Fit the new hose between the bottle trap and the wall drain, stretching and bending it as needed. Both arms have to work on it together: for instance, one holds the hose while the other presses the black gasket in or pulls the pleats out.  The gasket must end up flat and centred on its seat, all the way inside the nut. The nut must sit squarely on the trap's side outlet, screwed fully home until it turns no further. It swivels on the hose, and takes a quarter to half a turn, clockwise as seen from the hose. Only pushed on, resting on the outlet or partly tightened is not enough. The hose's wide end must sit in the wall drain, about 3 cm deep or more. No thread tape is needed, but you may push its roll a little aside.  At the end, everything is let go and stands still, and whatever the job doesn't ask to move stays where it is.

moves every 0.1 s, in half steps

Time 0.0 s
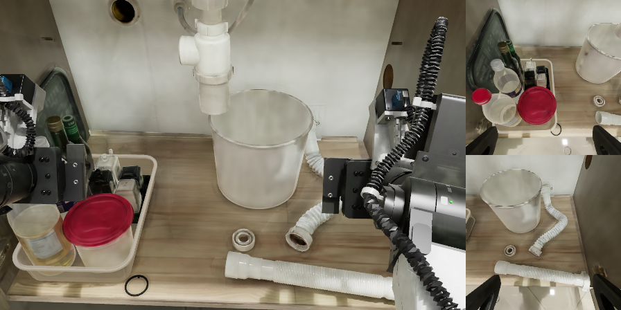C540 R547590347502557582600501497094 L441588353506555584600498495094

R504516502492488492500 L516518499490498506490
R508530506485474485500 L530538499483496513490
R508544508479462477500 L542556496475494517484
R504548508477454475500 L534568494471488517489
R498540506479448475495 L522574493469480519484
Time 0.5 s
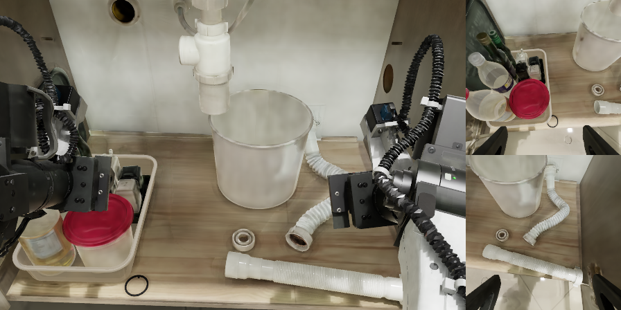C540 R550600349497569573599492511093 L451595353504564577599505490072

R496530504483446473495 L516574493469478521489
R498526504485446473495 L514574491471478521485
R500530504483446475500 L510574492471478521490
R502536504481446475500 L508576490473478521486
R504538504481446475500 L508576492475480521491
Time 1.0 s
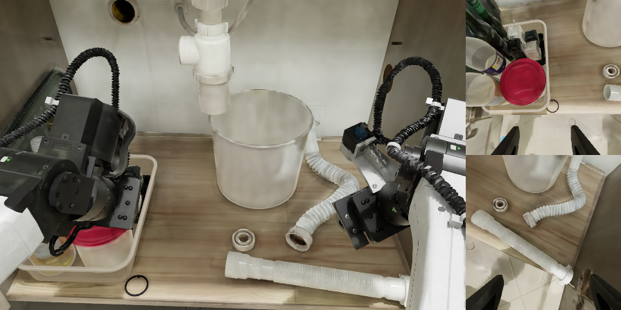C540 R552611350490580558589481542088 L457609352491577563598516494049

R504542504481448475500 L506578490475482521487
R508544502481448475500 L502578490477482521491
R512548501479450473494 L498580492477484521487
R514550501479450471494 L496582490477484521491
R516552501477452471494 L492582494479486521488
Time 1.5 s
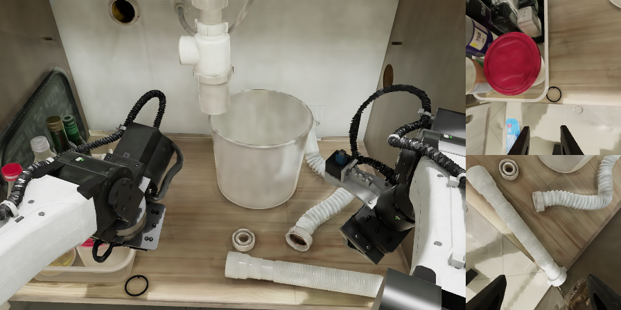C540 R555623351487590543570477568082 L460625351479585548596527496029

R516554501477452471500 L492582496481488519492
R514558503477450471500 L492584500485490519489
R516560503477450471500 L494584506487490517492
R512540503483462479500 L498556508495492512500
R514540505485466479495 L499554512497494512493
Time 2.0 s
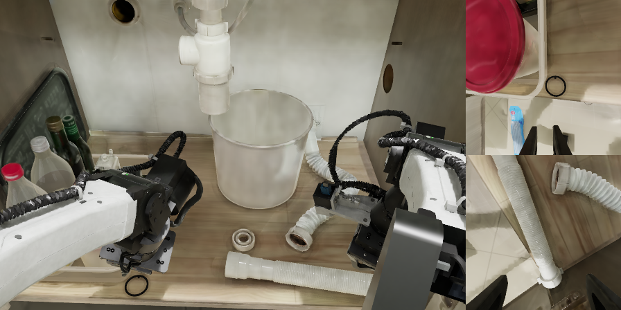C540 R558635351492596526546480587078 L459642350469588535594535495014

R514540505485468479495 L499550512499494512494
R512544505485468481500 L496558510495496512500
R510544504485472485500 L496556506495496512500
R508540500487476487500 L496544506498496510500
R504536496487480489500 L496534506500496508500
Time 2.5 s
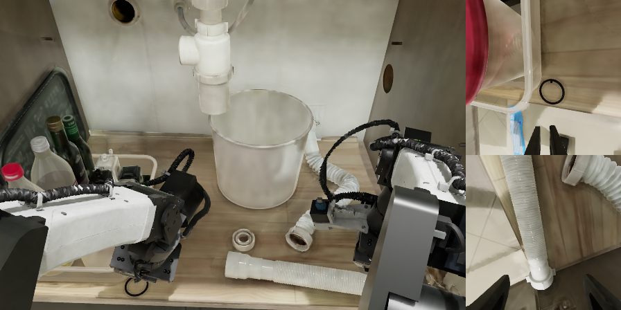C540 R561641354499598520530481594075 L459652352465589530592538495010

R500534492488482493500 L496528504500496508500
R500532490486486495500 L496524502498498508500
R498530490486488495500 L496524500498498508500
R498530490486488497500 L494524498496498508500
R496528490488488497500 L494524498496498510500
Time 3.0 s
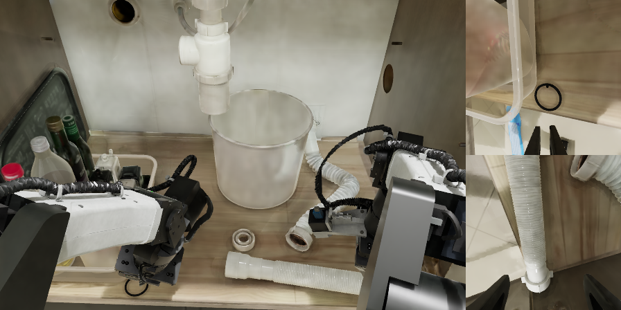C540 R562645354502599517523483596075 L460656353464589529592539495010

R495528488488488497500 L494522498496498510500
R493522488490490498500 L494516496498498508500
R493520486490492500500 L494508496500498508500
R491516486490496500500 L494504496500498508500
R491516484490496502500 L492504494498498508500
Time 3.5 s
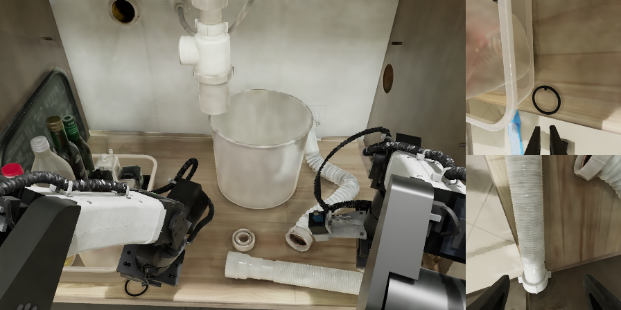C540 R562646355504599516520483597075 L460658353463589528592539495010

R491518484490496502500 L492504494498498508500
R491516484490496502500 L494504494498498508500
R491514488490498502500 L494504494498498506500
R494508490492498502500 L496504494
R496504490 L496502494
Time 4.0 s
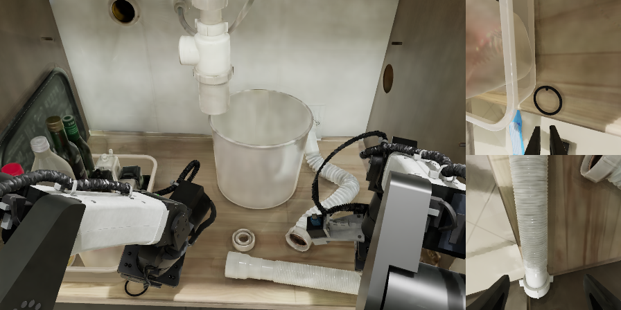C540 R562648354503599514518486597075 L459658353461588528591542496010

R498500492 L496502496
R498498492 L498502496
R498498496 L498502496
L498502496
hold
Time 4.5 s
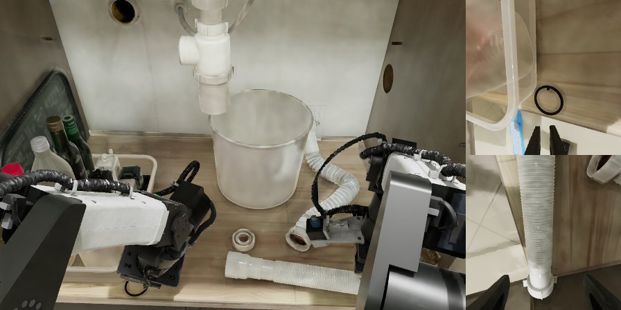C540 R561648353502599511518488598075 L459658353460587528591542497010

hold
R502498504
R502498504
R502496504
R502496504
R502496504
R502496504
R508520502502500498492 L498518504
R514544501502500498492 L494538508
R520564499502500498491 L493550514
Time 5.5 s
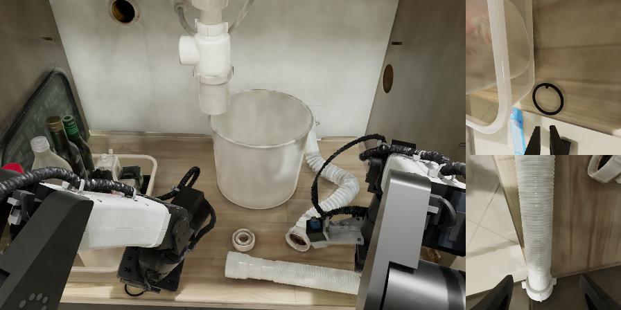C540 R561650353502599511517488598067 L458662351459588525590543495010

R520578495502500500494 L495548524
R520574495504502500494 L497532532508502496500
R520564501506502498500 L497522532510502496500
R514558505508502498495 L497516530510502496500
R510554506506502498500 L495516526508502496500
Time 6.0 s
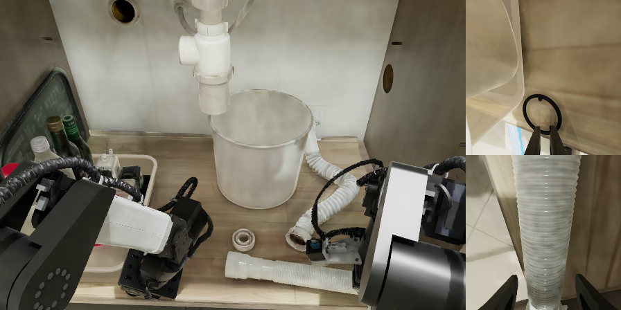C540 R563663352502599510517490598058 L457669353459588525590544495010

R510540502506502498472 L499512524506502496500
R508524502506502500474 L505506520506502498500
R508514500504502500486 L515506519504502494500
R508512496504502500491 L521506519503500488500
R490512498504502500491 L527506519501500480500
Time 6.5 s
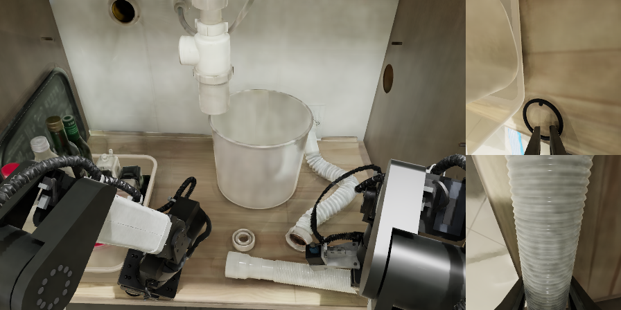C540 R563665353502599511517489598040 L457669354459587526590544495010

R472512501502502500491 L533506521501498470500
R456510502 L543506520498500462500
R444506501 L549506522498498454500
R436504501 L557506521496500448500
R436502499500506504490 L563506523495502442500
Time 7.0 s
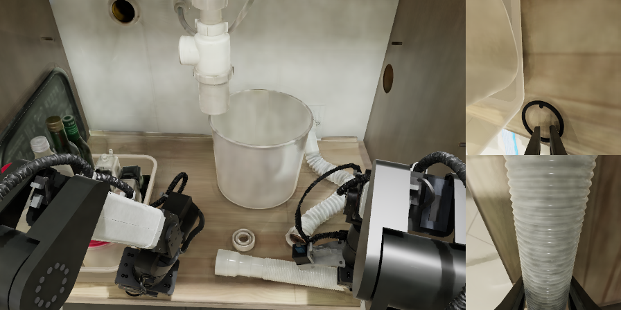C540 R557666355505599512515488598040 L456669354465591522593537498010

R450502496502506504490 L571506523497504440500
R468504493502508506490 L579506522497506438500
R482502491502508506521 L585506524497508436500
R484502491500506506521 L589506524497510436500
R501500488500504506515 L583506522499510442500
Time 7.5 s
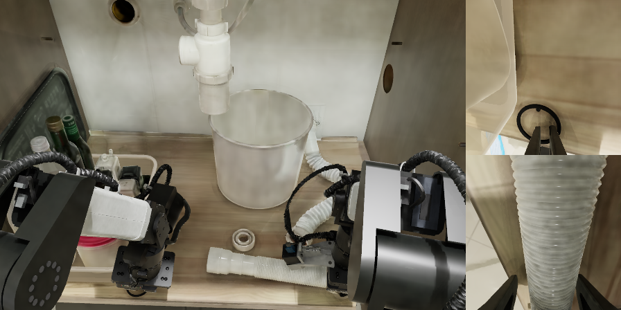C540 R554667355505599511516488598059 L458670354478596518597523500009

R520496489502504506500 L577504520502510452500
R532494489502502506500 L573504519502510458500
R536494488 L569504519502510460500
R532492491 L565504519502510464500
R516492495502496504500 L563504517502510466500
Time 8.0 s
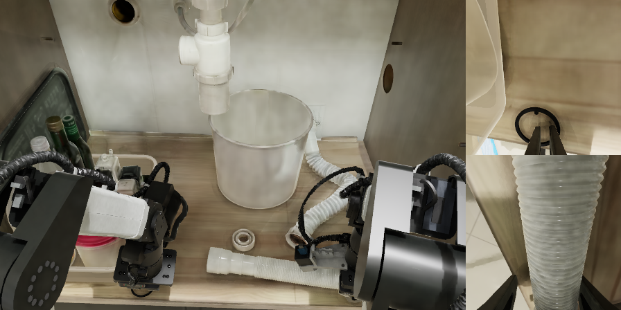C540 R559667353505599511519488597060 L460670355485597518599515500009

R512492497502496504500 L559504517503508468500
R512492497502496504500 L557504517503508468500
R516492497502498506500 L557504517503508468500
R518490497502498506500 L557504517503508470500
R518490499502498506500 L555504518503508470500
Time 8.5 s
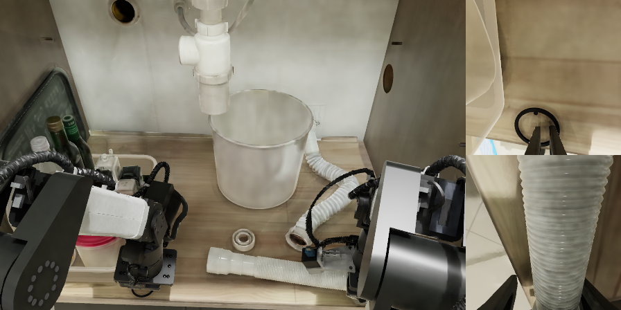C540 R562667352505599511519488598060 L461670355486597518599515500009

R514490501502498506500 L555504518503508470500
R508490504502498504500 L555504518503508470500
R504490504502498504500 L555504518503508470500
R502490506502498504500 L555504518503508470500
R502490506502498504500 L555504518503508470500
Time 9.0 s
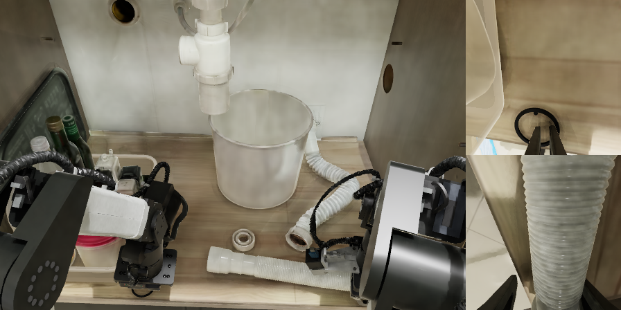C540 R564667351505599511518488598060 L461670355486597518599514500009

R502490506 L555504518503508470500
R502492504 L555504518503508470500
R500494502 L555504518503508470500
L555504518503508470500
L555504518503508470500
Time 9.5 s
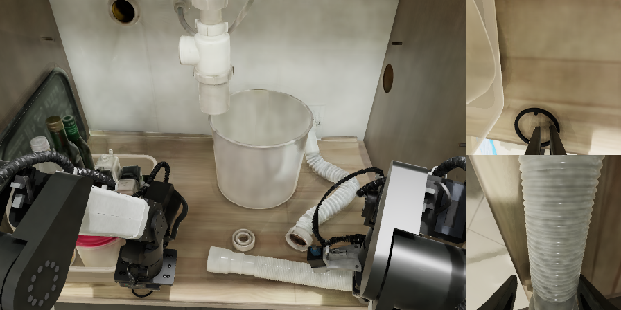C540 R564666352503599512518488598060 L461670355486597518599514500009

L555504518503508470500
L555504518503508470500
L555504518503508470500
L555504518503508470500
R500500500 L500500500500500500500
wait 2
L506500502
R504502504 L506500502500506498500
R510502508 L506498502500510498500
R512504509502502500494 L512498503502510494500
R515504511500500500494 L518500505502508490500
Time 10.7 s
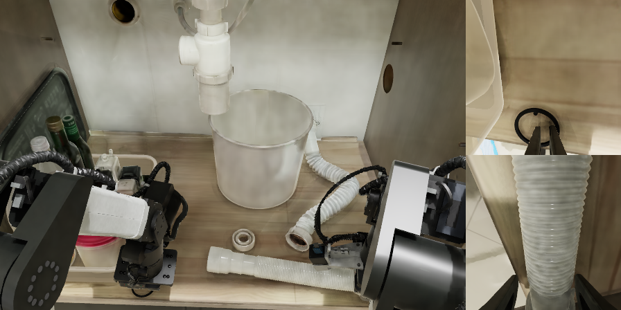C540 R565665353504599513519487597056 L461670355486597518599515498009

R508510506498500502483 L524500507501506486500
R504512504498498502486 L530500507501506482500
R498514498496498502492 L528500507501506482500
R498514496496498502460 L534500508503506480500
R498514496496500502460 L541500510503506476500
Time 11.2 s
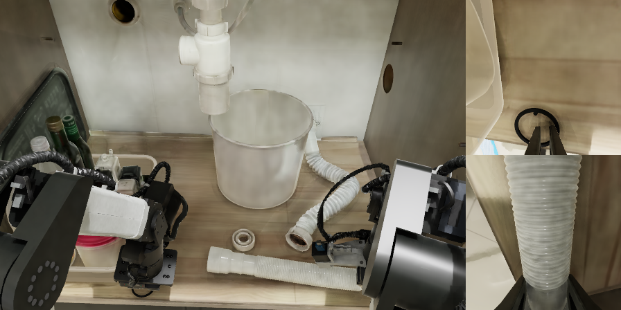C540 R566665354504599514518486597040 L461670355486597518599515498009

R498514496496500502461 L541500510503506474500
R498514498496500502461 L547500512503506472500
R498514496496500502461 L553500514505506468500
R498514496 L555500514504506466500
R498514496 L553500514505506468500
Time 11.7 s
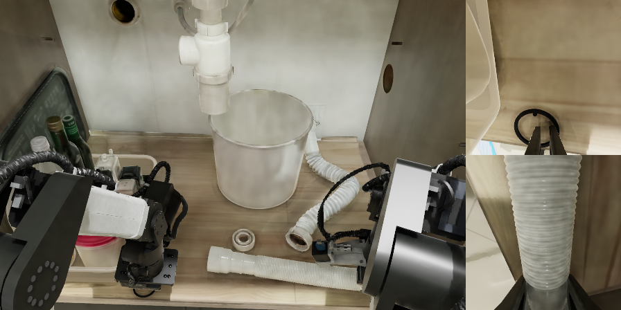C540 R566665354504599513518487597040 L462670355488598518599512498009

R498514496 L549500512503506470500
R498514496 L545500512503506474500
R498514496 L541500512503506474500
R498514496 L541500512503504474500
R498514496 L541500512503504474500
R498514496 L541500512505506476500
R498514496 L541500512503506476500
R498514496 L541500512503506476500
R496514496 L541500512505506476500
R498514496 L541500512503506476500
R498514496 L541500512503506476500
R498514496 L541500512505506476500
R500500500500500500490 L500500500500500500500
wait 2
L504500502
L504498502500504498500
L504496502
L510496504500506494500
L514496503502506490500
L520498505501504486500
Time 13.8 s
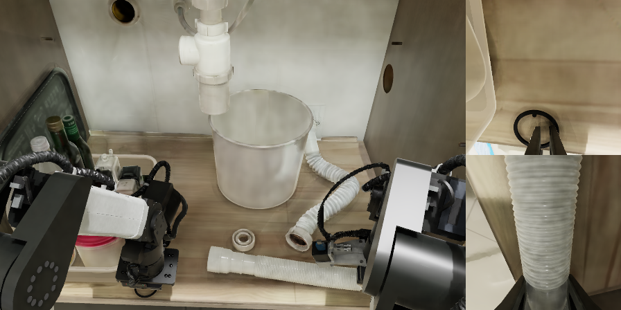C540 R566665354503599513518487597040 L462670355490598518599511498009

L524498507503504482500
L528498507503504480500
L534498506503504476500
L534498506503504476500
L534498506503504476500
L532498507505504478500
L532498507505506478500
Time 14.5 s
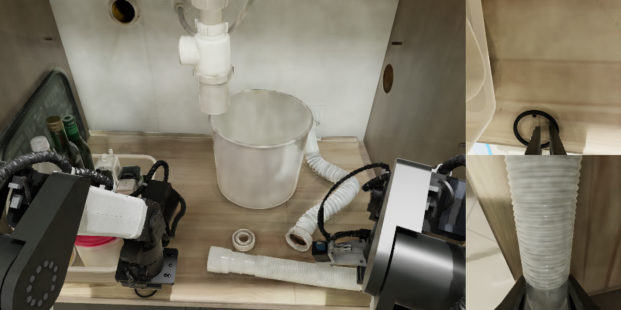C540 R566665354503599513518487597040 L462670355491598518600509498009

L532498507503504478500
L532498507503506478500
L530498505503506482500
L524498505503504486500
L518498503502504490500
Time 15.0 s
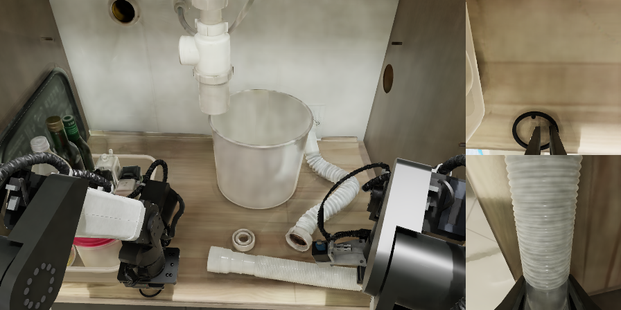C540 R566665354503599513518487597040 L465670356497598519600503497009

L514498503500502492500
L512498501500502494500
L510498502
L506498502
hold
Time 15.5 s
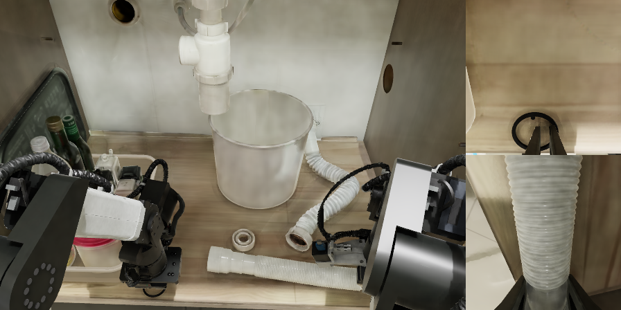C540 R566665354503599513518487597040 L466670356501598519600499496009

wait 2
L496498502
L496498502
L496498502
L496498502
L496498502
L496498502
L496498502
L496500502500500502510
L496502500500500502510
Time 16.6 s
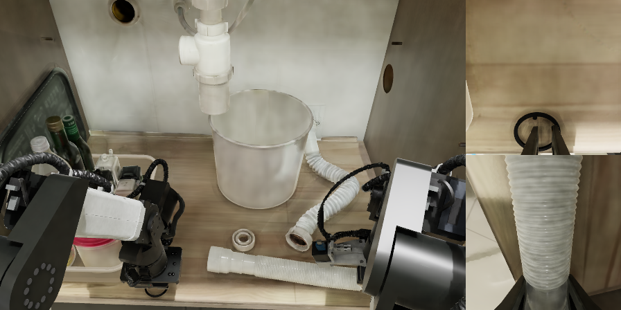C540 R566665354503599513518487597040 L467670356502598519600499496016

L492504500500500500517
L488506501500500500513
L490506500500500500507
L492506498
L494506498
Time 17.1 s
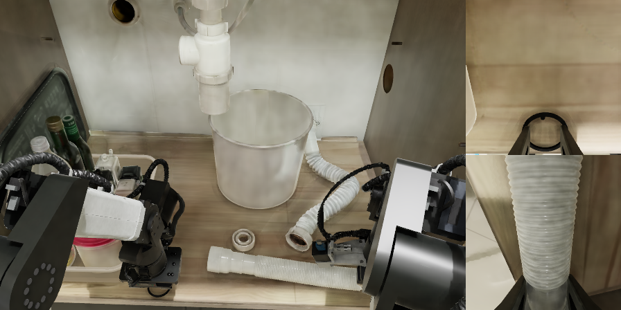C540 R566665354503599513518487597040 L466670356501598519600500495030

L494506498
L494506498
L494506498
L496504498
L496506498
L496506498
L496504498
L496504498
L496504498
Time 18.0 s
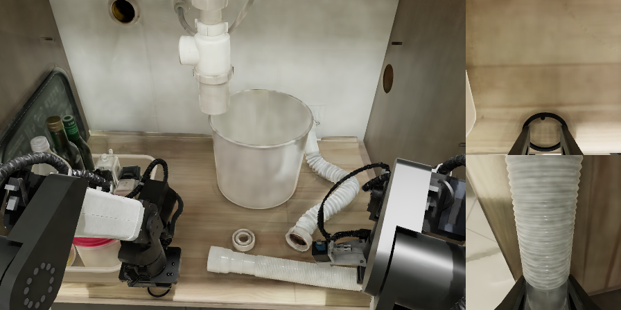C540 R566665354503599513518487597040 L466670356501598519600500494030

L496504498
L496504498
L496504498
R492464500494506502490 L496456492506498500500
R484426503488512503490 L495408486512498499500
R464402506482522507490 L493362482518498499500
R446392504478528511490 L493336476522498499500
R431418489479528515490 L493366474514498501500
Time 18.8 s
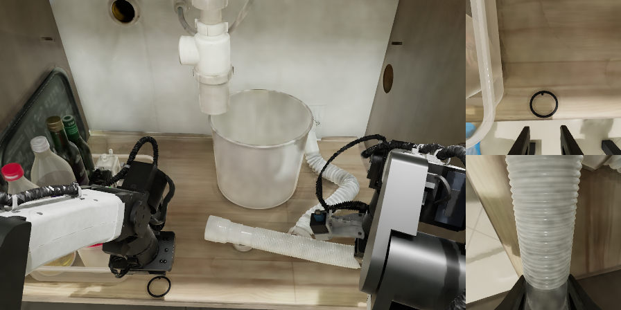C540 R563652359501600509526491596040 L466652355504595531600497494030

R433446473479526517490 L493402476508498504500
R440468467481522517490 L491436476
R449472476487518515490 L489448478500498506500
R457468490493514512490 L491446488504498504500
R464470496496512510490 L492444496508498504500
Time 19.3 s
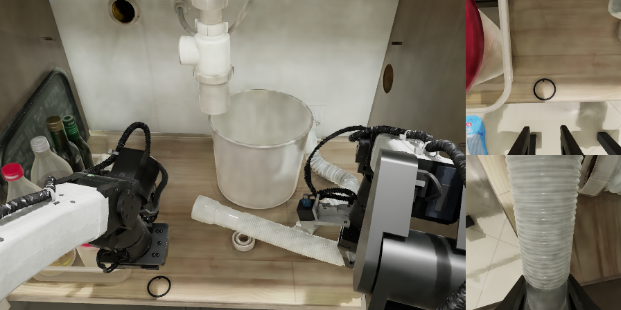C540 R556649356495600500536502593039 L465645351504595531600497494030

R466470496498510508490 L494444498510498504500
R466472496498508508490 L494448498510498504500
R466470498498506508490 L494448498510498504500
R468468499500506508490 L494446500510498504500
R474472499500506506490 L494452502508498504500
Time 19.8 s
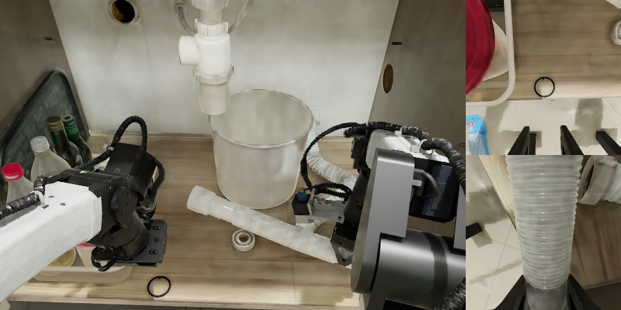C540 R552647356491600499540505591039 L465641351505594533600497494030

R478476497500504506490 L494458502508498504500
R482476497 L496464502506498504500
R484476499 L496464502508498504500
R484478499 L496464504508498504500
R484478499 L496464504508498504500
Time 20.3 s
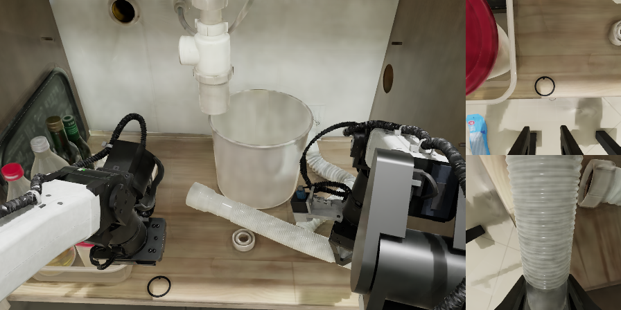C540 R551647356489599498541506591039 L465640350505594533600497494030

R486480499 L496468504508498504500
R492482498 L496482502
R496484500 L498496498
R500488500
R500488502
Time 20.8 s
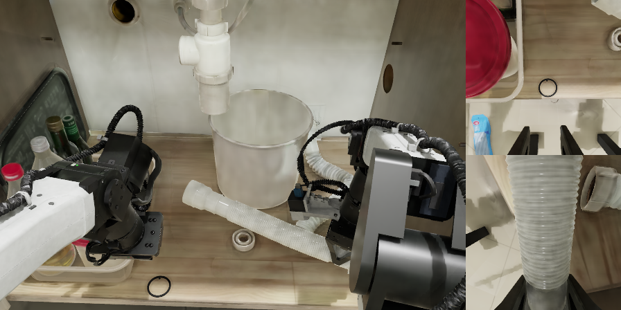C540 R550646356488599497541508591039 L463636351502593536600499495030

R500488502
R500490502
R500496502
hold
hold
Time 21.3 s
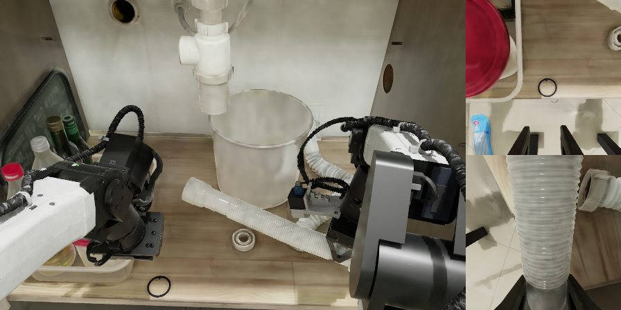C540 R549644356488599499541506591039 L464636351502593536600499495030

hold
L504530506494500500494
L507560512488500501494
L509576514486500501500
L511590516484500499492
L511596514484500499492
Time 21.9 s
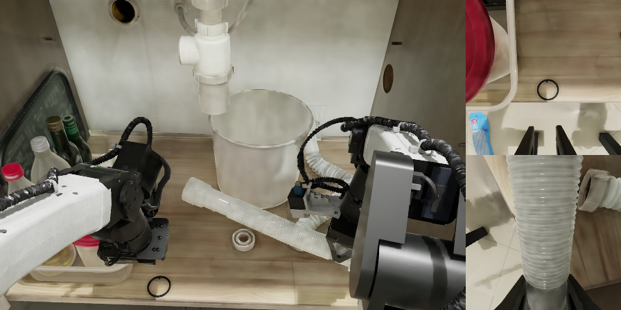C540 R549644356488599499541506591039 L464645353501596529600501496020

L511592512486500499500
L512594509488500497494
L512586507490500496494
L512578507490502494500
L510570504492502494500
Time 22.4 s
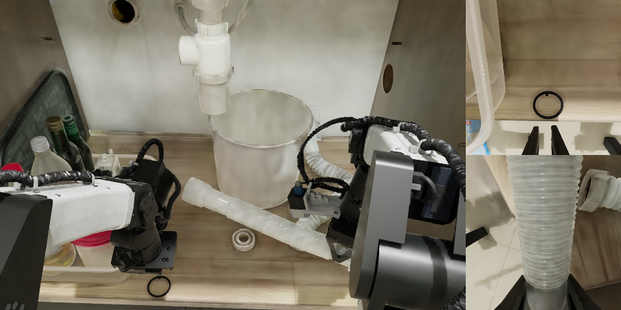C540 R549644356488599499541506591039 L465658356499598522600502496012

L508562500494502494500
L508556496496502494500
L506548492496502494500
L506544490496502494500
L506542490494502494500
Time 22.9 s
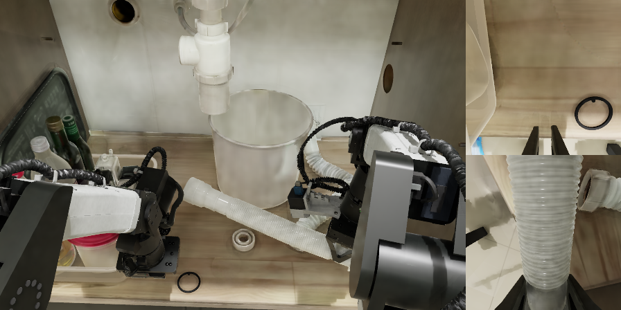C540 R549644356488599499541506591039 L465664357499598522600502496012

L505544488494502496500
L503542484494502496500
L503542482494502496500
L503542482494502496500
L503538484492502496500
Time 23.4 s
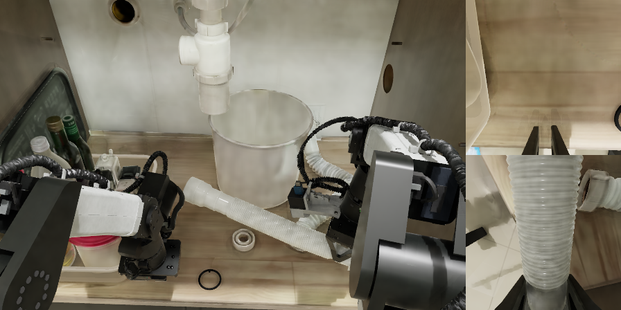C540 R550644356488599500541505591039 L466667358499597522600502496012

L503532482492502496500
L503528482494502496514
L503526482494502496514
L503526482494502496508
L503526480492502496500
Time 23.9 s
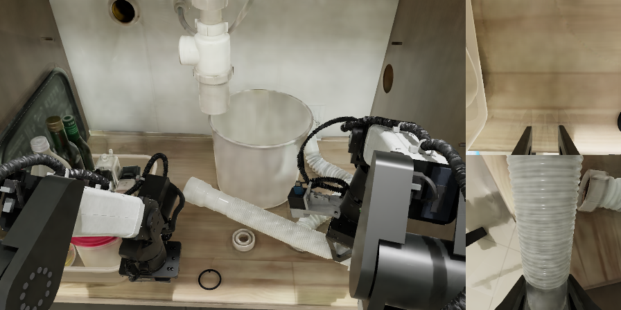C540 R550644356488599500541505591039 L466668358499597523600502496026

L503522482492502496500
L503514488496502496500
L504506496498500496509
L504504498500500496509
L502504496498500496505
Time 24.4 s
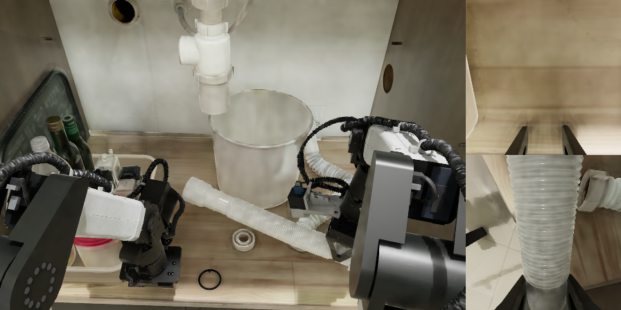C540 R550644356488599500541505591039 L466670356500598520600501496034

L500504494
L500504496
L500504494
L502504496
L502504494
L500504494
L500504496
L500504494
L502504494
L500504494
L500504494
L500504494
L500504494
L500504494
L500504494
L500504494
L500504494
L500504494
R496492498498508506490 L504486494498500500488
R494482496499516514490 L506470494498500500488
R490474496499524520490 L512462495498500500486
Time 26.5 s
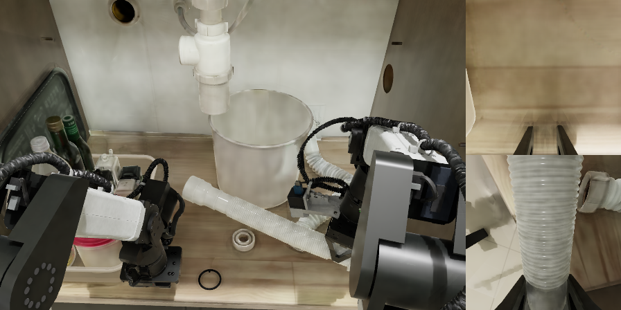C540 R549644356487599499542506591039 L466670356501598520600500496023

R486464495499530526490 L520454497500500500492
R490460494499532526490 L546452508500500500494
R492456496501530524490 L571450523
R494458500503524518490 L557456527506496502500
R494462502505518514490 L551470522502494504500
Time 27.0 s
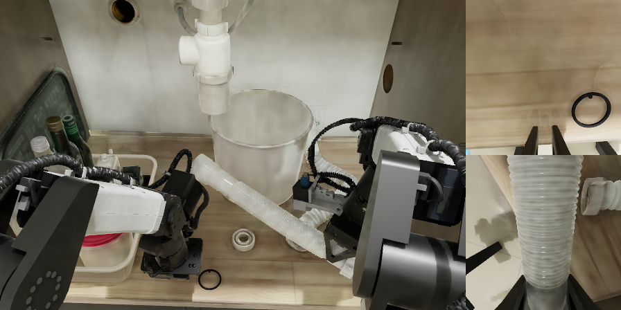C540 R547643354476597499552514584039 L477665358505598521600497492014

R496462504506514510490 L539484510498492506500
R500462504506512510490 L541484514498492508500
R502462504506512508490 L533480515500494508500
R504462502506510506490 L525484515502492508500
R504462504508510506490 L515490511502492508500
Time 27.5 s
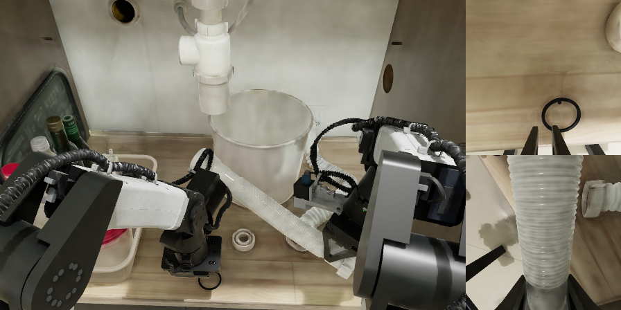C540 R546643354472596500555516582039 L486666358506598519600495493014

R504462504508510504490 L512494509502494508500
R504462504508510504490 L513492513502494510500
R504462504508508504490 L513488519504496508500
R504464504508506504490 L513486521506496508500
R500470504508504502490 L511486518506496508500
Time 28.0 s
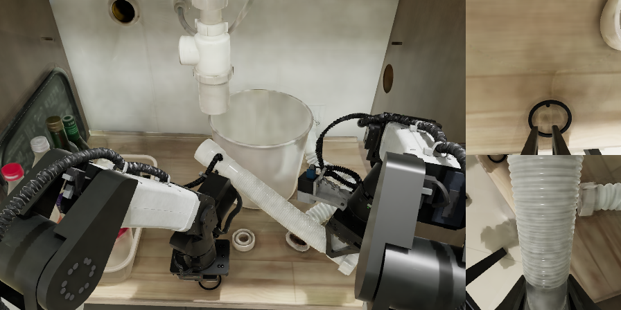C540 R546640355471596502557516580039 L489668357505598517600495494014

R498484500 L511488518506496510500
R498496498 L507484520508496510500
L501482522508496508500
R500504500 L497480522508496508500
R500504500 L495480522508496510500
R500504500 L495480522508496510500
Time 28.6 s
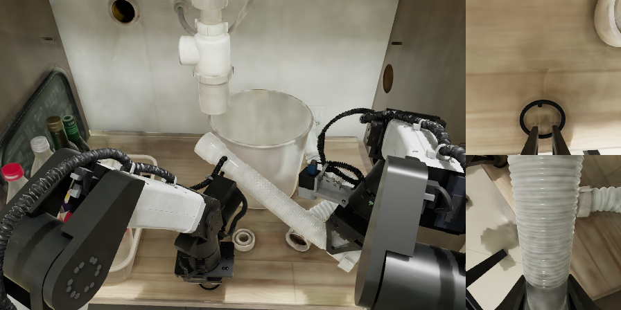C540 R546637355470595504558514580039 L491669357505599516600495494014

R500504500 L495480522508496510500
R500504500 L495482518506496508500
L492492506502498508500
R500504500 L490498496500498506500
L494500494
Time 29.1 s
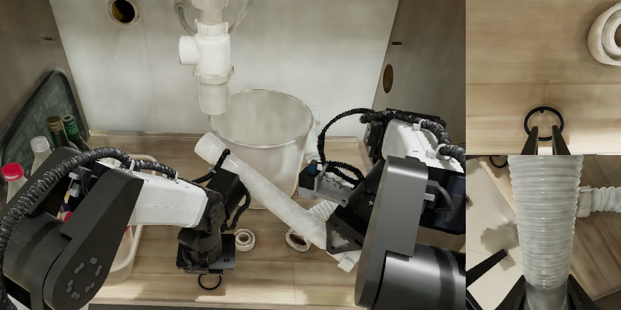C540 R546637355470595504558514580039 L491666360502598520600499496014

L496500496
R500504500
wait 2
L502506498
L502512498
L502516498
L502522498
L502528496
L502530498
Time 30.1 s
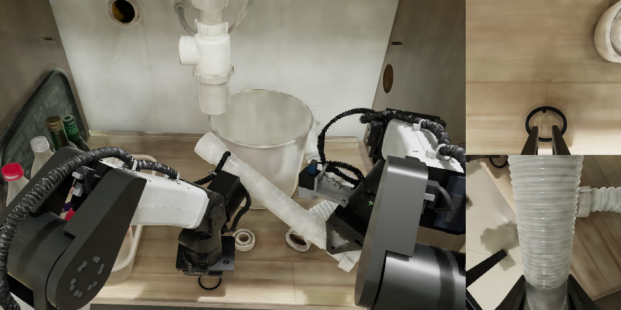C540 R546637355470595505558514580039 L490668359501598519600500496014

L504524498
L504518500
L504514502
L504514502
L502514500
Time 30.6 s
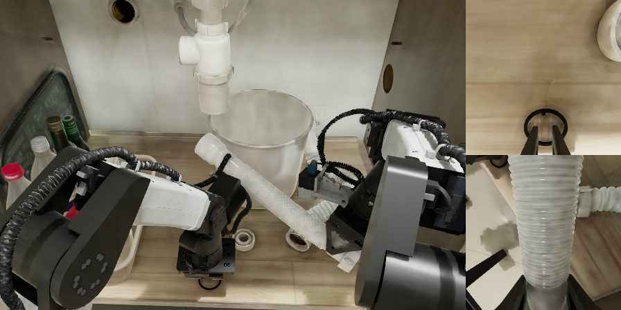C540 R546637355470595505558514580039 L491669359501598519600500496014

L502514500502500498513
L502512500500500498513
L504506502500500498508
L504502502
L504502502
hold
L502502502500500500506
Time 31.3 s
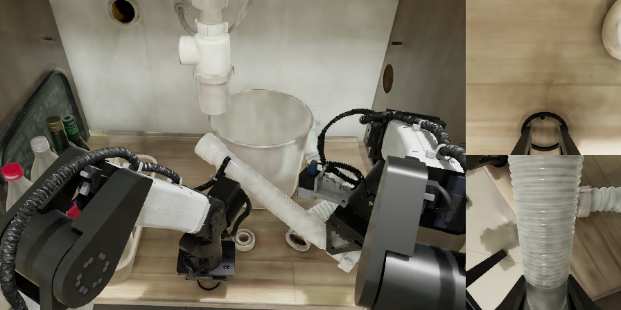C540 R546637355470595505558514580039 L491670359501598519600500496028

L502502502500500500506
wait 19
R498500502 L490474498502500498500
R496500502 L478448493504502498500
R494500502498500502490 L467426489506502498500
R496500502 L467422487
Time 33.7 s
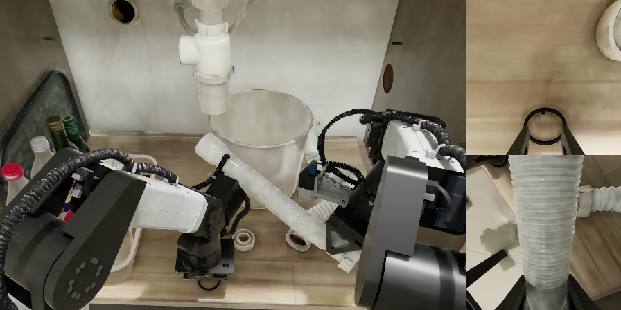C540 R546638355470595505558514580039 L490667359502598522600499496032

R494498504 L459420486506502500500
R492498504 L453434480504502502500
R492496504 L449444474
R490496504 L453450474500502504500
R490496504 L457454476502502504500
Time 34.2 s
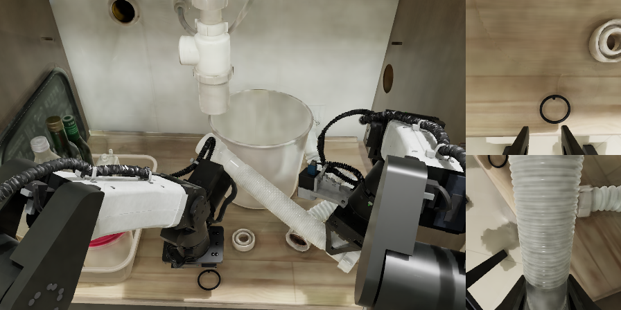C540 R546638355470595504559515580039 L486658359504596527600497497032

R490496504 L461460476
R490496504 L463462478
R490496504 L463462482500504504500
R492496504 L465462482502504504500
R494494504 L465462480
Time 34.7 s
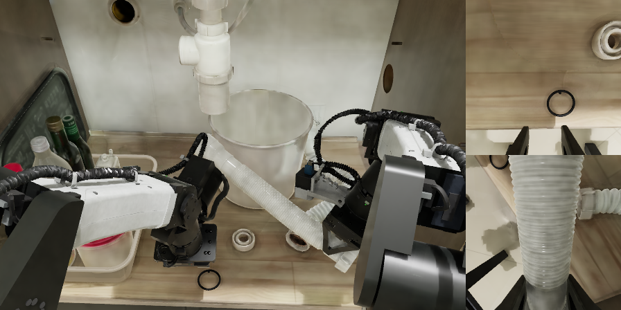C540 R545638355470595504558515580039 L483655359504596528600497496032

R496494504 L469466479
R498494504 L471472481
R498494504 L475476481
R498494502 L475478483
R498496500 L477478483
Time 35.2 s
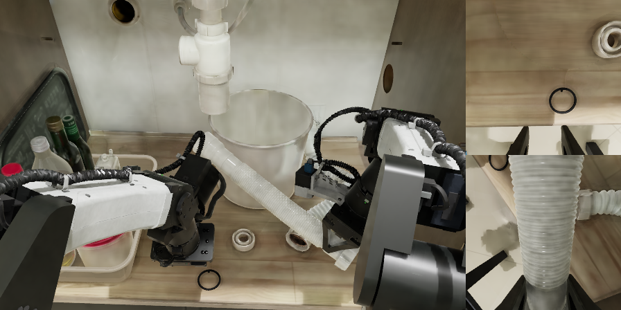C540 R545637355470595504558515580039 L482654358504596529600498495032

L477478483
L481480485
L487488489
L492498494
L496502496
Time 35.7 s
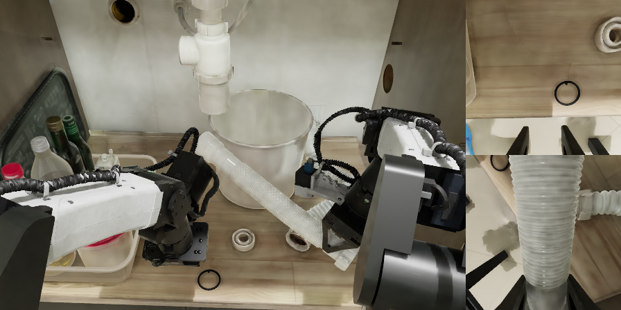C540 R544637355470595504558515580039 L480651356503596528600499494032

hold
hold
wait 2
L520522509496498502491
L541542514492498502491
L543550516490498502494
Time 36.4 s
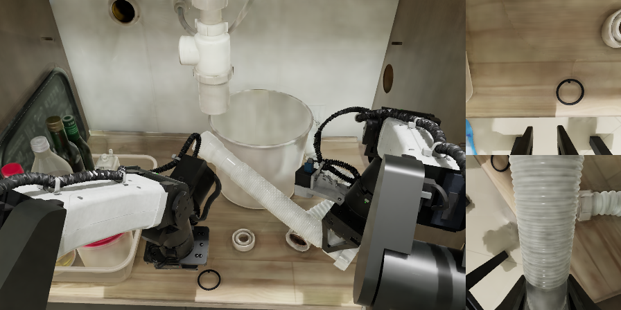C540 R544637355469595504558515580039 L480655355501597523600501494024

L555552524492498500490
L560540533498496498490
L560530539504496496495
L552530536506496496500
L544530532506496496500
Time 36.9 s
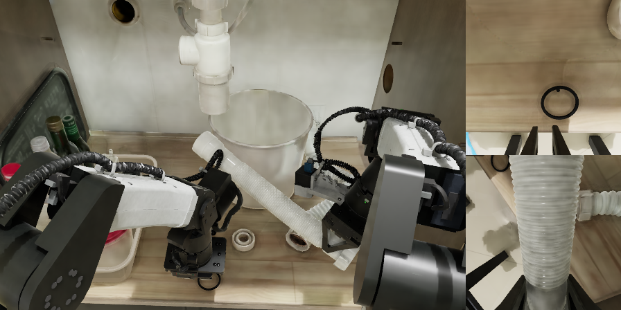C540 R544637355469595504558515580039 L486663355498599517600503493014

L535524530506496496500
L533524529508496496500
L531520527508496496500
L529520525508496496500
L525522521506498496500
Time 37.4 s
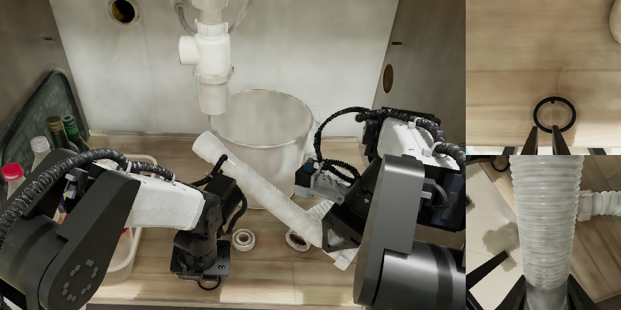C540 R544637355469595504558515580039 L488667357498599517600503494014

L523524519506498496500
L521520517506498496500
L519526513
L516530509
L514530507
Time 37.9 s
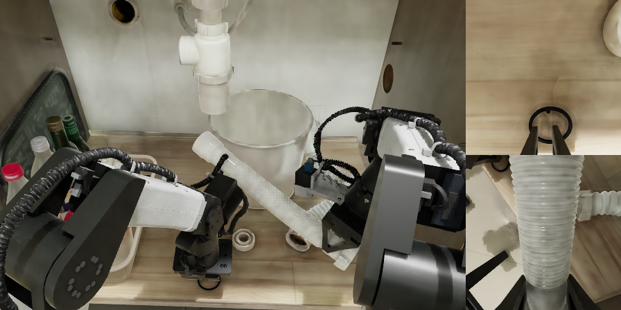C540 R544637355469595504558515580039 L489668359500598519600501495014

L514526503
L514522503
L514520503500498500511
L512520503500498500511
L512520501500498500506
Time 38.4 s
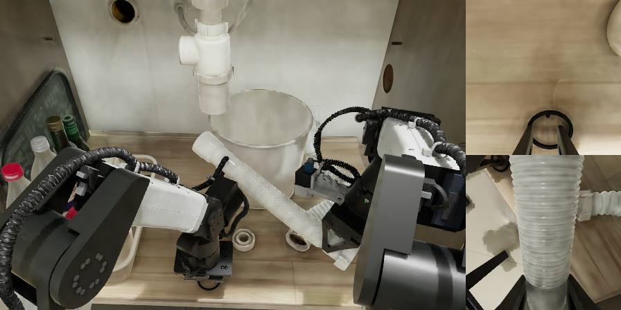C540 R544637355469595504558515580039 L489670359500598519600501495024

L512514503
L510514504
L510514504
L510514504500500496506
L510514504498500496506
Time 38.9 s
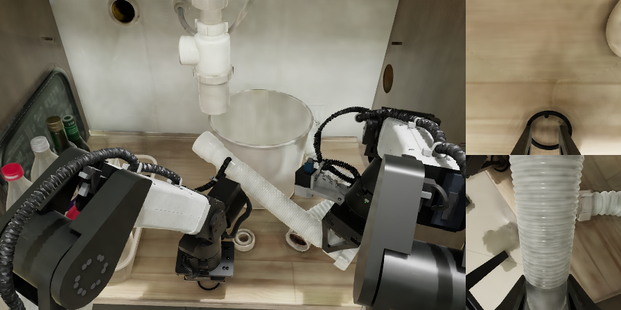C540 R544637355469595504558515580039 L490670359498598520600503495028

L508514504
L506514504
L506514504
L506514504
L506514504
L506514504
L506514504
L506514504
L506514502
L506514502
L506514504
L506514504
L506514502
L506514504
L506514504
L506514504
L506514502
L506514504
L506514504
L506504502498498496494
L504496500498500496494
L506492500492500494490
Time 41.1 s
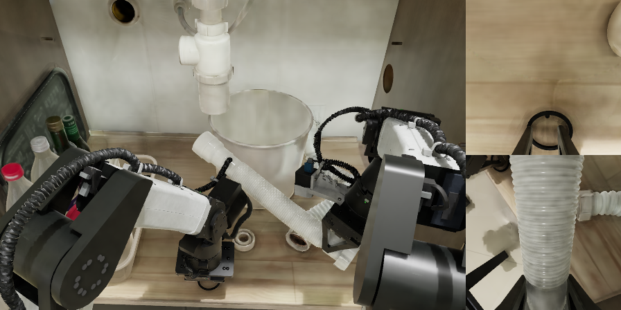C540 R544637355469595504558515580039 L489670359497598521600504496024

L508488500486500493493
L512490497476500491500
L512494493467500489500
L506498490472500491500
L497504484478500495500
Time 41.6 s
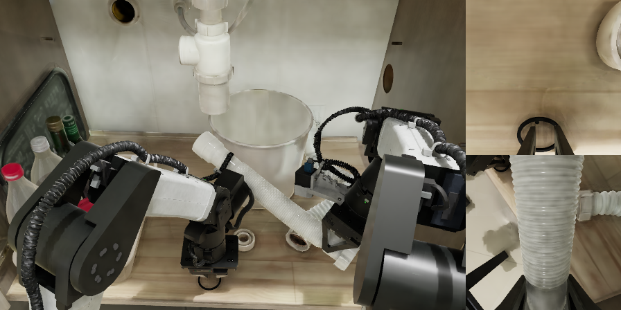C540 R544637355469595504558515580039 L492670361501599513600500496019

L497502484486502497500
L497502484488504497500
L497502484488504497500
L495502484488504497500
L497502484488504497500
L497502484488504497500
L497502484488502499500
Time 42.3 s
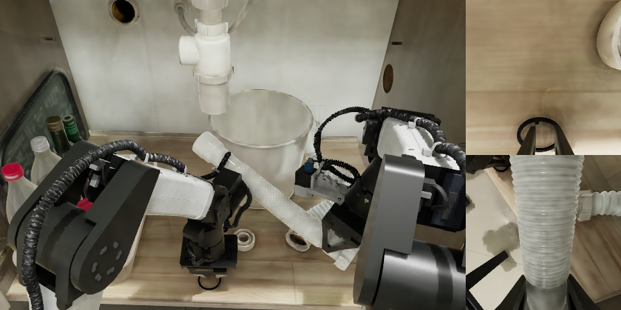C540 R544637355469595504558515580039 L492670360502599511600498496019

L497502484490502500500
L497502484492502500500
L497502486492502500500
L498500490
L498500494
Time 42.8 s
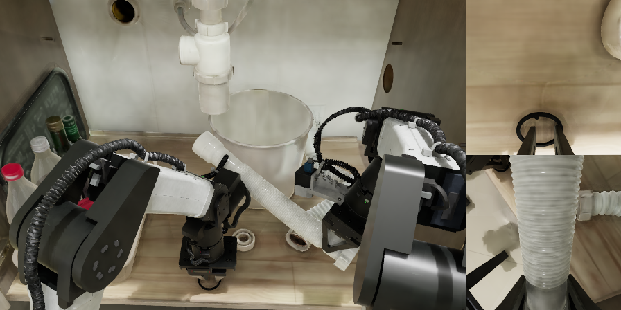C540 R544637355469595504558515580039 L492670359503600506600497495019

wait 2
L500498506
L500498506
L500498506
L500498506
L500498506
L500498506
L500500506
L498502506
L496504508
L496506508504498502505
L494508508504498502505
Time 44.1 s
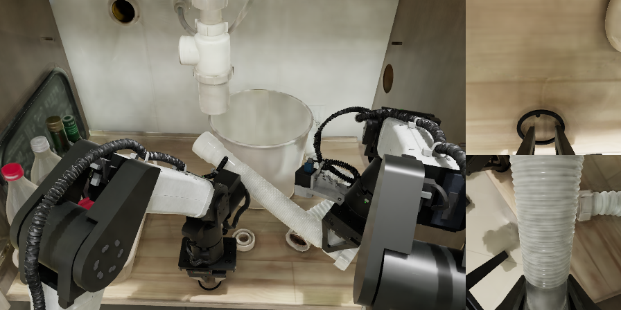C540 R544637355469595504558515580039 L492670358503600505600497495021

L494508508504498500510
L494508506504498500508
L494510506504498500505
L494510506
L494510506
L494510506
L494510504
L494510504
L494510504
L494510504
L494508504
L494510504
L494508504
L494508504
L494510504
L494510504
L494508504
L496508504
L498506504
L498502504
L498498504
L498492506
L498486506
L498476506
L498468506
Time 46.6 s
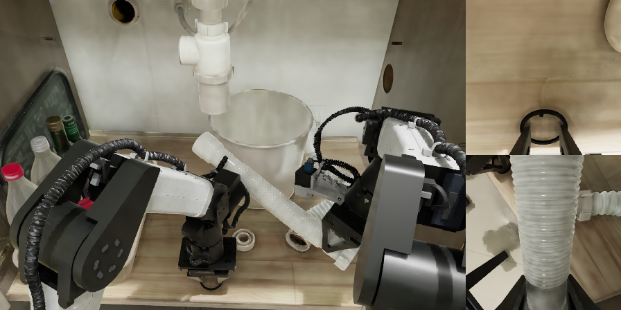C540 R544637355469595504558515580039 L492670358503600504600497495029

L498468506
L498470506
L500472508
L500472508
L500472510
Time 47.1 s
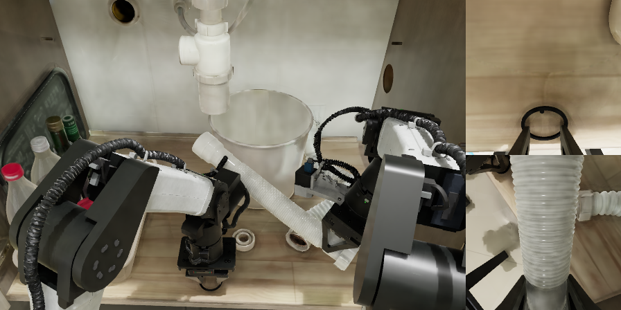C540 R544637355469595504558515580039 L491669357502600503600498495030

L503476512508500500500
L503480514506500500500
L500492510
hold
L498504500
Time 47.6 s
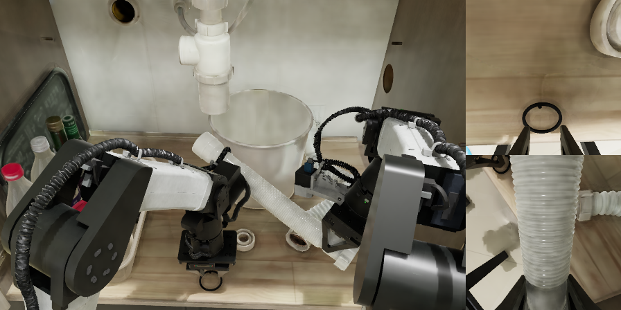C540 R544637355469595504558515580039 L492666359503600506600497495030

L498504500
hold
hold
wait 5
L500502498500500500489
L500502496500500500489
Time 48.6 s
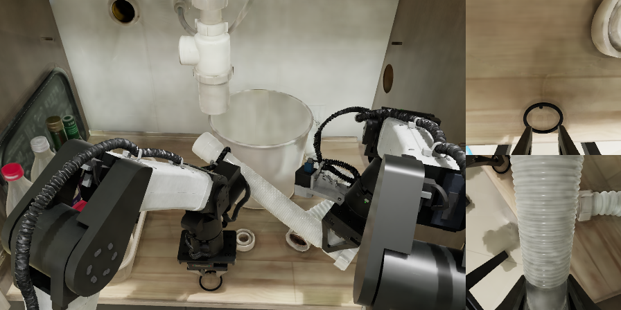C540 R544637355469595504558515580039 L492666359503600506600498495023

L500510496500500500493
L500516496
L500522496
L500528496
L500530496
L498536494
L498540494
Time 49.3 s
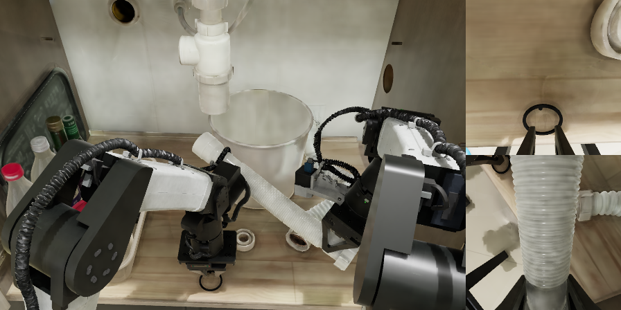C540 R544637355469595504558515580039 L492667359503600506600497495019

L498540492
L498536492498500502507
L498532494498500502507
L498530494498500502509
L498530492498500502506
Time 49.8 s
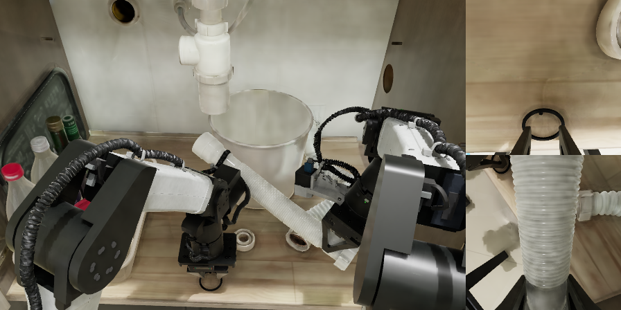C540 R544637355469595504558515580039 L492668359503600506600498495028

L498528492
L498522494
L500512496
L500512496
L500512496
L498510498
L498510498
L498510498
L500510498
L500510498
L498510498
L498510498
L498510498
L500510498
L500510498
L500510498
L498510498
L498510498
L498510498
L498510498
L498510498
L500510498
L500502496
L498494496
L498488496
L498480496
L498480496498500502517
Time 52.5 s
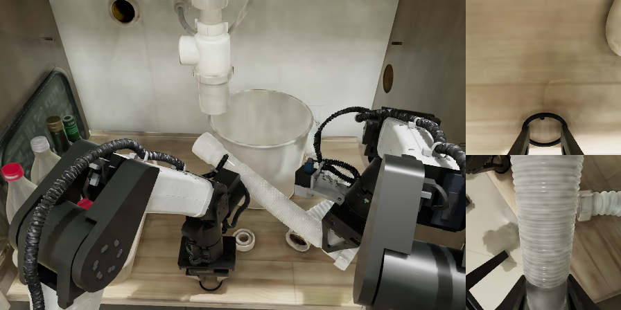C540 R544637355469595504558515580039 L492670359502600506600498495034

L498480498500500502517
L496482498500498502510
L494482498
L494482498
L494482496
L496486496500500502510
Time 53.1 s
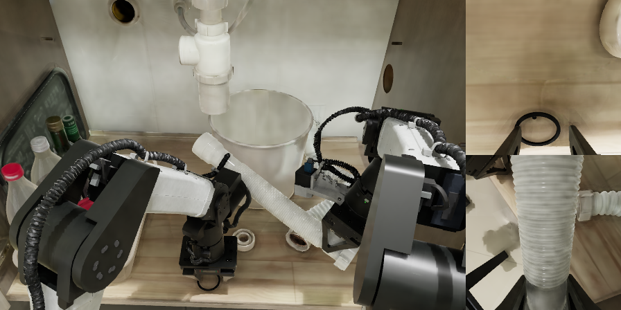C540 R544637355469595504558515580039 L492670359503600506600497495047

L496488498500500502510
L496496498498500502505
L500502500
L502506500
L504508500
L504512500
L504512500500500498492
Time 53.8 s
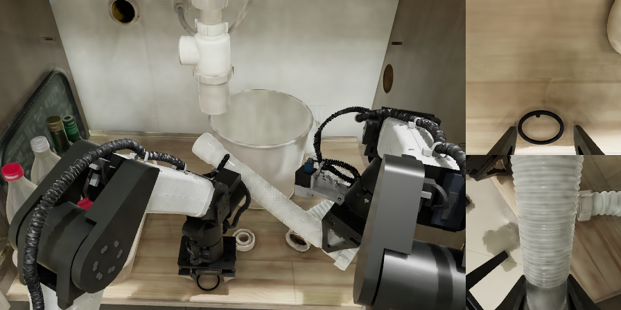C540 R544637355469595504558515580039 L491670358501600506600500495055

L504512500500500498492
L504512500
L504512500
L504512500
L504512500
L504510500500500498492
L504510500500500498492
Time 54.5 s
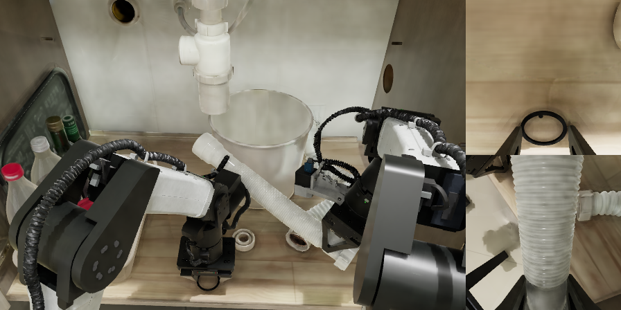C540 R544637355469595504558515580039 L490670358499600506600501495045

L506510500
L506508500
L506508500
L506508500
L506508500
L506508500
L506508500
L506508500
L506508500
L506508500
L506508500
L506508500
L504508500
L504508500
L506508500
L506508500
L506508500
L504500500498500496509
L504490500498500496509
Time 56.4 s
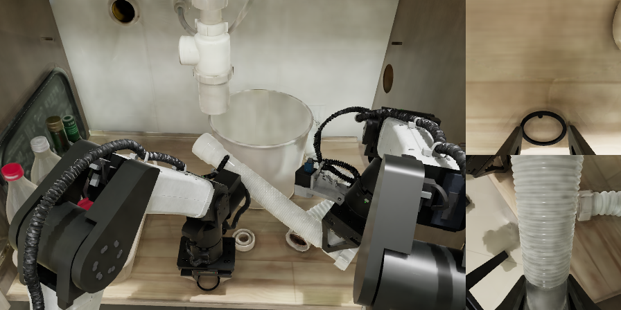C540 R544637355469595504558515580039 L491670358500600506600500495048

L504488500498500492510
L500486498498500492505
L500492498498502492500
L496498498
L496502500
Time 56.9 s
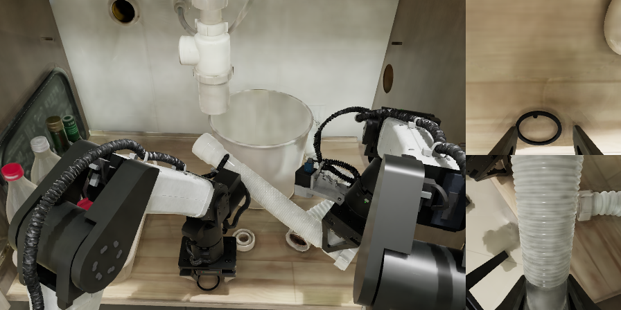C540 R544637355469595504558515580039 L492670358502600506600498496055

L496506500
L496506500
L496506500
L496506500
L496506498
L496506498
L496506500
L496506500
L496506498
L496506498
L496506500
L496506500
L496506500
L496506498
L496494498
L496480500
L492478500500500496507
L490476498500500496507
L488480501
L486486501
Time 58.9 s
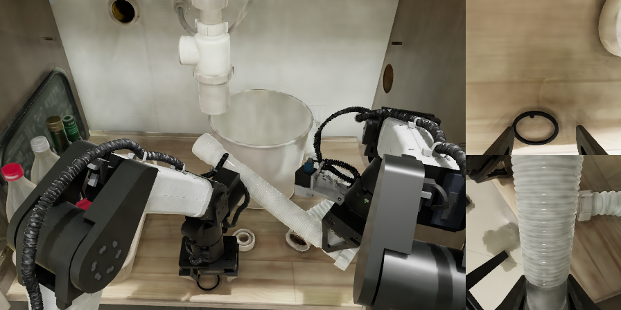C540 R544637355469595504558515580039 L492670358505600505600495496061

L488492501
L486498499
L486500499
L486506499
L486510499
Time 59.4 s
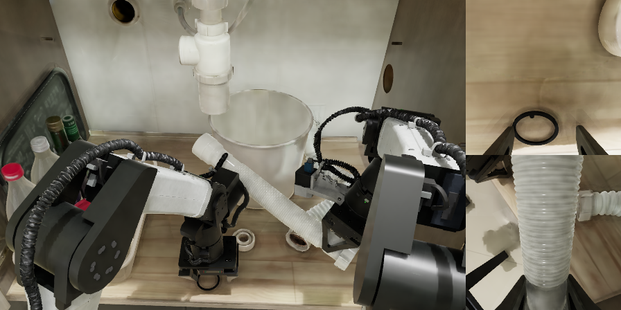C540 R544637355469595504558515580039 L492670358505600506600495496061

L486510499
L486510499498502500493
L486510499498502502493
L488510499498502500495
L492510498
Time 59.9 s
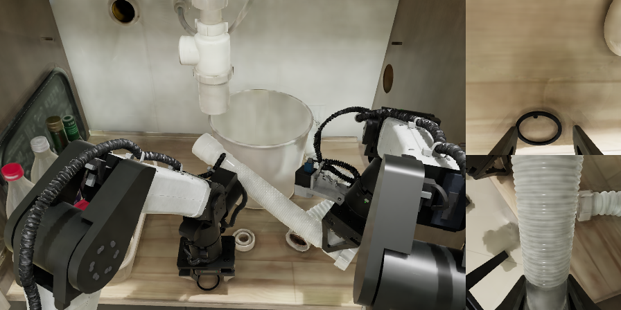C540 R544637355469595504558515580039 L492670358505600506600495497054

L492510498
L492510498
L492510498500504500494
L492510498500504500494
L494510498
L496510498
L496510498
L496510498
L496510498
L496510498
L496510498
L496510498
L496508498
L496510498
L496510498
L496510498
L496510498
L496510498
L496510498
L496508498
L496510498
L496508498500504498495
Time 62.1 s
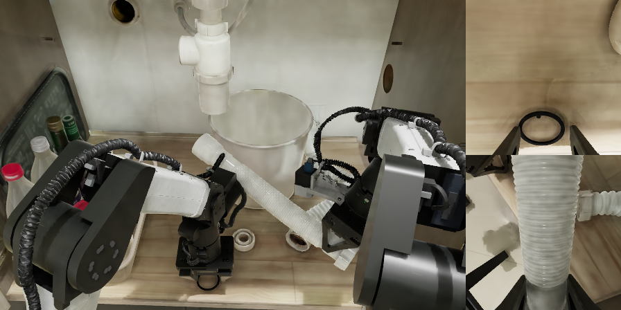C540 R544637355469595504558515580039 L491670358504600506600496497049

L496506498498504498495
L498504498500504498494
hold
L500498498
L502494498
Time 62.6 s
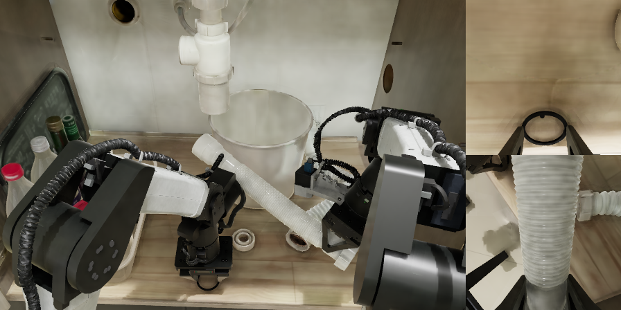C540 R544637355469595504558515580039 L490670358503600506600497497042

L502488498
L502482498
L502472498
L502464498
L502464500
L504464500
L504464500
L502464500
L502464500
L504464500
L504466500
L504470506
L504478508
L502492504
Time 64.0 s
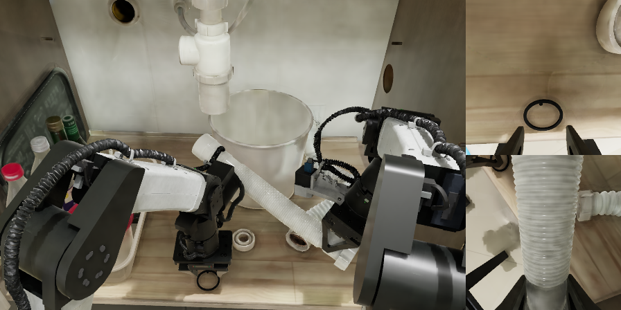C540 R544637355469595504558515580039 L490665358505600506600496495041

hold
hold
hold
hold
L500504504508500502513
L500506506516498505513
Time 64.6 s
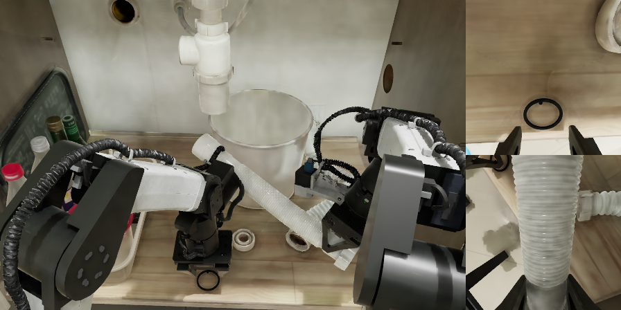C540 R544637355469595504558515580039 L490665358505600506600496495047

L500508506522498505513
L498510508524498507506
L502516510522498507500
L503520514518496505500
L501518512514496505500
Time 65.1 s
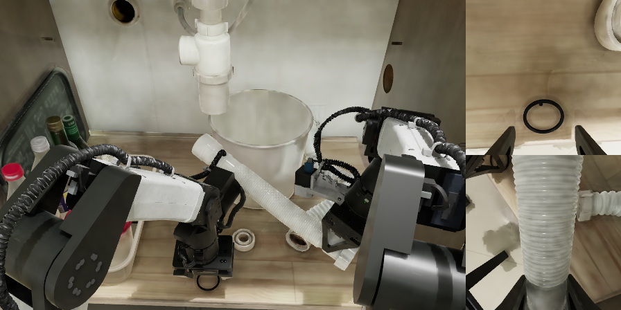C540 R544637355469595504558515580039 L490667358504599513600496494059

L498520510512496505500
L498524508510496506500
L498524504508496506500
L498528502506496506500
L498532502506496506500
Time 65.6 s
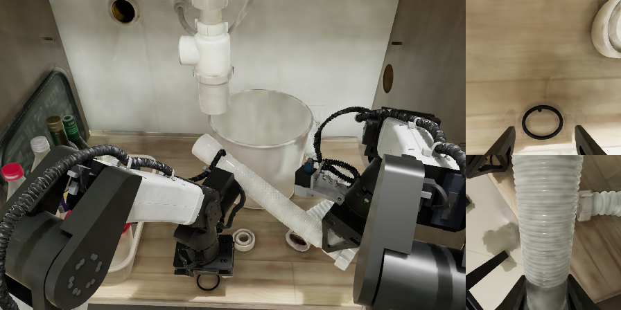C540 R544637355469595504558515580039 L491667359505599516600496494059

L496536500504496506500
L496534498504496508500
L496532498502496508500
L494532496502496508500
L494532496502496508500
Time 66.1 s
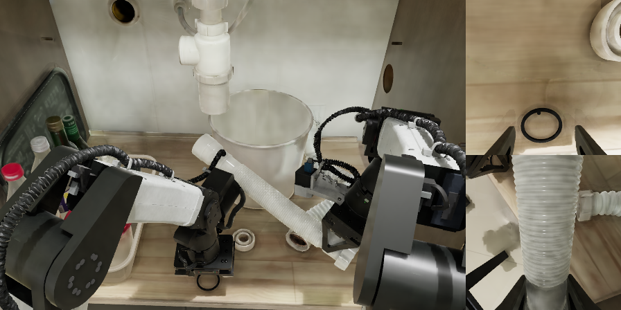C540 R544637355469595504558515580039 L491668360506598517600495494059

L494532496502496508500
L494528496500496508500
L496516498
L498510500
L498508500
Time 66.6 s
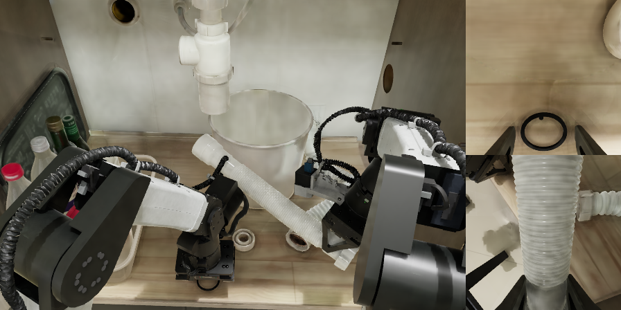C540 R544637355469595504558515580039 L490670359502598518600499496059

L498508500
L498508500
L498508500
L498508500
L498508500
L498508500
L498508500
L498508500
L498508500500502500495
L498508500500502500495
L500508500
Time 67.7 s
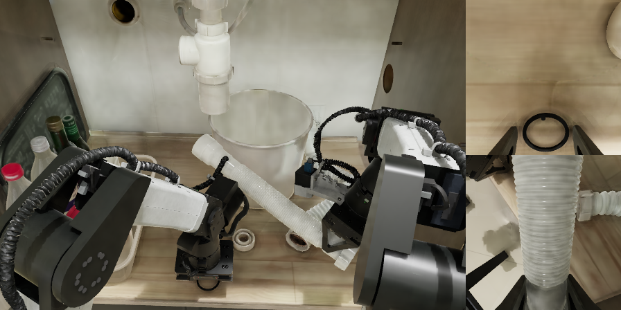C540 R544637355469595504558515580039 L490670359501598518600500496055

L502508500
L502508500
L502508498
L502508500498502498495
L502508500498502498495
L504508498
L504508498
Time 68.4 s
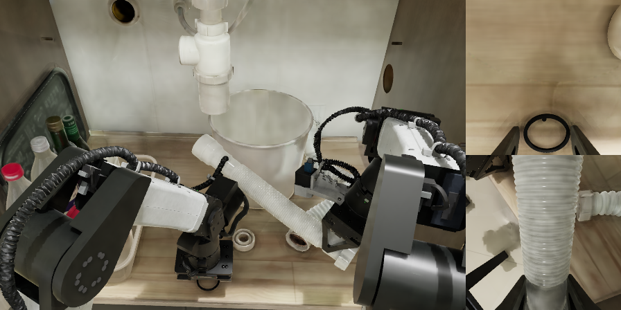C540 R544637355469595504558515580039 L490670359500598519600500496051

L504508498
L504508498
L504508498
L504508498
L504508498
L504508498
L504508498
L504508498498502496494
L504508498498502496494
L504508496
L504508494
L504508494
L504508494
L504508494
L504508494
L504508494
L504508494
L504508494
L504508494
L504508494
L504508494
L504508494
L504508494
L504508494
L504508494
L504508494
L504508494
L504508494
L504508494
L504508494
L504508494
L504502496
L504496498
L504488498
L504480498
L502468498
L502456498
L504456500
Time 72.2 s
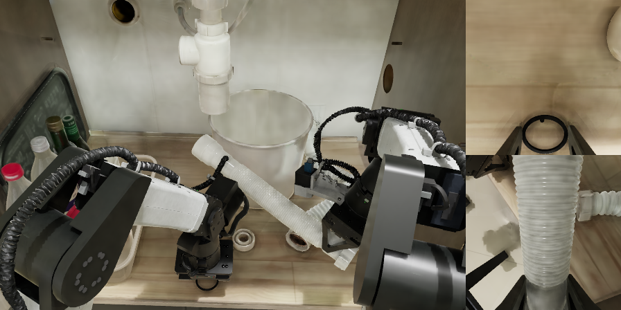C540 R544637355469595504558515580039 L490670360500598519600501496045

L506458500
L506458502
L508458502
L508460504
L508458504
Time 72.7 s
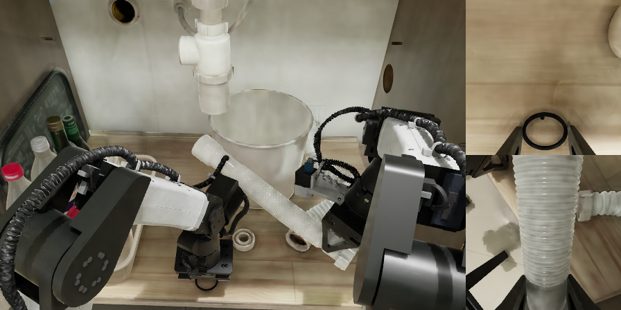C540 R544637355469595504558515580039 L489670359500598518600501496045

L506462504
L504470500
L502484496
L500496496
hold
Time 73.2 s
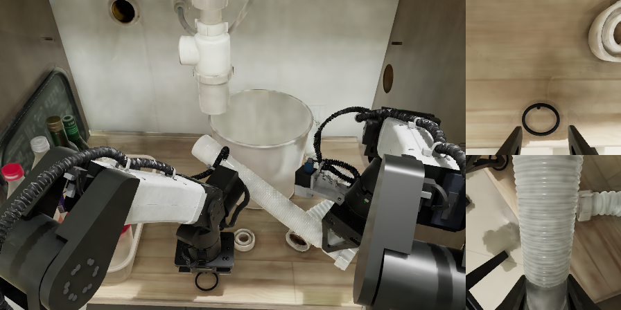C540 R544637355469595504558515580039 L490665359502598518600499495045

hold
hold
hold
L496506498500500500512
L494510492500500498512
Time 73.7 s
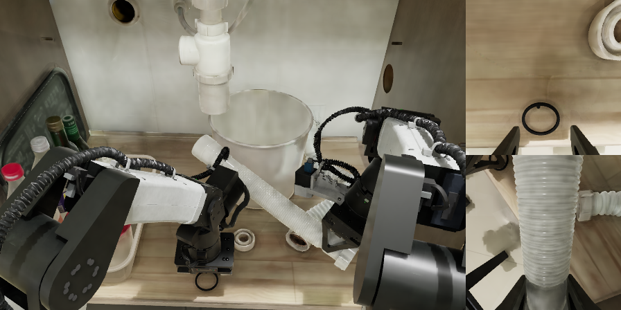C540 R544637355469595504558515580039 L490665359502598518600499495053

L494516492500500498508
L494524492
L494528494
L498530498
L498528500
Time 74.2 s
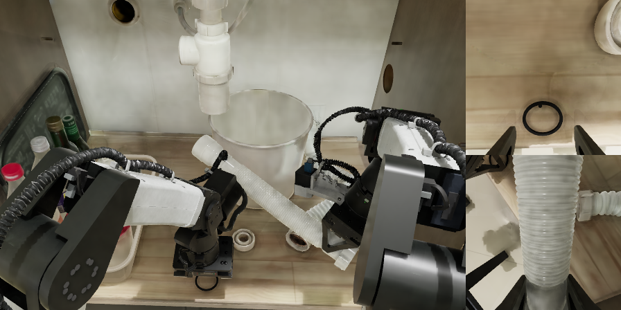C540 R544637355469595504558515580039 L490666358502598517600498495057

L498532500
L496536498
L496538496
L494536494
L494534494
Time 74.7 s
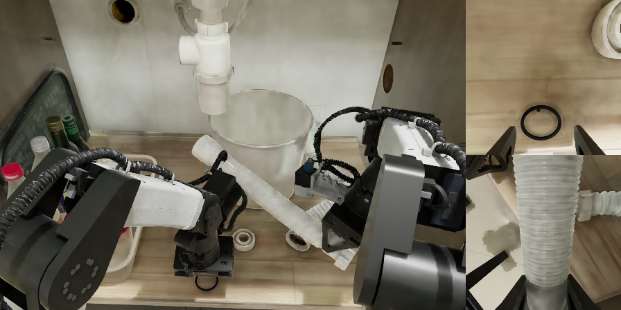C540 R544637355469595504558515580039 L490667359504598519600497495057

L494534492
L494534492
L494534492
L494530492
L496518496
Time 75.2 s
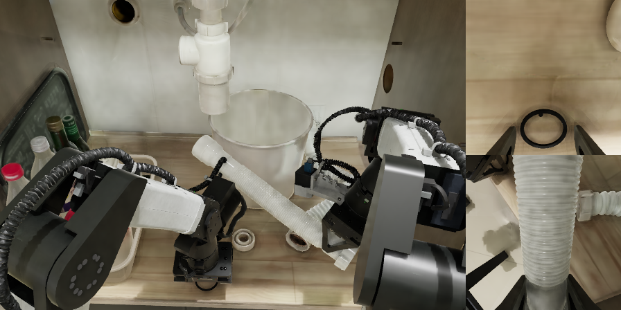C540 R544637355469595504558515580039 L490670358503598518600498495057

L500508500
L500508500
L500508500
L500508500
L500508500
L500508500
L500508500
L500508500
L500508500
L500508500
L500508500500498500493
L500508500500498502493
L500508500
L500508498
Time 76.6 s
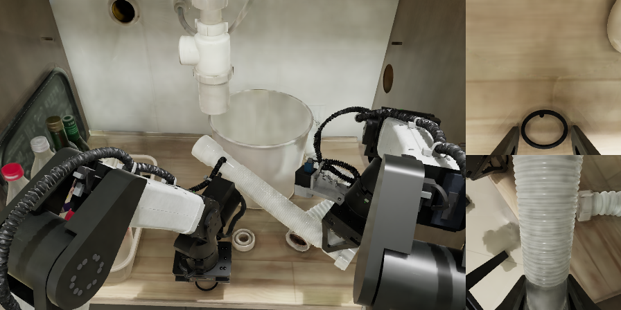C540 R544637355469595504558515580039 L489670358502598518600498495052

L500508498
L500508498
L500508498
L500506500
L500506500
L498506500
L498506500
L500506500500498500493
L500506500500500500493
L500506498
L502506498
L502506498
L502506498
L502506498
L502506496
L502506498
L502506498
L502506498
L502506498498500498495
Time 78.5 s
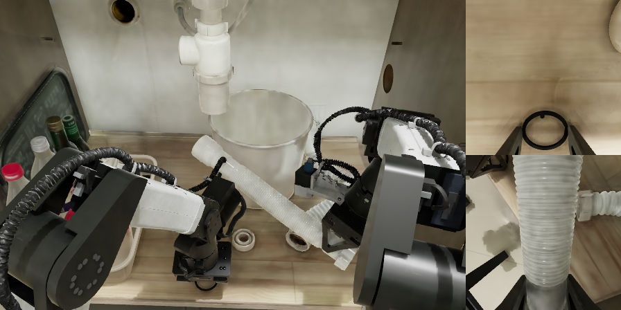C540 R544637355469595504558515580039 L489670358502598519600499495045

L502506496498500498495
L504506496
L504506496
L504506496
L504506496498500498507
L504506496
L504506496
L504506498
L502506496
L504506498
L504506496
L504506496
L504506496
L504506498
L502506496
L504506496
L504506496
L504506496498500498505
L502506498
L502502498
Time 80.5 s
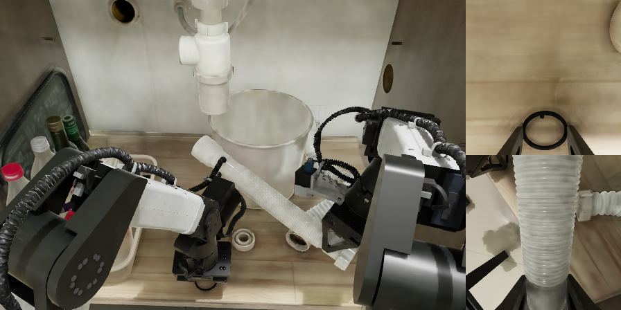C540 R544637355469595504558515580039 L489670359502598519600499495044

L504496498
L504488498
L504480498
L504470498
L504460498
L504460500
L504460500
L504460502
L504460504
L504460504
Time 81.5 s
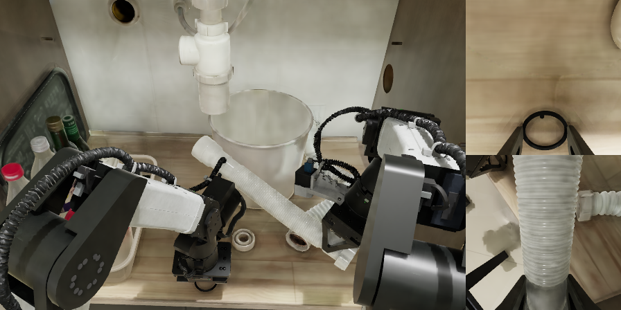C540 R544637355469595504558515580039 L489670358502598518600499495044

L504460504
L504464504
L502472502
L500482500
L500492500
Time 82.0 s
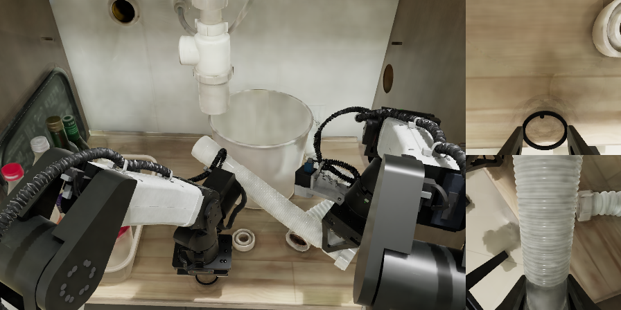C540 R544637355469595504558515580039 L490665359503598518600498495044

L500500500
L500500502
hold
hold
L484476499508500500500
L468452495514500499500
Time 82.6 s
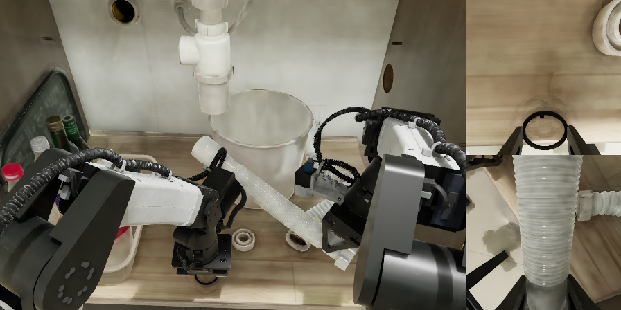C540 R544637355469595504558515580039 L489665358503598518600498495044

L450432490518500499500
L449450482512500503500
R498500500 L445462476508502508500
L443470471506504510500
L433460469511504512500
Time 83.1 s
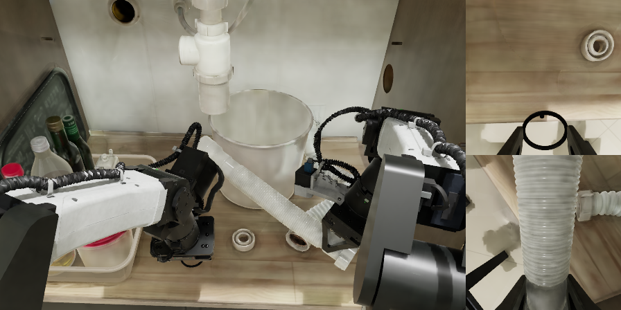C540 R544637355469595504558515580039 L482648358508595531600493497044

L441468475511504512500
R490500500498500500490 L443464479513504511500
R484498503 L439466479513504513500
R478498503 L431460477515502513500
R482498503 L441470481513502513500
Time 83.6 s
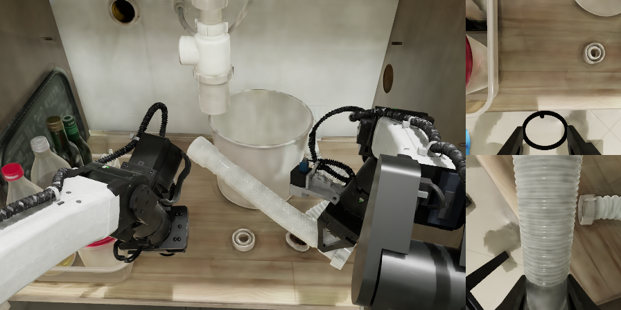C540 R542637356469595503557516580039 L474635355509590543600492496044

R474496505496502500490 L445468482513504513500
R464496506 L447466480513504513500
R452494508494502500490 L443456479517502513500
R462494508 L453466484515502511500
R456490510496506500490 L463460486515502511500
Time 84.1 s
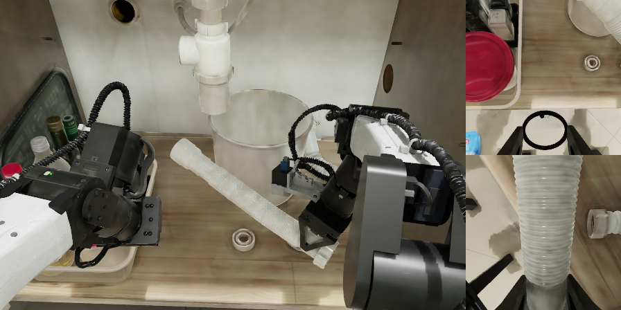C540 R534637356469595500556518581039 L466622352508583555600493496044

R450488510494508500490 L467454489515502511500
R437486513494506500490 L469436489518502509500
R449486512494506500490 L474438497520502509500
R444484503488512503490 L476430501522502507500
R436482495482516505490 L478432501522502507500
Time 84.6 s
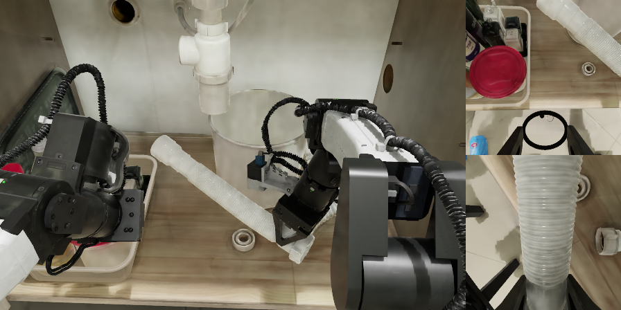C540 R523635357469595498557520579039 L462611349508577563600495495044

R419480490478518507490 L476424501522500507500
R436484491482516507490 L484442505518502507500
R437480485478522511490 L488450507516502507500
R433476479473526513490 L488458507514502507500
R425472477471528515490 L488454507516500505500
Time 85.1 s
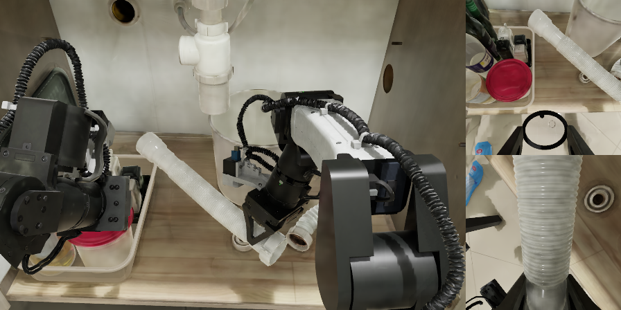C540 R511632354466594490563530571039 L459601347507571570600496494044

R413468472469530519490 L488446509520500505500
R410466468465534522490 L490446508522500505500
R427468473469532519490 L490456510518500505500
R423464474469532521490 L491458512518498505500
R419460472467534524490 L491456512520498505500
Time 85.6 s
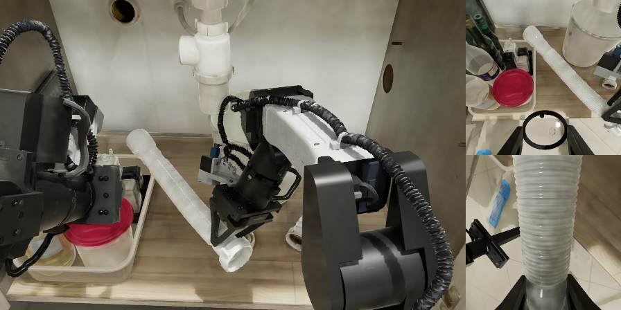C540 R496628349455587481570547554039 L459593346508565576600495493043

R433464477471528521490 L493462514518498505500
R429458477471532523490 L495456514522498505500
R425450477469536527490 L497450516526498507500
R417442478467538530490 L501440518532498507500
R413436478467540534490 L505430520538498504500
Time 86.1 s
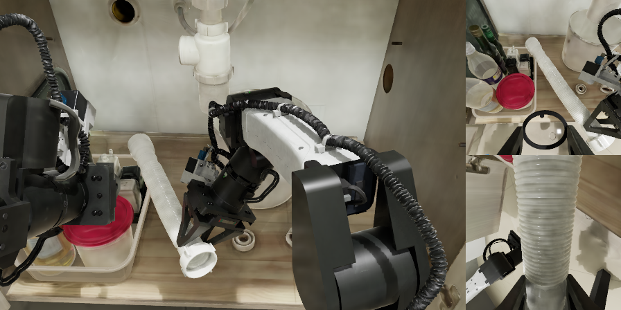C540 R485624344444579475572562532039 L458590344508561579600496493043

R421430490468540536490 L513420523544496504500
R430424497468540536490 L515416525546494502500
R438422507466538536490 L515422527546494502500
R443420513464538536490 L511428528544490498500
R447416520464536534490 L507440528538488498500
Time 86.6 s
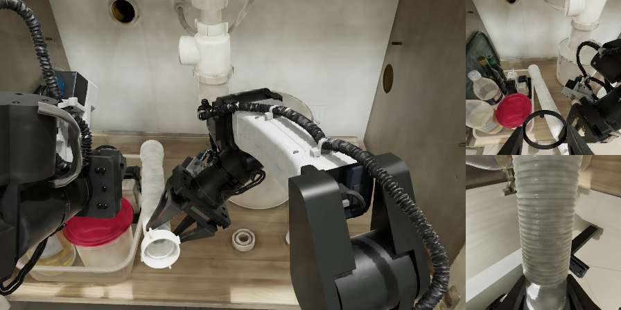C540 R473616343427563473566575497039 L462579344510544589599499489043

R449414526464534534490 L505454526532488497500
R454410534464530534490 L499468526524488497500
R456412538464530534490 L499480528518488497500
R460416546461528532490 L499486528514490497500
R464426550457528530490 L501492530514492497500
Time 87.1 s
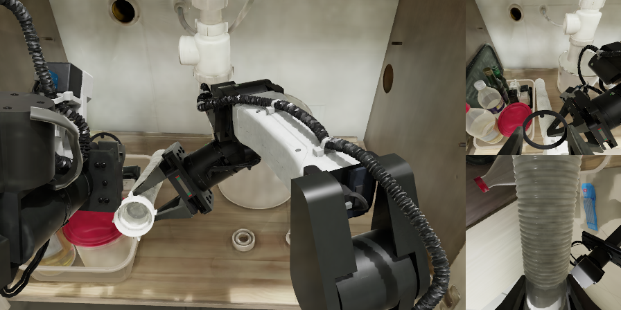C540 R466604347413544477550577461039 L463574344509535593600500491043

R471428555457526528490 L503498532512494497500
R476436553461522526490 L502500534512494497500
R482442549469518523490 L501496532512494497500
R488448547475514521490 L503496532512494497500
R494452544481512519490 L503496530510496498500
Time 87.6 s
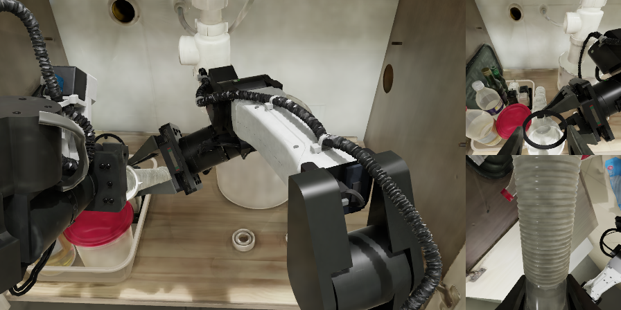C540 R462597352408533479538569438039 L463576345508534594600500491043

R498458542487510517490 L503498530510496498500
R500462538491508514490 L503500530510496500500
R500462536493506514490 L505502530510496500500
R500464536493506514490 L505500530510496500500
R500464536495506514490 L505498530510498498500
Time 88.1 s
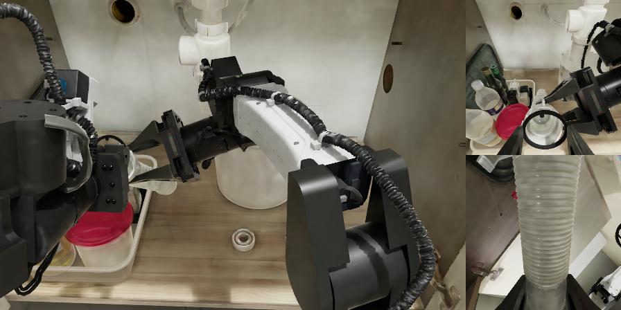C540 R462593356406527481532562428039 L463577346508534594600500492043

R501470530499504514490 L503496528510498498500
R501474526503502512490 L503496526510498500500
R503476522507500512490 L507496524510498500500
R503478522507500512490 L509494524508498500500
R503478520507500512490 L507494524510498500500
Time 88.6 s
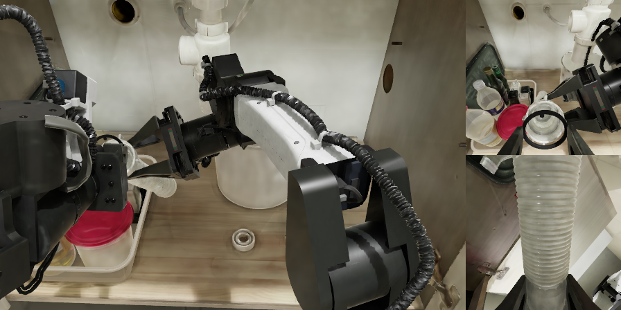C540 R461592357405525482530560426039 L462577347506534594600499494043

R503480520508500510490 L507494524510498500500
R503482518508500508490 L507494522508500500500
R500488510506500506490 L505488516508500500500
R500494504 L502484510508500500500
L502486504506500500500
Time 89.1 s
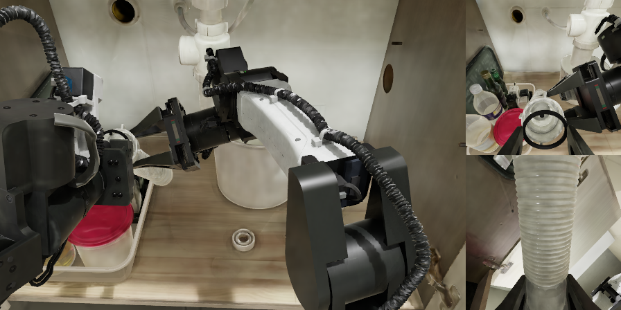C540 R462589360404521483527564428039 L464577350507531595600499493043

L500494502
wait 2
L496502500
L496504500
L498502498
L500504498
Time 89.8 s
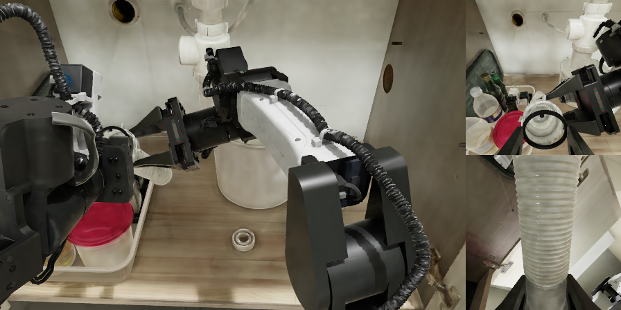C540 R462589360404521483527564428039 L464576350507530595600499493043

hold
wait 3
L500506502
L500510506
L500512510
L501512512
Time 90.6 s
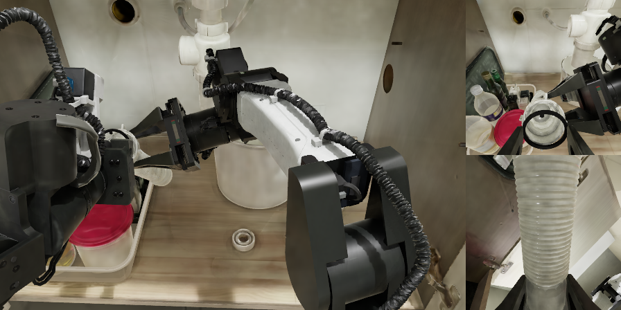C540 R462590360404521483527564428039 L463578350506531595600500494043

L502504510
L502496508
L504492506506502496500
L504492506506502496500
L502492504504502496500
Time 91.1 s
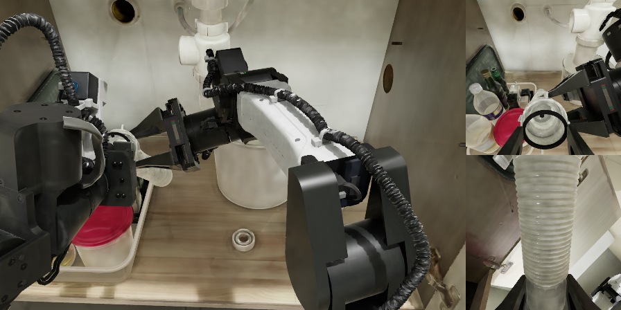C540 R462590360404521483527563428039 L463580351505532595600500495043

L502490504504502496500
L504490502
L504490502
L504494500
L504496500
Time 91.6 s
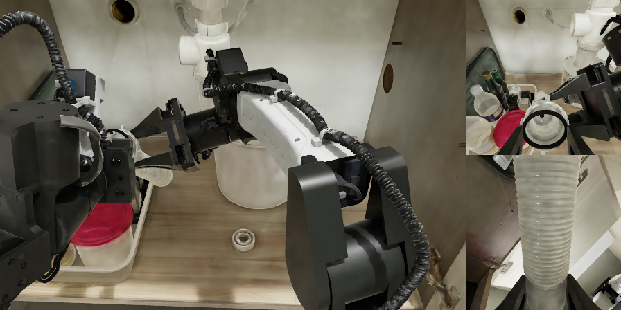C540 R462590360404521483527563428039 L463579352505531595600500495043

L504496500
hold
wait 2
L500498502
L500500506
L500502508
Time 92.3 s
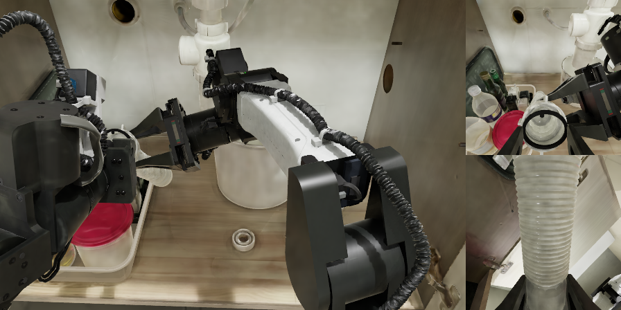C540 R462590360404521483527563428039 L463579352506531595600499494043

L500504510
L502506510
L500510510
L500512506
L500512504
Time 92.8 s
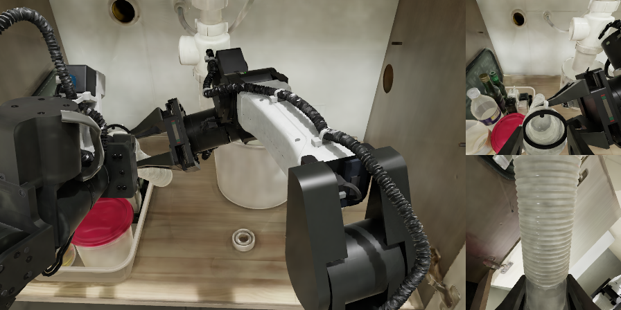C540 R462590360404521483527563428039 L463578353506529595600498494043

L502516502
L502516502
L500516502
L500514502
L500508500
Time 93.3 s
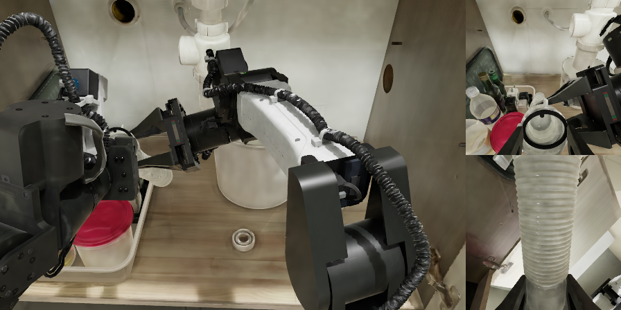C540 R462590360404521483527563428039 L464580354506530595600499494043

hold
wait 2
L500504498
L500506498
L500506498
R500496498 L500506496
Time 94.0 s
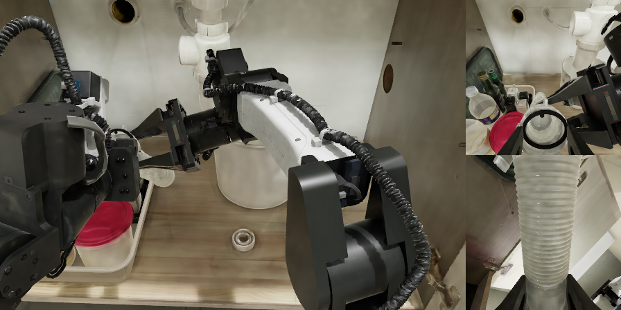C540 R462590360404522483527563427039 L464580354506530595600499494043

R498496496 L500506496498500502514
R498496496 L500506496
R498494496 L498508498498500502495
R498494496 L490508498498496504487
R498494496 L490506498498496504493
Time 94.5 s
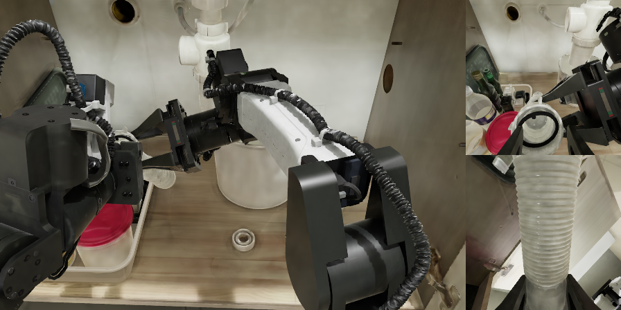C540 R462591360404523483527562427039 L465582354509531595600498491043

R498494496 L490498498
R498494496 L492498498
R498494498 L494498498
R498494498 L496498498
R498494498 L496498498
R498494498 L496498498
R500494498 L496498498
R500494498 L496498498
R500494498 L496498498500498500509
R500496498 L496498498500498500509
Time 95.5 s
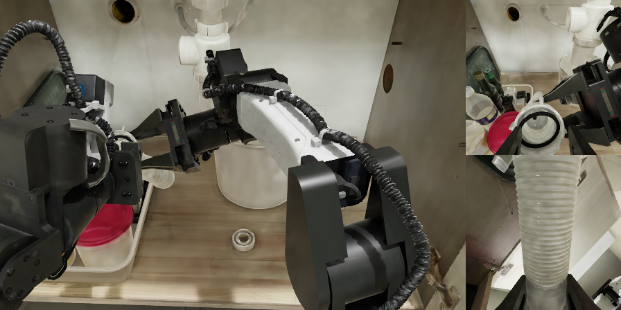C540 R461590360404522483528562427039 L465581354508531595600499492049

R500496500 L496498498500498500505
R504496502 L494500500
R504496502 L494500500
R504496502 L494500500
R504496502 L496500500
R504496502 L496502500
R504496502 L496502500
R504498502 L496502500
R504498502 L496502500
R502498502 L496502500
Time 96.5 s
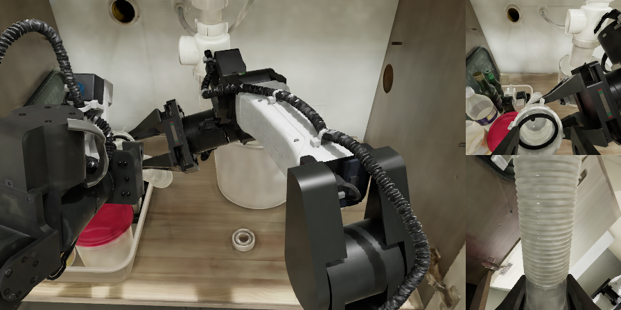C540 R461590360404522482528563427039 L465581354509530595600499491051

L496502500
L496502500
L496502500
L496502500
L496502500
L496502500
L496502500
L496496494496498500500
L496490490494496500500
L495490488482496501494
R502502504 L494494490470494501494
R502504506 L494498492460494502491
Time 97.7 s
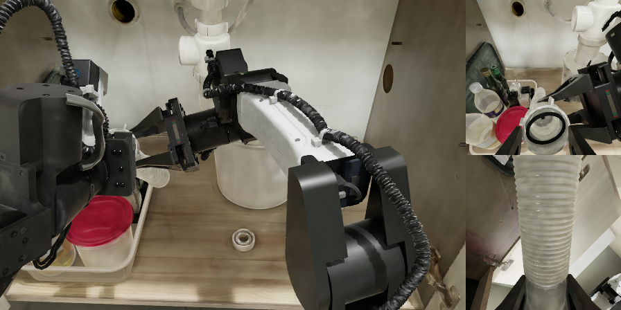C540 R462589360403519482526563427039 L462578353502539592600501497045

R500508504502504494490 L502504492454498498494
R490508494 L522516493448508494492
R486508493 L532522491446510490495
R488510497 L538522488445512486492
R490512498 L541522484443514485494
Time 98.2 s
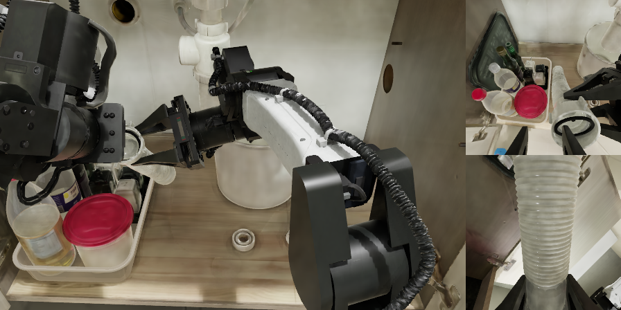C540 R463588360403520484525563427039 L457577354490562578600507506034

R492512498 L545520482459516482500
R496508500 L549522482473518479500
R498506502 L551526480483520479500
R498504502 L552514490491520478500
L552506498497520478500
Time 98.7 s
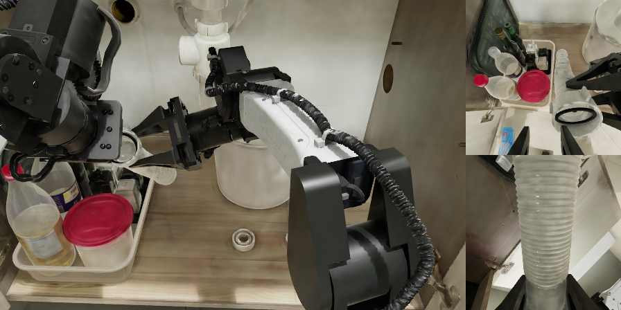C540 R462589360404522484526563427039 L456579352488574566599510507031

L554504502499520478500
L550502502499518478500
L542500502499514482500
L534500502499512486500
L528498505502510490500
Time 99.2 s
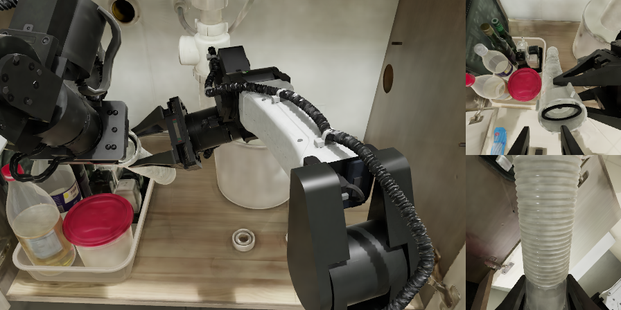C540 R462589360404522484526564428039 L459579351495576565600503503031

L522498505502508492500
L514496505502506496500
L506496506
L502498504
L500498504
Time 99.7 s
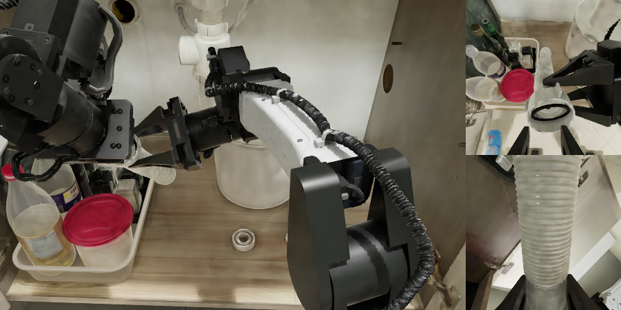C540 R462589360404522484527564428039 L462579351501576565600499499031

hold
hold
hold
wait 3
L502498504502498500500
L504500506502494500500
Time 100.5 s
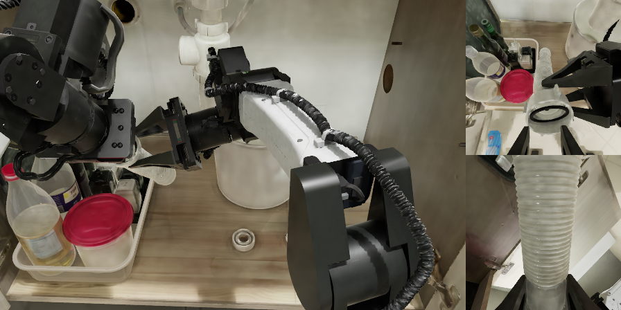C540 R462589360404522484527563427039 L462579352501576565600499499031

L508500510502492500500
L505502512502488500500
L497504514504488502504
L491504516504488502500
L487510517502488502500
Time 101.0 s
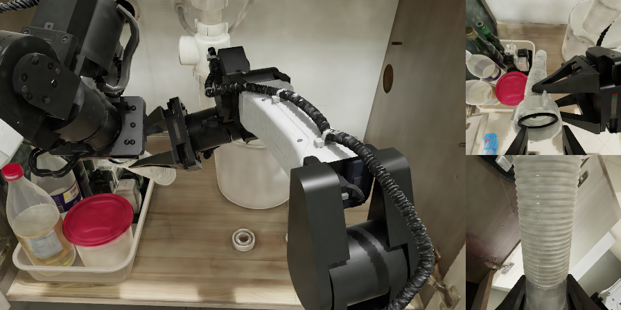C540 R462589360404522484527563427039 L466579354502575566600498499034

L487518517500490502500
L487524517500490504500
L485530517498490504500
L485532517496490504500
L481530517498490504500
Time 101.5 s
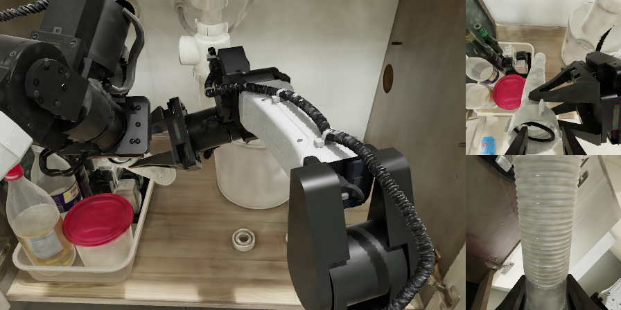C540 R462589360404522484527563427039 L467581356502574567600498499034

L485526513498492504500
L483528513496492504500
L481526513496492504500
L481528513496492504500
L483532513494492504500
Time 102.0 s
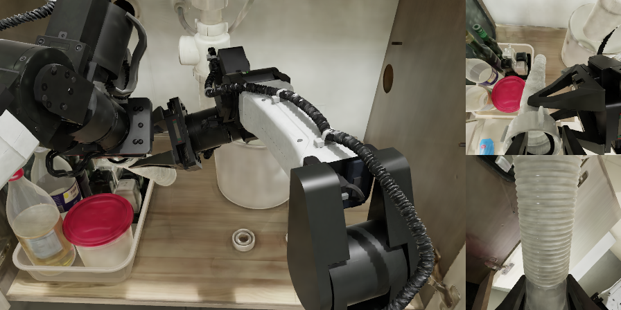C540 R462590360404522484527563427039 L467582358502574568600497500034

L483534515496492504500
L483532515496492504500
L483530513496492504500
R500498498 L482524511496492504500
R500496496 L482522511496492504500
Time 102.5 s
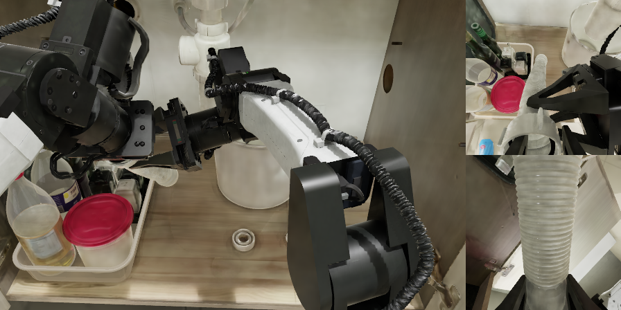C540 R462590361404523485527563427039 L467583358502574567600497500034

R500496496 L480522511496492504500
R500496496 L482522511496492504500
R500496496 L482522509496494504500
R500492494 L484516507496494504500
R500488492500496506490 L484512505498494504500
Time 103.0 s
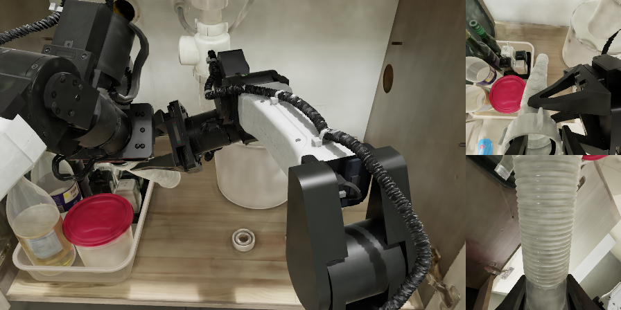C540 R462592361404524485527562426039 L466585359502574567600497500034

R500484492500496506490 L486508505498496506500
R502484492500496506490 L486508505498496506500
R502482490500496506490 L488506503498496506500
R502482490500496506490 L488506503498496506500
R502482490500496506490 L488506503498496506500
R502482490500496506490 L488506503498496506500
R500482492502496506490 L488506503498496506500
R500482492502496506490 L488506503498496506500
R500482492502496506490 L488506503498496506500
R500482492502496506490 L488506503498496506500
R500482492502496506490 L488506503498496506500
R500482492502496506490 L488494493498496506500
R500482492502496506490 L489482482498496506500
R500482492502496506490 L489472470498496506500
R500482492502496506490 L488460460498496506500
R502488496 L490452456500496504500
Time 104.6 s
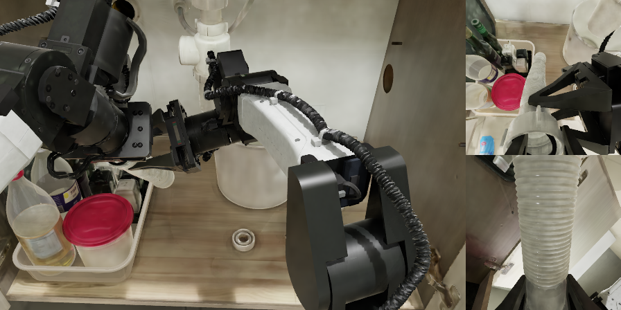C540 R462591360404521483527563427039 L466584358502575566600497500034

R502494500 L490448450500496504500
R504502506504504494490 L488456459502494504500
R505512512502506492490 L486466465502494504500
R505516514502508490490 L487472471504494504500
R505518514502508490490 L489472472504496504500
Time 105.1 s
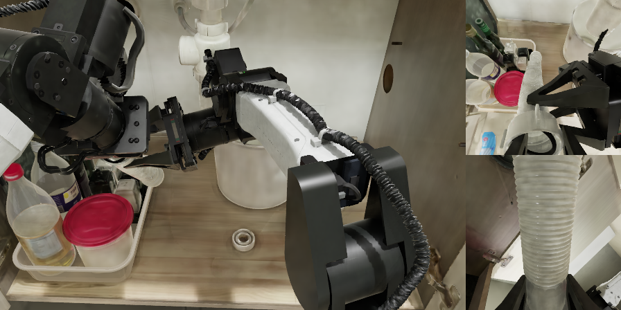C540 R461588358404517479527564428039 L466581355501576565600497501034

R505518514502508490490 L489472472504496504500
R505518514502508490490 L489472472504496504500
R505516512500508490490 L489476472
R504512510500506494490 L491486476
R502506506 L497494480
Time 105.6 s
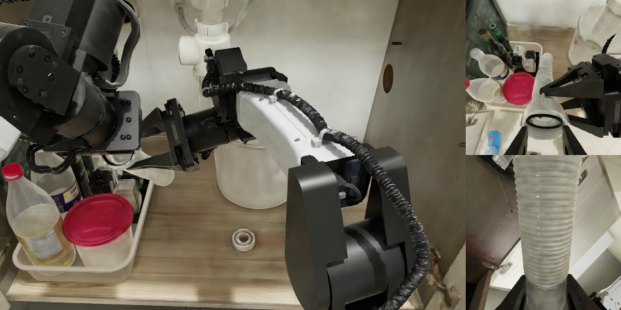C540 R462590360404522483528563428039 L463577353496574567600501505034

L508502490498504496500
R500496498 L514506497496506496500
R500494496 L514506501496506496500
R500492496 L514506503498504496500
R500494496 L512506503498504496500
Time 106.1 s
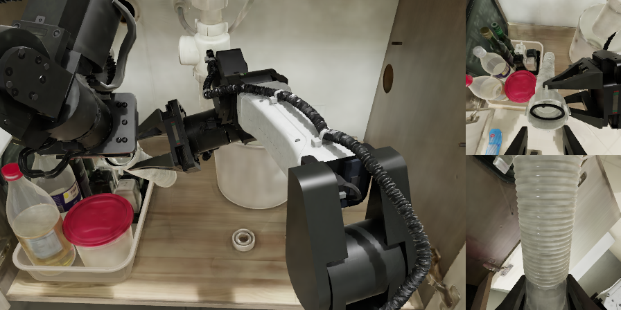C540 R462591360404523484527563427039 L463577351496574567600501505034

R500494496 L512506505
R500494496 L510506506
R500494496 L506504506
R500496496 L504502504
R500496496 L502500504
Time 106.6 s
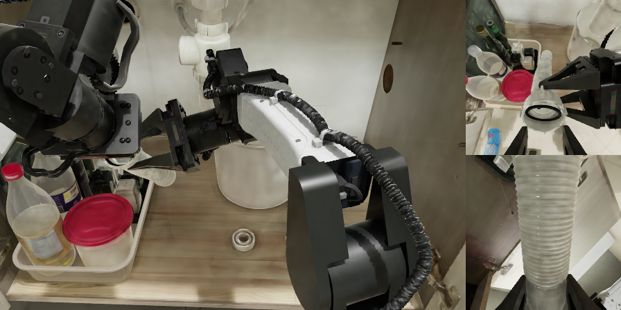C540 R462590360404522483527563427039 L464577352497575566600500504034

R500496498
hold
hold
hold
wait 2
L498504506502500500493
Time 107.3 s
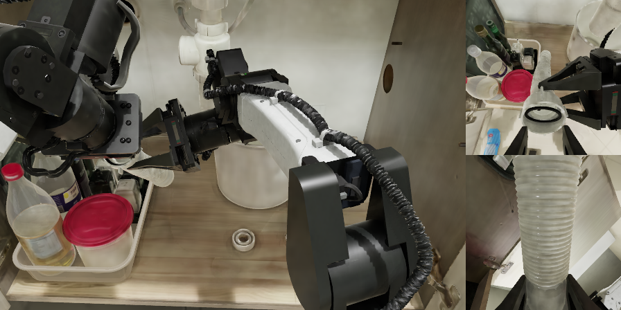C540 R462590360404521483527563427039 L464577352497575566600500504033

L498510508502500500493
L498512508502500500495
L496516508
L496516508
L496516508
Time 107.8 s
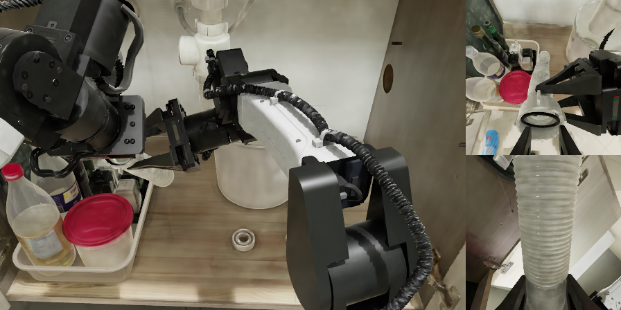C540 R462590360404521483527563427039 L465579353498575566600499503027

L494516510
L492512506
L492508504
L494506500
L494504498
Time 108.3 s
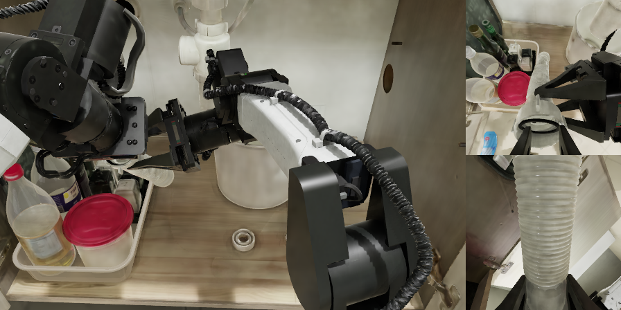C540 R462590360404521483527563427039 L465580354498575567600499504027

L492506498
L492506498
L494504498
L496500496
hold
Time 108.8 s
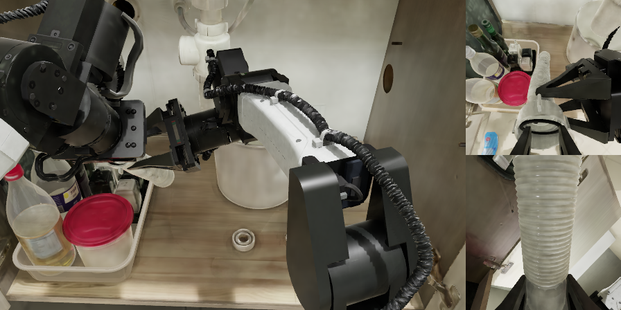C540 R462590360404521483527563427039 L464581354498575566600499503027

hold
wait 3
L498498500
L496498502
L496498502500500500507
L496498502500500500507
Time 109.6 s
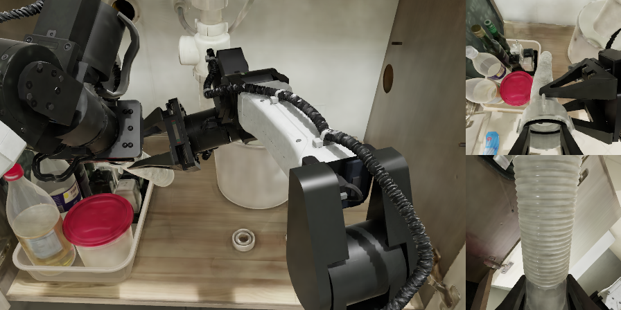C540 R462590360404521483527563427039 L463581354498575567600500504032

L498500504500500500505
L498504506
L498508510
L499514514
L499518518
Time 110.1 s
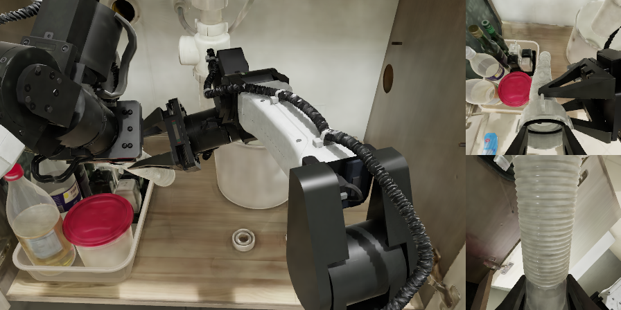C540 R462590360404522484527563427039 L464581355499574567600499503034

L497520522
R498498496 L497522524
R496496494 L497524524
R496494492498496504490 L497520522
R496492490498496506490 L497522524
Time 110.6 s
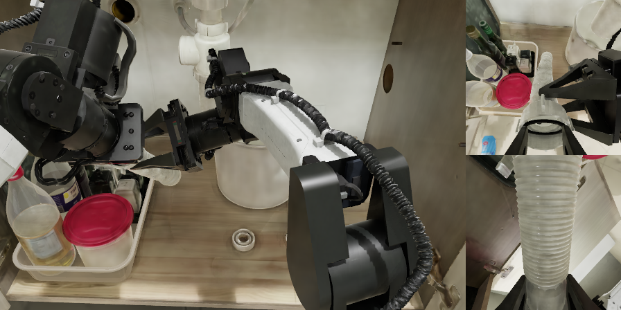C540 R462591361404524485527563427039 L464583356500574568600498502034

R498490492498496506490 L497526528
R498490492498496506490 L495526526
R498490490500494506490 L495526524494496504500
R496490490500494506490 L495524522494496504500
R496488490500494506490 L493524522494496504500
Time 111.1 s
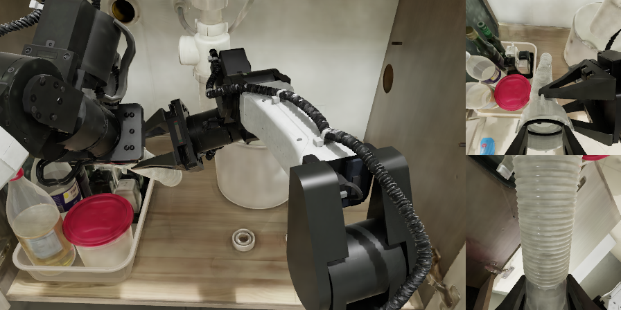C540 R463591362404524486527562427039 L464583356501573568600497501034

R498488490500496506490 L495524522494496504500
R498488490500496504490 L495524522494496504500
R498488490500496504490 L493522520496496506500
R498490490500496504490 L493520520496496504500
R498488492502496504490 L493520520496496504500
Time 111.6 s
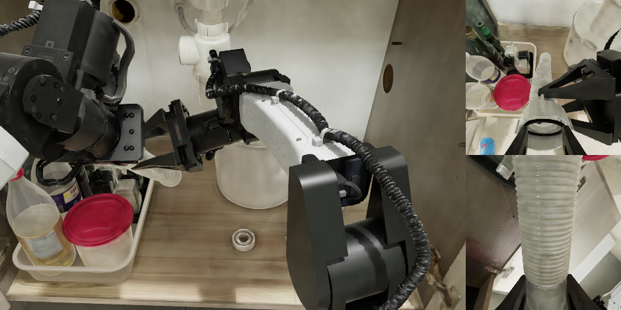C540 R463592362404524485527562427039 L464583356502573568600497501034

R498488492502496504490 L495520520496496504500
R498486490502496504490 L495520520496494506500
R498486490500496504490 L495520520496494506500
R498486492 L495520520496494506500
R498486492 L493518520496494506500
R498486490 L493518520496494506500
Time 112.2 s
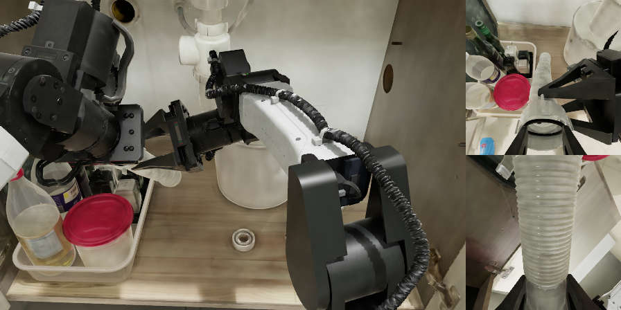C540 R463592362404524485527563427039 L464583356502574568600497500034

R498486490 L493518520496494506500
R498486490 L493516520496494504500
R498486492 L493516520496494504500
R498486492 L493516518498494504500
R498486492 L493514518498494504500
R498486492 L493516520496494506500
R498484492 L495518522496494506500
R498486490 L493516520496494506500
R498486492 L493514518498494504500
R498484492 L493514518498494504500
R498484490 L493516518498494504500
R498486492 L495518520496494506500
R498486492 L495520522496494506500
R498484492 L493518522496494506500
R498486492 L493516520496494506494
R498484492 L493516518496494504494
R498486492 L493514518498494504500
R498496498 L493516518498494506500
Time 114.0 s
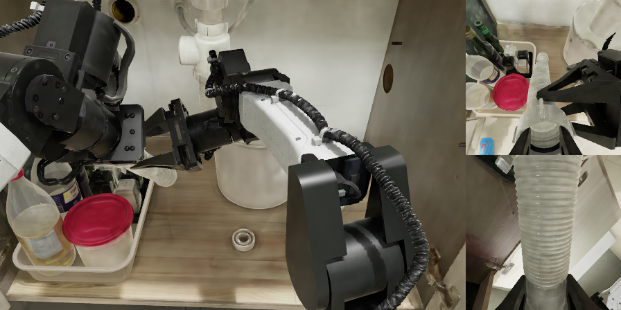C540 R462591361404521483527563427039 L464584357502574567600497500029

R498496498 L493518518496494506500
R498496498 L493518518496494506500
R498496498 L493518518496494506500
R498496498 L493518518496494506500
R498496498 L493518518496494506500
R498496498 L493516518496494506500
R498496498 L493518518496494506500
R498496498 L493518518496494506500
R498496498 L493516518496494506500
R498496498 L493518518496494506500
R498496498 L493518518496494506500
R498496498 L493518518496494506500
R498496498 L493518518496494506500
R498496498 L493514514496494506494
R498496498 L492508510496494506494
L492502504496494506500
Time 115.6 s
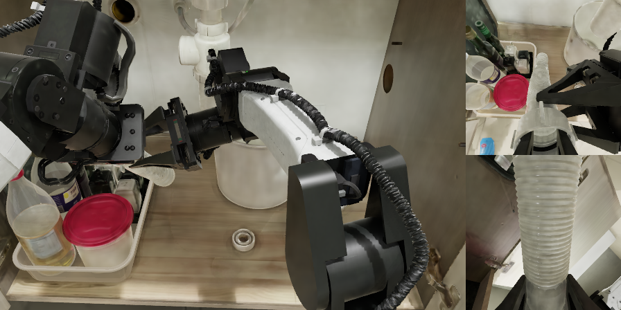C540 R462590360404521483527563427039 L464584357502574568600497501023

L494496496496494504500
L494490490496494504500
L495484484496494504500
R502506504 L495482482496496504500
R504508506502504496490 L495482482496494504500
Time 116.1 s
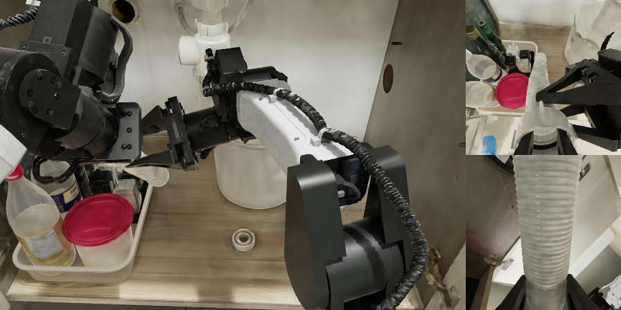C540 R461588359404518481527563427039 L463582356501574567600498501023

R506512508502506494490 L495486486498494504500
R506514510502508492490 L495488488498494504500
R507518512502508492490 L496492490498494504500
R507518512500506492490 L496492490498494504500
R505518512500506494490 L496492490498494504500
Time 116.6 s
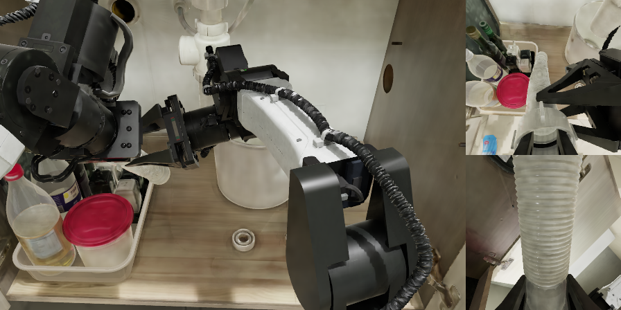C540 R462587359404519482527564428039 L463582355500574567600498501023

R504518510500504494490 L496492490498496504500
R502518510500504494490 L496492490
R502518508 L496494492
R500516506 L500498494
R500512506 L502500496
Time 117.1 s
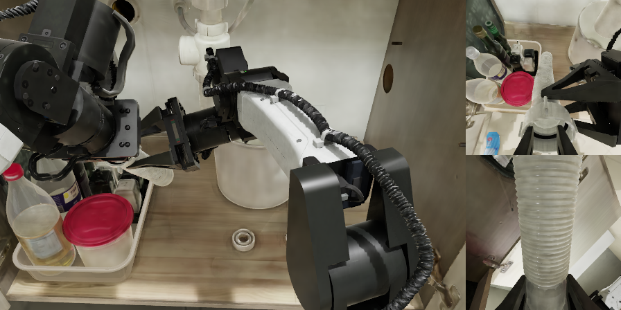C540 R462589359404521483527563427039 L462581354497574567600500504023

R500506504
R500504504
R500502504
R500502504
hold
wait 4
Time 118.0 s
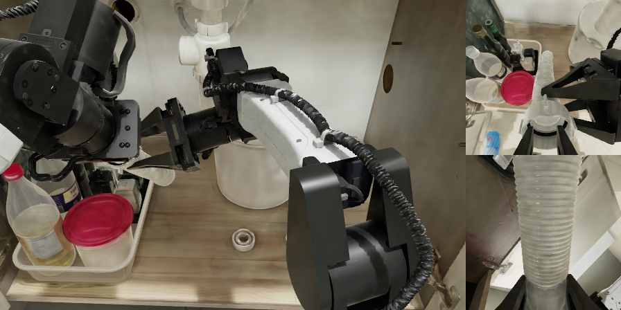C540 R462589359404522483527564428039 L463581354497575566600500504023

hold
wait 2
L501484486
L503468470
R499510478512494497490 L478472457506496490510
R498518454528488495490 L450492450509492480510
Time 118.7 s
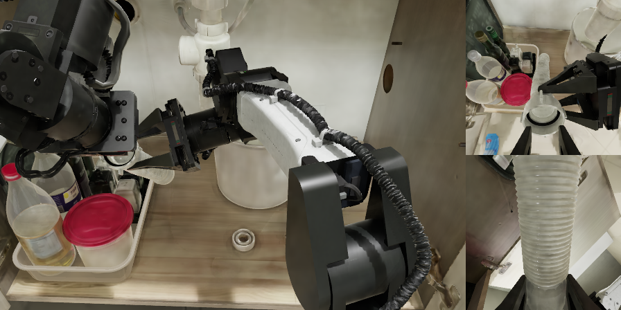C540 R462590359404523483528566430039 L462576351500572569600497503029

R499526436540482492490 L433510445511488473513
R500532422546478490490 L436512451517490469508
R500526412549474488490 L461508470523500467511
R502516408553472488490 L475510487525504467507
R506516416555472485490 L486510497525508467510
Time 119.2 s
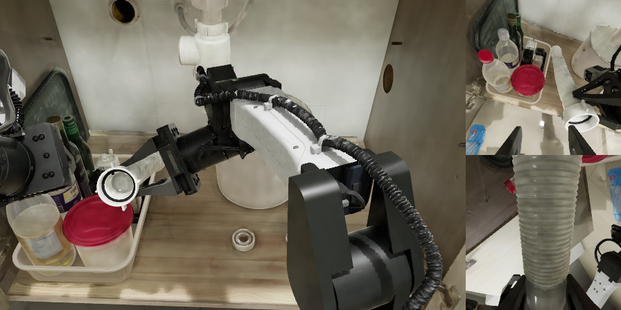C540 R462596350408533478540579453039 L446579340501567574596478519047

R510520421553472484490 L494506502529510467506
R513524433551470484490 L502504506531510469509
R513528441549470482490 L508502508533510468506
R516530451549470482490 L517500511535508468508
R518526459551470482490 L517500515535504468505
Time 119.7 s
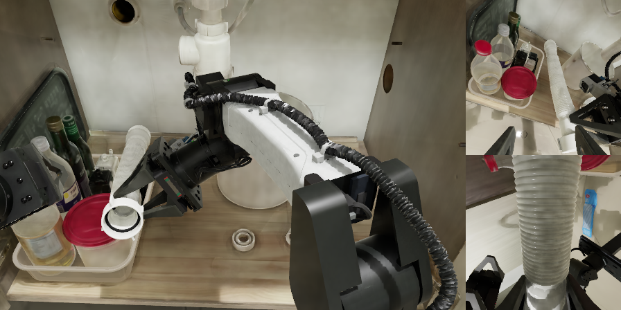C540 R463602343416548475552584485039 L443584338509556583588457519060

R522522465551470480490 L523504521534502466508
R527520471553470480490 L521504525534500464505
R533516472553468480490 L523506531534496464507
R537510474555468479490 L526508539534494466505
R541508476555470477490 L534508544534492466506
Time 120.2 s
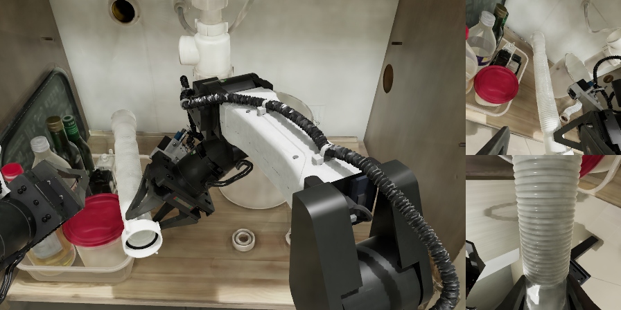C540 R468608342427564478562577517039 L449590341519540590577437512071

R543506476555470477490 L532508549535488468500
R547510478553472478490 L524506553533480468505
R547516478547474478490 L516504553533476470500
R541520478537480478490 L508494548531476477500
R535516482531484483490 L500486542529476481500
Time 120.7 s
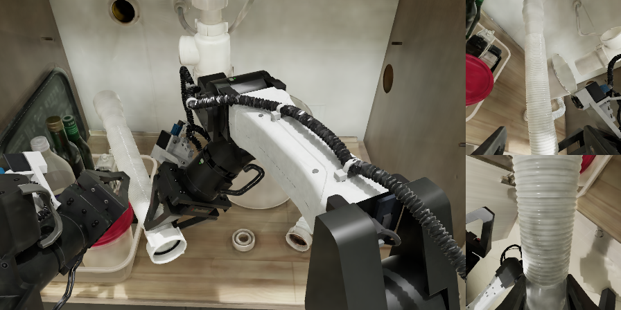C540 R475610341437577487565561544039 L459597349523529593565424508076

R529512485525488485490 L496480536527478483500
R525508487524490489490 L497484532523480485500
R522504489522492491490 L497494528519484487500
R520504491520494493490 L497498524516486489500
R518502493520494493490 L497498522516488491500
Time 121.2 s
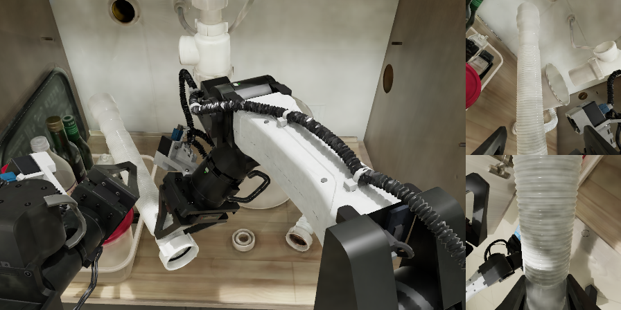C540 R478612340442581490566554553039 L461597353519520596559419505076

R516500493520494495490 L499498520514490491500
R514500493518494495490 L501502518514490493500
R514500493518496495490 L499502516512490493500
R512498493514498495490 L496500510512492495500
R510498494512500497490 L492496508510492496500
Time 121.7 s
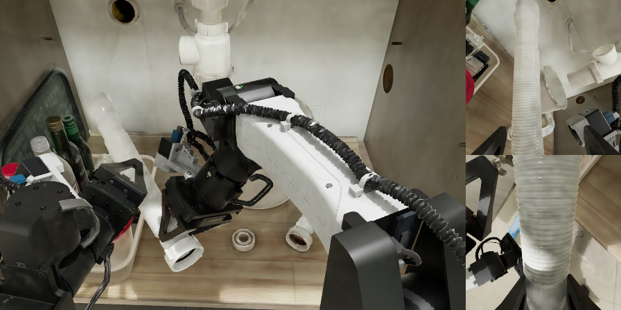C540 R480613340444583492565550557039 L463598355517517597556417504076

R508496494510500498490 L490496506510494498500
R506496494510500500490 L492498504508496498500
R506496494510500500490 L494502504506496498500
R504496494508500500490 L494504504506496498500
R502496498506500500490 L494502502504496500500
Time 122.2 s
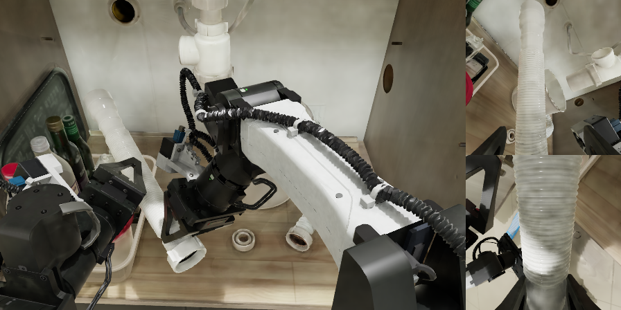C540 R481612339444583495566547559039 L462598355516515598556417503076

L494498502
R500504502 L496494500
hold
hold
hold
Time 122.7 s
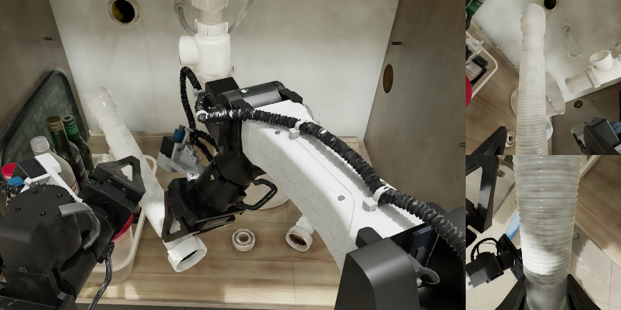C540 R481612340444583497566546559039 L462597356515513598555417503076

hold
L497514514500500500491
L495524530500500500491
L498528544500502500487
L502524548500502500491
L507502532506506500495
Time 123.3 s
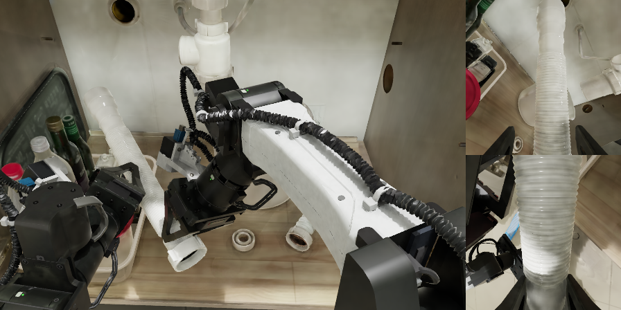C540 R481612340444583497566546559039 L460605362511517598556417508060

L513490527508508500500
L513484525510508500500
L515490529506508500500
L513488521506508500500
L513486517506508500500
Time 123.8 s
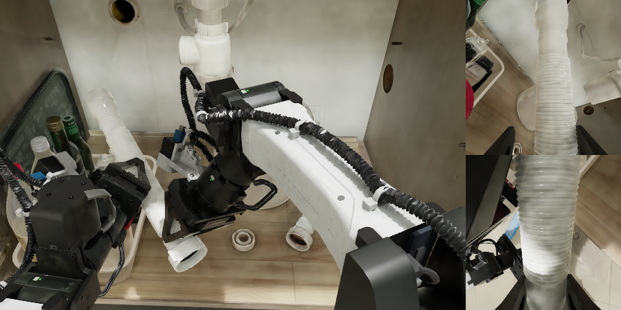C540 R481613340445583497566546559039 L461606367512516598556417507060

L511484516506508500500
L513486519504506500500
L513486521504506500500
L513484521504506500500
L511484520504506500500
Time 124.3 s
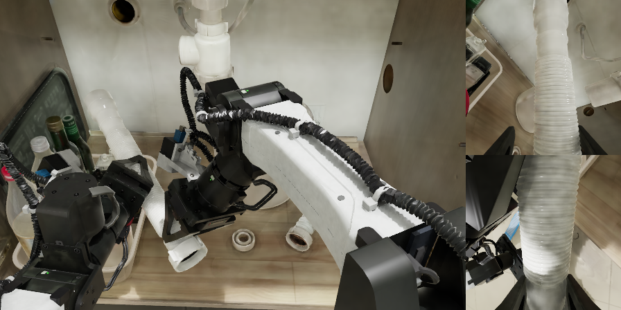C540 R481613340445583497566546559039 L462607370512515598555417506060

L511482514504506500460
L510480510502506500460
L506490508500504502460
L504492506498504502461
L506492506498504502461
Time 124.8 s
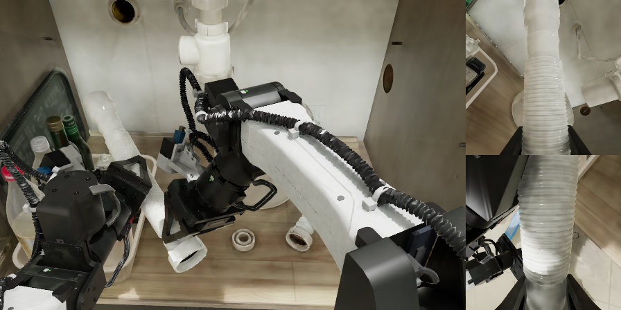C540 R481613340445583497566546559039 L462605370514513598555416503040

L504492506498504502461
L502494506
L502494504
R500502496 L502496502
R502502496 L502496500
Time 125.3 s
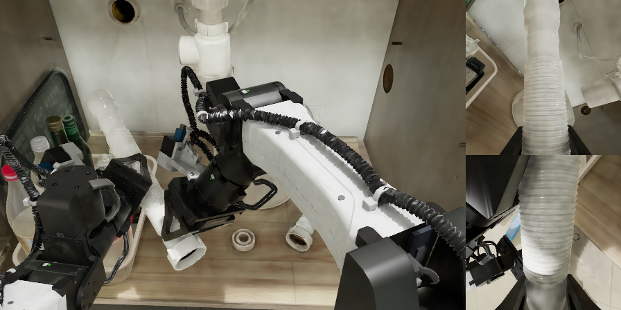C540 R481612340444583497566547559039 L463605371514514598555417504040

R502502496 L502496500
R502502496 L502496500
R502502496 L502496500
L502496500
hold
L502496500
L502496500
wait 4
R508504490 L494494510
R513506481 L487492521
R519508473 L481490531
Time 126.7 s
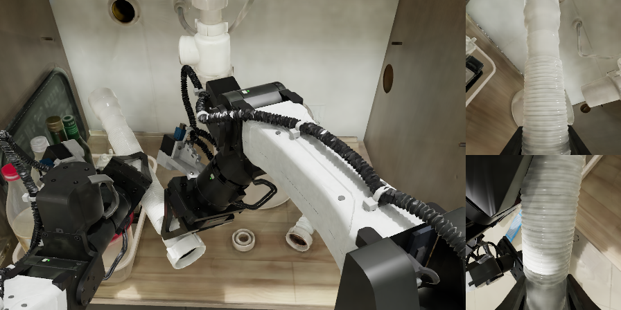C540 R480612341443582498566546559039 L463605372516515598555417503040

R524510461 L475488533
R532510448494498496490 L464484538504492500490
R535510438492498494490 L450480540506486500490
R539512434490498494490 L442478543506482500490
R539512434488498495490 L438478543508480500490
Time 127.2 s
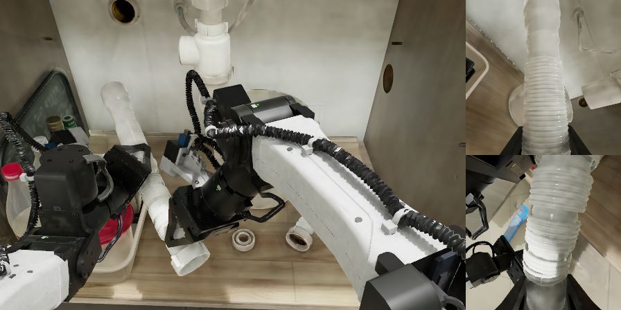C540 R482613338442581502564544562039 L463605378525518595555417501040

R541512434488500495490 L436476543508478500490
R539514434486500495490 L436476543510478500490
R541514432486502493490 L434476543510478500490
R543514434486502493490 L432474545510478500490
R537512442486502493490 L438476535510478500490
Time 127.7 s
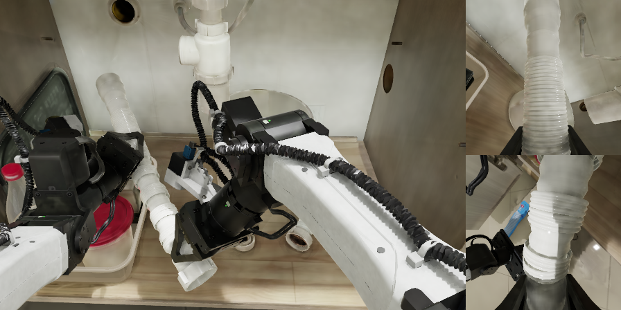C540 R485614333442581502563544564039 L460603384525518595555416501040

R534510450484504493490 L445480523510478500490
R530508455484504493490 L451484514508478500490
R530510457482504493490 L453486512508478500490
R524508463482504493490 L458488502508478500490
R519506469482504493490 L464492496508478500490
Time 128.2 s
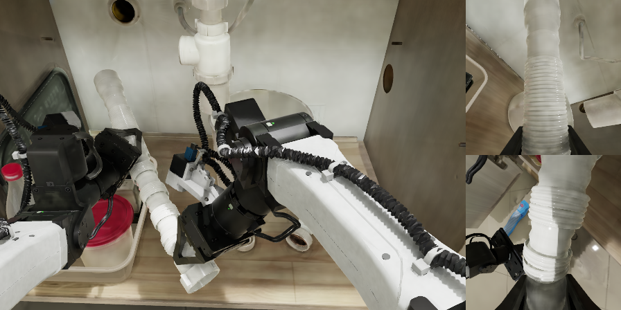C540 R485614333442581502563543565039 L459603385525518595555416501040

R515504475482506493490 L469494489508478500490
R515504475482506493490 L469494489508478500490
R511504479482506493490 L471494483508478500490
R509502486482506495490 L477496481508478502490
R506500490482508495490 L481496479508480502490
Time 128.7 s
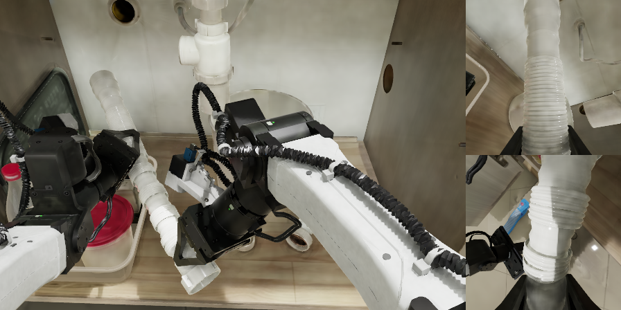C540 R486614332442582501562543566039 L458602384523517596555416502040

R502500496482508495490 L485500479506482502490
R500502502482510495490 L487504479506482500490
R500504504484510495490 L491506480504486500490
R502504506486510495490 L495504482504488500490
R502504508490510496490 L497500486506492500490
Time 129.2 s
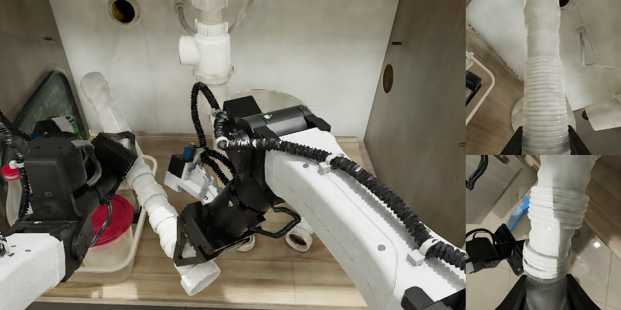C540 R486614331443582498562544565039 L456602382518516597555417504040

R502504508490512496490 L497502486506492500490
R502506508490510496490 L499504486504494500490
R502506506490510496490 L499504486504494500490
R500504508492510496490 L500500490504496500490
R498502510496510498490 L504496494
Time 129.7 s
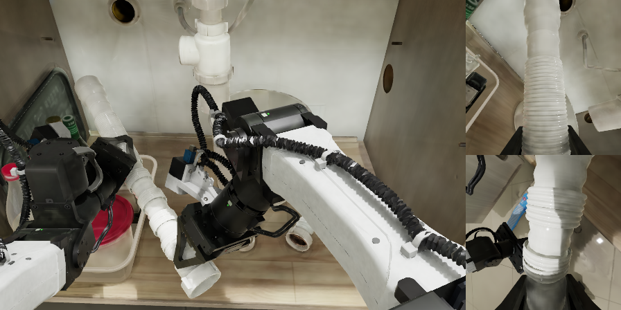C540 R486614331444583495563546562039 L455603381514516598556417506040

R498500510500508498490 L506494496
R500498510 L508494498
R498498510 L508496498
R500498510 L510498498
R498500508 L508500498
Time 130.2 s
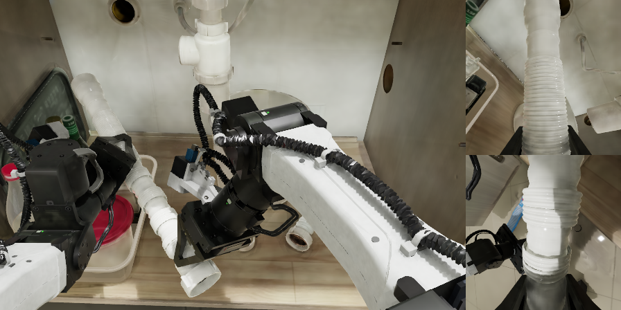C540 R486614331445583496566547559039 L455602381512514598556417505040

R498500506 L506502498
R500500506 L506502498
R500500506 L506502498
R500500506 L506502498
R498500504 L506500500
R498500506 L506500500
R498500504 L506502500
R498500506 L506502500
R498500504 L506502500
R498500504 L506502500
R493496512508492500490 L504498510494514496490
R487492521514484497490 L503494520488524493490
R483488529520478495490 L501490530482534491490
R481486533524474495490 L510492536475542489490
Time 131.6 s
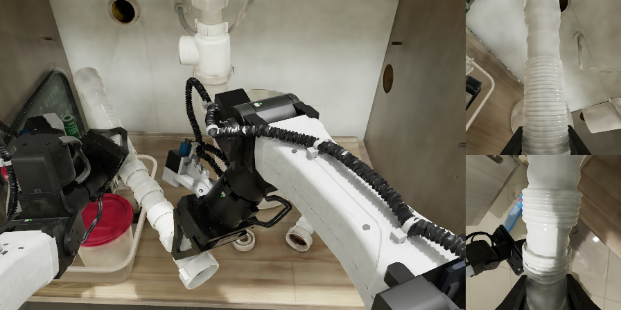C540 R485613335447585498565542563039 L453600384521515597554416502040

R481488527524470493490 L514498535473544489490
R481492519524464493490 L515508531469546489490
R477496515524460491490 L517514527469546489490
R476498511524456489490 L517516523467548489490
R476498511524454489490 L519516519467548489490
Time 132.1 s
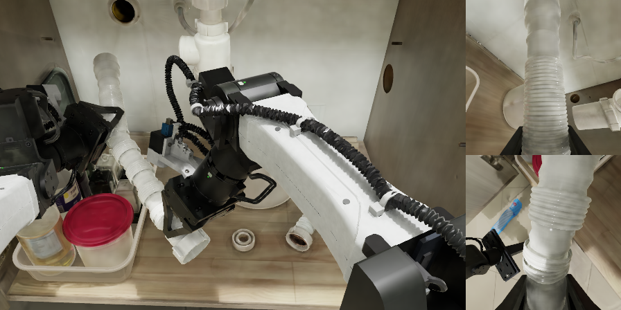C540 R481610342449586503559533574039 L452595391543522587550414496040

R479500513523454487490 L519518517467548489490
R480500511523454485490 L521520513465548490490
R478502511523454485490 L518524509463548490490
R478502511521454485490 L516526505463548490490
R480504511521454485490 L514528501461548490490
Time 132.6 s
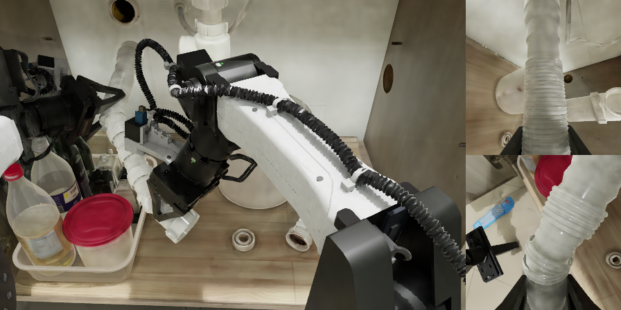C540 R476607349453588507548519586039 L453590398565527571549413488040

R482506509519456485490 L514532495461544490490
R486508505517458485490 L514536489461538488490
R492510496511464485490 L513540481463528488490
R494510494509468488490 L511540477463522488490
R494508494510470490490 L511538479463520488490
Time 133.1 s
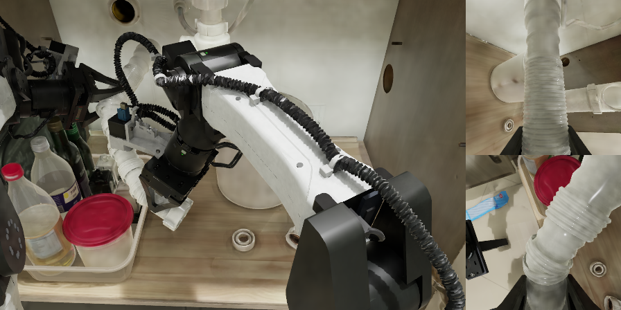C540 R474607352456589509537510592039 L453589401577531555547414483040

R492506498510472490490 L509534482461520488490
R490506500510472490490 L507534482461520488490
R490508500510472490490 L505534480461518488490
R492510494506472490490 L505538476461516488490
R495510488504474492490 L505538474461510488490
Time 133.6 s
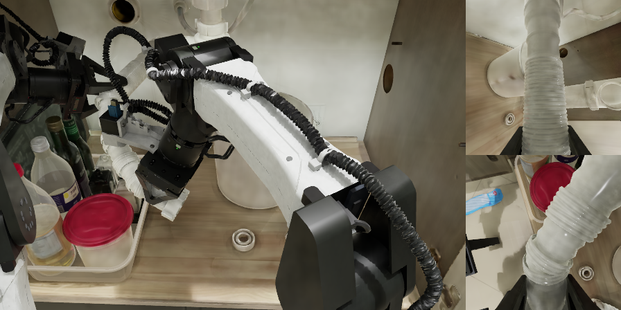C540 R472606356458590511532503595039 L454588403582533546546414479040

R497510484502478492490 L505538472463506488490
R497510482500480494490 L505536472463504488490
R497508484500482496490 L505534474465502488490
R497508486500484496490 L503532476465500486490
R497508486500486496490 L503532478465500488490
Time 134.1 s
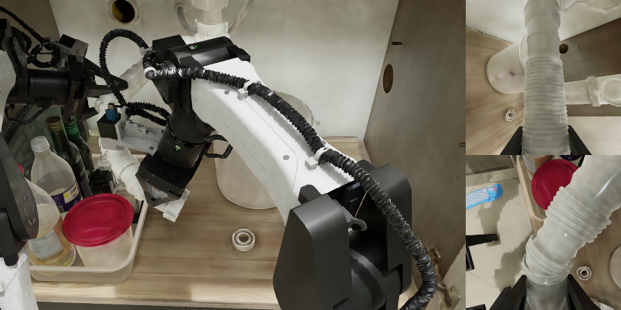C540 R472607355459591510528502596039 L454590402584534543545413480040

R497506486500488498490 L503528478467498487490
R497504488500490498490 L503522480471498489490
R498500490498494500490 L503514480476498491490
R498500492 L505512482480498493490
R500500492 L507510484482498495490
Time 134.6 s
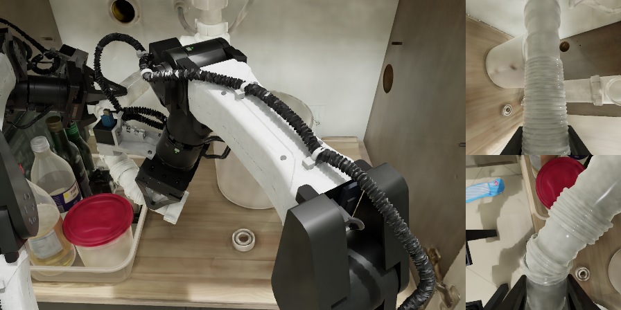C540 R472607354461591509523500597039 L454592401585534541543411486040

R500500496 L507506488486498495490
L508504490488498497490
L506498490492500496490
R496498502 L506494492
R496498502 L506492494
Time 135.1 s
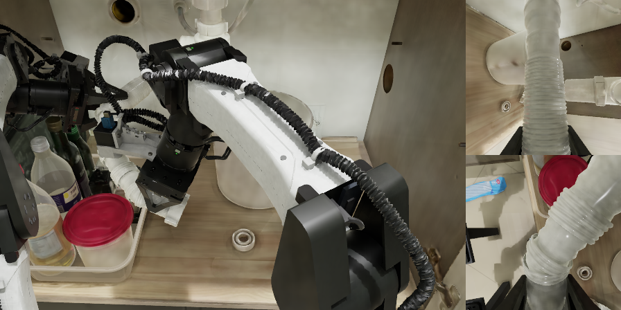C540 R473608353461592507523502597039 L454594400585535539542410491040

R496498504 L506492494
R496498504 L506490496
R496498504 L504490496
R496498504 L504490496
R496498506 L504490496
R496498506 L504490496
R496498506 L504490496500500498519
R496498506 L504490498500500498519
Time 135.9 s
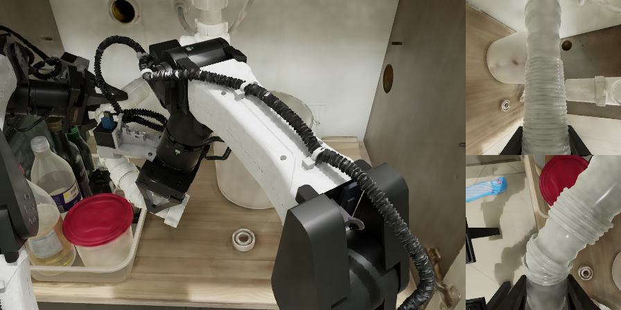C540 R472607353460592508522502597039 L454594399586535538539408496048

R496498506 L504490498500500498517
L493498512517500511500
R504502494 L485504519523500517500
R506502492 L485506521523500519500
R506502492 L485506521527486517500
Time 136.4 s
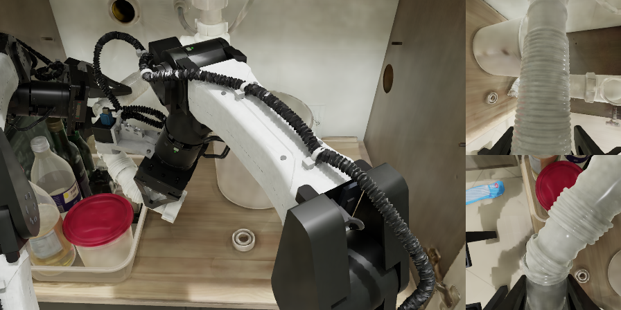C540 R471607355459591510523500597039 L456592397588532536534406500057

R506504492 L485506521531474515500
R506504492 L485504521531464513500
R506504492 L480490539535458510500
R506502494 L476490553536454508500
R506502494 L478494553534452504500
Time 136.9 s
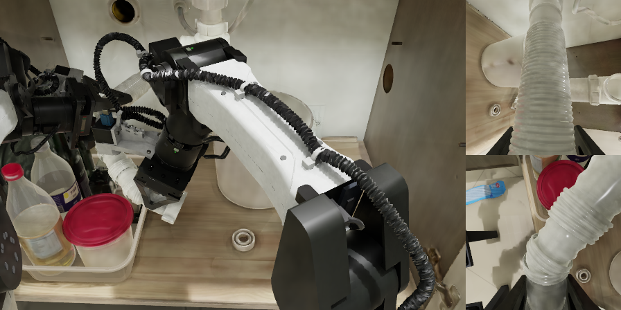C540 R472607354459591508523501597039 L457594393579530554537407498057

R504502496 L480492551528462505500
L478484549524472507500
L478482545520480507500
L481494533516484507500
L483496529514488507500
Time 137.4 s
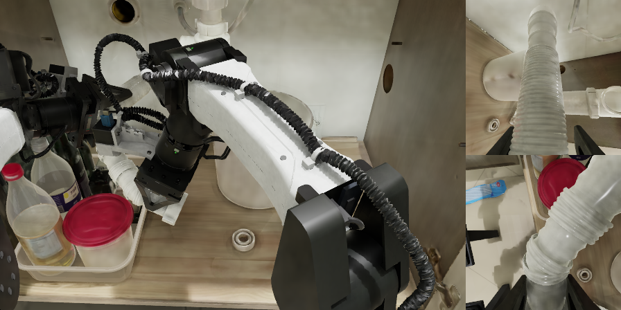C540 R472607354460591508523502597039 L456593397573526564537407496057

L485498525514490507500
L489498521512492507500
L493500516510494506500
L495498512508496504500
L496496508506498502500
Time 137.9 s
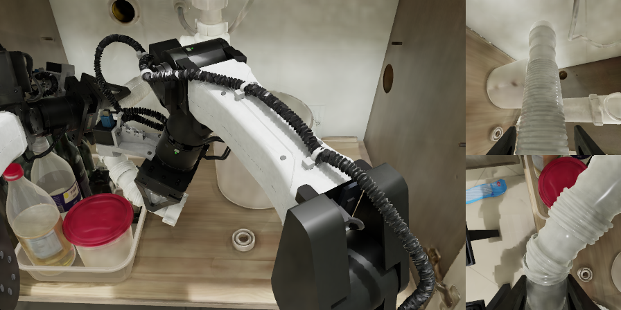C540 R472607354460591508523502597039 L454593399569525568540408494057

L498496504
hold
hold
L500504498
L500504498
L500504498
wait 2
L498506496498502500493
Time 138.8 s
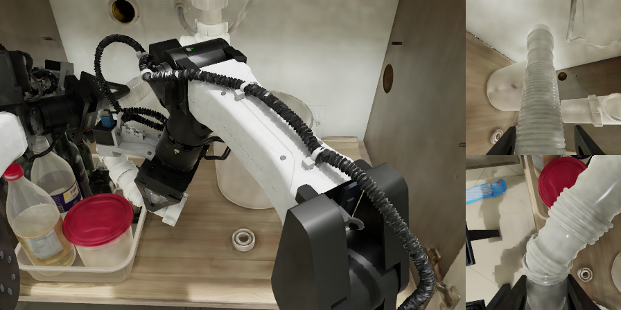C540 R472607354460591508523502597039 L454592400569524568540409492057

L494510494498502500493
L494508494500502500460
L496508494500502500460
L498504494500502500461
R500498504 L498502494500502500461
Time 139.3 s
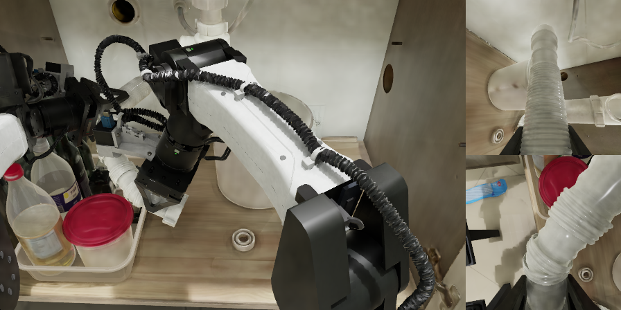C540 R472608353460591507523503597039 L454593400568525568540409493040

L498502494500502500461
L498502494
L500502496
L502500496
L500500496
L500500496
L502500496
L502500496
L500500496
L500500496
L502500496
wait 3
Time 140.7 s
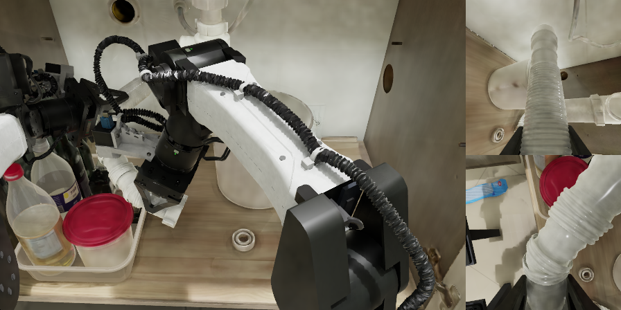C540 R472608353460591507523503597039 L454594399569525568540409493040

R500498504
R500498504
R498498504 L498496500506492500490
R498498502 L494494500510484498490
R498496504 L490490500514476497490
R495494512506502504490 L484482509516468499490
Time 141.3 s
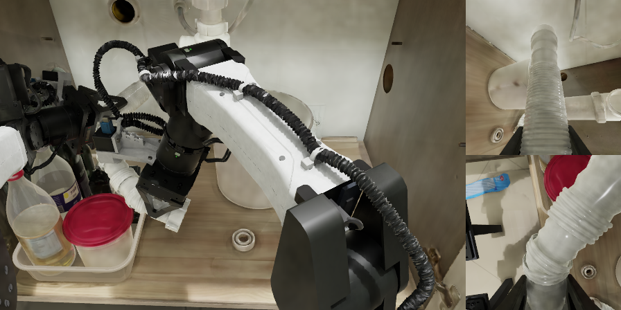C540 R473608351462593504521504598039 L453595397567523571539408493040

R489492517508502506490 L481476517518462501490
R489492517508502506490 L481474519520460499490
R489492517508502506490 L485478521514468499490
R491492516506504506490 L491484520510476500490
R491492514506502506490 L497490520506482498490
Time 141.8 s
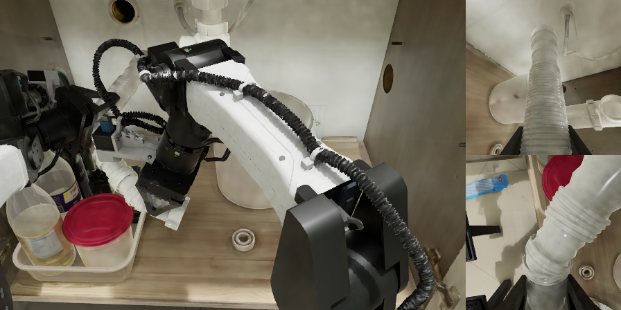C540 R473608352462592506521503598039 L451592397558517580540409490040

R492494508504502506490 L501496518502484498490
R492494506 L503500514500486498490
R494494504 L505502514498488496490
R496496502 L503506512496488496490
R496496500 L503508512496488496490
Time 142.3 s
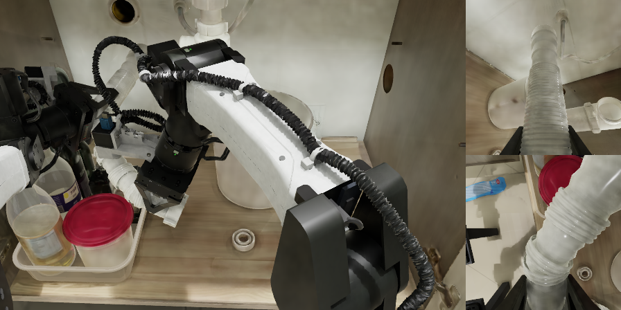C540 R472608353461592508522501597039 L450591398556514582541410488040

R496498498 L504510510494490496490
R498498498 L502510510494490496490
R496498496 L498510508494490496490
R498498496 L498508508494490496490
R498498496 L498510508494492496490
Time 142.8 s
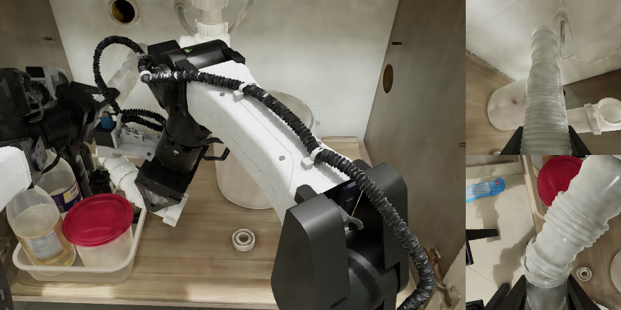C540 R472608354461592508523501597039 L451591398555514582541410488040

R498496496 L500510508494492496490
R498496494 L500508508494492496490
R498496494 L500508508494492496490
R498496494 L500508506494492496490
R500496496 L498508506494494496490
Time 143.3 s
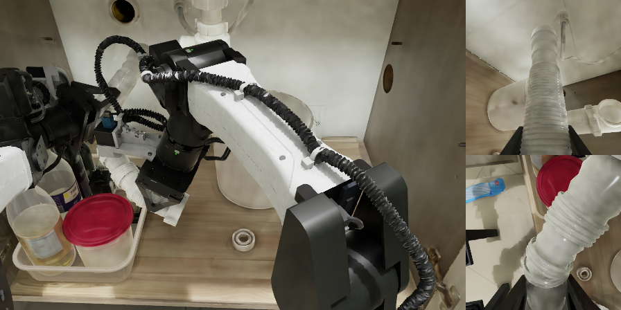C540 R472608354461592508523501597039 L451591398555514582541410488040

R500496496 L498508506494494496490
R500496496 L500508504494494496490
R498496496 L498508504496496498490
R498496494 L498508502
R498496494 L498508502
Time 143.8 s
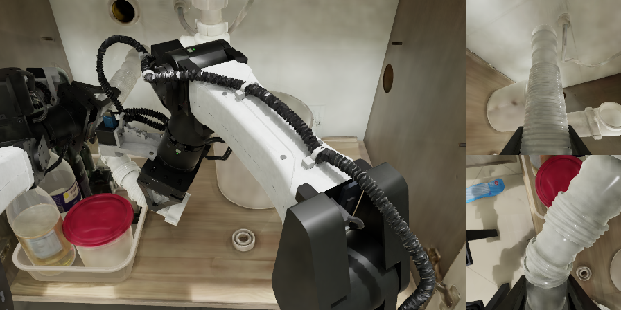C540 R473608354461592508524501597039 L451591399553515583540409490040

R498496494 L498506502
R498496494 L498506502
R498498494 L498508502
R498498494 L500506502
R498498494 L500506502
R498498494 L498506502
R498498494 L498506502
R498498494 L500506502
R498498494 L498506502
R496496494503498516490 L498506502
R496496496507498532490 L498506502
R494492496510498546490 L500504500
R492484496509496556490
R488478497506494546532 L492492500
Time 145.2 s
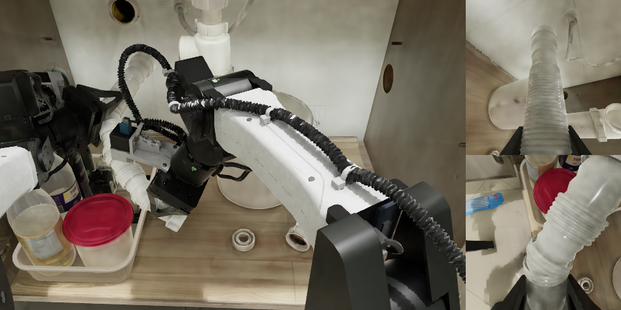C540 R473611354449585515525499597039 L452593399552518583540408494040

R484474495501494532532 L492490500
R488476497499494518528 L492488500506500502490
R512518491486502499500 L490482502508500502490
R526548491477506485500 L490480502508500502490
R532558491475508481500 L494480504508500502490
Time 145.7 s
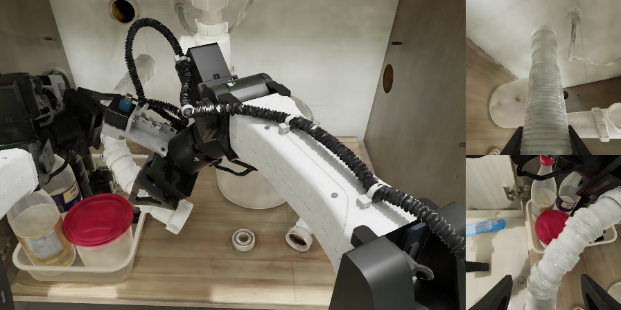C540 R467600355429568520520492598070 L452594399553518583539408495040

R531558487475508479500 L496480504508502502490
R551540476475514485500 L496480502508500502490
R573518467477520489500 L496480502508502502490
R584496460482524495500 L498482502508502502490
R584470456488532505506 L500484504
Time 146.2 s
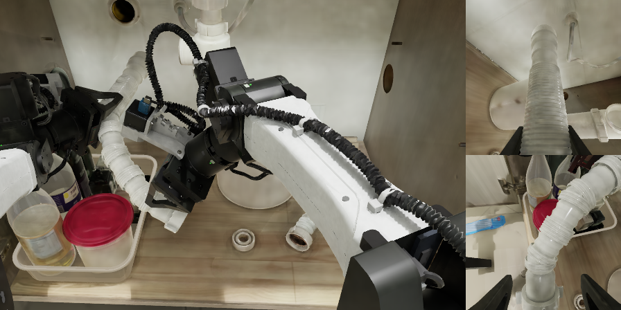C540 R475601355432570522527496596071 L451593399552517584540409494040

R576456456493538514506 L502486504504502498490
R563468467491544520506 L500486510502502492490
R547478484493548524500 L497488514499500488490
R534486496493548528505 L493488520495500480490
R530486507495550530500 L491488520495498476490
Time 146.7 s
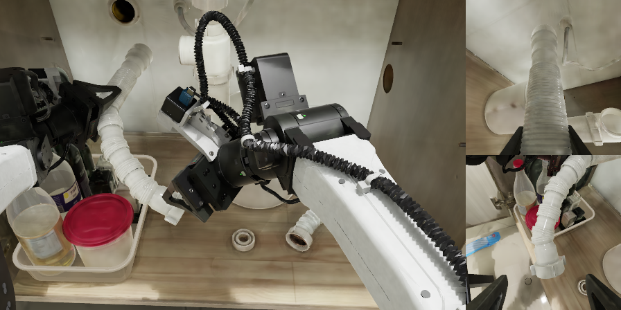C540 R484594351430559539549500587080 L450591401552513584537407492040

R533484515499554530500 L489484525495498472490
R535480520501556528500 L489482525495498470490
R535480524503558528500 L489480527495498468490
R533478527505560528500 L489478527494498466490
R533482527505560530506 L487476529492498464490
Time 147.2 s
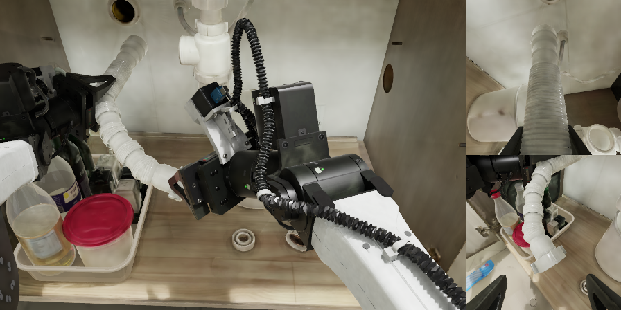C540 R488591353435546560571508570082 L448589407552507585522403494040

R529480525505560530506 L485476531492496462490
R529478527505560532505 L486474535492496460490
R531476527507562532500 L484476537492496458490
R535476526507562532500 L480476539492496458490
R537474526507564532500 L478476539492494456490
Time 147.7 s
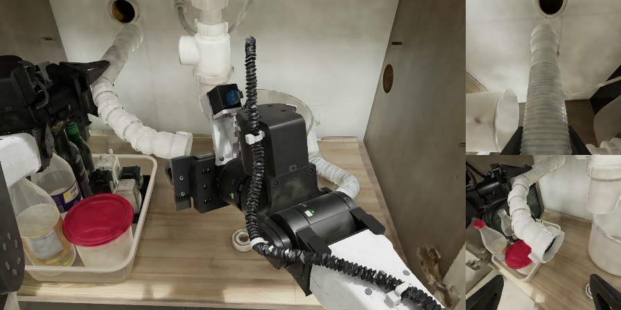C540 R489589356445534576584518552088 L446585413552499585504400496040

R539472526510564534500 L478474539492492456490
R541474526510566534500 L478474539492492456490
R543476524510566534500 L478476537492492460490
R545474524510568534500 L476480535492490462490
R543484520507554526500 L479488527493490470490
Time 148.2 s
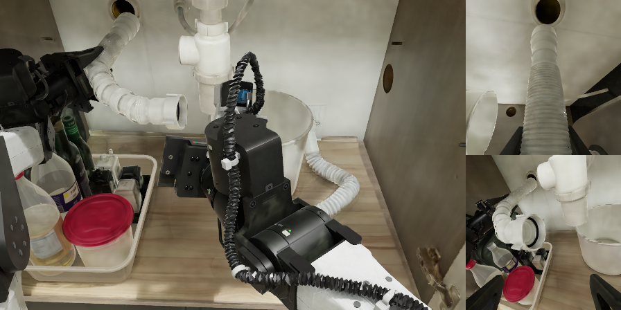C540 R490584359465521591591532528088 L444581419551491585484401499040

R543494520505554524505 L481492525493490474490
R543498520503556524505 L481492525493490476490
R533504515501544518500 L483496521493490480490
R533502515503546520500 L485500517493490484490
R537492514505548522500 L487502515495490486490
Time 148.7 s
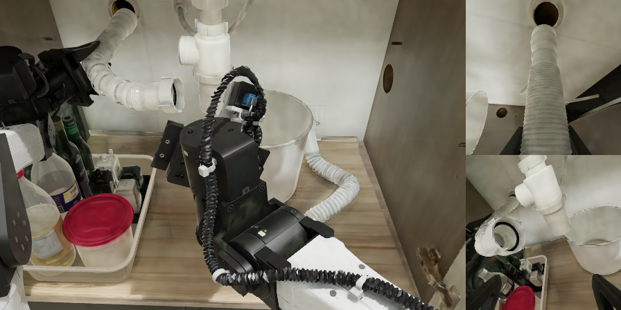C540 R492582362484515598590542509092 L442579421550488586475403501040

R531492511505544520500 L487504515495490488490
R531488511505546522500 L487504515496490490490
R533476511509550526500 L489504515496490490490
R530472509509546524500 L490504510496492492490
R530476503507536518500 L494504508498494496490
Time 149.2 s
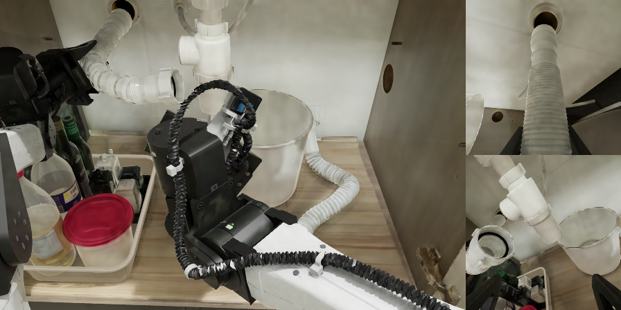C540 R493582365503511599585553491092 L440579422546487588471404501040

R530482499505526512500 L496502504
R524486495504520506500
R520488495502516504500
R516490495500514502500
R514494497500510502500
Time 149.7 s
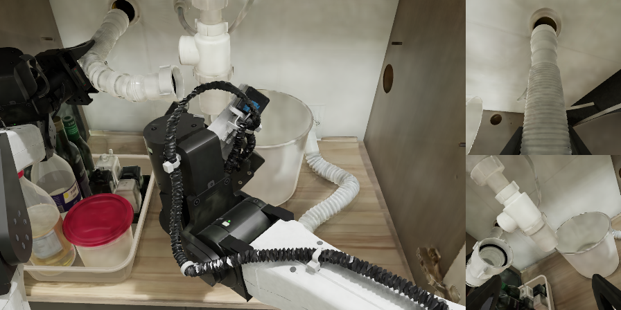C540 R495580365509509599581557487092 L440579423544487589470405500040

R510502498498508498500
R506510498496504496500
R502512498496502496500
R500510500
R498506500
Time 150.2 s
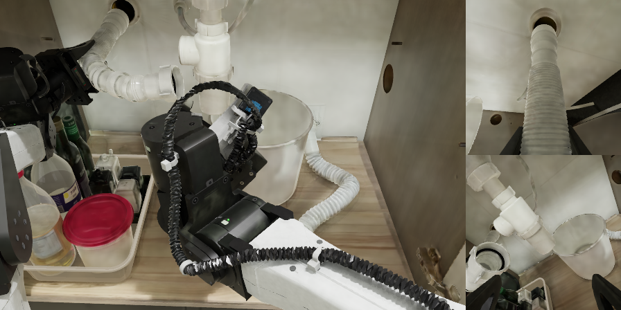C540 R496579365513509599581557484092 L440579423544487589470405500040

R498504500
hold
hold
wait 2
R498500500506502534500 L502500506498502508490
R498500500509504568500 L503498512499502518490
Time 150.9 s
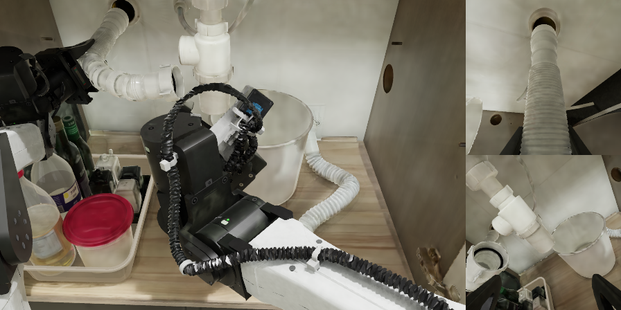C540 R496580365513510599577562483092 L439578423544487589471404500040

R498500500512506596500 L503500518499502526490
R498500500515508611500 L505510520497502532490
R498500500515508619500 L505520520494502534490
R498500500518508621500 L507528520492504534490
R498498500512506590500 L509530512491504524490
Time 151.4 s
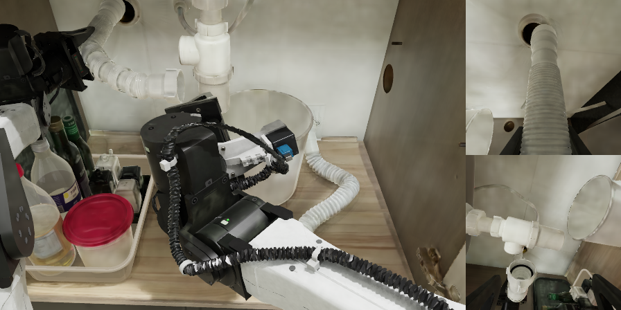C540 R496580365514510599523596487092 L438575427544492589489401497040

R496506500509504556500 L510530508491504520490
R494510500505500530500 L512530505491506516490
R494516500503500516500 L512522507493506518490
R492522502502500508500 L512516507495506518490
R494524502 L514516505497506514490
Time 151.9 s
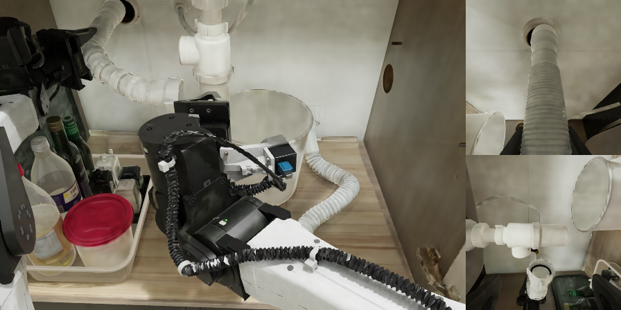C540 R496580365513509599506599490092 L438576429544498590498400499040

R496524500 L514518501496506510490
R500518500 L514520499494506506490
R502516500 L516518499494506504490
R502516500 L516514499496506502490
R502516500 L516512499496506502490
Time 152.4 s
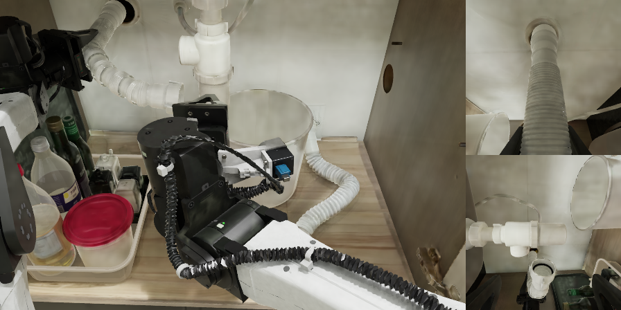C540 R495581365513509599505599490092 L438577429544501590501400500040

R502514500 L514510499498506502490
R502508500 L512508497498506502490
R502504500 L508504498
hold
hold
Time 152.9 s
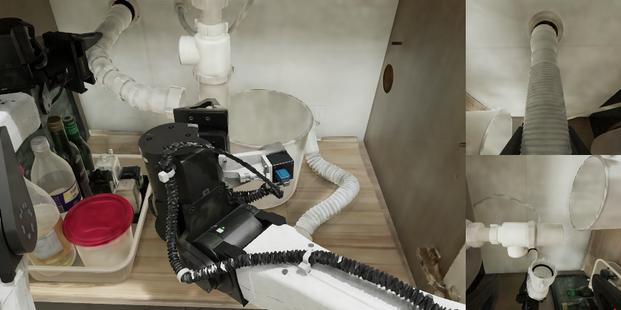C540 R495582365513509599505599490092 L440579429547502588502400501040

hold
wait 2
R494502504500502502500 L498496502
R490502508500506504500 L498494506
R484500511502508504500 L498494510
R484492511504508508500 L499496512
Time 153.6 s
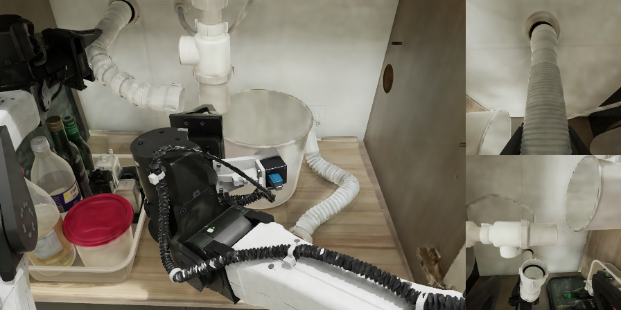C540 R494586366515510598506599489092 L440577430547501588503400500040

R484478511509510512500 L499502514
R487468513511512514500 L501506518
R483464521511512514500 L501506518
R483464527511514514500 L499506520
R482466535513514515500 L499506520
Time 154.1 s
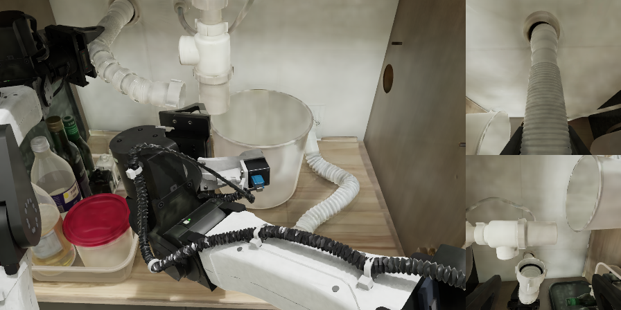C540 R490587370522509597502599490092 L440577432549502587503400501040

R480470543513514515500 L497506526
R480470549513516515500 L498508540
R482468555513518515500 L496508552502494500490
R484468551513516515500 L497510562504488500490
R492470546511516516500 L495512572506482502490
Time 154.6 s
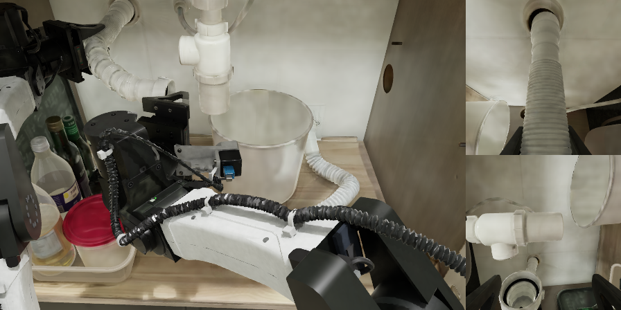C540 R483587379528506596496600494092 L441576432558505581501400505040

R500472542509514514500 L494512578508474502490
R507472530508512510500 L490514581510468504490
R507476526506510508500 L488514585512464503490
R507480524504510506500 L484514591512462503490
R503478528504510508500 L482514595514458505490
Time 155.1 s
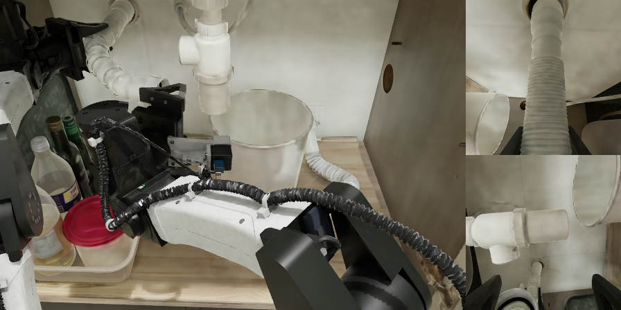C540 R482586383533505594492600497092 L443575432565506576500400507040

R503480530504510506500 L481514599514456505490
R505484528504508506500 L477516603514452505490
R503488530502508502500 L475516607516452505490
R503494526 L475516607516450505490
R503496522 L473516607516448505490
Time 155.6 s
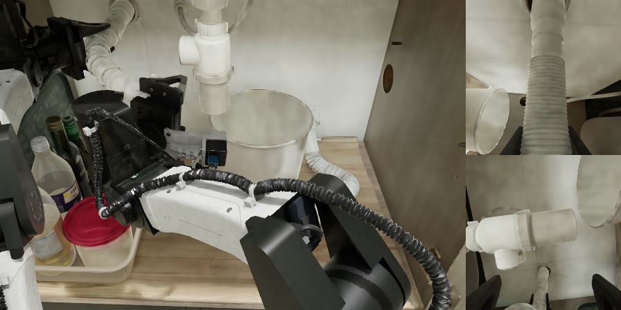C540 R482584385537503593488599501092 L444575432567506574500400508040

R501498518 L471514607516446505490
R501498516 L469514608516444505490
R501498516 L467514608516442505490
R501500514 L467514608516442507490
R500502510 L467514608516440507490
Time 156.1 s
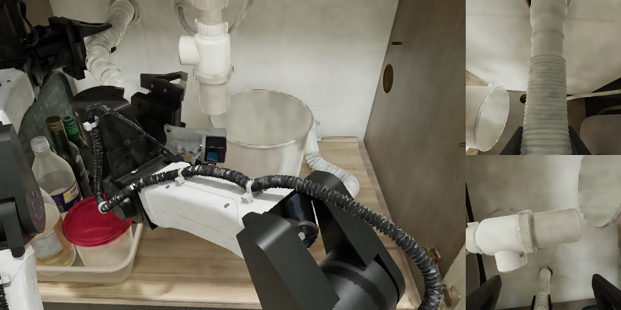C540 R482583387539503592487599502092 L445575432570506571500400508040

R500504506496498496500 L465514608516440507490
R498506504496498496500 L465514608516438507490
R496508502496496496500 L463514608516438507490
R496506500 L463514608516438507490
R494504500 L463514608516438507490
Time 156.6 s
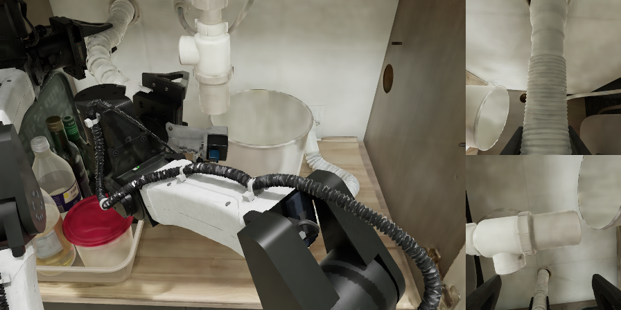C540 R482583387539504592488599501093 L445575432570506571500400508040

R496504500 L463514608516438507490
L463514608516438507490
R500500500 L500500500500500500490
R500500500 L500500500
L498502496
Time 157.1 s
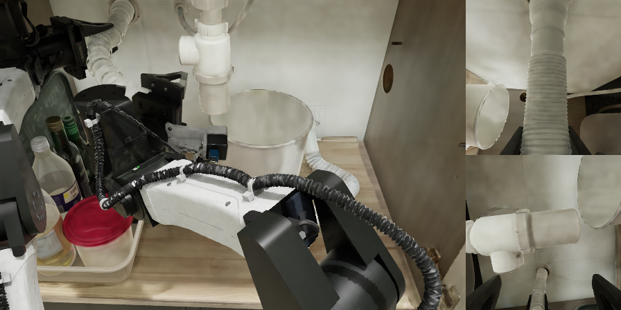C540 R482584388537504593489599500093 L446575432571506570500400508040

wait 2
L498508498
L496512498
L494516496
L492518496
R500494500 L492518496
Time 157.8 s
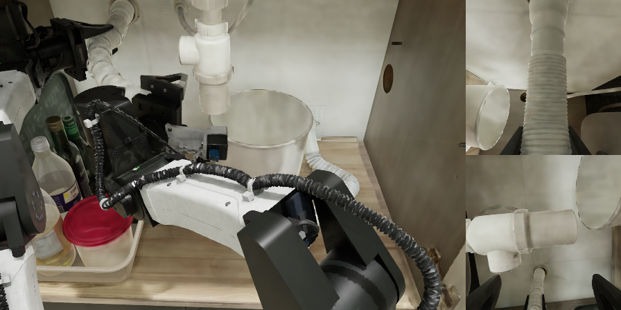C540 R482585388537505593491600498093 L445576432571505570500400507040

R500494500504500506500 L494516496
R500492500504500506500 L494514496496494500490
R500494500504502506500 L494514496496494500490
R500494500504500504500 L494514496496494500490
R500494500504500504500 L494514496496494500490
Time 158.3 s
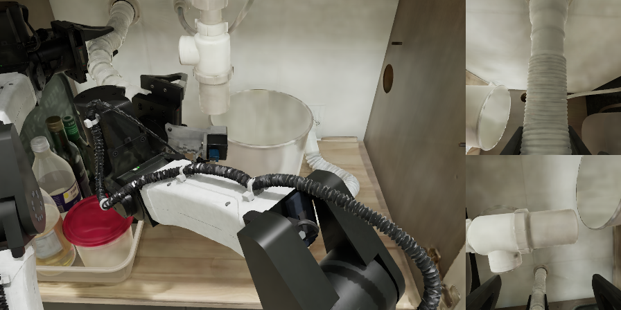C540 R482584388537505593490600499093 L445577432571505571500400507040

R500494500 L494508496
L496494496
L498490496
R502504500 L498488496
R502504500 L500486494
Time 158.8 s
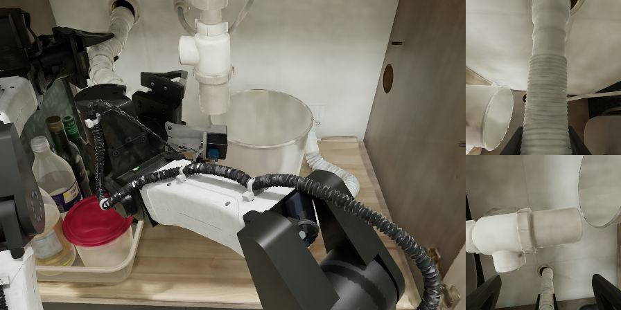C540 R482583388537503593488599501093 L445580432570506571500400509040

R502504500 L500484494
R502504500 L500484496
R502504500 L500488496
R502504498 L500492498
R502504498 L498496498
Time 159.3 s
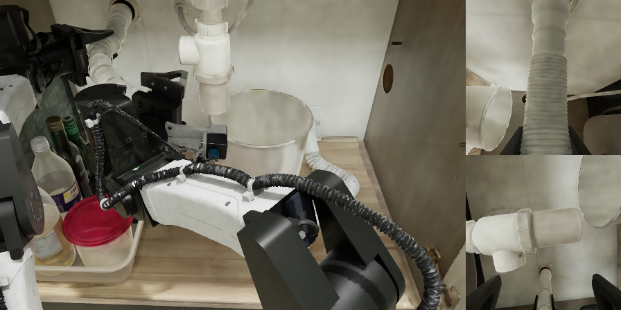C540 R482583388537504593488599501093 L445579431569506572500400508040

R502504498
R502504498
R502504498 L500496502
R502504498 L502496504
L502496504
L502494504
L502494504
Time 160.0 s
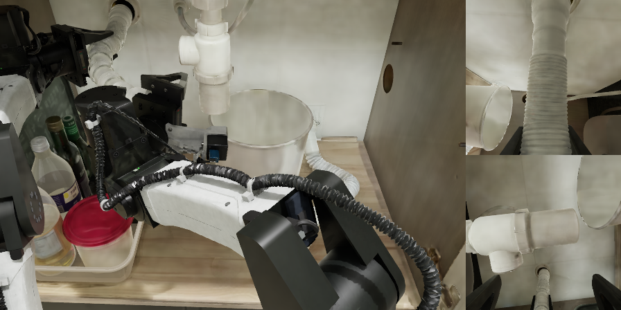C540 R482584388537504593489599500093 L445579431569506572500400509040

L502494504
L502494504
L502494504
L502494502
L502496504
hold
L502502502
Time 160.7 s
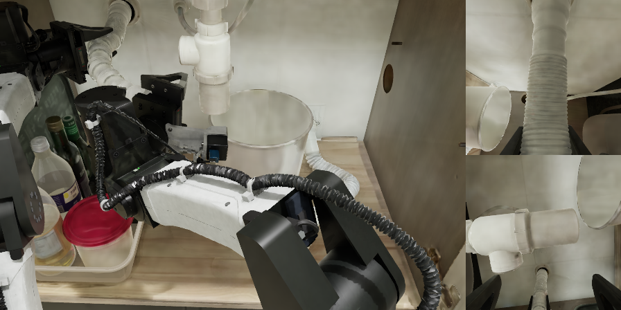C540 R482584388537504593489599500093 L445577431569506572501400507040

L502506504
L502508504
L502508502
L502508502
L500508502
L500508502
L498508502
L498508506
L498508508
L498508510
L499510514
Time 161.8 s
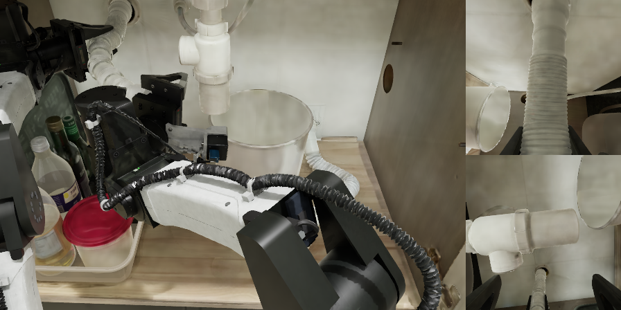C540 R482584388537504593489599500093 L445576431569505572501400506040

L499514516
L499518518
L499524518494500498490
L497524520494500498490
L497526520
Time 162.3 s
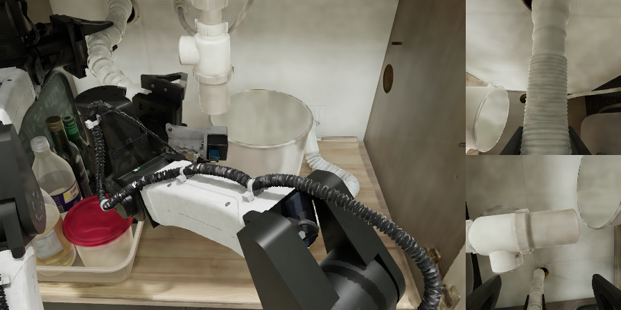C540 R482584388537504593490599500093 L446574432570505572501400506040

L497528520
L497528520
L495528520
L495528520
L495528520
L495528520
L495528520
L495528520
L497530520
L495530520
L495528520
L495528520
L495532520
L495534520
L497536520
L495538520
L495540520
L495544520
L497546520
L497548520
L497550522
L497552522
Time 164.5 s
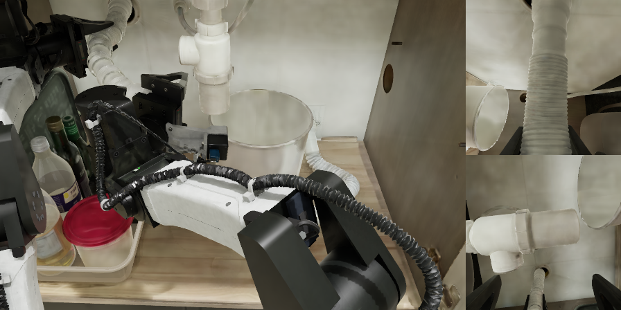C540 R482584388537504593489599500093 L446574432570505571501400507040

L495554522
L495556522
L495554522
L495554522
L495552522
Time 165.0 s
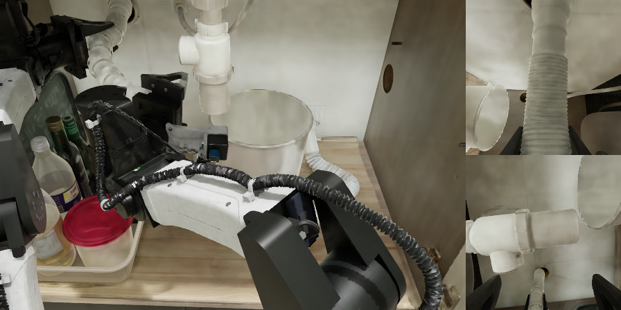C540 R482584388537504593489599500093 L446575432571505571501400506040

L495552522
L495552522
L495552522
L495552522
L495552522
L495552522
L495552522
L495552522496496498490
L495552522
L495552522
L495550522494496498490
L500500500500500500490
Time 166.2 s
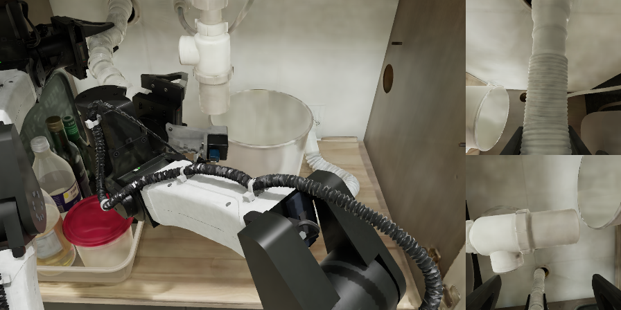C540 R482584388537504593489599500093 L446575432571504570500400505040

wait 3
L500504496498500500490
L498504492496500498490
L497510488
L497514484494500498490
L495520484494500498490
L495520484
L495512482
L495502482
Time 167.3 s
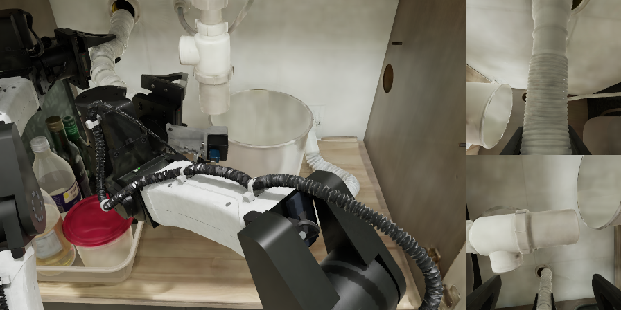C540 R482584388537504593490599500093 L446582432570507571498401512040

L495492486506500504490
L497480488510502504490
L498476492510502504490
L498476494510502504490
L498474498510502504490
L496474502510502504490
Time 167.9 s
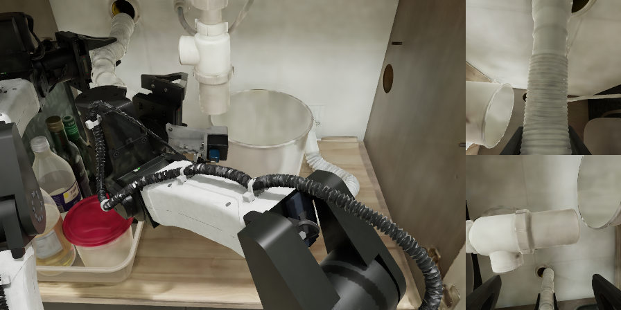C540 R482584388537504593489599500093 L446582432570507571498401512040

L496476502510502504490
L496488500508500504490
L496504502
L496506502
L496506502
L496506502
L496506502
L496506502
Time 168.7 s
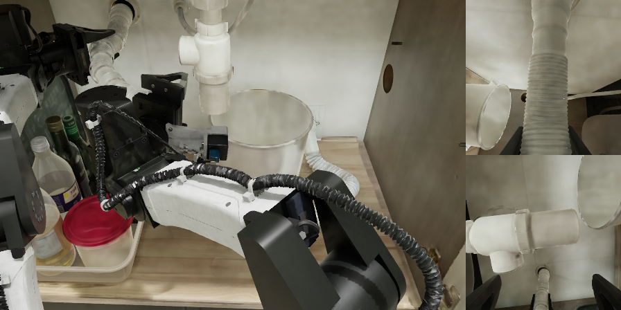C540 R482584388537504593489599500093 L446578432570506571499400509040

L498506502
L498508500
L498510500
L498510500
L498510500
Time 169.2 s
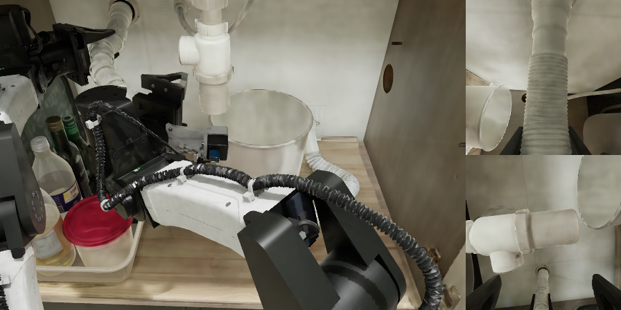C540 R482584388537504593489599500093 L446578432570505571500400507040

L498508500
L498506500
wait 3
L502502502
L502502504
L502500504
L500500506
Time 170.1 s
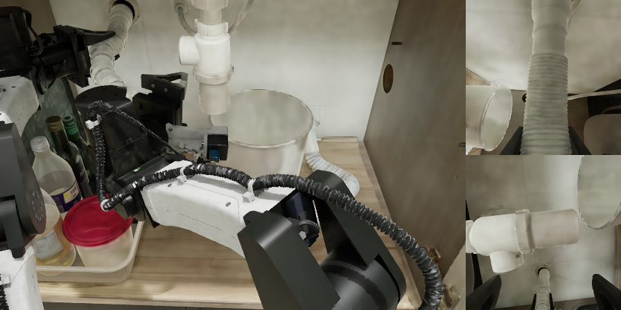C540 R482584388537504593489599500093 L446579432570506571500400508040

L498496506
L498496510
L499496512
L499494514
L503494516
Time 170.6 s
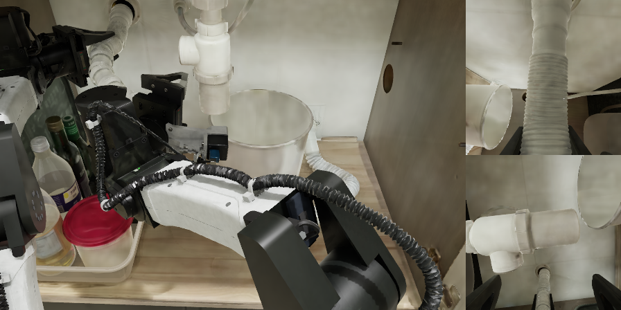C540 R482584388537504593489599500093 L445579432572505570500400508040

L503494516
L503494516
L503496516
L501496516
L501496516
L501496516
L501496516
L501496516
L501496516
L501496516
L501496516
L501496516
L501496516
L501496516
L501498512500496500490
L500498508
L500500504500498500490
L500502502
L500502502502500502490
hold
L500502502504498504490
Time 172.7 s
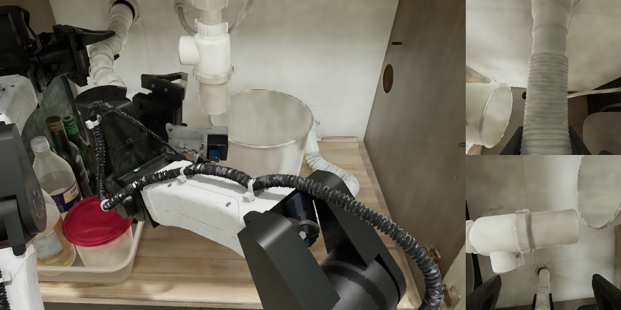C540 R482584388537504593489599500093 L446579432573505569500400508040

L498502504506498506490
L498502504506498508490
L500502504506498508490
L500502504506498506490
hold
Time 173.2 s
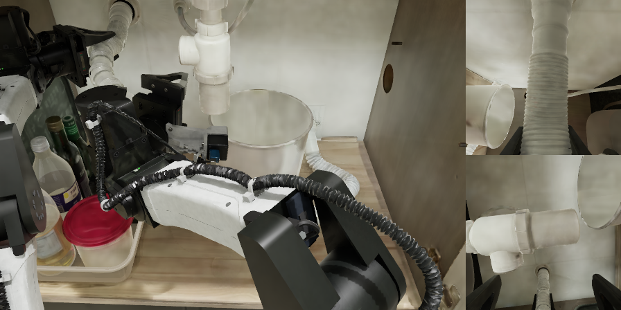C540 R482584388537504593489599500093 L446580432573505569503400505040

hold
hold
hold
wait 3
L502500504
L504500504
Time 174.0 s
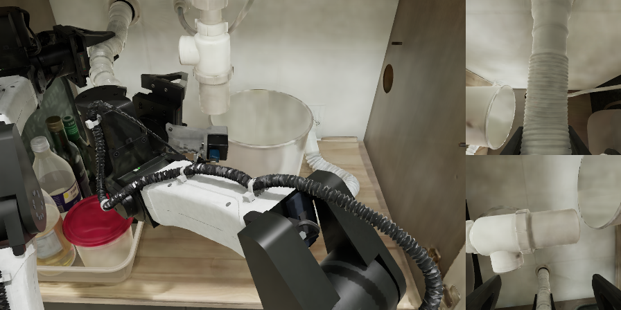C540 R482584388537504593489599500093 L445580432572505569503400504040

L506500506500498500490
L506500508
L508500508500496502490
L506500508
L506500508
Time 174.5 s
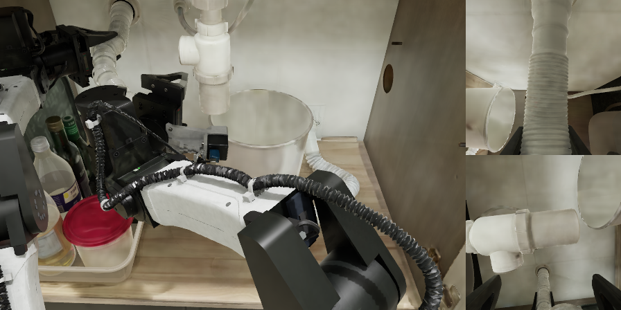C540 R482584388537504593489599500093 L446580433572506570504400504040

L506500508500496502490
L506500510
L509500512500494502490
L506498510
L504498506
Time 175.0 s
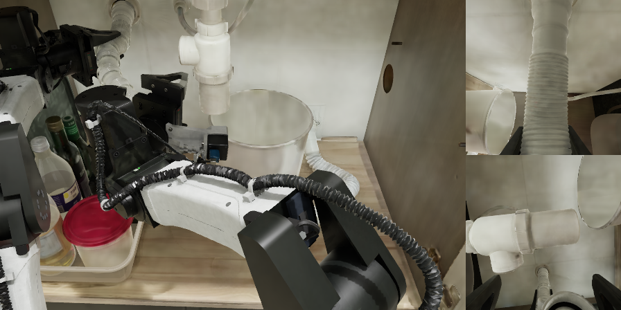C540 R482584388537504593489599500093 L447580434570506571505400504040

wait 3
R500506502 L502498502
R500510502 L502498504
R500516500 L502498504500496500490
R500520500 L504498506
R500526502 L506498508
R500532500 L506498508500496500490
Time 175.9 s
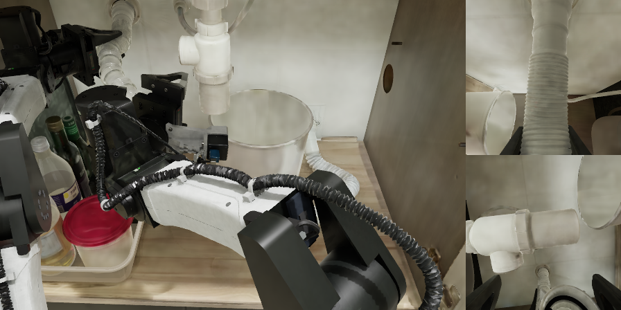C540 R482584388537504593489599500093 L448580435569506572505400504040

R500532500 L502498508500494500490
R500530502 L500498508
R498530502 L494496506
R498530502 L488496509498496500490
R500530502 L484494509500494500490
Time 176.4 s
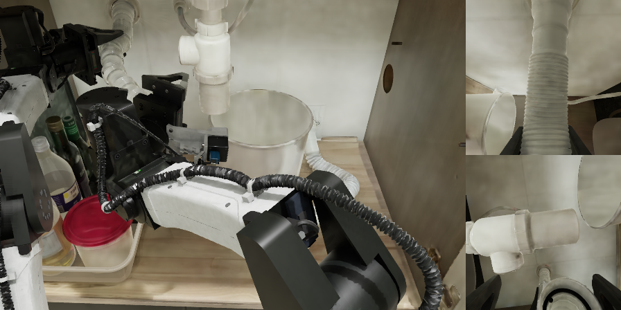C540 R482584388537503593488599501093 L448580435568506573505400503040

R500530502 L480492511500492498490
R500528502 L476492511498492498490
R498522502 L472492511498490498490
R498518502 L469490513498490498490
R498516502 L471492513498488496490
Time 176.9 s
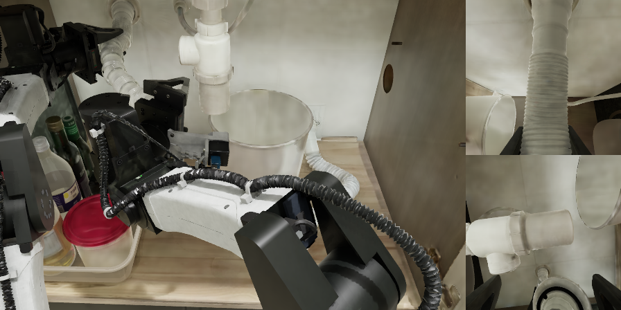C540 R482586387537503593488599501093 L448580437568506573506400503040

R498514502 L471490513498488496490
R498510502 L469490513498486496490
R498506502 L465488518498484496490
L463488520498482496490
L463488518498484496490
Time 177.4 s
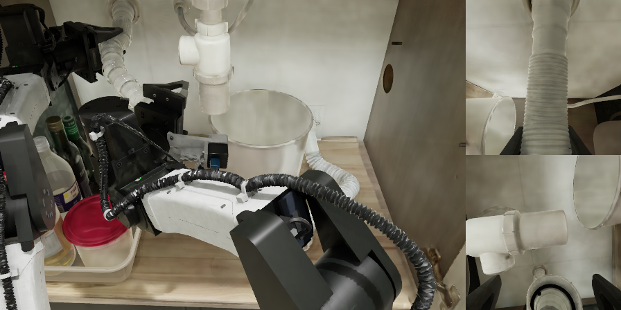C540 R482588388537504593489599500093 L448580438567506574506400502040

L465488514496484496490
L466488512496486496490
L466488510496486496490
L466488510498486496490
L466490510498486496490
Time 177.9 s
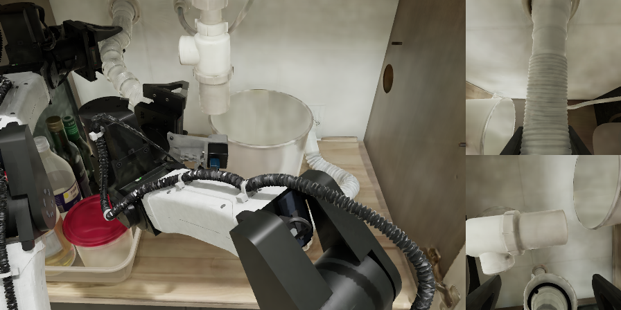C540 R482588388537504593489599500093 L447579439566506575505400503040

L468490507498486496490
L472492505498488498490
L476496503500492498490
L480498501
L486498501
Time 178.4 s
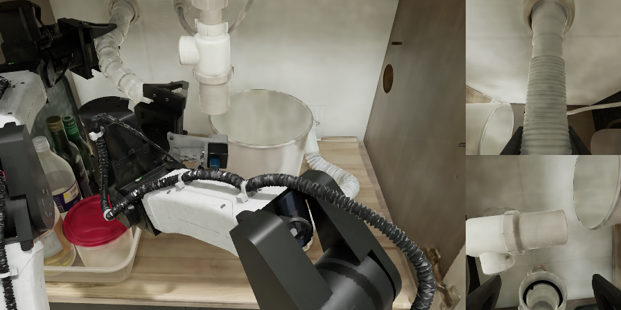C540 R482588388537504593489599500093 L444579439563506578504400504040

L492498500
L500500500
hold
hold
hold
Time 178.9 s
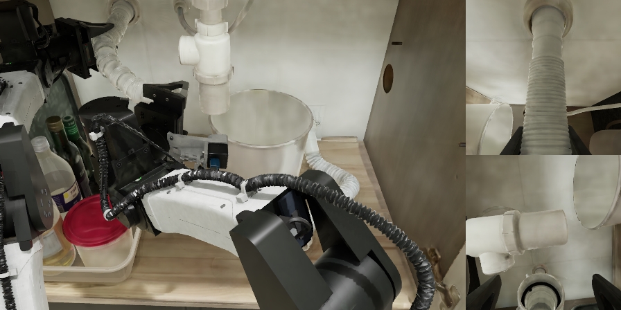C540 R482588388537504593489599500093 L443578439562505578503400504040

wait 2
R492496506502502500500 L500502504
R487494513504504500500 L498500510
R479488519508506502500 L497500514500498500490
R477474521512508503500 L495500518
R481460517516510505500 L499500518
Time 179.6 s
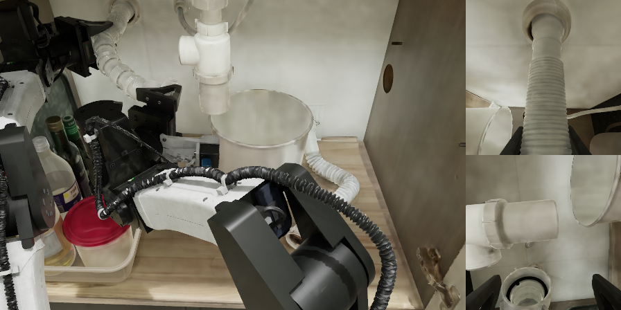C540 R478591392538504593492600500093 L442578442561505579503400503040

R483456515516512507500 L501500520498500498490
R484458511516512507500 L503502518
R486462509514510505500 L507502514
R490466506512510505500 L509502512
R490468504512508505500 L510502510496504498490
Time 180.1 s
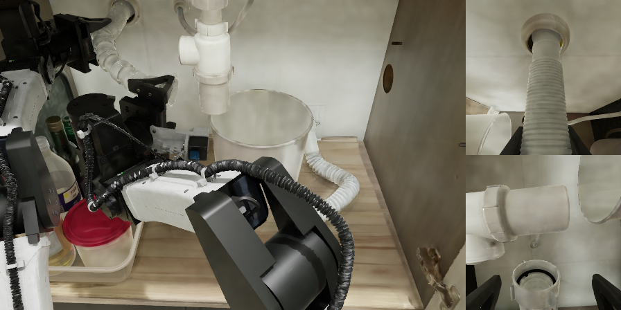C540 R476589395541499591491600505093 L441578446559504580503400502040

R488466505512508505500 L512502507
R488468505512508505500 L514504507496504498490
R490470502510508506500 L514504507
R494474498508506506500 L516504503
R496476494508504506500 L516504501
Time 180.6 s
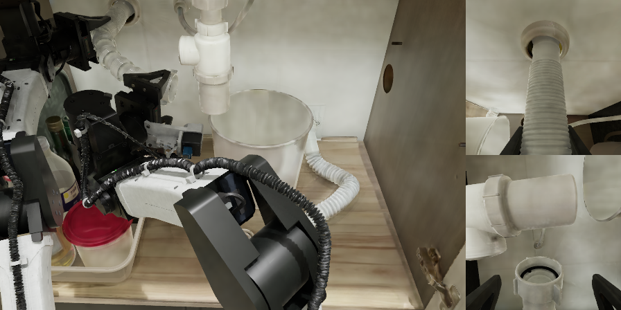C540 R474588398544496590491599508093 L440578448559503581502400503040

R496476492506504506500 L518504499496504498490
R496478492506502504500 L518504499496504498490
R496480492506502504500 L518504499496504498490
R496484494 L518504499496504498490
R494490494 L516504499
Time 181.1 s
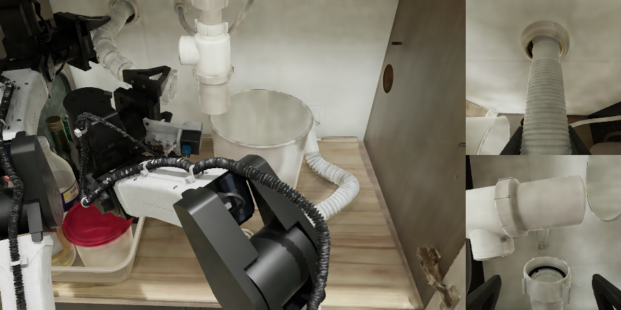C540 R474585397545495589490599511093 L440578448559503581502400503040

R496494496 L516504497
L514504497
L512504497
L508504496
L506502496
L506502496
L506504498
L506502498
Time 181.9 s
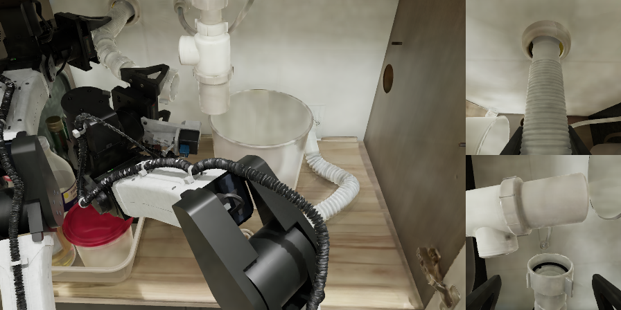C540 R474584396546494589489599512093 L440578448558504581501400504040

L506502498
L504502496
L504500498
L504502498
L504502498
L504502498
L504500498
hold
R501504514498504498492
R501504524498506498492
R501502526498508498500
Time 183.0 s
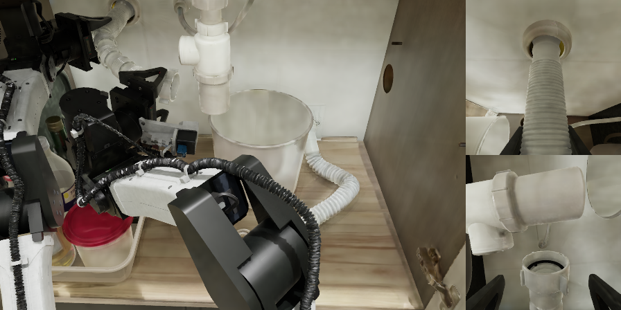C540 R472586398546494589489599512085 L440578448558504581501400504040

R503496524498506498491
R511490522500508498491
R515488523500508498495
R519492521498508498500
R521492521500506500491
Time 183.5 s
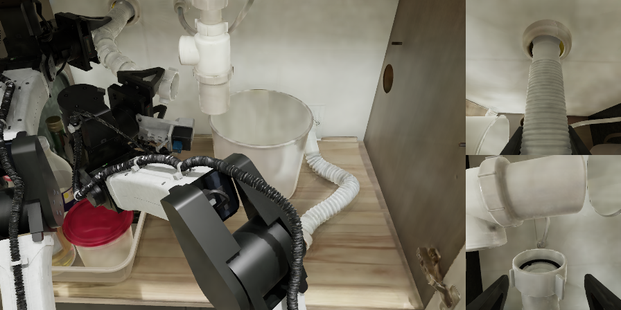C540 R471586401547494588490599512075 L440578448558504581501400504040

R523490521500506500491
R521490523500504500495
R519492519500504500460
R515494513500502500460
R511494512500502500460
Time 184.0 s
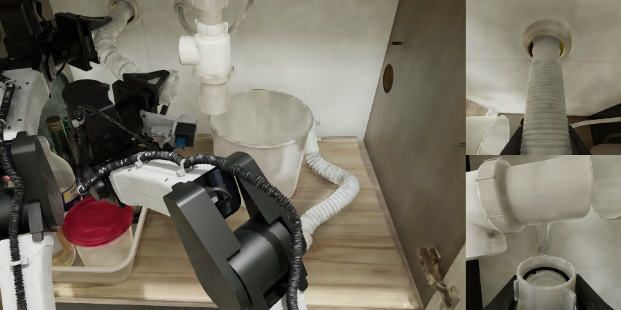C540 R473585402549494587491599512053 L440578448558504581501400504040

R513494511500502500460
R513494511500502500460
R511494512
R510494510
R510496510
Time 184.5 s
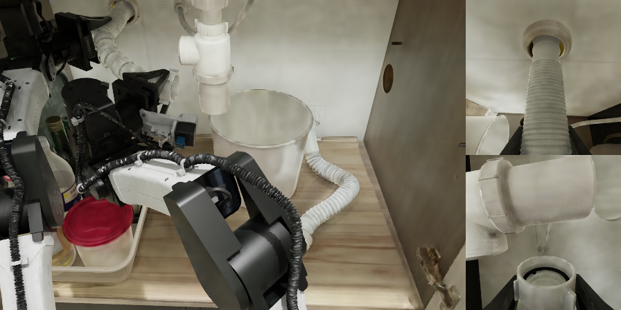C540 R473585403549495587491599511053 L440578448558504581501400504040

R510498510
R508498510
R506498508
R504498506
R502498504
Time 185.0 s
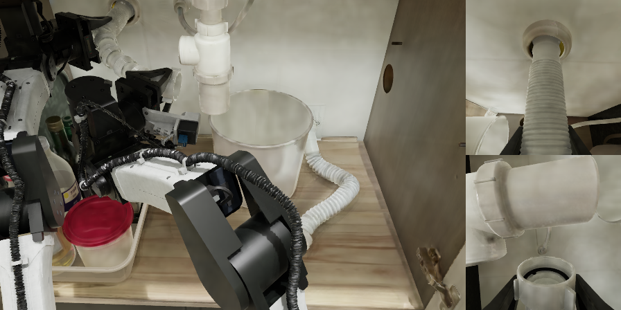C540 R474585404550495586491599512053 L440578448558504581501400505040

hold
hold
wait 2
L500502498502502502531
L500502498502502502531
L500502498502502502527
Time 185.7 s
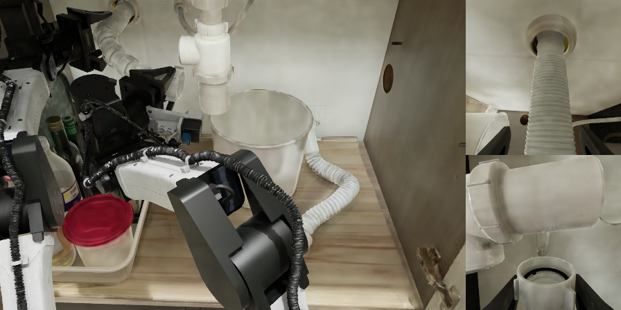C540 R476585405550494586491599512053 L441579447560505580500400507069

R492498492 L494496502504498502500
R489498488 L492494504506496504500
R489498488 L494494504506496504500
R491498488 L496494504506496504500
R494486492492500500490 L494494504506496502500
R492472492486498499490 L494494504506496502500
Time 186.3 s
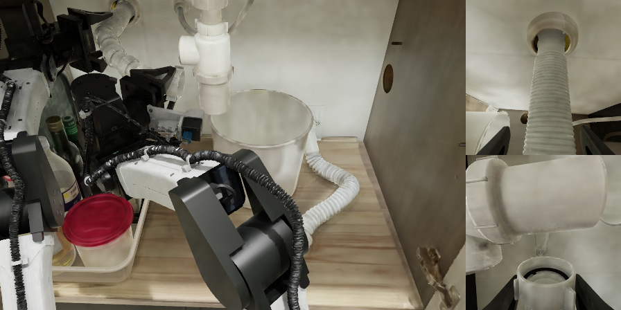C540 R475585406550496587492599509053 L441579447561505579500400507069

R492458492482494499490 L494494504504496502500
R494454490480494499490 L498490502
R497452486478492497490 L498490502
R499446484476490497490 L498490502
R499452484476488497490 L496492502
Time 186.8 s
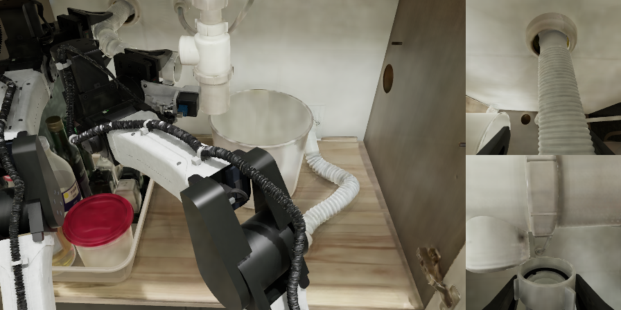C540 R475577406549505587496600496053 L441579447560504580501400504069

R499460486478488499490 L496494500
R498472490482488501490
R494488494488490505490 L498506502
R494494498492492506490 L500510502
R494492500492492506490 L500510500494500498500
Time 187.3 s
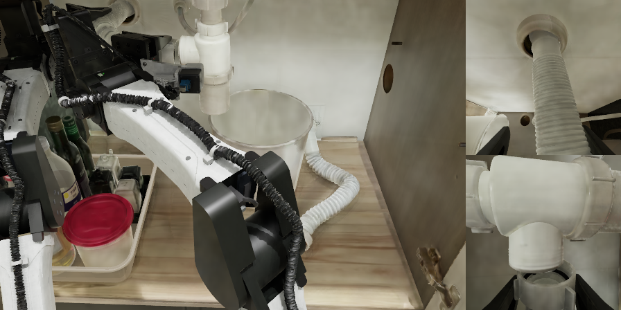C540 R475571404547513587500599486053 L441577447560503580502400502070

R494488500490492506490 L498512500
R496484500490490506490 L498510500
R494486500492490508490 L500510500
R494490500496492510490 L502510500
R494492498500494510490 L502510502
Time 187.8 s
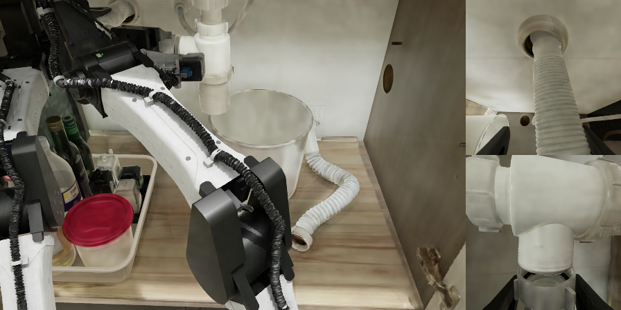C540 R476570405545518587502598479053 L441577447560504580502400503070

R494494498502496510490 L502510502
R494492500504496510490 L502510502
R494490500504496510490 L500508502
R496490500504496510490 L500508502
R496490500504496510490 L502506502
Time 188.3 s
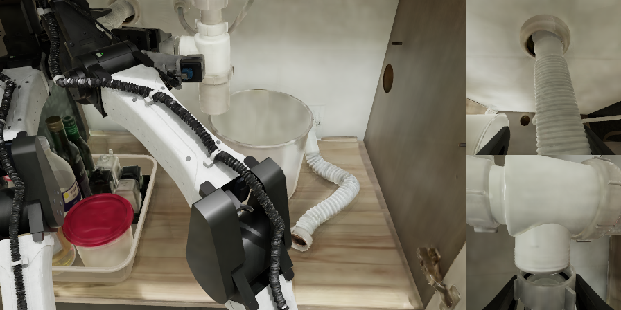C540 R475570405545519587501598478053 L441577447560504580501400504070

R496488500504496508490 L502506502
R496488500504498508490 L500506502
R498488500504498508490 L498506502
R498486498506498506490 L500506502
R500486500506500506490 L500506502
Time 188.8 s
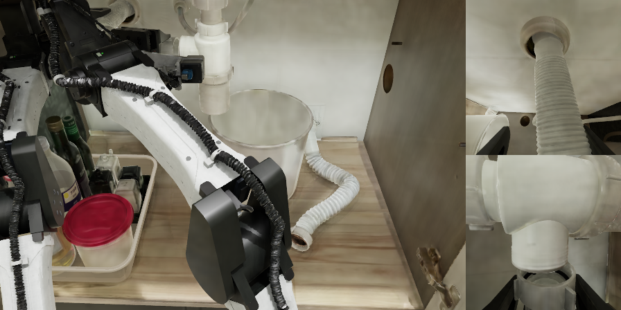C540 R475571405543520588500597478053 L441577447559504580501400504070

R500486498506500506490 L502506502
R502486498506500506490 L500504502
R502486498506500504490 L500504500
R502486498506500504490 L500504500
R502482498504500504490
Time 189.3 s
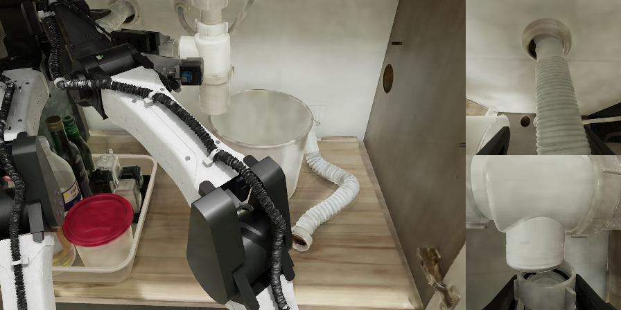C540 R474572405543520588500598478053 L440578448559504581501400504070

R504480496
R504480496
R506480496506502504490
R508480494508502504490
R508480494510502504490
R510482492512502503490
R512486491512504499490
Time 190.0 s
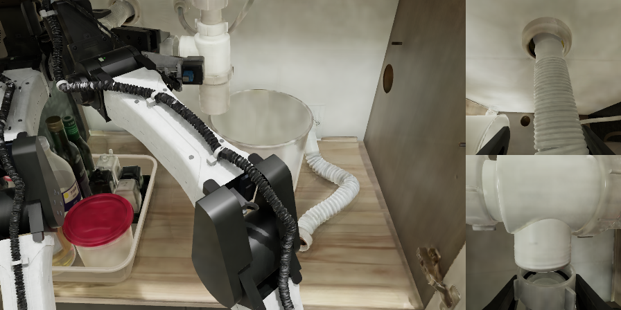C540 R475570405542517589498598482053 L441578448560504580501400504070

R512490491510504500490
R512490493508504498490
R512490493506504498490
R512490493504506498490
R512492491502506500490
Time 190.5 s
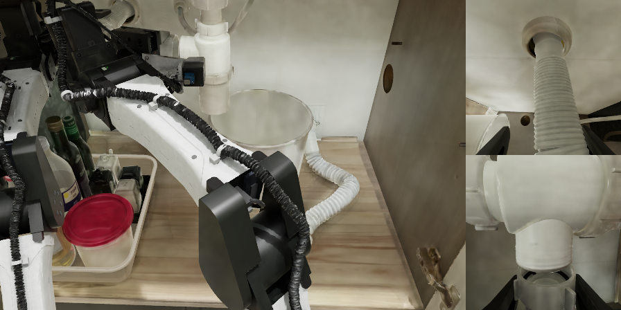C540 R475570405541514590499599485053 L441578448560504580501400504070

R512492491502506500490
R512494491
R510494494
R510494494
R510496494
R508500496
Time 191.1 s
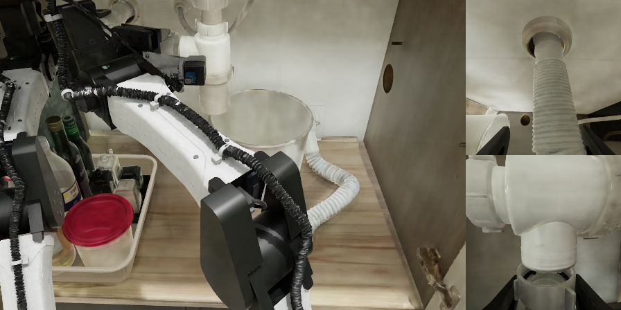C540 R475569405541514590498599486053 L441578447560504580501400504070

R508502496
R508504496
R506504496
R506504496
R506504496
R506504496
R506504498
R506504498
R506504500
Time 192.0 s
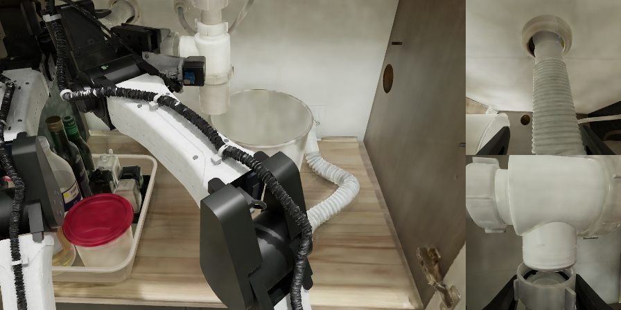C540 R475568404542513590497599487053 L441578447560504580501400504070

R506504500
R508506500
R508506498
R508506498
R506508500
R506510502
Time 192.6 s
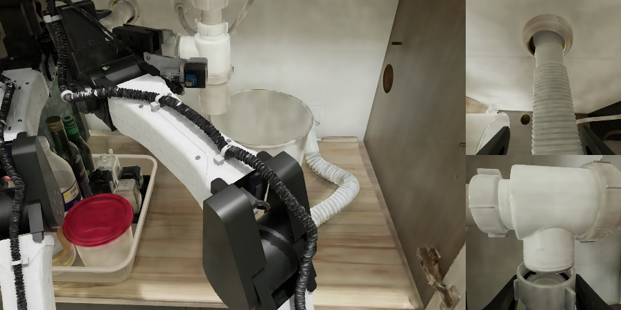C540 R476568403542513590497599487053 L441578447560504580501400504070

R506510502
R504510504
R508510504496498494490
R512508503496498494490
R516508503496498494490
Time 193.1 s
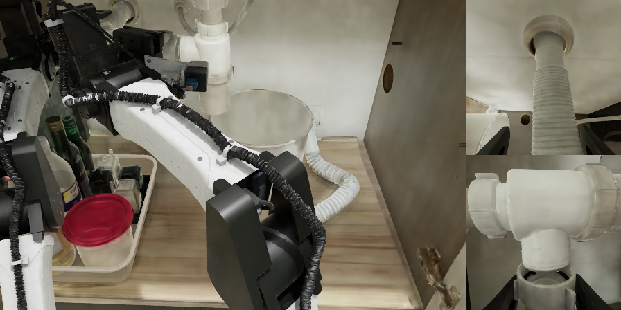C540 R476568402542513590495599488053 L441578447560505580501400505070

R520508505494500492490
R524508507494500492490
R528508509494502490490
R530508509494502490490
R530508509494504490490
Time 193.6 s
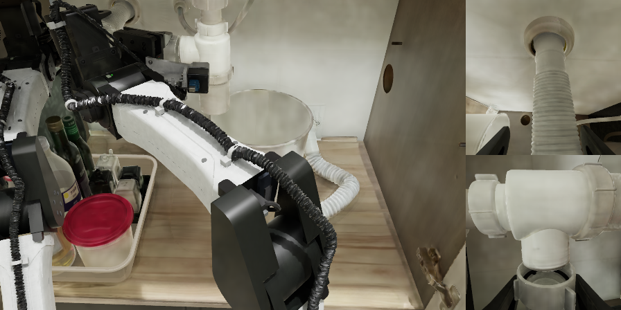C540 R476569401539513591494599489053 L441578447560505580501400505070

R531508511494504490490
R531508511494506490490
R531508511494506490490
R531508511494506490490
R533508511494506490490
R531508511494506490490
R533508511494506490490
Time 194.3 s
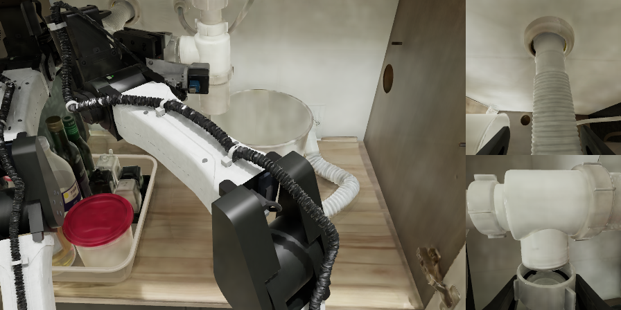C540 R476569401539512591494599489053 L441578447560505580501400505070

R533508511491506488490
R531508511491506488490
R531506511491506488490
R531508511491506488490
R531508511494506490490
R527506511494506490490
R523506511494506490490
R521506511492506490490
R519506513492506490490
R519506515494506490490
R519510517494506490490
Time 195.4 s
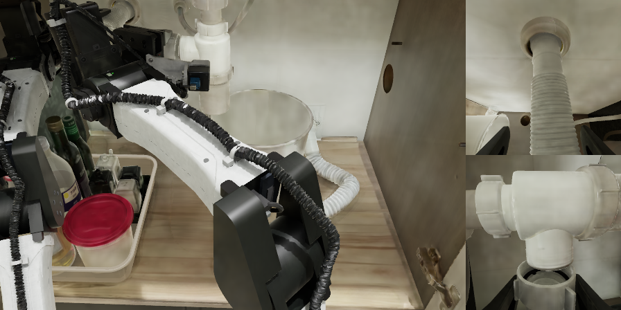C540 R476568401539512591494599489053 L441578448560504580501400503070

R519512521494506490490 L502504500
R517512521494506490490 L502504500
R517510523494506490490 L500504500
R517512525494506490490 L502504500
R517512525494506490490 L502504500
R517512525494508490490 L502504500
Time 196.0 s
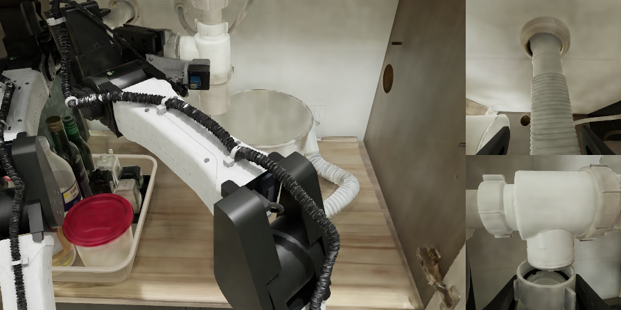C540 R476567401538513591495599488053 L441578448560504580501400503070

R517512525494508492490 L502504500
R517514525496508492490 L500504500
R517516525496508492490 L500504500
R517516525496508492490 L500504500
R517516525496508492490
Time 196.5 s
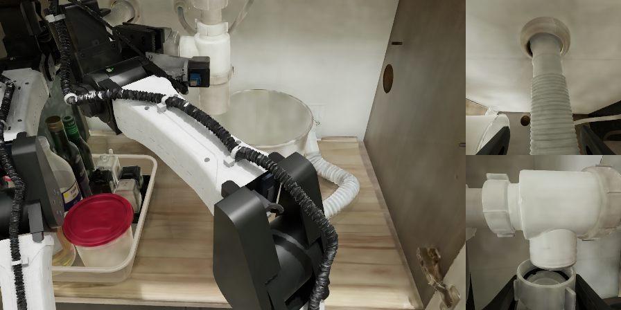C540 R476566401538513592496599487053 L440578448560504580501400503070

R517516525496508494490 L502504500
R517520523496508494490 L502504500
R515524519496506494490
R515522513496506494490
R510514506496504494490 L502496498
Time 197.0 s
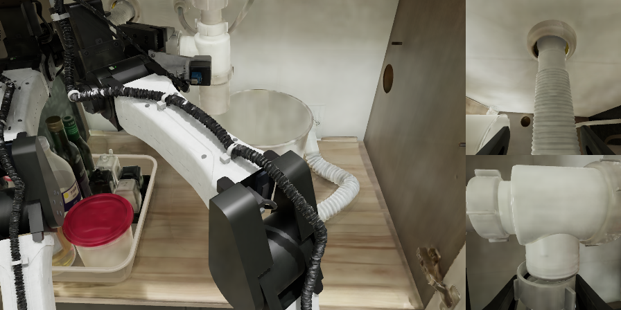C540 R477568404540513591496599488053 L440579448559506581501400506070

R510510502498504494490 L502492498
R510508502496504494490 L502492498
R510508502496504494490 L502492498
R510508502498504494490 L502492498
R510508502496504494490 L502492498
R510508502498504494490 L502492498
R510508502496504494490 L502492498
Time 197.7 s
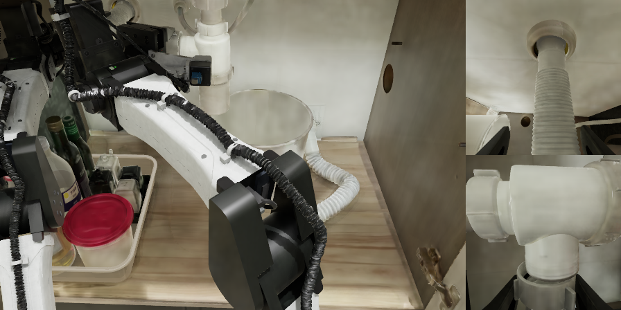C540 R477568404540513591495599488053 L440579448559505581501400506070

R510508502496504494490 L502494498
R510508502496504494490 L502494498
R510508502496504494490 L502494498
R510508502498504494490 L502494498
R510508502498504494490 L502496498
R508510502496504494490 L502496498
R510512502496504494490 L502496498
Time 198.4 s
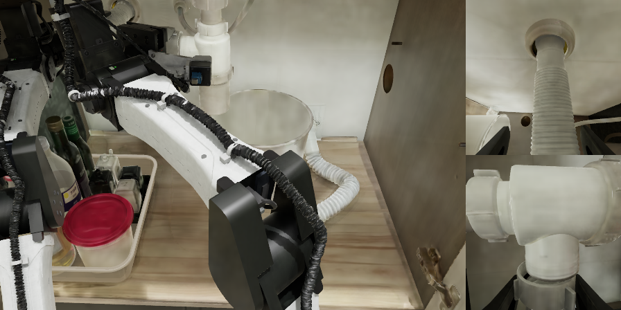C540 R477568404540513591495599488053 L440579448559505580501400505070

R510514502496504494490 L500496498
R508514502496504494490 L500496498
R510516502496504494490
R510518502496504494490
R510518502496504494490
R512520501496504494490
R514520501496504494490
R516520501496504494490
R518520501496502494490
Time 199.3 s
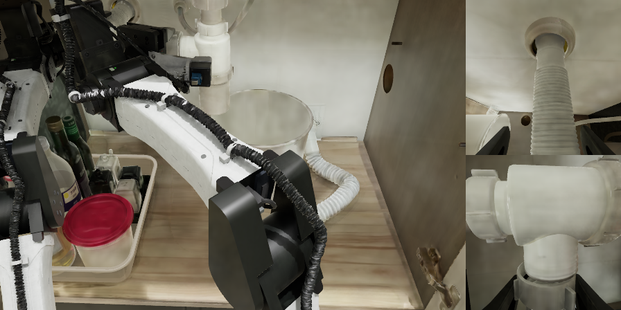C540 R477568404540513591495599488053 L441579448560504580501400505070

R520518501496502494490
R520514499496502494490 L498496500
R520514497494502492490 L498496500
R520514497494502492490 L498496500
R520516497494502492490 L498496500
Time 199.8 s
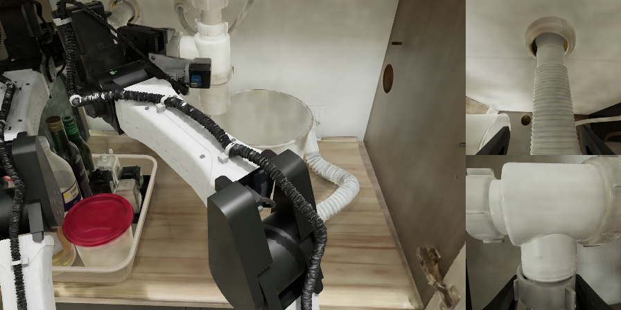C540 R477568405540512591495599489053 L441579448560504580501400505070

R520516497492502492490 L498496500
R520514497492502492490 L498496500
R520516495492502492490
R520516495492502492490 L498496500
R520516497492502492490
R520516497492502492490
R520516495492502492490
R520514495492502492490
R520516497492502492490
R520516495492502492490
R520516493492502492490
R520516493492502492490
R520516491492502492490
R520516491492502492490
R520516489492502492490
R520516489492502492490
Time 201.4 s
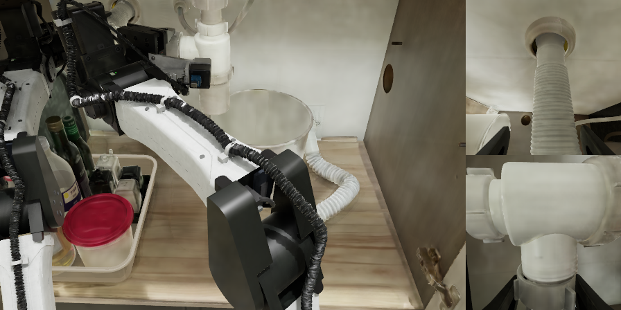C540 R477568405540511591495599490053 L441579448560504580501400505070

R520516489492502492490
R520516489492502492490
R520516489492502492490
R520516489492502492490
R520516489490502492490
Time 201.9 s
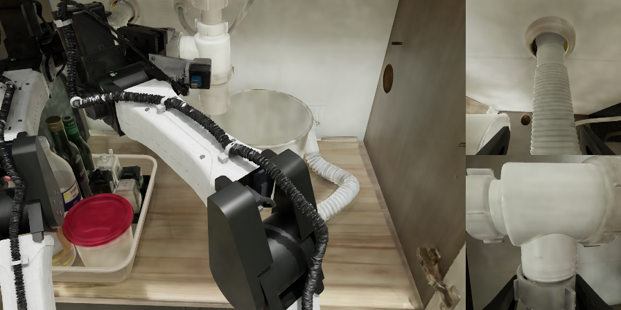C540 R477568405540511591495599490053 L441579448560505580501400505070

R518516489490502492490
R520516489490502492490
R518516489490502492490
R520516489490502492490
R520516489490502492490
R520516489490502492490
R518516489490502492490
R520516489490502492490
R520516489490502492490
R518516489490502492490
R516514489490502492490
R516514489490502492490
R514514489490502492490
R514514489490502492490
R512512489490502492490
R510512490490502490490
R510512490490502490490
R510512490490502490490
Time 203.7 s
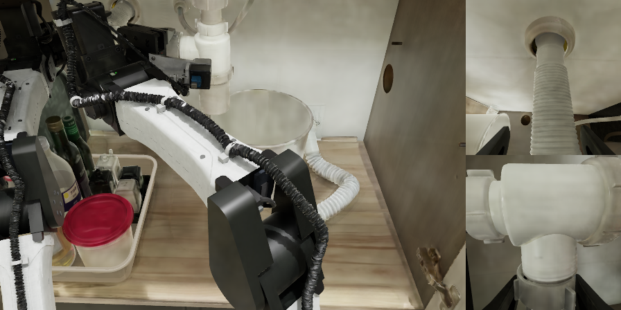C540 R477568405540511591494599490053 L441579448560505580501400505070

R510512490492502492490
R510512492492502492490
R508512492492502492490
R510512492492502492490
R510512492492502492490
R510512492492502492490
R508512492492502492490
R510512492492502492490
R510512492492502492490
R508512492492502490490
R508512492492502490490
R508512492492502492490
R508512492492502492490
R506512492492502492490
R504512492492502490490
R502512492492502490490
R500512492492502490490
R498510494492502490490
R498512494492502492490
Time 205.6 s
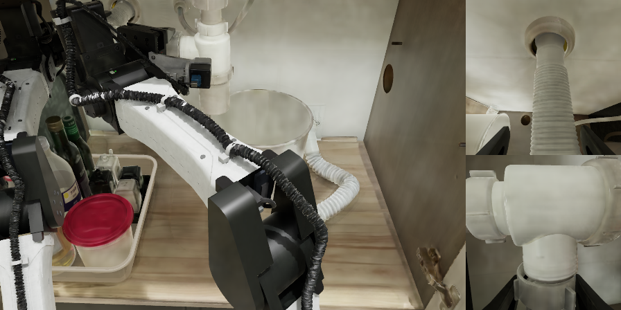C540 R477568404540512591494599490053 L441579448560505580501400505070

R498514494492502492490
R498514494494502492490
R500514494494502492490
R498514494494502492490
R498514494494502492490
R498514494494502492490
R498514494494502492490
R498514494494502492490
R498514494494502492490
R498514494494502492490
R498514494494502492490
R498514494494502492490
R498516494494502492490
R498516492492502490490
R498518490492502490490
R498518490491502488490
R497520488489502488490
R497520488489502488490
R497520488489502488490
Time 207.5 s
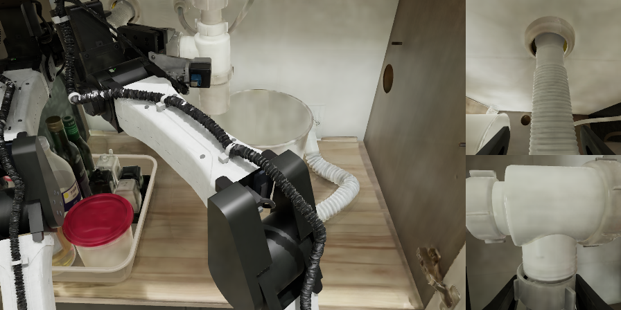C540 R477568404541513590495599488053 L441579448560505580501400505070

R495518488489502488490
R496516490491502488490
R494514490494500490490
R484512493494496494490
R486512493494496494490
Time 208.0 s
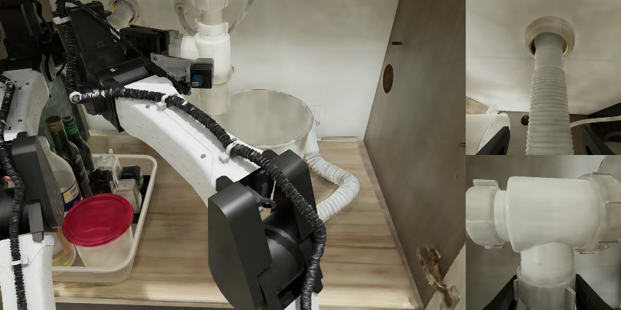C540 R478569404543513589497599487053 L441579448560505580501400505070

R486512493494496494490
R486512493494496494490
R486512493496496494490
R488512495496496496490
R488512495496498496490
R488512495
R488512495
R492510496
R492510498
R492510498
R494510498
R494510498
R494510498
R494510498
R494510498
R494510498
R494510498
R502504498500498500490
R512498499502498502490
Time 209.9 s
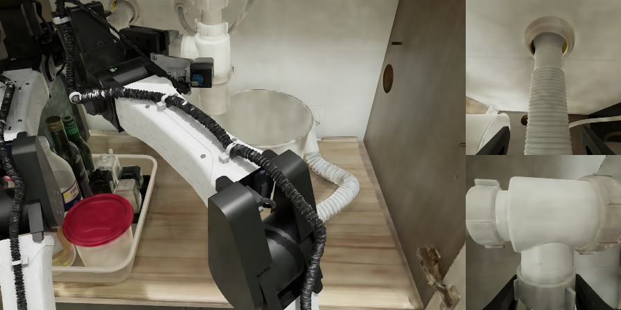C540 R479569404543513589498599486053 L441579448560505580501400505070

R516500499
R514500497
R518498497
R522498495
R524498495502496502490
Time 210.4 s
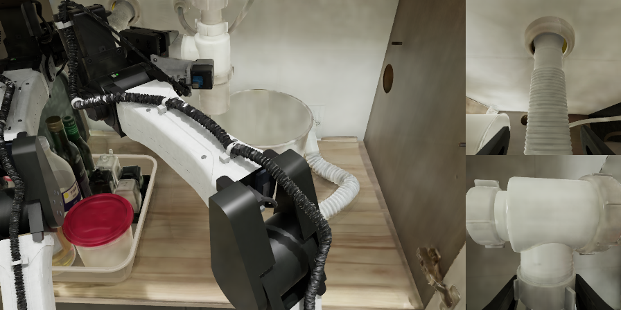C540 R479569404543511590498599489054 L441579448560505580501400505070

R526498495504496502490
R524498497516498499490
R526496497524500497490
R526496497532502497490
R526496497534506494490
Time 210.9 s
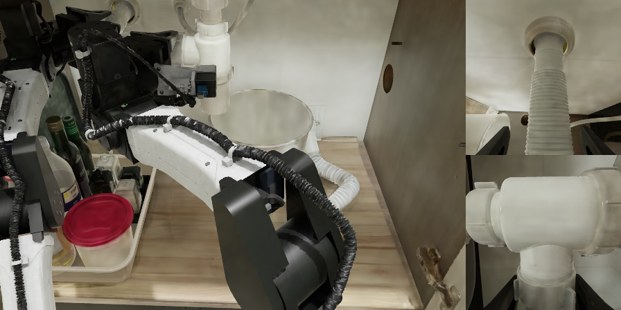C540 R478569404539501592498600500053 L441579448560505580501400505070

R526494497538508494490
R526494495538508494490
R528494497542508496490
R528494497544510498490
R528494495546508500490
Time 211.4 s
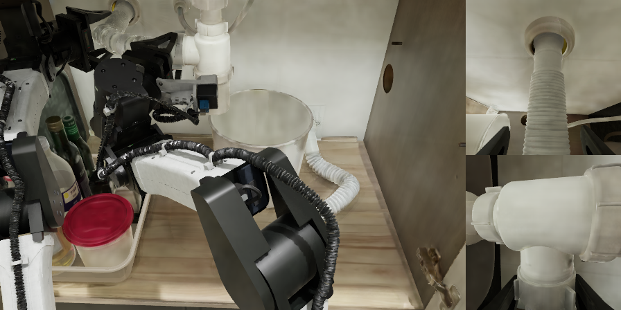C540 R479568404540478589502597523053 L441579448560504580501400505070

R524492495548506498490
R524492495548504496490
R520492495550502496490
R518492495540502496490
R518492495530502497490
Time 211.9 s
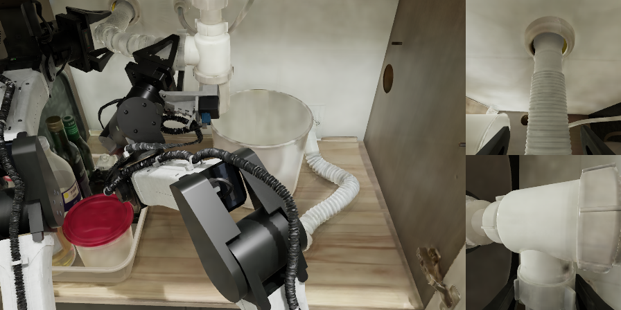C540 R480568403541460582504591542053 L441579448560504580501400505070

R516494495520500497490
R516494495518500499490
R516494497518500501490
R516494497518500501490
R516494497516500501490
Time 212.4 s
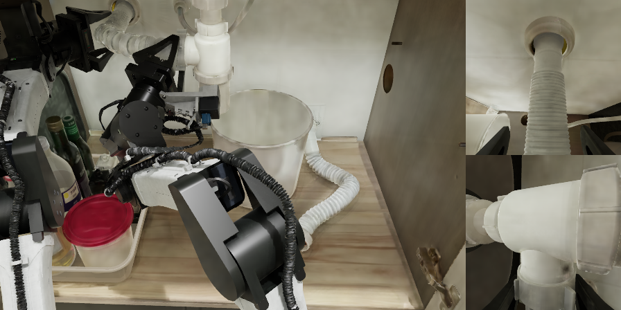C540 R480568403541459581505590543053 L441579448560504580501400505070

R516494495516500501490
R516494497516500501490
R516494497516500501490
R516494497516500501490
R516494497516500501490
R516494495516500501490
R516494497516500501490 L506500500500500500485
R516494497516500501490 L512500499500500500485
R512494497512500501490 L512500499500500500467
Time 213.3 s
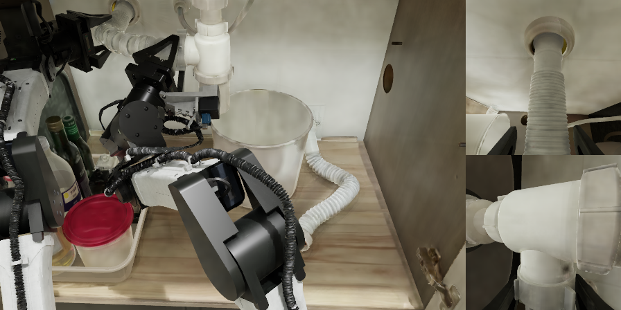C540 R480568403541459581506590543053 L441578447560504580501400504050

R510496498508500500490 L512500499500500500474
R508496498506500502490 L512504501498500500486
R504498500502500502490 L512510501498502500488
R504498500 L512510501498502500488
R506498500 L514510501498502500488
R506496498504500504518 L512508501
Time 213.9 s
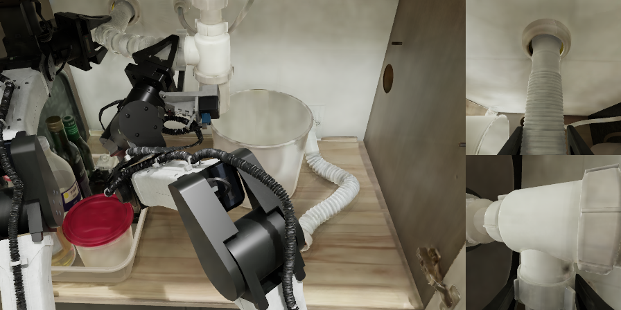C540 R480568403541459581506590542054 L440578447559504581501400504043

R506496498504500504518 L512506501
R506496498504500504515 L512504501
R488482501510490496500 L512504501
R486480503512488493500 L510504502
R486480503512488493500 L510504502
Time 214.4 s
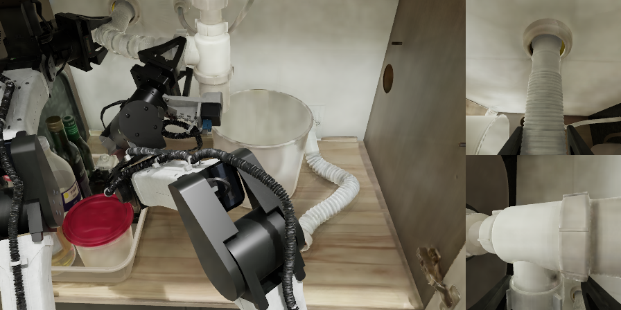C540 R483571403548464580504592539070 L440578448559504581501400505043

R484480503512488491524 L510504502
R482480503510488490524 L508504502
R480482501510488490513 L508502500
R482484501508490492500 L506502500
R486488501506492494500 L506502500
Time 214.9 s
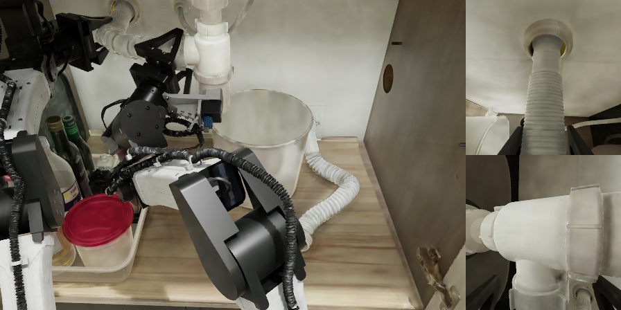C540 R482569403545461581505591541093 L441578448558504581501400505043

R490492498504494496500 L506502498
R490492498488492499500 L506502498
R492494498472490501500 L504502498
R496492498460492504500 L504502498
R502484496454496508500 L504500498
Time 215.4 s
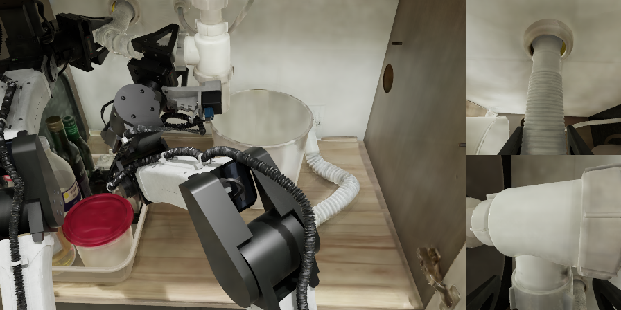C540 R480568405538468587503594533093 L441578448558504581501400504043

R506496498448502508500 L504500498
R506514502442506507500 L504500498
R506518500442508507500 L504500498
R512518491442510507500 L504500498
R517514483442512505500 L504500498
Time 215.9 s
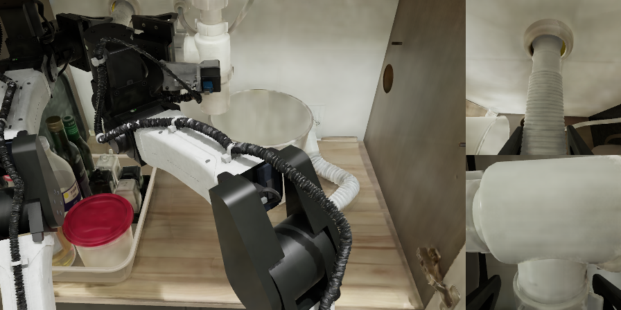C540 R479567408535497594497600504093 L441579448558504581501400504043

R521514477444512503500 L504500498
R519526477456512498500 L504500498
R515538481470512493500 L504500498
R513534483482512491500
R508524490490510492500
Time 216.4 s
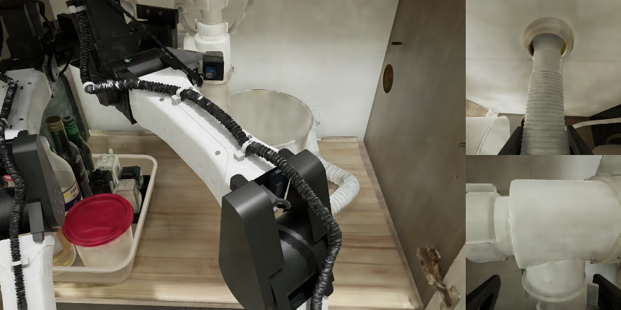C540 R480568406535517592495599484094 L441579448558504581502400504043

R506512492494510494500
R504506494498510494500
R506502496500510494500
R508504498500510494500
R506500498502508496500
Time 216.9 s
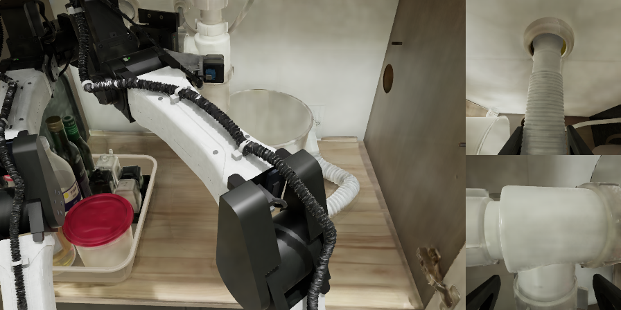C540 R481570405539519590496598481094 L441579448558504581502400504043

R504496496
R502494496
R498494498
R496496498
R496496500
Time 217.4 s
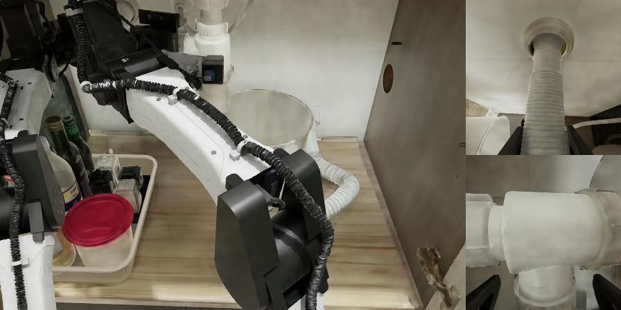C540 R482569405541518589497598482094 L441579448558504581502400504043

R498496500
hold
hold
hold
hold
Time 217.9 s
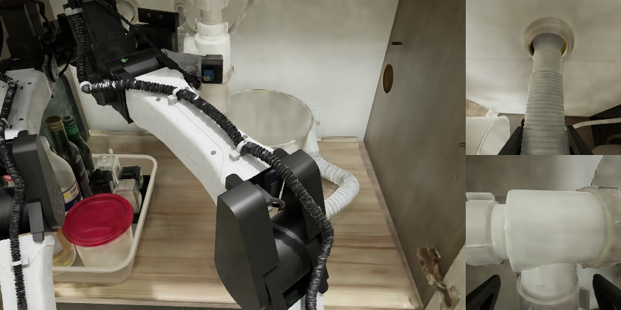C540 R481569405541517590496598483094 L441579448558504581502400504043

hold
hold
R502502502498498500481
R504502502498498500481
R504502502498498500460
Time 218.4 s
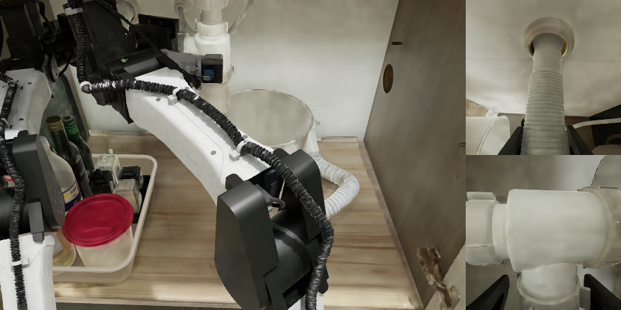C540 R481569405541517590497598483076 L441579448558505581502400504042

R504502502498498500460
R504498502500498500460
R504494504502498502460
R502494504502498502460
R502494504502498504460
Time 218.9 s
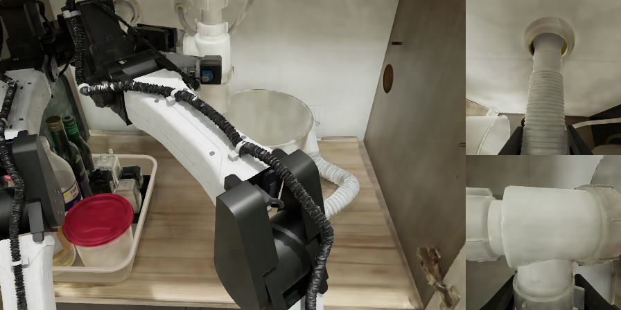C540 R481570405541517590498598482057 L441579448558505581502400505042

R508496504
R512496503
R518494501506500502490
R522494503508500502490
R524492503518500501490
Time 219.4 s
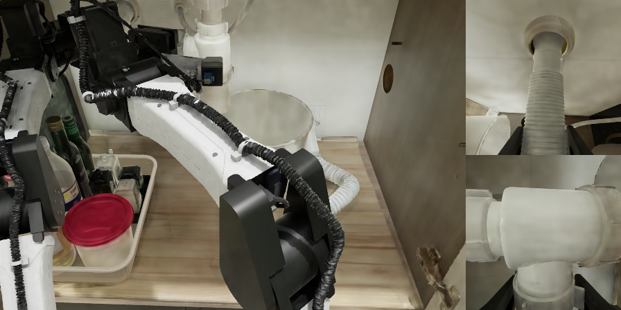C540 R481570404539514591499599485057 L441579448559505581502400504042

R524492503526502499490
R522490503532504499490
R522490503534506498490 L496500502
R522490503536508496490 L496502504
R522488501536510496490 L496502504
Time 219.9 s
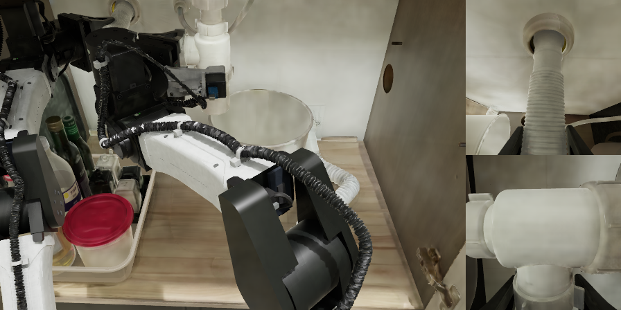C540 R481569405536495593500600505057 L442579447559504580502400504042

R522488501538510496490 L496500502
R524486501538510498490 L496500504
R524486501540512498490 L496500504
R522486501540512498490 L496500504
R524486499540512498490 L496500502
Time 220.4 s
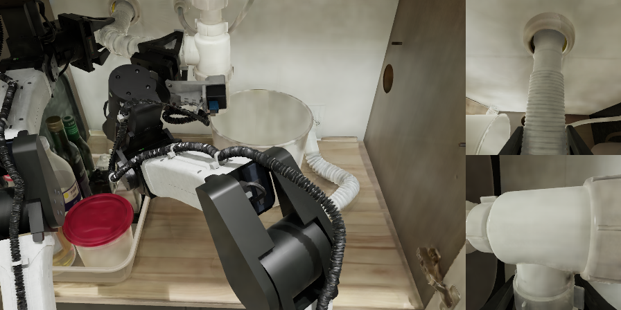C540 R481569405536476590502597525057 L442579447559505580502400505042

R524486499542510498490 L496500502
R524486499542508498490 L496500502
R524484499544506498490 L496500502
R522486499532506501490 L496500502
R522486499524506505490 L496500502
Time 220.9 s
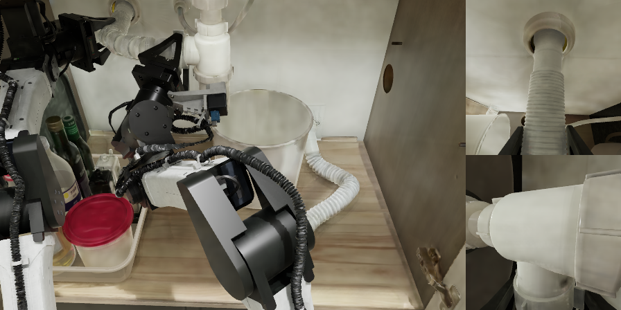C540 R481568405536456582506589545056 L442579448559505580502400505042

R522488499514506505490 L496500502
R522488501510508508490 L496500502
R524488501508508508490 L494500502
R522488501508508508490 L496500502
R524488501508508508490 L496500502
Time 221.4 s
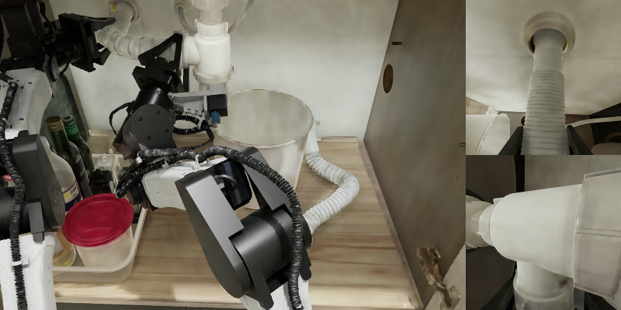C540 R481568405535454581506588548056 L442579448559505580502400505042

R522488499508506508490 L496500502
R522488501506506506490 L496500502
R520488501504504506490 L496500502
R520488501504504506490 L496500502
R520488499502504506490 L496500502
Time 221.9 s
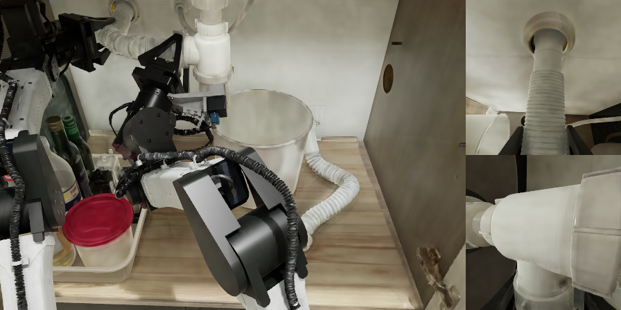C540 R481568404536452580506587549056 L442579448559505580501400505042

R518488499502504506490
R518488499504502506490
R516488499502502506490
R516488499502502506490
R516490499502502506490
R516490499502502506490
R516488499502502506490
R516488499502502506490
R516488499502502506490
R516490499502502504490
R510490500502502506490
R504490500502502506490
R504490500502502504490
R500490500502502504515
R492490500500502504515
R492490498500500504513
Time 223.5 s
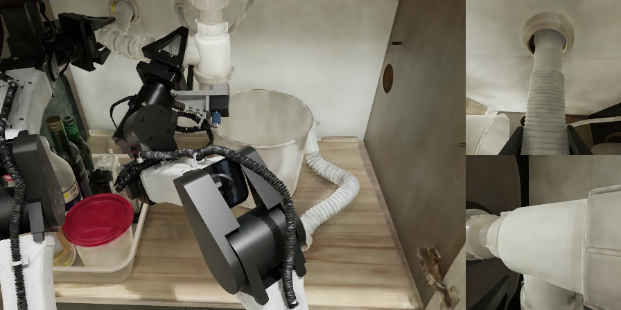C540 R484566404542452577503586551070 L442578448559504580501400505042

R476506501496496494524
R474506501496494492524
R472514505491496488513
R470526511485496485500
R470526511485496485500
R470526511485496485500
R470528511473496487500
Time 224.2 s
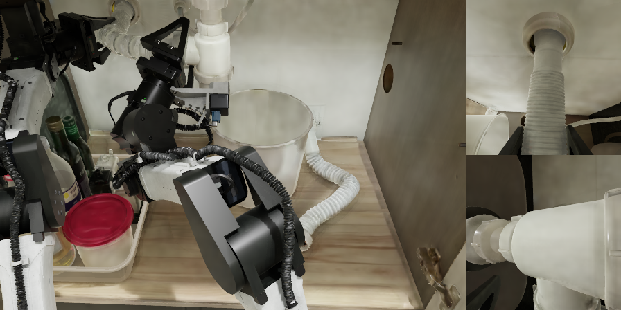C540 R484564403544451575500584555093 L442578448559504580501400505042

R470528509459494490500
R472524507450494492500
R474506499450492500500
R472500493452490504500
R470506491452488506500
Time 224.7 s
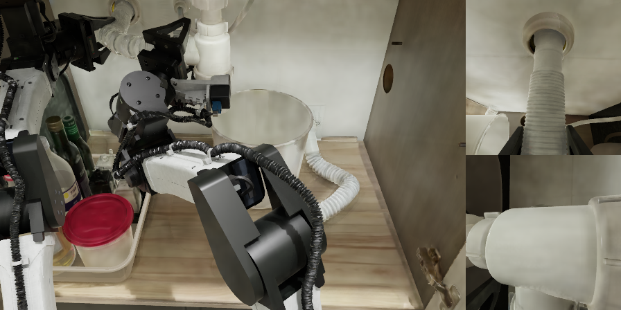C540 R485568407544472586504596529094 L442578448559504580501400505042

R473506487452490508500
R471504485452492508500
R471506483450492508500
R471506479450492510500
R471508473450490510500
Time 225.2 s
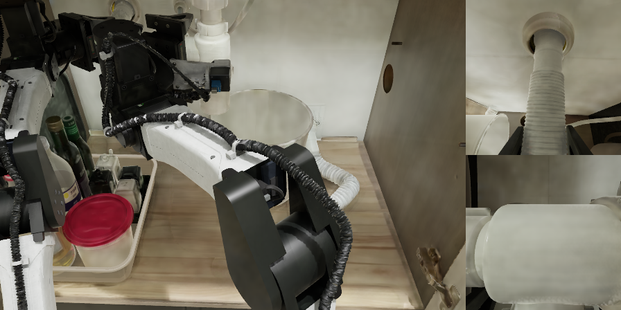C540 R485568409544499590501600500094 L442578448559504580501400505042

R473508469450492510500
R471504471466492510500
R473500469480494509500
R472496467492494508500
R471492471498494506500
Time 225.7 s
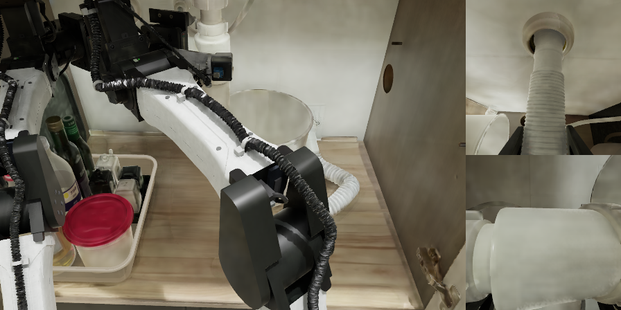C540 R485570408543517589498598482094 L442578448559504580501400505042

R469492475500494504500
R469492475502494504500
R473490479502496504500
R487488485
R502488492
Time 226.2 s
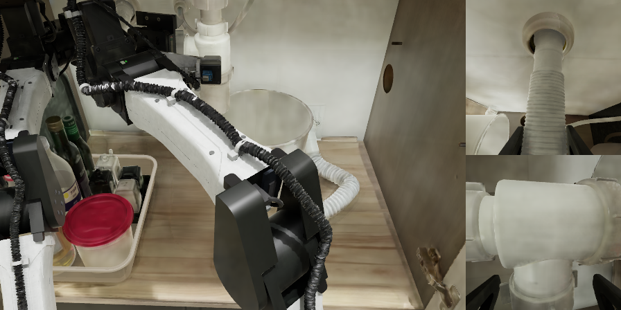C540 R480570405539518590498598481094 L442578448559504580501400505042

R508492496
R508494498
R506494498
R506494498
R504498500
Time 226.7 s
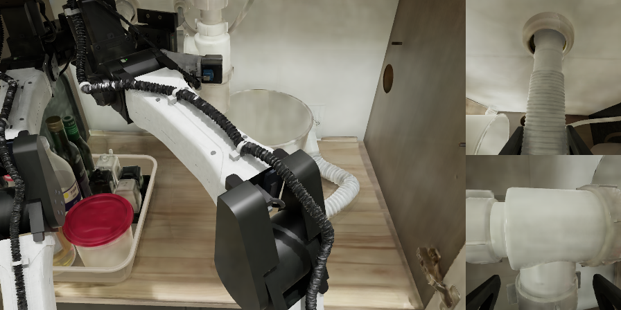C540 R481569405540517590497598482094 L442578448559504580501400505042

hold
R500504502
R500504502
R500504502
R500504502
R498504502
R498504502
R498504502
R498504502
R496504502498498500481
R496504502498498500481
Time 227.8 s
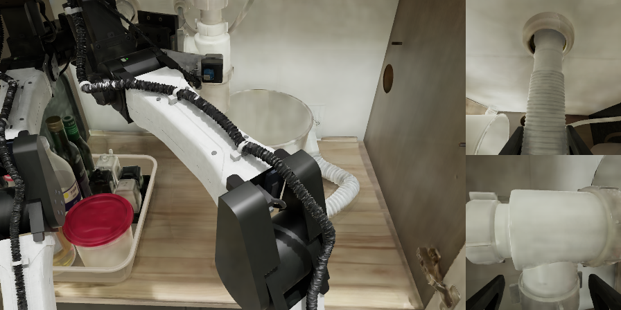C540 R481569405540517590497598483081 L442578448559504580501400505042

R498504502498498500460
R496504502498498500460
R498498502502500502460
R498498502502500502460
R498498502502500502460
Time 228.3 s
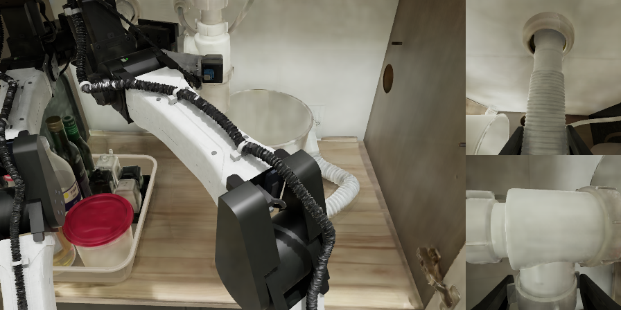C540 R481569404540518590498598481066 L442578448559504580501400505042

R502498502
R506498502
R510498502506500502490
R512498501510500500490
R514498501520500499490
R516496501528500499490
R516494501534502496490
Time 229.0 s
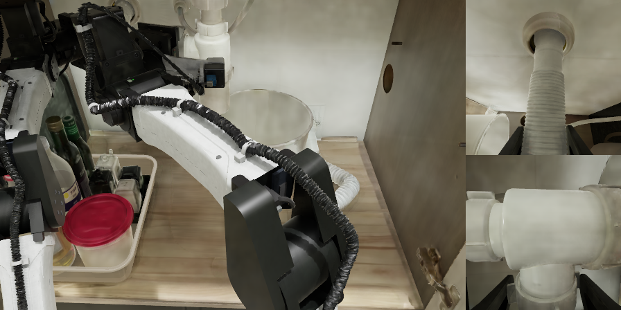C540 R481569405537509592499600491066 L442578448559504580501400505042

R516494499536506498490
R516494499540508498490
R516492499540508498490
R516492499542508500490
R516492499544508500490
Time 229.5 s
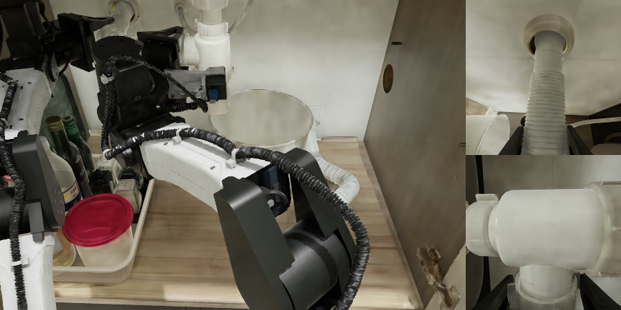C540 R481569405536489593502599511067 L441578448559504581501400505042

R516490499546508500490
R516490497548508502490
R516490497550506502490
R518490497552504502490
R516490495554500502490
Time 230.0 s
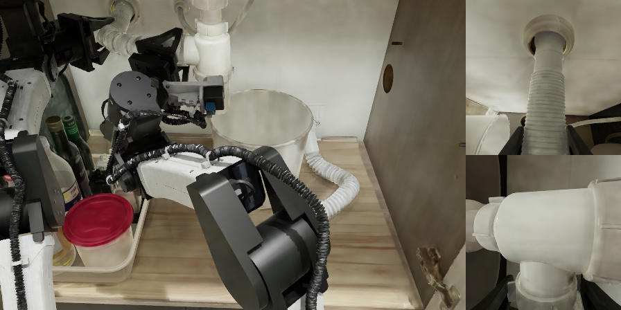C540 R481568404540470587505595531067 L441579448559505581501400505042

R516490495556498499490
R516490497544498500490
R516492497532498501490
R514492497522500501490
R514494499518500501490
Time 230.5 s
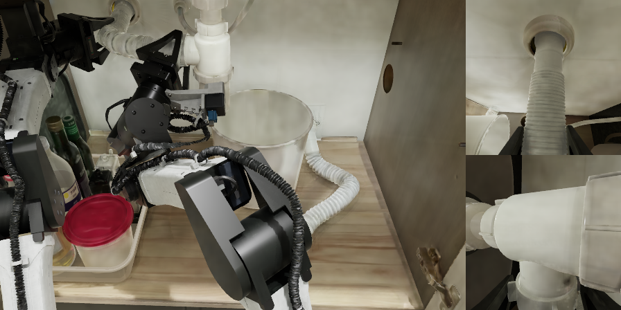C540 R481568404539458582506590544067 L441579448559505581501400505042

R514492499518500501490
R516492499516500501490
R514492499514500503490
R514492499512500503490
R514494499510500504490
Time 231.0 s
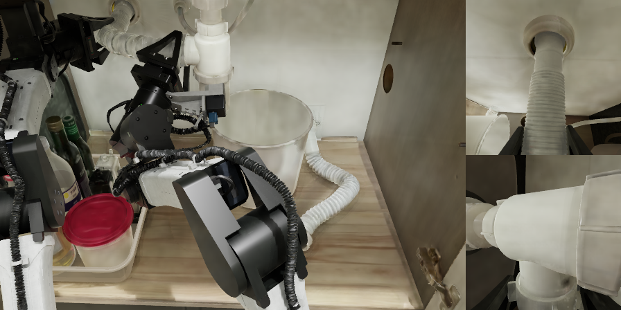C540 R481568404538453580506587548067 L441579448559505581501400505042

R514494499506500504490
R514494499
R512494499
R512494499
R512494499
R512494499
R512494499
R512494499
R512494499
R512494499
R512494499
R506494500
R502494500
R496494500502502504514
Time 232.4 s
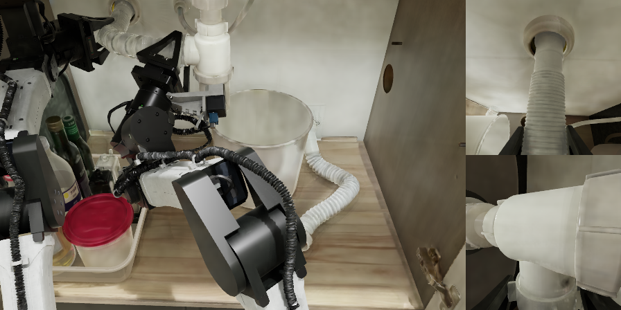C540 R481568404538453579506587549067 L441579448559505581501400505042

R492494500
R492494500500500504527
R476506501492500496515
R474512505488500493508
R472518509482502491500
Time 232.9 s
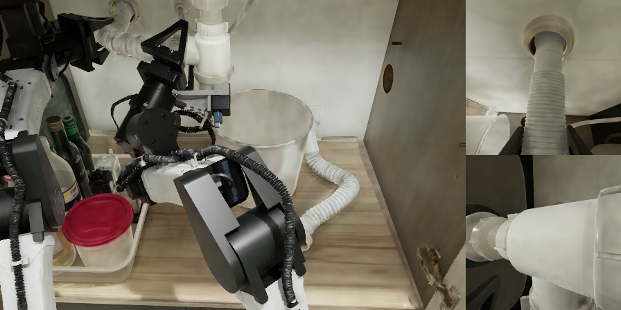C540 R484564403541448575501583556093 L441579448559505581501400505042

R472518509482502491500
R472518509482502491500
R472520509470502491500
R470522509456500494500
R472522507446498494500
R472510501442494497500
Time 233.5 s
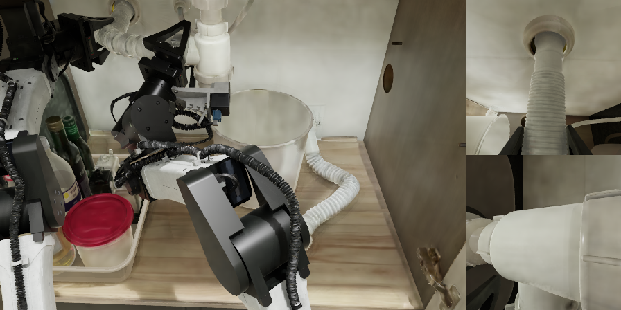C540 R485566406544460580502590544094 L441579448559505581501400505042

R474508495442492497500
R472514491442492499500
R471516485442492499500
R473514481442494501500
R473514479442494501500
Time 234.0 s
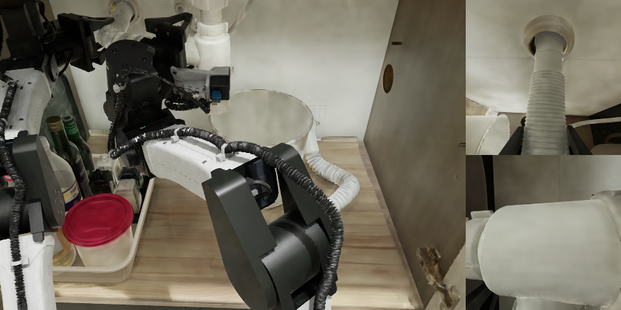C540 R484567409544486589499599516094 L441579448559505581501400505041

R473514475442492501500
R475516469442492501500
R478528465438492499500
R478542465448492496500
R476542467464494496500
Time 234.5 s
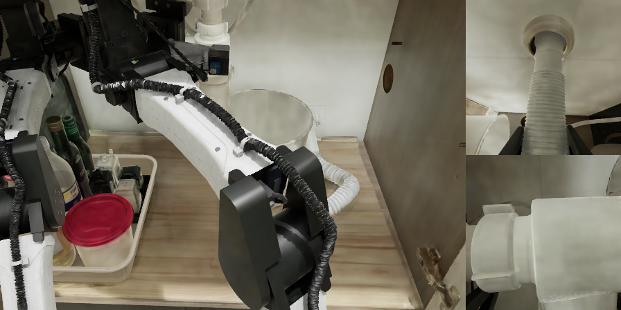C540 R484564409542510590494599491094 L441579448559505581501400505041

R477538469476494495500
R473536475482494493500
R473534477486494493500
R473530479486494493500
R475528481488494493500
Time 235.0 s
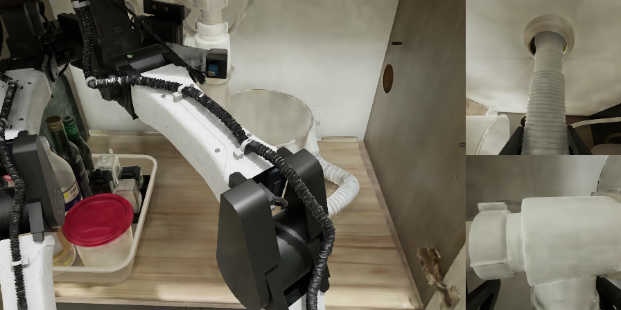C540 R482566406541515590494599486094 L441579448559505581501400505041

R485524487490496492500
R496516494494498494500
R502512498494500494500
R504508498
R504502498
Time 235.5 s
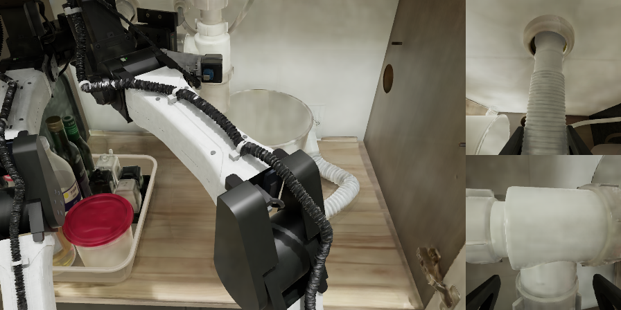C540 R481569405540518590497598482094 L441579448559505581501400505041

hold
hold
hold
R502498500502502504476
R502498498502502508476
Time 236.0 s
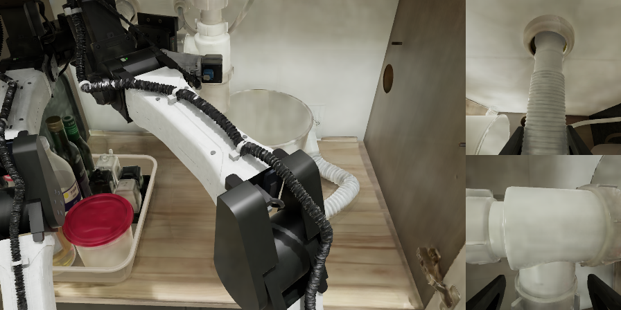C540 R481569405540518590497598482077 L441579448559505581501400505041

R502498500502502508460
R502496500502502506460
R500494500502502504460
R502498498500500502460
R502498500500500502460
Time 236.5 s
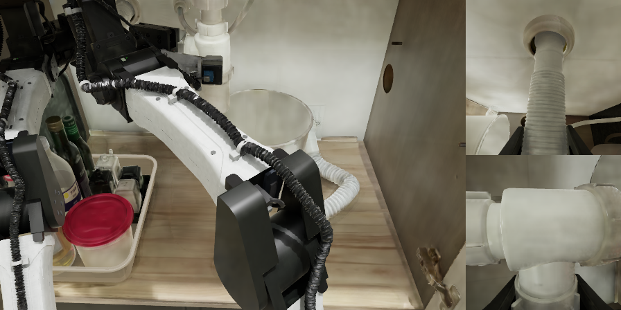C540 R481569405540518590495598483053 L441579448559505581501400505041

R502498500500500502460
R508500500
R514502499
R514502499
R516504497
R520506497502500502490
R524506497
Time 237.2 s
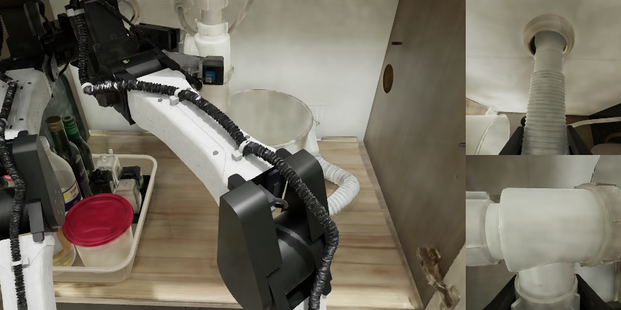C540 R481569405538517591495598483053 L442579448559504581501400505041

R526504497506502502490
R528504497510506500490
R528502497522508499490
R530502497530510497490
R528500497538512496490
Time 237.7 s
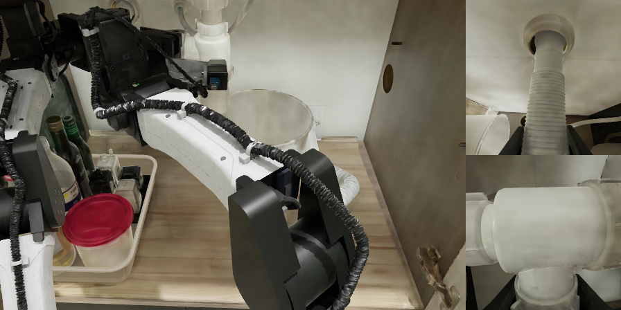C540 R481569405534507594496600494053 L442579448559504581501400505041

R530498497540516496490
R530498495542518496490
R530500495544520498490
R530500495544520498490
R530498495546520500490
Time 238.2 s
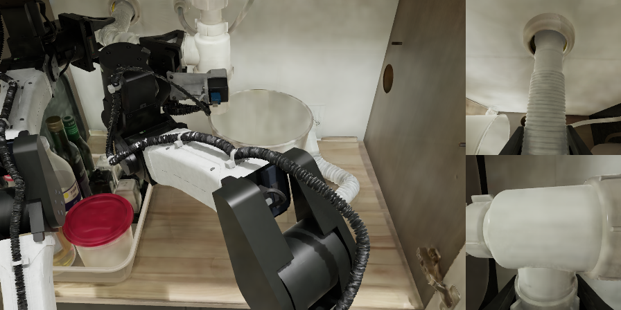C540 R481568405534487593499599514053 L442579448559504581501400505041

R530498493548518502490
R530498493550516502490
R530498493552514502490
R530498491554512504490
R530500493546508506490
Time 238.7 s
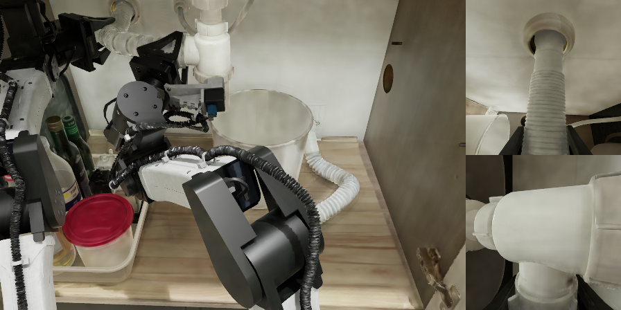C540 R481568405539465585505593536053 L442579448559504580501400505041

R530500493536504508490
R530502493528502509490
R530502493525502511490
R530502493525502511490
R530502493525502511490
R530502493525502511490
R530502493525502511490
R530502493525502511490
R530502493525502511490
R530502493525502511490
R528502493523502511490
R530502493523502511490
R518500493514500507490
R510496494506500504490
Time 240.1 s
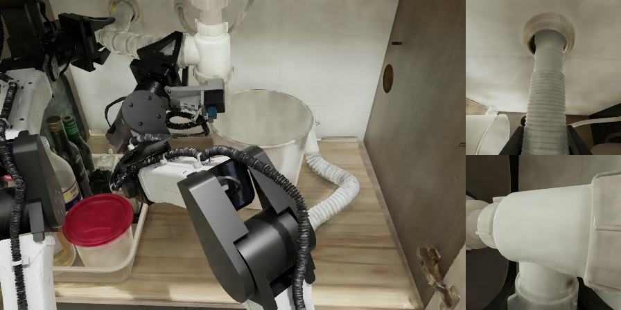C540 R481568405539461583507592540053 L442579448559504580501400505041

R506496494502500504490
R500496496
R496496496
R496494496
R492494498504500504490
R488494499504500504490
R486494499504502504490
R482494499
R482494499
R482494499
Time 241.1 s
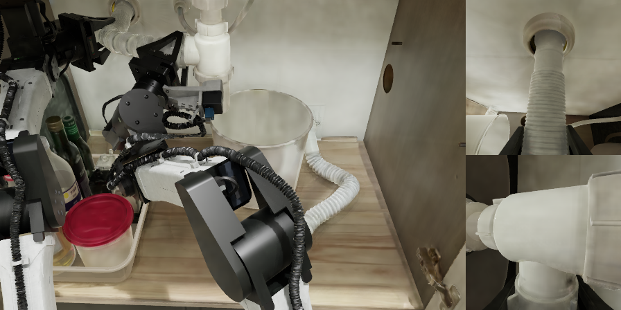C540 R481568405542462583505592539053 L442579448559504580501400505041

R480494499506496498490
R480494499506496498490
R480494499506496498490
R480494499506496498490
R482494499506494498490
R482494499506492496490
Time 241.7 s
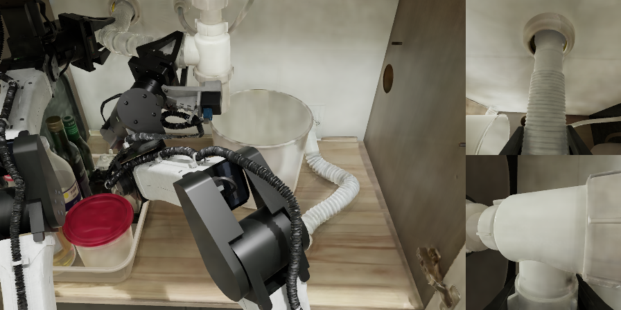C540 R481568405544463582505592539053 L442579448559504580501400505041

R482496499506492496490
R482494499506492496490
R482494499506492496490
R482494499506492496490
R482496499506492496490
R484494499506492496490
R482494499506492496490
R482496499506492496490
R484496499506492496490
R484496499506492496490
R484496499506492496490
R490496498504492496490
R496496498502492498490
R500496500502492498490
R502496500502492496518
R504496498502492496518
R504496498498492496534
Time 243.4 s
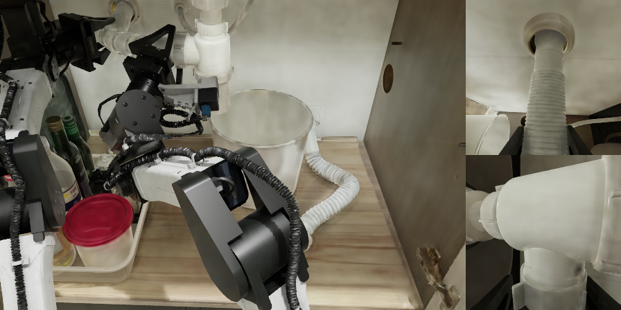C540 R478566405538459583505591542069 L442579448559504580501400505041

R524508499490504502519
R540514500472512507510
R548516502456516508500
R552514500444518509500
R562506491440522511500
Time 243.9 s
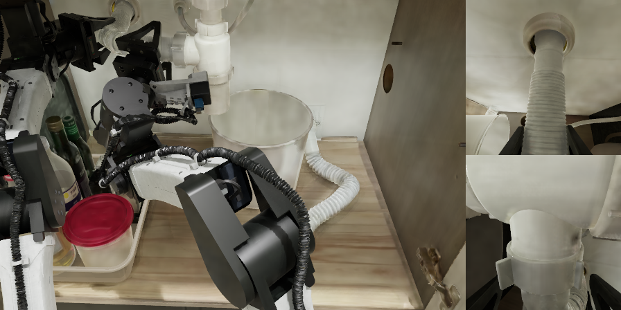C540 R472568407528468591503595532087 L442579448559504580501400505041

R571506487439528513500
R575508487438530511500
R577508482452534508500
R583510474466534504500
R585506472478536501500
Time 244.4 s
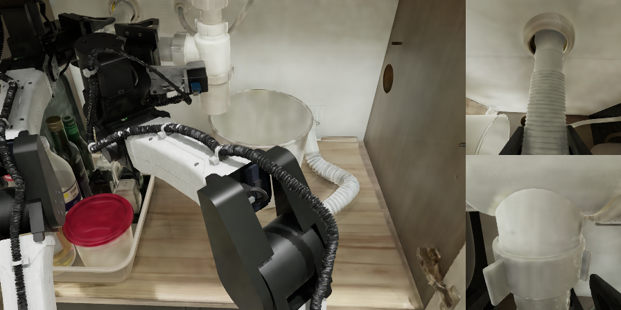C540 R470570409525494597501600507087 L442579448559504580501400505041

R587494470488536501500
R587478468494536502500
R587470468498538504500
R585470470500536504500
R573476475500532504500
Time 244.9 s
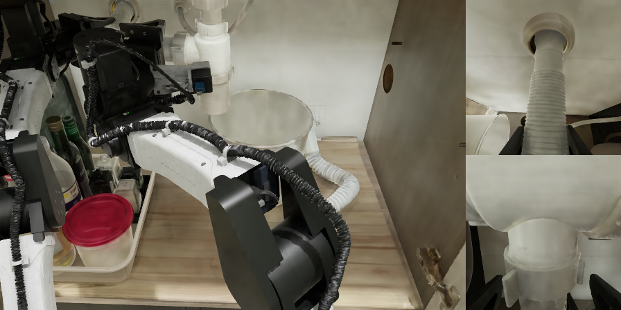C540 R473569407529497596501600503087 L442579448559504580501400505041

R555494481498528502500
R544510492496524498500
R532522499496518496500
R520520501496514496500
R510510502498508498500
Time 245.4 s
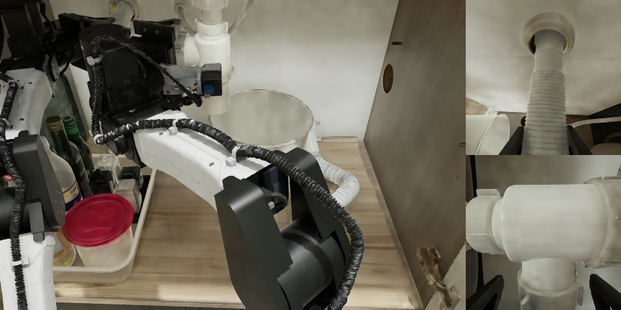C540 R480568404539497592500600503087 L442579448559504580501400505041

hold
R496500502
R494500504
R494500504
R494500504
R494498504
R494500504
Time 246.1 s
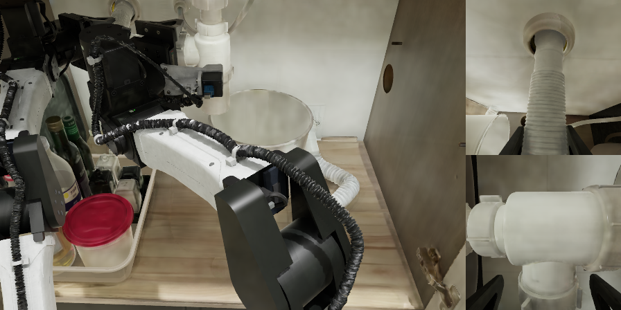C540 R481568404541497591501600503087 L442579448559504580501400505041

R494500504
R494500504
R494500504
R494502504
R496504502
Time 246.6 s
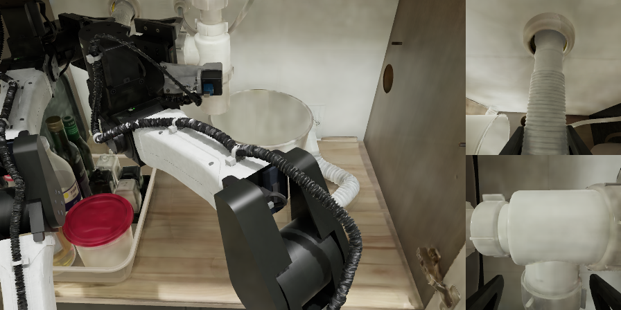C540 R481568404541497591501600503087 L442579448559504580501400505041

R498504502
hold
hold
hold
R498500498500500500483
R498502498500500500483
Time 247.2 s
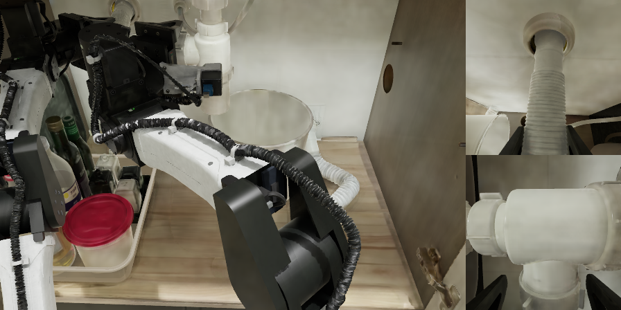C540 R481568404541497591501600503076 L442579448559504580501400505041

R498502498500500500460
R498502498500500500460
R498500498500500500460
R500496498502498502460
R500496498502498502460
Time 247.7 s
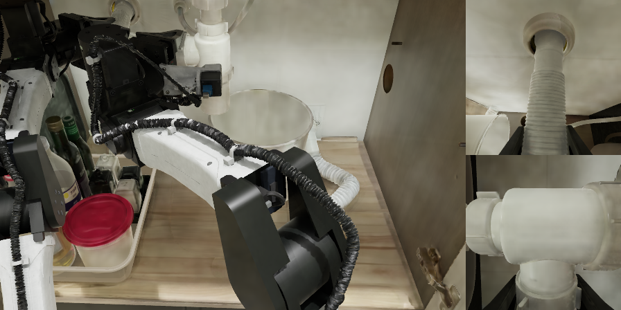C540 R481569405541498591501600502053 L442579448559504580501400505041

R500496498502498502460
R504498498508498502490
R510500498514498499490
R508498498524498499490
R508496498530498499490
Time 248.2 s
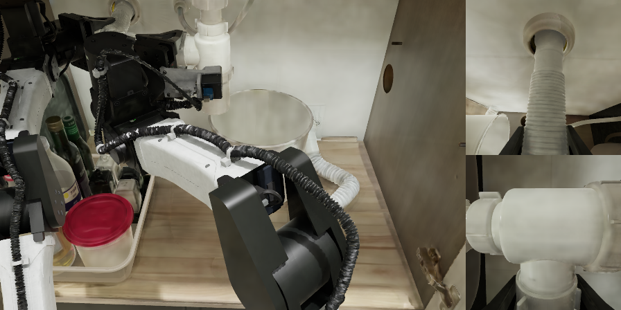C540 R481569405540492591503600508054 L442579448559504580501400505041

R508496498534500500490
R508496498538502500490
R508494498540502500490
R508494500542500500490
R508494500542498498490
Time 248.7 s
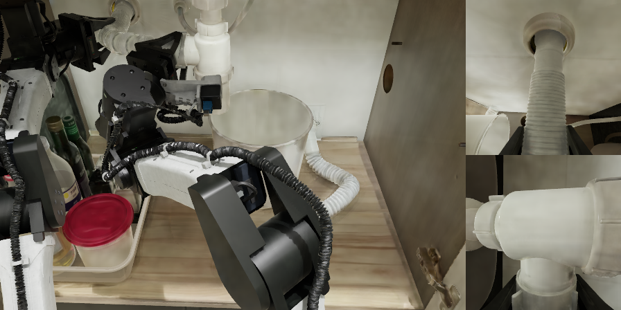C540 R481568404541476588505597524053 L442579448559504580501400505041

R508494500544496498490
R508494498546494496490
R508492498548494498490
R508494496540494500490
R506494498530494501490
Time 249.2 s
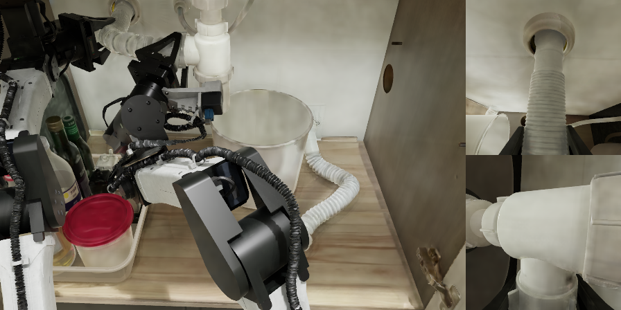C540 R481568404541459582509591541053 L442579448559504580501400505041

R506496498524492501490
R506496498522492503490
R506496498520492503490
R506498498520492503490
R506498498520492503490
R506498498520492503490
R506498498520492503490
R506498498520492503490
R506498498520492503490
R506498498520492503490
R506498498520492503490
R506498498514496503490
R504498498508498502490
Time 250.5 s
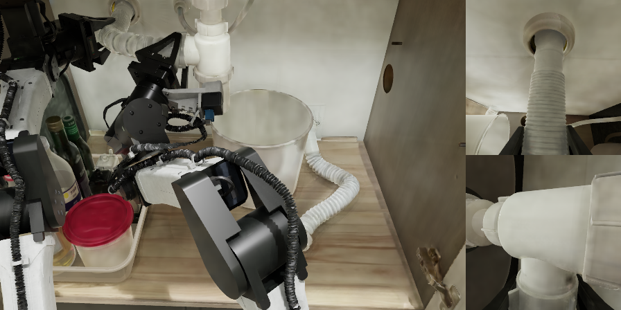C540 R481568404541458581509590542053 L442579448559504580501400505041

R504498498504500502518 L500500500500500500520
R502498500502500502518 L500500500500500500520
R502498500502500502539 L500500500498500498538
R498504506496500498525 L500504500496500496526
R496508508494500496512 L500504500494500494513
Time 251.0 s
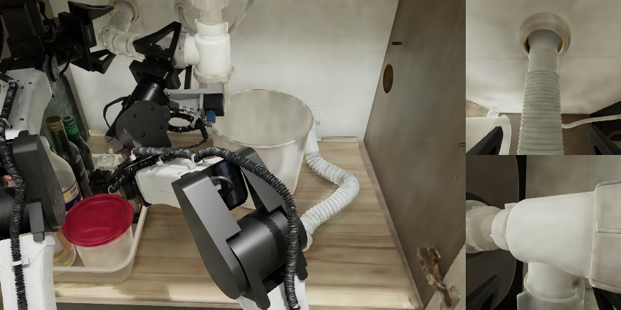C540 R482566403542456580507589545093 L442578448559504580503400502084

R496508508494500494500 L500504500494500494500
R496508508494500494500 L500504500494500494500
R496508508494500496500 L500504500494500496500
R488516493492498498500 L491504480496500496500
R479522477488496501500 L484504463
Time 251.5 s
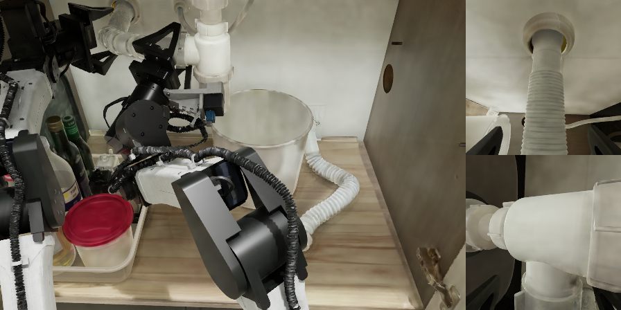C540 R482568404542457580508590544093 L442581447559506580501400506084

R474528459484494505500 L477498443498498498500
R471522443484494509500 L477464429508496502500
R479498425485494513500 L474448419512490503500
R492486420485496513500 L479452425514486505500
R503484430487498513500 L485456441514486505500
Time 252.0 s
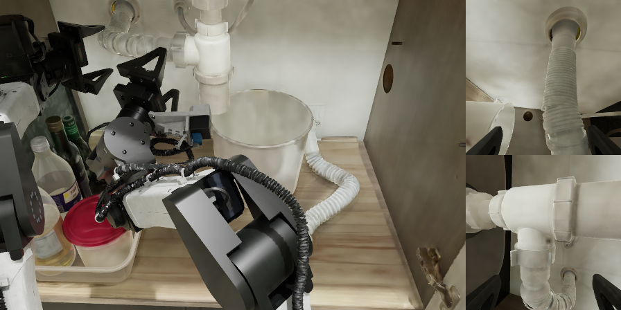C540 R476575396539468586507594533093 L440584436556509582499401511084

R511484439488500511500 L486458457514486505500
R510488450488500509500 L482464467512484505500
R508492454488500507500 L481472471510484504500
R506490460490500506500 L479474475510486504500
R506488462492500506500 L481470477510486504500
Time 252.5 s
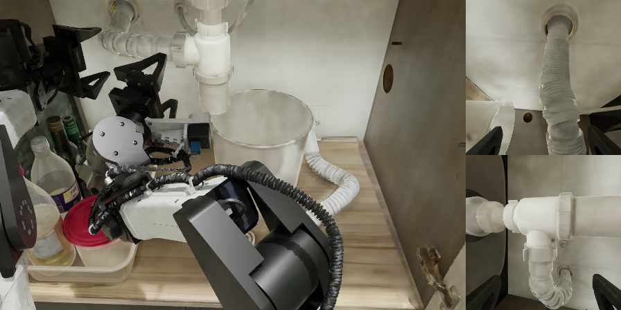C540 R477574388541476588504597525093 L440582429552507585500400509084

R506490464494500506500 L479470479510486504500
R506490464494498506500 L481470479508486504500
R506488464494498506500 L481468479508488504500
R507486468496498506500 L481470481508488502500
R507484474498500506500 L483472485508490502500
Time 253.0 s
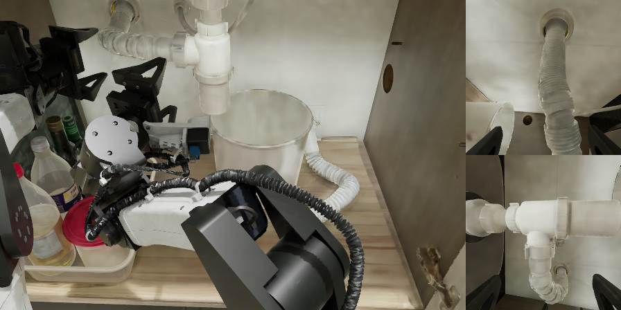C540 R477575385541480589503598520093 L439581426548507587500400508084

R507486480 L483476489508492502500
R505488482 L484476491508494502500
R505486482 L486476491506494502500
R505486482502498506500 L486476491506494502500
R505486484502498506500 L488480493506494502500
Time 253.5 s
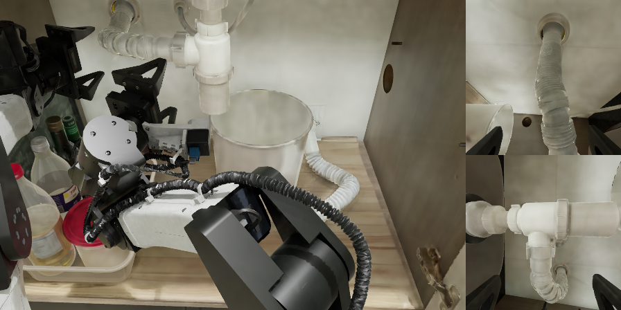C540 R477574383541481589502598520093 L438580426547506588500400506084

R504488490 L494484494504496502500
R502496496 L498492498
hold
R498504500 L500504502
L500504502
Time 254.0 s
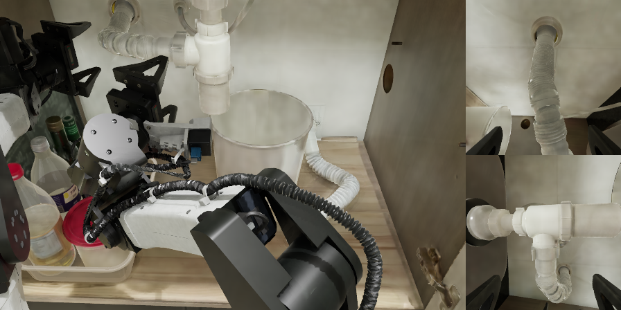C540 R478573382541481589501598521093 L437578425545504589501400504084

L500504502
hold
hold
hold
hold
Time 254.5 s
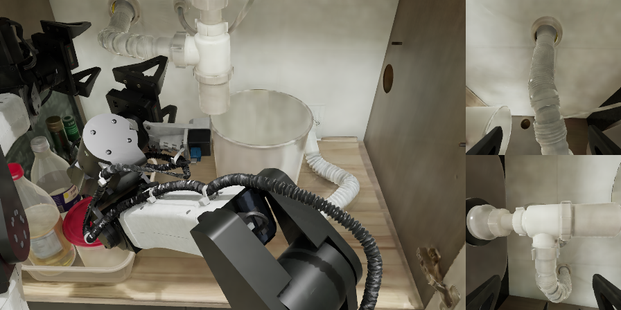C540 R478573382541481589501598521093 L437578425545504589501400504084

hold
hold
hold
hold
hold
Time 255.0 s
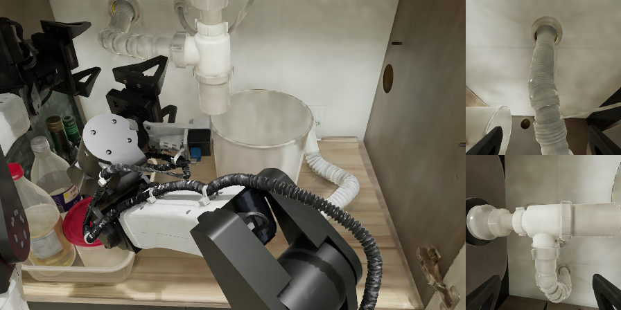C540 R478573382541481589501598521093 L437578425545504589501400504084

done
